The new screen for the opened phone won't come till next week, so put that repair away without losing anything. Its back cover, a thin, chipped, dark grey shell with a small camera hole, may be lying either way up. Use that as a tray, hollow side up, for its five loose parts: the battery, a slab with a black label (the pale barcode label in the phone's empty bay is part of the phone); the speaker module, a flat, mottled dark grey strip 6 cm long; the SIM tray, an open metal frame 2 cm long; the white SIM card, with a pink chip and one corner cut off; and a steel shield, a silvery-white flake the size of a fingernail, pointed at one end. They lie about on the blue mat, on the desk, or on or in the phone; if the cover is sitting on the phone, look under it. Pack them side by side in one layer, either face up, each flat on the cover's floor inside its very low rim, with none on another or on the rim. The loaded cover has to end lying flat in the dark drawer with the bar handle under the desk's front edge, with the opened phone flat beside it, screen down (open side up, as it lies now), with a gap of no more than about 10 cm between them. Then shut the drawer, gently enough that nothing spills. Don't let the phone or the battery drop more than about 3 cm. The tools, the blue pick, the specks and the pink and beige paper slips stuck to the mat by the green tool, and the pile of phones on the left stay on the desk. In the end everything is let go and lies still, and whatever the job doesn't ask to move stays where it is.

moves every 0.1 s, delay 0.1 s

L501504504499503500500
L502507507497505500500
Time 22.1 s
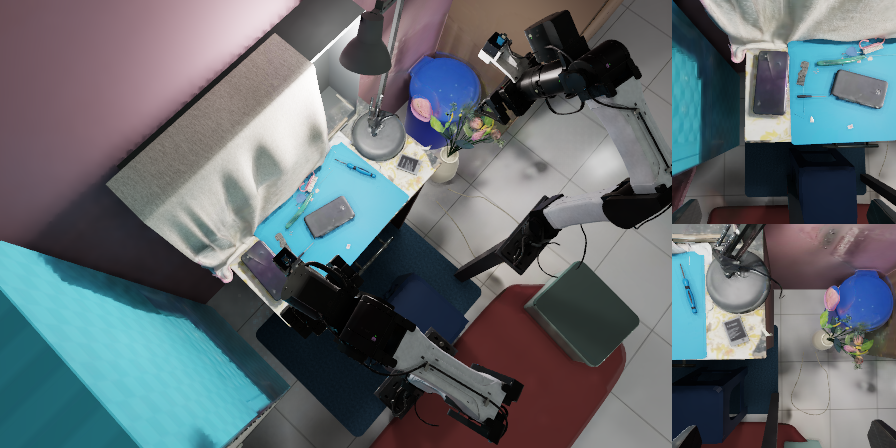C575 R585716378465588531567501574095 L493714279465587534569500572095

L503516515494512500500
L505523522492517501500
L505528526490521501500
L504528527489522502500
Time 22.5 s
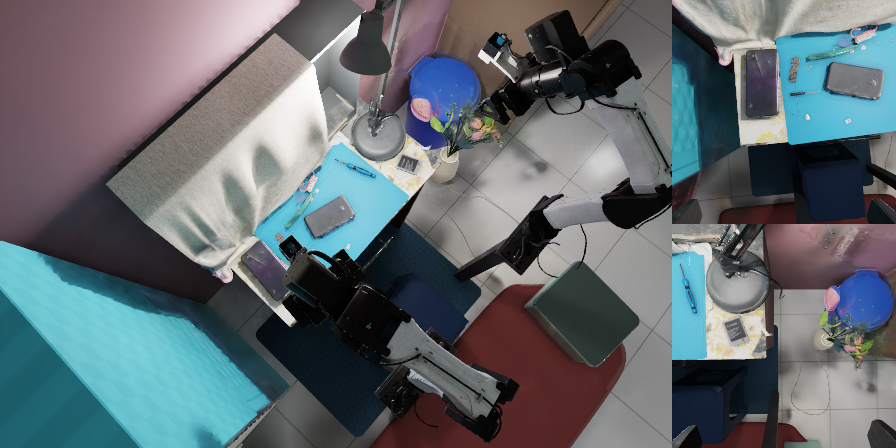C575 R585716378465588531567501574095 L495718284469589534577503564095

L503527527489523503500
L503527527490523503500
L503528526490524503500
L503528526490524503500
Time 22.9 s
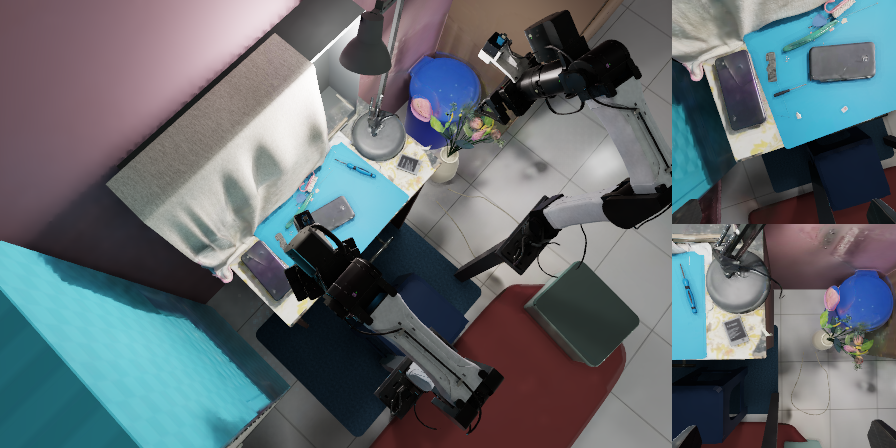C575 R585716378465588531567501574095 L497727293476592531590509543095

L504528526490525503500
L505528527490525502500
L506528526490526502500
L506528526490526502500
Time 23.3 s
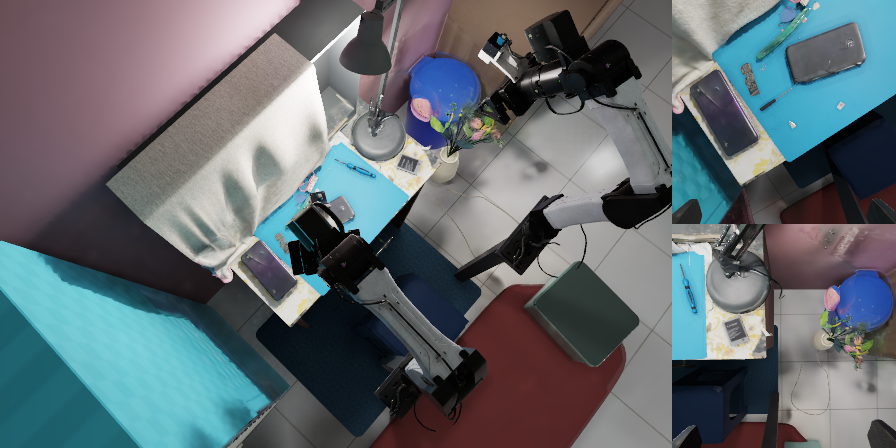C575 R585716378465588531567501574095 L498736302482595527597513519095

L506528526491526502500
L506527526491526502500
L505525527492526502500
L505524528492527502500
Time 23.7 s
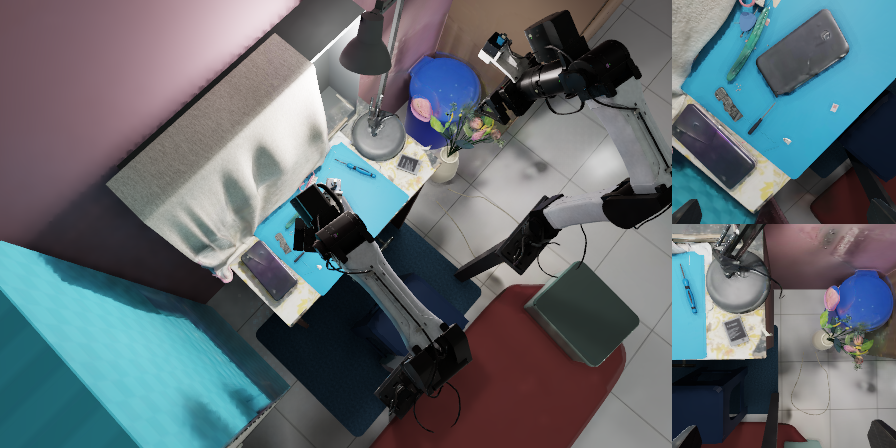C575 R585716378465588531567501574095 L500746311489597521599513492095

L504522529493527502500
L505522528493527502500
L506523527493527502500
L507523526492527501500
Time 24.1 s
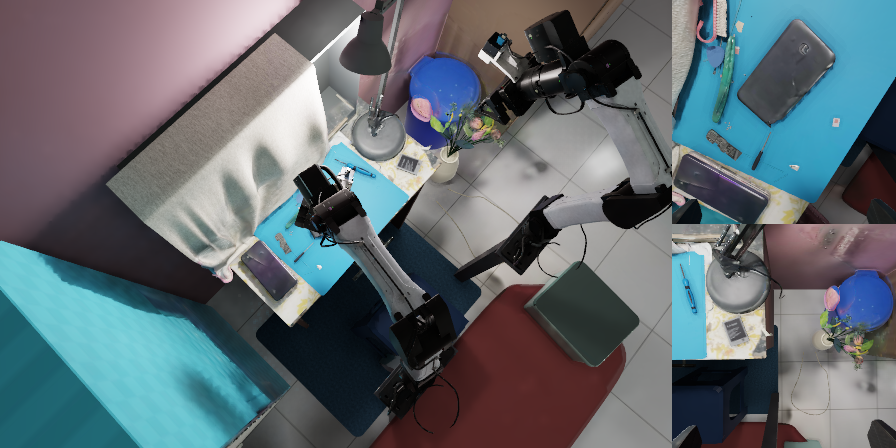C575 R585716378465588531567501574095 L501755320493598516593513466095

L507524526492528501500
L507524527492528500500
L507526522492528500500
L507525517492526499500
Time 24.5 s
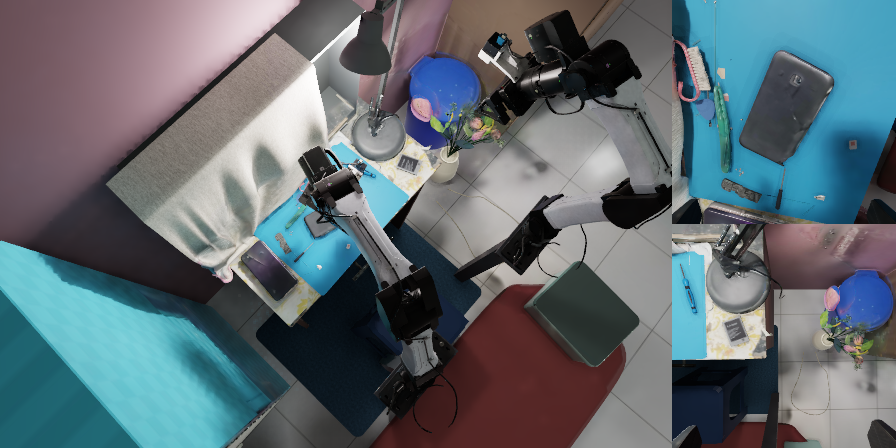C575 R585716378465588531567501574095 L502763330495599512581512442095

L507520508492520499500
L506517503493517499500
L505515499494515499500
L505515498494514498500
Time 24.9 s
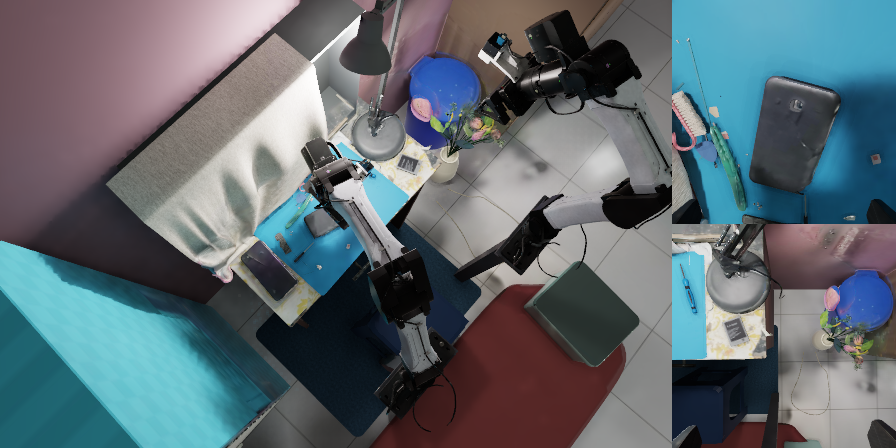C575 R585716378465588531567501574095 L503769335496600509568509427095

L505515499494512498500
L505514499495511498500
L505510499496508499500
L505508499496507499500
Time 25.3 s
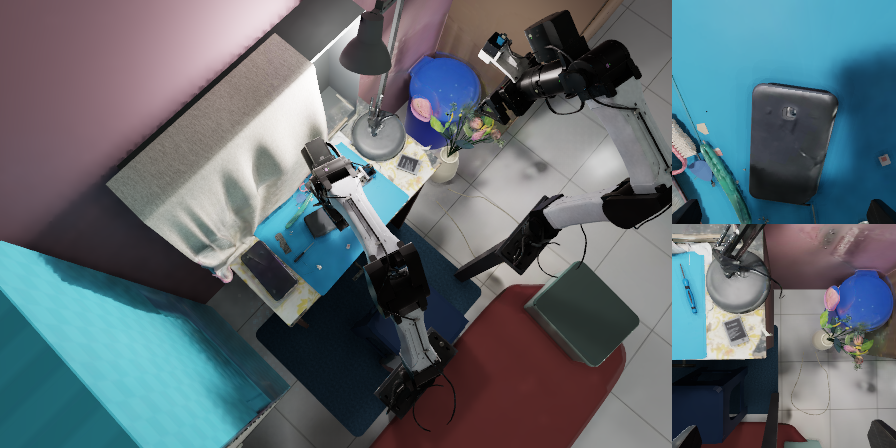C575 R585716378465588531567501574095 L503773335498600506560506420095

L505510498496507499500
L505512498495508498500
L505512497495507498500
L505509497495505498500
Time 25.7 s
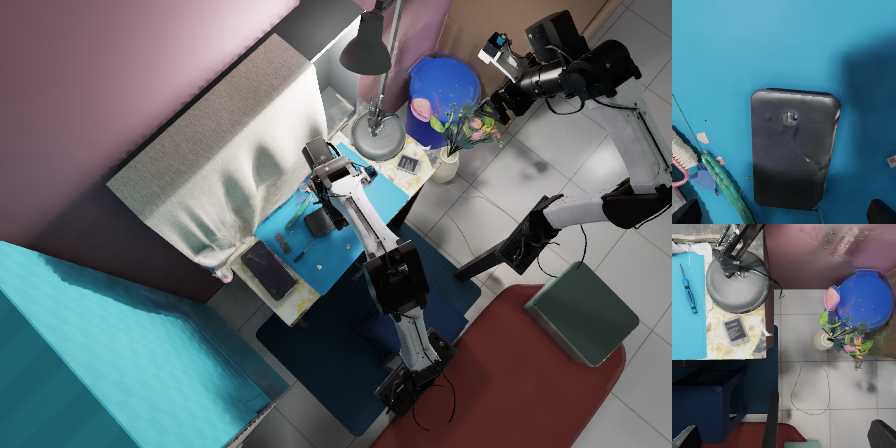C575 R585716378465588531567501574095 L503775336498600505555506417095

L505505497496503499500
L504502497497502499500
L505502497497502499500
L504502497497502498500
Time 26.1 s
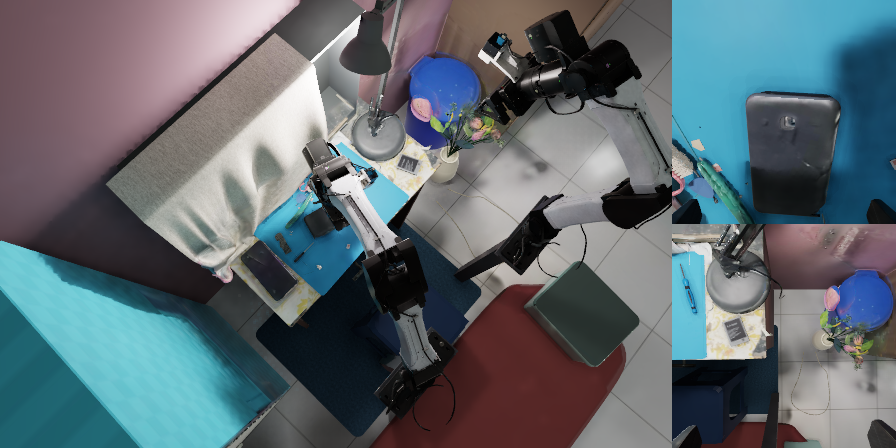C575 R585716378465588531567501574095 L503777336497600504553505415095

L505502496497502498500
L505502496497502498500
L505502496497501498500
L505502496497501498500
L505502496497501498500
L505502496497501498500
L505502496497501498500
L505502496497501498500
L505513496497501498500
L506521496497501498500
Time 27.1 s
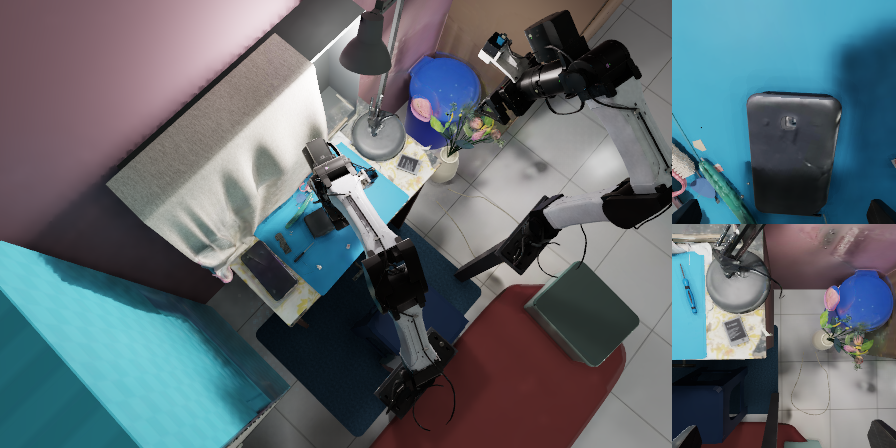C575 R585716378465588531567501574095 L503777336497600504553505415095

L505527497497501498500
L505529497
L503525499
L503520499
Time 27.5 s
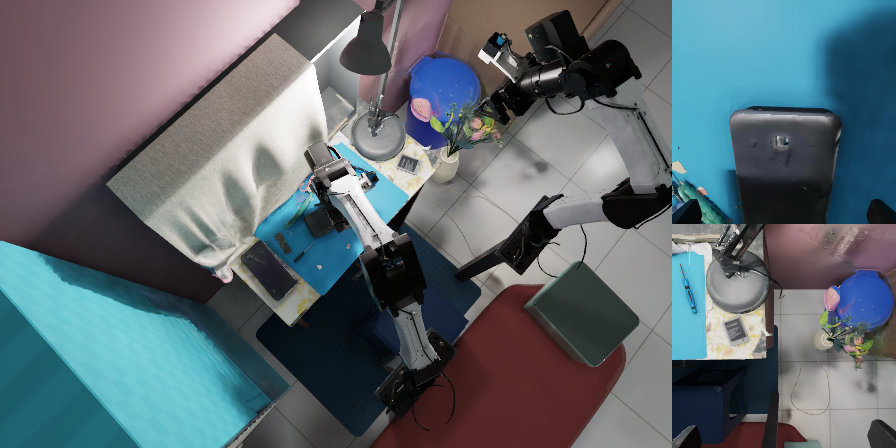C575 R585716378465588531567501574095 L504783335499600501552502415095

L502514500
L502513499
L502514499
L503515498
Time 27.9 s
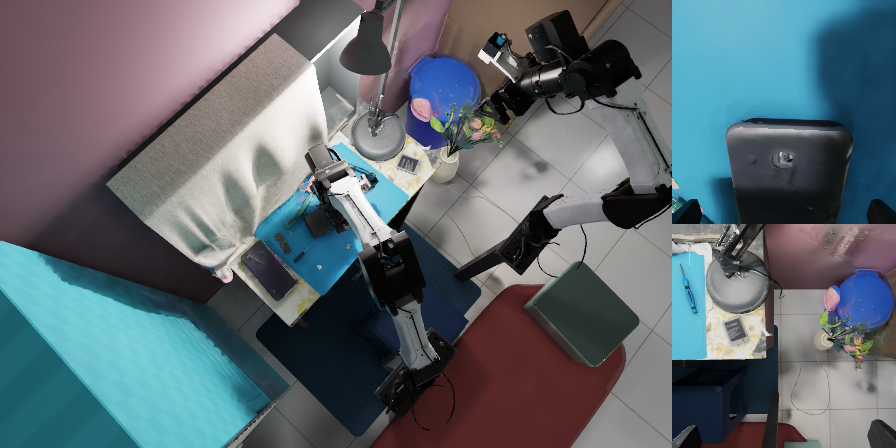C575 R585716378465588531567501574095 L504786336498600502552503415095

L503516497
L503515497
L503512497
L503509497
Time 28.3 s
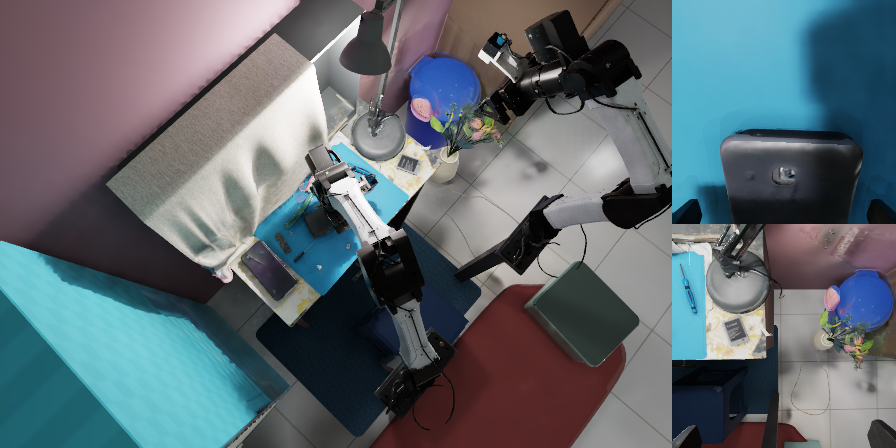C575 R585716378465588531567501574095 L504789336498600502552503415095

L503507496
L504506496
L504506495
L504506495
L504506495
L503506495
L503506496
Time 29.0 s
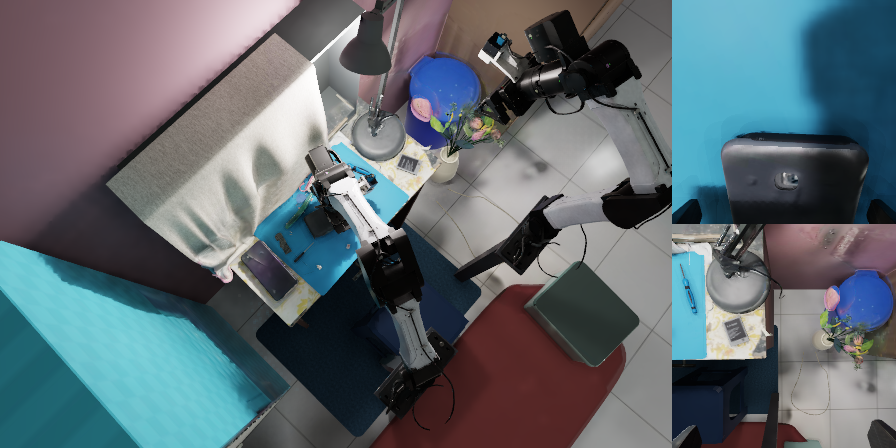C575 R585716378465588531567501574095 L504789336498600503552503415095

L503505497
L502504497
L502504498
L503504497
L503504497
L503504497
L502503497
L502503498
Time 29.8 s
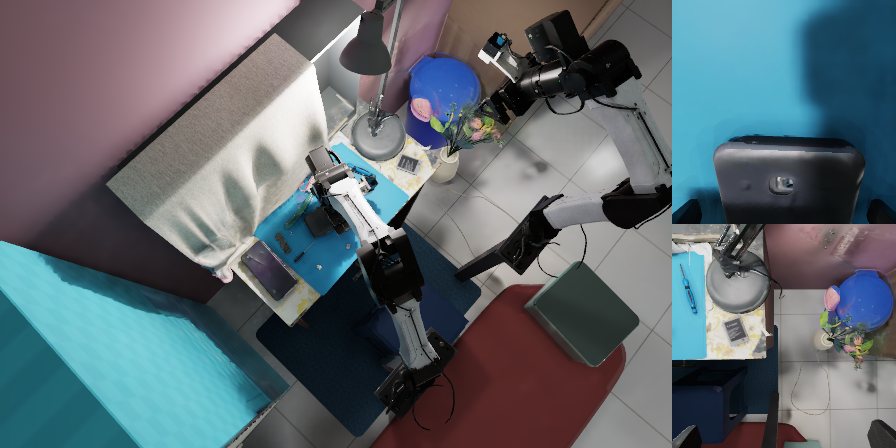C575 R585716378465588531567501574095 L504790336499600502552502414095

L502503498
L502502498
L502502499
L502502498
L502502498
L502502498
L502502498
L502502499
L501502499
hold
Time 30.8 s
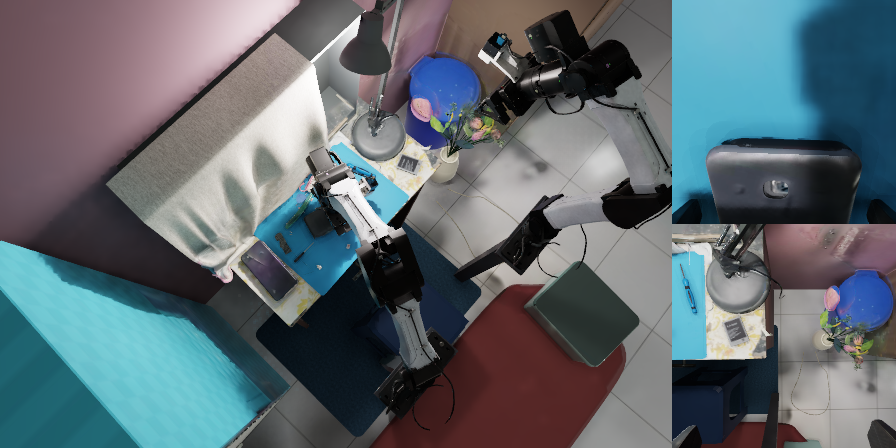C575 R585716378465588531567501574095 L505790335499600501552502414095

hold
L501501500500500500495
L501501500500500500495
L501501499500500500491
L500501500500500500491
L500500500500500500491
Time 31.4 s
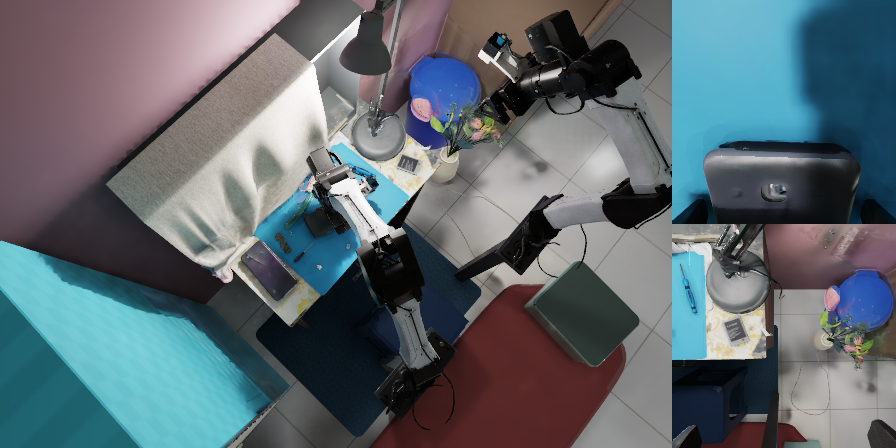C575 R585716378465588531567501574095 L505791335499600501552502414086

L500499500500500500491
L500499501500500500491
L500499500500500500491
L500499500500500500491
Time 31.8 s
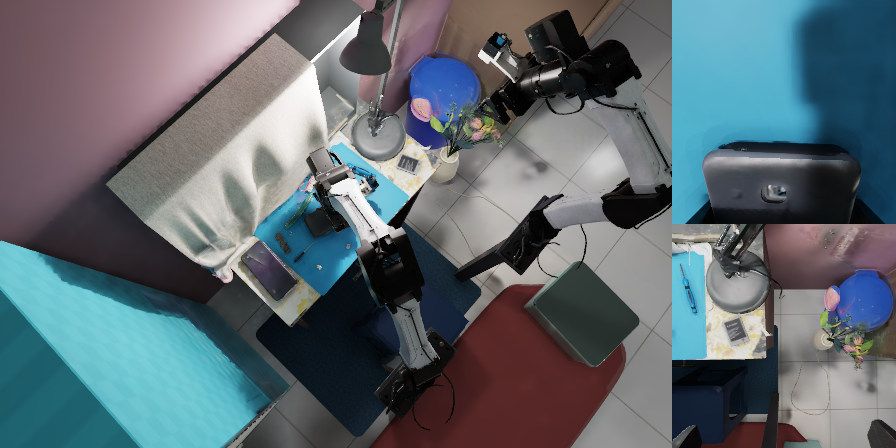C575 R585716378465588531567501574095 L505791335499600501552502414072

L500499500500500500491
L500499500500500500491
L500499500500500500495
L500499500500500500495
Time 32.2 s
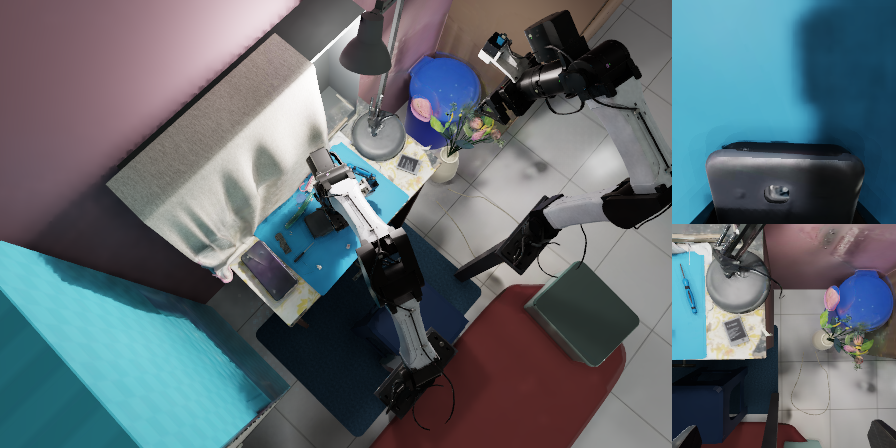C575 R585716378465588531567501574095 L505791335499600501552502414070

R496502498499501502500 L500497500500500500495
R493504496498501505500 L500495500500500500506
R485508491496503511500 L500487500
R477509486494504516500 L500480500
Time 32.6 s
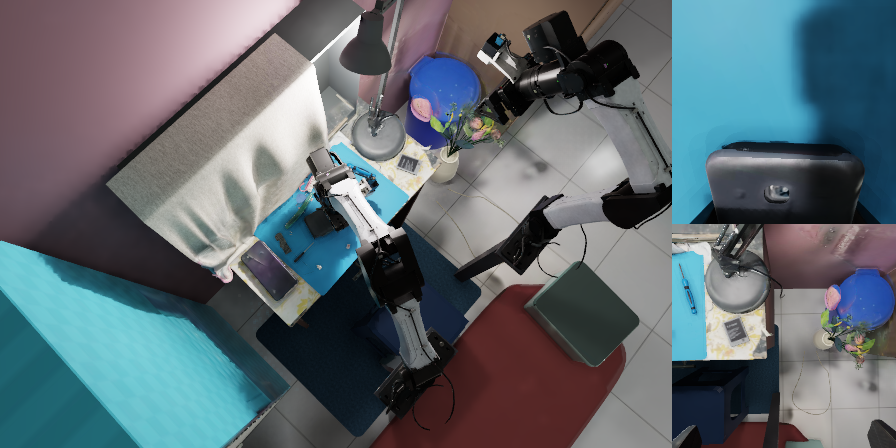C575 R584718378465589530568503573095 L505791335499600501552502414070

R470506481492504521500 L500470499
R465503481491505524500 L500461499
R463504482490505525500 L502459498508498499500
R462504482488504526500 L503458496516496498500
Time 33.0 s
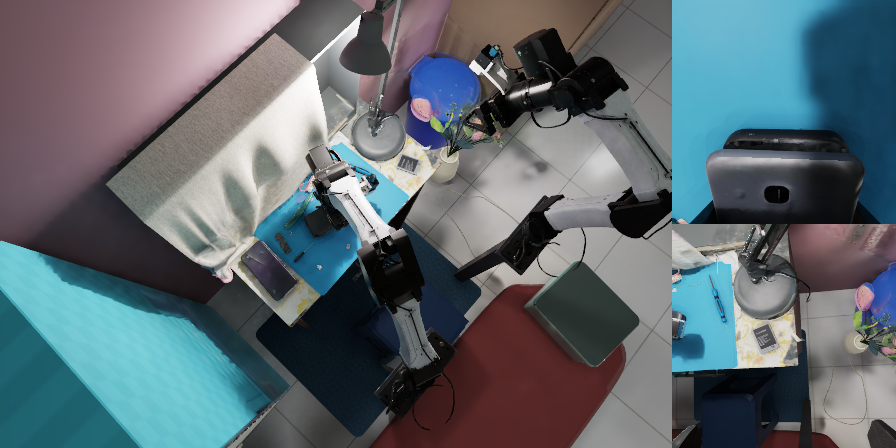C575 R578724373453585524570519569095 L505787335500600500552500414070

R461503482487503526500 L505459494523495496500
R460501483487503526500 L503463499527494496500
R460500482486502525500 L498467505529494497500
R461499481485501524500 L498470508530495497500
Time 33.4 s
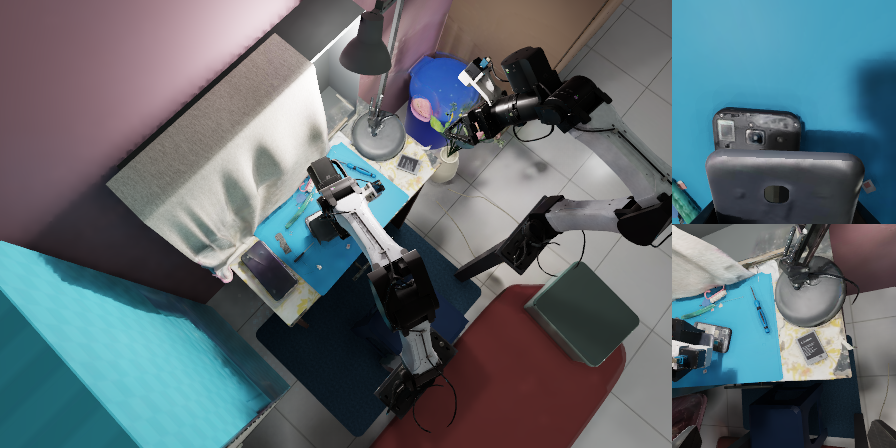C575 R568730367439578515567541562095 L509779330503599514554510417070

R461498481484500523500 L499470509531496498500
R462498481483499522500 L499467510532496498500
R462498480483498521500 L499465511532497499500
R463498480482497521500 L499464511532498500500
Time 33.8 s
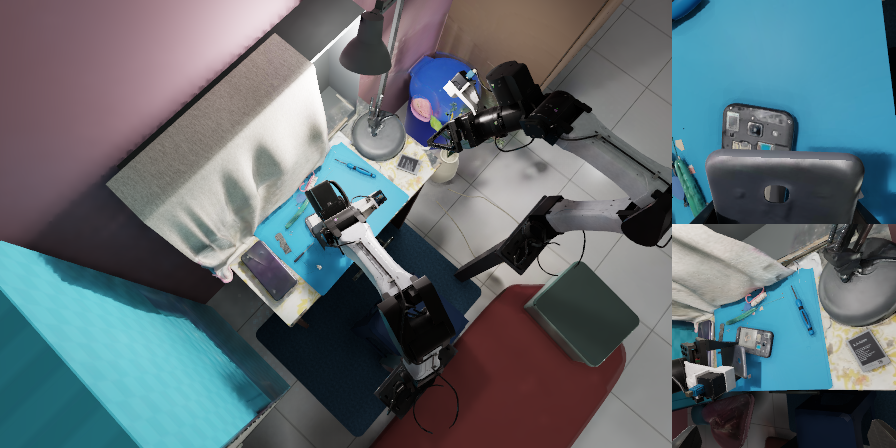C575 R558734362426568503559562552095 L511776326506593535558525423070

R462499480481495519500 L499464511532499501500
R462501481480495518500 L499463510532499501500
R462502481480493516500 L498462509532500501500
R464502479480493516500 L498461509532501502500
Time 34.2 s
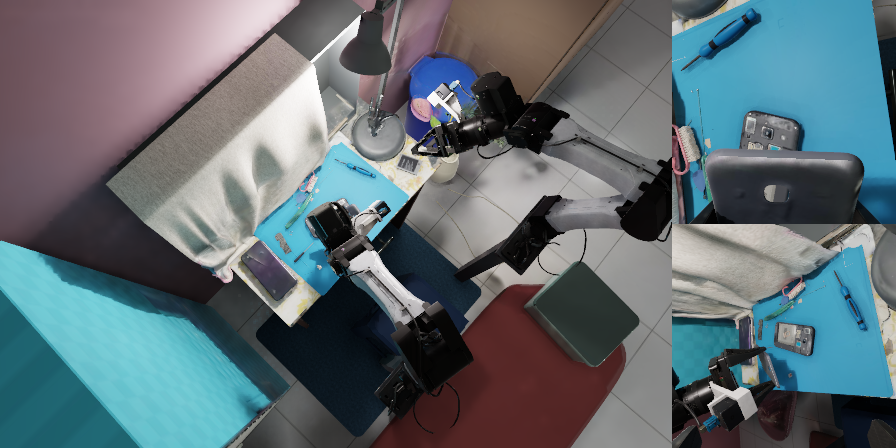C575 R549739356418556489549578539095 L512772324507583556560541431070

R464500479480492515500 L498461508531502503500
R465500478480491514500 L499460507531503504500
R465499479479489513500 L499459506531504505500
R467499478480489512500 L499458505530505506500
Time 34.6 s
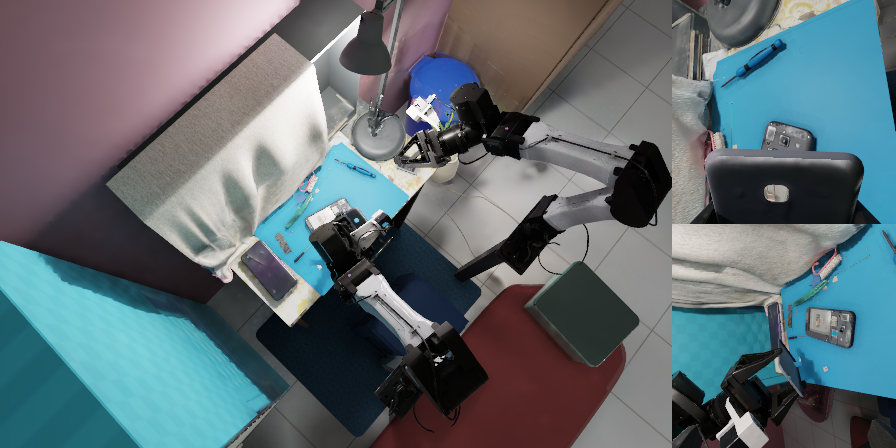C575 R539744351414545474539589523095 L514768322507568573559556442070

R468500478480488510500 L500458504530506507500
R469500476480487509500 L501458503529506507500
R470501477480486508500 L502458501529507508500
R470500477480485507500 L502457500528507509500
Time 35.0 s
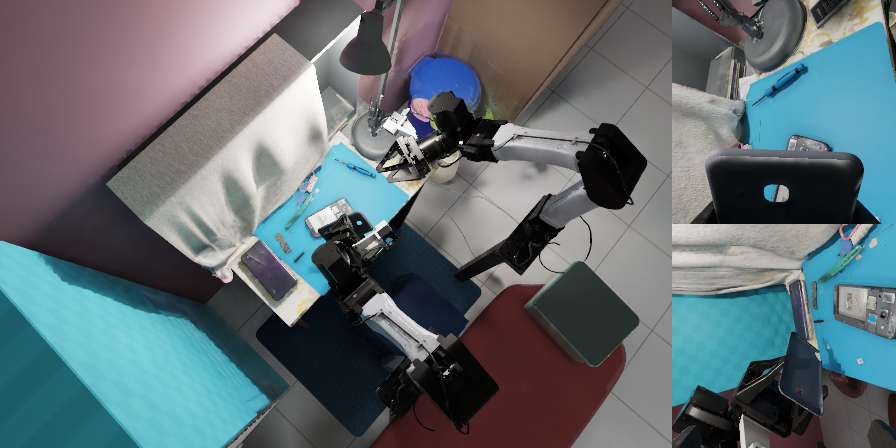C575 R529749345416533458534594506095 L515764320508552585556568453070

R470497478481484506500 L502457499528508511500
R469493478483483507500 L503457498527509512500
R470491477483482506500 L503458497526509513500
R473494475483481504500 L504458496526509513500
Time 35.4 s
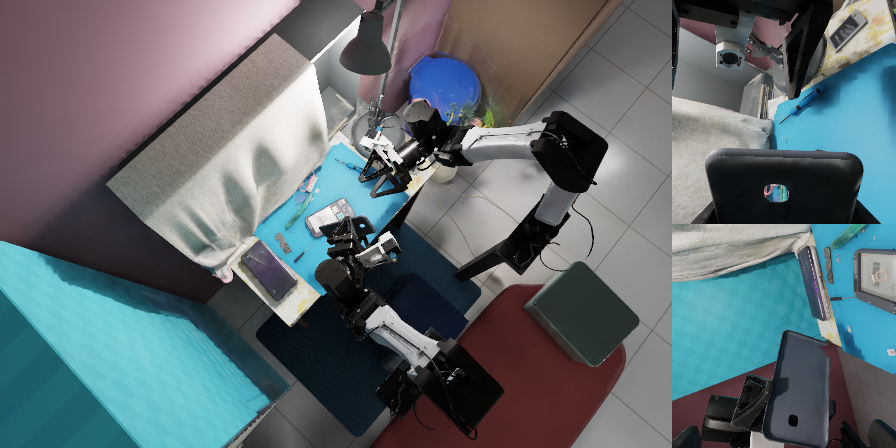C575 R520754339422522442534594491095 L516759319511535593549579464070

R479492472488485503500 L505459494525510514500
R485490471493490503500 L505461494522509514500
R492487476497494504500 L504466496518508512500
R493488481499496504500 L504469495516508512500
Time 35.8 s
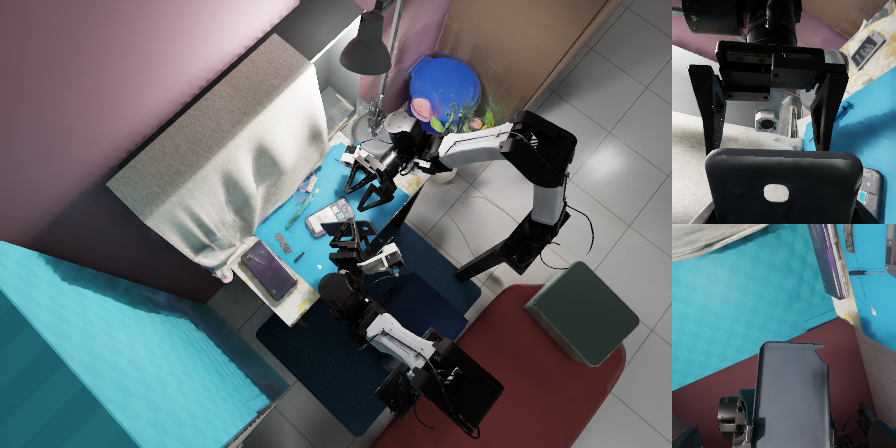C575 R513755331430514430535592483095 L517752317516519597539589476070

R495492486499498503500 L505473493516508512500
R496494490 L503478493513506510500
R497496494 L503481494510505508500
R498498498 L502481495509504508500
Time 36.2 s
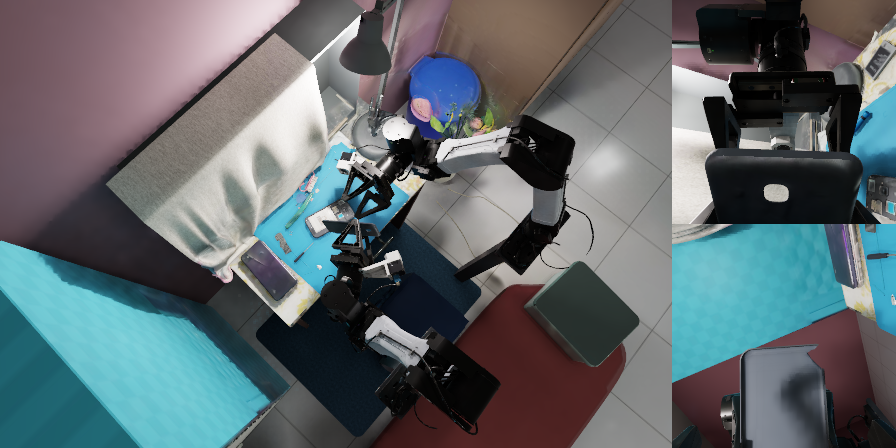C575 R512753327432512428534592483095 L518748315521510597531594484070

L501487496506503504500
L501493496503502501500
L501499497500501497500
L500501497498500496500
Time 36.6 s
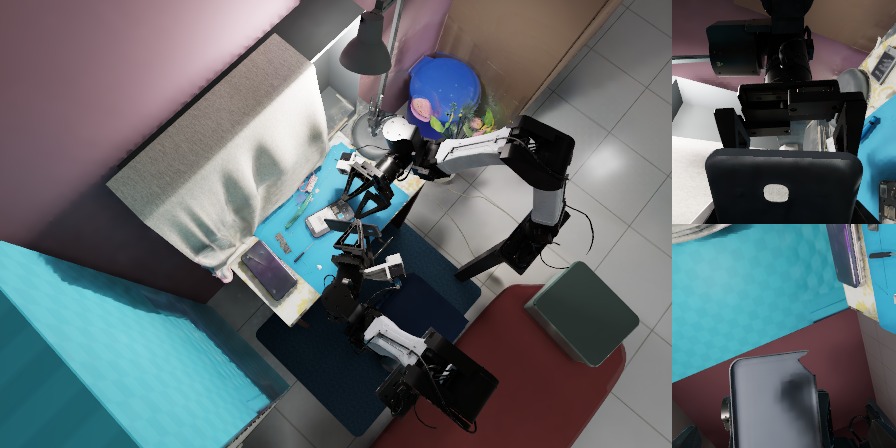C575 R512752327431512428534592483095 L519747315524507597527595487070

L500504497497499494500
L500502497498499495500
R500501498 L499499497
R500502498 L498497498
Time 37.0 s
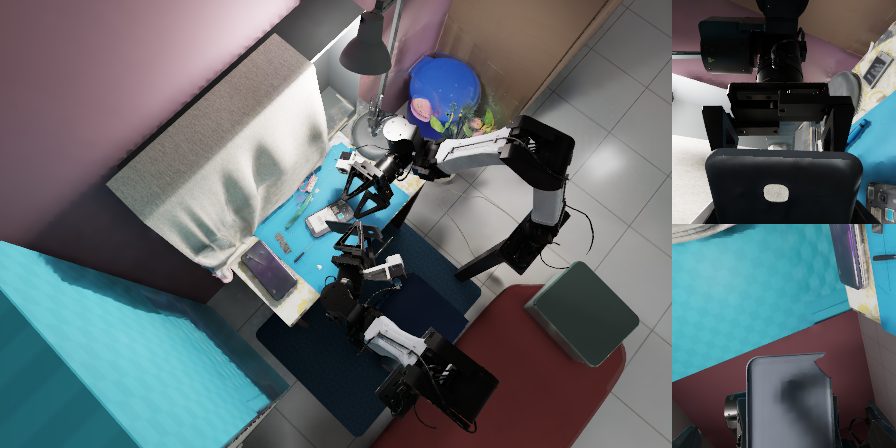C575 R511752327431511428533593483095 L520748315524509597531594484070

R500502499 L498496498
R501503500 L498496498
R501503500 L498496498
R501503500 L498496498
R501503500 L498496498
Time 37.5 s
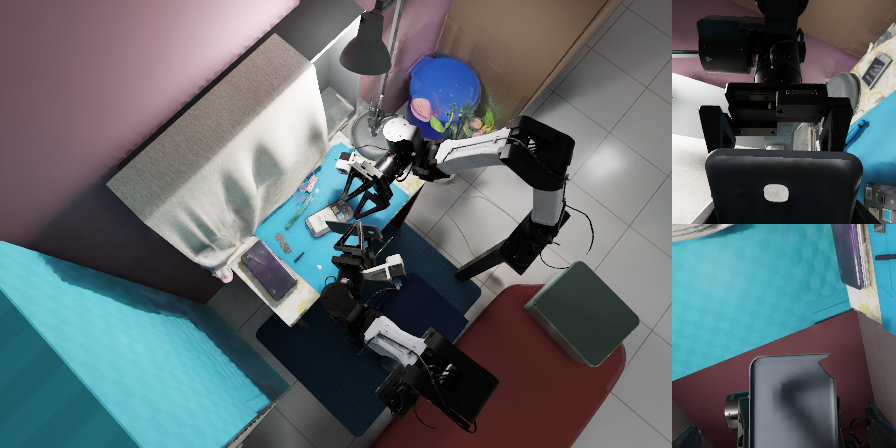C575 R511752327431511428532593483095 L520749315524509597532593484070

R501503500 L498496498
R501503500 L499496499
R500502500 L500495499
L500495499
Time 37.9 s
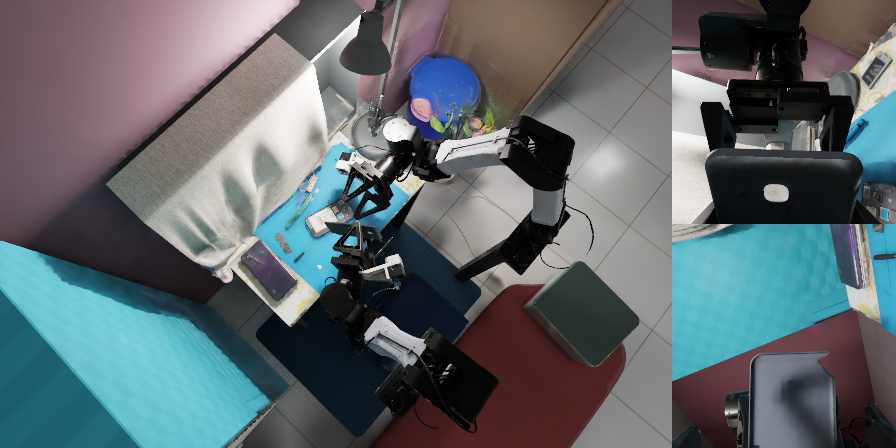C575 R511752327431511428533593483095 L519749314524509597534593483070

L500495499
L500495499
L500495499
R498502490 L500495499
R496502483 L500496500
R495503478499500499500 L500497500
R495502480
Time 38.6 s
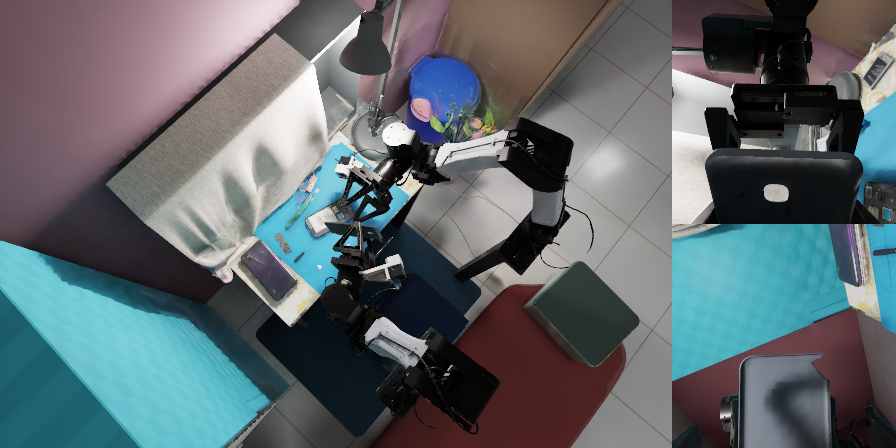C575 R511753323432512428534593483095 L519748314523508597533593484070

R495501487
R496500493
R496498494
R497498494
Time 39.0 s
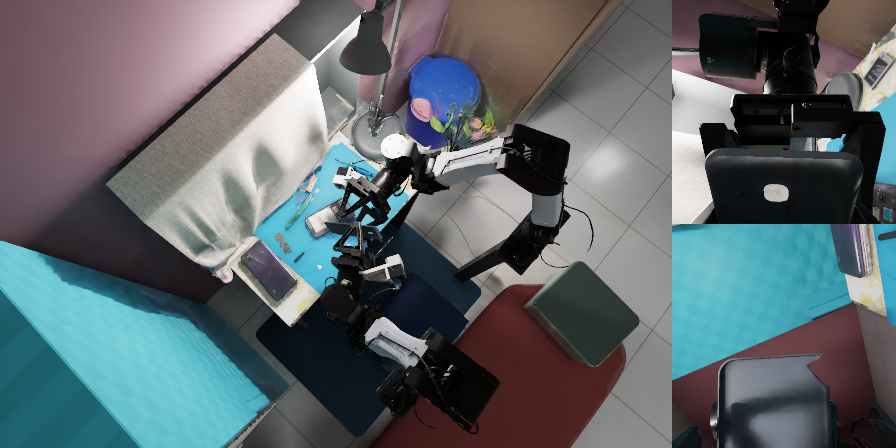C575 R510754318432512428534592483095 L519748314524508597533593484070

R497498492
R497498492
R497497492
R498497495
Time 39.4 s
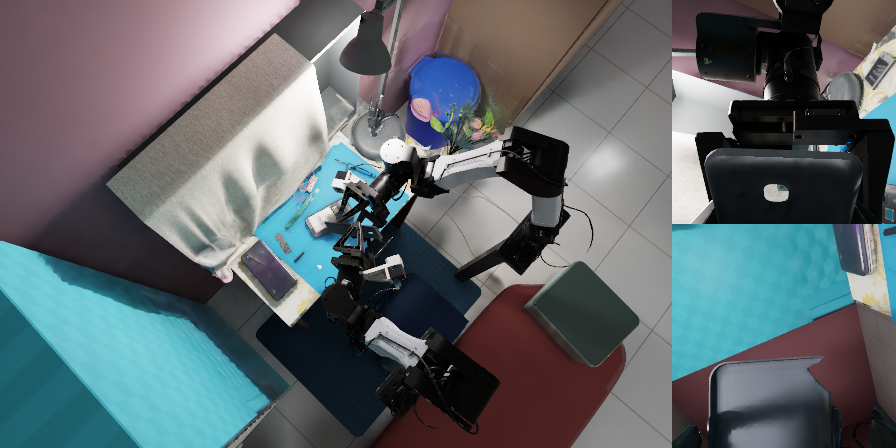C575 R509754316432512428535592483095 L519748314524508597533593485070

R499498498
R500498500
R500498500
R500497500
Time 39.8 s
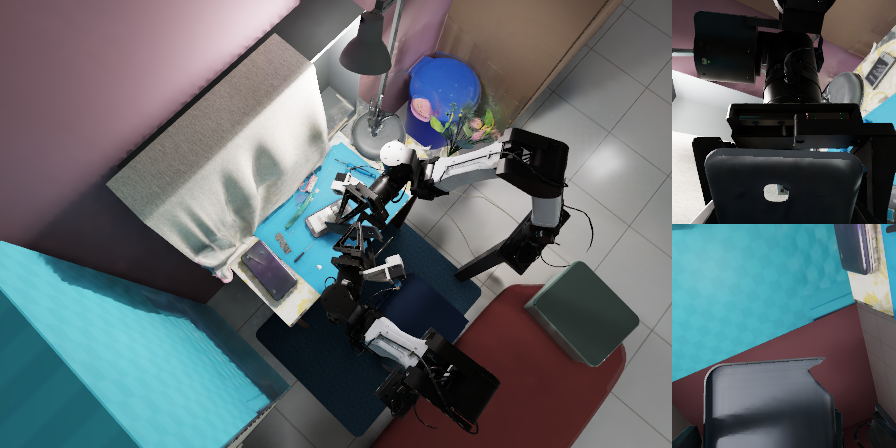C575 R509754315432512428535592482095 L519748314524508597533593485070

R500497500
R500497500
R500497500
R500497500
R500497500
R500497500
R500497500
R500498500
R500498500
R500498499500500500495
R500498499500500500495
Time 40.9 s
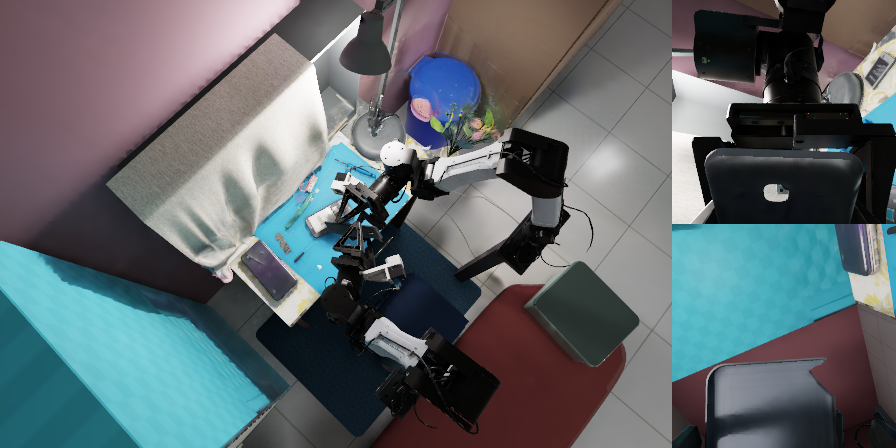C575 R508753315431512428534592482094 L519748314524508597533593485070

R500498500500500500491
R500498500500500500491
R500498500500500500491
R500498500500500500491
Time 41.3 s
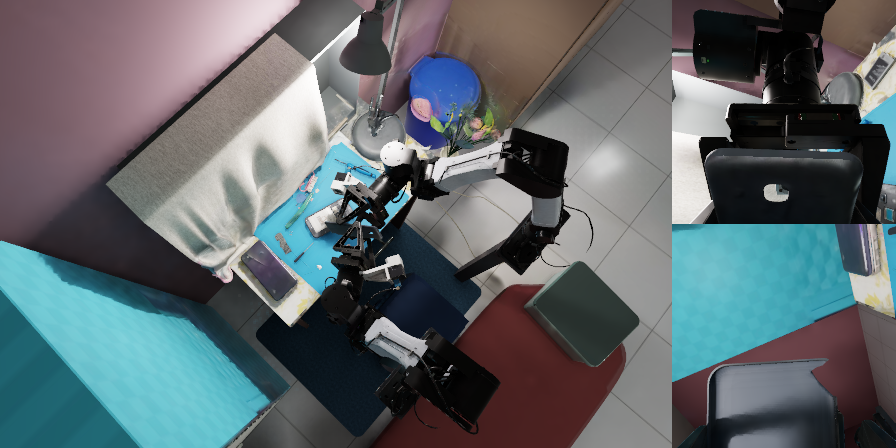C575 R508753315431512428534592482082 L519748314524508597533593484070

R501499499500500499491
R501500499499499499491 L499499501
R501500499499499499491 L498498501
R501501499499499498491 L498497501
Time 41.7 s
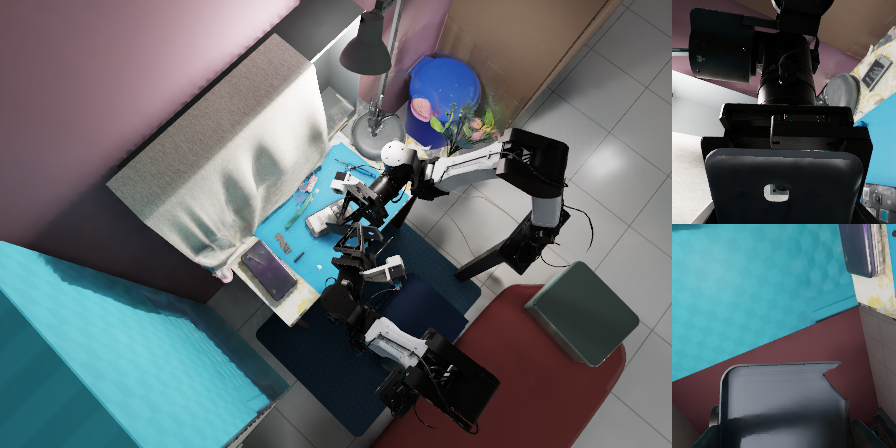C575 R508753315431511429533593483071 L520748314524508597534593484070

R501501499499499498491 L498497501
R501501499499499498495 L498497501
R501501499499499498495 L498497501
R501501499499499498495 L498497501
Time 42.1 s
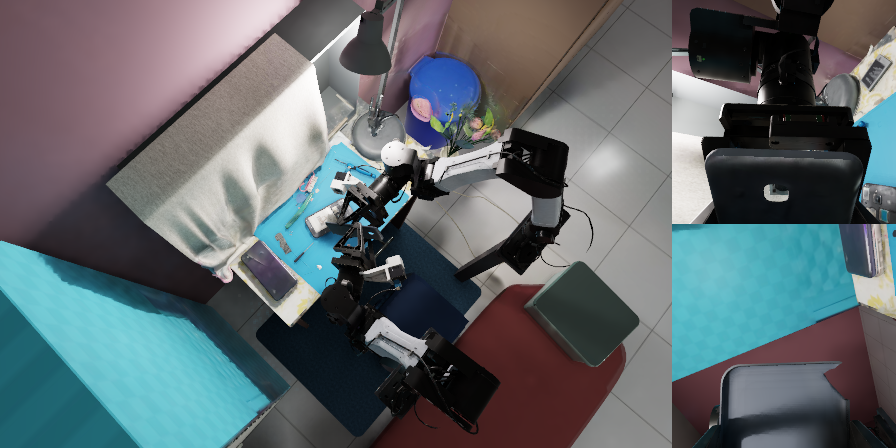C575 R508753315431511429533593483070 L520748314524508597534593484070

R501501499499499498506 L498497501
L498497501
L498497501
L498497501
L498497501
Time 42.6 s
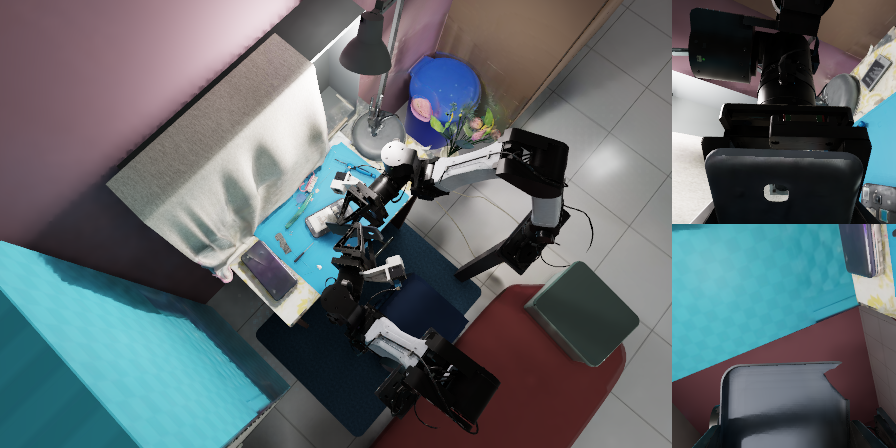C575 R508753315431511429533593482070 L520748314524508597534593484070

L498497501
L498497501
L498497501
L498497501
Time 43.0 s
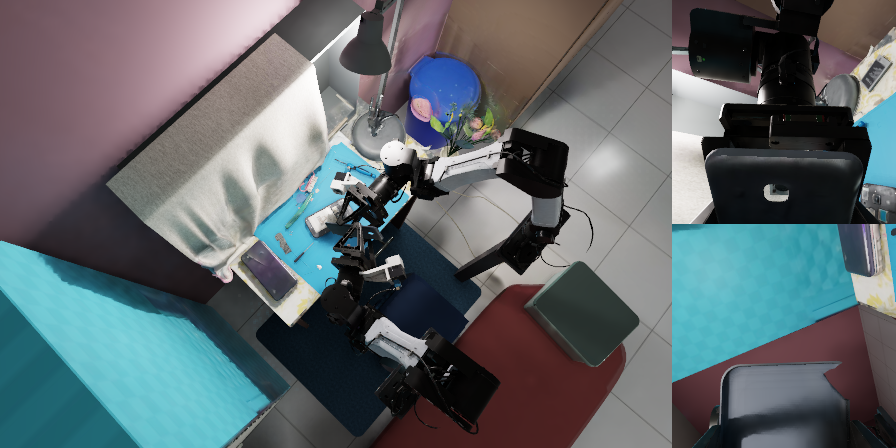C575 R508753315431511428534592482070 L520748314524508597535592483070

L498498501
L498497501
L499497501
L499497501501500503520
L498498501501500502520
L499499501500500501513
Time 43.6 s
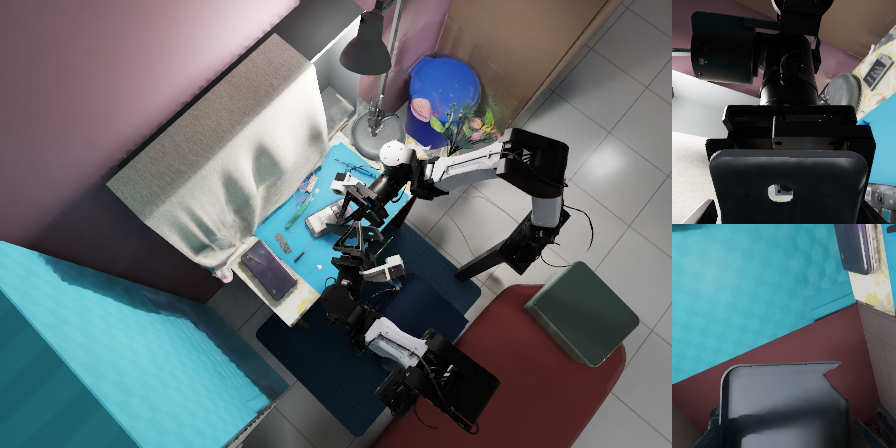C575 R508754315432512428536591481070 L519748314524508597533593484083

R500497500501500503500 L500503500
R500497500502500503500 L500503500
R500497500502500503500 L500503500
R503496503502500503500 L498503494
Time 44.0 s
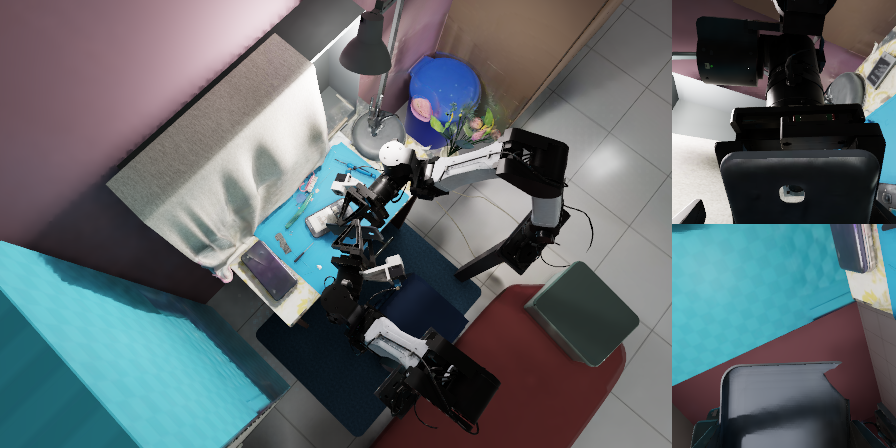C575 R508754315432513428537591481070 L519747314524507597531594485090

R506496506502500503500 L497502487
R511496512502500503500 L494501476
R516497517502500503500 L493501469
R517501521509502506500 L494505472495496493495
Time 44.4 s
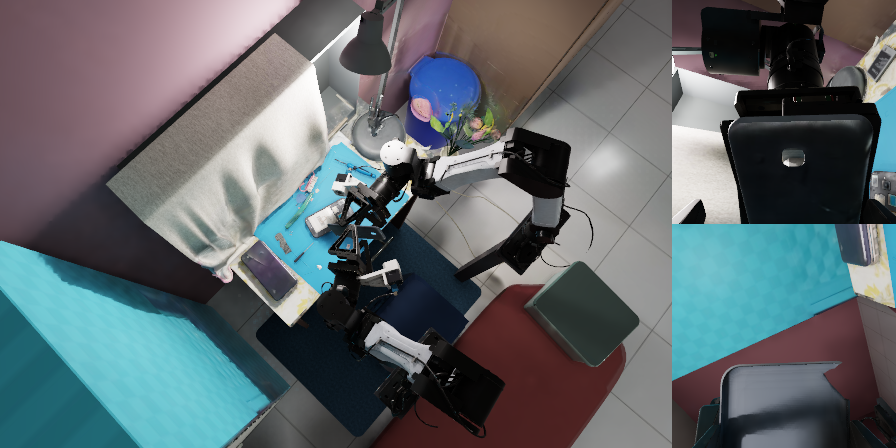C575 R510753315433512427537591481070 L516746310520507598529595487090

R513498519516503511500 L501512479490494484495
R510494513522502516500 L504516486487491478493
R508495512525502517500 L501519488486488476495
R507501514525502516500 L496523490485485474494
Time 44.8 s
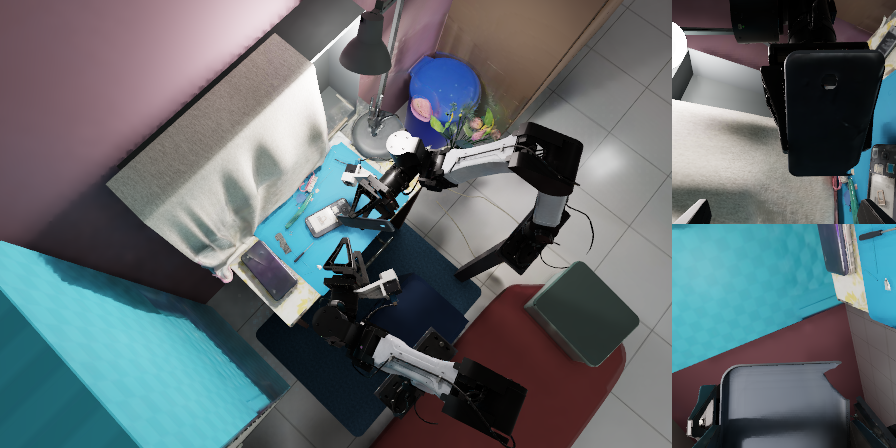C575 R515754320432516428533594490070 L513743304512510599532594487083

R506505516526503514500 L494525490485484473500
R506506518526503514500 L493524491485483473495
R506505518527502513500 L492523490485482473500
R506505517528501513500 L492523491485481473495
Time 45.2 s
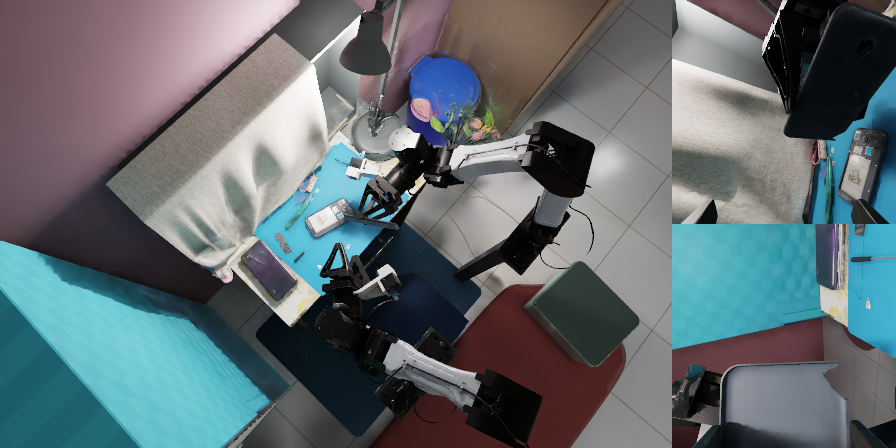C575 R518756322431523431523597509070 L511744301498519598548586484077

R506505518528500513500 L494524491485481473500
R506504518528499513500 L495525493485482473495
R505503519529498512500 L496526495486483472500
R504501519529497512500 L497526496486483473494
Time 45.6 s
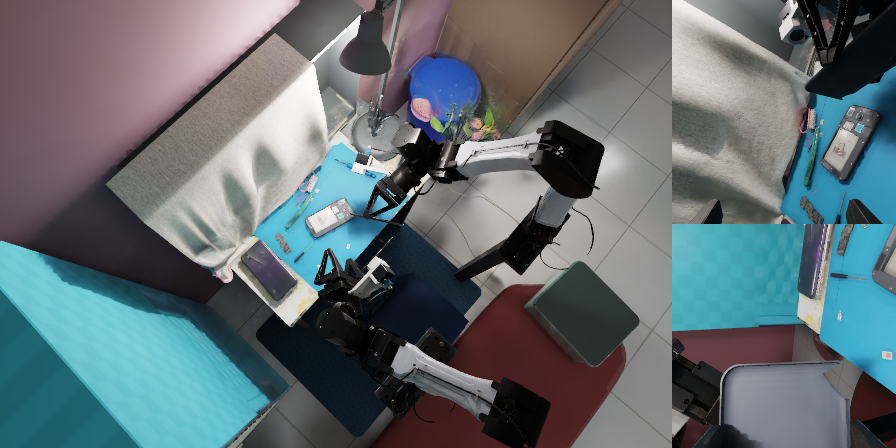C575 R522759324431532435515594530070 L506746299484530594563576486071

R503499519530496512500 L497526496486483473500
R504499519530495512500 L497526496486482474495
R504500519529494512500 L496525496486482475500
R505501519529493511500 L497527495486481476495
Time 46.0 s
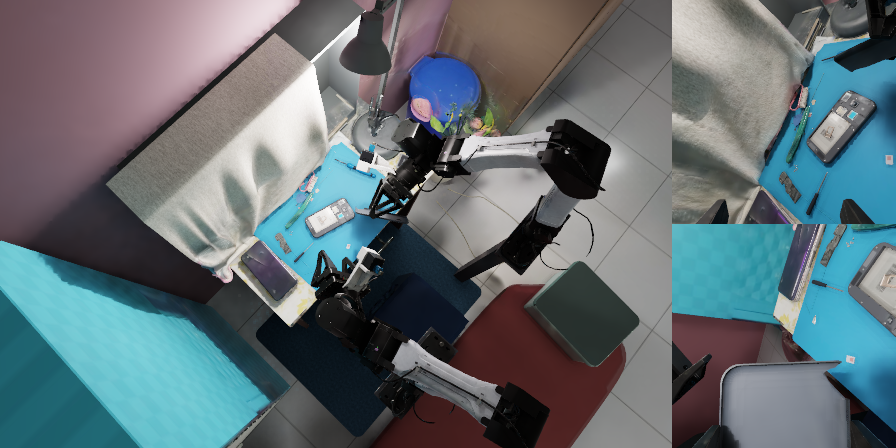C575 R524760327433540438506586550070 L503747299476543587577563491064

R505501520529492511500 L497527494486481477500
R505500519529491510500 L498527494487481479495
R505500519529490510500 L497526494487481480500
R506500519529488509500 L499526495487481479494
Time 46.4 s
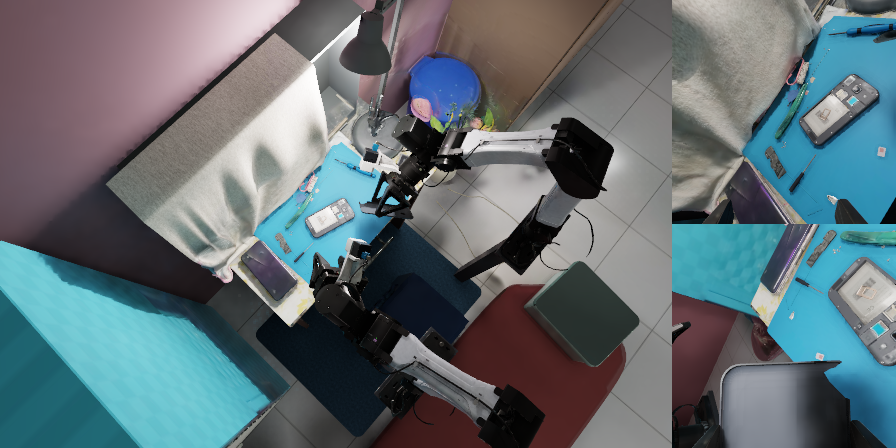C575 R527762330435549442495574567070 L501750299469555577586551499058

R507501519528487508500 L499526496487481477500
R506503517527486508500 L501525496487482476495
R505507514527486507500 L502526495487482475500
R503513511526485506500 L504526495487482476495
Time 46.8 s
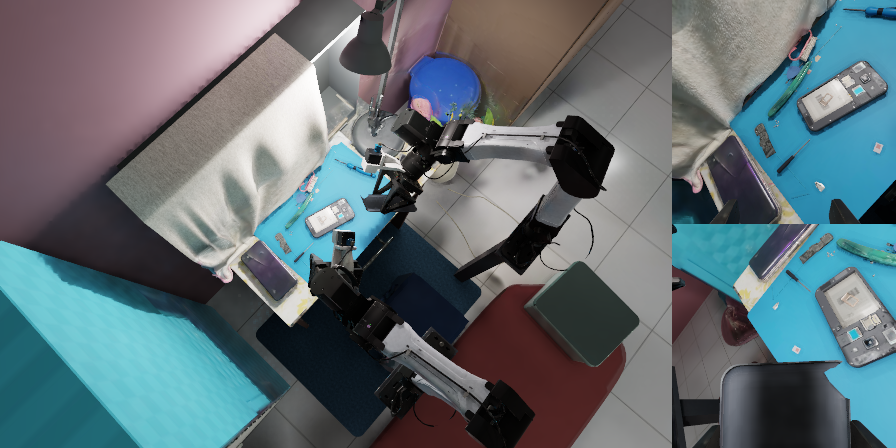C575 R529763334439557445481557580070 L498752300466567566592537509052

R501516510525484505500 L506526495487482477500
R499517510525483504500 L507526494486482478495
R499520508524482503500 L506526494486482479500
R499522506523481503500 L506526493485481480494
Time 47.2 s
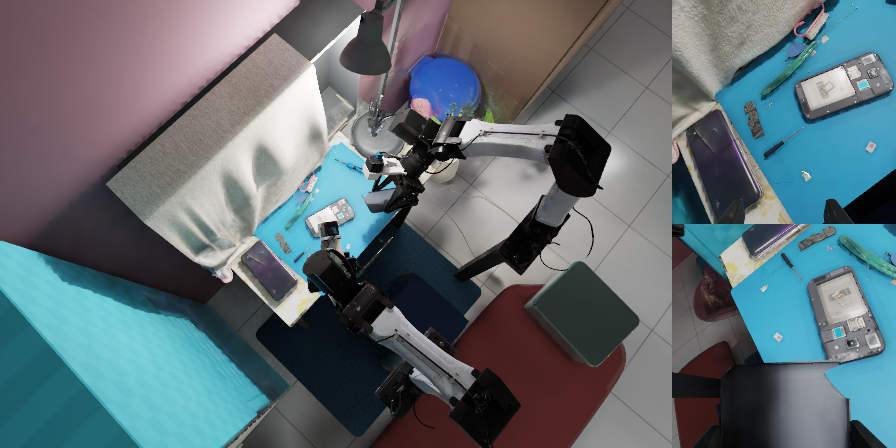C575 R530765335444565449466539586070 L496755301468578555595523522046

R500522506522480502500 L507526493485481481500
R500522506522479502500 L508525492484481482495
R500521506521478502500 L508525491484481483500
R501521505520477502500 L508529490484481483495
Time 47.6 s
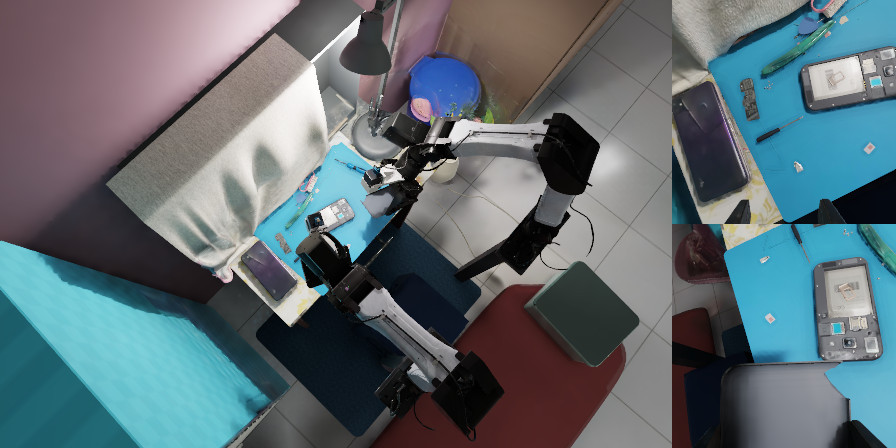C575 R530770335452572451449522583070 L494758303471586541593514535039

R501521505519477501500 L509533489484481482500
R502522505519476501500 L511538489484481481495
R502522505518475501500 L512540489484481480500
R503525505516477500500 L514541490484481480495
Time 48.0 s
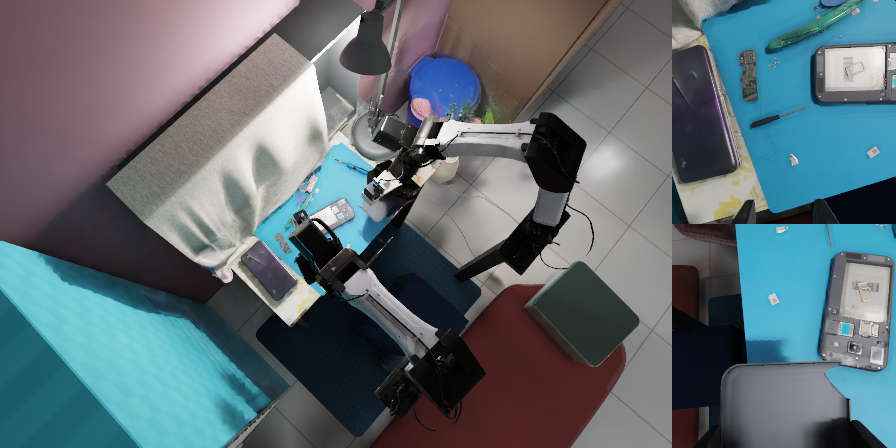C575 R530775336460579453431509572070 L493764303477593527587507549033

R503529505513479500500 L514541489484481480500
R503524505510485499500 L515531489487486484500
R503523504507490499500 L516526488488488486500
R501521504506494499500 L515521489489490488500
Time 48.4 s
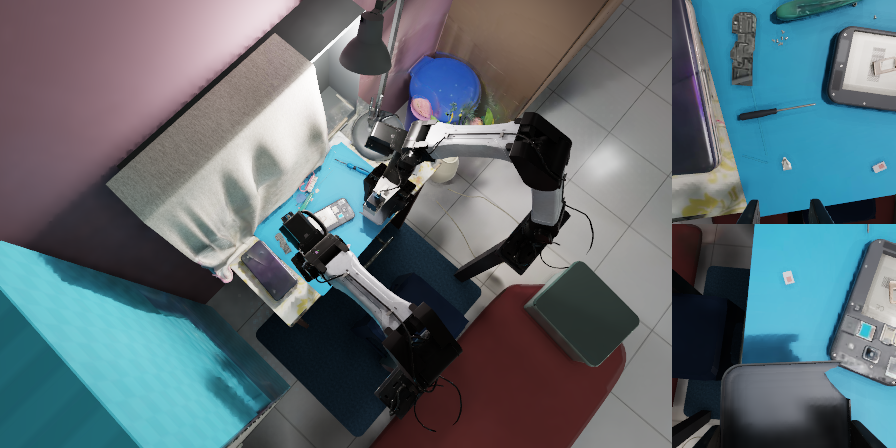C575 R530781336468583454419502559070 L492772304486598516579501562030

R500522504505496500500 L515521490489490489500
R500523504504497499500 L515522489489492489500
R501523503503498499500 L517521487489493489500
R502520503503498498500 L516518488490495491500
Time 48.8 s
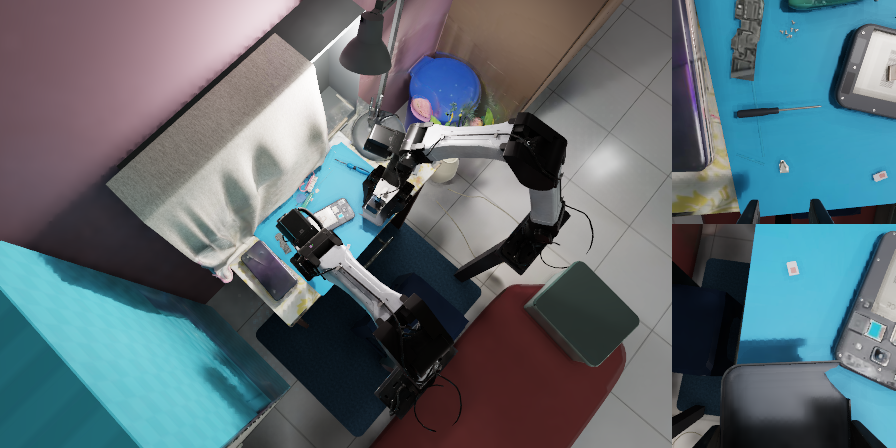C575 R530784336469583454418500557070 L492775304490599512574499568030

R503519503503498498500 L516517488490495491500
R503519503503498498500 L516517488490495491500
R503521502503499498500 L515517489490495491500
R504521502503499498500 L516517488490496491500
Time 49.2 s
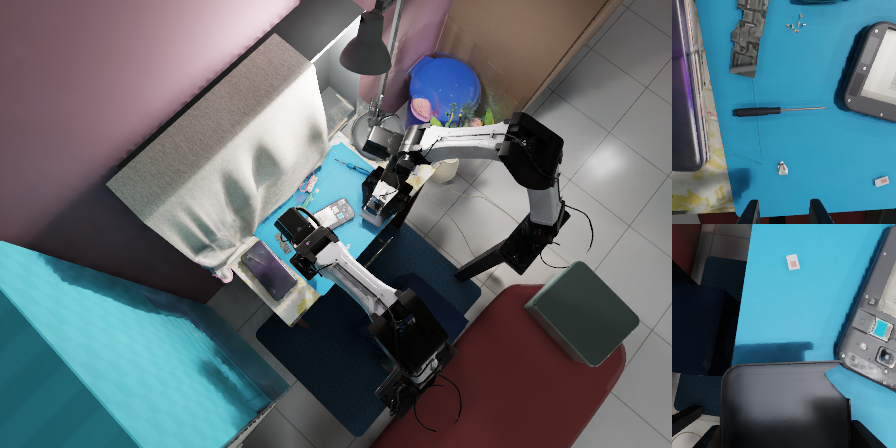C575 R530786336469583454417500556070 L491777304492599509571499571030

R504518502503499498500 L516516488491497492500
R503515503502499498500 L517514488491498492500
R502513503502499498500 L516513488492499493500
R503512502502499497500 L516513488492499493500
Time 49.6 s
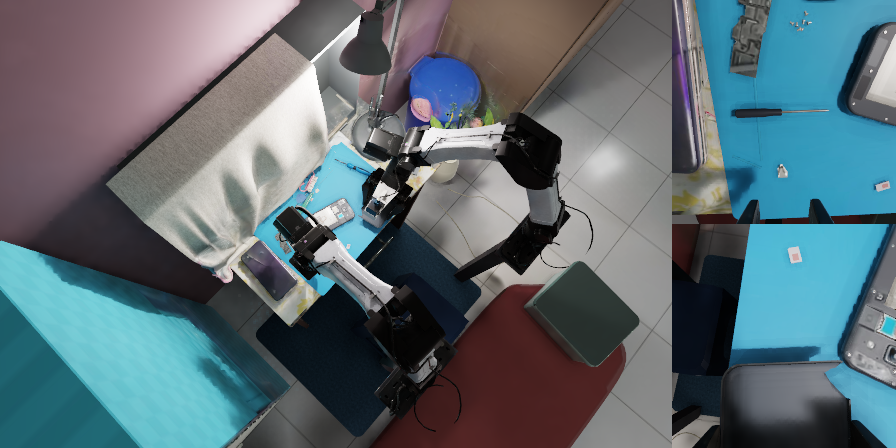C575 R530788336469583455417499556070 L491778304493599508569499572030

R503511502502499498500 L516513488492499493500
R503510502502499498500 L516513488492499493500
R502510503503499498500 L516513488492499493500
R503510503502499498500 L516513488492499493500
R503510503502499498500 L516513488492499493500
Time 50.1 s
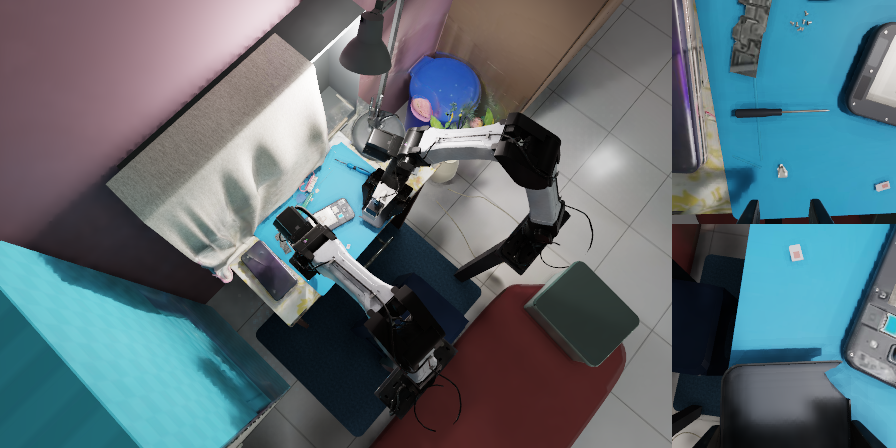C575 R530789336469583454417500556070 L492778304494600507569499572030

R502510502502499498500 L515511489493499494500
R502510502502499498500 L511507491495499496500
R502510503503499498500 L507504493497500497500
R502510503503499498500 L505503494498500498500
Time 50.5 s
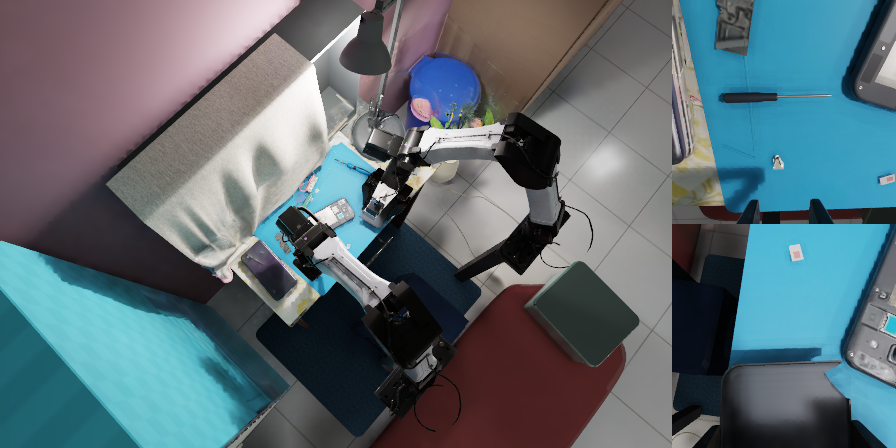C575 R530789336469583454417500556070 L494780303498600503569499573030

R502510503503499498500 L505503494
R502510503502499498500 L504503495
R502510503502499498500 L504503495
R502509502 L504503495
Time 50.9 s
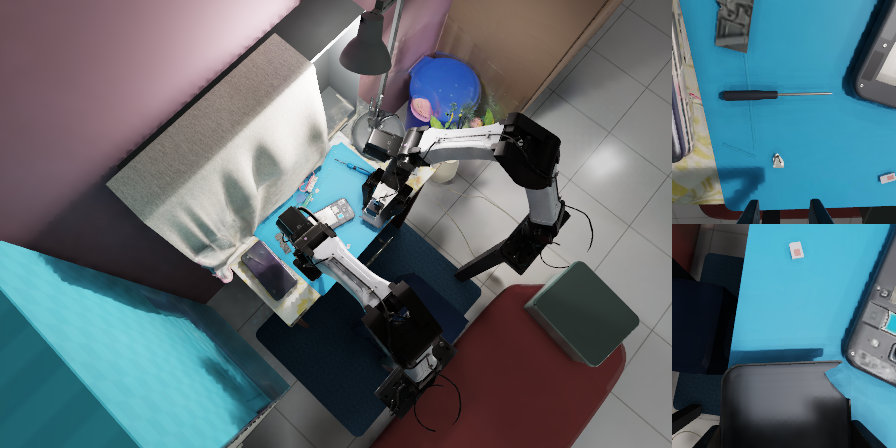C575 R530789336469584455417500556070 L494780302498600503569499573030

R501507502 L504503495
R501506502 L504503495
R501506502 L504503495
R501506502 L504503496
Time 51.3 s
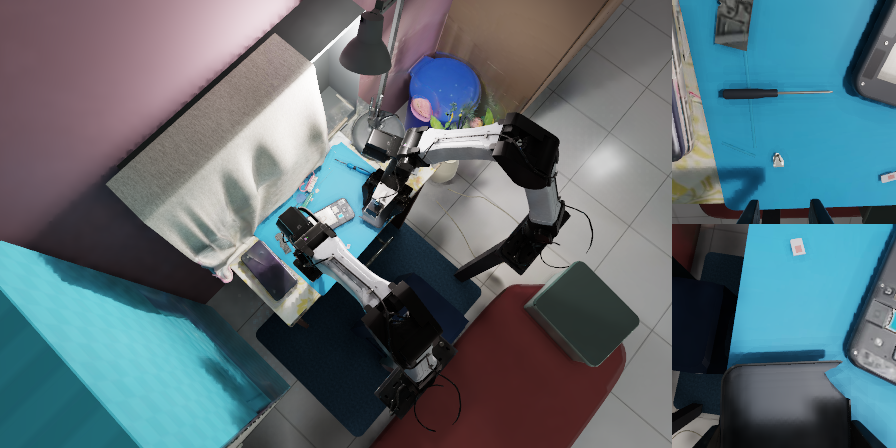C575 R530790336470584455417500556070 L495780302499600502569499573030

R501506502 L502502497
R501506502
R501505502
R501504501
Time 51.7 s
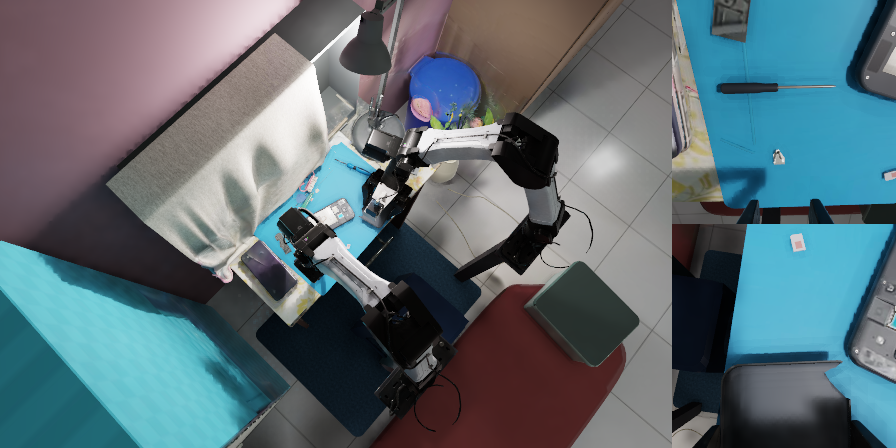C575 R531791337470584455417500555070 L495781302499600501569499573030

hold
hold
hold
hold
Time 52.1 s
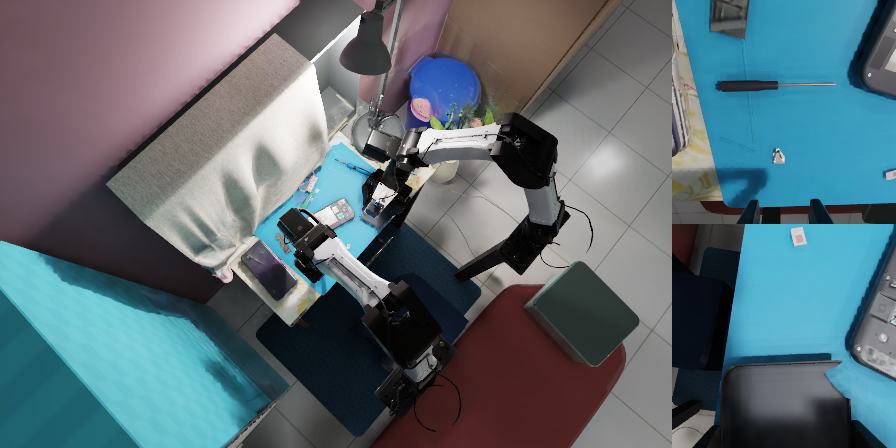C575 R531791337470585456417500555070 L495781301500600501569499573030

hold
R500500500500500500514
R500500500500500500512
R500500500500500500508
hold
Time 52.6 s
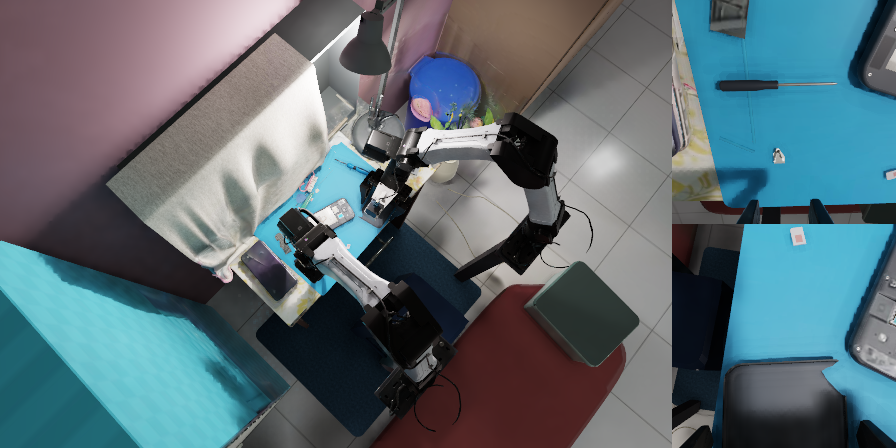C575 R531791337470585456417499555082 L496781301500600501569499573030

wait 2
L499508500500498500500
L499515499
L498519499500496500500
L497520500500496500500
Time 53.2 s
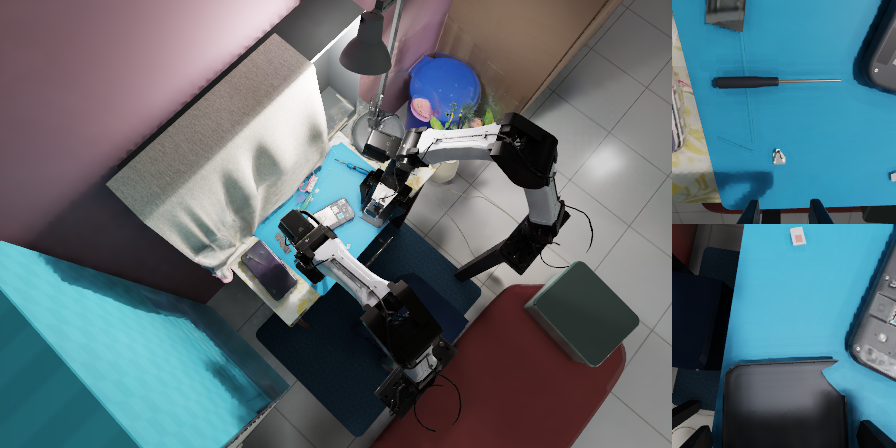C575 R531791337470585456417499555082 L496783300500600500568500573030

L495516502501496501500
L495513503501497501500
L495511503501497501500
L495512503
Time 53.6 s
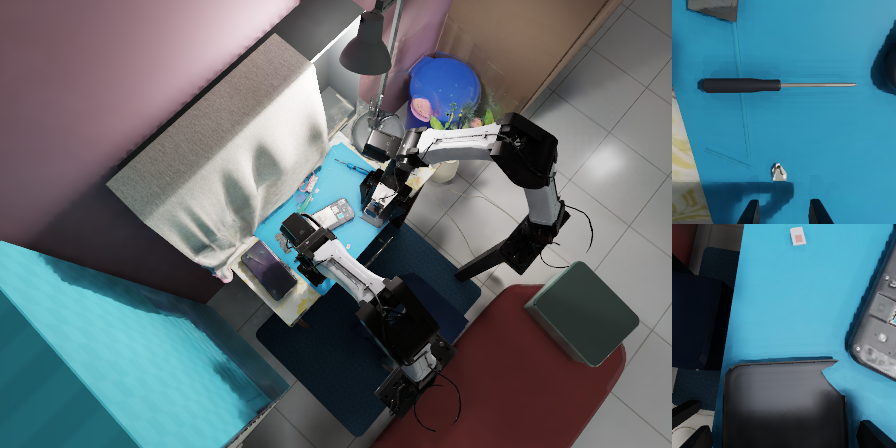C575 R531791337470585456417499555082 L496787300500600500567500574030

L496513502
L496514501
L496512502
L496508502
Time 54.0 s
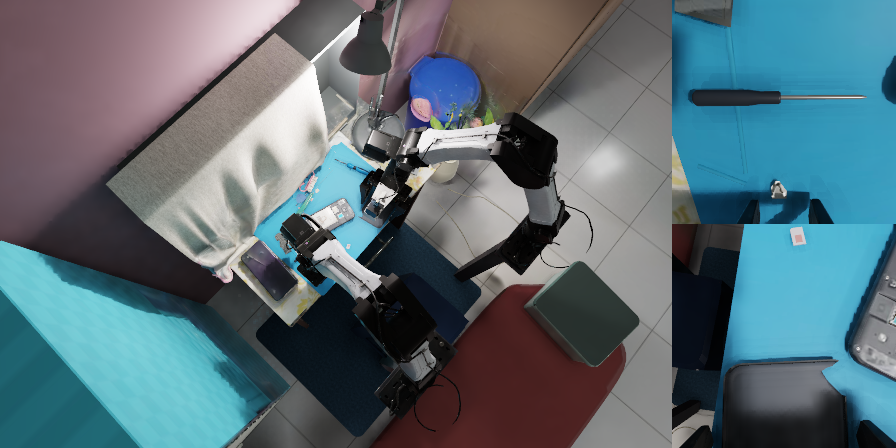C575 R531791337470585456417499555082 L496790300500600500567500574030

L496506501
L497504501
L497504501
L497504500
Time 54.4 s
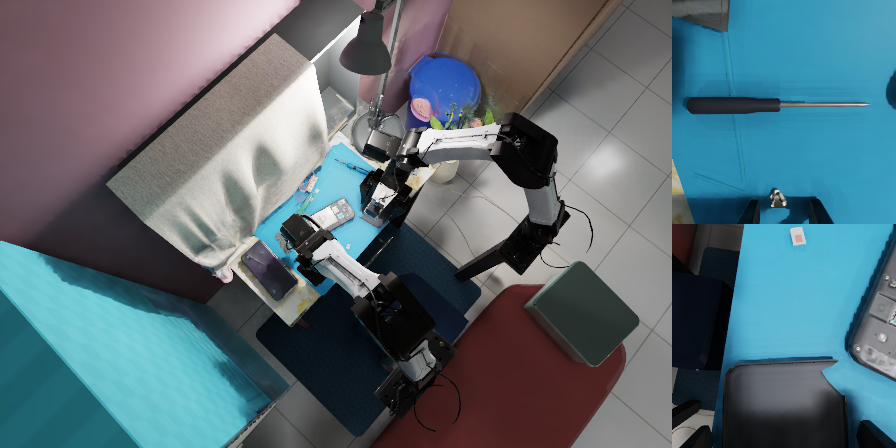C575 R531791337470585456417499555082 L496791301500600501567500574030

L497504500
L498504500
L497504500
L497504500
L497504500
L498504500
L497504500
L498504500
L498504500500499501495
L498504500500499501495
L498504501501499500494
L498504501501499500494
L499504501501499500494
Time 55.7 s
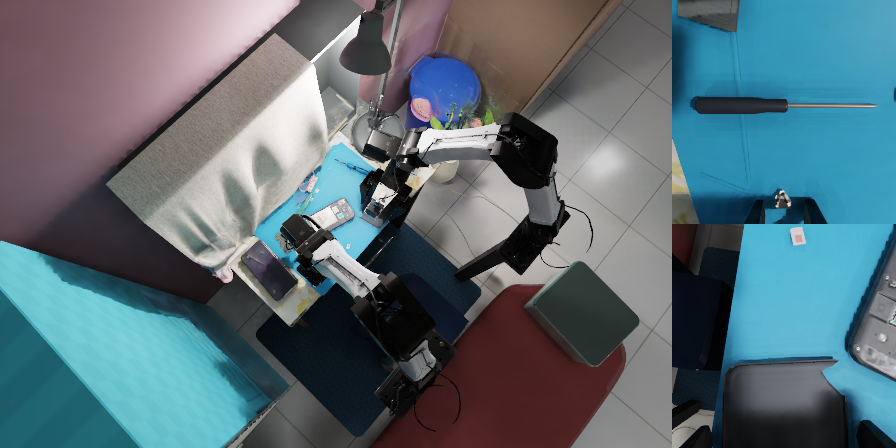C575 R531791337470585456417499555082 L495791300499600500567501575023

L499504501501499500494
L499504501501499500494
L499504501501499500494
L500504501501499499495
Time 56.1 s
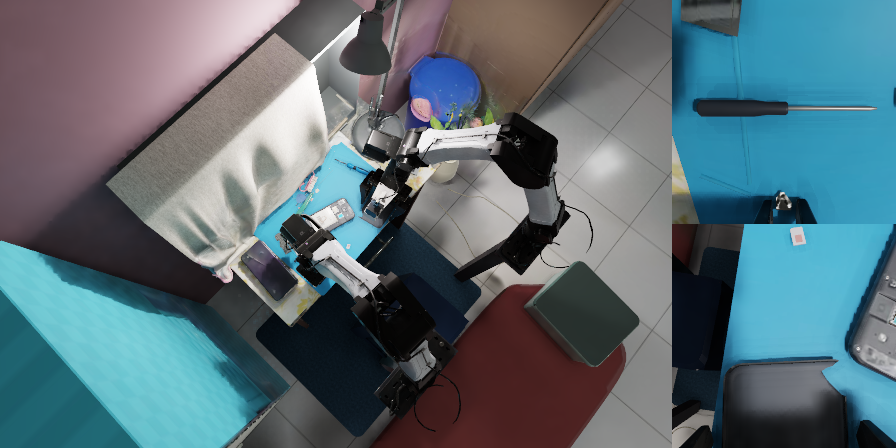C575 R531791337470585456417499555082 L495791300499600500567501575014

L500504501500499499495
L500504501500499499495
L500504500500499499495
L500504500500499499495
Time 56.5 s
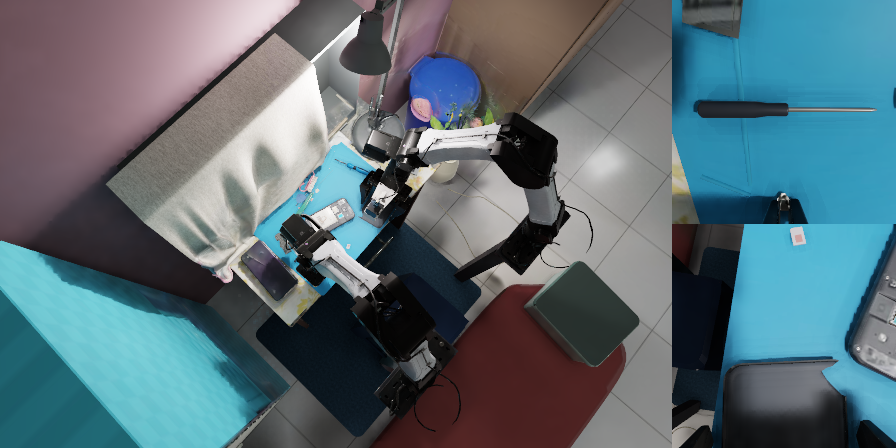C575 R531791337470585456417499555082 L495791300498600500567501575007

L500504501500499499495
L500504500500499499495
R500498500 L500501500500499499507
R500495499 L500498500
R500487499 L500490500
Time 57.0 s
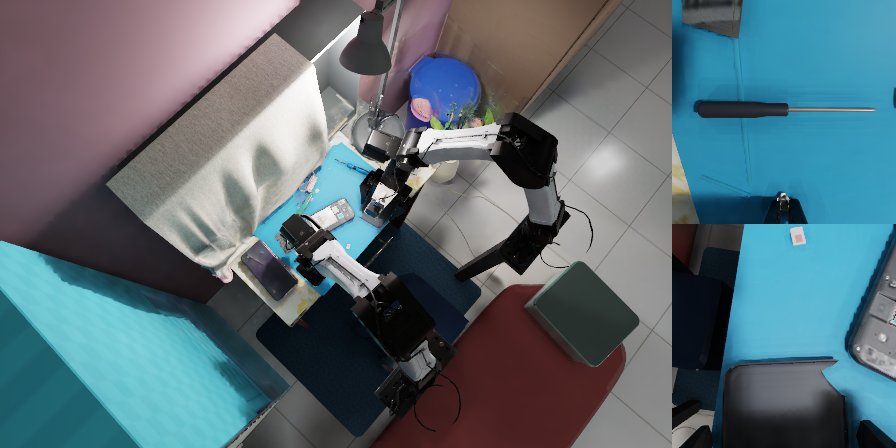C575 R531791337470585456417499555082 L495791300498600500567501575007

R501479499 L500482500
R500463500 L501465501
R499448501 L499449503
R503442505502504502500 L503443508503503501500
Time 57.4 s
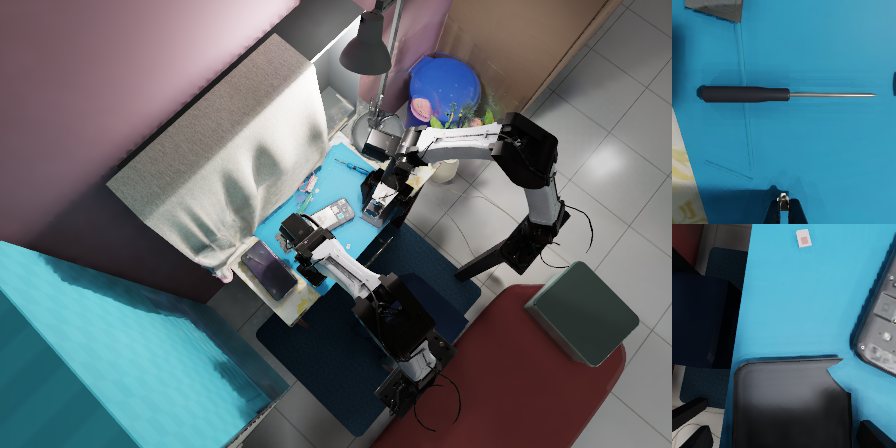C575 R531789337473585455417502555082 L496788300500600498567501575007

R510444509502509501500 L510445510502507501500
R521460514502516498496 L522463513501515499500
R527474520502522496500 L530478517499522499500
R532485524501526494495 L534486520499527499500
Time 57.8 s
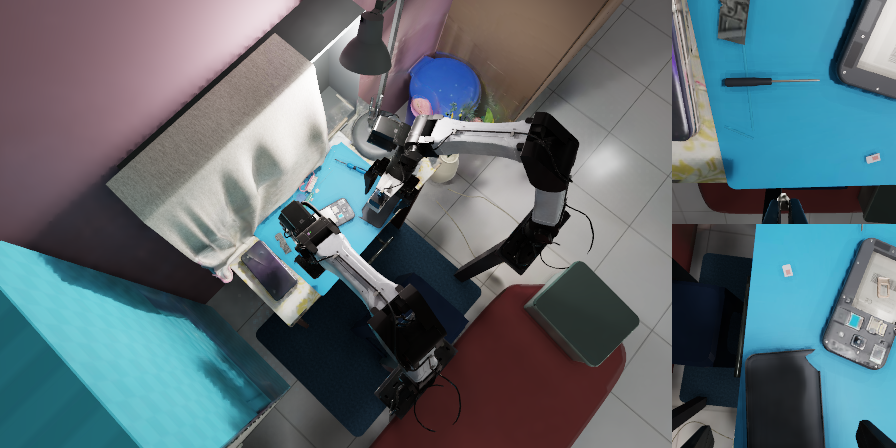C575 R533775339468586459420499561080 L497775303498600500571501570007

R531488525502527495500 L532486524501528500500
R527486526502528497500 L529485526502528500500
R525485526503528498500 L527485527503528501500
R523484528503528499495 L528486527502528500500
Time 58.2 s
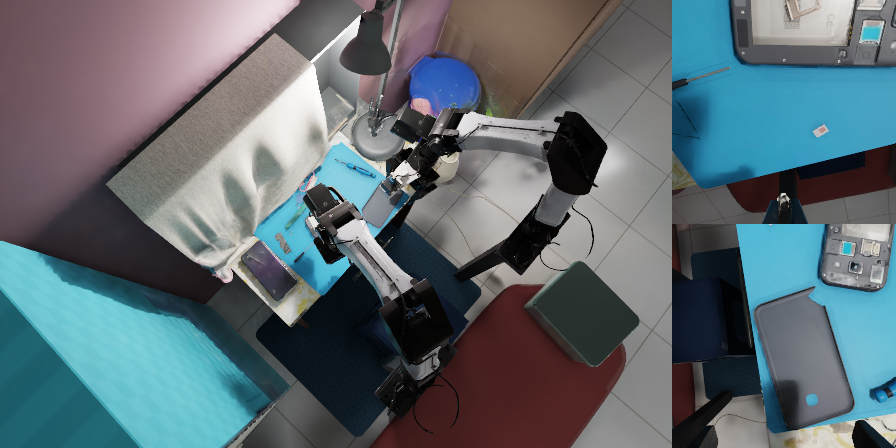C575 R544774345466589468438505578077 L508773310499600499588501548007

R523485528503528499495 L529489526502528500500
R524486527503529500495 L529490527501528500500
R526487527503529500500 L530493526500528499500
R525487527503529501500 L530495526500528499500
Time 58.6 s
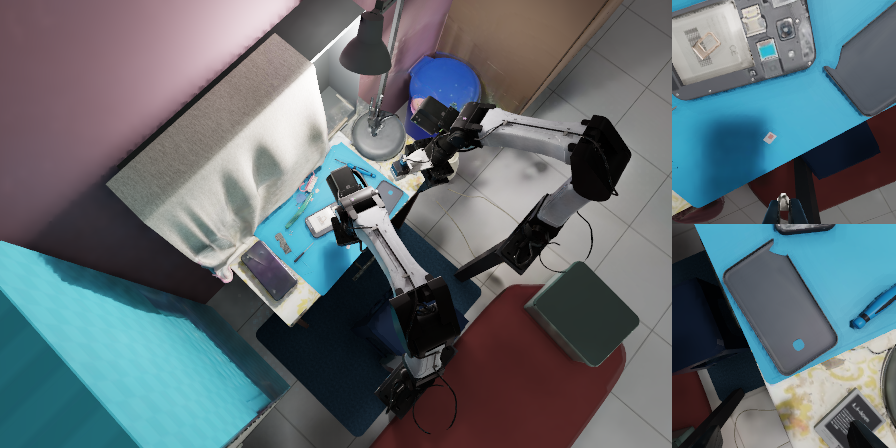C575 R552771353463590479461505592071 L517771318498600501598501522007

R524486528503529501500 L530495525500528499500
R525487528503529501500 L528497523500529499500
R525487528503529501500 L526500522500529499500
R526487528503529502495 L519511516499529499500
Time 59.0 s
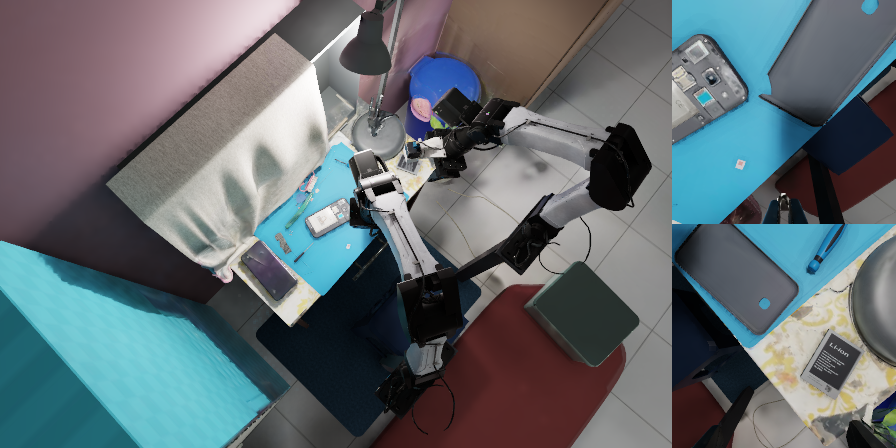C575 R561769360461591491487504599070 L526770325498600501600502494007

R524488526503528502495 L513519511499527499500
R517489520503522502500 L507517508500521499500
R513490517504518503500 L505518508502518499500
R511490515504516503500 L505517507502517499500
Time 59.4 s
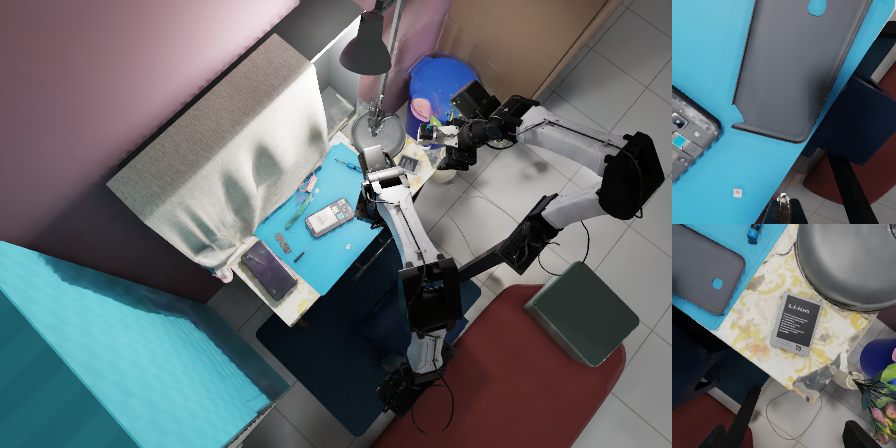C575 R568768366461592502511503599066 L529775328499600499596501471007

R512491515503515503500 L505518507502515499500
R509490515504513503500 L505516507501514499500
R508490513504511503500 L505514507501512499500
R505491510504509503500 L505510507502509499500
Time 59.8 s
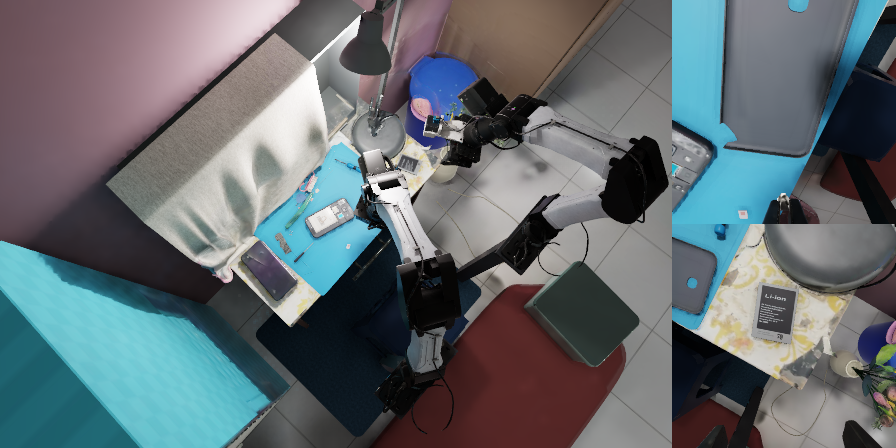C575 R572767369462592507522502597066 L530779328499600500592501460007

R505491510504509504500 L506510506501509499500
R506491510503509504500 L506510505501509499500
R507491511504509504500 L506511505501509499500
R505490510504508503500 L505510504501508499500
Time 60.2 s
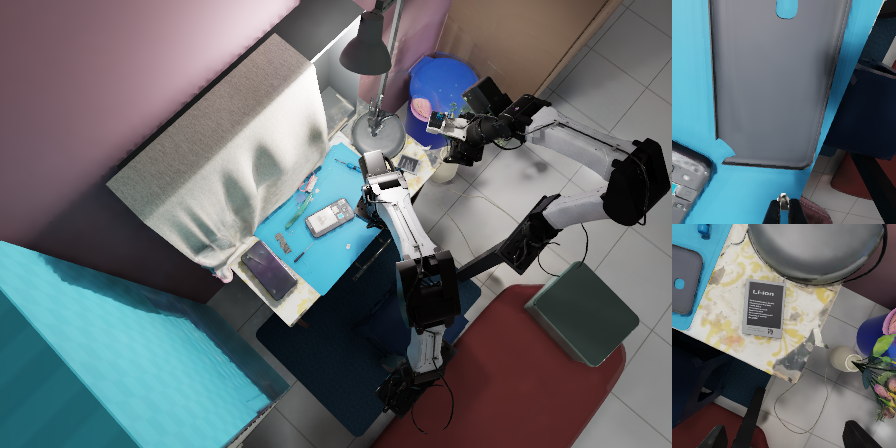C575 R573767371462592509529502596066 L530782329499600501589502454007

R502491507504506503500 L505507504501506499500
R501491506504504503500 L504505504501504499500
R500492506504504503500 L504504504500503499500
R500491506504503503500 L505503503
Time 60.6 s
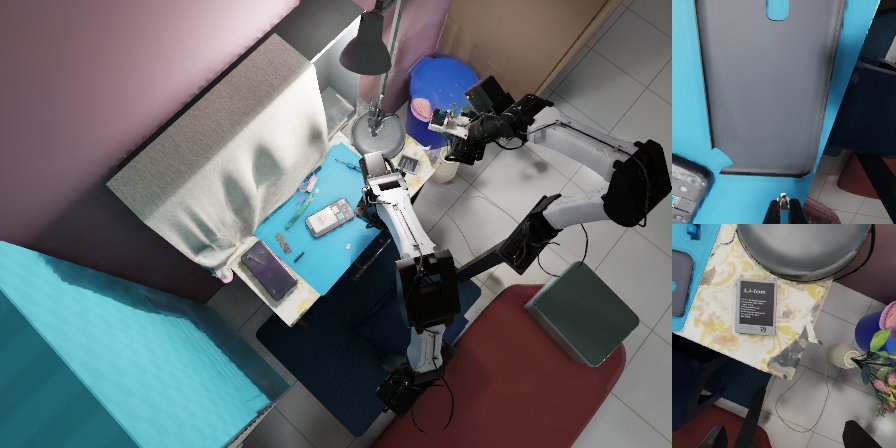C575 R574767372462592511532502595066 L530783329498600501587502450007

R500491506504503503500 L505503503
R500491505504503503500 L504502503
R500491505504503503500 L504502503
R500491505504503503500 L504502503
R499491505504503504500 L504502503
R499491505504503504500 L504502503
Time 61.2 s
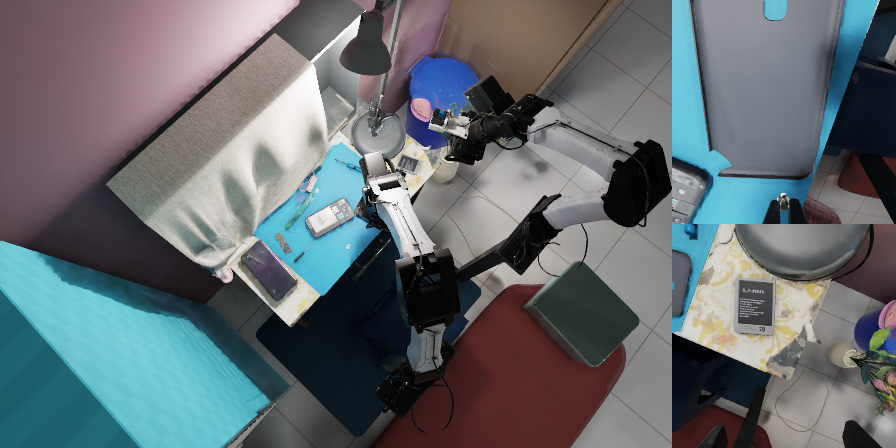C575 R574767372463592511532502595066 L530783329499600501587502450007

R499493505503502503500 L504502503
R500495505502502502500 L504501503
R500496504502502502500 L503499503
R500496504502502502500 L502498503
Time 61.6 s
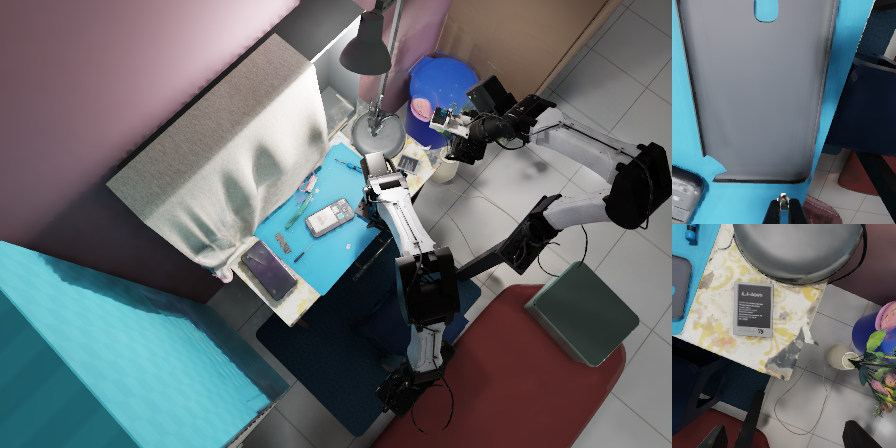C575 R574766372461591513533501594066 L531784329499600500586501449007

R499496504502502502500 L501498503
R499496504502502502500 L500498503
R499496504502502502500 L500498503
R499496504502502502500 L500498503
R499496504502502502500 L500498503
R500496503 L500498503
R500496503 L500499502
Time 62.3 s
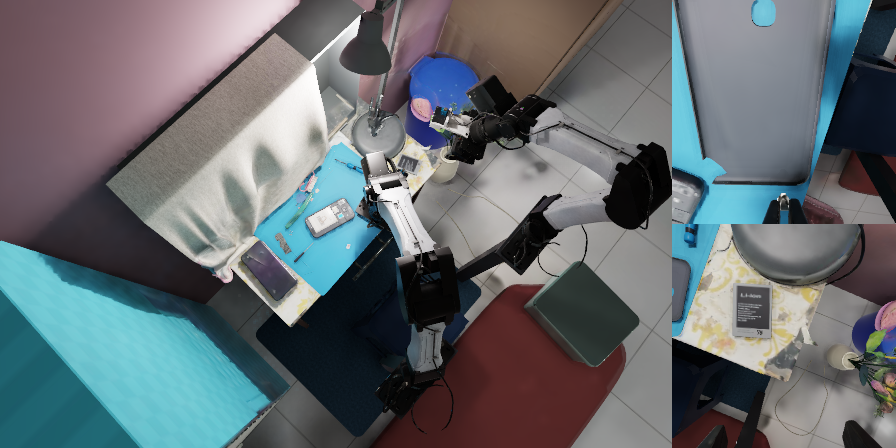C575 R574766372461591513534501594066 L531784329499600500586501448007

R500497503
R500496503
R500497503
R500497503
R500496503
R500496503
R500497503
R500497503
R500497503 L500504500501501500500
R500497503 L501508500
R500497503 L502511499500502500500
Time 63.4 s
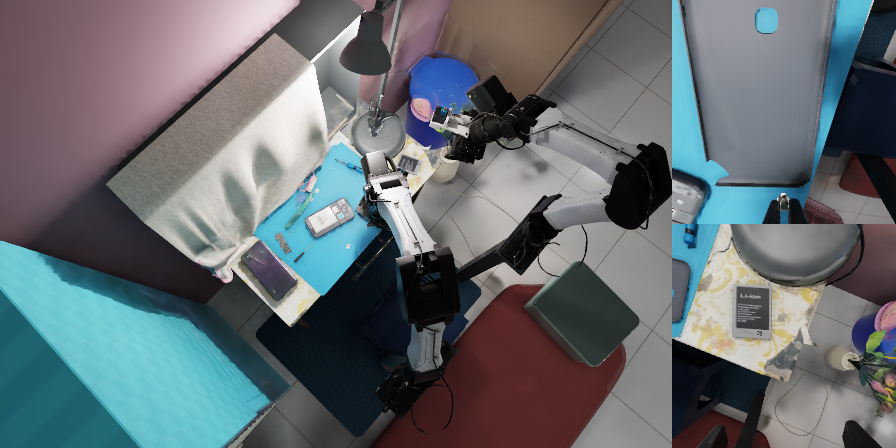C575 R574766372461591513534501594066 L531784330499600502585501448007

R500497502 L503513495
R500497502 L503514494498503500500
L504514494498503500500
L504513495499504500500
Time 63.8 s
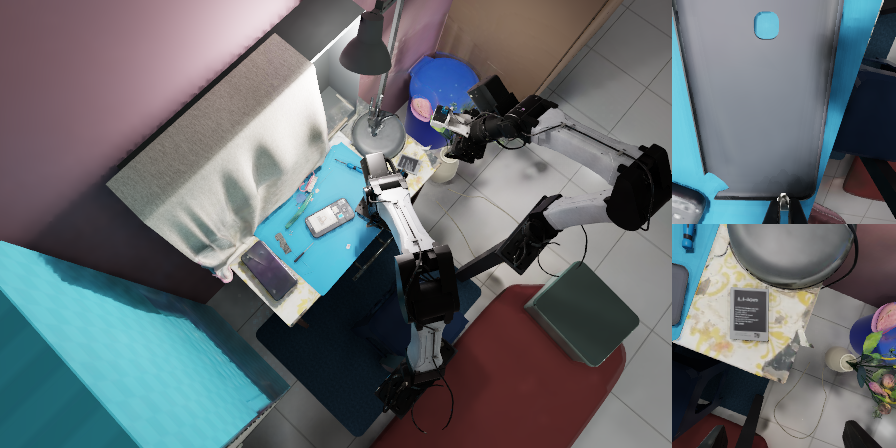C575 R574765373460591515535500594066 L531786330499600502585502447007

L503510495
L503507495
L503505496
L503505495
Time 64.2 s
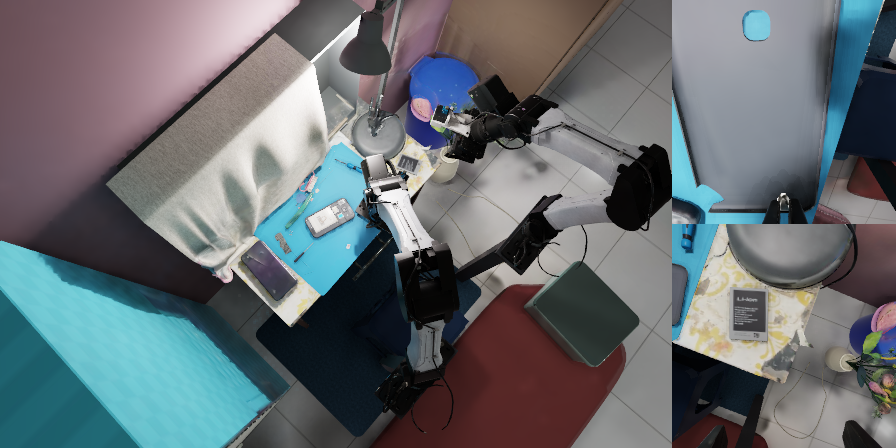C575 R574765373460591515535500594066 L531788330499600503583502445007

L503505494
L503504495
L502502496
L502502497
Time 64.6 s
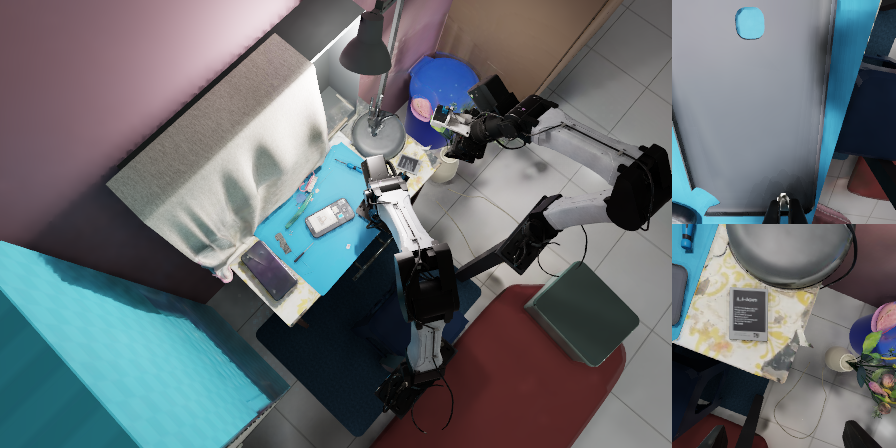C575 R574765373460591515535500594066 L531789330499600502583502445007

L502502496
L502502496
L502502496
L502502496
L502502496
L502502497
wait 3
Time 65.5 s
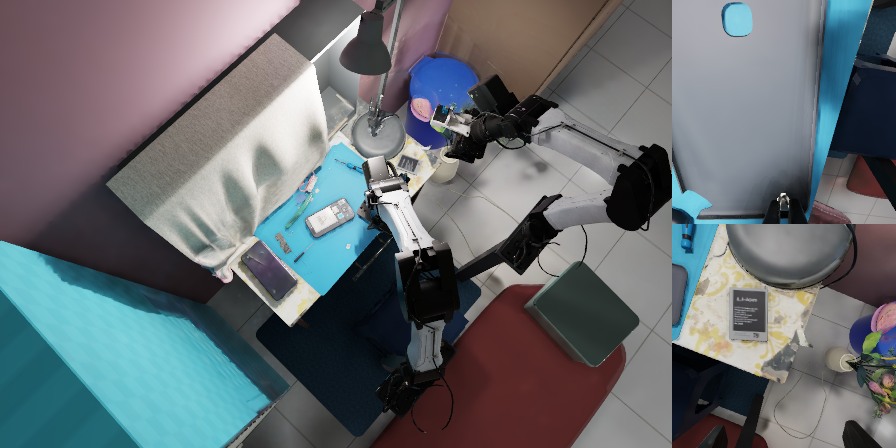C575 R574765373460591515535500594066 L532789329499600501583501444007

hold
L500500499500499500514
L500499500500499500507
L499499500
hold
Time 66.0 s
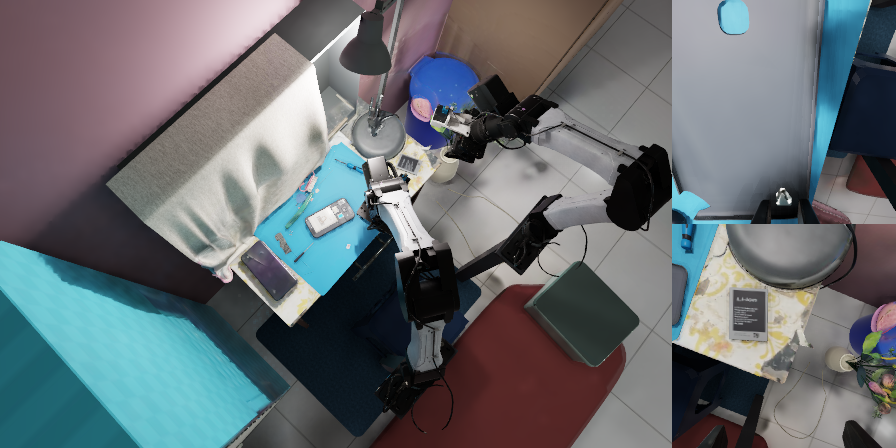C575 R574765373460591515535500594066 L532790329499600501583501444016

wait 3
L500496500
L499494500
L500486500
L500478500
L498463501
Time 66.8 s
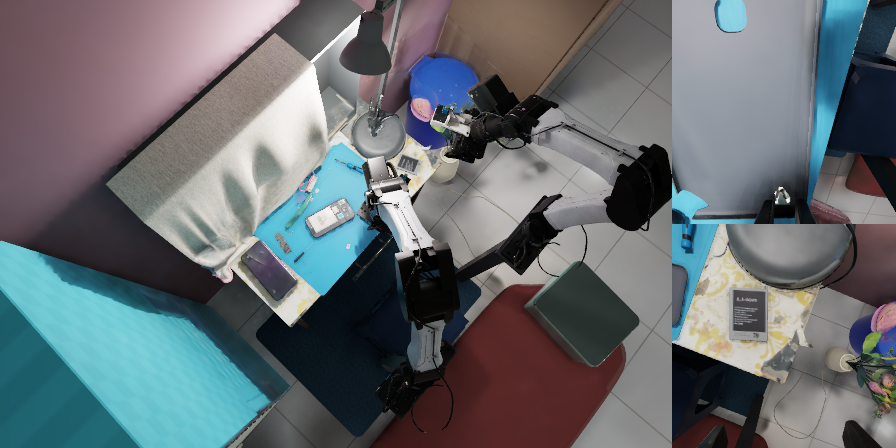C575 R574765373460591515535500594066 L532789328500600500583500444014

L497449502
L487447500505494500500
L478451495506489500500
L466466489507483499505
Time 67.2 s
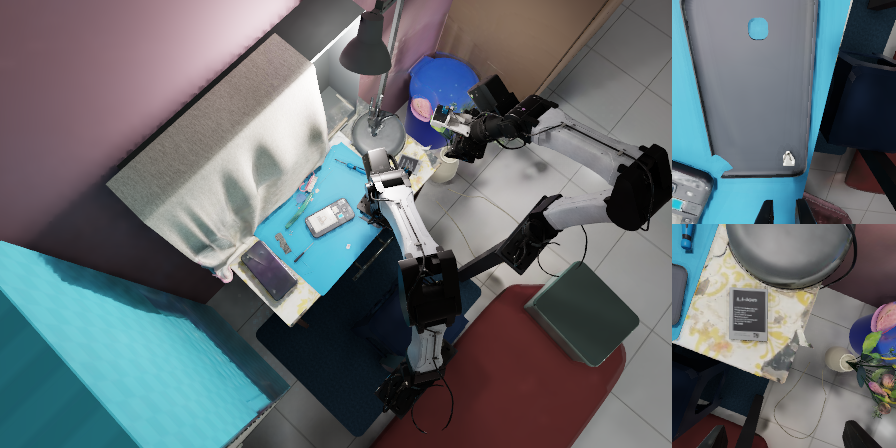C575 R574765373460591515535500594066 L531779330500600502584502445014

L457478488509479499505
L467485492508483500500
L469487494509483500500
L466487497511482500500
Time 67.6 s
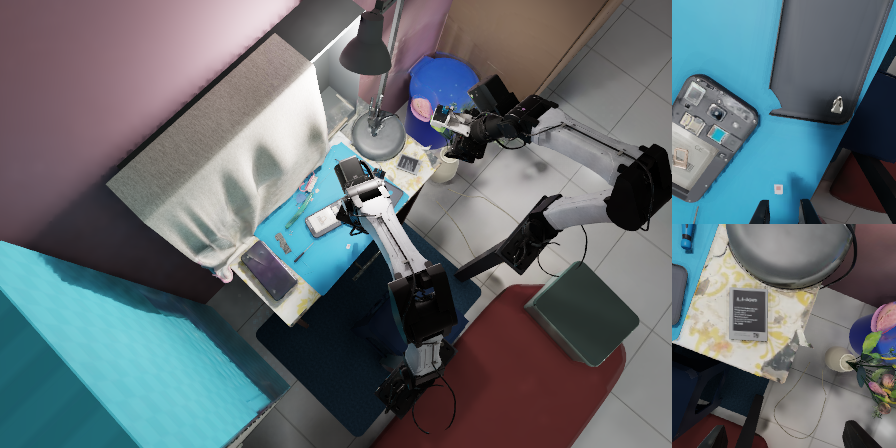C575 R574765373460591515535500594066 L519775325499600507592503462019

L472487499511485500500
L465486498512483501505
L462486499513482501505
L470486501511485501500
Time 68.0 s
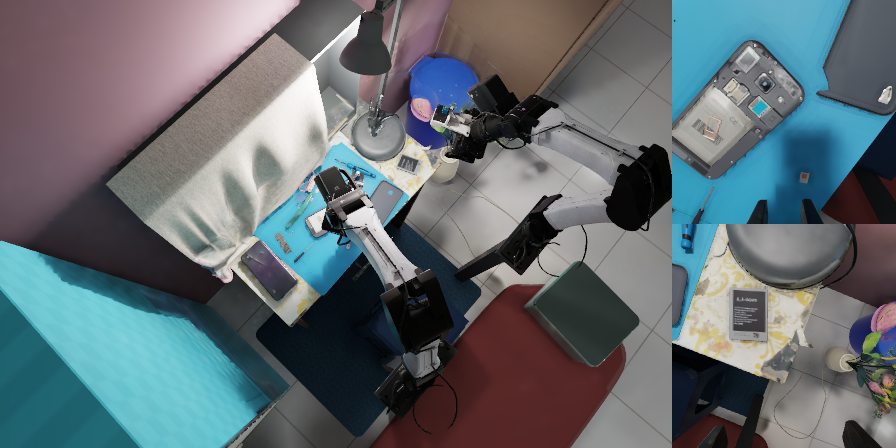C575 R574765373460591515535500594066 L510774323499599513597504477022

L465486499512483501500
L463485499513482502500
L469486500511485502500
L464484498512483502505
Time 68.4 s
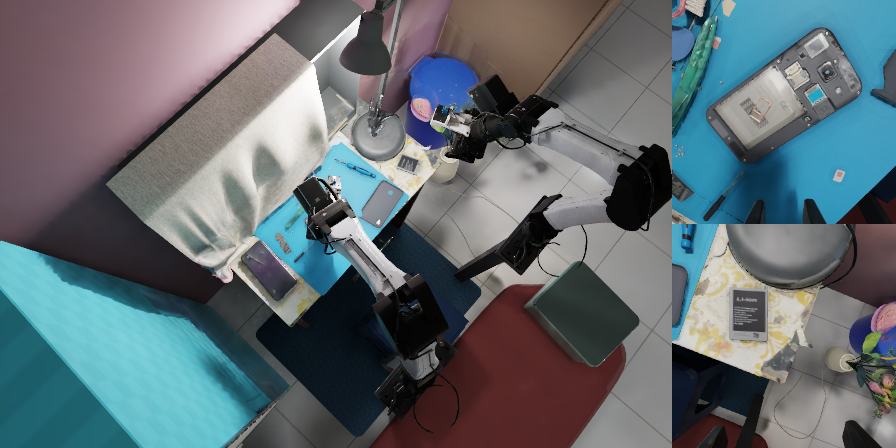C575 R574765373460591515535500594066 L500774321497598519600505493023

L461484499513482502505
L468485501512485502500
L463485499512483503500
L461485499513482503500
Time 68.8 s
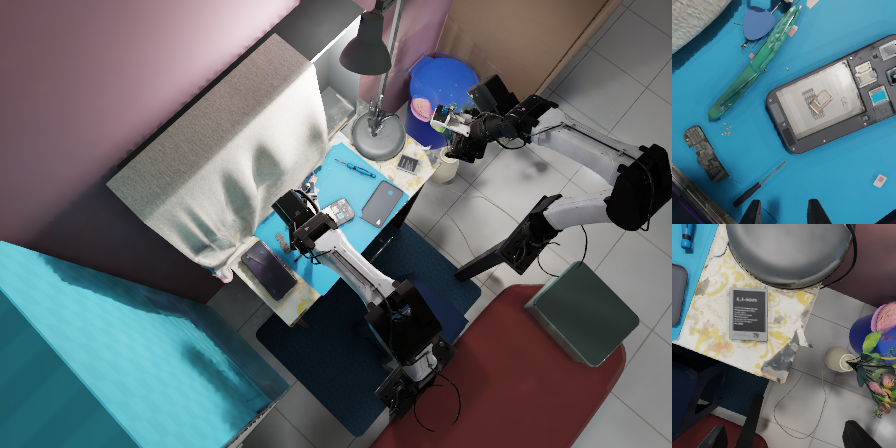C575 R574765373460591515535500594066 L489773318493596526599505510028

L467486500512486502500
L465491499512483502505
L467496500513483503505
L473497502511486503500
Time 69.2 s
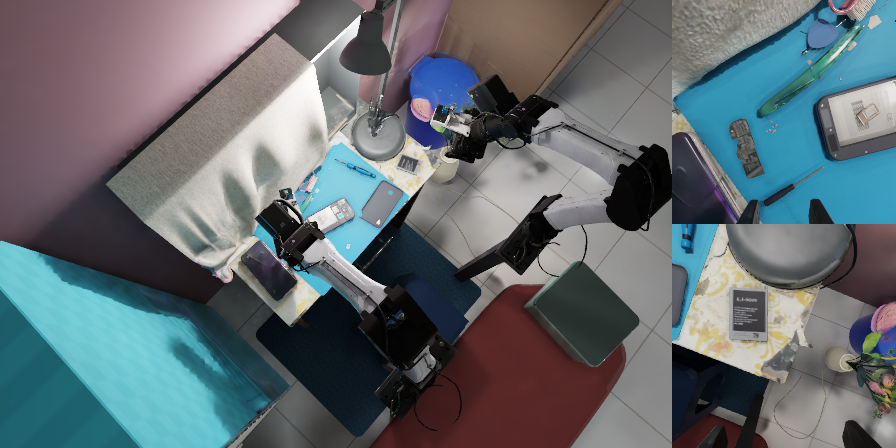C575 R574765373460591515535500594066 L480772317487594532597504526031

L479505502510487502500
L483506505510488503500
L487510505509489502500
L487509504508489502500
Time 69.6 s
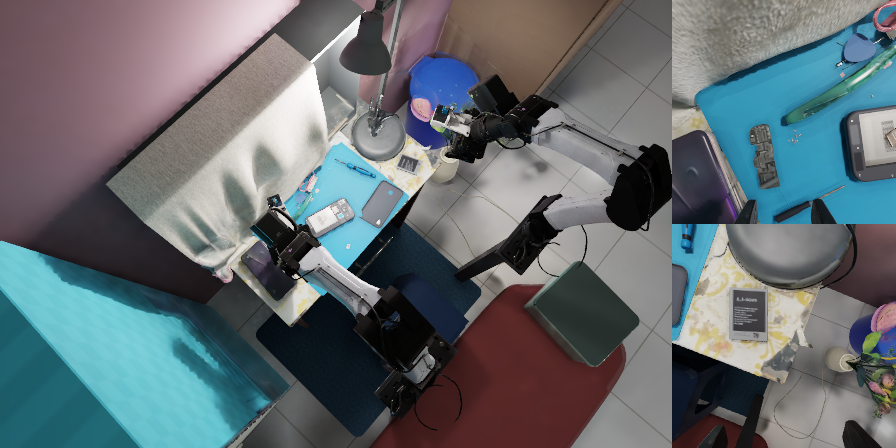C575 R574765373460591515535500594066 L477775316483592536593502537032

L485504506508490503500
L486502505507492503500
L487503504506493503500
L488504503505494503500
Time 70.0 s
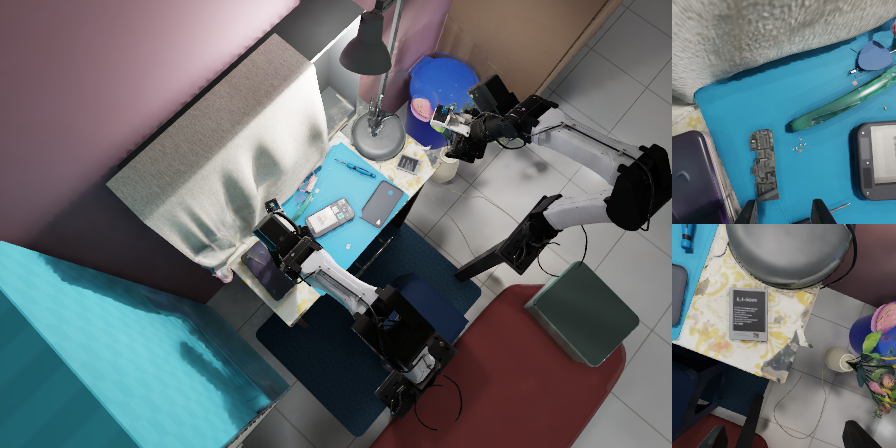C575 R574765373460591515535500594066 L475778316480590539590501544032

L489506502505494502500
L489507502505494502500
L489505502504494502500
L490501502504495502500
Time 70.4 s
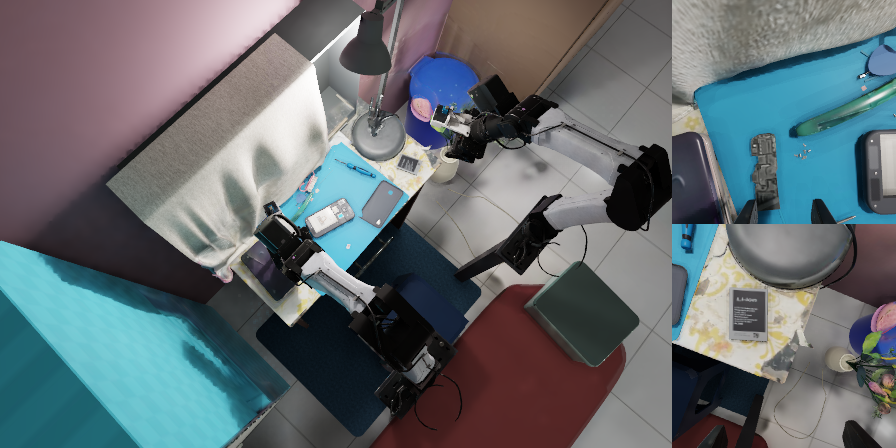C575 R574765373460591515535500594066 L475781316479589540588500547032

L490498502503496503500
L491497502503497503500
L492497501503498502500
L492497501502498502500
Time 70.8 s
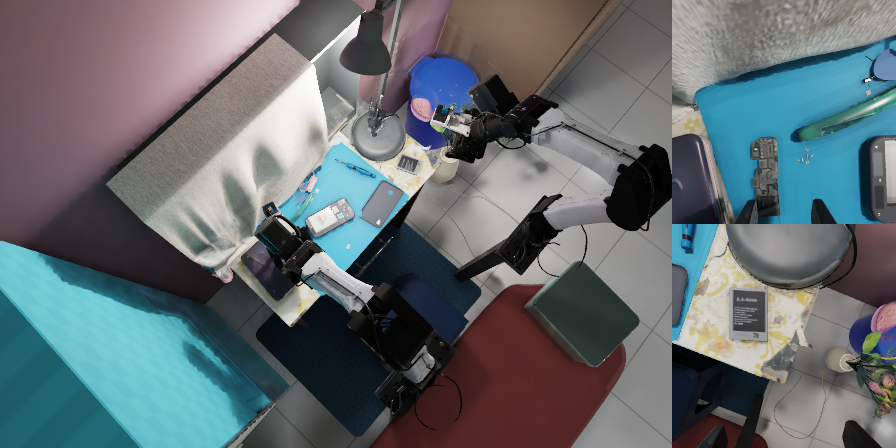C575 R574765373460591515535500594066 L474781317478588541588499548032

L492497501502498502500
L492497501502498502500
L492497501502498502500
L492497501502498502500
L492497501502498502500
L493498500502498502500
L495498500
L497499500
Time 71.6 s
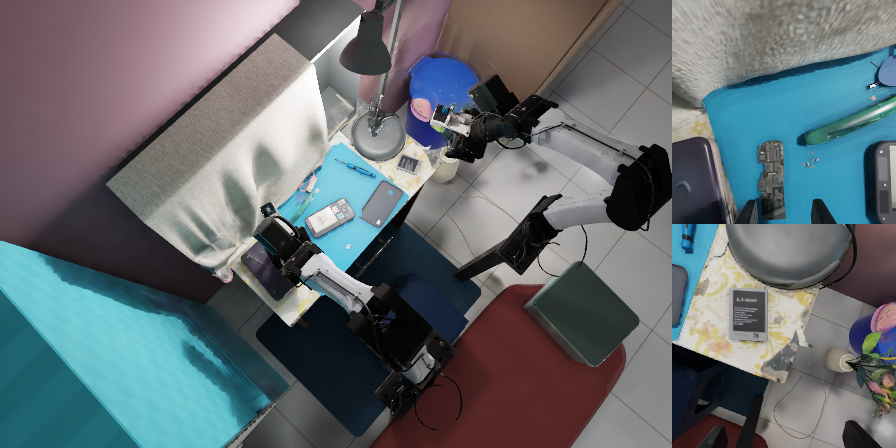C575 R574765373460591515535500594066 L473781317476588542587500549032

hold
hold
hold
L498509498
L497515496500498500500
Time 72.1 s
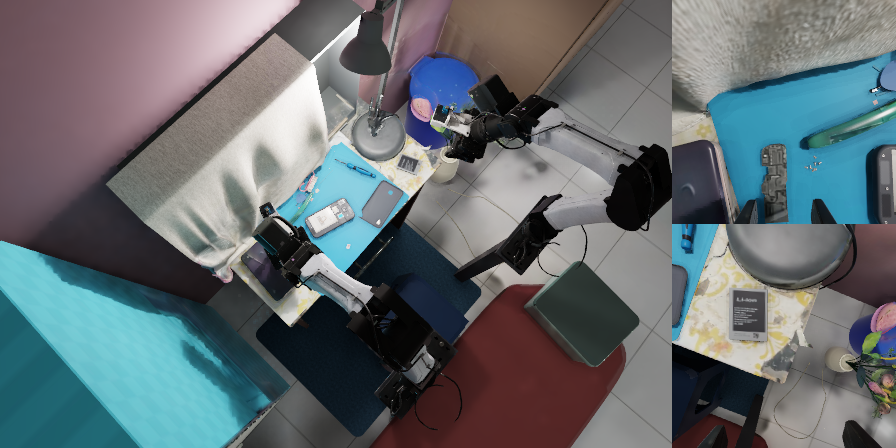C575 R574765373460591515535500594066 L472781317475587543587500550032

L497520495
L497519496
L496511499
L496507501
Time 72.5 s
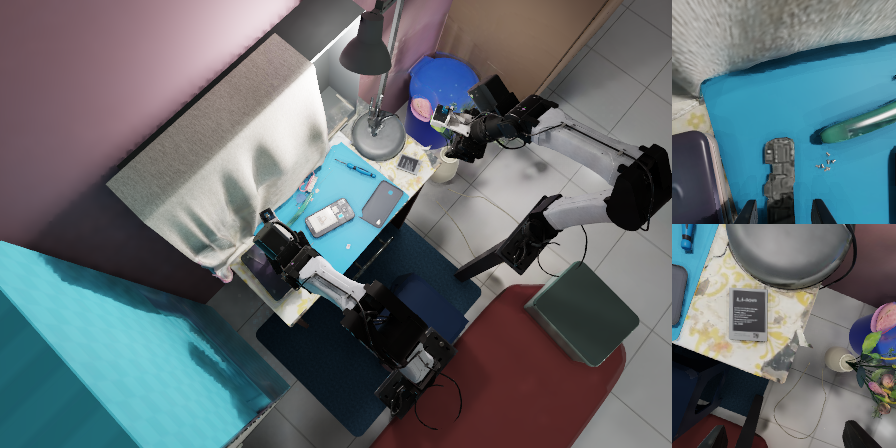C575 R574765373460591515535500594066 L472787315476588541586499551032

L497506502
L498509502
L499511501
L499511501
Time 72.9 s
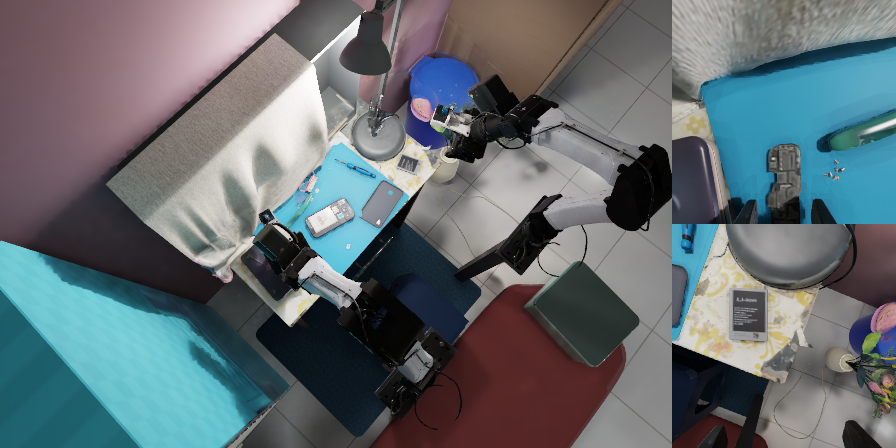C575 R574765373460591515535500594066 L471789315475587542586500552032

L500508501
L500505501
L500504500
L501504500
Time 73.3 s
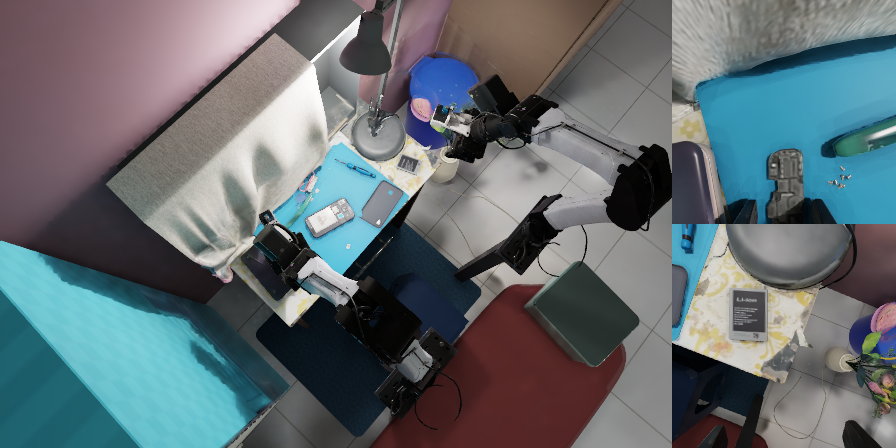C575 R574765373460591515535500594066 L471790316474587542586500552032

L501504499
L502504499
L502504499
L502504499
L502504499
L502504499
L502504499
L502504499
L502504499
L502504499
L502503498499500499495
L502504498499500499495
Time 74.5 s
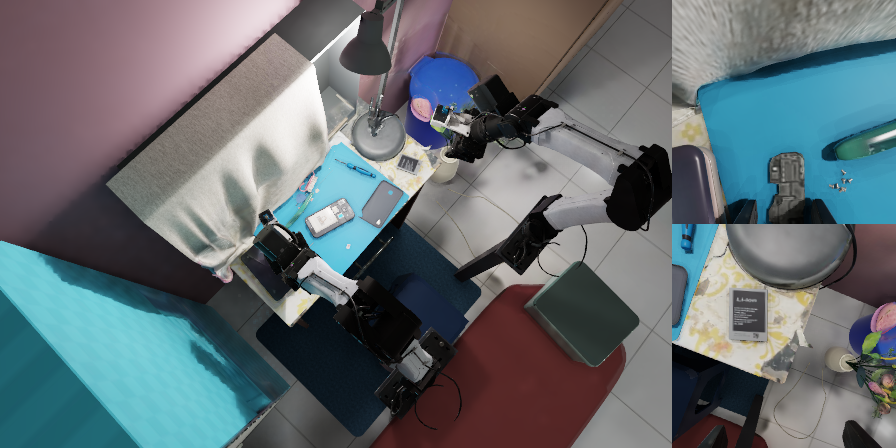C575 R574765373460591515535500594066 L470790316474586543586500552032

L503503498499500499493
L504503498499500499493
L504503498498500499493
L505503498498500498493
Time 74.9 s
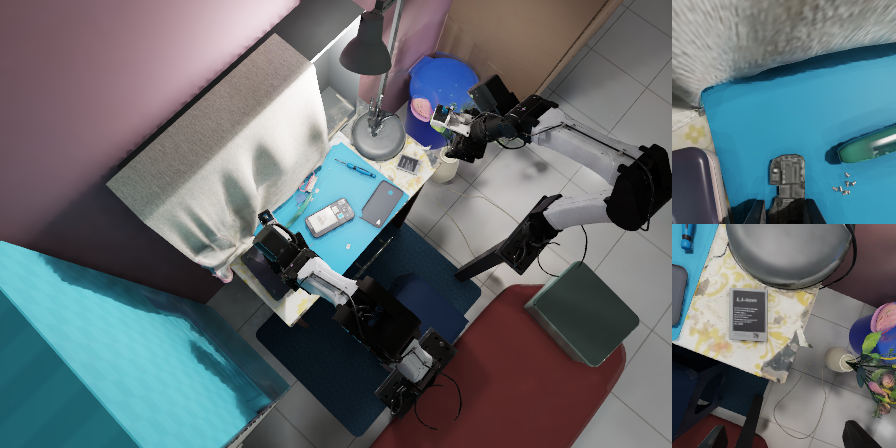C575 R574765373460591515535500594066 L470790316473586543585501552022

L505504498498500498493
L504503497498500498493
L504503497498500498495
L504503497498500498495
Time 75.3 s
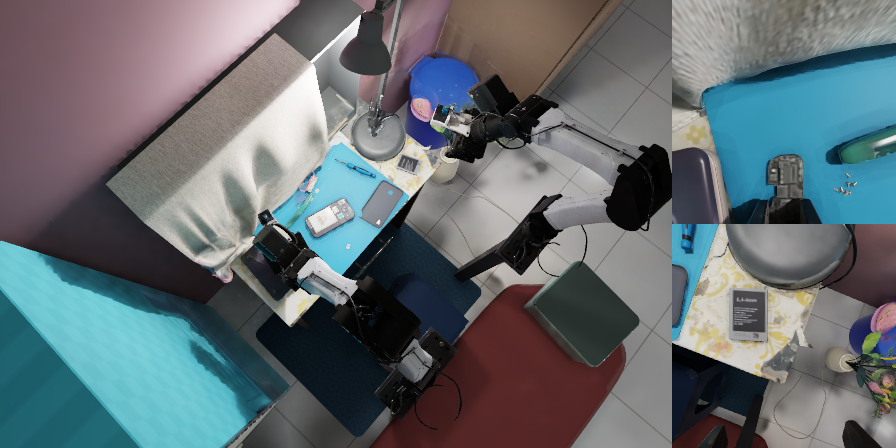C575 R574765373460591515535500594066 L470790316473586543585501552019

L505501498498500498506
L505498498
L504490497
L503482497
L504466498
L504450499
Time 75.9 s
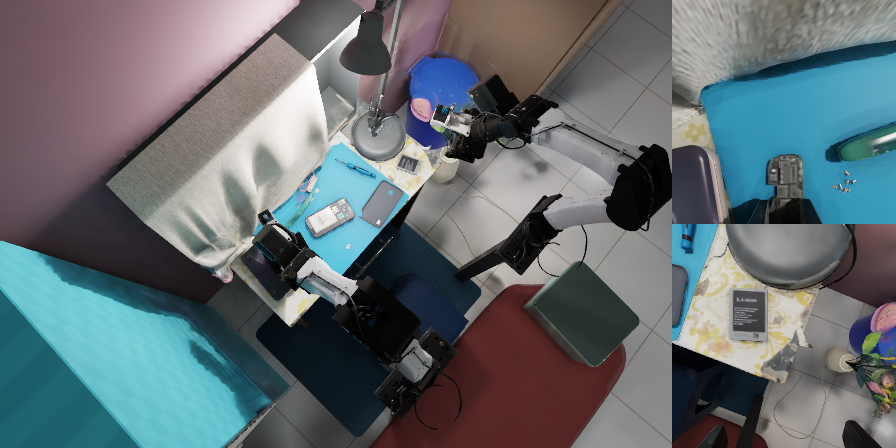C575 R574765373460591515535500594066 L470790316474587542585500552019

L512440504501498501500
L518434511503496504500
L529447517504494504500
L536462519503492504500
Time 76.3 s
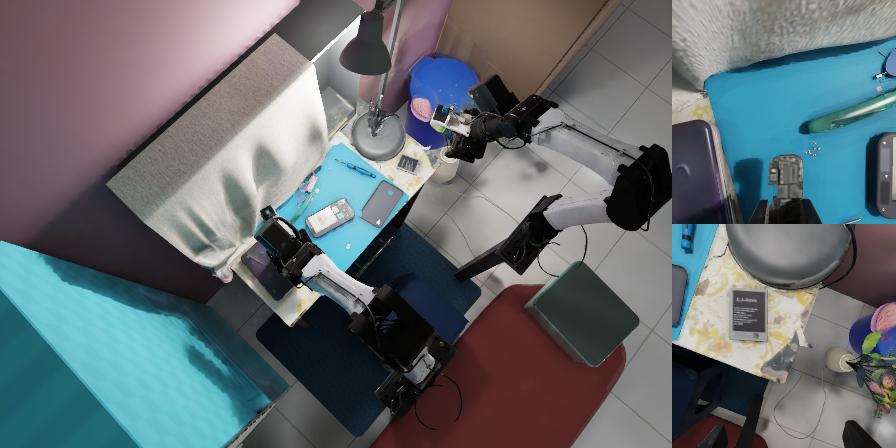C575 R574765373460591515535500594066 L476780316477589539585499553019

L538474516502490503500
L524482507501490502500
L521481507502489503500
L523478510504489505500
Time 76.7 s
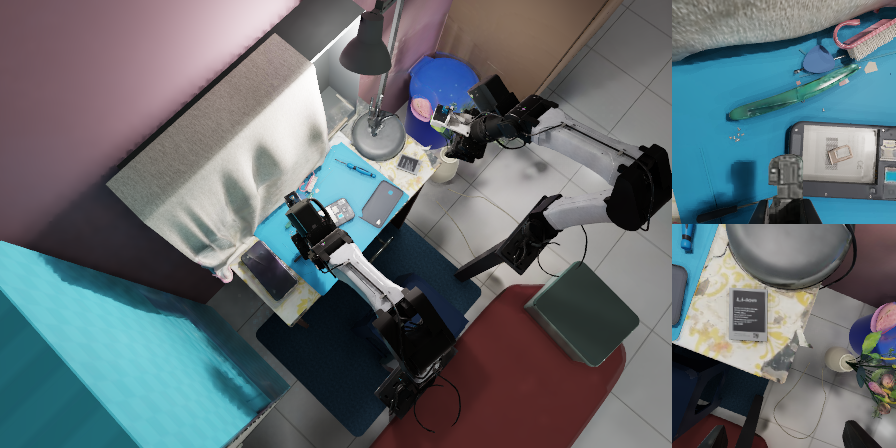C575 R574765373460591515535500594066 L489777322477590538583498555019

L531477512504488505500
L524476513505491505500
L521475513505490505500
L522477511505488505500
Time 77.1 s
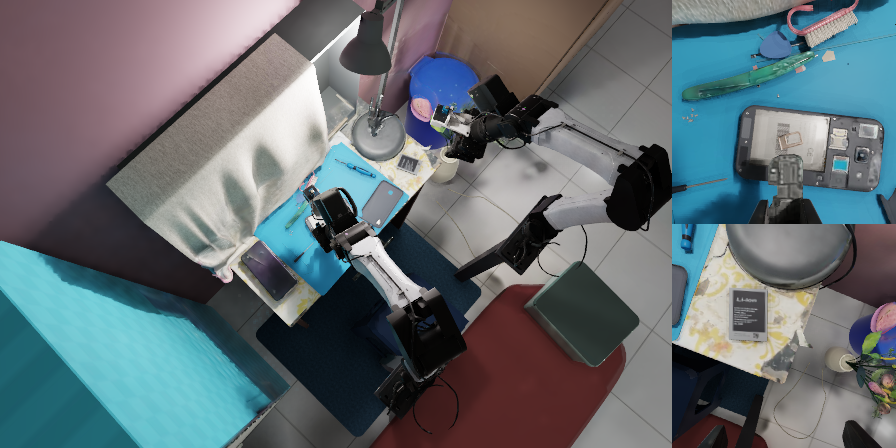C575 R574765373460591515535500594066 L500776326475590536580499560019

L529477512504487505500
L524477511505490504500
L522477510505489504500
L522476511505488504500
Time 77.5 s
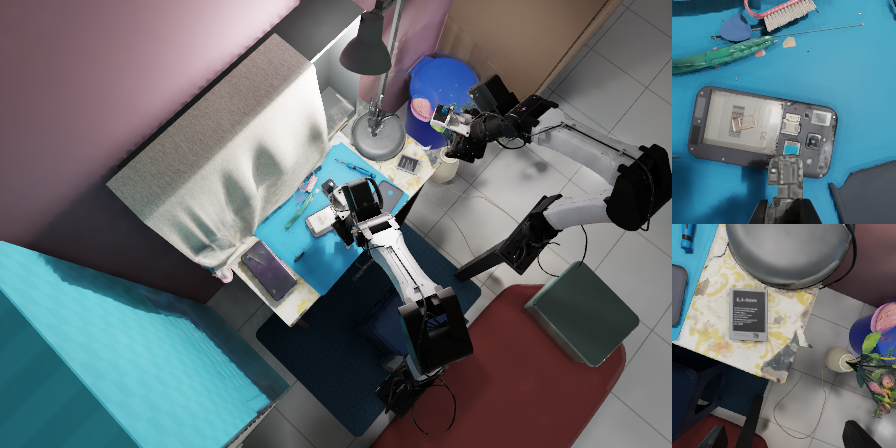C575 R574765373460591515535500594066 L511776329472590533576499565019

L528474514505487505500
L522474515506490505500
L521478516506489504500
L522484514505487504500
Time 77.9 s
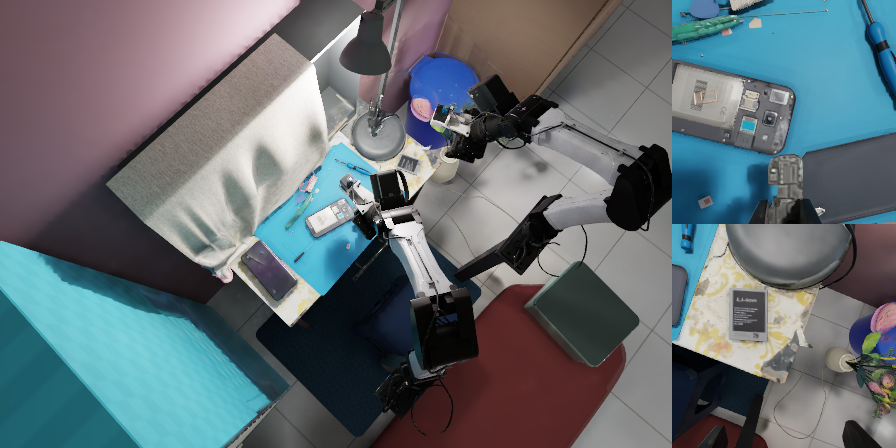C575 R574765373460591515535500594066 L522774332470590532572500569019

L523487515504487504500
L520497513504488504500
L509503509504488504500
L501506506504489504500
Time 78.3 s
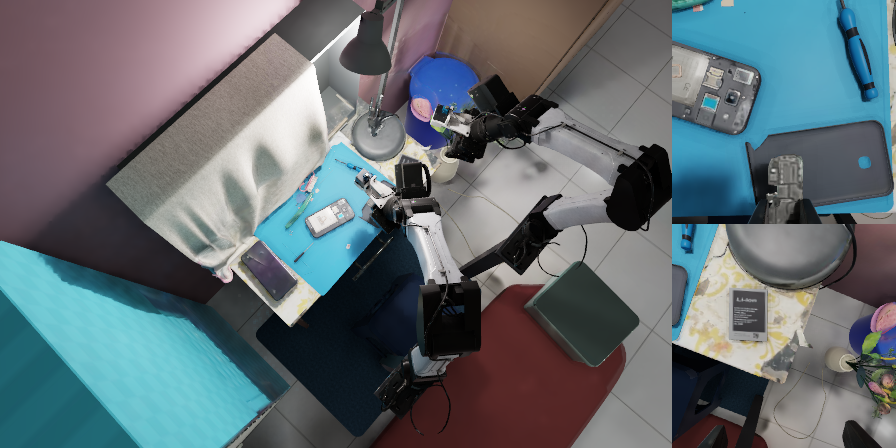C575 R574765373460591515535500594066 L531776336467590529566500575019

L499505507505490504500
L498501507505492504500
L499500507505494504500
L498499505505495504500
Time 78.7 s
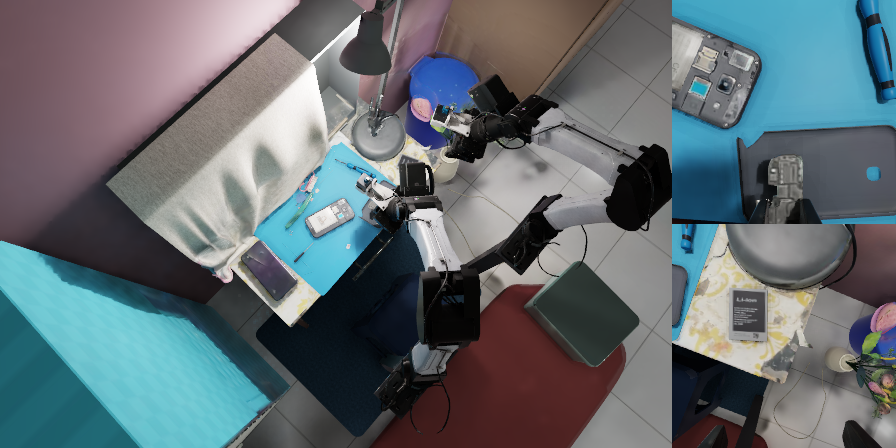C575 R574765373460591515535500594066 L532781336465590526560500580019

L496499505504496504500
L496499505504496504500
L497499505504497504500
L497498505504497504500
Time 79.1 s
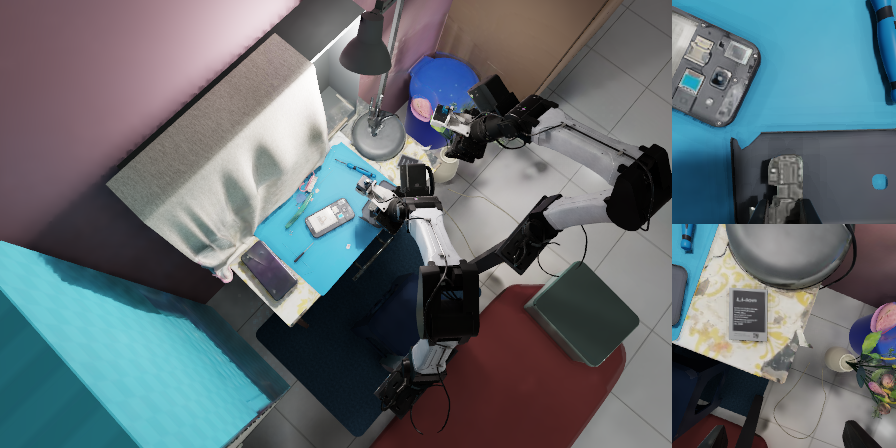C575 R574765373460591515535500594066 L532784336464590525558500582019

L497495505504498504500
L497493505504498504500
L497491505504498504500
L497491504503498504500
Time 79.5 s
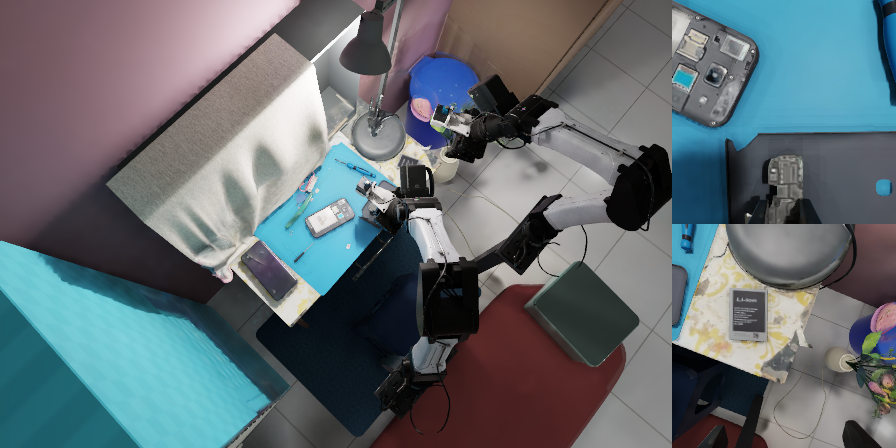C575 R574765373460591515535500594066 L532786337464590526557499582019

L496490503503499504500
L496490503503499504500
L496490503503499504500
L496490503503499504500
L496490504503499504500
L496490504503499504500
L496490504503499504500
L496490503503499504500
L496490504503499504500
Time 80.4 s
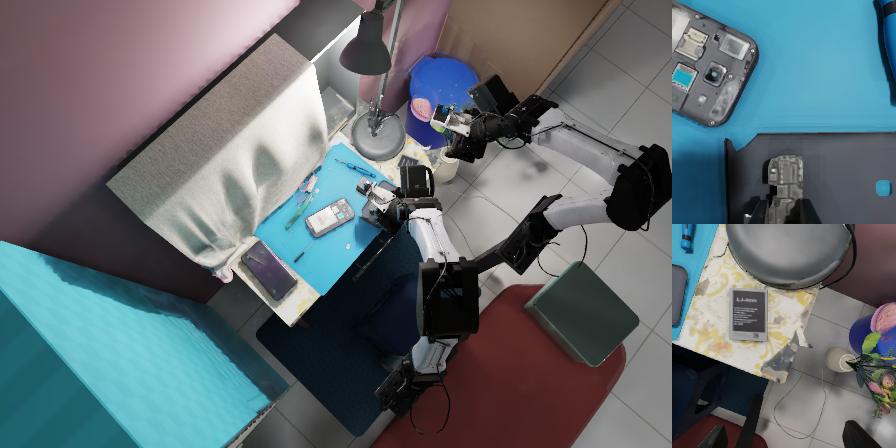C575 R574765373460591515535500594066 L532786337464590526557499582019

L497490503503499504500
L498490503502499503500
L498491503502499503500
L498491503502499503500
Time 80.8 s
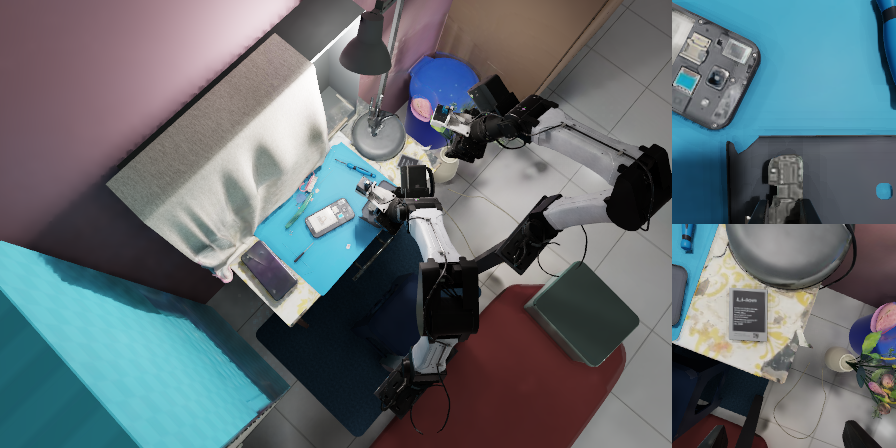C575 R574765373460591515535500594066 L532786337463589526556500583019

L498495504502499503500
L499498504502499503500
L499501505502499503500
L499503505502499503500
L499503505503499502500
L499503504503499502500
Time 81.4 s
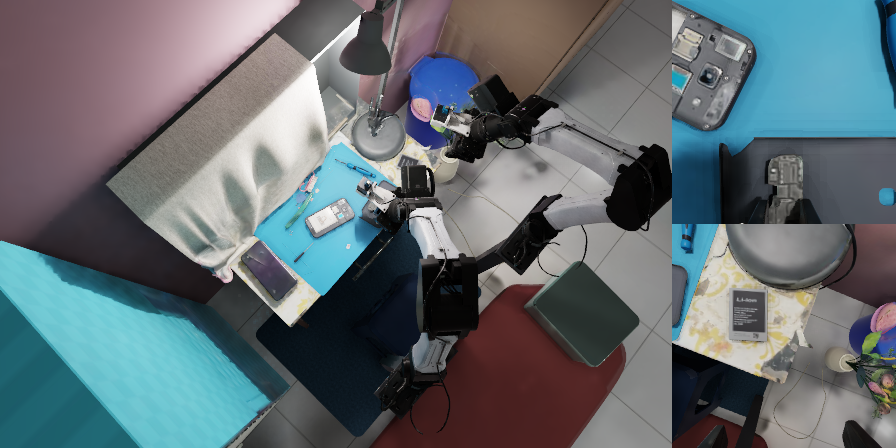C575 R574765373460591515535500594066 L532788337462589526556500583019

L499502504502499502500
L499499505502499502500
L499497504502499502500
L499497504502499502500
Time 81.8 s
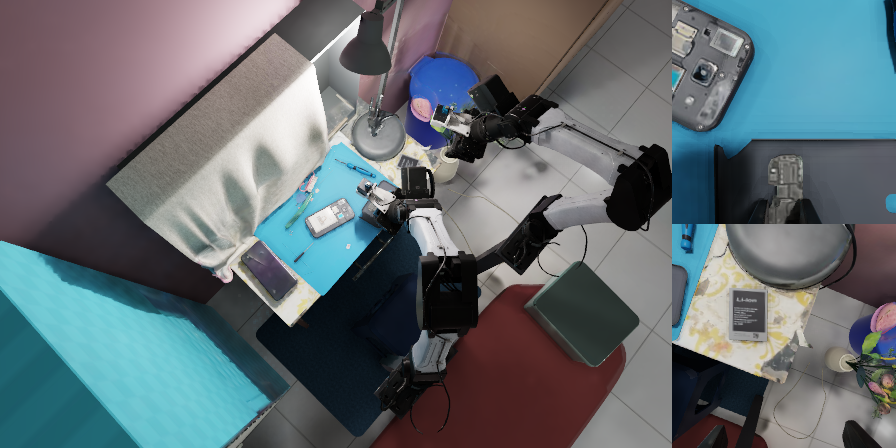C575 R574765373460591515535500594066 L532789337462589526556500583019

L499497504
L499497504
L499497504
L499497504
L499497504
L499497504
L499497504
L499497503
L499497503
L499497503
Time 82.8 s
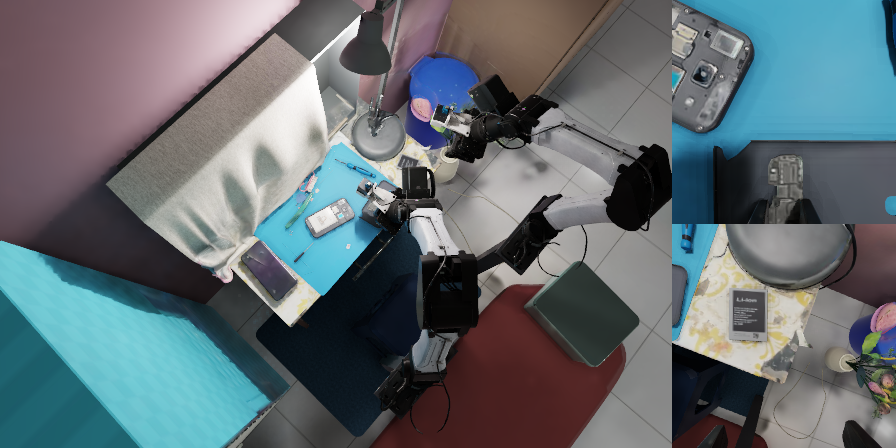C575 R574765373460591515535500594066 L532789338461588526556500583019

L499497503
L499497503
L500497502
L500497502
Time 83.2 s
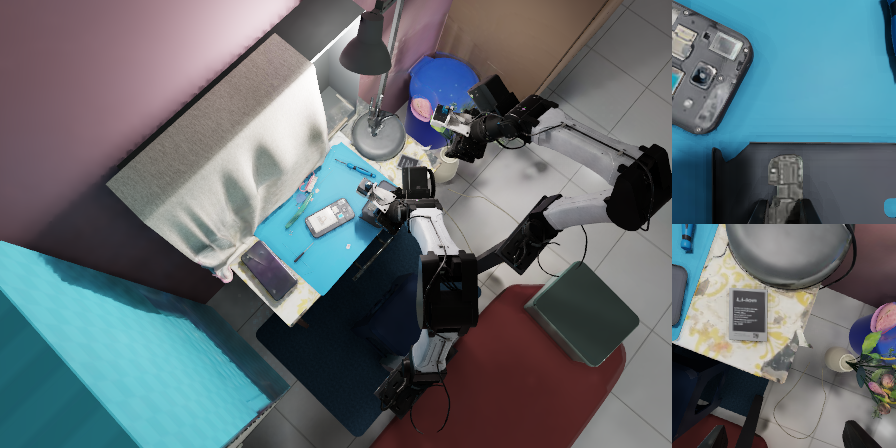C575 R574765373460591515535500594066 L532789338460588526555500583019

L500497502
L500497502
L500497502
L500497502
L500497502
L500497502501500500514
L500497502501500500507
L500497502
L500497502
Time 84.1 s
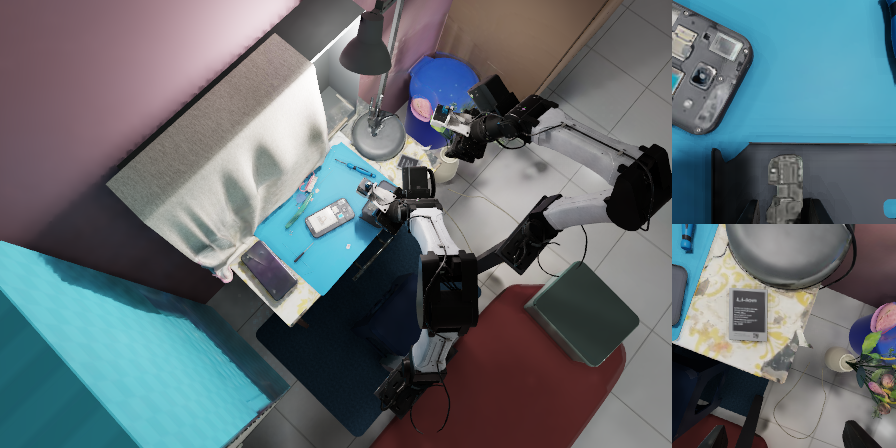C575 R574765373460591515535500594066 L532789338460588527555500583028

L500497501
L500497501
L500497501
L500495501
L500492501
L500484501
L500478500
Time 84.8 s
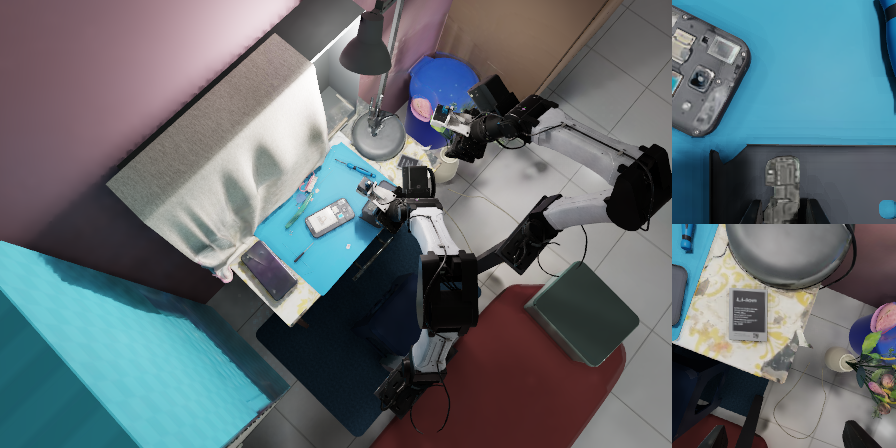C575 R574765373460591515535500594066 L532789339460588527555499583027

L499464497
L498452494
L489450483497498496500
L481455472493496492500
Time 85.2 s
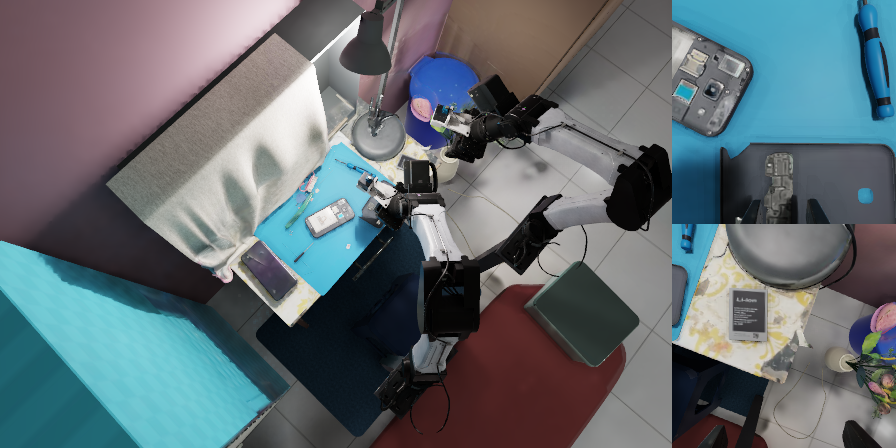C575 R574765373460591515535500594066 L532781339460588527555499583027

L476472460489495488500
L474485451486495485500
L481493453486498485500
L484494456488498482500
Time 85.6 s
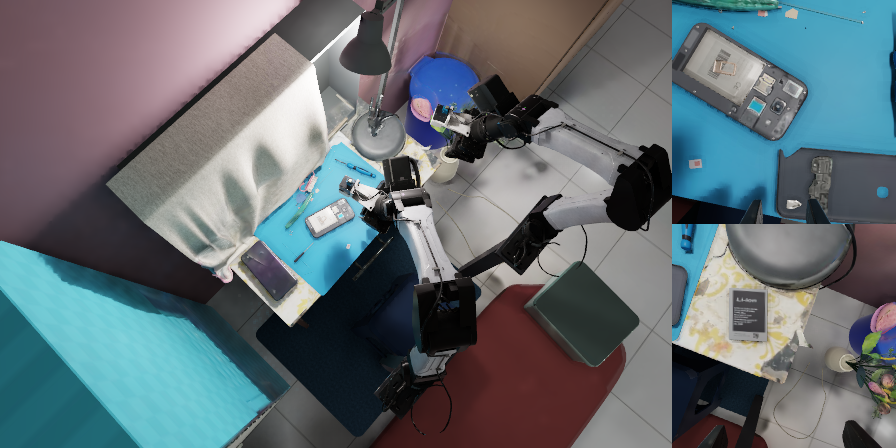C575 R574765373460591515535500594066 L522772331466592518548501588027

L486494460491498481500
L489493466493498483500
L495500474495499484500
L502506483497500485500
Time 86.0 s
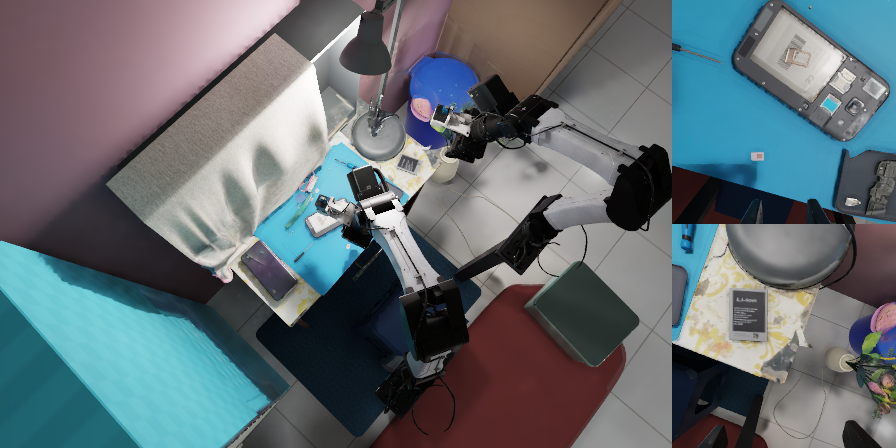C575 R574765373460591515535500594066 L514773320479598506542503591027

L504510487497499486500
L504514489497499487500
L504514489497499488500
L505511491498500490500
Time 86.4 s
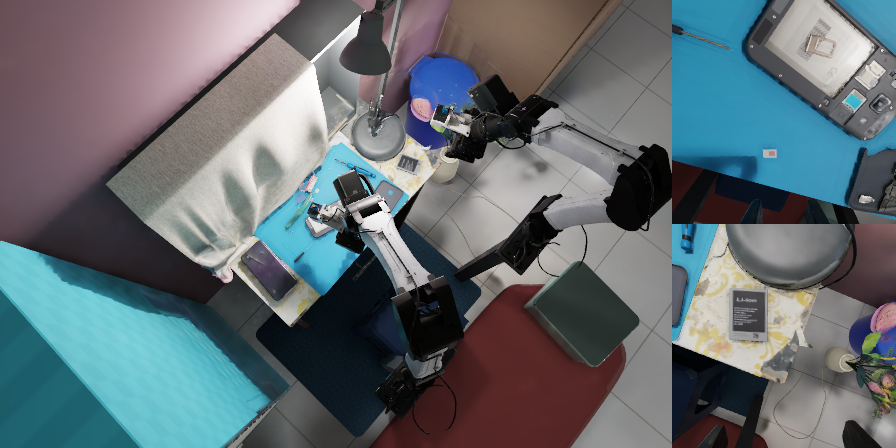C575 R574765373460591515535500594066 L513776318488599504540501592027

L505509493498500491500
L506510493498500492500
L505512493498499492500
L504511493498499492500
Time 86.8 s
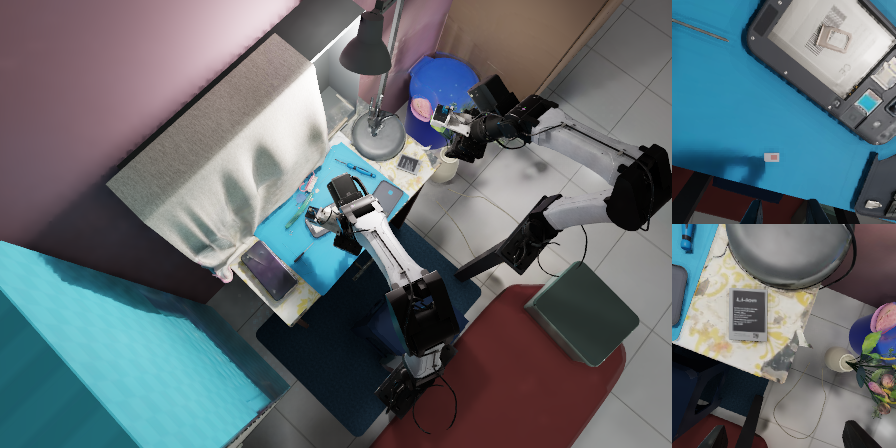C575 R574765373460591515535500594066 L513779317493600502539500592027

L504508494499499493500
L504506495499500494500
L504503496500500495500
L504502496500501496500
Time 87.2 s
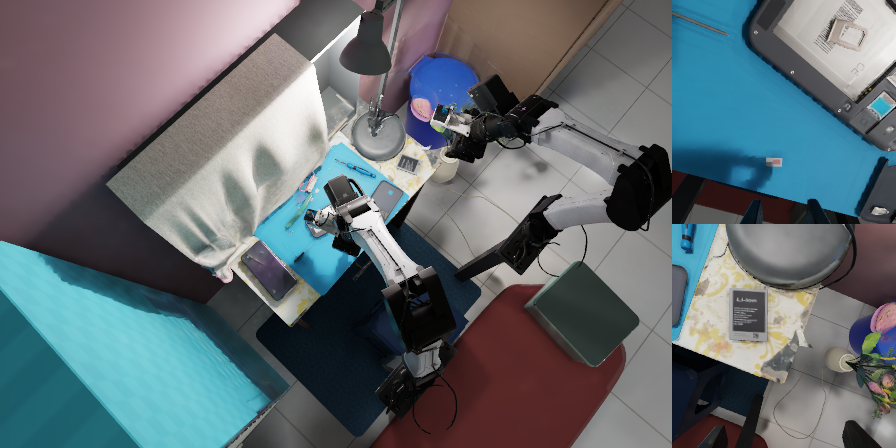C575 R574765373460591515535500594066 L513781316496600501537500593027

L503502496500501496500
L503502495500501496500
L503502495499500496500
L503502495499500496500
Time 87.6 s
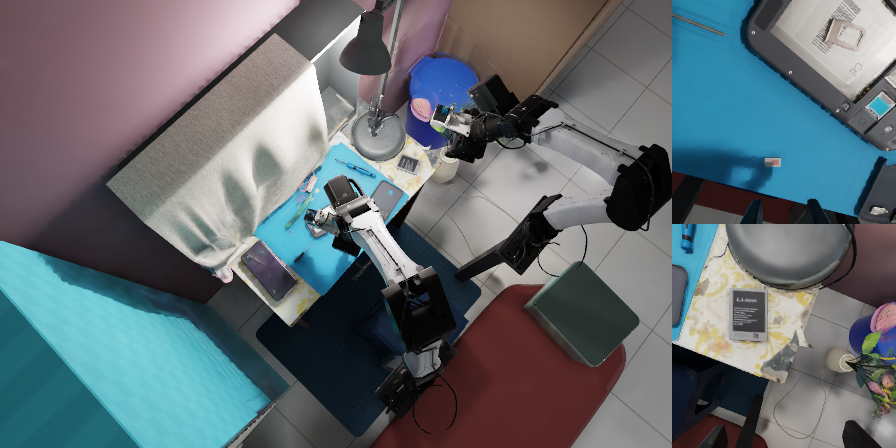C575 R574765373460591515535500594066 L513781317497600501538500593027

L504502495499500496500
L504501495499500496500
L504501495500500496500
L504501495500500496500
L503501495500500497500
L503501495499500497500
L503509493499500497500
L502516492500501496500
L502521491499501496500
L502522490499501496500
L503516493499501496500
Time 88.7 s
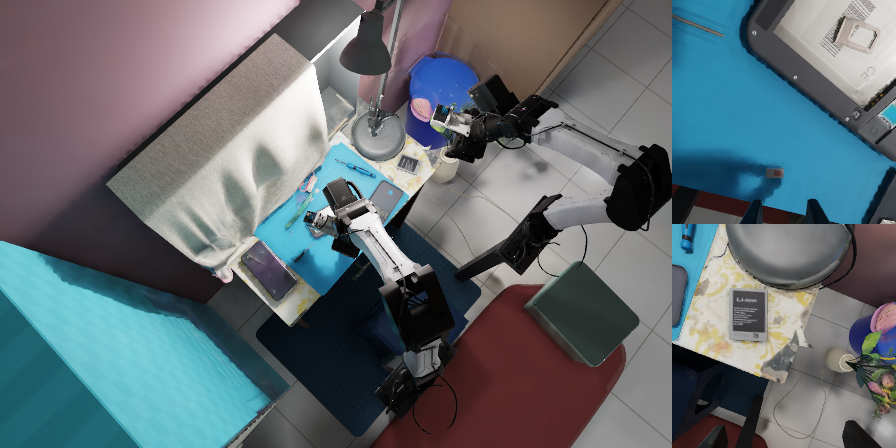C575 R574765373460591515535500594066 L513785316497600501538500593027

L503513494500501496500
L503512495500501497500
L504513493499501496500
L504514492499500496500
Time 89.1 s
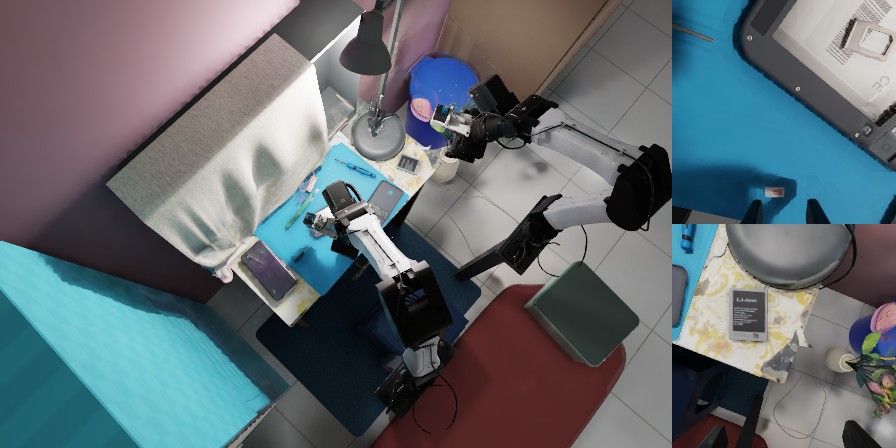C575 R574765373460591515535500594066 L512788316497600502538499593027

L504514493499500496500
L505512492499500496500
L505509493499500496500
L505507492499500496500
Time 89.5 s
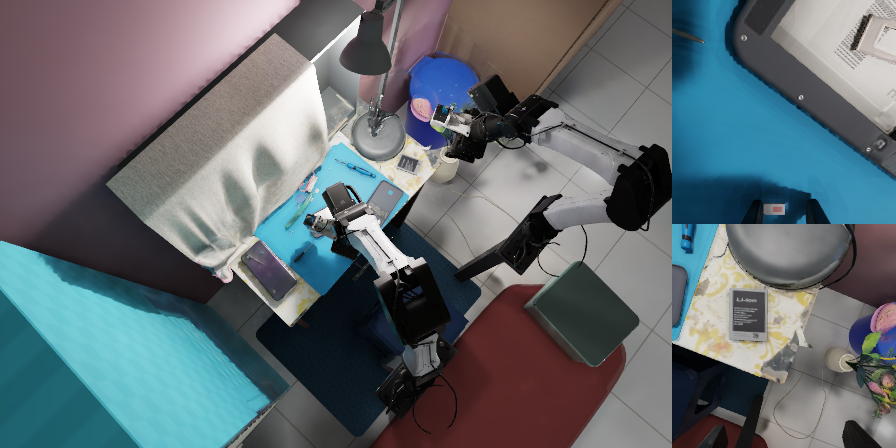C575 R574765373460591515535500594066 L512790316497600502538499593027

L505505492499500496500
L505505492499500496500
L505505491498500496500
L505505491498500496500
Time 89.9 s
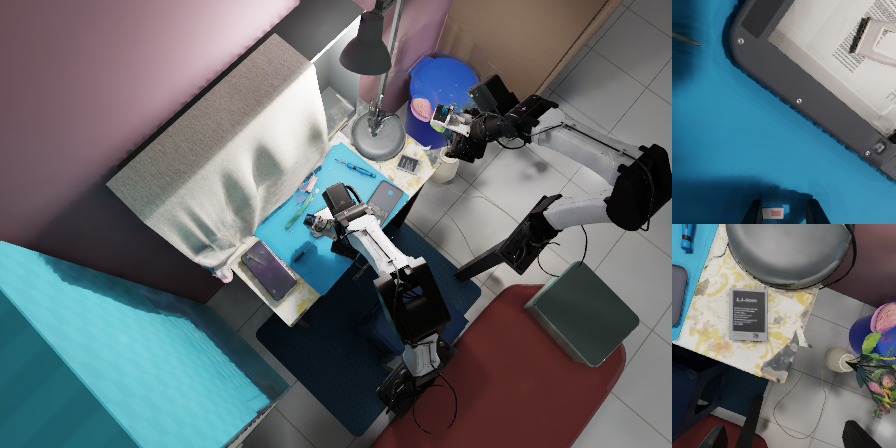C575 R574765373460591515535500594066 L512791316496600502538499593027

L506505491498500496500
L505505491498500496500
L505505491498501496500
L505505491498501496500
L505505491498500496500
L505505491498500496500
L505505491498500496500
L505505491498500496500
L506505491498500496500
L505504492498501496500
L505504491498501497500
L505504491498501497500
L505504492498500497500
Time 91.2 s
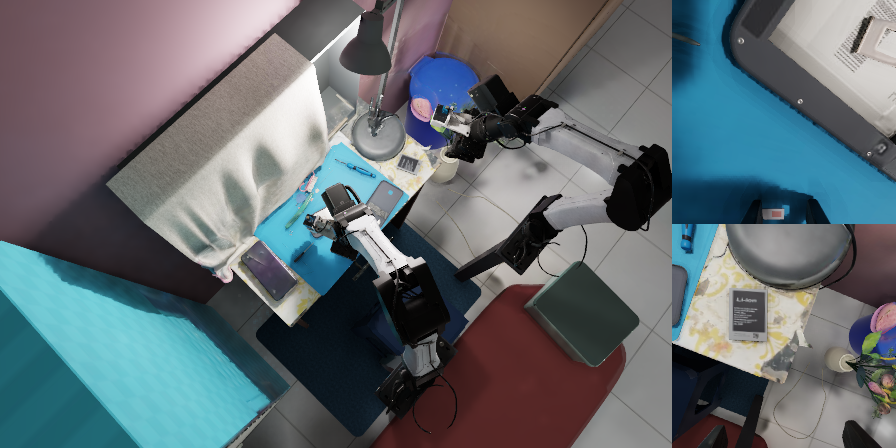C575 R574765373460591515535500594066 L512791316497600503538499593027

L505504492498500497500
L505504491498500497500
L505504491498500497500
L505504491498500497500
L505504491498500497500
L505504492498500497500
L505504492498500497500
L505504492498500497500
L505504491498500497500
L505504491498500497500
L505504491498500497500
L505504492498500497500
L505504492498500497500
L505504492498500497500
L505504491498500497500
L505504491498500497500
L505504491498500497500
L505504492498501498500
L505504492498501498500
L505505491497501498500
L505500491498500498505
L505495491498501498505
L505495491498501497500
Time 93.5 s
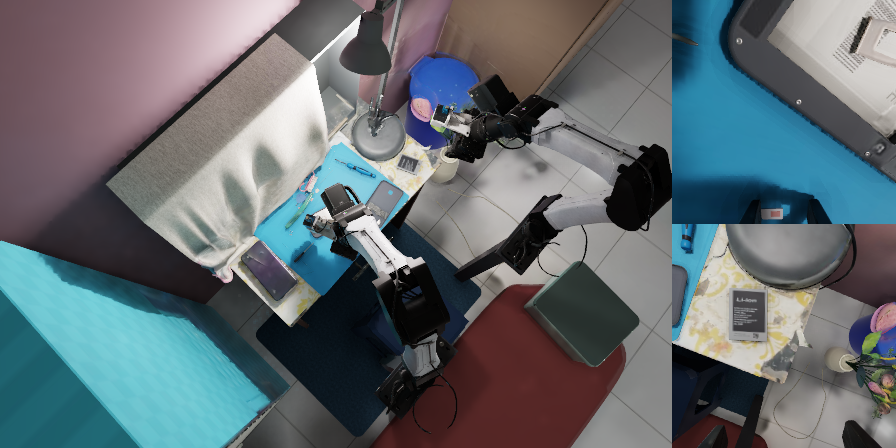C575 R574765373460591515535500594066 L512791317498600504538498593029

L505495490497500498500
L505495490497500498500
L505495490497500498500
L505495490497500498500
L505495490497500498500
L505495490497500498500
L503495493
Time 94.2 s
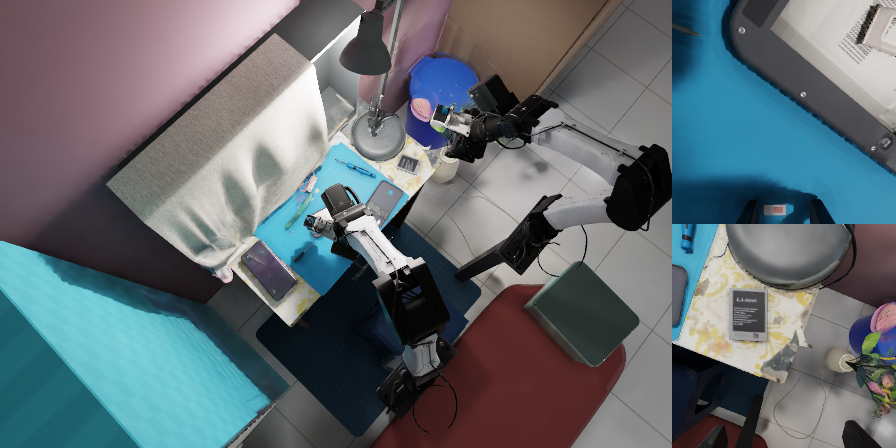C575 R574765373460591515535500594066 L513791315499600501538499592031

L501495498
L499495501
L499497502
L499499502
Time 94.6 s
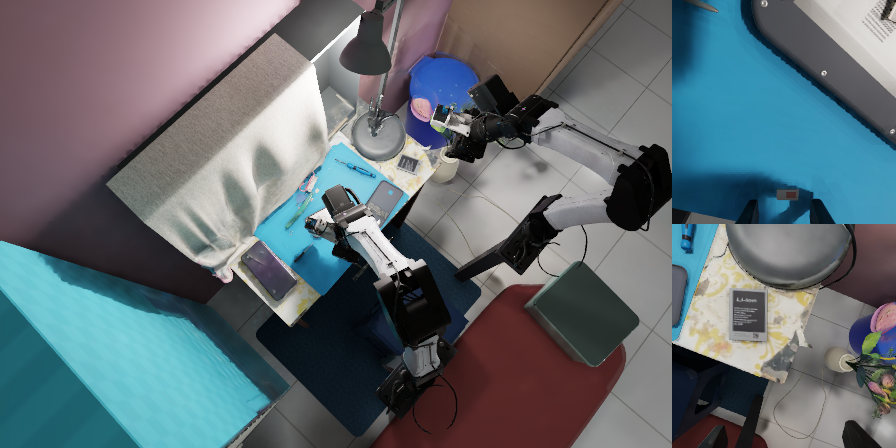C575 R574765373460591515535500594066 L514790314500600500538500593031

L499500502
L499500503
L499500503
L499500502
L499500502
L499500503
L499500503
L499500503
L499500503
L499503503501501500500
L499506503501503500500
L499508503501503500500
L499509503501503501500
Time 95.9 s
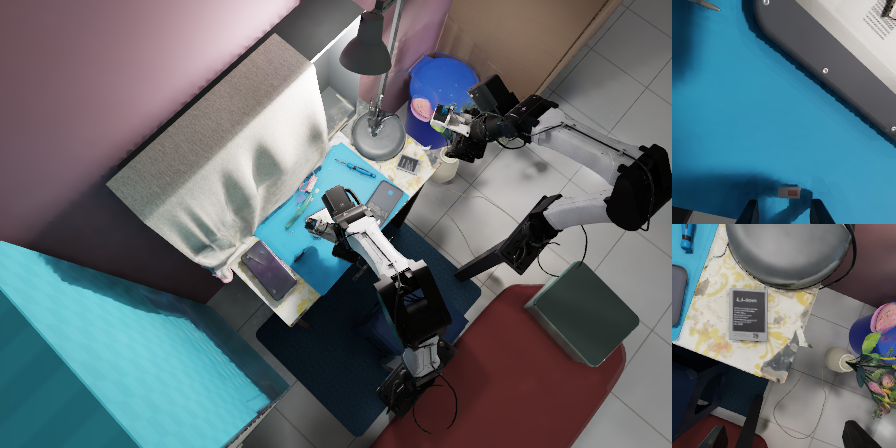C575 R574765373460591515535500594066 L514790313500600500539500592031

L499508504
L498507505
L498505506
L499505505
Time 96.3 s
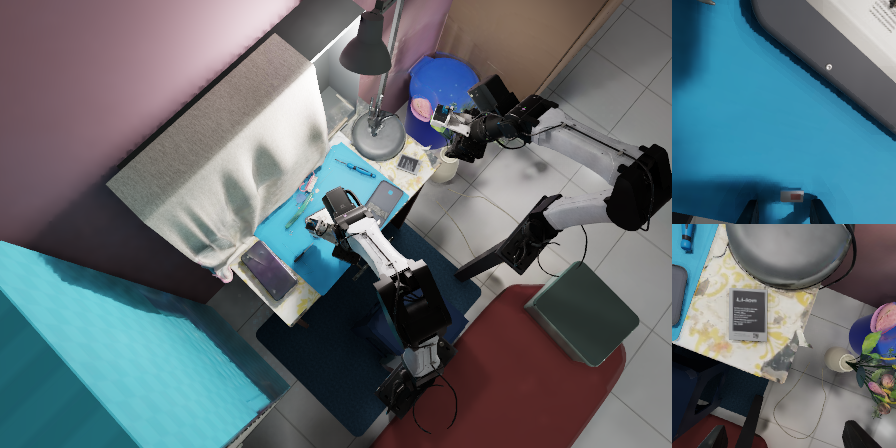C575 R574765373460591515535500594066 L514791313500600500540500592031

L499505505
L499505505
L499505505
L499505505
L499505505
L499505504
L500505503
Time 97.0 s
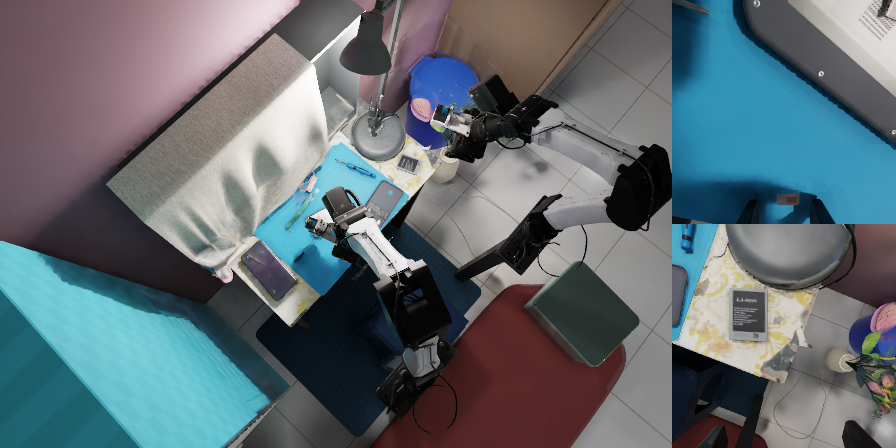C575 R574765373460591515535500594066 L514791314499600501540499592031

L500505501
L501504500
L501504500
L501504500
L500504500
L500504500
L500504500
L501504500
L501504500
L501504500
L500504500499500499495
L500504500499500499495
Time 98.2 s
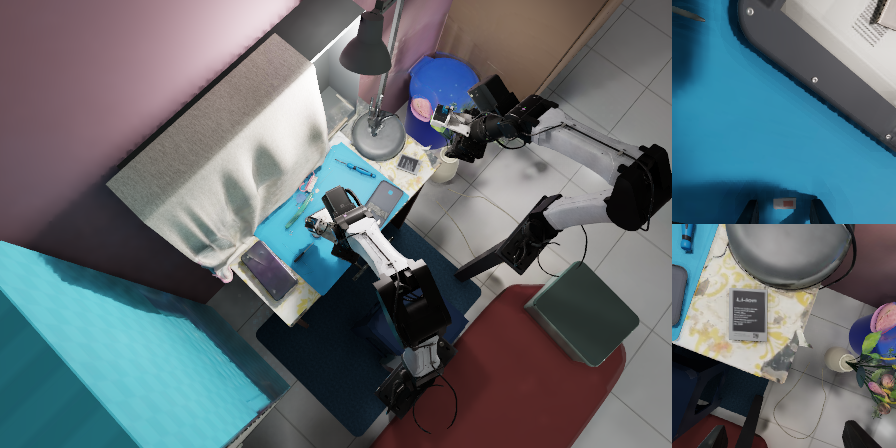C575 R574765373460591515535500594066 L514791314499600501540499591030

L500504500500500499494
L501504502500500499494
L501504502500500499494
L502504503501500499494
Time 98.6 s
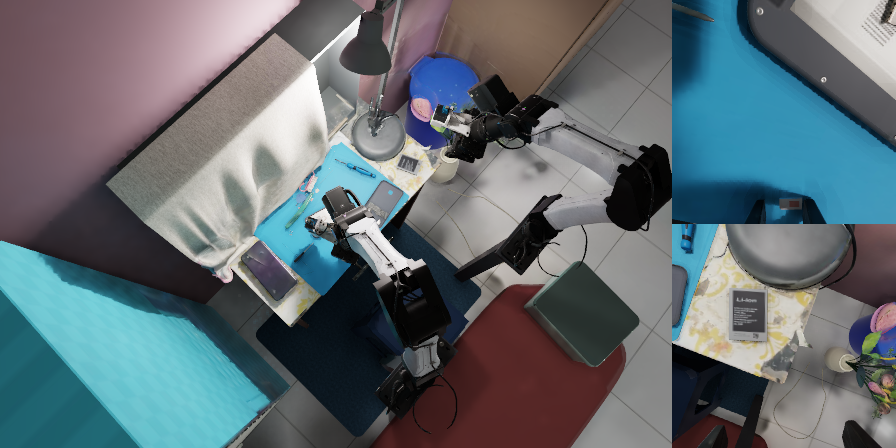C575 R574765373460591515535500594066 L513791313498600500541501591022

L501504503501500499494
L501504503501500499494
L501504503501500498494
L501504502501500498495
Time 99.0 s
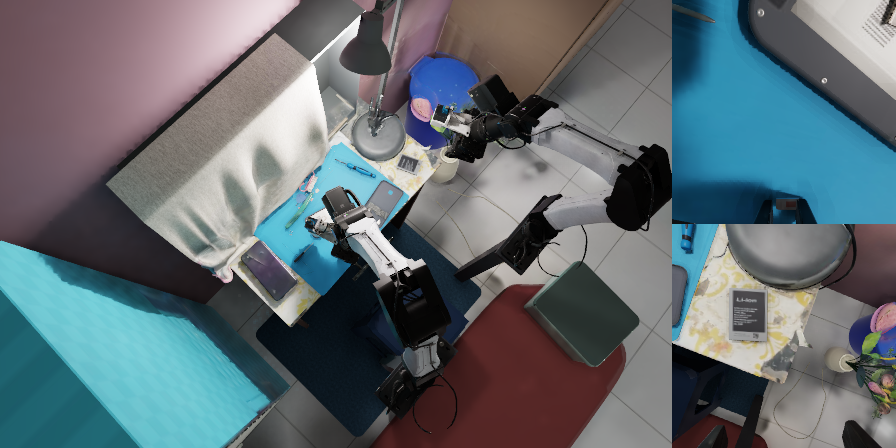C575 R574765373460591515535500594066 L513791313498600500541501591014

L502504503501500498495
L502504503501500499495
L502504503501500499495
L502504503501500499495
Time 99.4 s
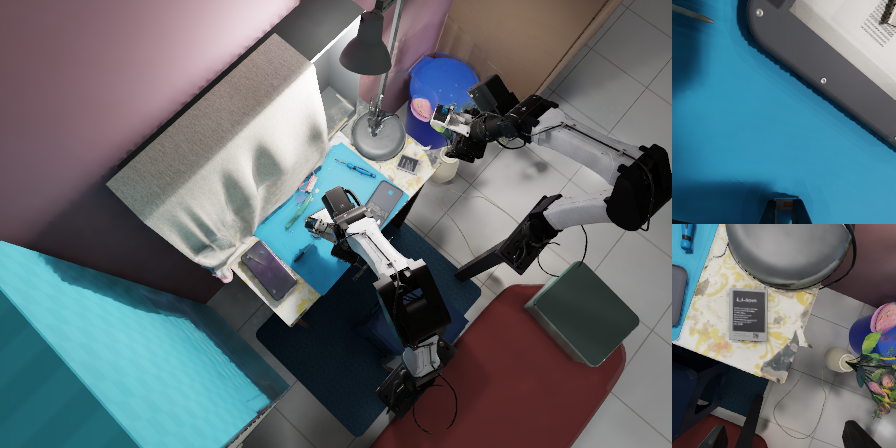C575 R574765373460591515535500594066 L513791313498600500541501591011

L501504502501499499507
L501501502
L501498502
L501489502
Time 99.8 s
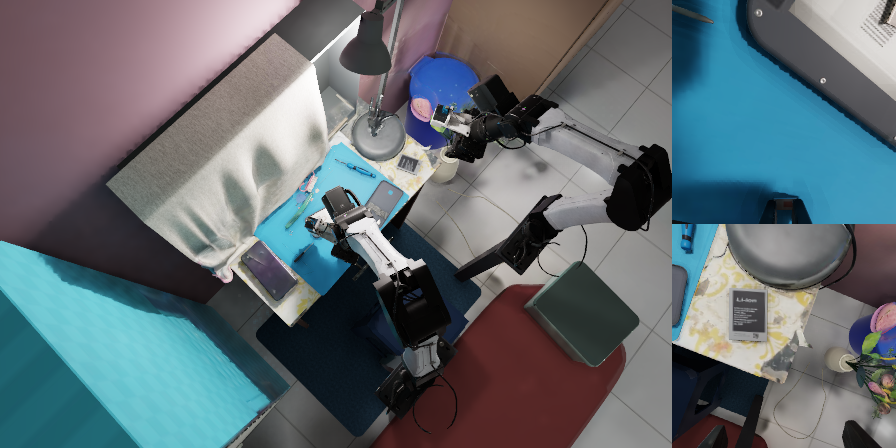C575 R574765373460591515535500594066 L513791313498600500541501591011

L501479502
L502462503
L502445505
L509440517502502500500
L517443527501504500500
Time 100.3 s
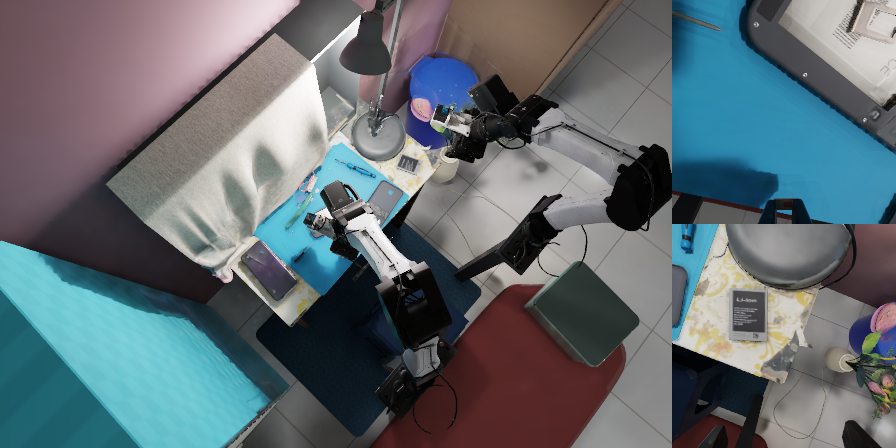C575 R574765373460591515535500594066 L513784315499600500541500591011

L525461533500506499500
L529479532497505498500
L527495527495504497500
L518499513495501497500
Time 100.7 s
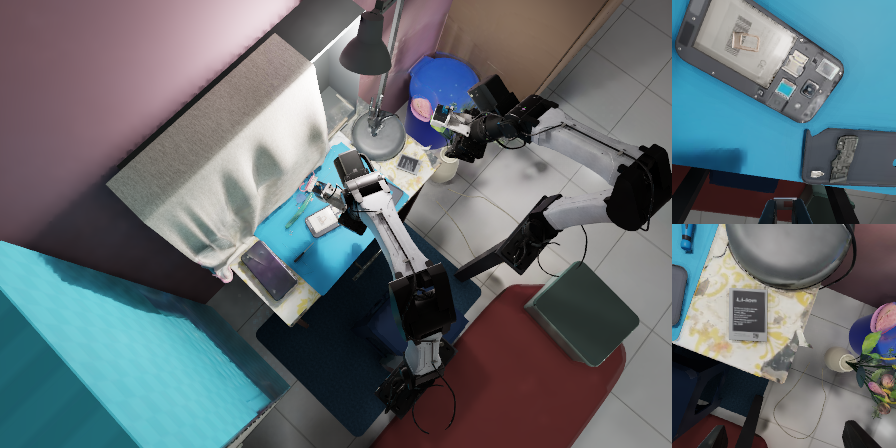C575 R574765373460591515535500594066 L519771329498600505549497587011

L512506508497501498500
L507510505498501499500
L506516508499502500500
L506516510500502500500
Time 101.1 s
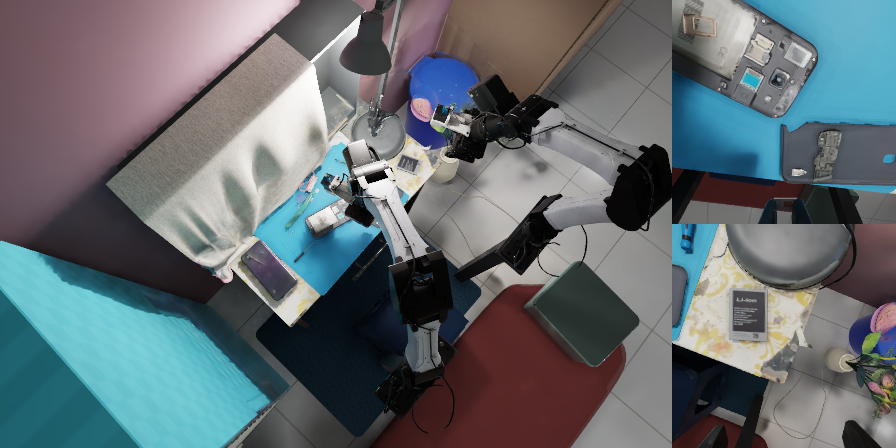C575 R574765373460591515535500594066 L523775332501600501552499586011

L506511510
L504509507501502501500
L502509504
L502510502500502500500
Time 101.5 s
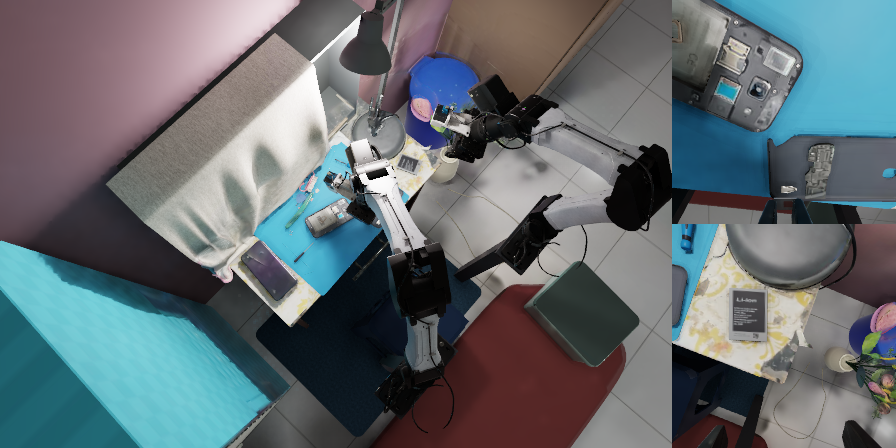C575 R574765373460591515535500594066 L524779335500600501553499585011

L502510501
L502510502
L502509502500502500500
L502508501
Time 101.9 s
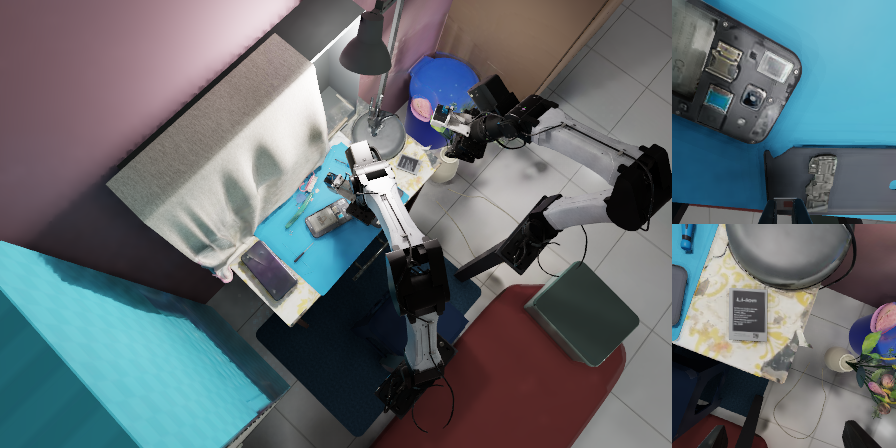C575 R574765373460591515535500594066 L524782335501600501554499584011

L503505500
L503502500
L503501500
L503500500
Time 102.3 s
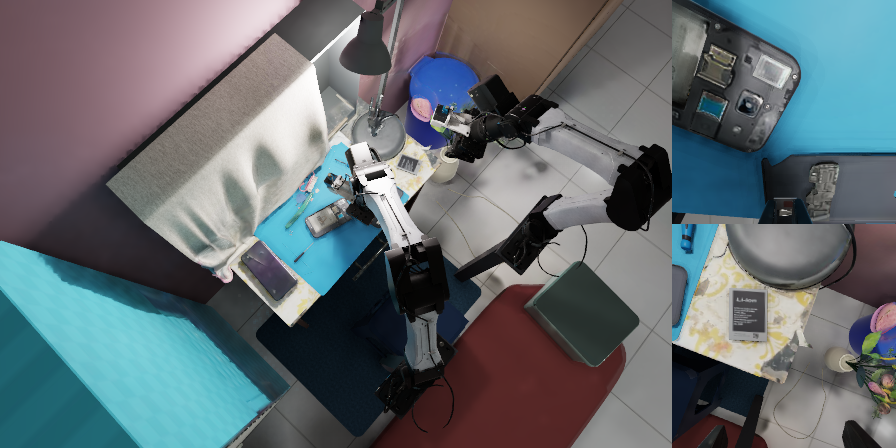C575 R574765373460591515535500594066 L524784335500600501555499584011

L503500500
L503500499
L503500500
L503500499
L503500499
L503500499
L503500500
L503500500
L502500499
L502500499
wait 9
L501504499
L501507498
L502510499
L502510501
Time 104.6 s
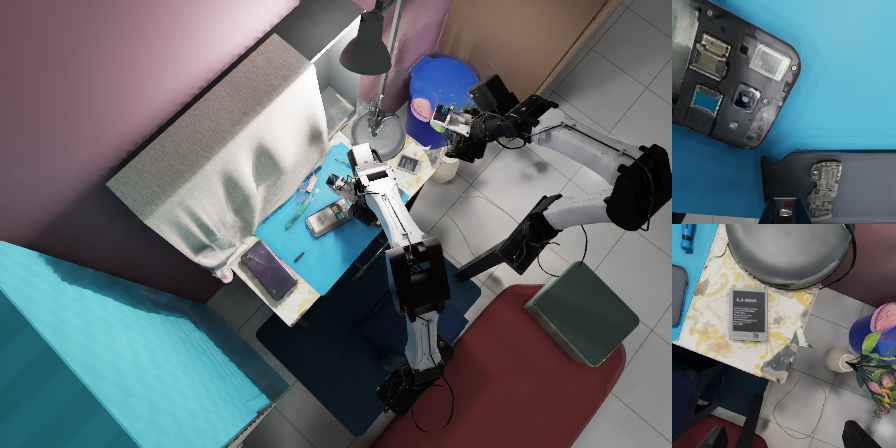C575 R574765373460591515535500594066 L525785334501600500555500583011

L501509504
L501510504
L500508504
L500506504
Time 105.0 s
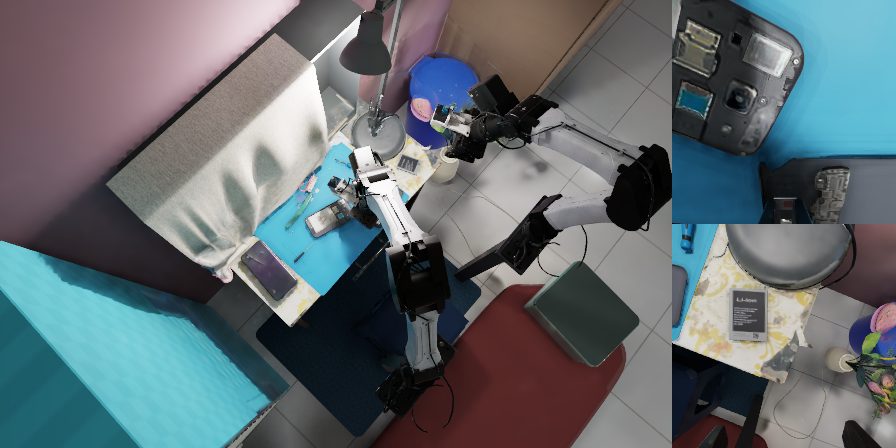C575 R574765373460591515535500594066 L526788334501600500556500583011

L499503504
L499502504
L499501503
L499501503
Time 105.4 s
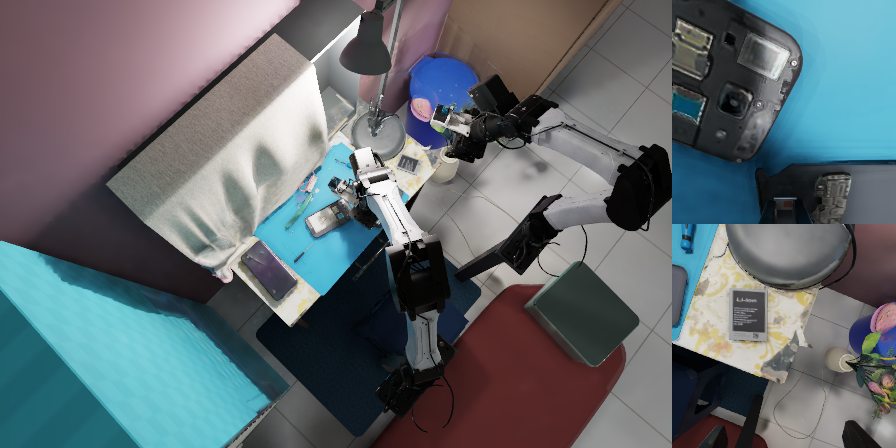C575 R574765373460591515535500594066 L526789334501600500556500583011

L499501503
L499501503
L499501503
L499501503
L499501503
L499501502
hold
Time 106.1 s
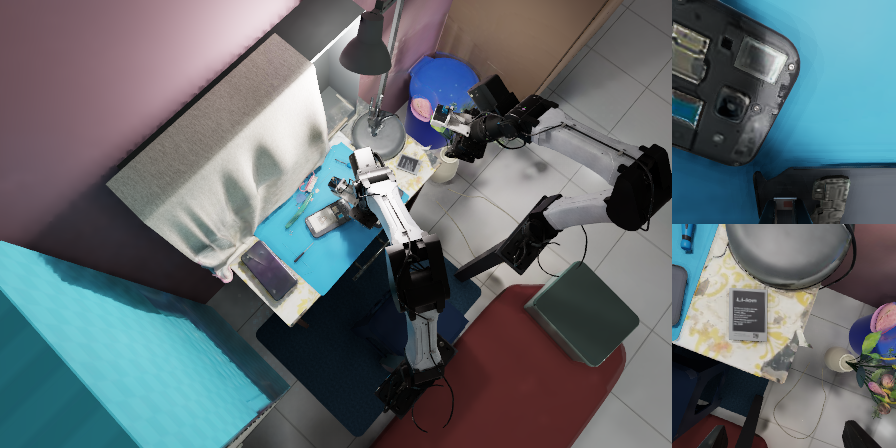C575 R574765373460591515535500594066 L526789335501600500556499583011

hold
hold
L500499501500499500514
L500499501500499500507
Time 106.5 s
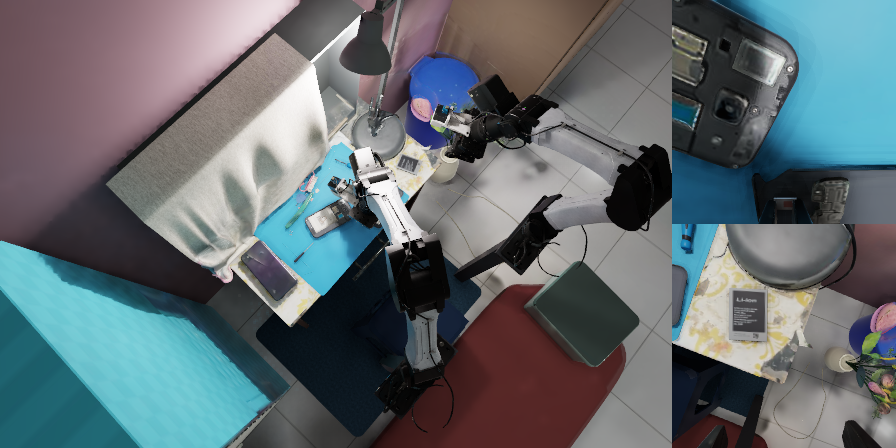C575 R574765373460591515535500594066 L526789335501600501556499583013

hold
hold
hold
hold
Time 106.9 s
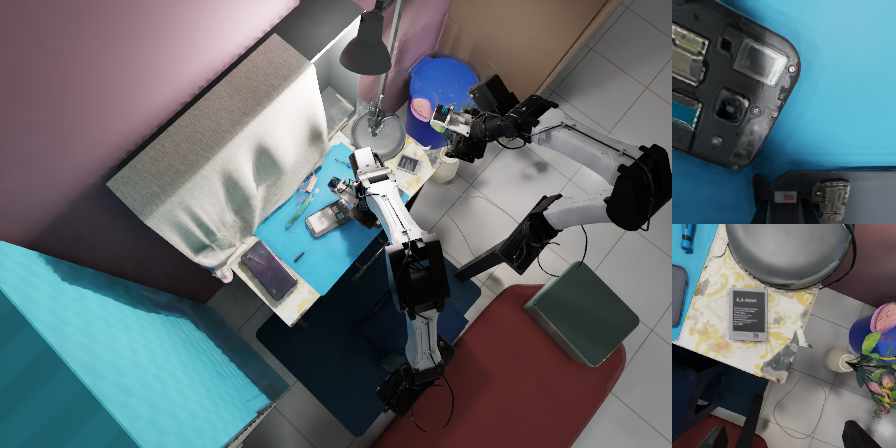C575 R574765373460591515535500594066 L526789335501600501555499583018

hold
L500495501
L500493501
L500484500
L500476499
L499462498
L498451498
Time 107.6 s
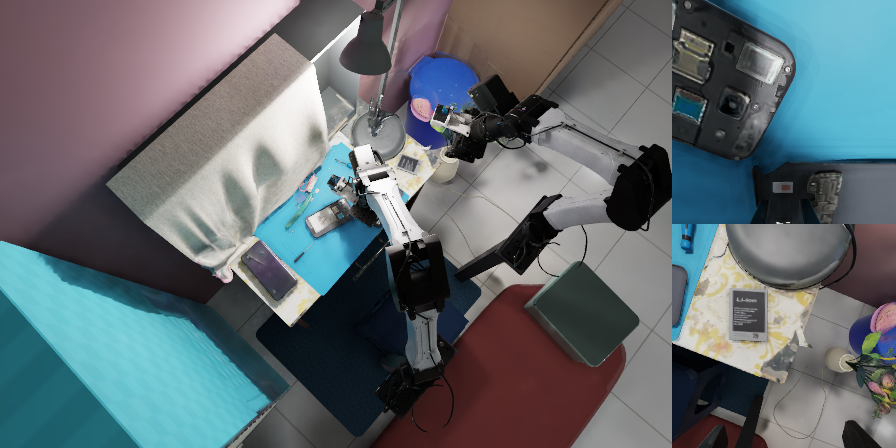C575 R574765373460591515535500594066 L525786335501600500555500583018

L493453496501509501500
L488459493501517501500
L484470490501524501500
L479478490500528501500
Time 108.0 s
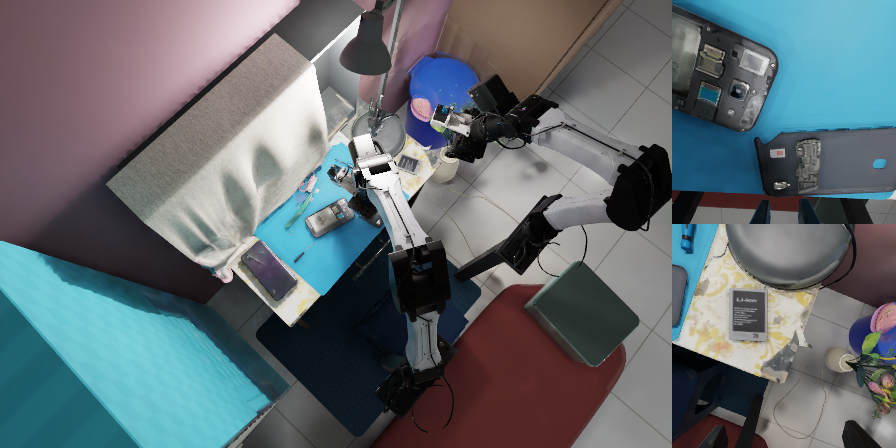C575 R574765373460591515535500594066 L525777337501600500562499578018

L475481492501530501500
L475482495502532501500
L476485496502533501504
L477489495501533501500
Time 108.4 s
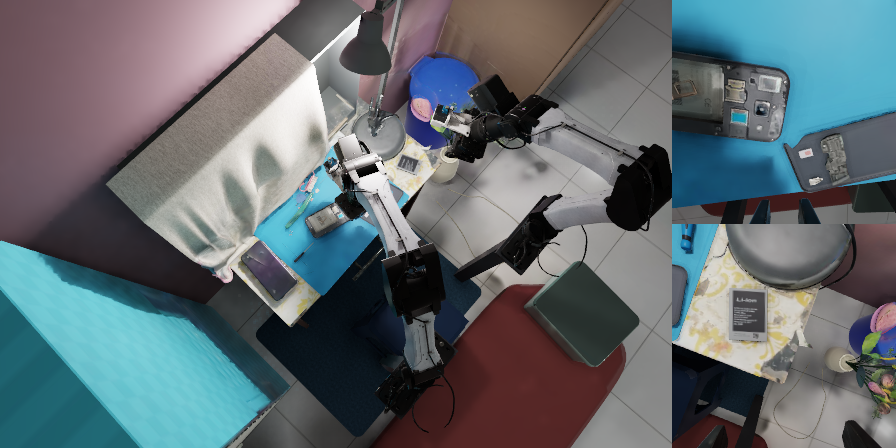C575 R574765373460591515535500594066 L518774335500600501580499560019

L477491495500533501500
L477493495500533501500
L476495495499533501500
L477496494499534501500
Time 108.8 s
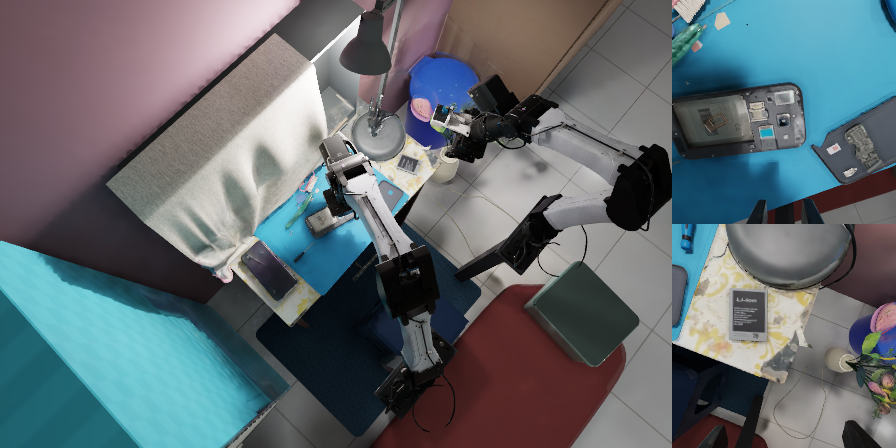C575 R574765373460591515535500594066 L511771334500600502594500534021

L476496495499534501500
L477495495499533501500
L477496495499533501500
L478497494499533501500
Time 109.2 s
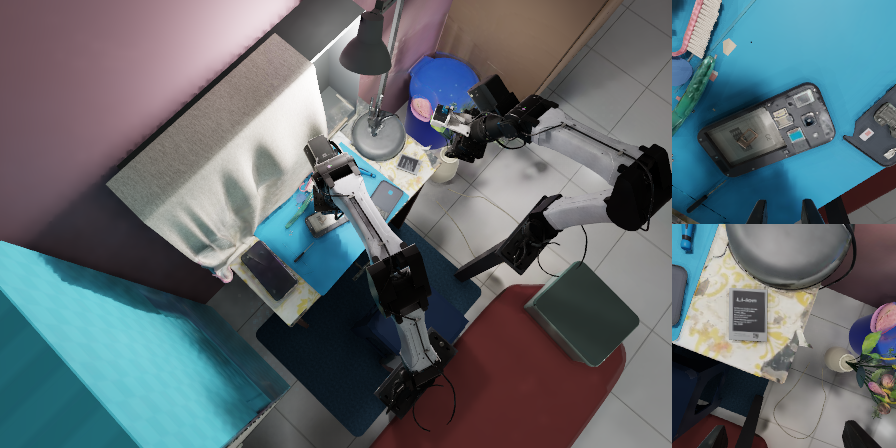C575 R574765373460591515535500594066 L505770334499600502600501505021

L482504494499533501505
L486509494498533501505
L491515496499533501500
L492517498499531501500
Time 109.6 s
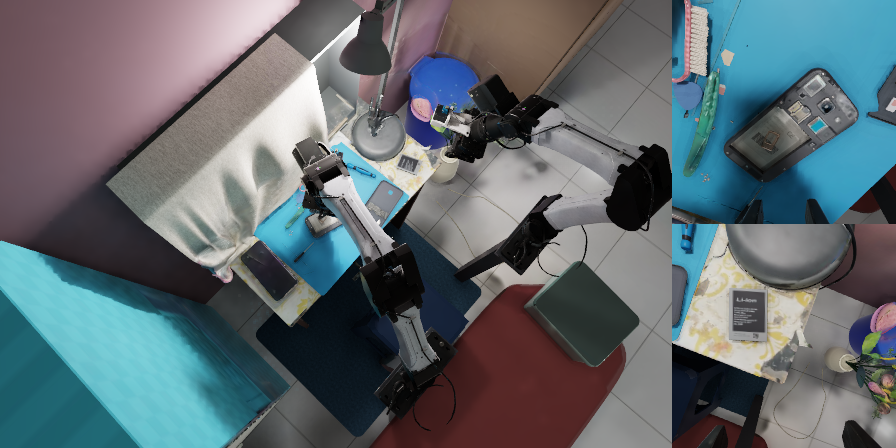C575 R574765373460591515535500594066 L500771333499600501597501475026

L493515498500524501500
L492515498500520501500
L493513497500518501500
L493513497500516501500
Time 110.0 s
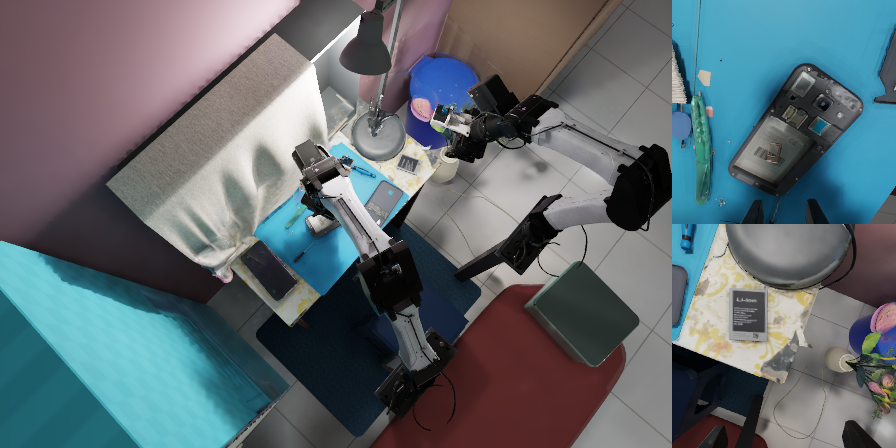C575 R574765373460591515535500594066 L500775333499600501588501453026

L493513497500516500500
L493511497500512500500
L493511497500511500500
L495511497500511500500
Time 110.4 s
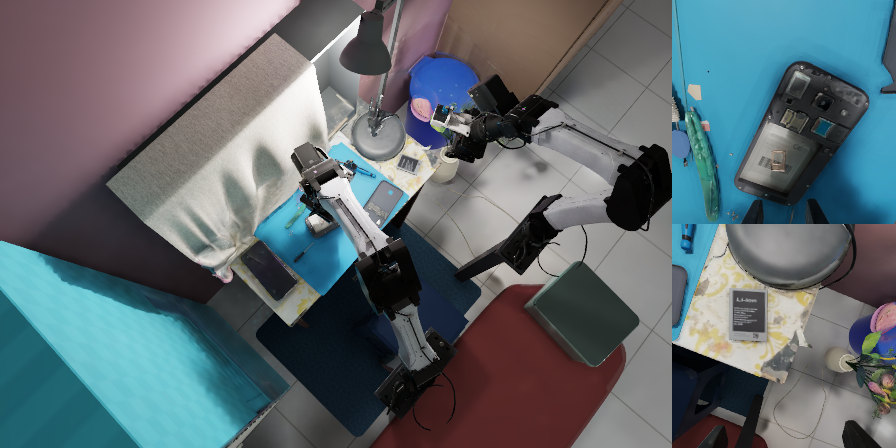C575 R574765373460591515535500594066 L499778333499600501582501442026

L496510497500509500500
L496508497500506500500
L496506497500504500500
L496505496
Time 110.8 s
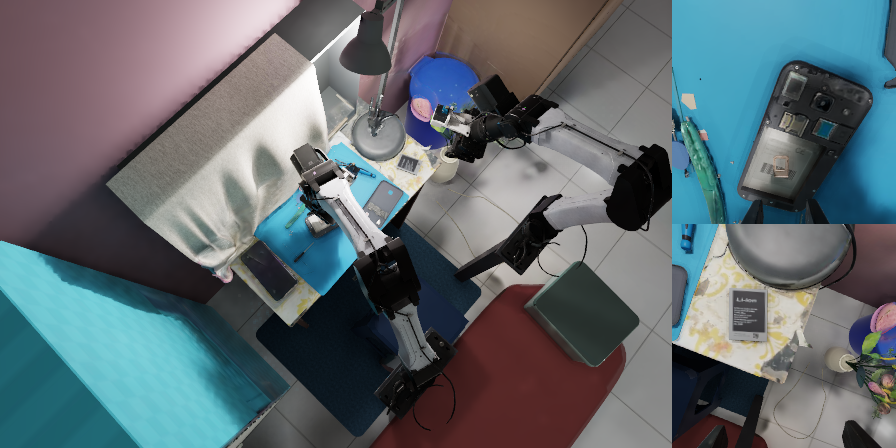C575 R574765373460591515535500594066 L498779333499600502577502436026

L497504496
L497504495
L497504496
L497504496
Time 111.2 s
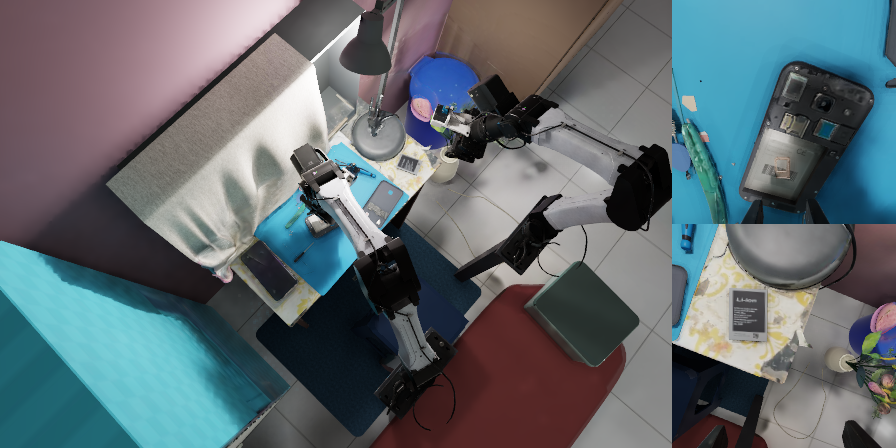C575 R574765373460591515535500594066 L498779333499600502576502436026

L497503496
L497504495
L497504495
L497503496
L497503496
L496503496
L493511494
L491517492499500500500
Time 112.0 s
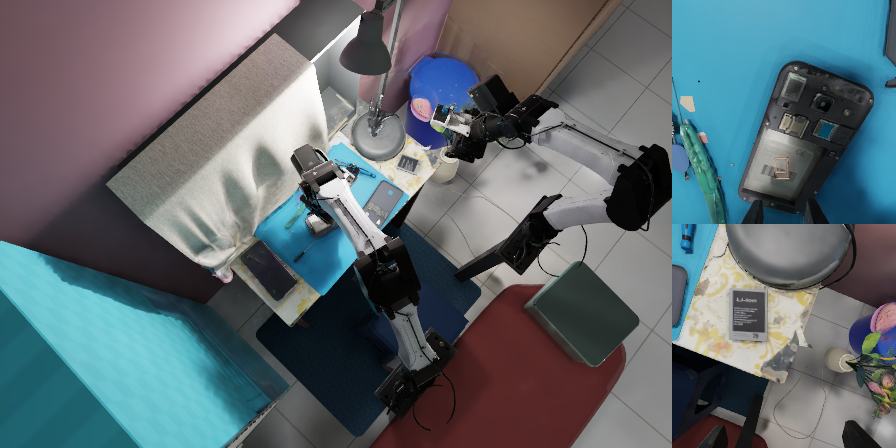C575 R574765373460591515535500594066 L498780333499600502576502435026

L490521490499499500500
L490521491
L491516494
L492513497
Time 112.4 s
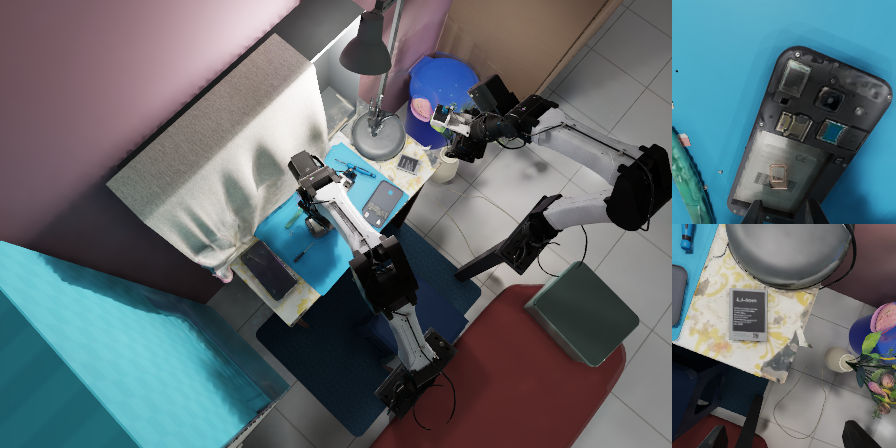C575 R574765373460591515535500594066 L497785331499600500577501437026

L494512498
L495513497
L496513497
L495514497
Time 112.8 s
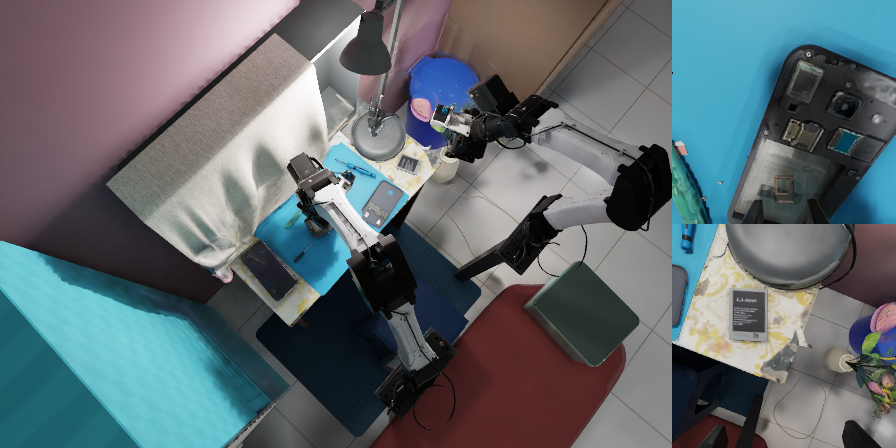C575 R574765373460591515535500594066 L496787331499600501577502437026

L495512497
L496509496
L496506495
L496504495
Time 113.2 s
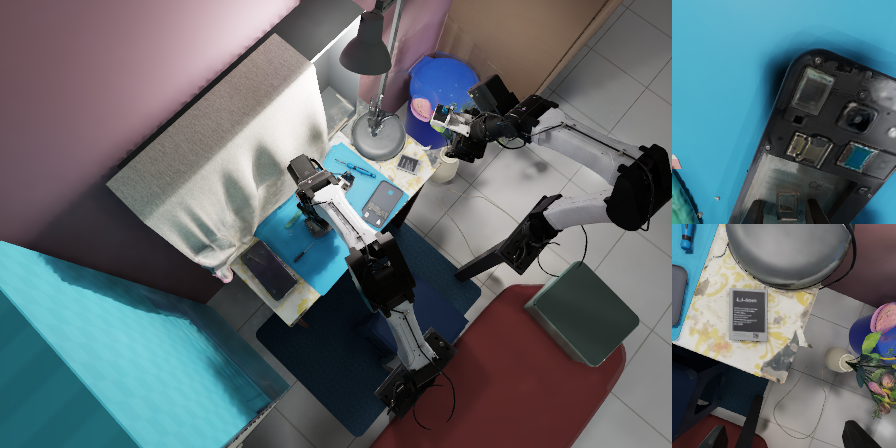C575 R574765373460591515535500594066 L496790332499600501577502437026

L497504495
L497504495
L497504495
L497504495
L497503495
L497504495
L497503495
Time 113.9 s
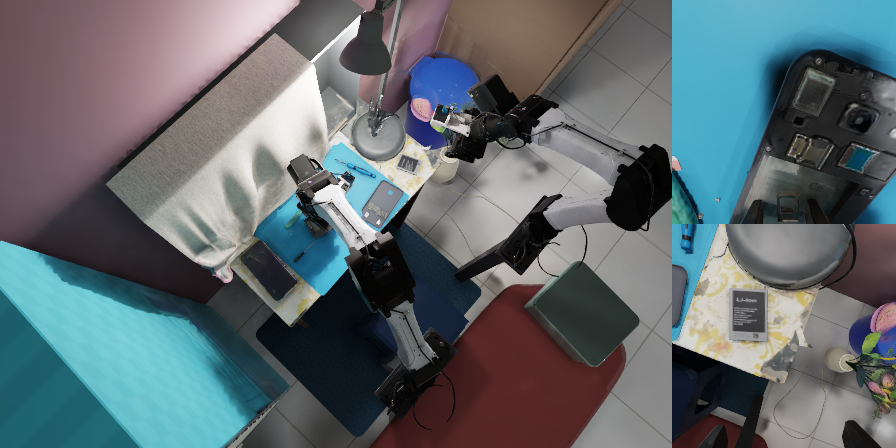C575 R574765373460591515535500594066 L496790332499600501577502436026

L497503495
L497503495
L497503495
L497503495500499500495
L497503495499499500495
L497503496499500500494
L496503497499500501494
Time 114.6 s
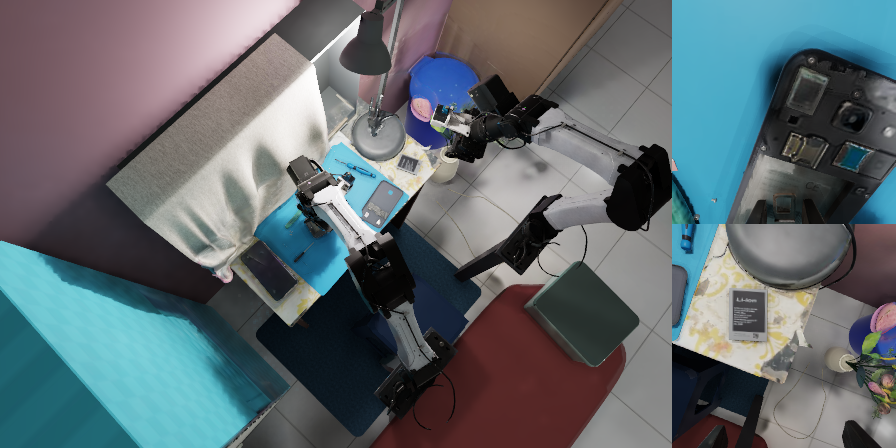C575 R574765373460591515535500594066 L496790331500600502577501436021

L496503497499500501494
L496503498499499501494
L496503498499499501494
L496503498500499501495
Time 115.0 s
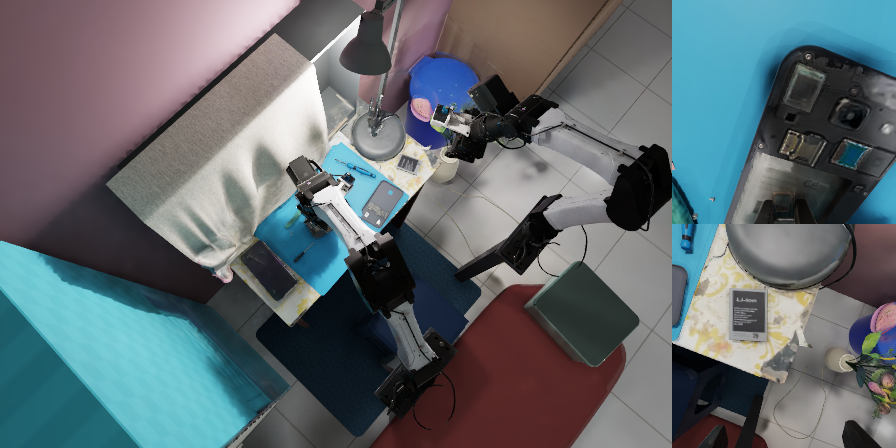C575 R574765373460591515535500594066 L496790331500600502577501436013

L497503498500499501495
L497503498500499501495
L497503498499499501495
L497501498499499501507
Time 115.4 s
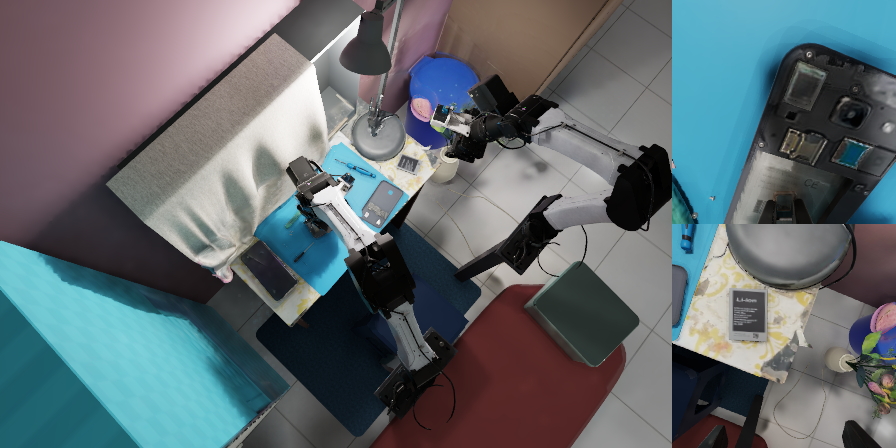C575 R574765373460591515535500594066 L496790331500600502577501436011

L497498498
L497489498
L497481498
L499464498
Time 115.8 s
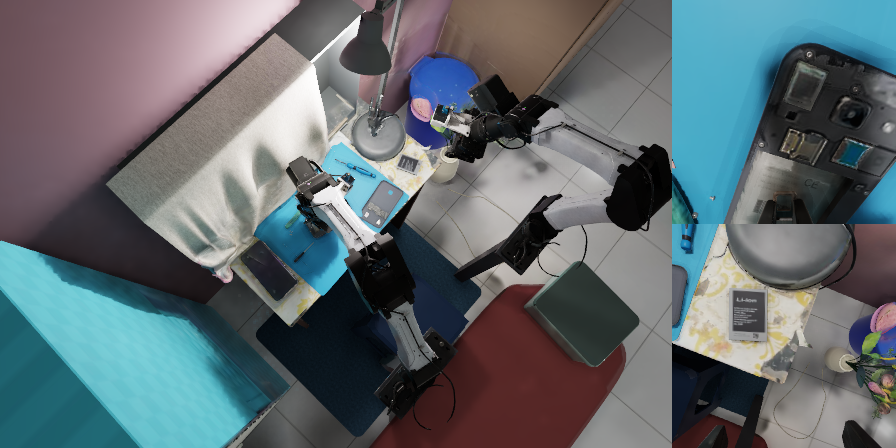C575 R574765373460591515535500594066 L496790331500600501577501436011

L501449500
L518444503
L534445502502498500500
L547454500501497500500
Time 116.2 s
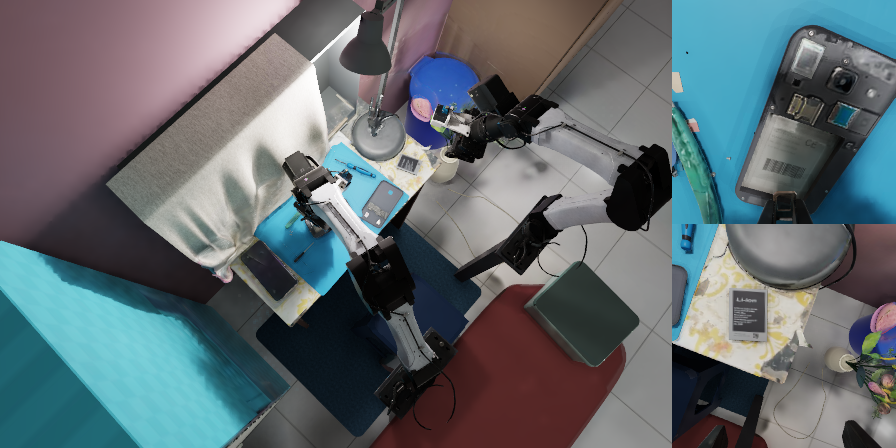C575 R574765373460591515535500594066 L495782330499600500578500437012

L555465502501496500500
L556475501501495499500
L539482499501494499500
L536484500502493500500
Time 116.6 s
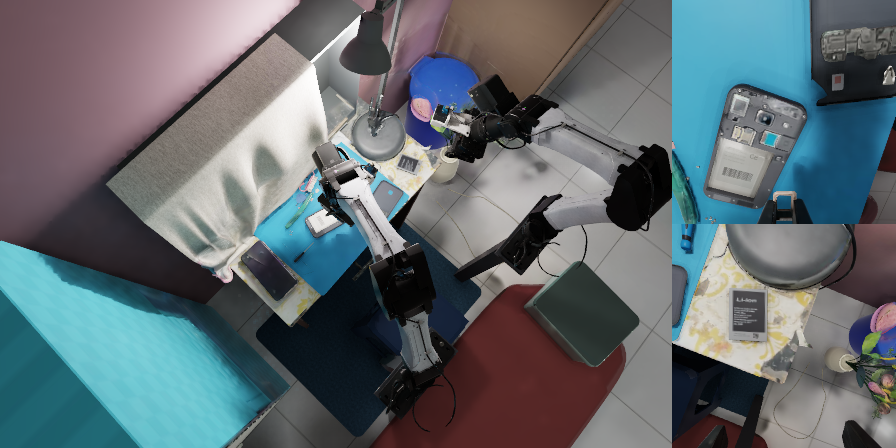C575 R574765373460591515535500594066 L511775331500600499577500437012

L539484503503493500500
L542484504504494501500
L536493508505495501500
L525500508506494501500
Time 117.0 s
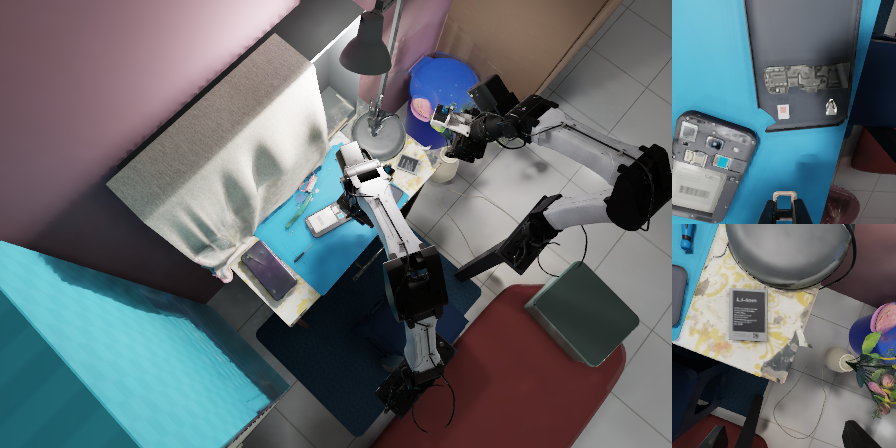C575 R574765373460591515535500594066 L522776329500600496580497440012

L515505508506494501500
L510504509506494501500
L508499511507495501500
L507498512506497501500
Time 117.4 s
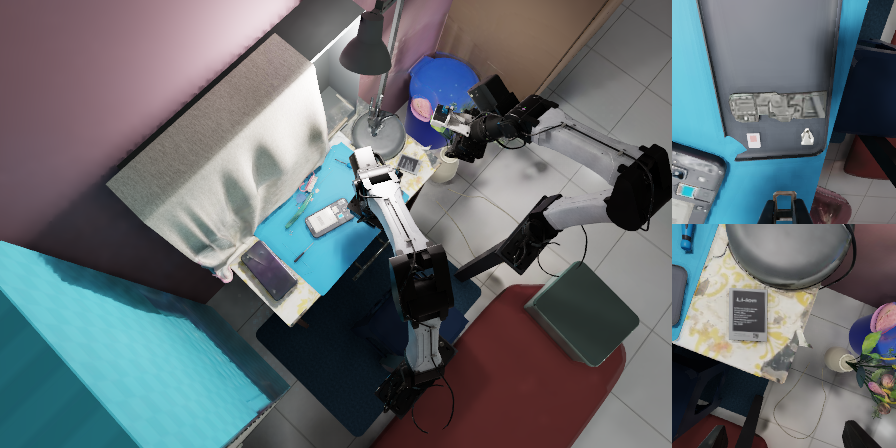C575 R574765373460591515535500594066 L526781329500600496582497443012

L508498510505498501500
L507498510505498501500
L507500508504498500500
L506500507504498500500
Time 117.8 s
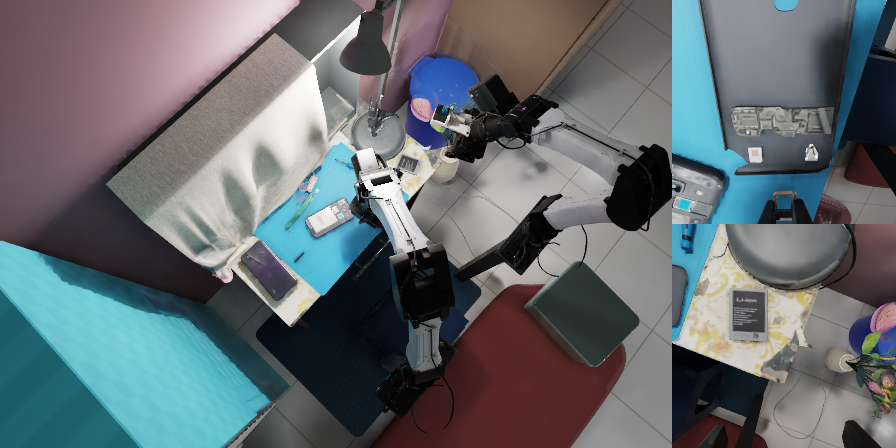C575 R574765373460591515535500594066 L527783330500600498583499445012

L506501507503499500500
L506499507503499500500
L506497507
L507496506
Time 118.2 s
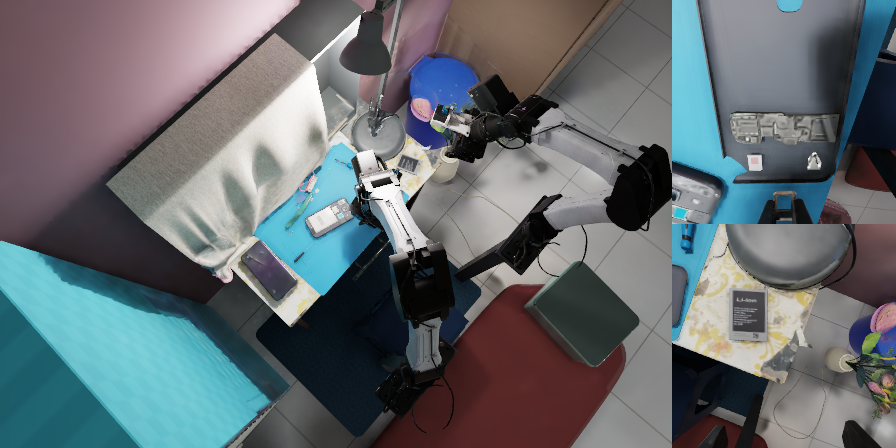C575 R574765373460591515535500594066 L527785330499600499584500445012

L507496505
L507495505
L507495505
L507495505
L507495505
L507495505
L507495505
L507495505
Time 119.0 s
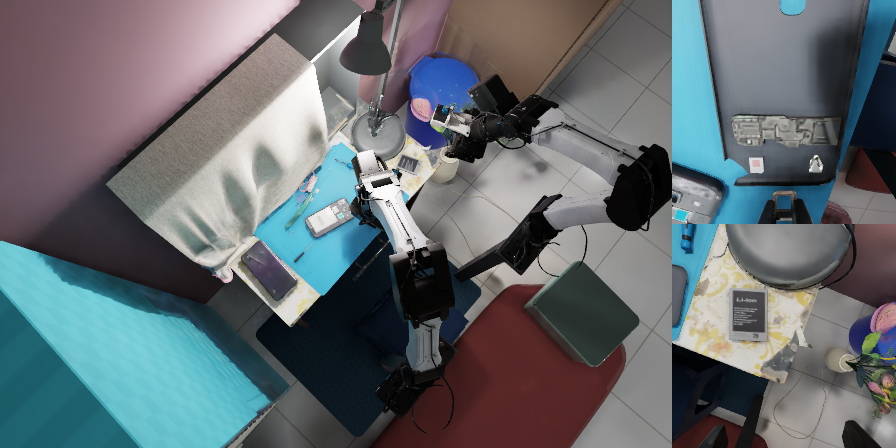C575 R574765373460591515535500594066 L527785330499600500584500446012

L505495505
L503495504
L501495503
L500495503
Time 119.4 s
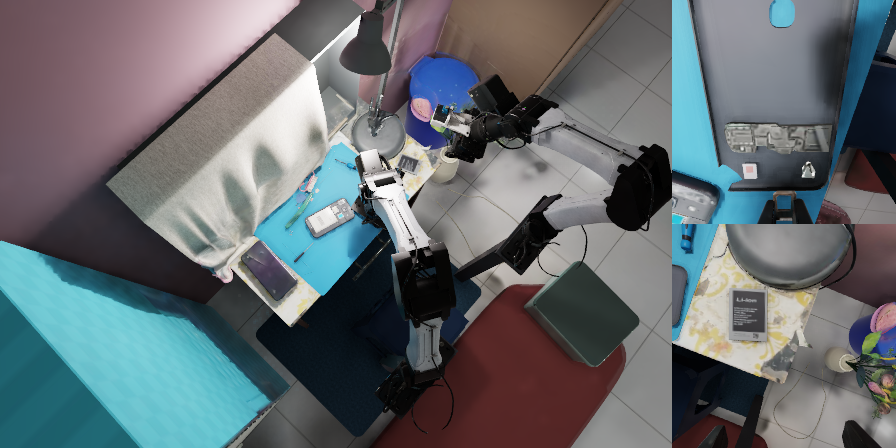C575 R574765373460591515535500594066 L529785331499600500584500446012

L500495503
L500495503
L500495503
L500495503
L500495503
L500496503
L500496503
L500496503
L500496503
L500500503
L500504503
L500507503
L500510503501501500500
L500513502
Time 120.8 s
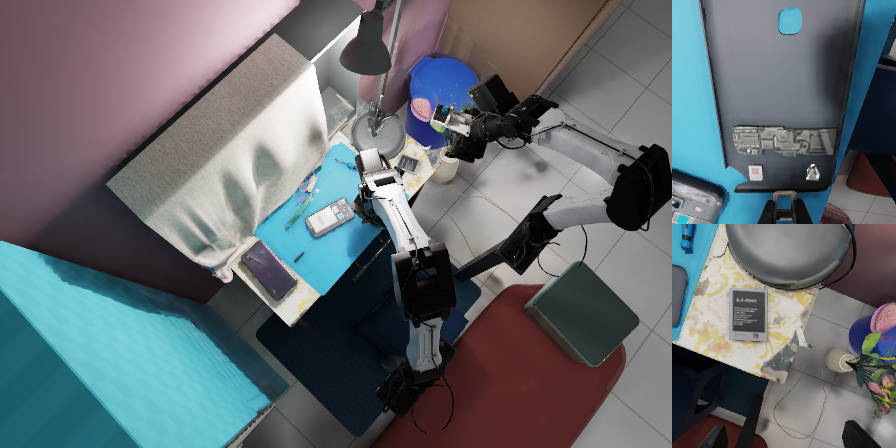C575 R574765373460591515535500594066 L528785332499600502584502446012

L501515500
L501517498
L502516496497502499500
L502514496497502499500
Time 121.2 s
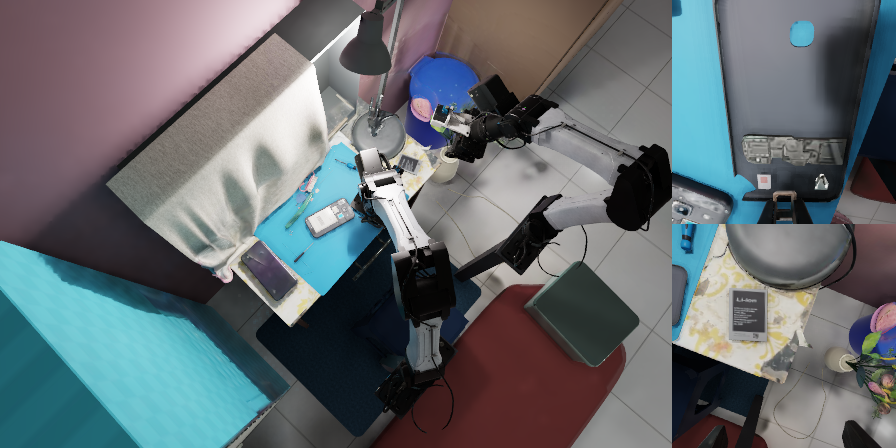C575 R574765373460591515535500594066 L528786333498600504584504446012

L502512495497502499500
L502511495497501499500
L502511495497501499500
L502510495497501499500
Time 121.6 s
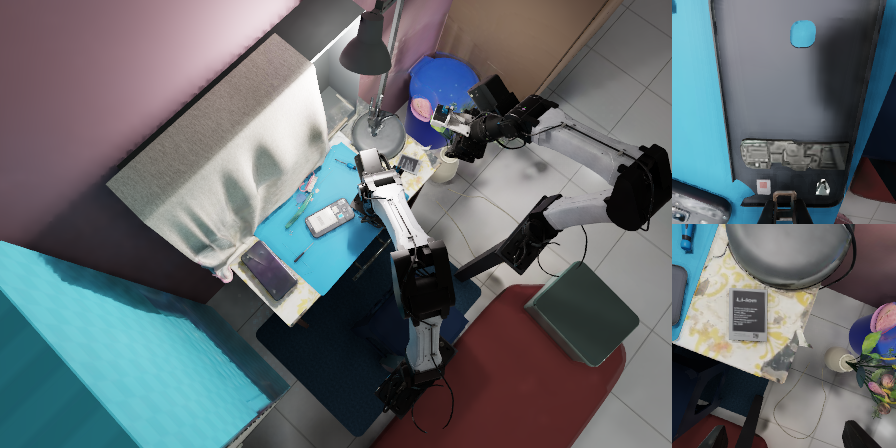C575 R574765373460591515535500594066 L528787333498600503584503446012

L502508496
L502507496
L502507496
L502507496
L502507496
L502507497
L502507497
L502507496
L502507496
L502507497
L502507497
L501507497
L502507497
L502506497
L502506497
L502506497
L502506497
L502506497
L502506497
L501505497
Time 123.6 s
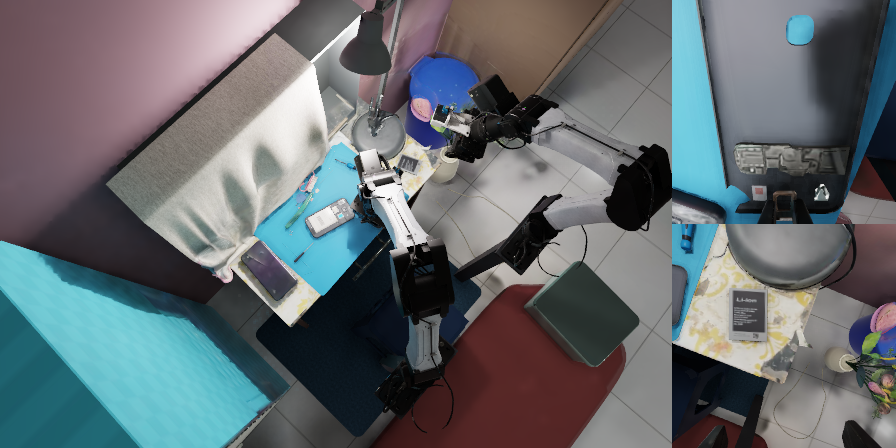C575 R574765373460591515535500594066 L528788333499600502584502446012

L501503498
hold
hold
hold
L500500500500501500514
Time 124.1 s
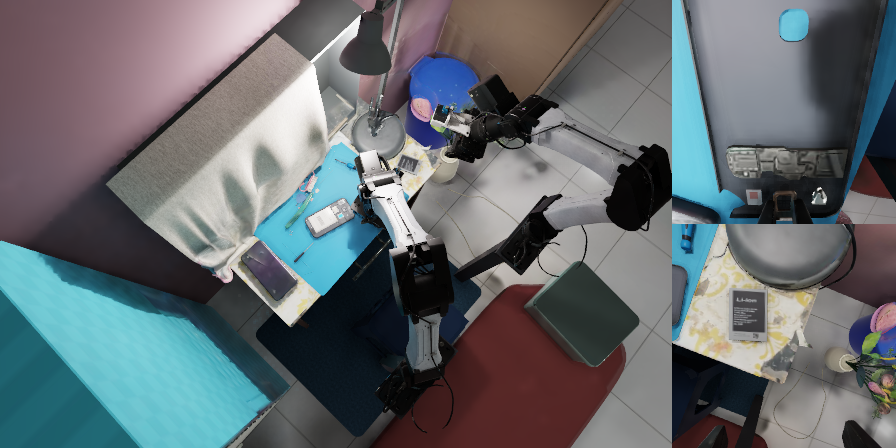C575 R574765373460591515535500594066 L528789332499600501584501445012

L500500500500501500507
hold
hold
hold
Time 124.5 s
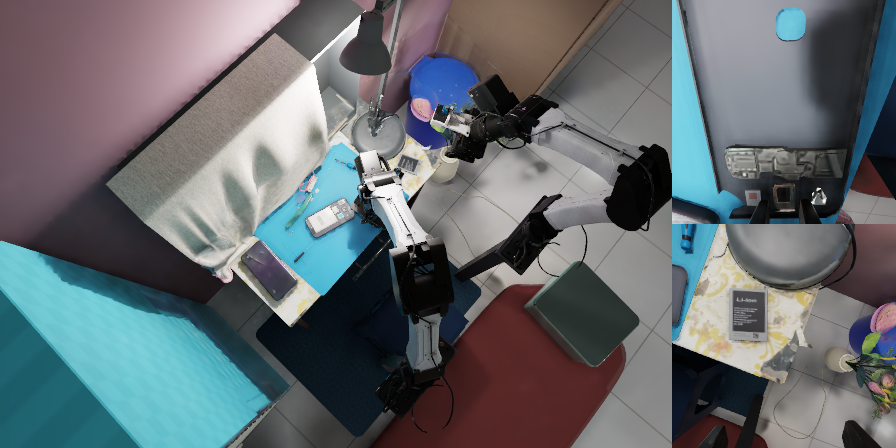C575 R574765373460591515535500594066 L528789332499600501583501445019

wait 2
L500497500
L500495500
R490503498 L500486500
R480505496500500499500 L500478500
R467509496 L499468499
R459511498499501498500 L498460499
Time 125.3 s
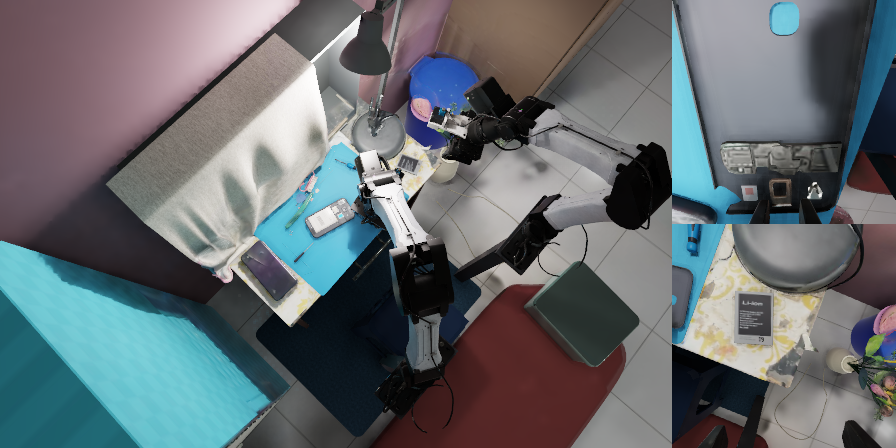C575 R571766371461591513533501594066 L528788331499600499583500444019

R455509502501503499500 L497455497
R464505505502504500500 L497458497
R470513505502504500500 L489461488503499500510
R474522505502505500500 L482465478502499500510
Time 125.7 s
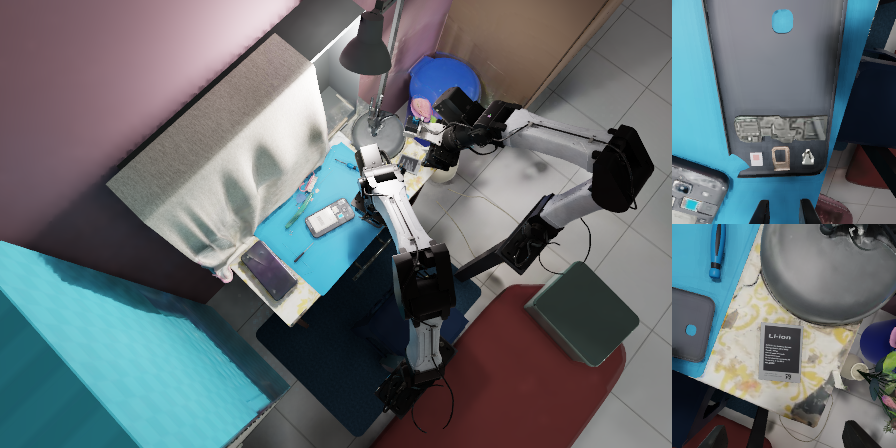C575 R560770369463592511532501595066 L529781331500600499583500444021

R474528504501504499500 L478468472502499500506
R480526504502503500500 L474474465501499501506
R487522506502503501500 L474479462501500501506
R492520506502503501500 L474483460
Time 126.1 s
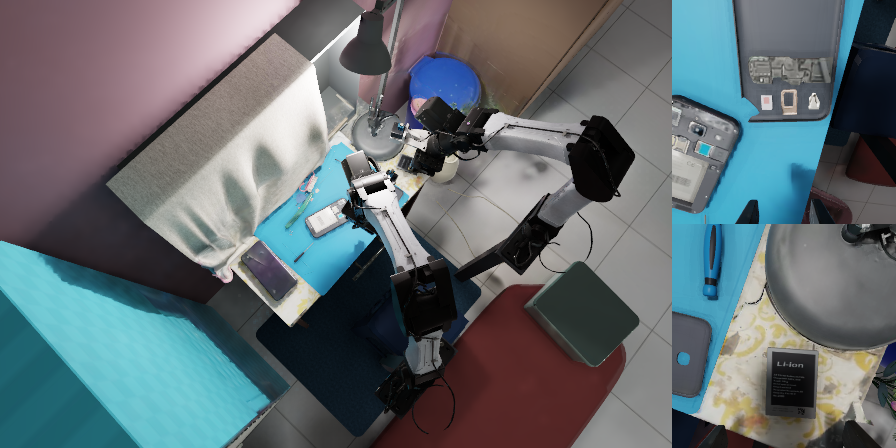C575 R553778369465593511533501594066 L522774324500600500583500445032

R495517504 L479484470
R497513502 L479484472502502501507
R498508501 L478484471502502501507
R499506500 L475484464
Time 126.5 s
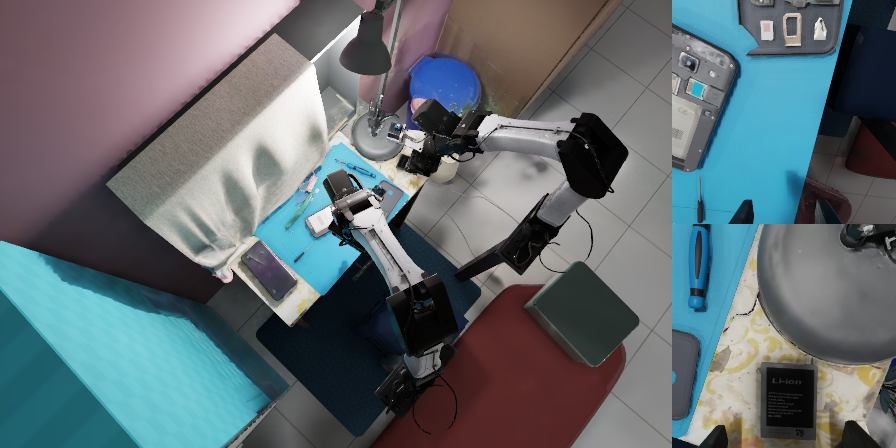C575 R552781370464592512534501594066 L515773314500600500584500445038

R501507499 L478484471
R501506499 L481484473502502501505
R502506500 L484486474501502501505
R501505500 L485487473
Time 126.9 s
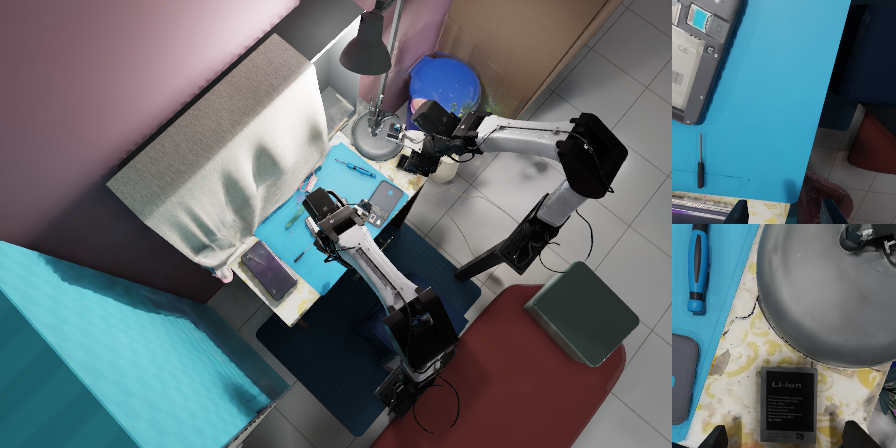C575 R552782370463592513535501594066 L507771305500600500584500445043

R501505499 L485487474
R501505499 L488487478
R501505499 L493488484
R501505499 L495489486
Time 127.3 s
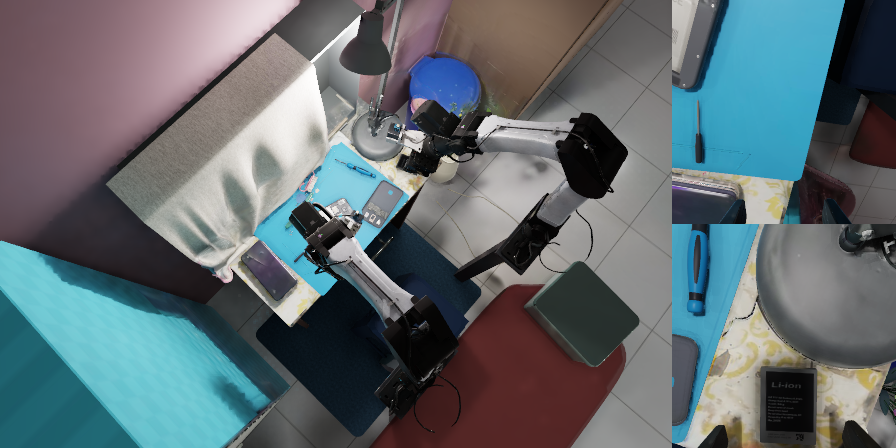C575 R552782370463592513535500594066 L502770299500600500584500445045

R502505499 L496489487
R502504499 L495489486
R501503500 L495488486
L496489486
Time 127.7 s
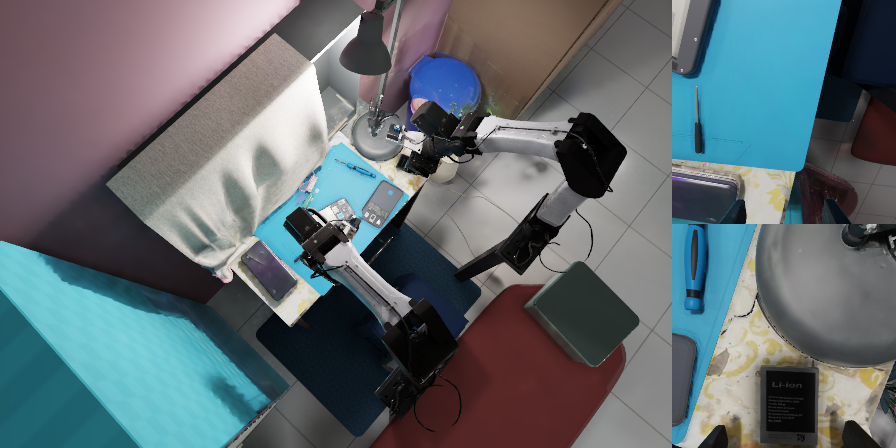C575 R552782370464592513535500594066 L500770297500600500583500444045

L496489486
L498489489
L500489491
L501490493
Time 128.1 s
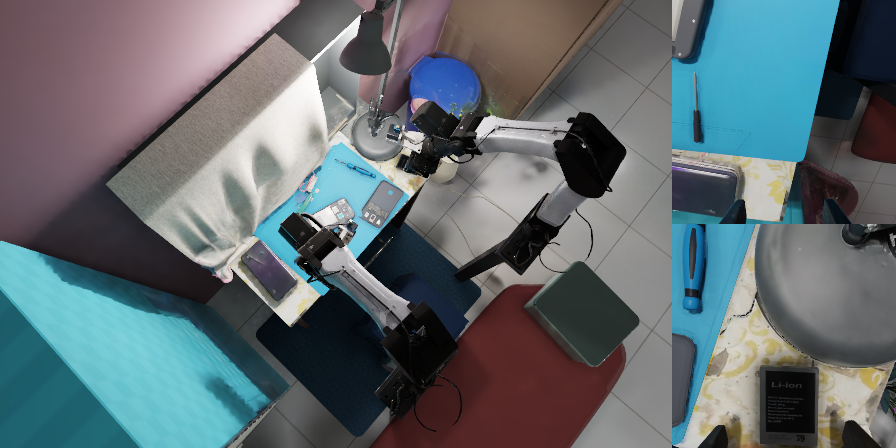C575 R552783370464593513535500594066 L499769294500600500583500444045

L501490494
L501490494
L501490494
L501490494
L501490494
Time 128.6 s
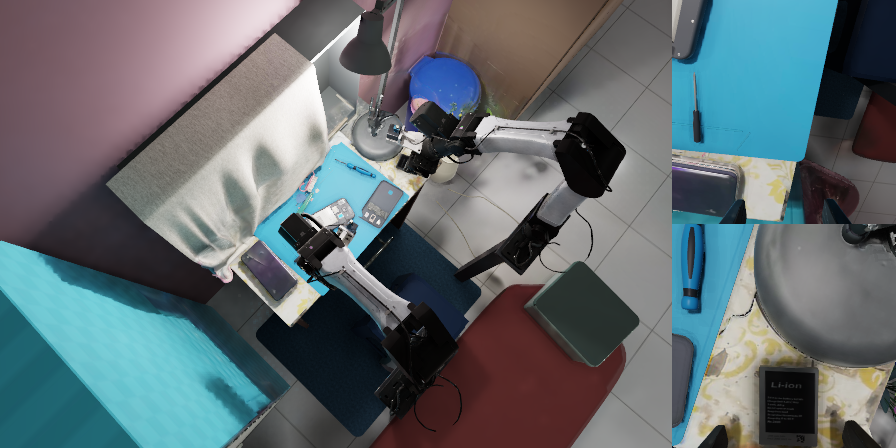C575 R552783370465593513535500594066 L499769294500600500583500444045

L501491495
L501495496
L501498498
hold
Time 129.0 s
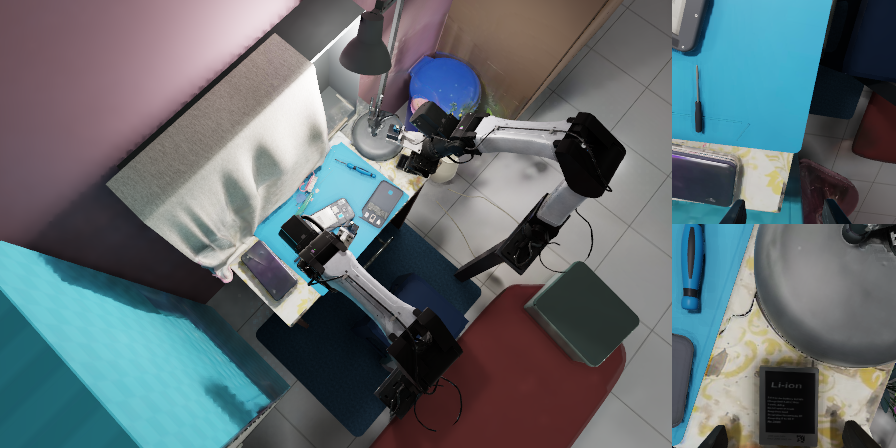C575 R552783370465593513535500594066 L499767293499600501583502444045

hold
hold
hold
R501508500
R502515501
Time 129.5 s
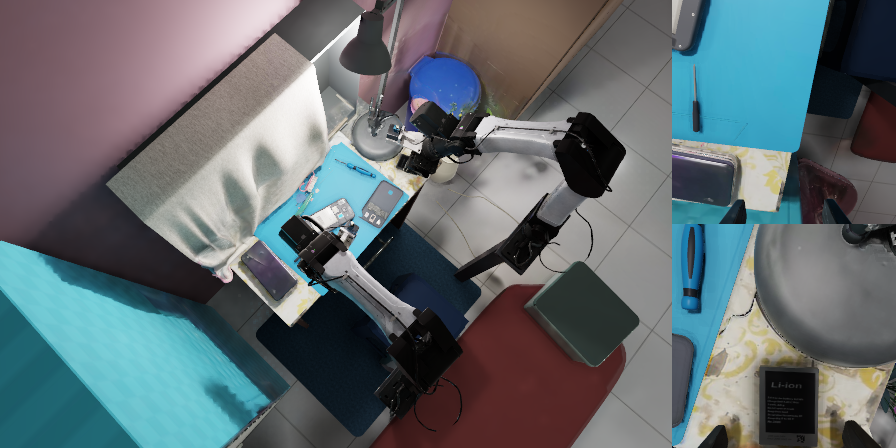C575 R552783370465593513535500594066 L499767293499600501583501444045

R504520501
R504519501
R501513503
R499508504
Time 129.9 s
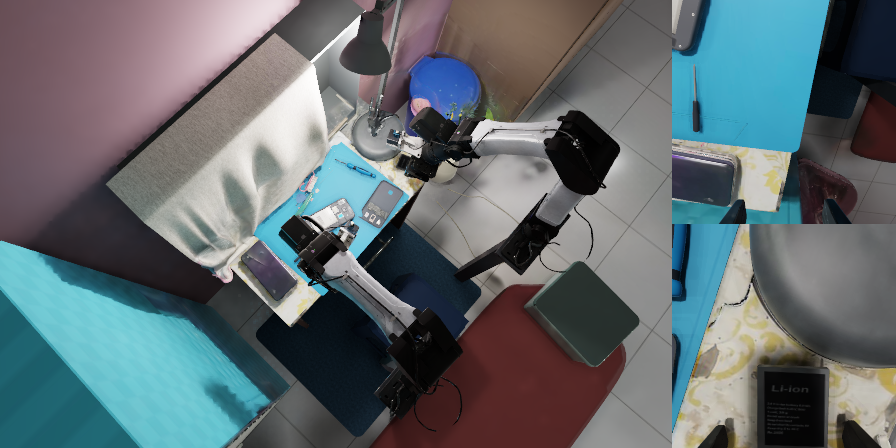C575 R553789369466593512535501594066 L499767293499600501583501444045

R499507504
R500508503
R501510502
R501510502
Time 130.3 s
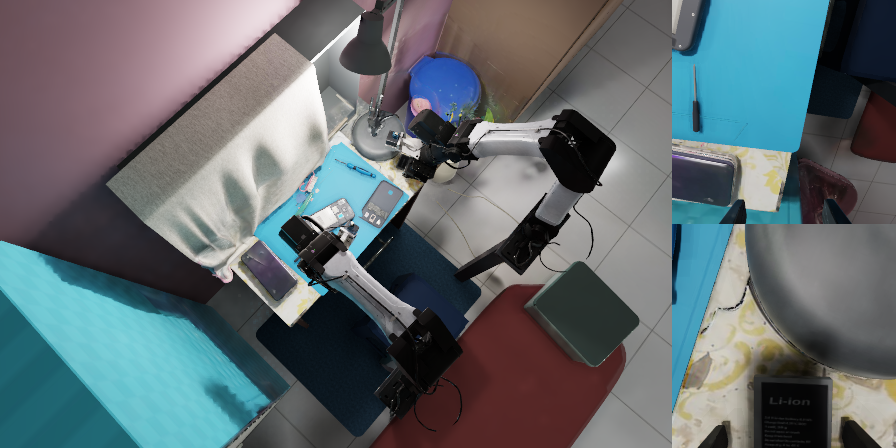C575 R552791370465593513535500594066 L499767293499600501583501444045

R501507502
R501504501
R503504500
R504504500
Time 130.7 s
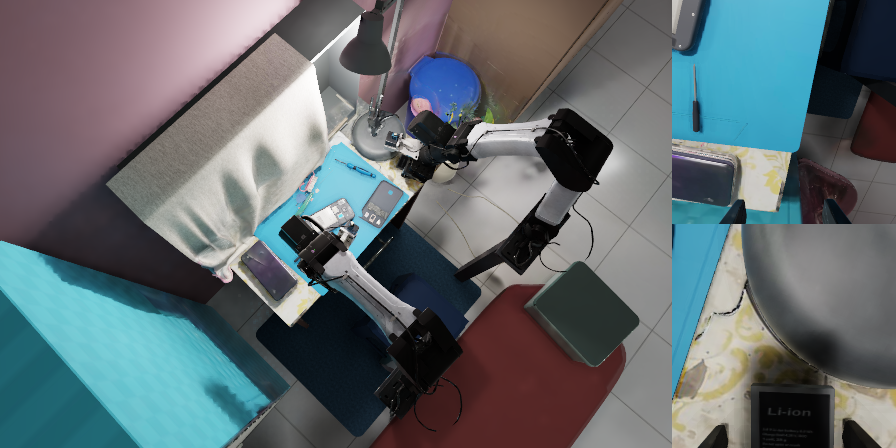C575 R552793370464592514535500594066 L499767293499600501583501444045

R504504500
R504504500
R504504500
R504504500
R504504500
R504504499
R504504500
R504504499
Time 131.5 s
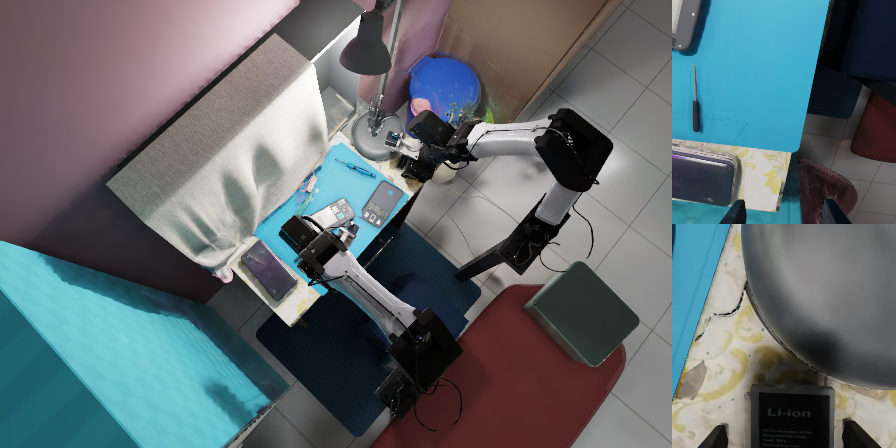C575 R552793370463592513535500594066 L499767293499600501583501444045

R504504499
R504504499
R504504499500500498495
R504504499500500498495
R504504499500500498492
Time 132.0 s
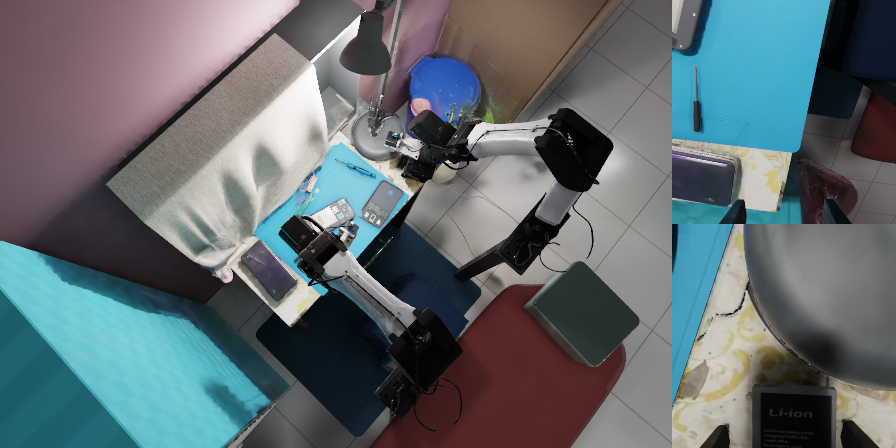C575 R551793370463592513535501594063 L499767293499600501583501444045

R504504499500500498492
R505504499500500498492
R505504499500500497492
R506504499500500497492
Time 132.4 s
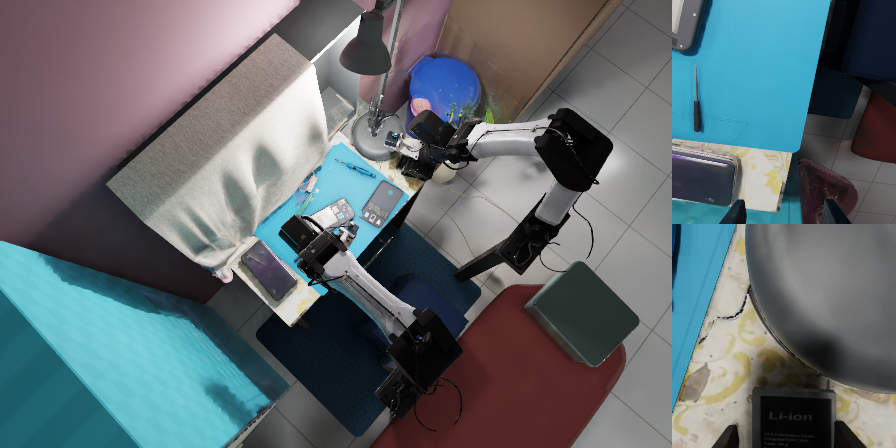C575 R551793370462592513535501594052 L499767293499600501583501444045

R506504499500500497492
R506504499500500497492
R506504499500500497492
R506504499500500497492
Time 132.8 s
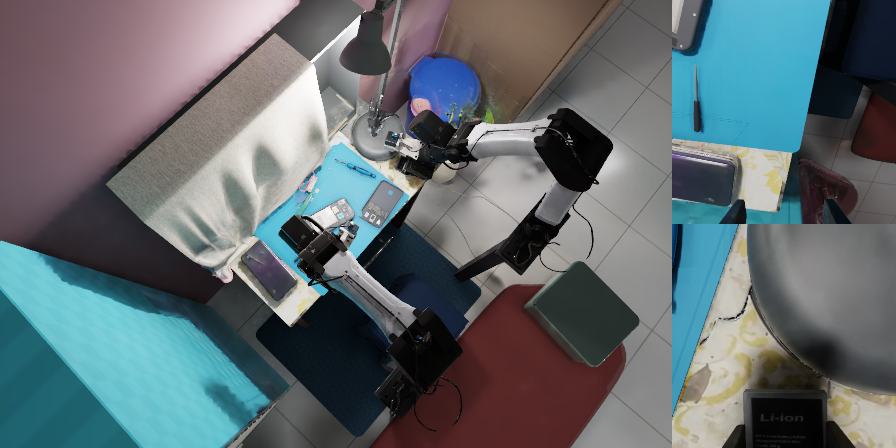C575 R551793370462591513535502594044 L499767293499600501583501444045

R506504499500500497495
R506504499500500497506
R506501499500500497500
R506498499500500497500
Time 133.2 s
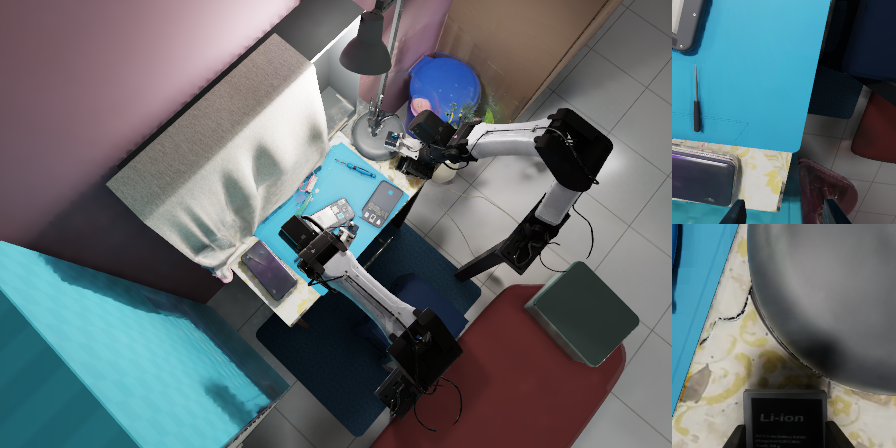C575 R551793370462591513535502594044 L499767293499600501583501444045

R506490499500501497500
R506482500500501497500
R505465500
R503449500
R495440498501497501500
R487436496502493504500
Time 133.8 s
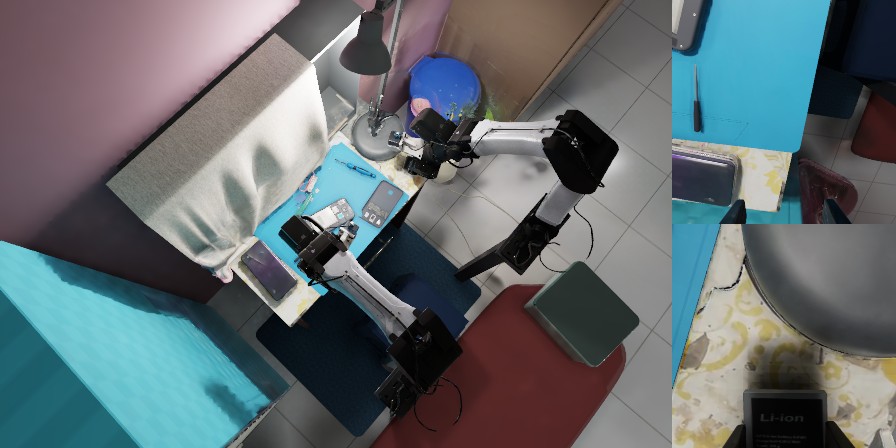C575 R555788369469594512536500593044 L499767293499600501583501444045

R483451488501485503500
R483465480500479501500
R480474474500474501500
R477477472499472502500
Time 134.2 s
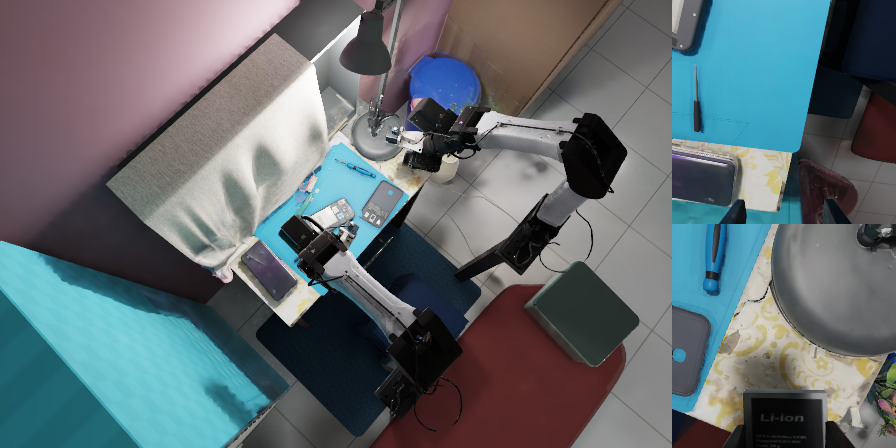C575 R553778368471595510524497597044 L499767293499600501583501444045

R475480472499471503500
R475482472498471503500
R475481471497471504500
R474480472497471505500
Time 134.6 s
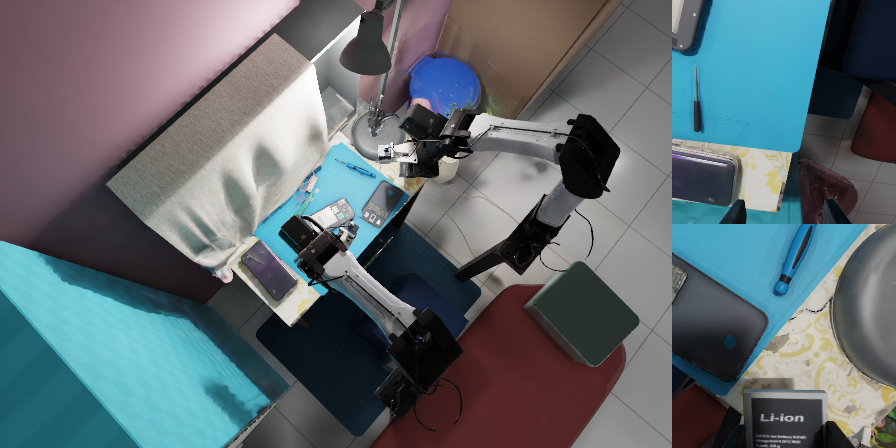C575 R549777360473596502497497600044 L499767293499600501583501444045

R473480471497471506500
R474480470496471506500
R476483471496471506500
R477485472495471506500
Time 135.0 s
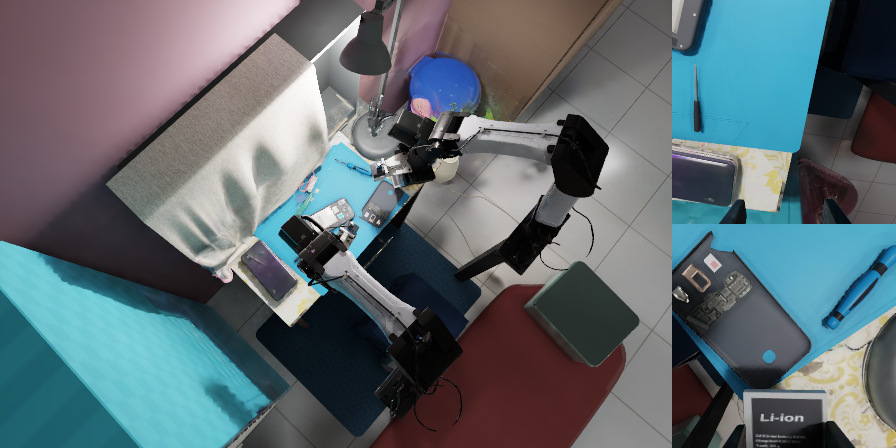C575 R544775354475597493470499595044 L499767293499600501583501444045

R481493477495472507500
R483499481495471507500
R486504485495472508500
R486504487495474508500
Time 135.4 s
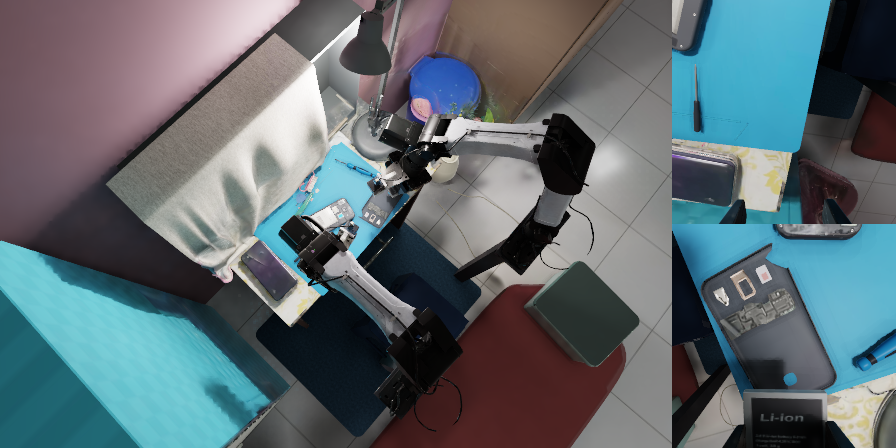C575 R542779349479597485446501584044 L499767293499600501583501444045

R485499490495479509500
R484496491495482510500
R483494493495484510500
R483493494495487510500
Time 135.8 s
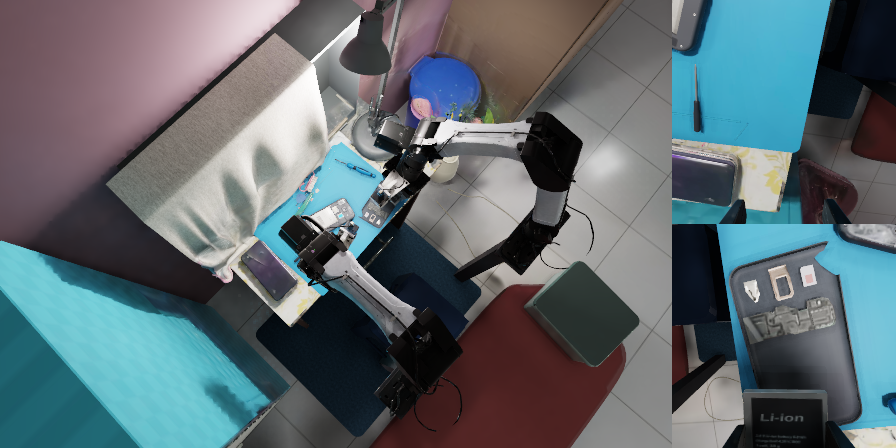C575 R542784347483596478430504571044 L499767293499600501583501444045

R483493495496488510500
R484491495496490509500
R484491495495491509500
R484492495495491509500
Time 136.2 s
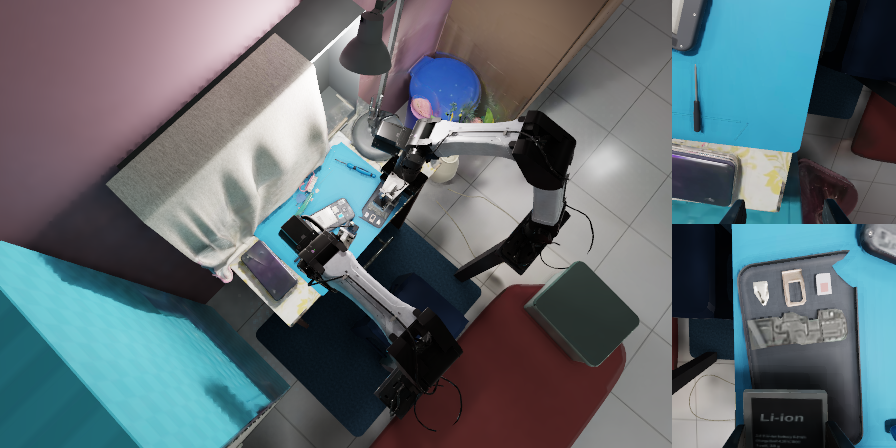C575 R541787347483595475422503563044 L499767293499600501583501444045

R485491495495493508500
R485488495496495508500
R485485496496497508500
R484484496496499508500
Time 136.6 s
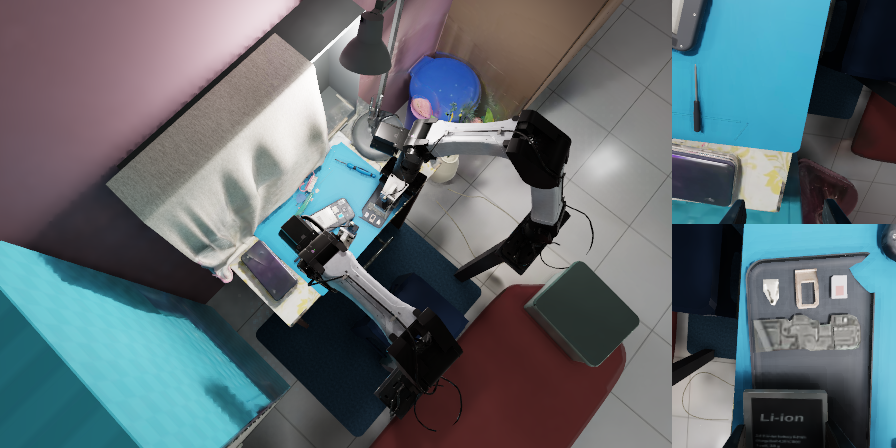C575 R542789346484595473418503557044 L499767293499600501583501444045

R485484496496499507500
R485484496496500507500
R485484496496500507500
R486484496495500507500
R486484496495500507500
R486484496496500507500
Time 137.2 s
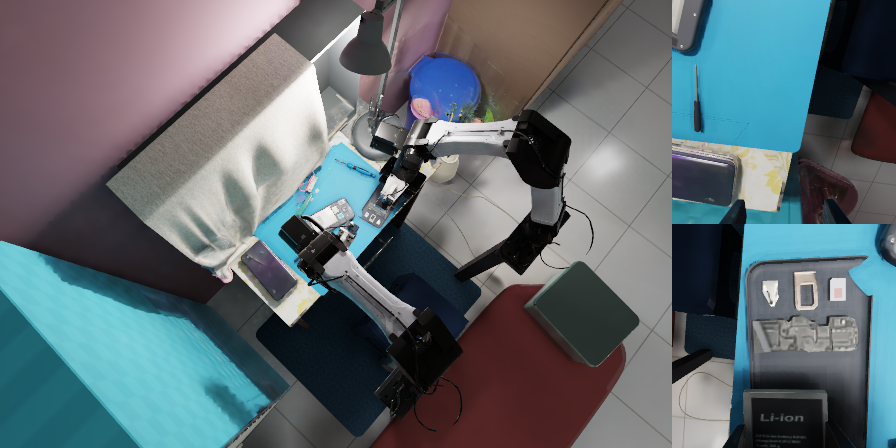C575 R541789346484595473418502557044 L499767293499600501583501444045

R486485495496500507500
R486485495496500506500
R486485495496500506500
R487485495496500506500
R486485495496500506500
R486485495496500506500
R500500500500500500500
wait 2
R496495498
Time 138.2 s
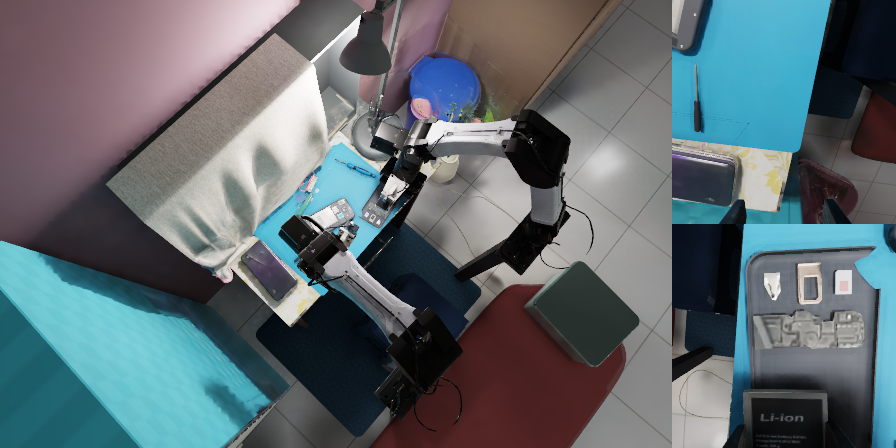C575 R542790347485595474418502556044 L499767293499600501583501444045

R496495498
R496495498
R492491497498500504500
R486483495496500507500
R482479494495500508500
R482480494495500508500
R483480494495500508500
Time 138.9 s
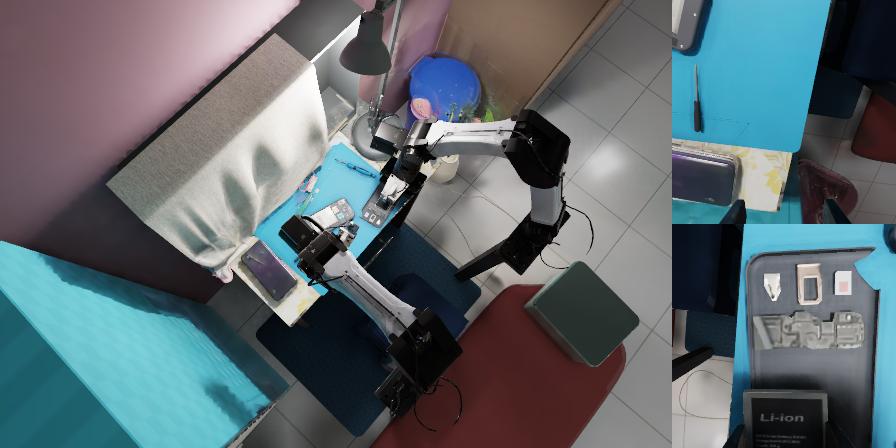C575 R541790347484595474417502556044 L499767293499600501583501444045

R487483494495500506500
R488484494495501506500
R488484495496500506500
R488484495496500506500
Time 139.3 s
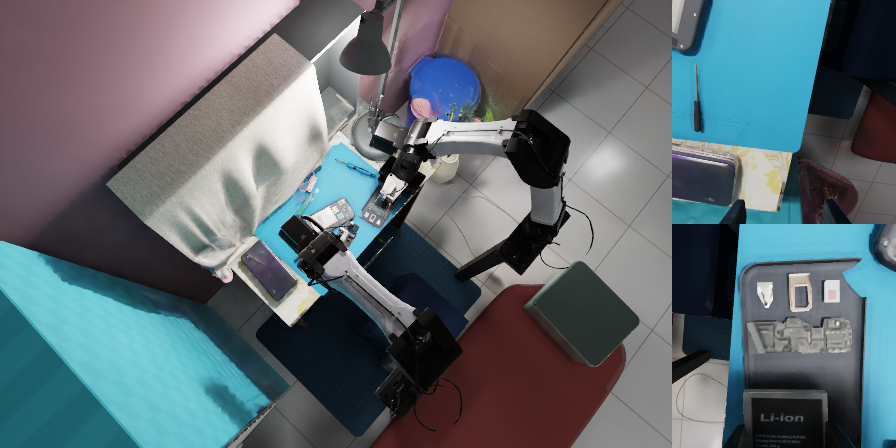C575 R540789347483595473417501556044 L499767293499600501583501444045

R489484495496500505500
R488484495496500506500
R489484495496501506500
R489484495496501505500
R489485495496500505500
R489484495496500505500
R489484495496501505500
R489485495496501505500
R489485495496500505500
R489485495496500505500
R487487492494499506500
R484489490492498507500
R485489490493498507500
R486492493494498506500
R487493496496499506500
R488495497497499505500
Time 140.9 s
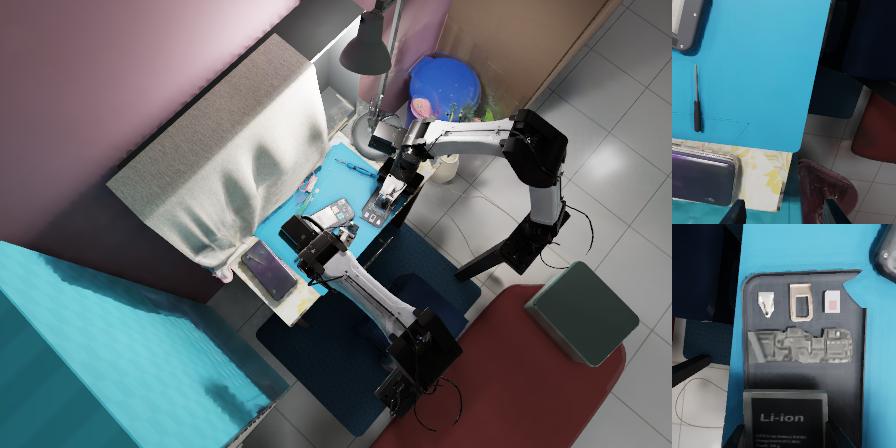C575 R540790346482594470417502555044 L499767293499600501583501444045

R488496498498500505500
R490497499499500504500
R491496499499500504500
R491496498499500504500
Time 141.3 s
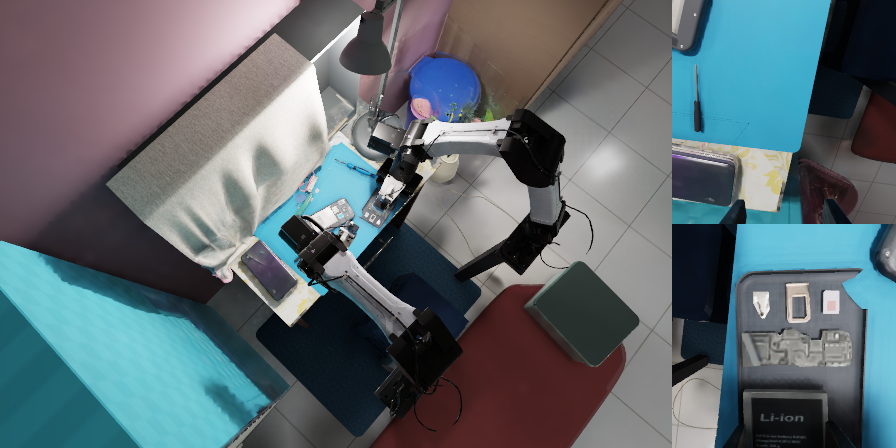C575 R539791346482594470416501555044 L499767293499600501583501444045

R492495498498500504500
R493496498498500503500
R493496498498500503500
R492495498498500503500
R492495498498500503500
R492495498498500503500
R492495498499500504500
R491495498499500504500
R492495498499500504500
R493495498498500503500
R493495498498500503500
R493495498498500503500
R492495498498500503500
R492495498498500504500
R492495498499500504500
R492495498499500503500
R493495498498500503500
R493495498498500503500
R493495498498500503500
R492495498498500503500
R492495498498500503500
R492495498498500503500
R492495498498500503500
R492495498499500503500
R492495498499500503500
R492495498498500503500
R493495499498500503500
R490494498498500503500
R487493497499500503500
R486493497499500503500
R488493497499501503500
R491492496498500503500
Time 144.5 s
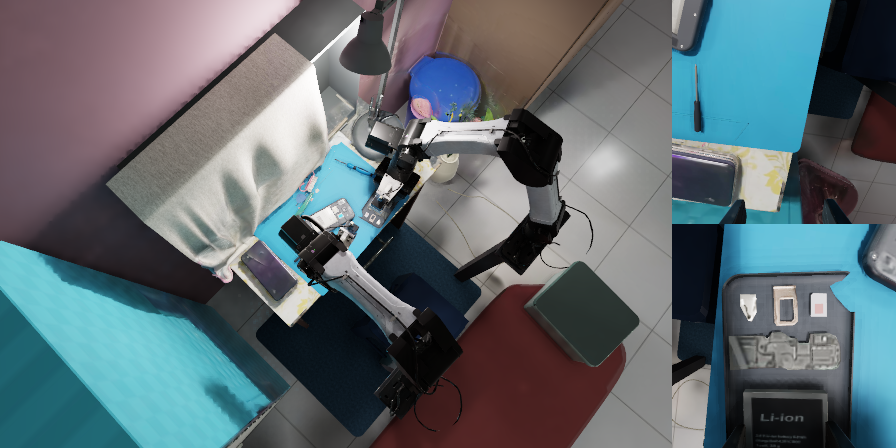C575 R537791347481594471416500555044 L499767293499600501583501444045

R493492496498501502500
R493492496498501502500
R493493496
R493493496
R493492496
R493492496
R493492496498501502500
R494492496
R494493496
R495493496
R495494495
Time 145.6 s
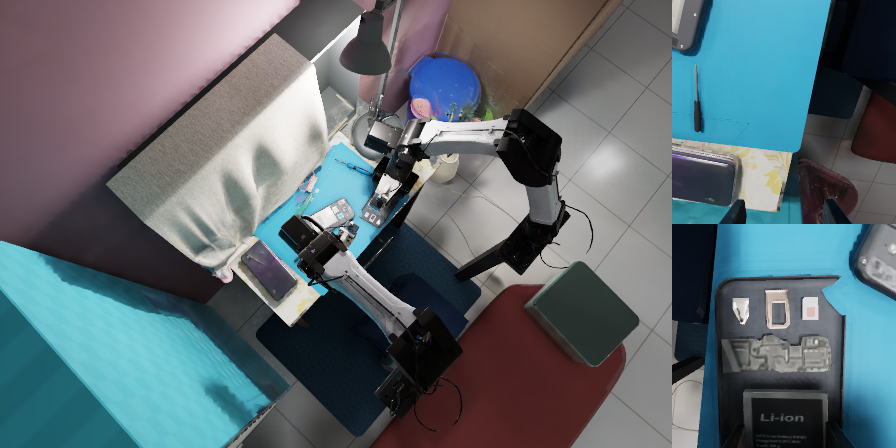C575 R536791347480594471416500555044 L499767293499600501583501444045

R495494495
R495494495
R496494496
R496494496
R496494497
R497495497
R497495497
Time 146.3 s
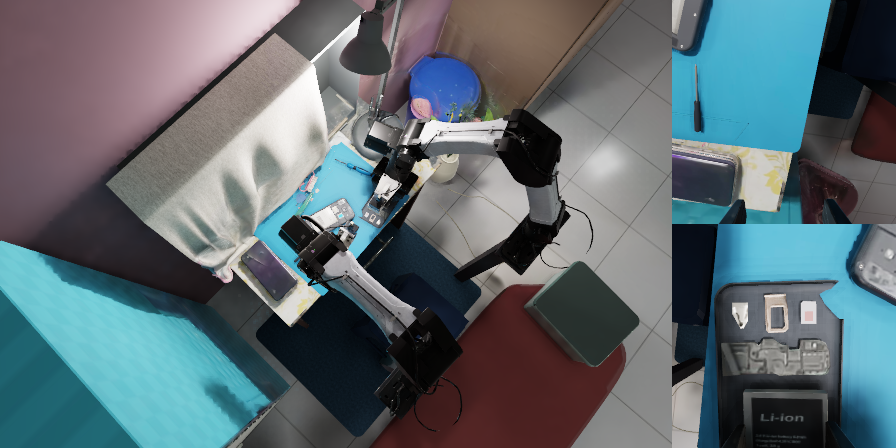C575 R536790346480593470416499555044 L499767293499600501583501444045

R498495497
R498495497
R498495497
R498495497
R498495497
R498496497
R499497497
R500498498
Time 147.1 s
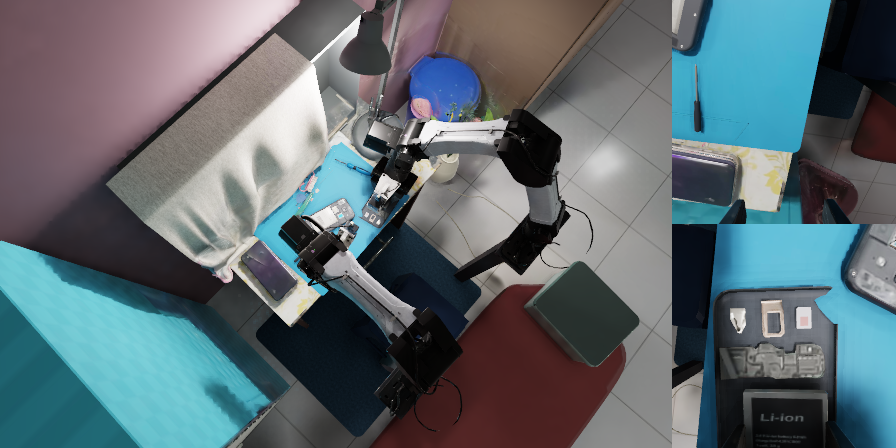C575 R535790346479593470417499555044 L499767293499600501583501444045

R500498499
R501498500
R501498500
R501498500
R501498500
R501498500
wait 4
R501501500
R502504501
R502504501
R502504500
R502503500500500501514
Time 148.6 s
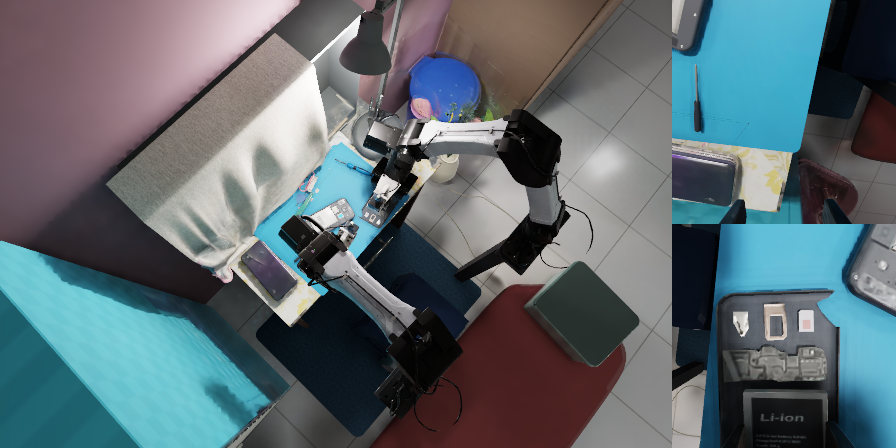C575 R535790346479593469417500555044 L499767293499600501583501444045

R502503500500500501509
R502503500500500500505
R502503500
R502502501
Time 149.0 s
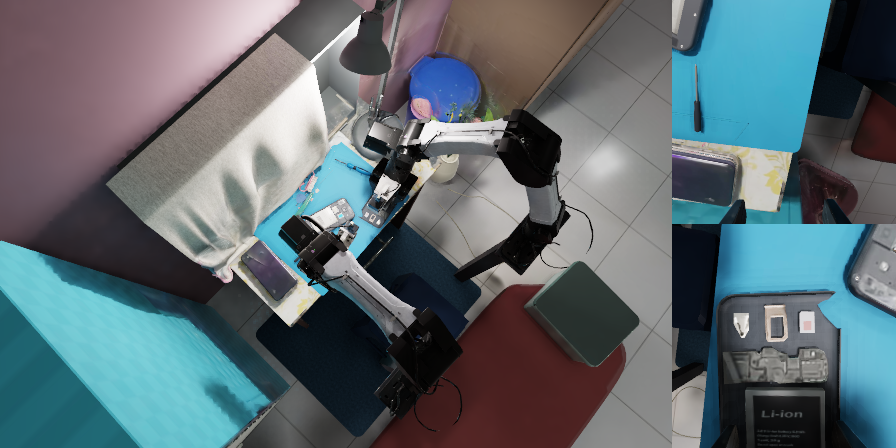C575 R535790345479593469417500555054 L499767293499600501583501444045

R502503501
R502503501
R502500501
R502497501
R502489501
R502481501
R502467501
R502455501
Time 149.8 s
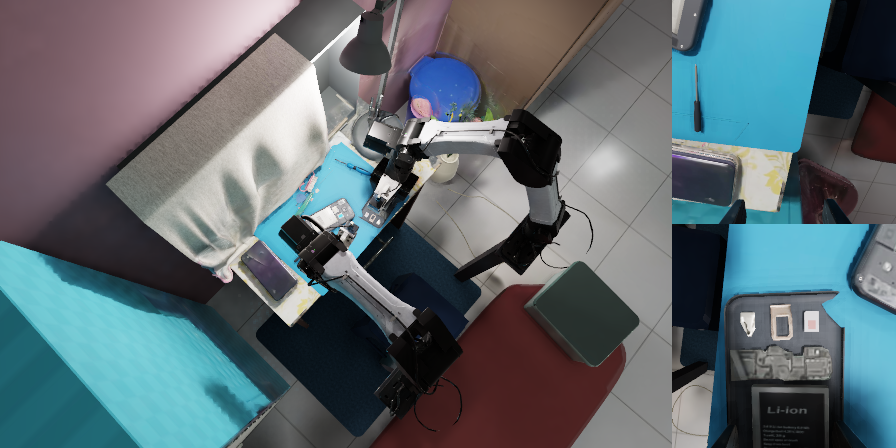C575 R536788345480593468417501555054 L499767293499600501583501444045

R512460497504503499500
R522471494507507496500
R536493488510512492495 L506501508500500500508
R544510487513515489495 L511501516500500500508
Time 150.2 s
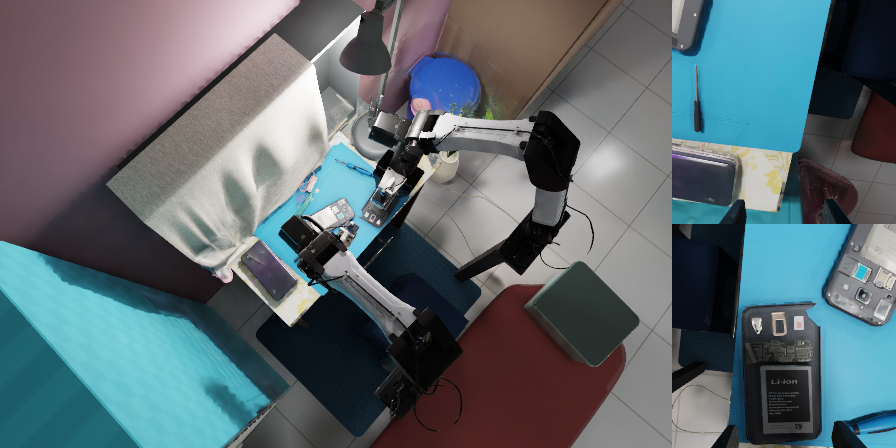C575 R538776344477593472418498558053 L499767293499600501583501444047

R535515493512514491500 L511501516500500500505
R525513501513514495500 L516501525500500500509
R519511505514514498500 L520501530500499500509
R522511502514515499500 L525501537500498500505
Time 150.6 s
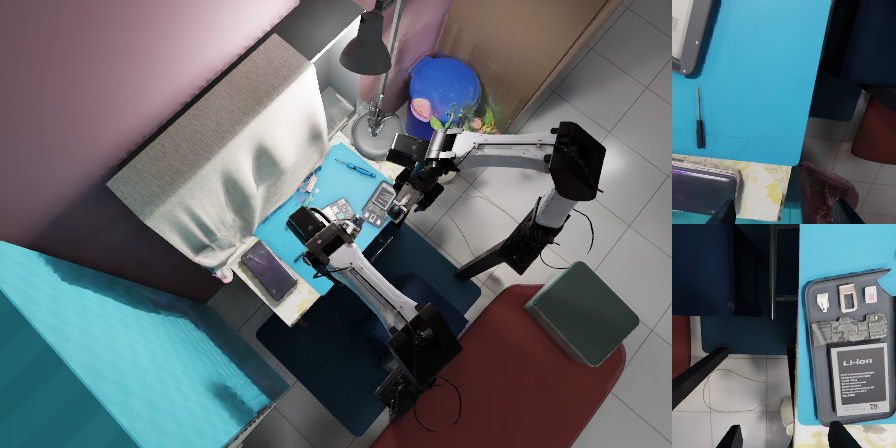C575 R550779338484597481425501567050 L503767298499600501582501443059

R517508502512512500500 L521501528
R516508503512513501495 L521501527500497500508
R516509504513513502495 L522501529500496500508
R521511501514514502500 L525501535500497500505
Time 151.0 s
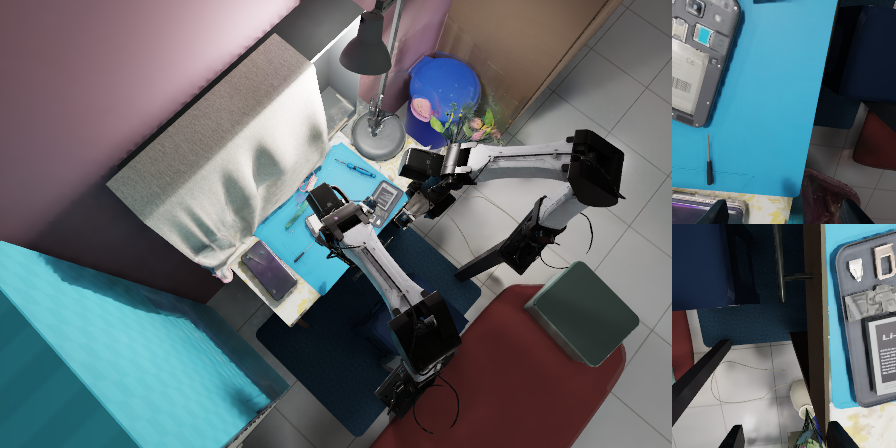C575 R557782335485598490433497574046 L510767308499600502582502442067

R516508503513512502500 L523501529
R515507504513513504500 L523501527499497500509
R515508504513515505500 L523501527499496500508
R521510501513516506500 L526501533499497500505
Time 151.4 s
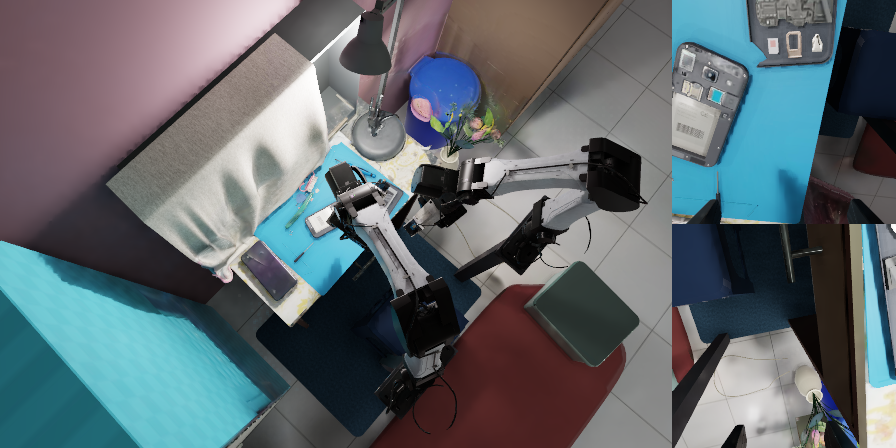C575 R564785333485599500440491580045 L517767319499600502582502442075

R515508503512514505500 L523502527
R509507504512514507495 L523502526498497500508
R505508503512514508495 L523502526498497499508
R507511500513514509500 L526502532498497500505
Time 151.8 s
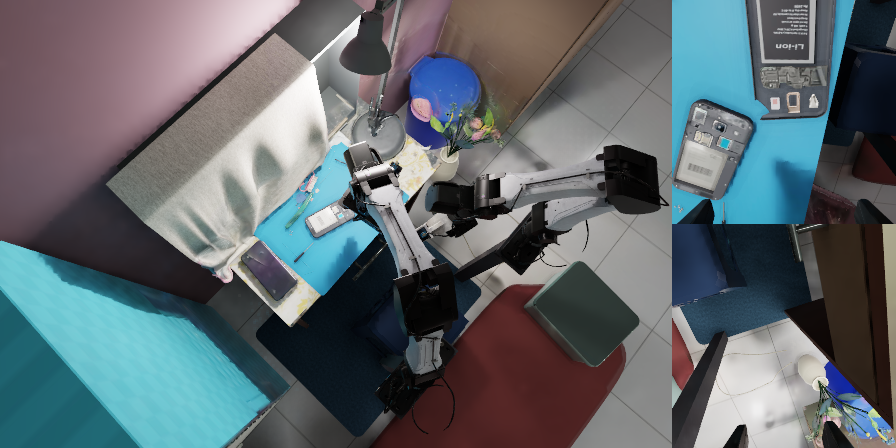C575 R571787329483598509449483584042 L524768329499600503582502442083

R504508502512512508500 L524502525
R488510499512506508500 L522510521498498500507
R473513495513500508500 L520517519498497500507
R468516492513496506500 L518521520498497500500
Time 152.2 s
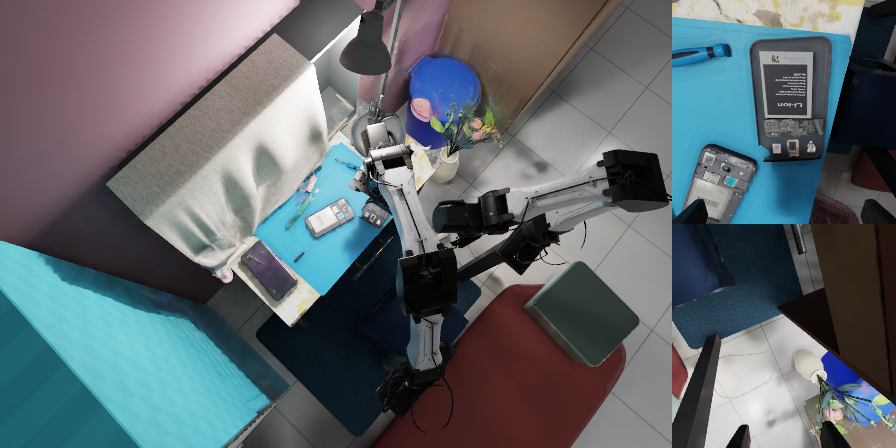C575 R573791326480596517454475585041 L531769339499600503582502442090

R463517490513494506500 L515522516
R454512490512494509500 L510520511
R450512488512493510500 L505519509
R461508494510495510500 L503515507
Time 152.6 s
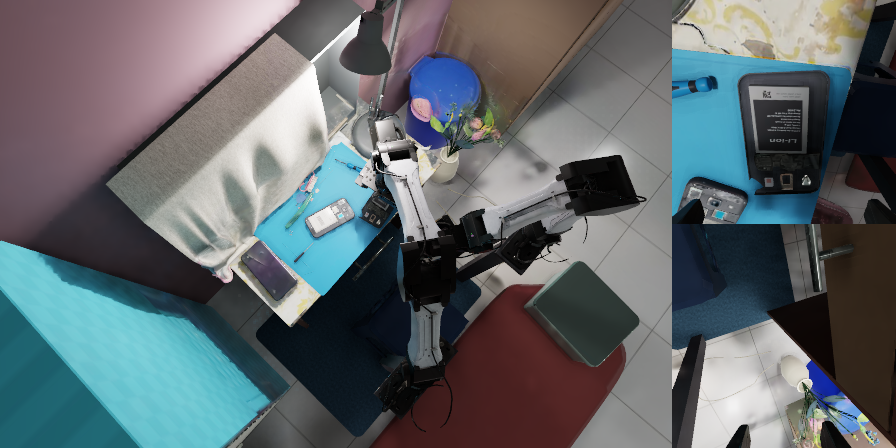C575 R565798320479595523446469578041 L535775343500600501582500443092

R463509493511495509500 L503514503
R462510492512493508500 L504512501
R456514487513491508500 L504509500
R465510492511493507500 L504508499
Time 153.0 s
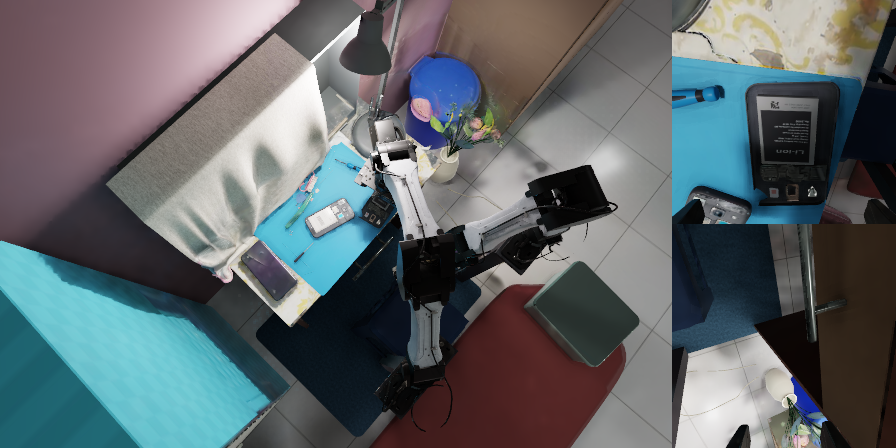C575 R555803314473593527441462572041 L534776344500600502583502444092

R470511498510494507500 L504508499
R473512503509495506500 L504508499
R474515503509496506500 L504508499
R476514503509496505500 L504508499
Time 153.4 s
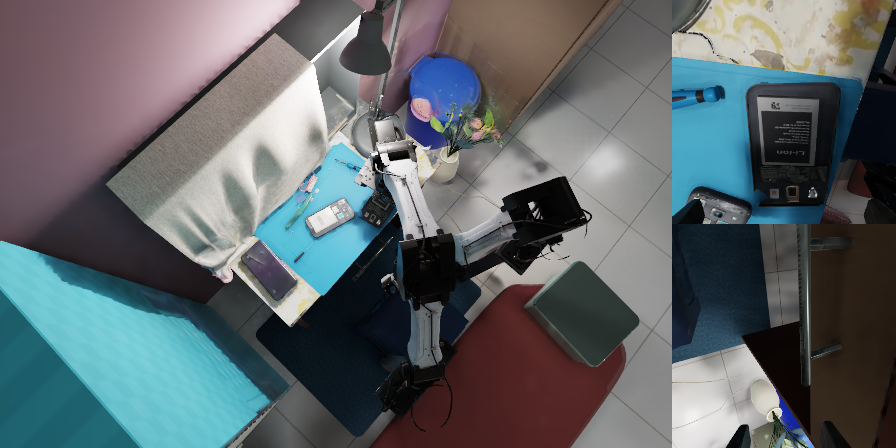C575 R548808311469591529438458566041 L534776344500600502583502444092

R478510503508496506500 L504508499
R482506504507497506500 L504508499
R486505506507498505500 L504508499
R489506508506499504500 L503507499
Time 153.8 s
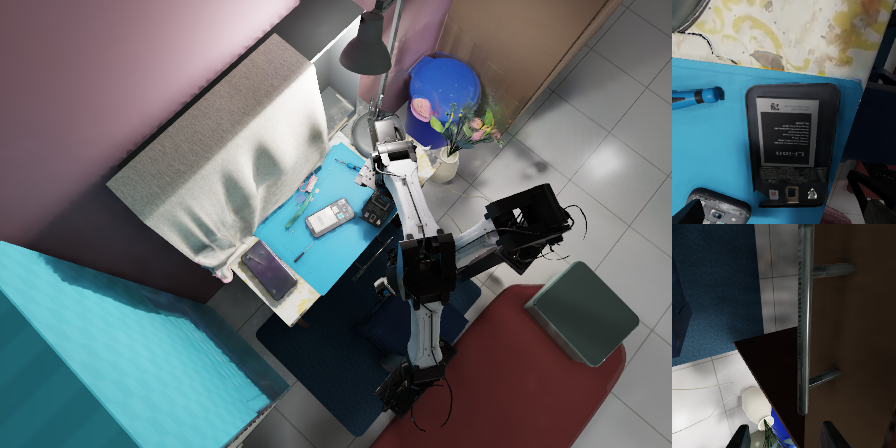C575 R543811310467589530437455563041 L535777344500600502583501444092

R489507509506499504500 L502505499
R490508510506500503500 L500502500
R490508510506500503500
R490508510506500504500
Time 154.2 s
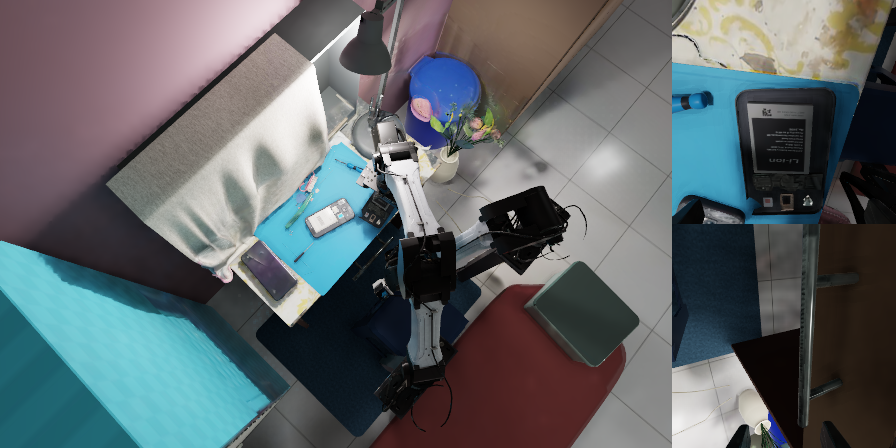C575 R542814310466589530436455562041 L536779344500600501583501444092

R491505511505500504500
R493503511505501504500
R494502510505501503500
R496502509506501502500
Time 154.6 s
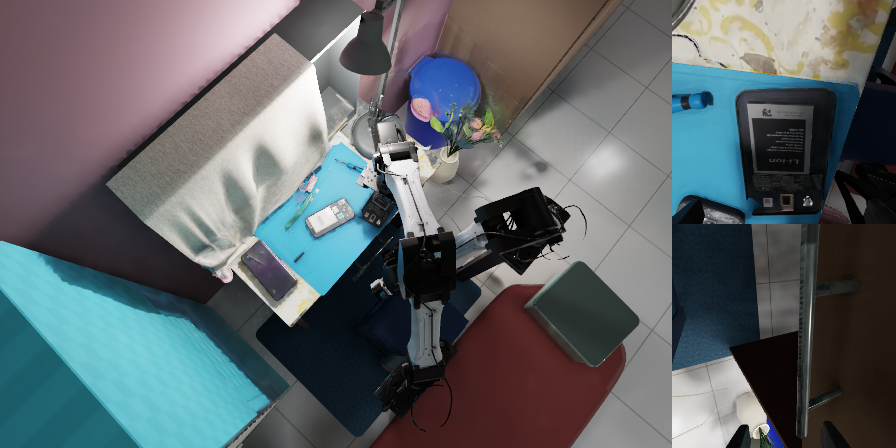C575 R541815310465589530436454561041 L536779344500600501583501444092

R497502509506501502500
R497502510506501502500
R497502510506501502500
R497502510506501502500
R497502510506501502500
R497502510506501502500
R497502510506501502500
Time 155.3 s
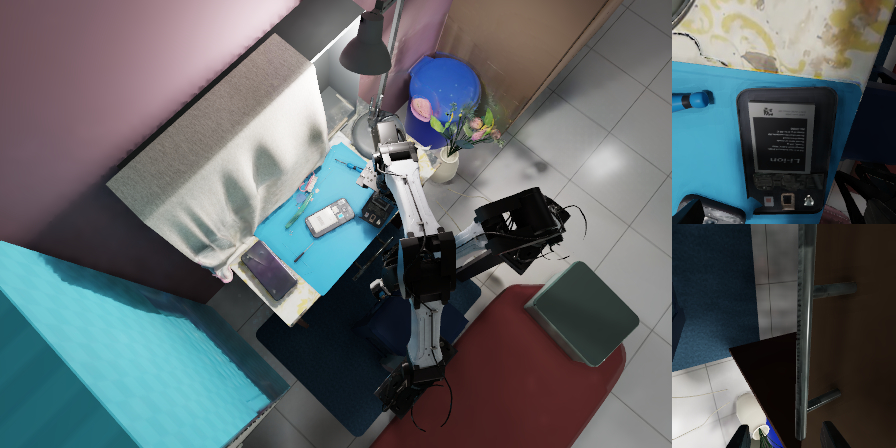C575 R540815310464588530436453561041 L535779344499600501583501444092

R497502508505501502500
R497500506503500502500
R498499504
R498499503
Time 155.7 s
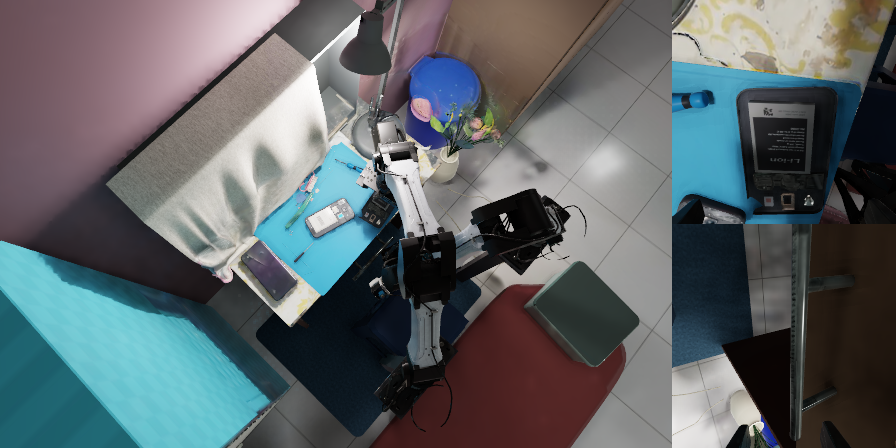C575 R540815312464587534437451560041 L535779344499600501583501444092

R500500502
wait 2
R501500502
R501500502
R502500502
R502500501
R502500501
R502500501
R497510509
R493520517
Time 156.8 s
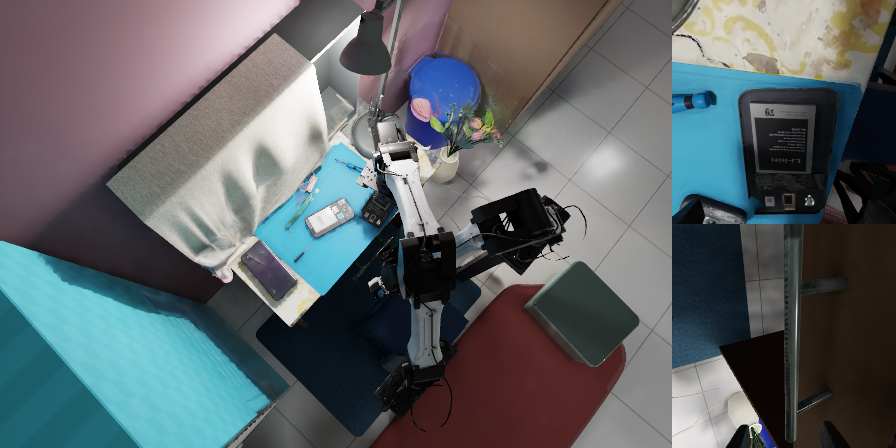C575 R539815312463586534437450559041 L535778344499600501583501444092

R490527520
R487528515
R484519505499498502500
R483512499498498503500
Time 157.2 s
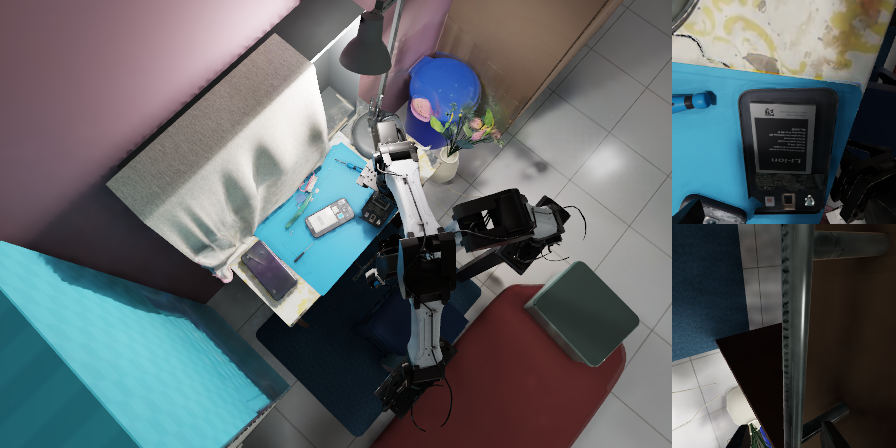C575 R538824320466587537437450560041 L535778344499600501583501444092

R490507497498498502495
R495504498498499501495
R497502497498499501492
R498502497498499500492
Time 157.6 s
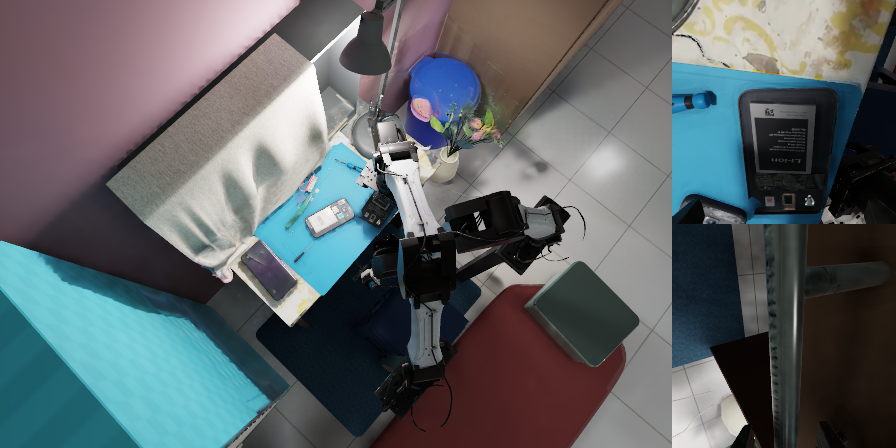C575 R535826320464586536438448559036 L535778344499600501583501444092

R499502497498499500492
R499502497498499500492
R499502497498499500492
R499502497498499500492
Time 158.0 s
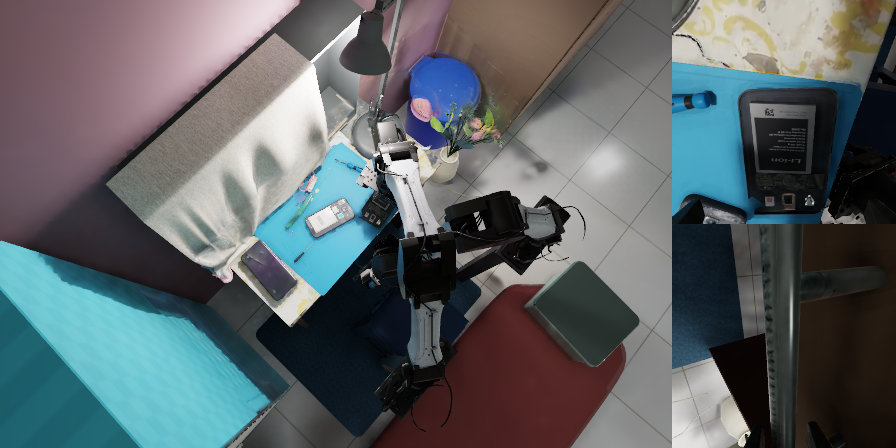C575 R535826320463586536438448559024 L535778344499600501583501444092

R500502497498499500492
R500502497498500500492
R500502497498500499493
R501502498498500499494
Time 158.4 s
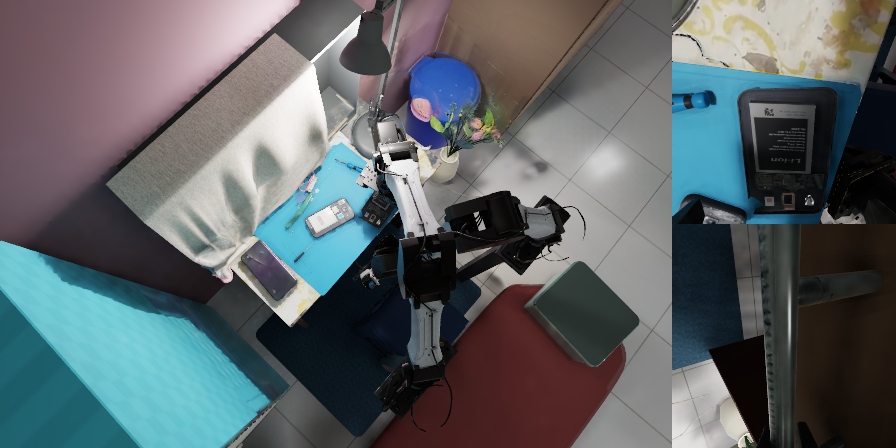C575 R535826319463586536438448559013 L535778344499600501583501444092

R500502499498500500495
R499501499499500500495
R500501499499500500495
R499501499499500500495
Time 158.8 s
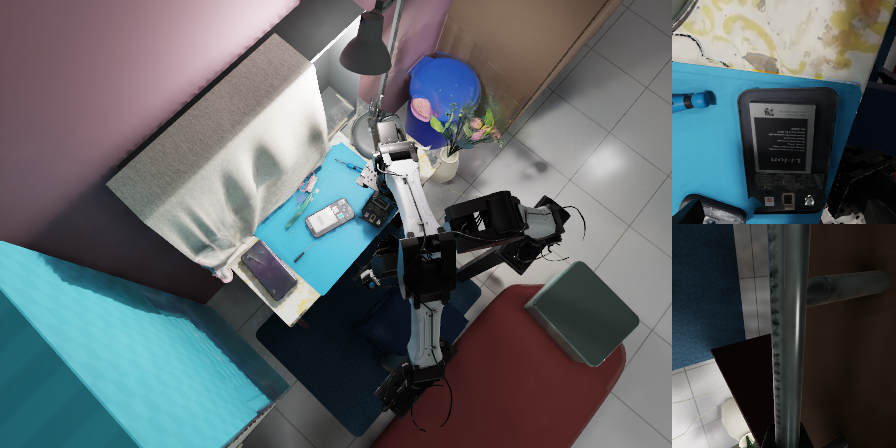C575 R535826319463586535437449559010 L535778344499600501583501444092

R503501496498500499506
R506501493497500498500
R514501486495500496500
R522501479494500494500
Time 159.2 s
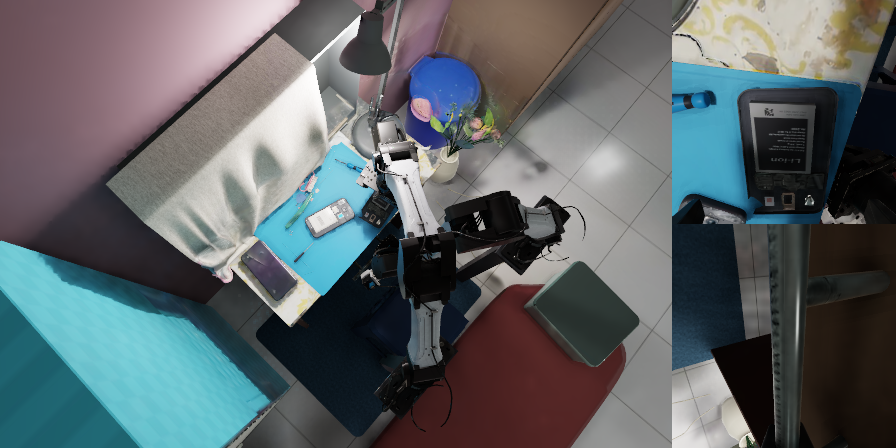C575 R535826319463586535437449559010 L535778344499600501583501444092

R533501470489499491500
R542501461484498488500
R540501463483498488500
R542501460481497486500
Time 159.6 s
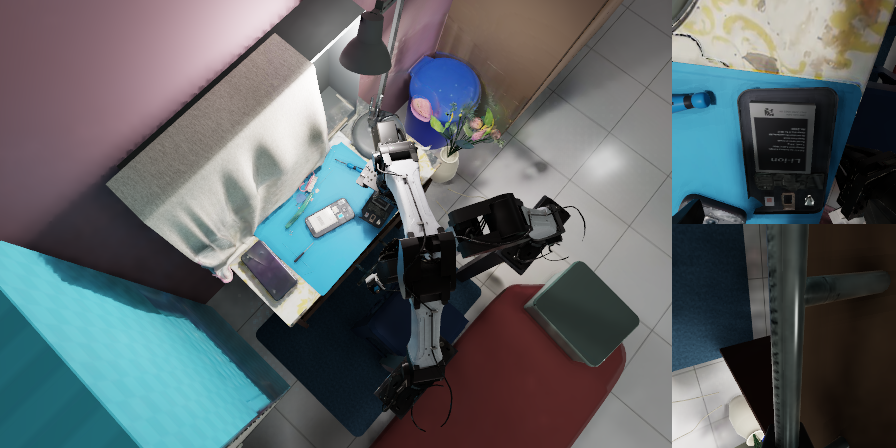C575 R539826315465588532436452560010 L535778344499600501583501444092

R544502458480497485500
R541501461482498486500
R546501457481498484500
R550502453480498482500
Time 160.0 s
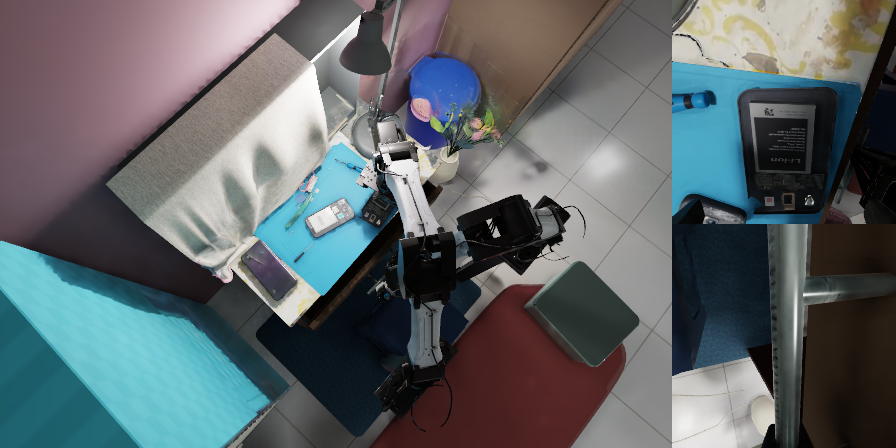C575 R546826308470593523432462563010 L535778344499600501583501444092

R546501457481498483500
R549501454480498481500
R552501451478498480500
R549501454480498481500
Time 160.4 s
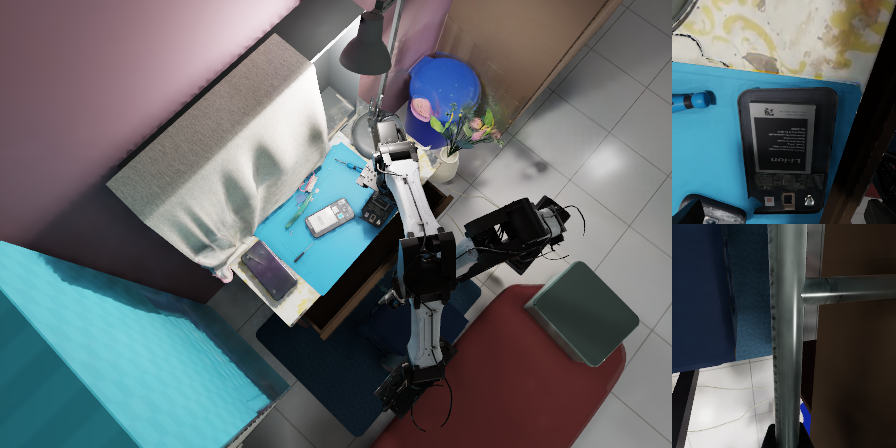C575 R554826301477596516430473566010 L535778344499600501583501444092

R553501451479498479500
R556501448478498477500
R552501452479498479500
R555501449479499477500
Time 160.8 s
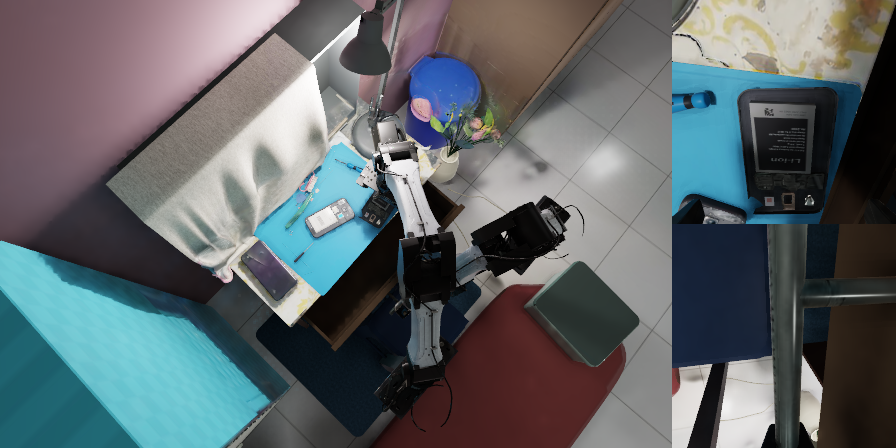C575 R562826294486599509428484568010 L535778344499600501583501444092

R558501447479499475500
R553500452480499477500
R549500455481499478500
R545500459482500479500
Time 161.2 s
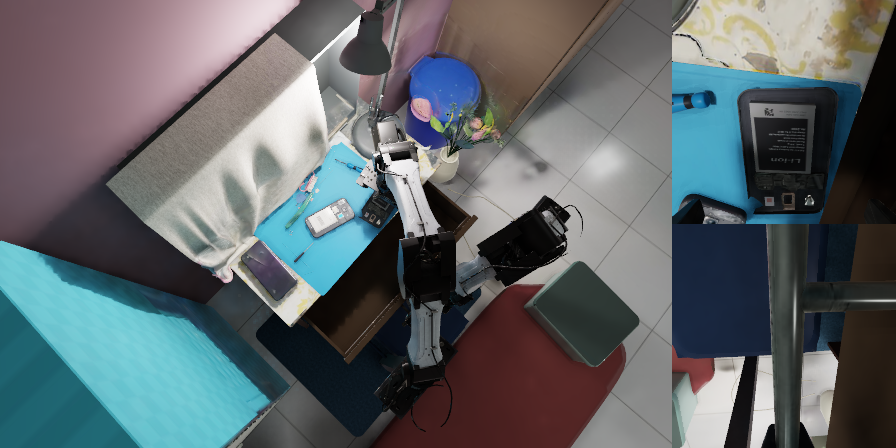C575 R570826286497600501427497569010 L535778344499600501583501444092

R537500467485500483500
R529500473487500486500
R519500482490500489500
R514500487492500491500
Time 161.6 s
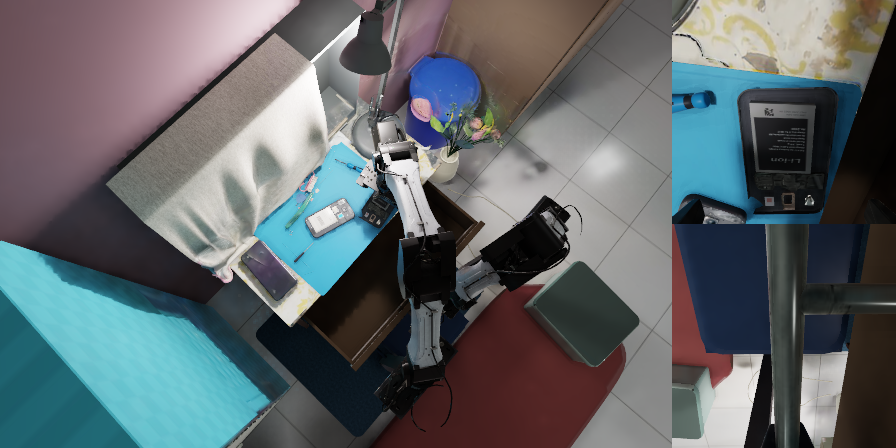C575 R574826282502600497427503569010 L535778344499600501583501444092

R511500490493500493500
R508500492494500494500
R506500494495500495500
R505500495496499496500
R502500497497499497500
R500500499498499498500
R498500501499499499500
R498500502
R498500501
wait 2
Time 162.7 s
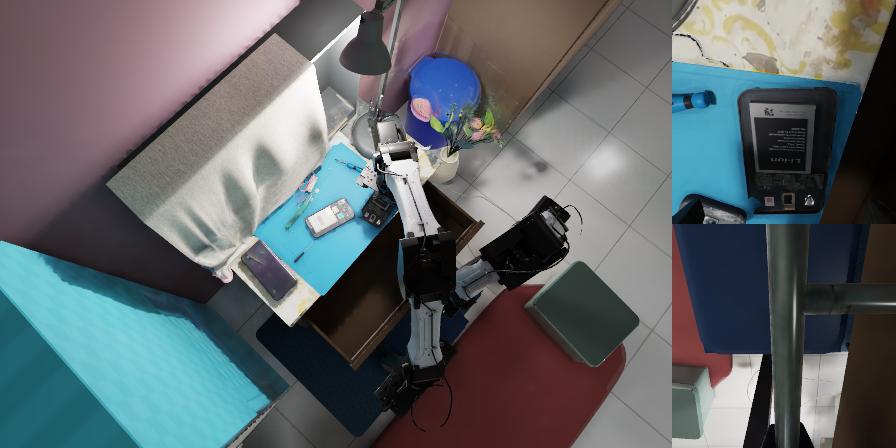C575 R574826282502600497427503569010 L535778344499600501583501444092

hold
R500500500500500500531 L500511499
R500500499501500501531 L501519499
R502500499501500501519 L501526499
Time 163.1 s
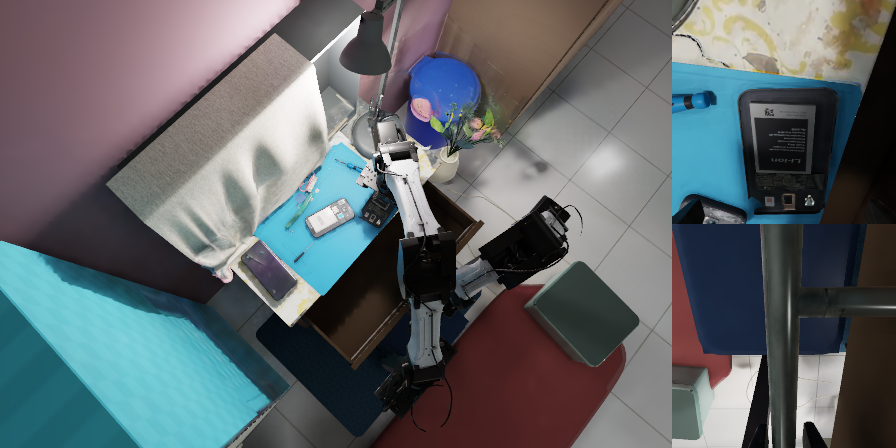C575 R573826282502600497427504568030 L535779344499600501583501444092

R502500501503500502500 L501527499
R502500501503501502500 L500524501
R502500502503501502500 L500517502
R502500502503501502500 L500514503
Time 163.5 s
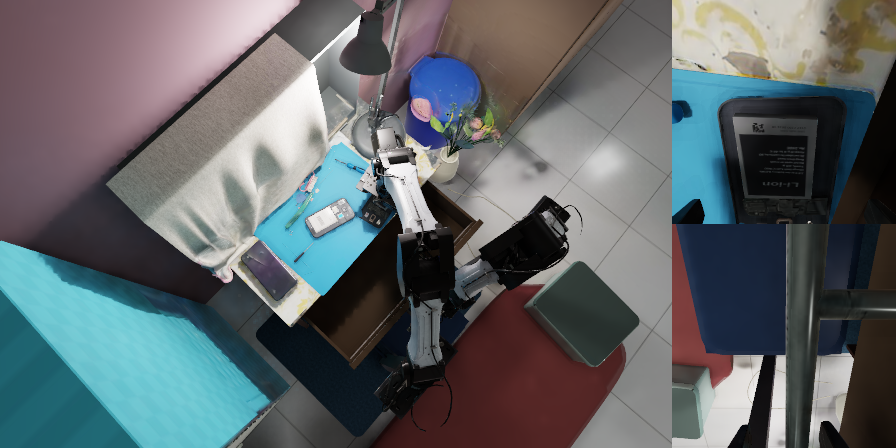C575 R573826282502600497427504568039 L536786343500600500583501444092

R503500502503501501500 L500513502
R503500502 L500515500
R503500502 L501516499
R503500502 L501516499
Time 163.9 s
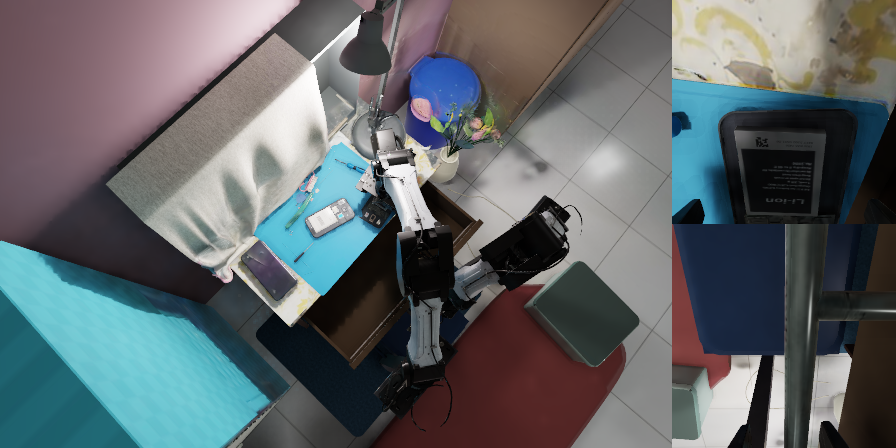C575 R573826282502600497427503568040 L536788344499600502583501444092

R503500502 L501514500
R503500501 L501511500
R503500501 L501508499
R503500500 L500507498
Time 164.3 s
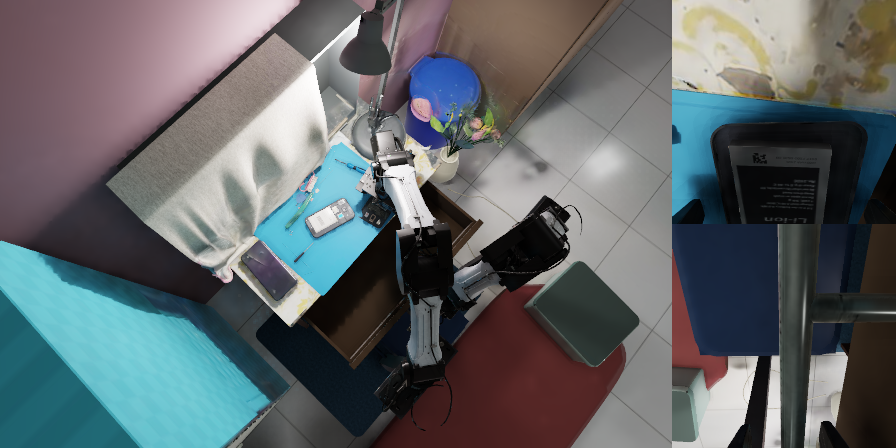C575 R573826282500600499427501568040 L536790345499600502583501444092

R503500500 L500507498
R503500500 L500506498
R503500500 L501506497
R503500500 L500506497
R503500500 L500506497
R503500500 L501506498
R503500500 L500506498
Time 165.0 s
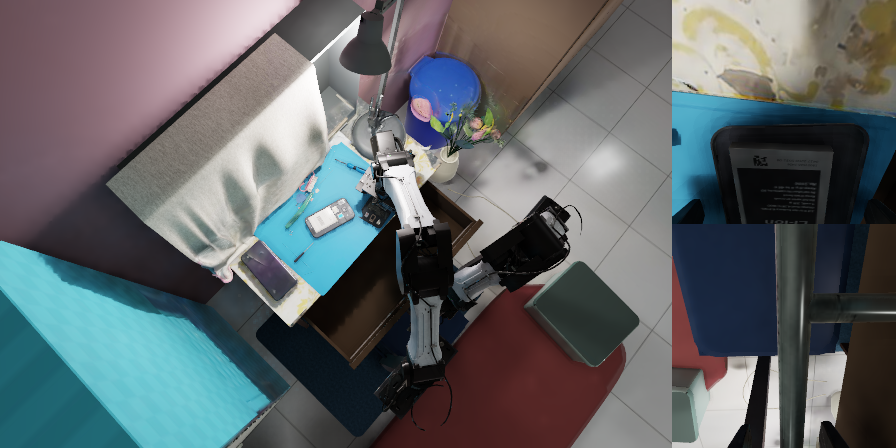C575 R573826282500600499427500569040 L536790345499600502583502444092

R503500500 L500506498
R503500500 L500506498
R502500500 L501506498
L501506498
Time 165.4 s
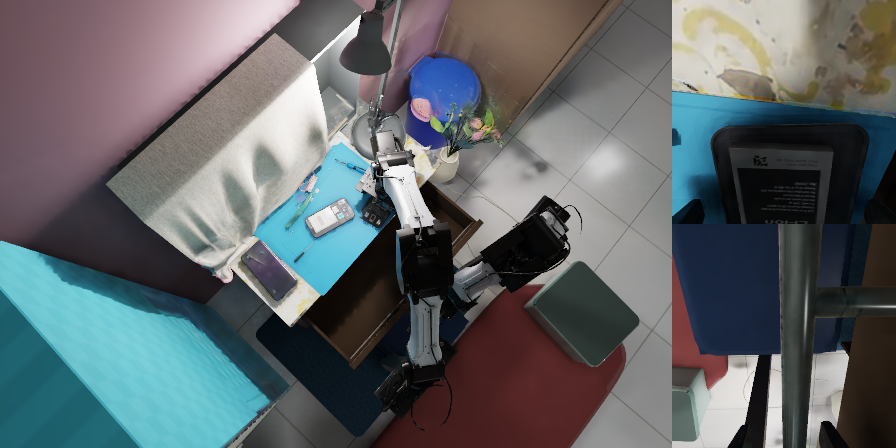C575 R573826283500600500427501569040 L536790345499600502583502444092

L500505498
L500505498
L500505498
L500506498
L500508497
L501507497499500500495
L500507497499500500495
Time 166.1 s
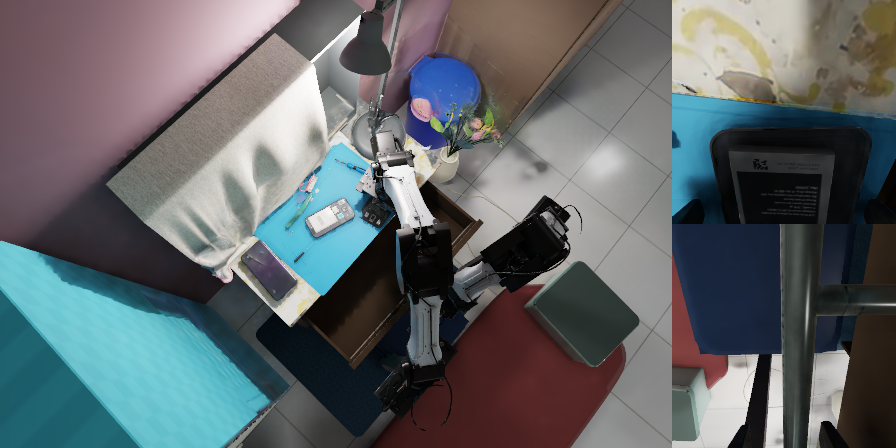C575 R574826283500600500427501569040 L536791345499600502583502444091

L500507498499500500491
L499506498499500500491
L499506498499500500491
L499506498500499500491
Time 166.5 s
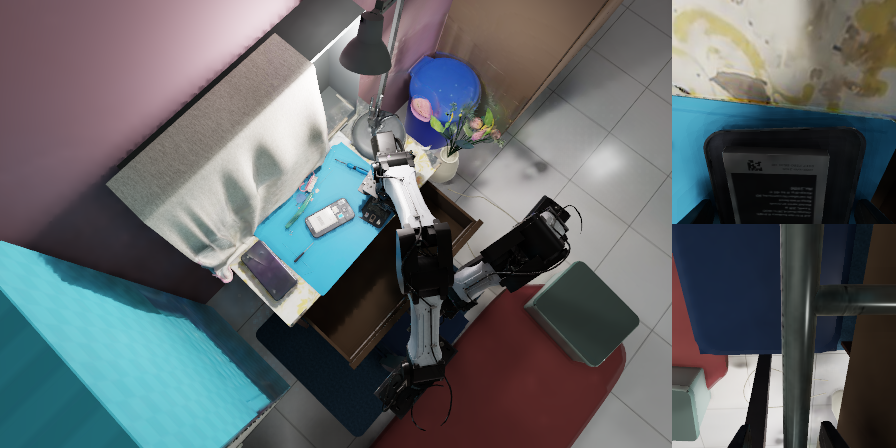C575 R574826283500600500427501569040 L536791344500600502583501444079

L498506498500499500491
L499506498499500500491
L498506498499500500491
L498506498499499500491
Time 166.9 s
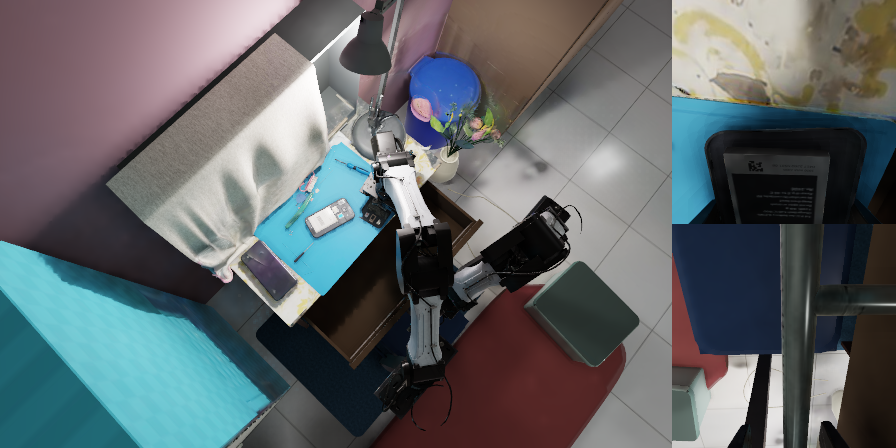C575 R574826283500600500427501569040 L536791345500600502583501444071

L498506498499499501495
L498506498499499501495
L498502498499500500495
L498498498499500500506
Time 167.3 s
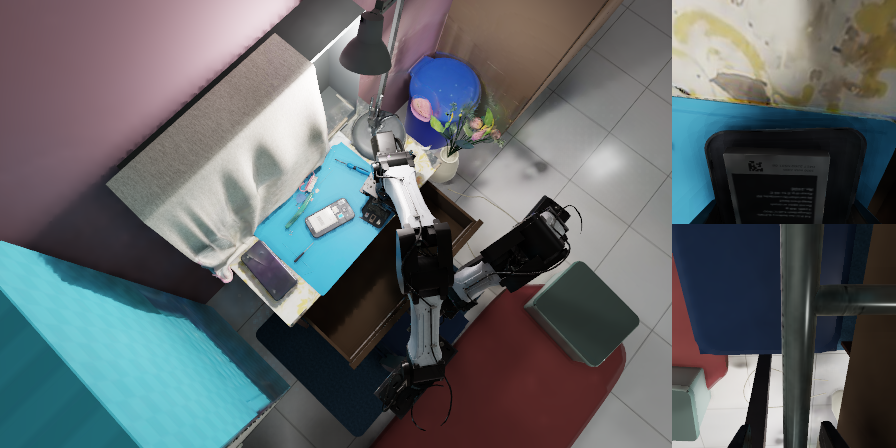C575 R574826283500600500427501569040 L536791345500600502583501444070

L498490498
L498482498
L498467498
L498455499
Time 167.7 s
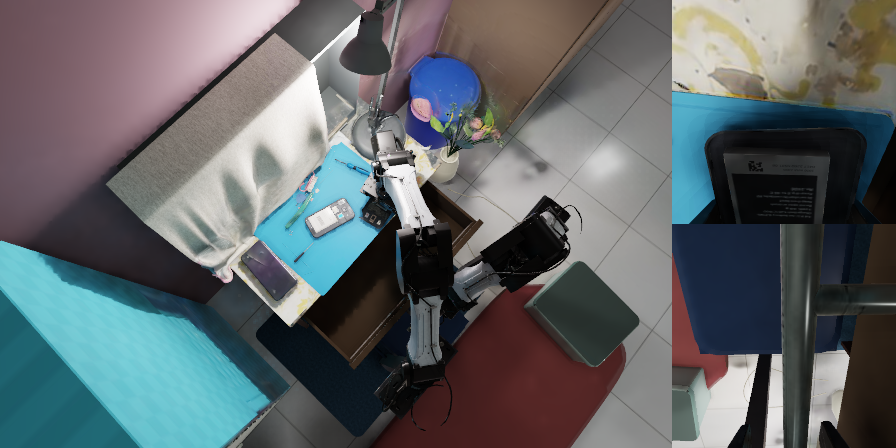C575 R574826283500600500427501569040 L536789344500600500583500444070

L503451492
L508450484502501501500
L516461472502502501500
L523473464502504502500
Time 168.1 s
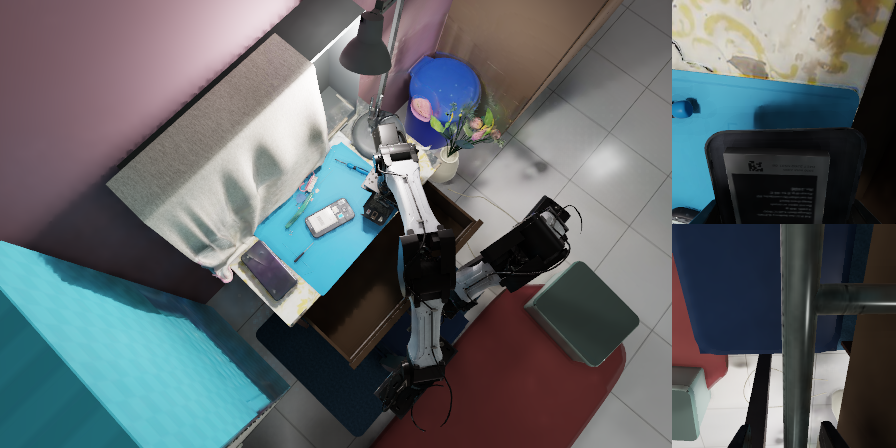C575 R574826283500600500427501569040 L537780343500600500582500443070

L520485467501503502500
L520492471503503502500
L518494476505502502500
L516493478506502502500
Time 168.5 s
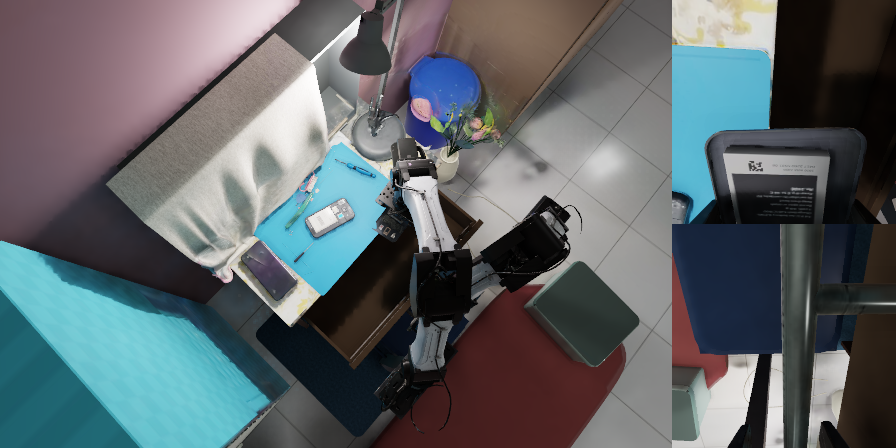C575 R574826283500600500427501569040 L545778330500600497579498439070

L516497482507503502500
L516504484508503502500
L513518485507504502500
L511526490507504502500
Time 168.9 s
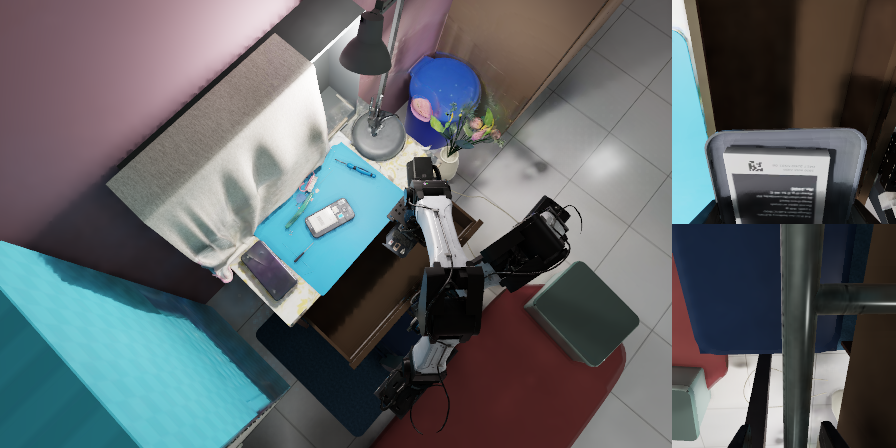C575 R574826283500600500427501569040 L552781321499600497576499434070

L505532500508502502500
L502534507509501501500
L500524512508500501500
L499529512507499501500
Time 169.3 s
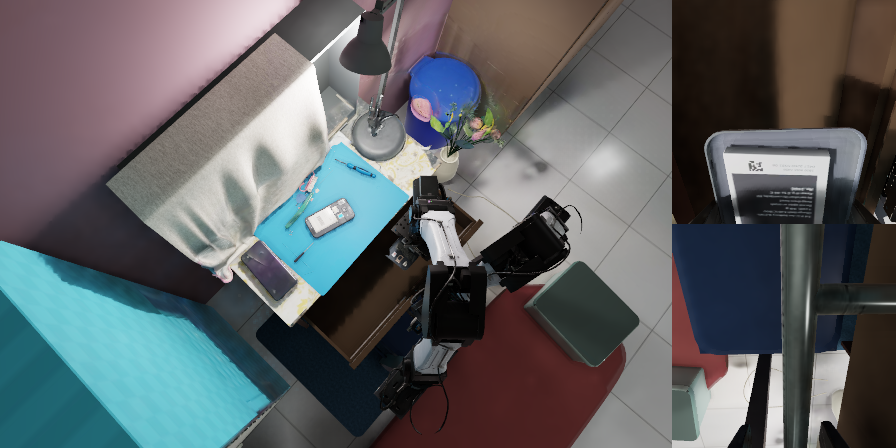C575 R574826283500600500427501569040 L554792316498600498573500432070

L499534511506499501500
L499530507504499501500
L499534506503499501500
L499535508504499501500
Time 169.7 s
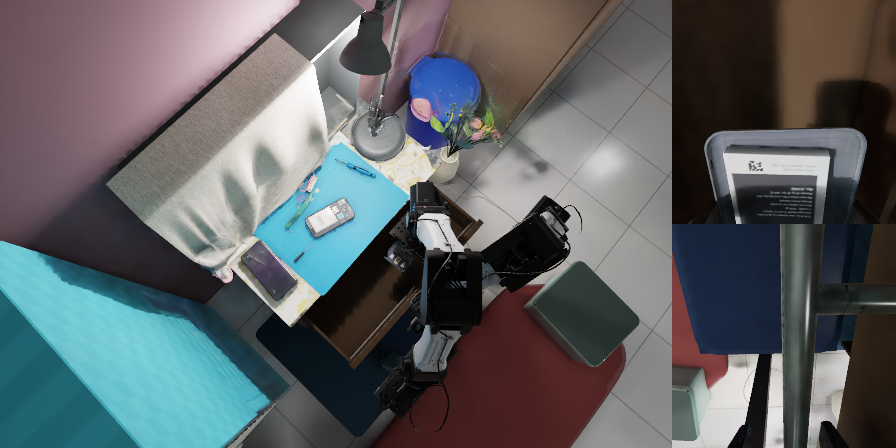C575 R574826283500600500427501569040 L554802317498600500573501432070

L499530507504499501500
L499533505504499501500
L499533506505499501500
L499529507505499501500
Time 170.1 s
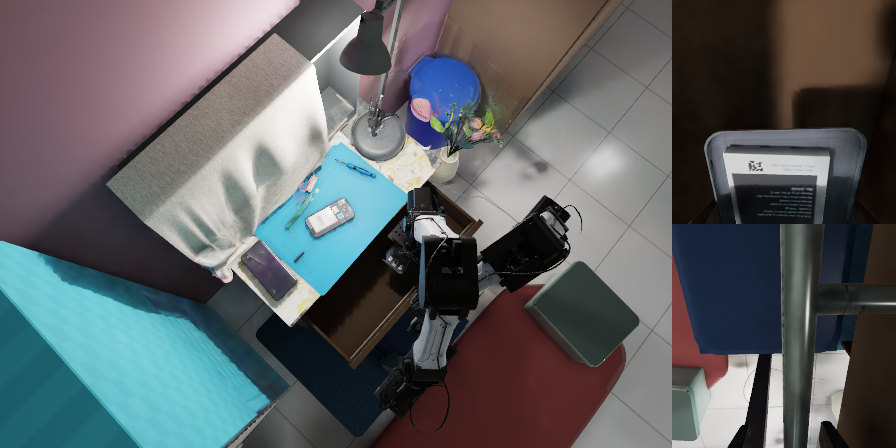C575 R574826283500600500427501569040 L554813318498600500573502432070

L499528505504499501500
L499522507504499501500
L499520507504499501500
L499517505
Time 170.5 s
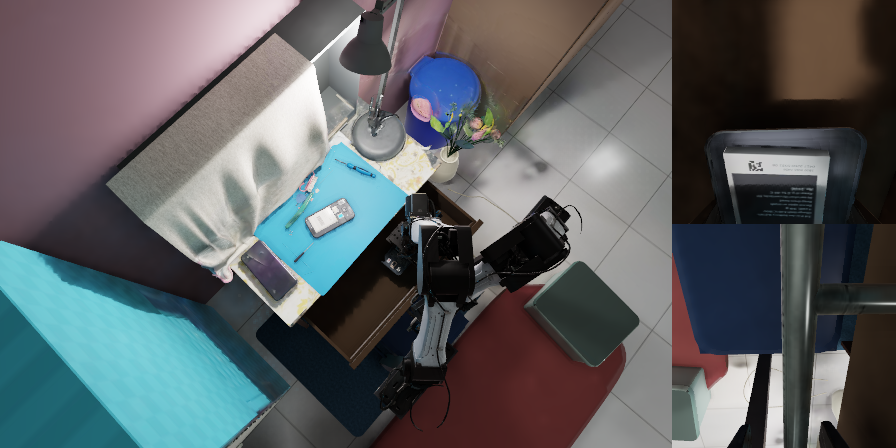C575 R574826283500600500427501569040 L554822318498600501573502432070

L499514505
L499509504
L499508504
L499508503
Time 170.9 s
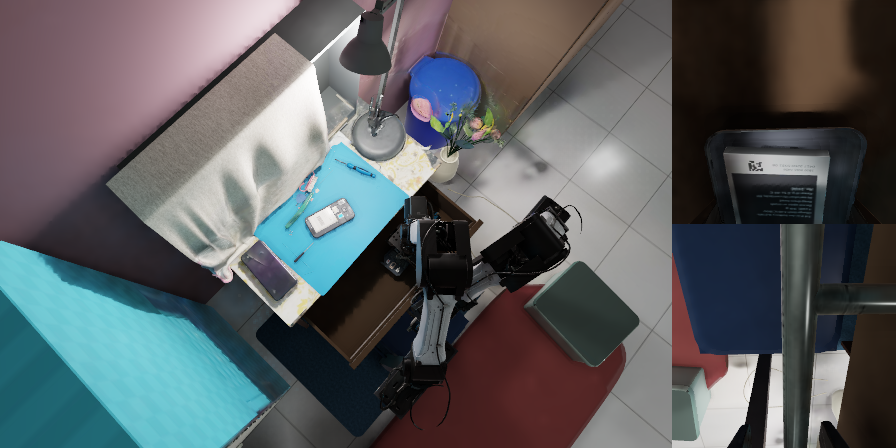C575 R574826283500600500427501569040 L554827318498600502573503432070

L499509502
L499509502
L499507503
L499504503
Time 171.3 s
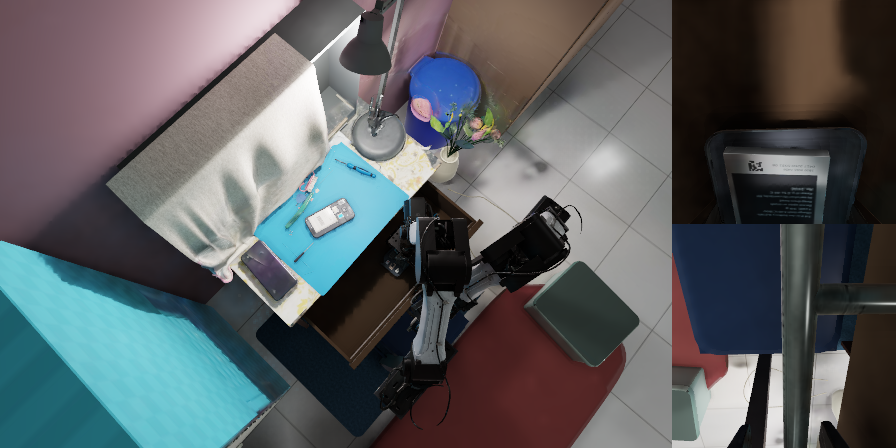C575 R574826283500600500427501569040 L554830318498600502573503432070

L499501504
L499500504
L499500504
L499500503
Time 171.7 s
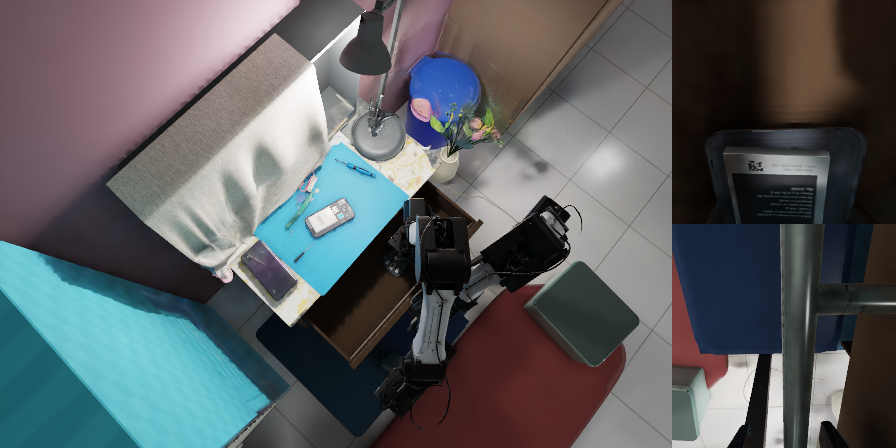C575 R574826283500600500427501569040 L554830318498600503573503432070

L499500503
L499500503
L499500503
L499500503
L499500503
L499500502
L500500502
hold
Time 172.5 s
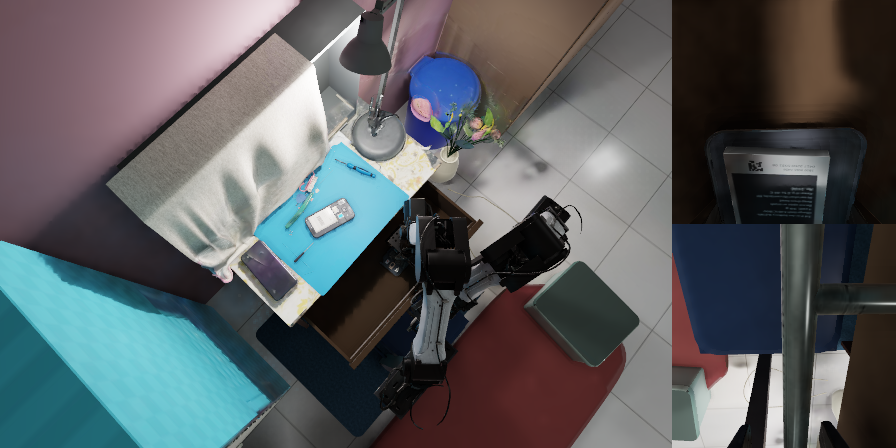C575 R574826283500600500427501569040 L554830319497600504573504432070

hold
hold
hold
L499500500500500500514
L499500500500500500512
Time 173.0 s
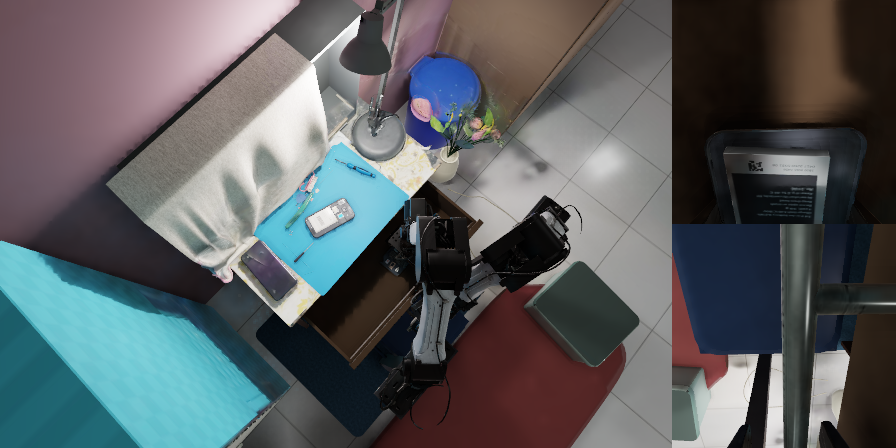C575 R574826283500600500427501569040 L554830319497600504574505432072

L500500500500500500508
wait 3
L500497499
L500494499
L500485499
L500476499
L500457499
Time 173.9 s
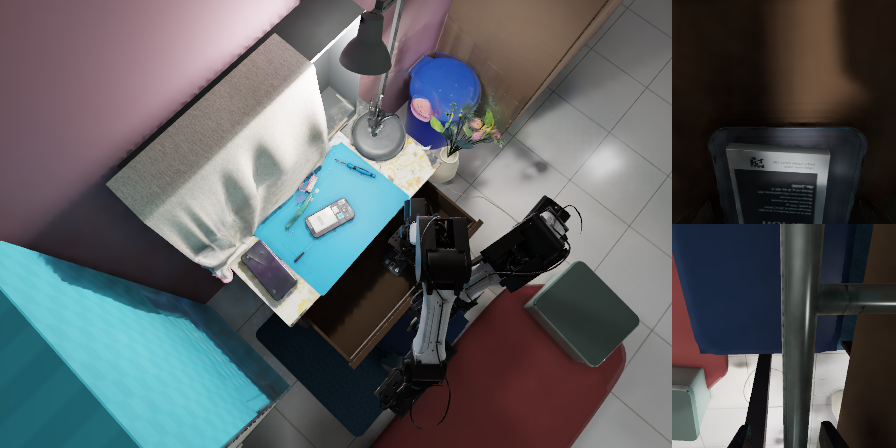C575 R574826283500600500427501569040 L554830319497600503574505432082

L500440501
L500429499
L500426494
L500427491496500500500
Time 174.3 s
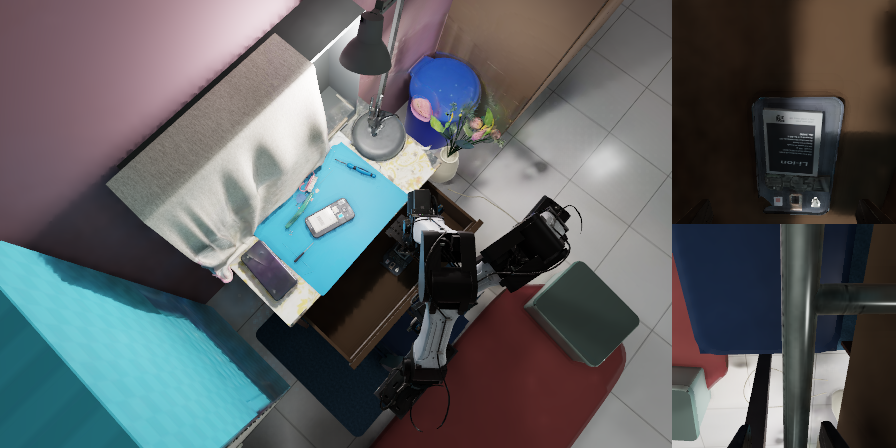C575 R574826283500600500427501569040 L554813321497600507574507433082

L499426490496500500500
L496428489496500500500
L493431487495500500500
L480446490495503500500
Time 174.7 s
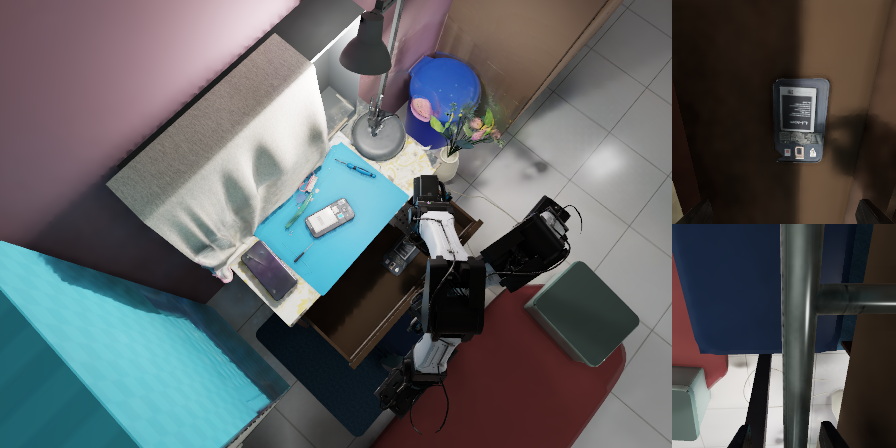C575 R574826283500600500427501569040 L554792323497600508574508433082

L469460493495505500500
L461472494495507500500
L459478496496509499500
L461481501497511499500
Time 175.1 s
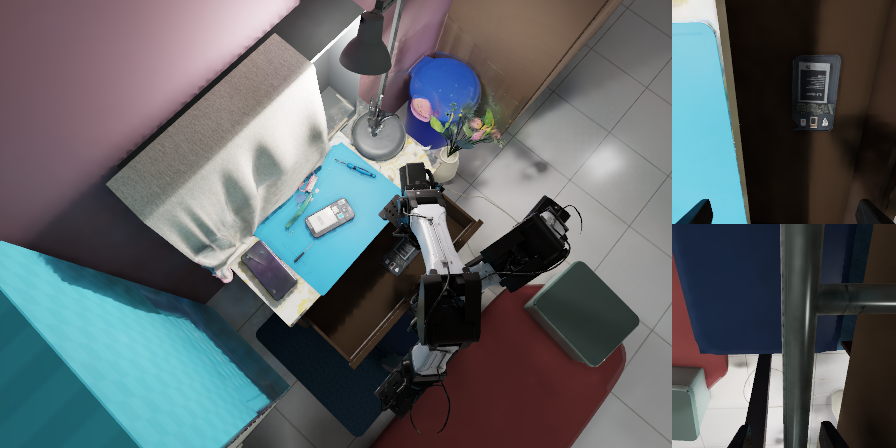C575 R574826283500600500427501569040 L545780323496600506573507432082

L460485503497511498500
L470490501496510498500
L471491500496510498500
L470490501496511497500
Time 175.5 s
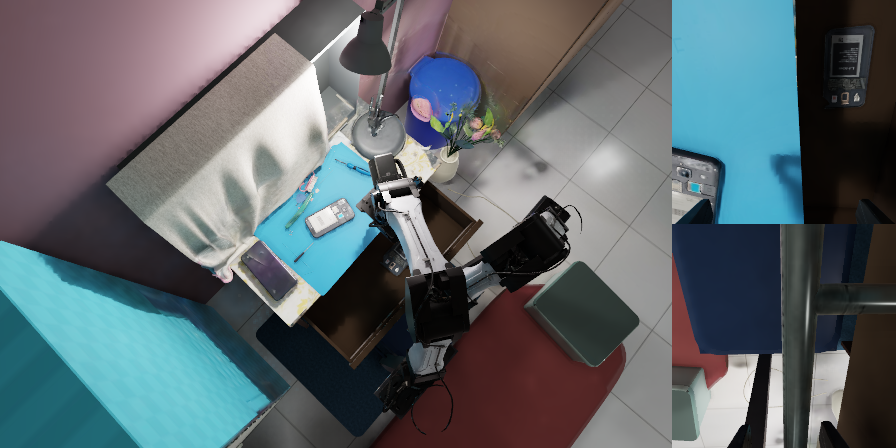C575 R574826283500600500427501569040 L532776326495600505569507428082

L464488504497511497500
L470490502498509497500
L471490500498509497500
L471490500497510496500
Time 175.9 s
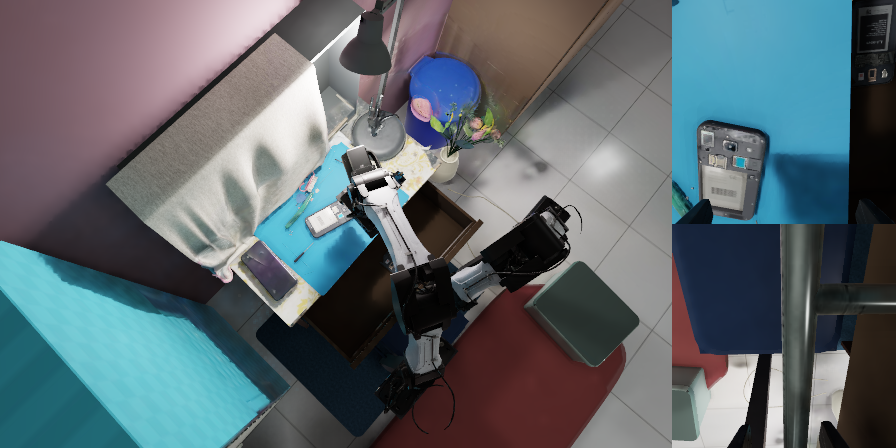C575 R574826283500600500427501569040 L519773329495600504564507424082

L466489504497510496500
L472491501497508496500
L478499498497509496500
L485505496497509496500
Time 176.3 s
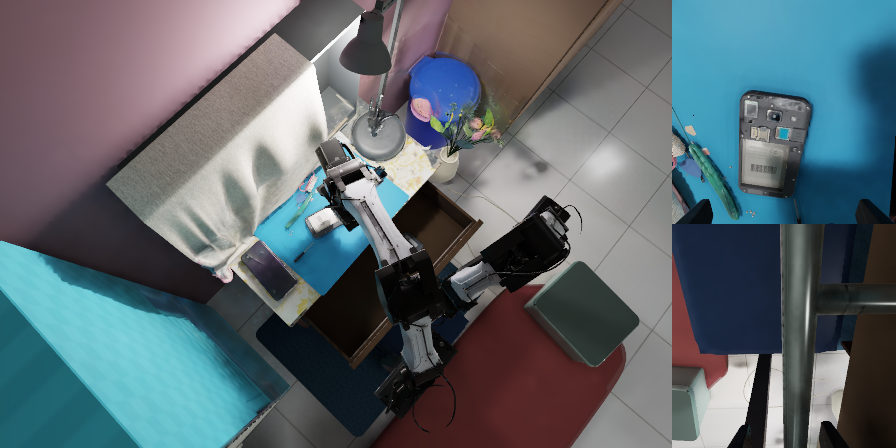C575 R574826283500600500427501569040 L508771333495600504560507420082

L486509497497509496500
L486508498498507496500
L490504498499506496500
L495503498499505496500
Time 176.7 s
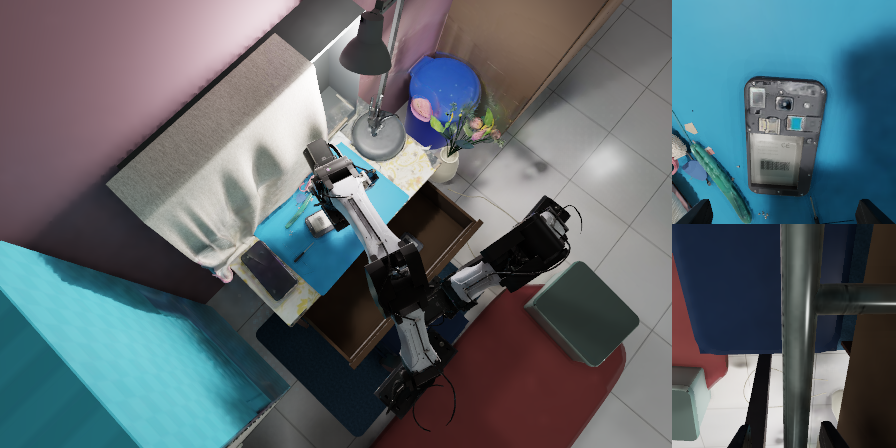C575 R574826283500600500427501569040 L503774333496600502554504416082

L499504498499504496500
L501506498500504496500
L500508497500503497500
L500508497500503497500
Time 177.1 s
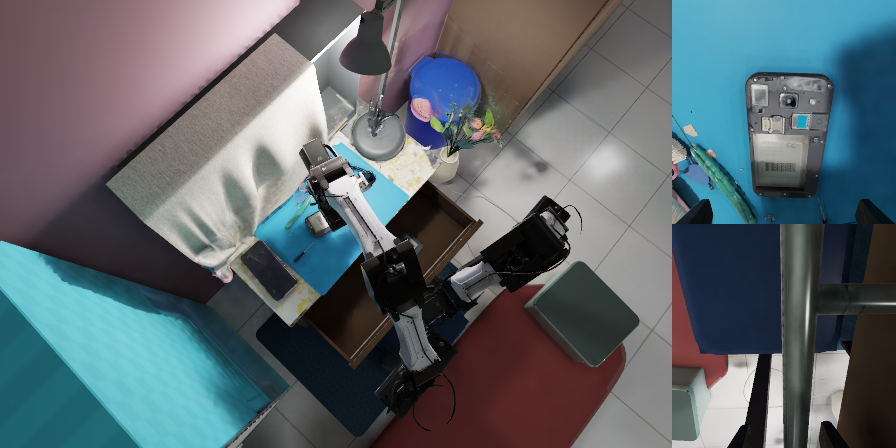C575 R574826283500600500427501569040 L501775333496600501552503414082

L500511497500503497500
L500509496500502496500
L500508496500501496500
L500505496500501496500
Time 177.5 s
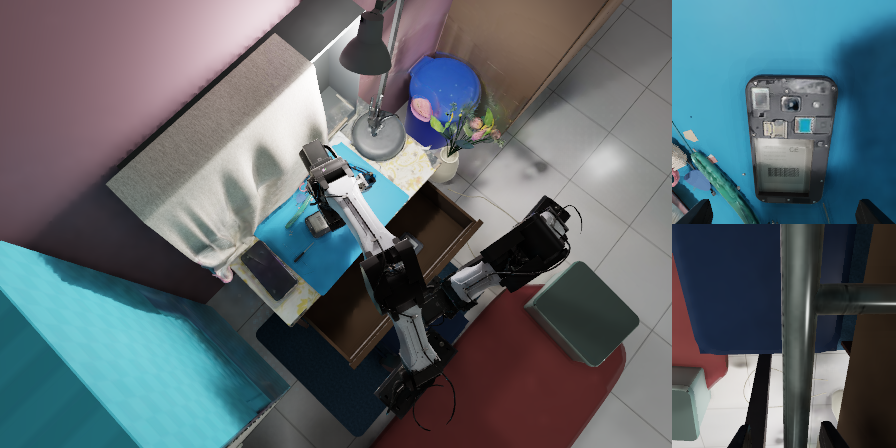C575 R574826283500600500427501569040 L501777334496600502550504414082

L501504496499501496500
L502504496499501496500
L502504496499501496500
L502502496500501497500
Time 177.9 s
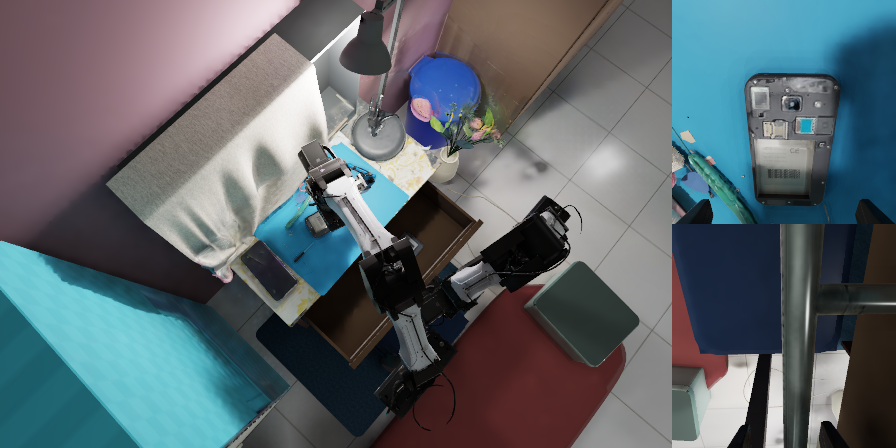C575 R574826283500600500427501569040 L501778334496600501550503413082

L502501496500501497500
L502501496500501497500
L502501496500501497500
L502501496500501497500
L502501496500501497500
L502500496500501497500
L502499497
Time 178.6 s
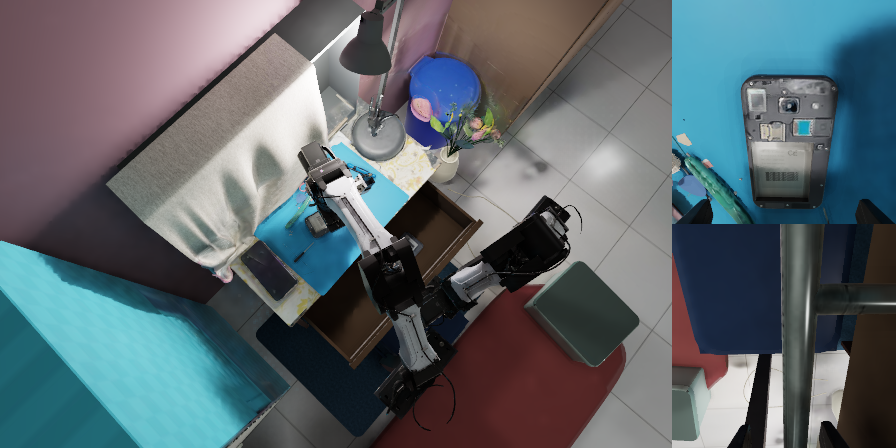C575 R574826283500600500427501569040 L501779333497600501550502413082

L502498498
L502498499
L502498499
L501498499
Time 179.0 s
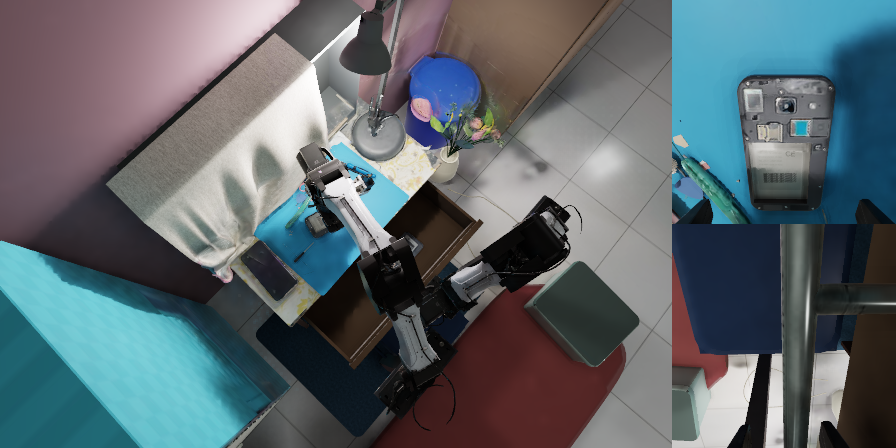C575 R574826283500600500427501569040 L501779333498600501549502413082

L501498499
L501498499
L501498499
L501498499
L501498499
L500508498
L499516498
L499522498
L497521501
L496519504
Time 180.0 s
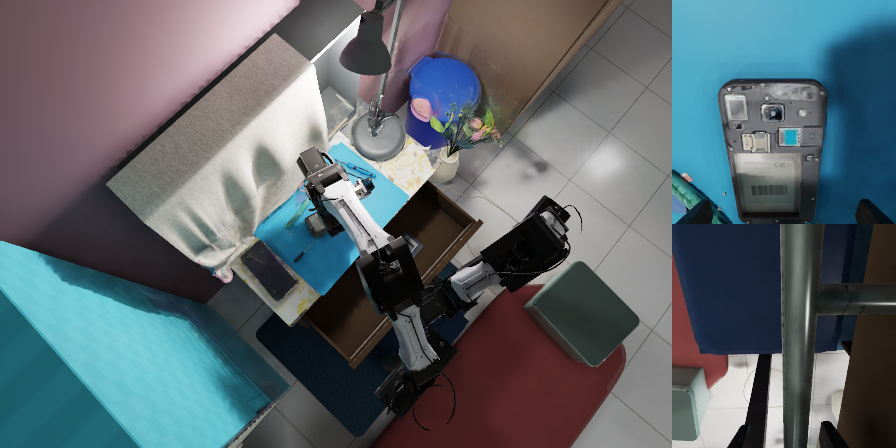C575 R574826283500600500427501569040 L502783331500600500549500413082

L496517504
L497516504
L498516503
L498515503
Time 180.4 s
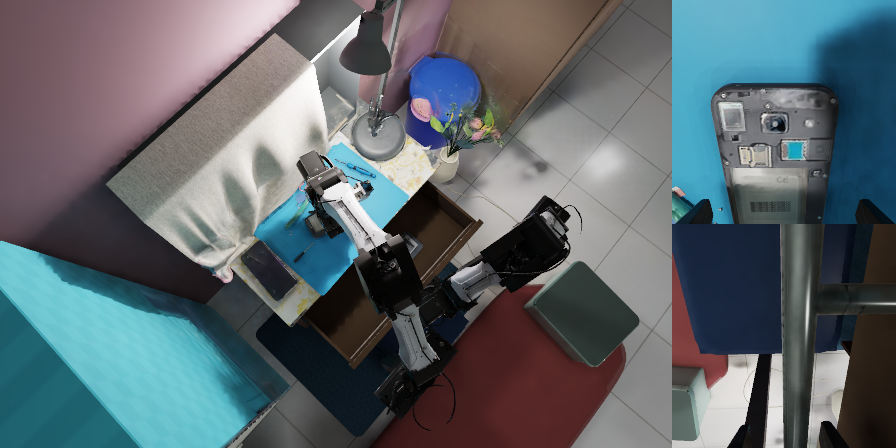C575 R574826283500600500427501569040 L501786331499600501549501413082

L498516503
L499515503
L499512502
L499509501
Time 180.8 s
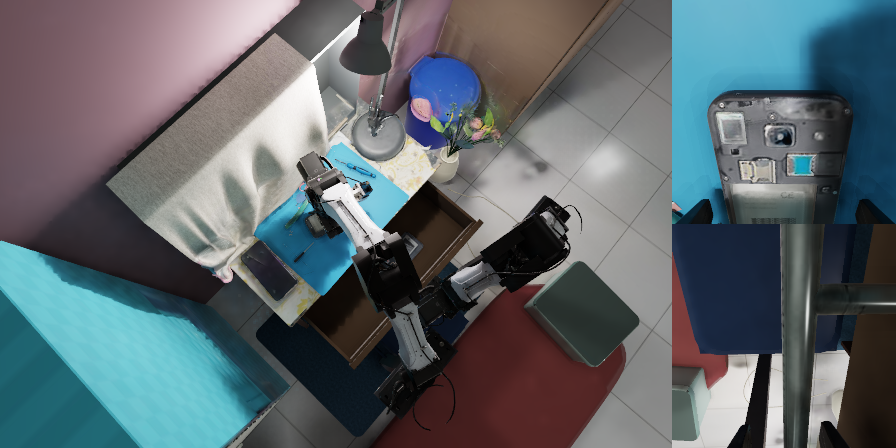C575 R574826283500600500427501569040 L501789332499600501549502413082

L499507501
L499507501
L499507501
L500506500
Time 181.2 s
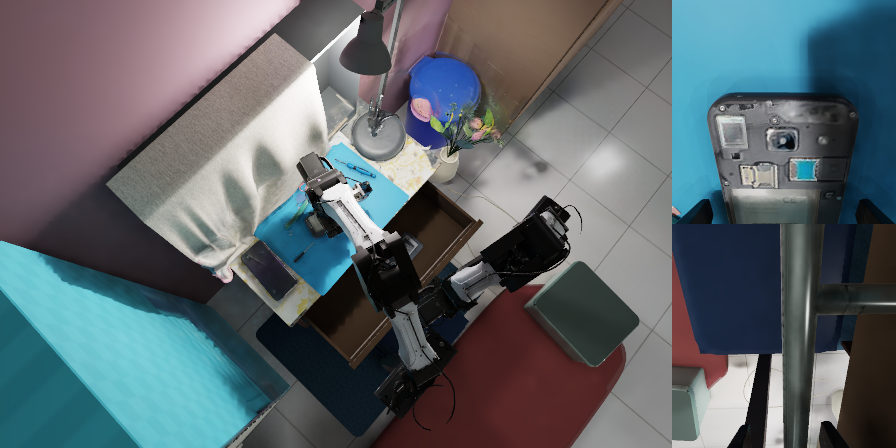C575 R574826283500600500427501569040 L500790332499600502549502413082

L500505500
L500504500
L500504500
L500504500
L500504500
L500504500
L500503500
L500503500
L500503500
L500503500
L500503500
L500502500
hold
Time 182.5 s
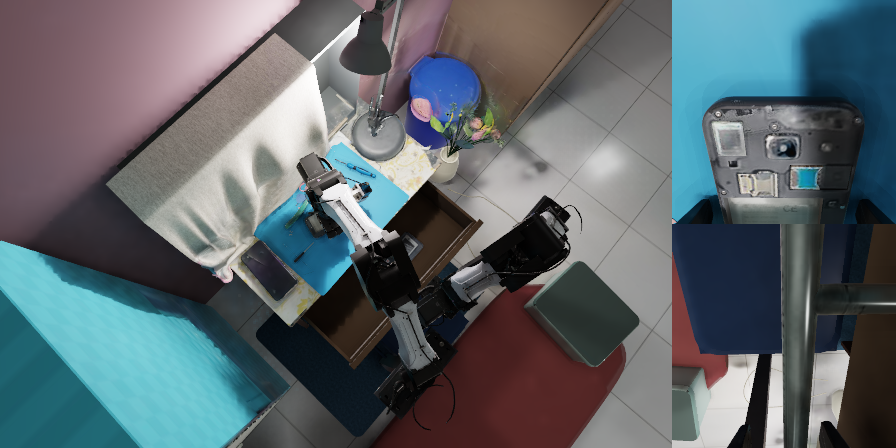C575 R574826283500600500427501569040 L500791332499600501549502413082

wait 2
L500500500500499500495
L500500500500499500495
L500500500500500500490
L500500500500500500490
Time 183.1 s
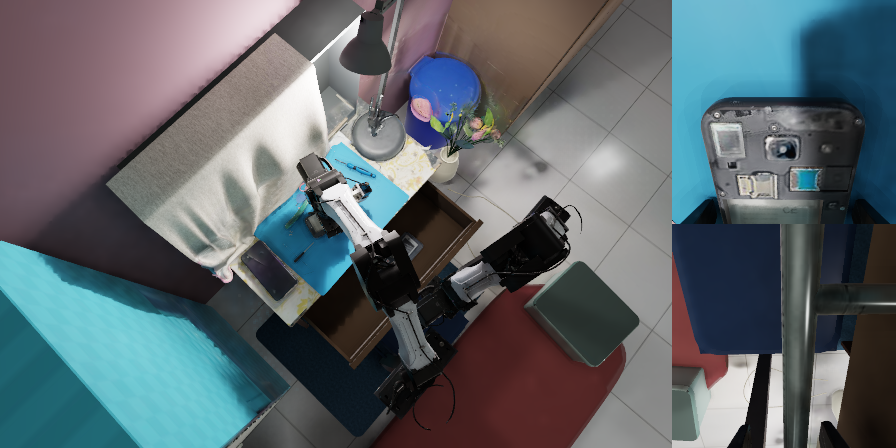C575 R574826283500600500427501569040 L500791332499600501549502413076

L500500500500500500490
L500500500500499500490
L500500500500499500490
L500500500500500500490
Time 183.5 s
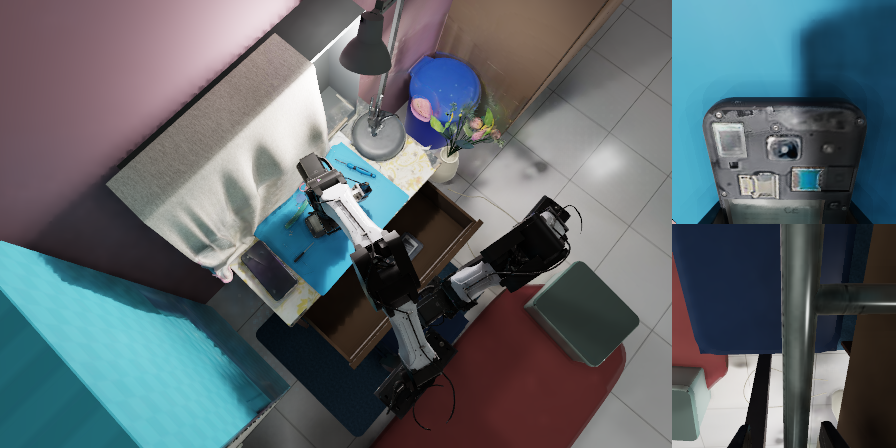C575 R574826283500600500427501569040 L500791332499600501549502413063

L500500499500500500495
L500500500500500500495
L500497500500499500495
L500494499500499500505
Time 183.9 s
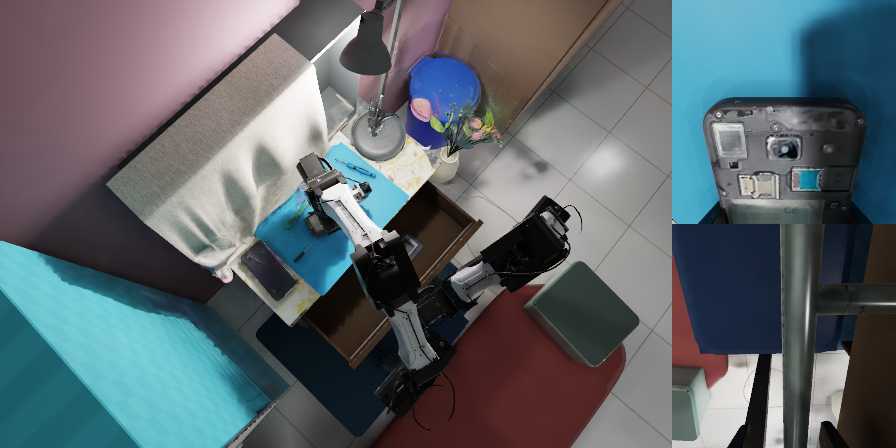C575 R574826283500600500427501569040 L500791332499600501549502413063

L501485499
L501477499
L501460497
L501444498
L507444487502498501500
L515448473503495502500
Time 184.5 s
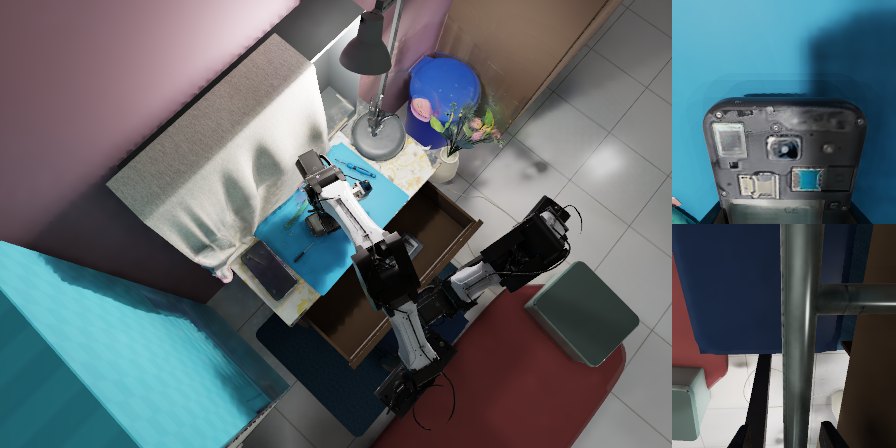C575 R574826283500600500427501569040 L501786332500600499549499413063

L517459470503495502500
L519472466502493502500
L518483468503492502500
L520489464504491502500
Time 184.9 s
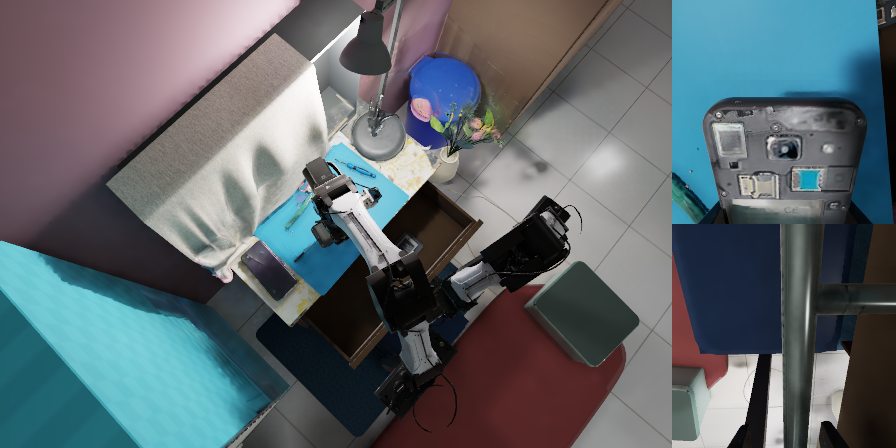C575 R574826283500600500427501569040 L506777321500600499552499415063

L513487477505493503500
L510485482507493505500
L511486481508492505500
L517489470507491505500
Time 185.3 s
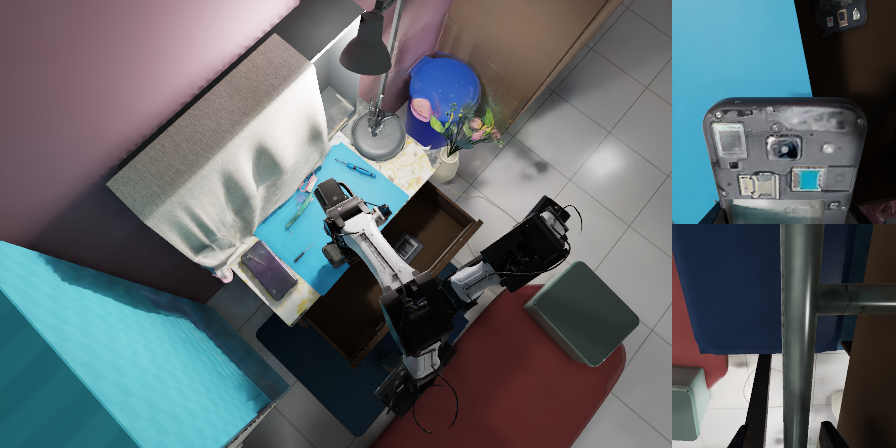C575 R574826283500600500427501569040 L513778310500600498557498418063

L512488478506493504500
L511490481506493505500
L511494480506492505500
L516497471505491504500
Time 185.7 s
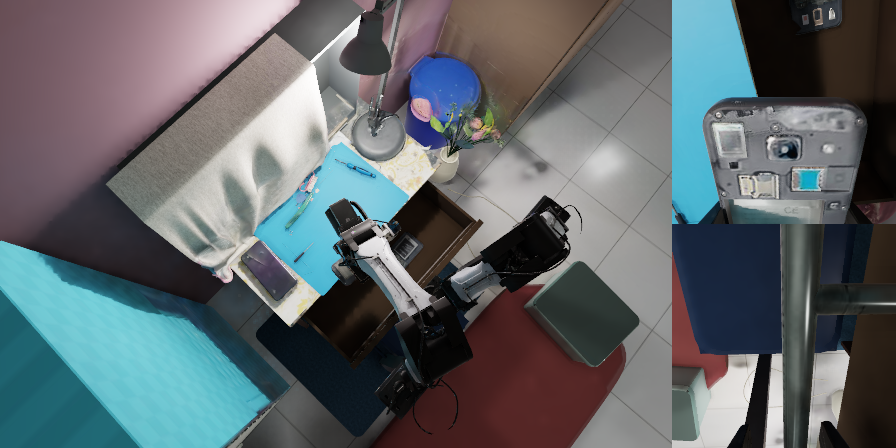C575 R574826283500600500427501569040 L518778300499600500562501422063

L514505473506490505500
L510515480506489505500
L506517489506491505500
L500523497506492505500
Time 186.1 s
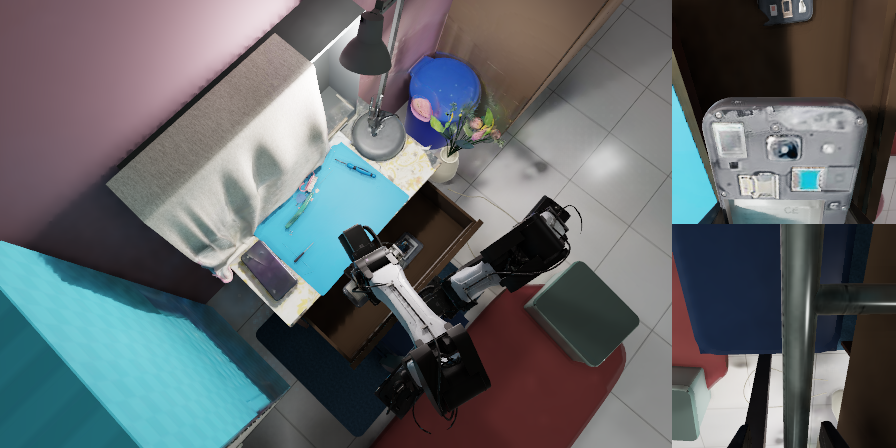C575 R574826283500600500427501569040 L525783288499600500569501427063

L496526505507494506500
L494528508507495506500
L493533510506496506500
L492536512506498506500
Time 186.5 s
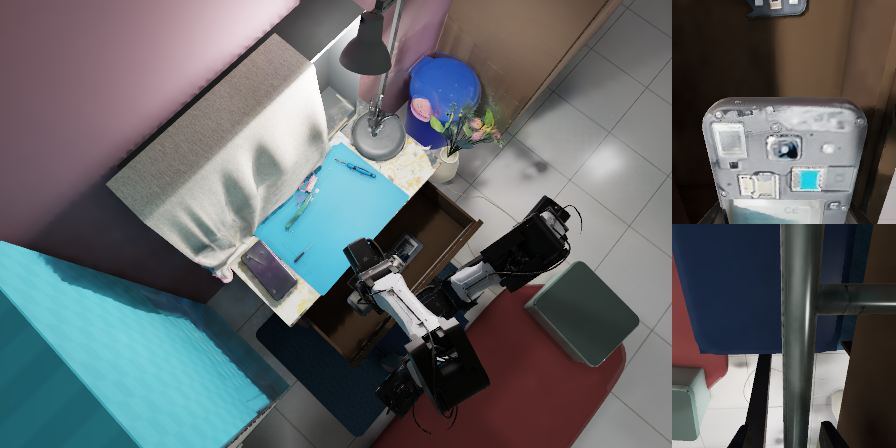C575 R574826283500600500427501569040 L527794285499600501572501431063

L491537514506498506500
L491538515506499506500
L490538517507499506500
L490537517507499506500
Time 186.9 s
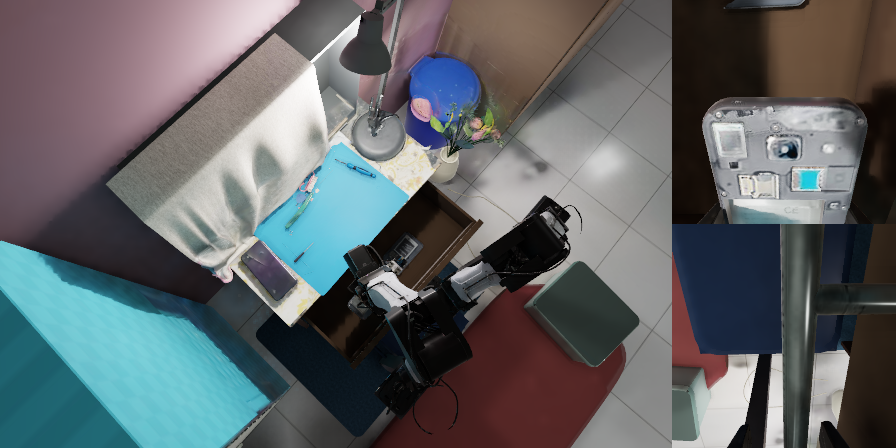C575 R574826283500600500427501569040 L527808284500600500573500432063

L490534517507499506500
L489529518507499507500
L489524517507499506500
L490519516506500506500
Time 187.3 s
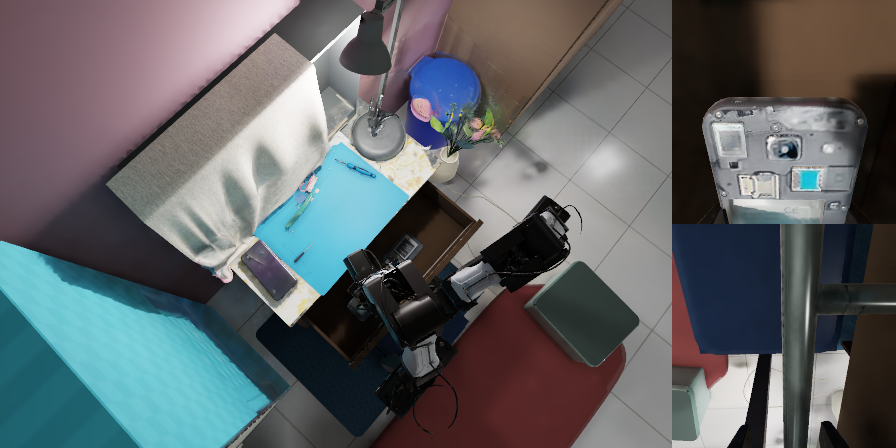C575 R574826283500600500427501569040 L527821284499600501573501432063

L491515513505500506500
L492509512504500505500
L493507510504499505500
L493506509503500504500
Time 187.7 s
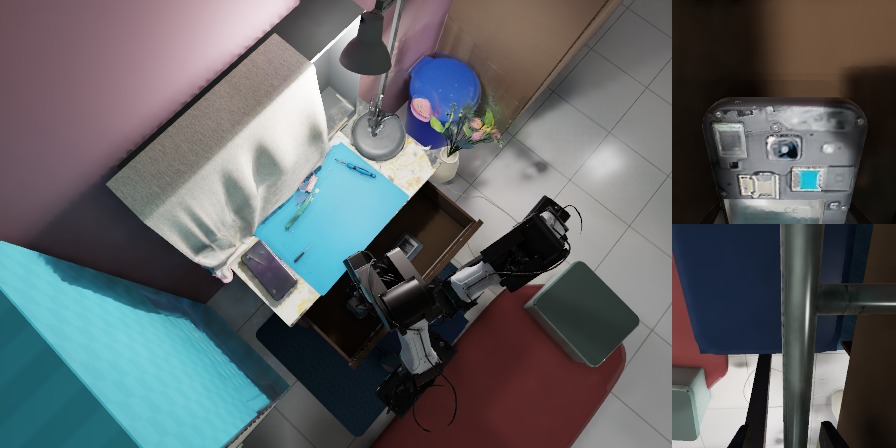C575 R574826283500600500427501569040 L526826286498600504573504432063

L494507508502500504500
L495507507502500504500
L494506508502500504500
L494505509502499504500
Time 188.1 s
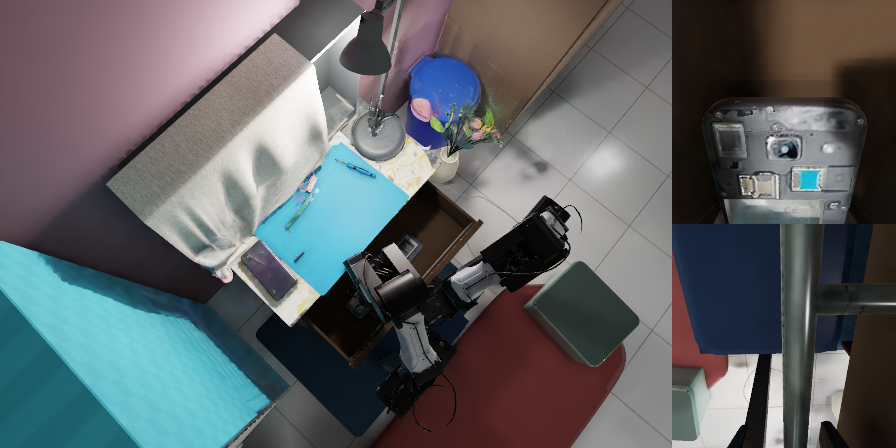C575 R574826283500600500427501569040 L526829286497600504573505432063

L494502509502500504500
L494500509502499504500
L494499509502499504500
L494499509502500504500
L494499509502500504500
L494499509502500504500
L494499509502499504500
L494499509502499504500
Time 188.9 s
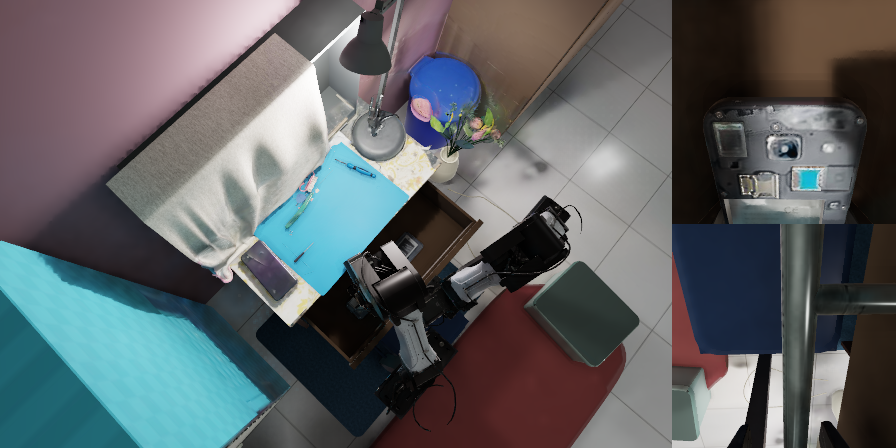C575 R574826283500600500427501569040 L526830286497600504573505432063

L494499508502499503500
L494499508502499503500
L494499508503499503500
L494499509503499503500
L494499508502499503500
L494499507502499503500
L494500507502499503500
L494499508502499503500
L494499507502499503500
L494499507502499503500
L494499507502499503500
L494499507502499503514
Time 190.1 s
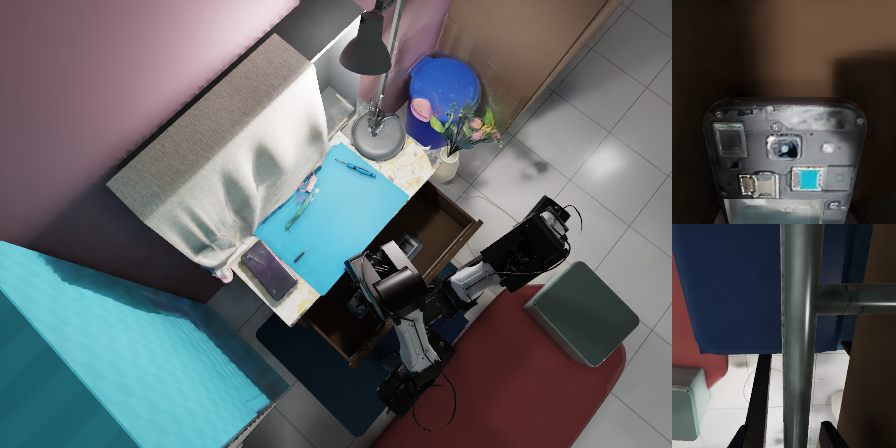C575 R574826283500600500427501569040 L526830286497600504573505432063

L494499507502499503512
L495500506502499502508
L498500504
L498500504
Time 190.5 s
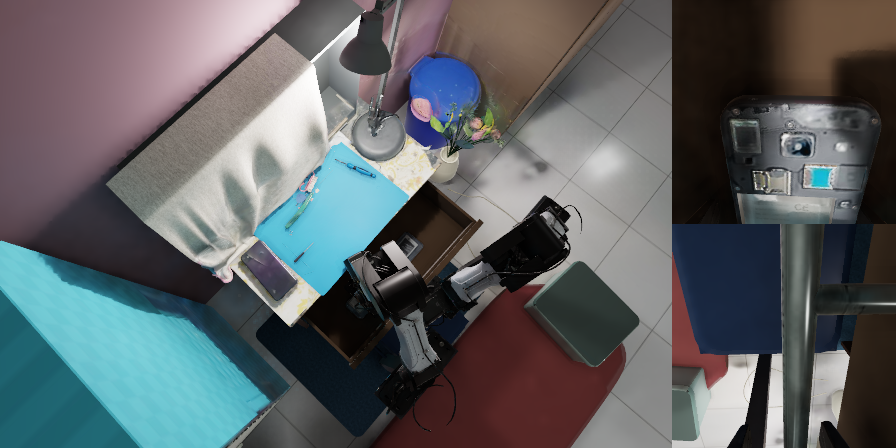C575 R574826283500600500427501569040 L525830287495600504573506432075

L498500504
L498497504
L498494505
L498485505
L498476504
L498457504
L499445502
L501438496
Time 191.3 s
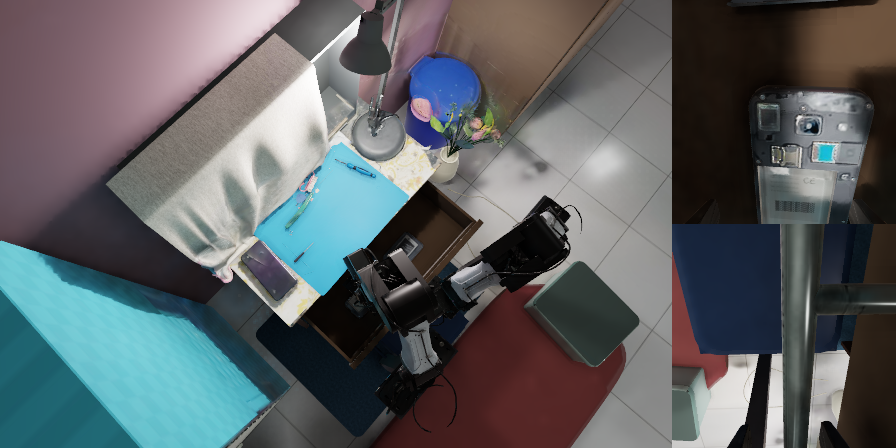C575 R574826283500600500427501569040 L524822289493599508573510432075

L504438489496500498500
L503447483495501490500
L502455480495503482500
L500462476497504476500
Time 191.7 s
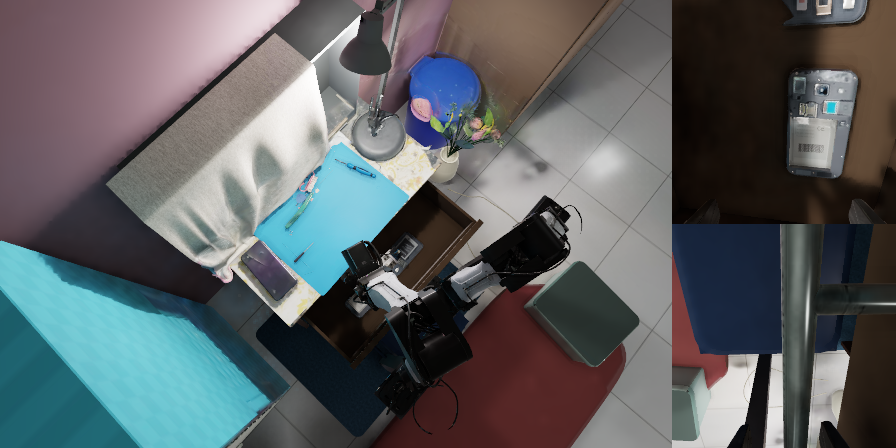C575 R574826283500600500427501569040 L522804290494599511573512433075

L504463477501507474500
L508461480507508474500
L509459484512508475500
L509457486516506477500
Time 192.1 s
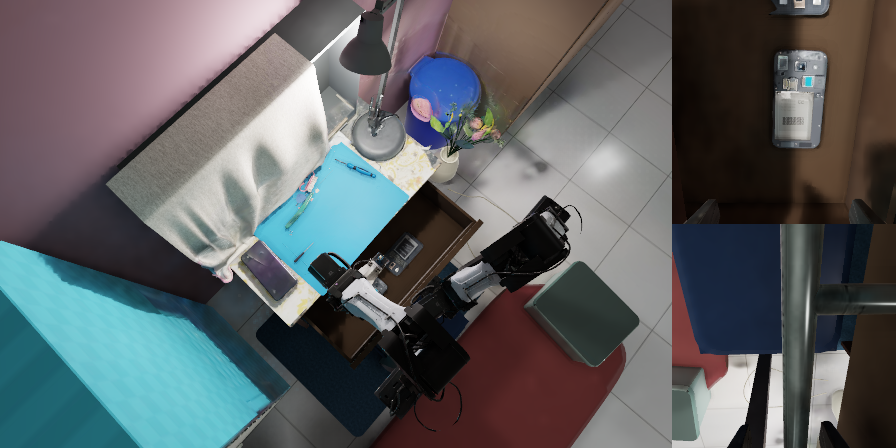C575 R574826283500600500427501569040 L517795284515598512575497434075

L509456489520505478500
L508454491523504481500
L508454493525502483500
L509459496523501488500
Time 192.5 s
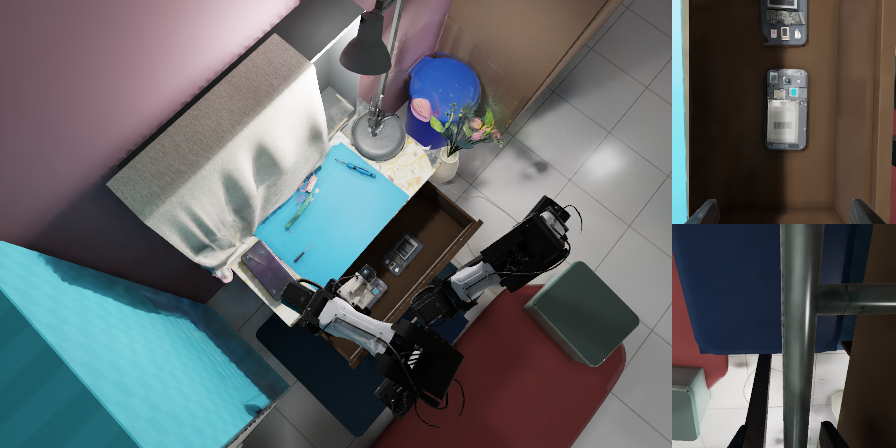C575 R574826283500600500427501569040 L514785279532590528574495433075

L510464498519501491500
L511473502513502494500
L509479503509502496500
L508483504506501497500
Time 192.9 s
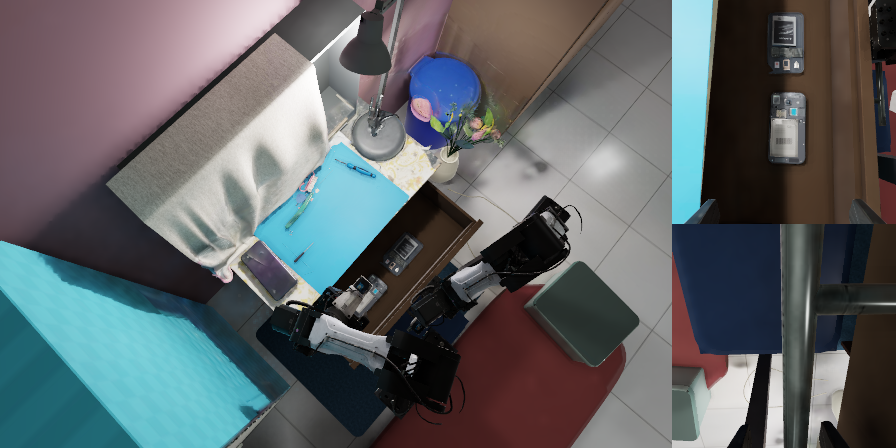C575 R574826283500600500427501569040 L515779277539582542574499433075

L506485503505500498500
L505486502504500498500
L505487501503500499500
L505487501503500499500
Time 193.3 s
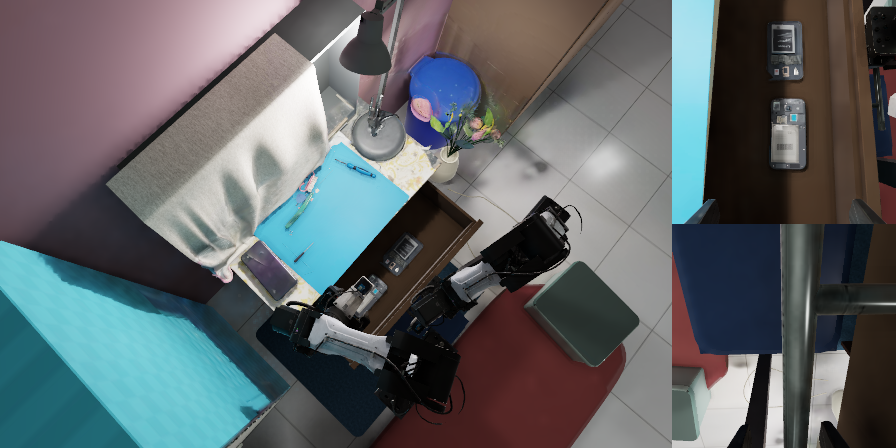C575 R574826283500600500427501569040 L515778277540581543574500432075

L504487501
L504487501
L504487501502499498500
L504488501502499498500
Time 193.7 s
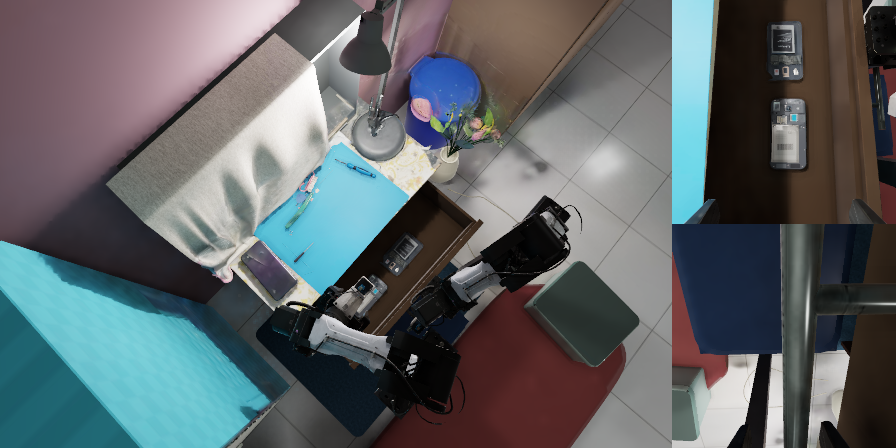C575 R574826283500600500427501569040 L515778277540581543573500432075

L504488502502499498500
L504488502
L504488501
L504488501502499498500
R498500502 L504488501
R495500505501500501500 L504488501502499498500
R489500510502500503500 L504488502
R484501515503500504500 L504489502
R477500520505500506500 L503492501
R471500526507500509500 L503495501
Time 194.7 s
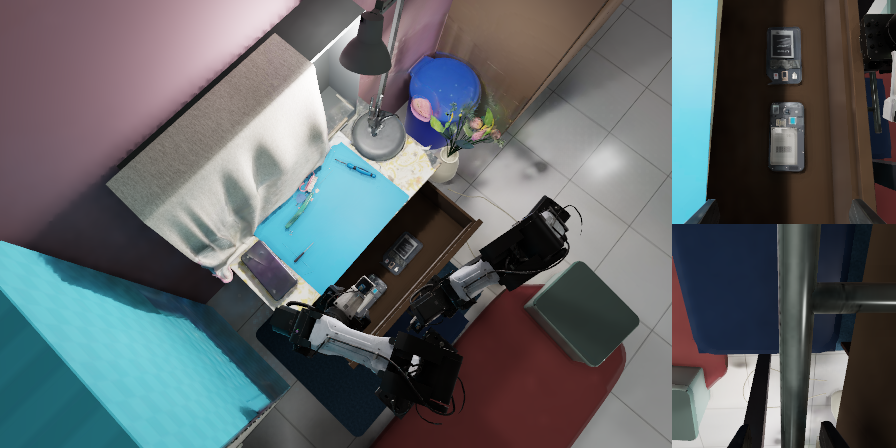C575 R573826284500600499427501568040 L516776278540580544574500432075

R462499534512499514500 L502495500
R456498540516499520500 L502496501
R463498534515499518500 L501496501
R461497536517499520500 L501496501
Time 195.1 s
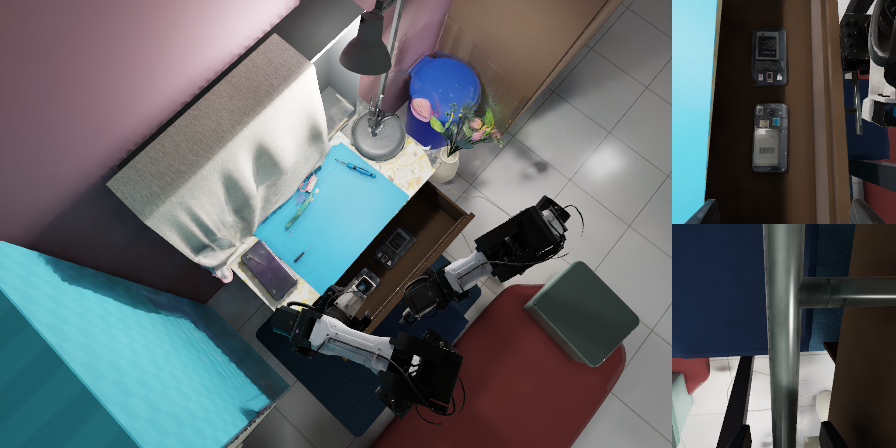C575 R566826290493600504427492568040 L516776278541580544574500432075

R459496538519500520500 L501496501
R465496532516500517500 L501496501
R460496537518501518500 L501496501
R458496540520501520500 L501496500
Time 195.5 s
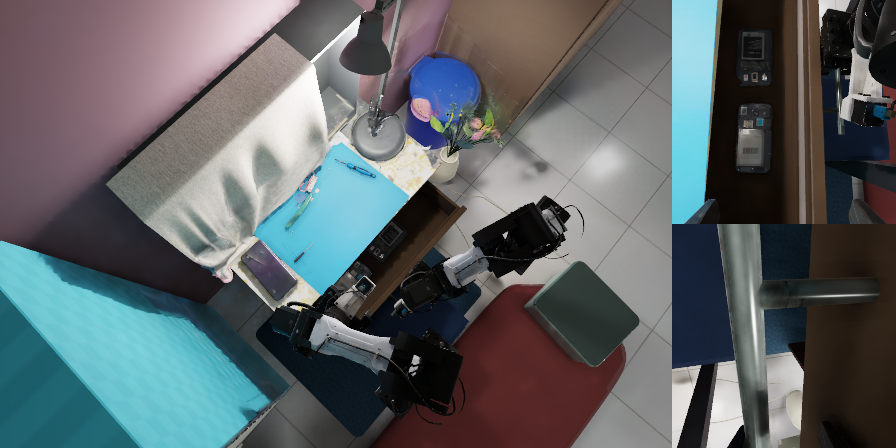C575 R558825297480597515429475566040 L516776278541580544574500432075

R465498535518501517500 L501497500
R460496538519503517500
R457494542519504517500
R453493545517504516500
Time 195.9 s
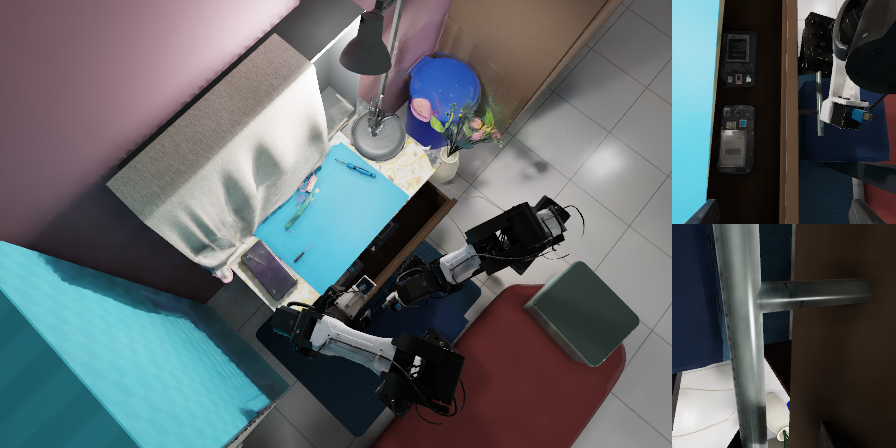C575 R552826303470592524431462562040 L516775278541580545574500433075

R450492548515504515500
R450491547514503513500
R451491546513503512500
R456491542513503512500
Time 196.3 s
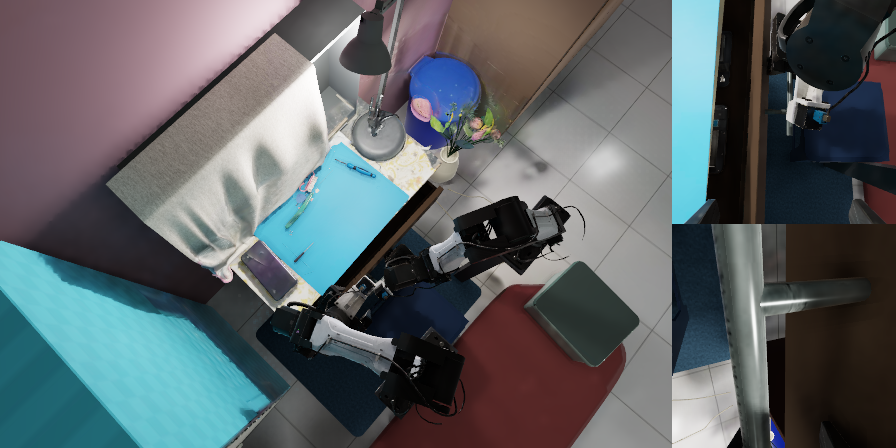C575 R542826312465589529435454560040 L516775278541580545574500433075

R460491538513503512500
R464490533513502512500
R467491530512502511500
R468490529511503512500
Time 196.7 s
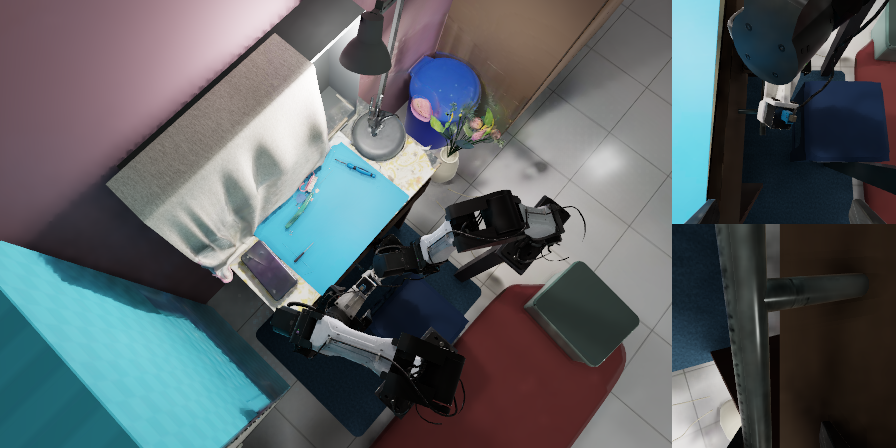C575 R535826319462586534436449557040 L516775278541580545574500433075

R468490528511504512500
R471490525509504512500
R473490523508504511500
R482490514505505510500
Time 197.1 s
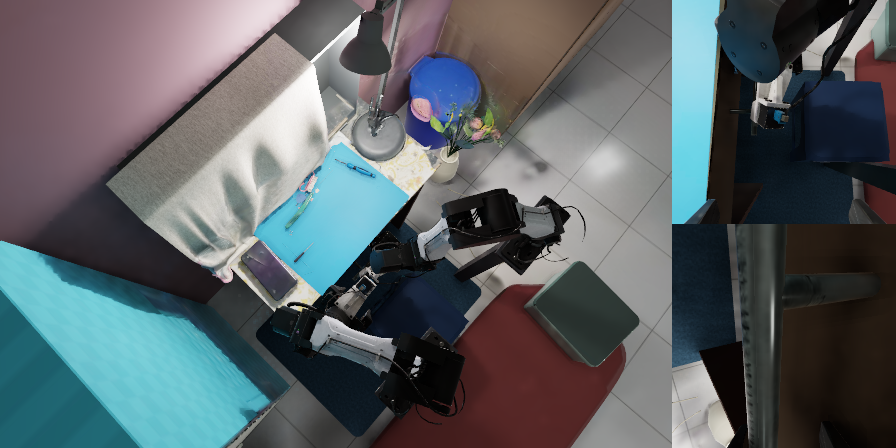C575 R533826322461585535435447554040 L516775278541580545574500433075

R490490505503506508500
R500488497501506506500
R507486491500506504500
R508487491500505503500
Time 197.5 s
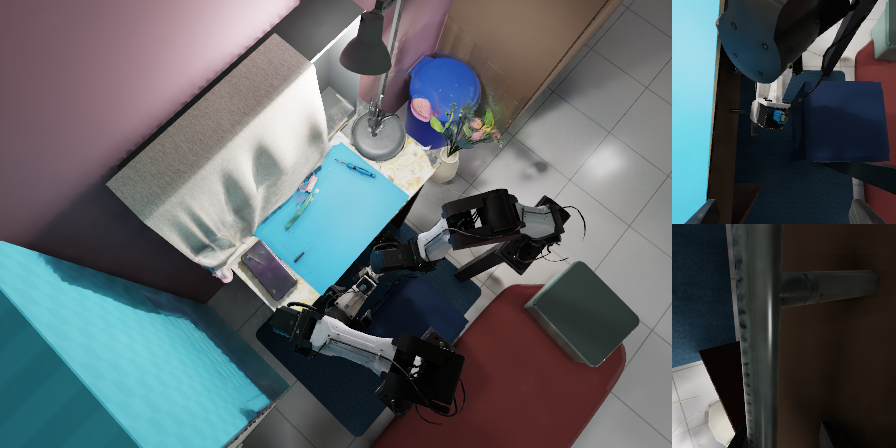C575 R533826321460584536436446555040 L516775278541580545574500433075

R512480488499504501500
R515475488498504499500
R516474491498504498500
R513477492497503498500
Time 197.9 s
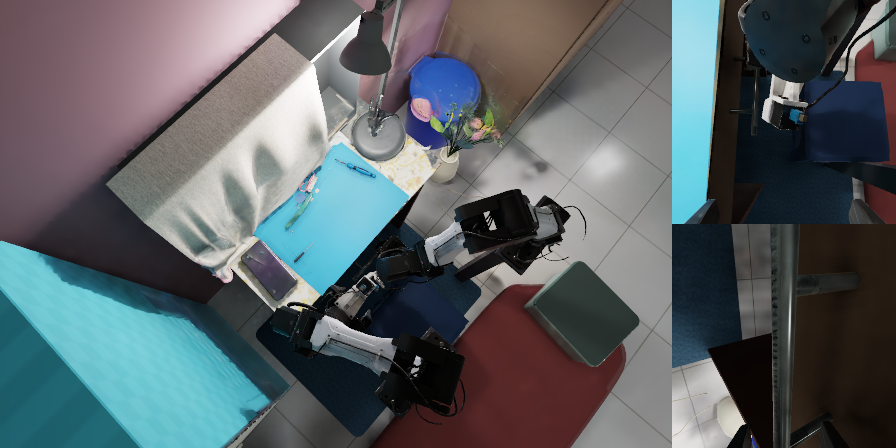C575 R536820317461585535437448557040 L516775278541580545574500433075

R510489497498503498500
R510498500499502497500
R508502500
R505501500
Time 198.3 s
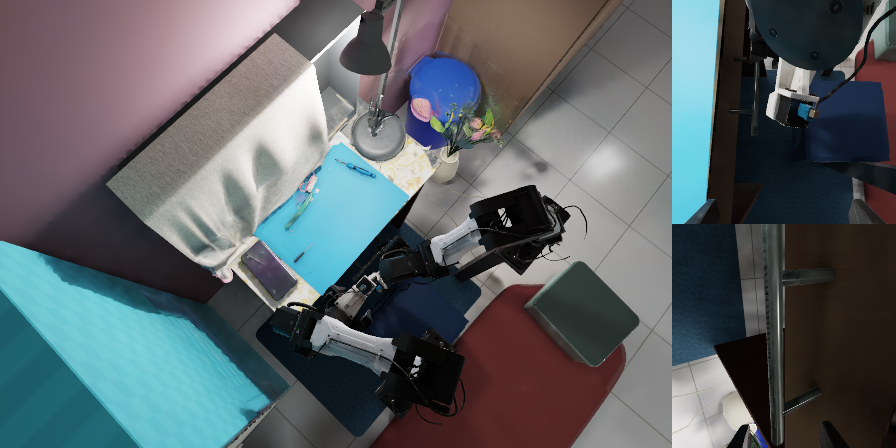C575 R538815315463586534437449559040 L516775278541580545574500433075

R503500499
hold
hold
hold
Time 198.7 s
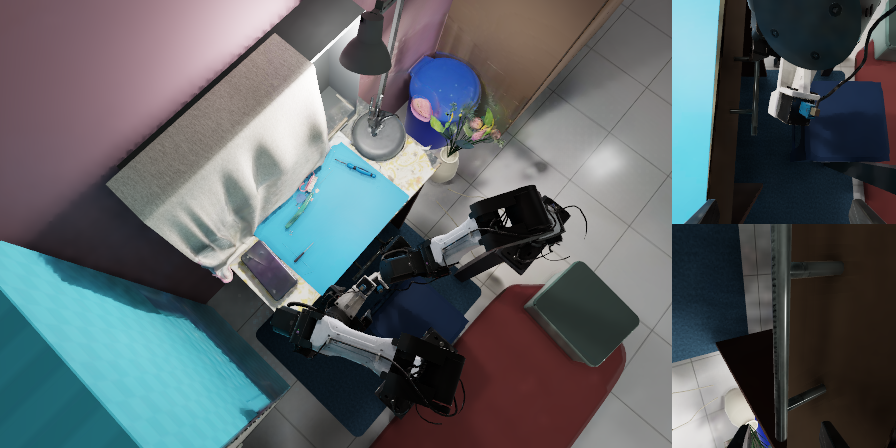C575 R539816316464587535436450559040 L516775278541580545574500433075

hold
hold
hold
R498499500
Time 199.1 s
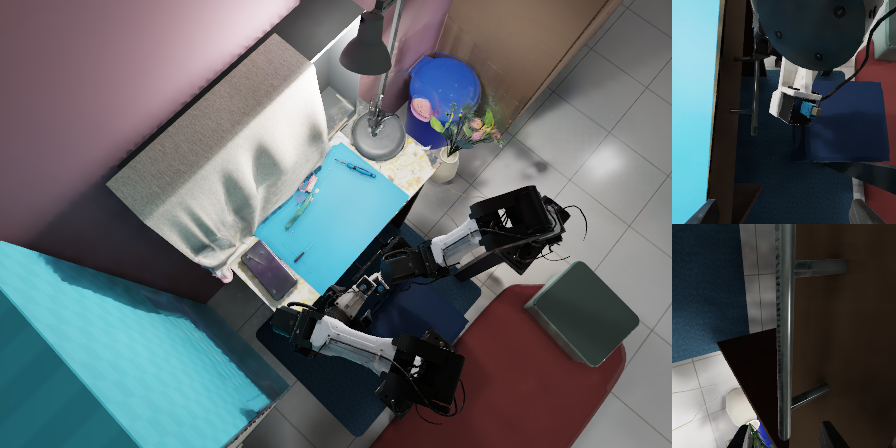C575 R540816315464587534436450559040 L516775278541580545574500433075

R498499500
R498499500
R498499500
R498499500
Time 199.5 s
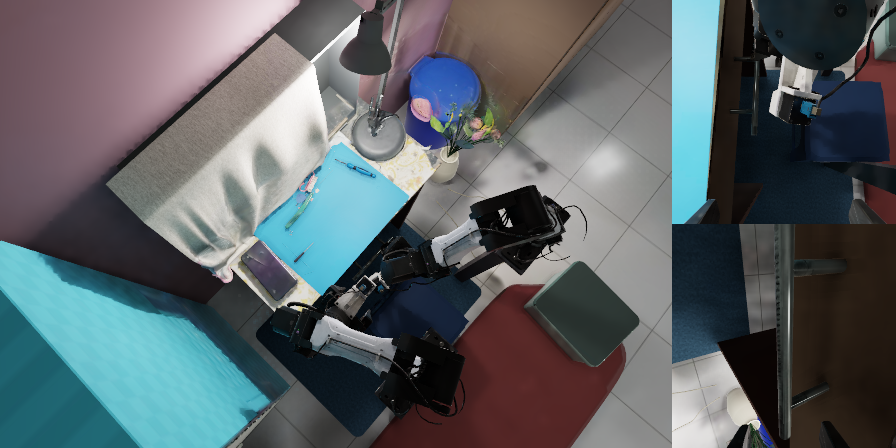C575 R540816315464587534437450559040 L516775278541580545574500433075

R498499500
R498499500
R498499500
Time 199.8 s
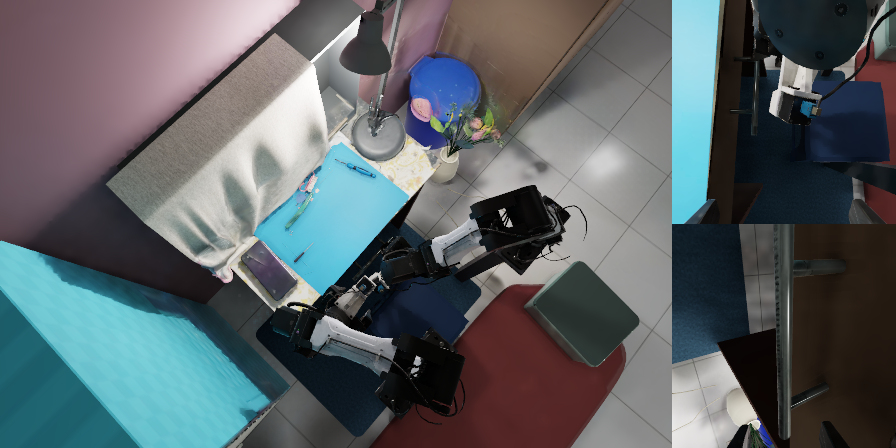C575 R540816315464587534437450559040 L516775278541580545574500433075

done
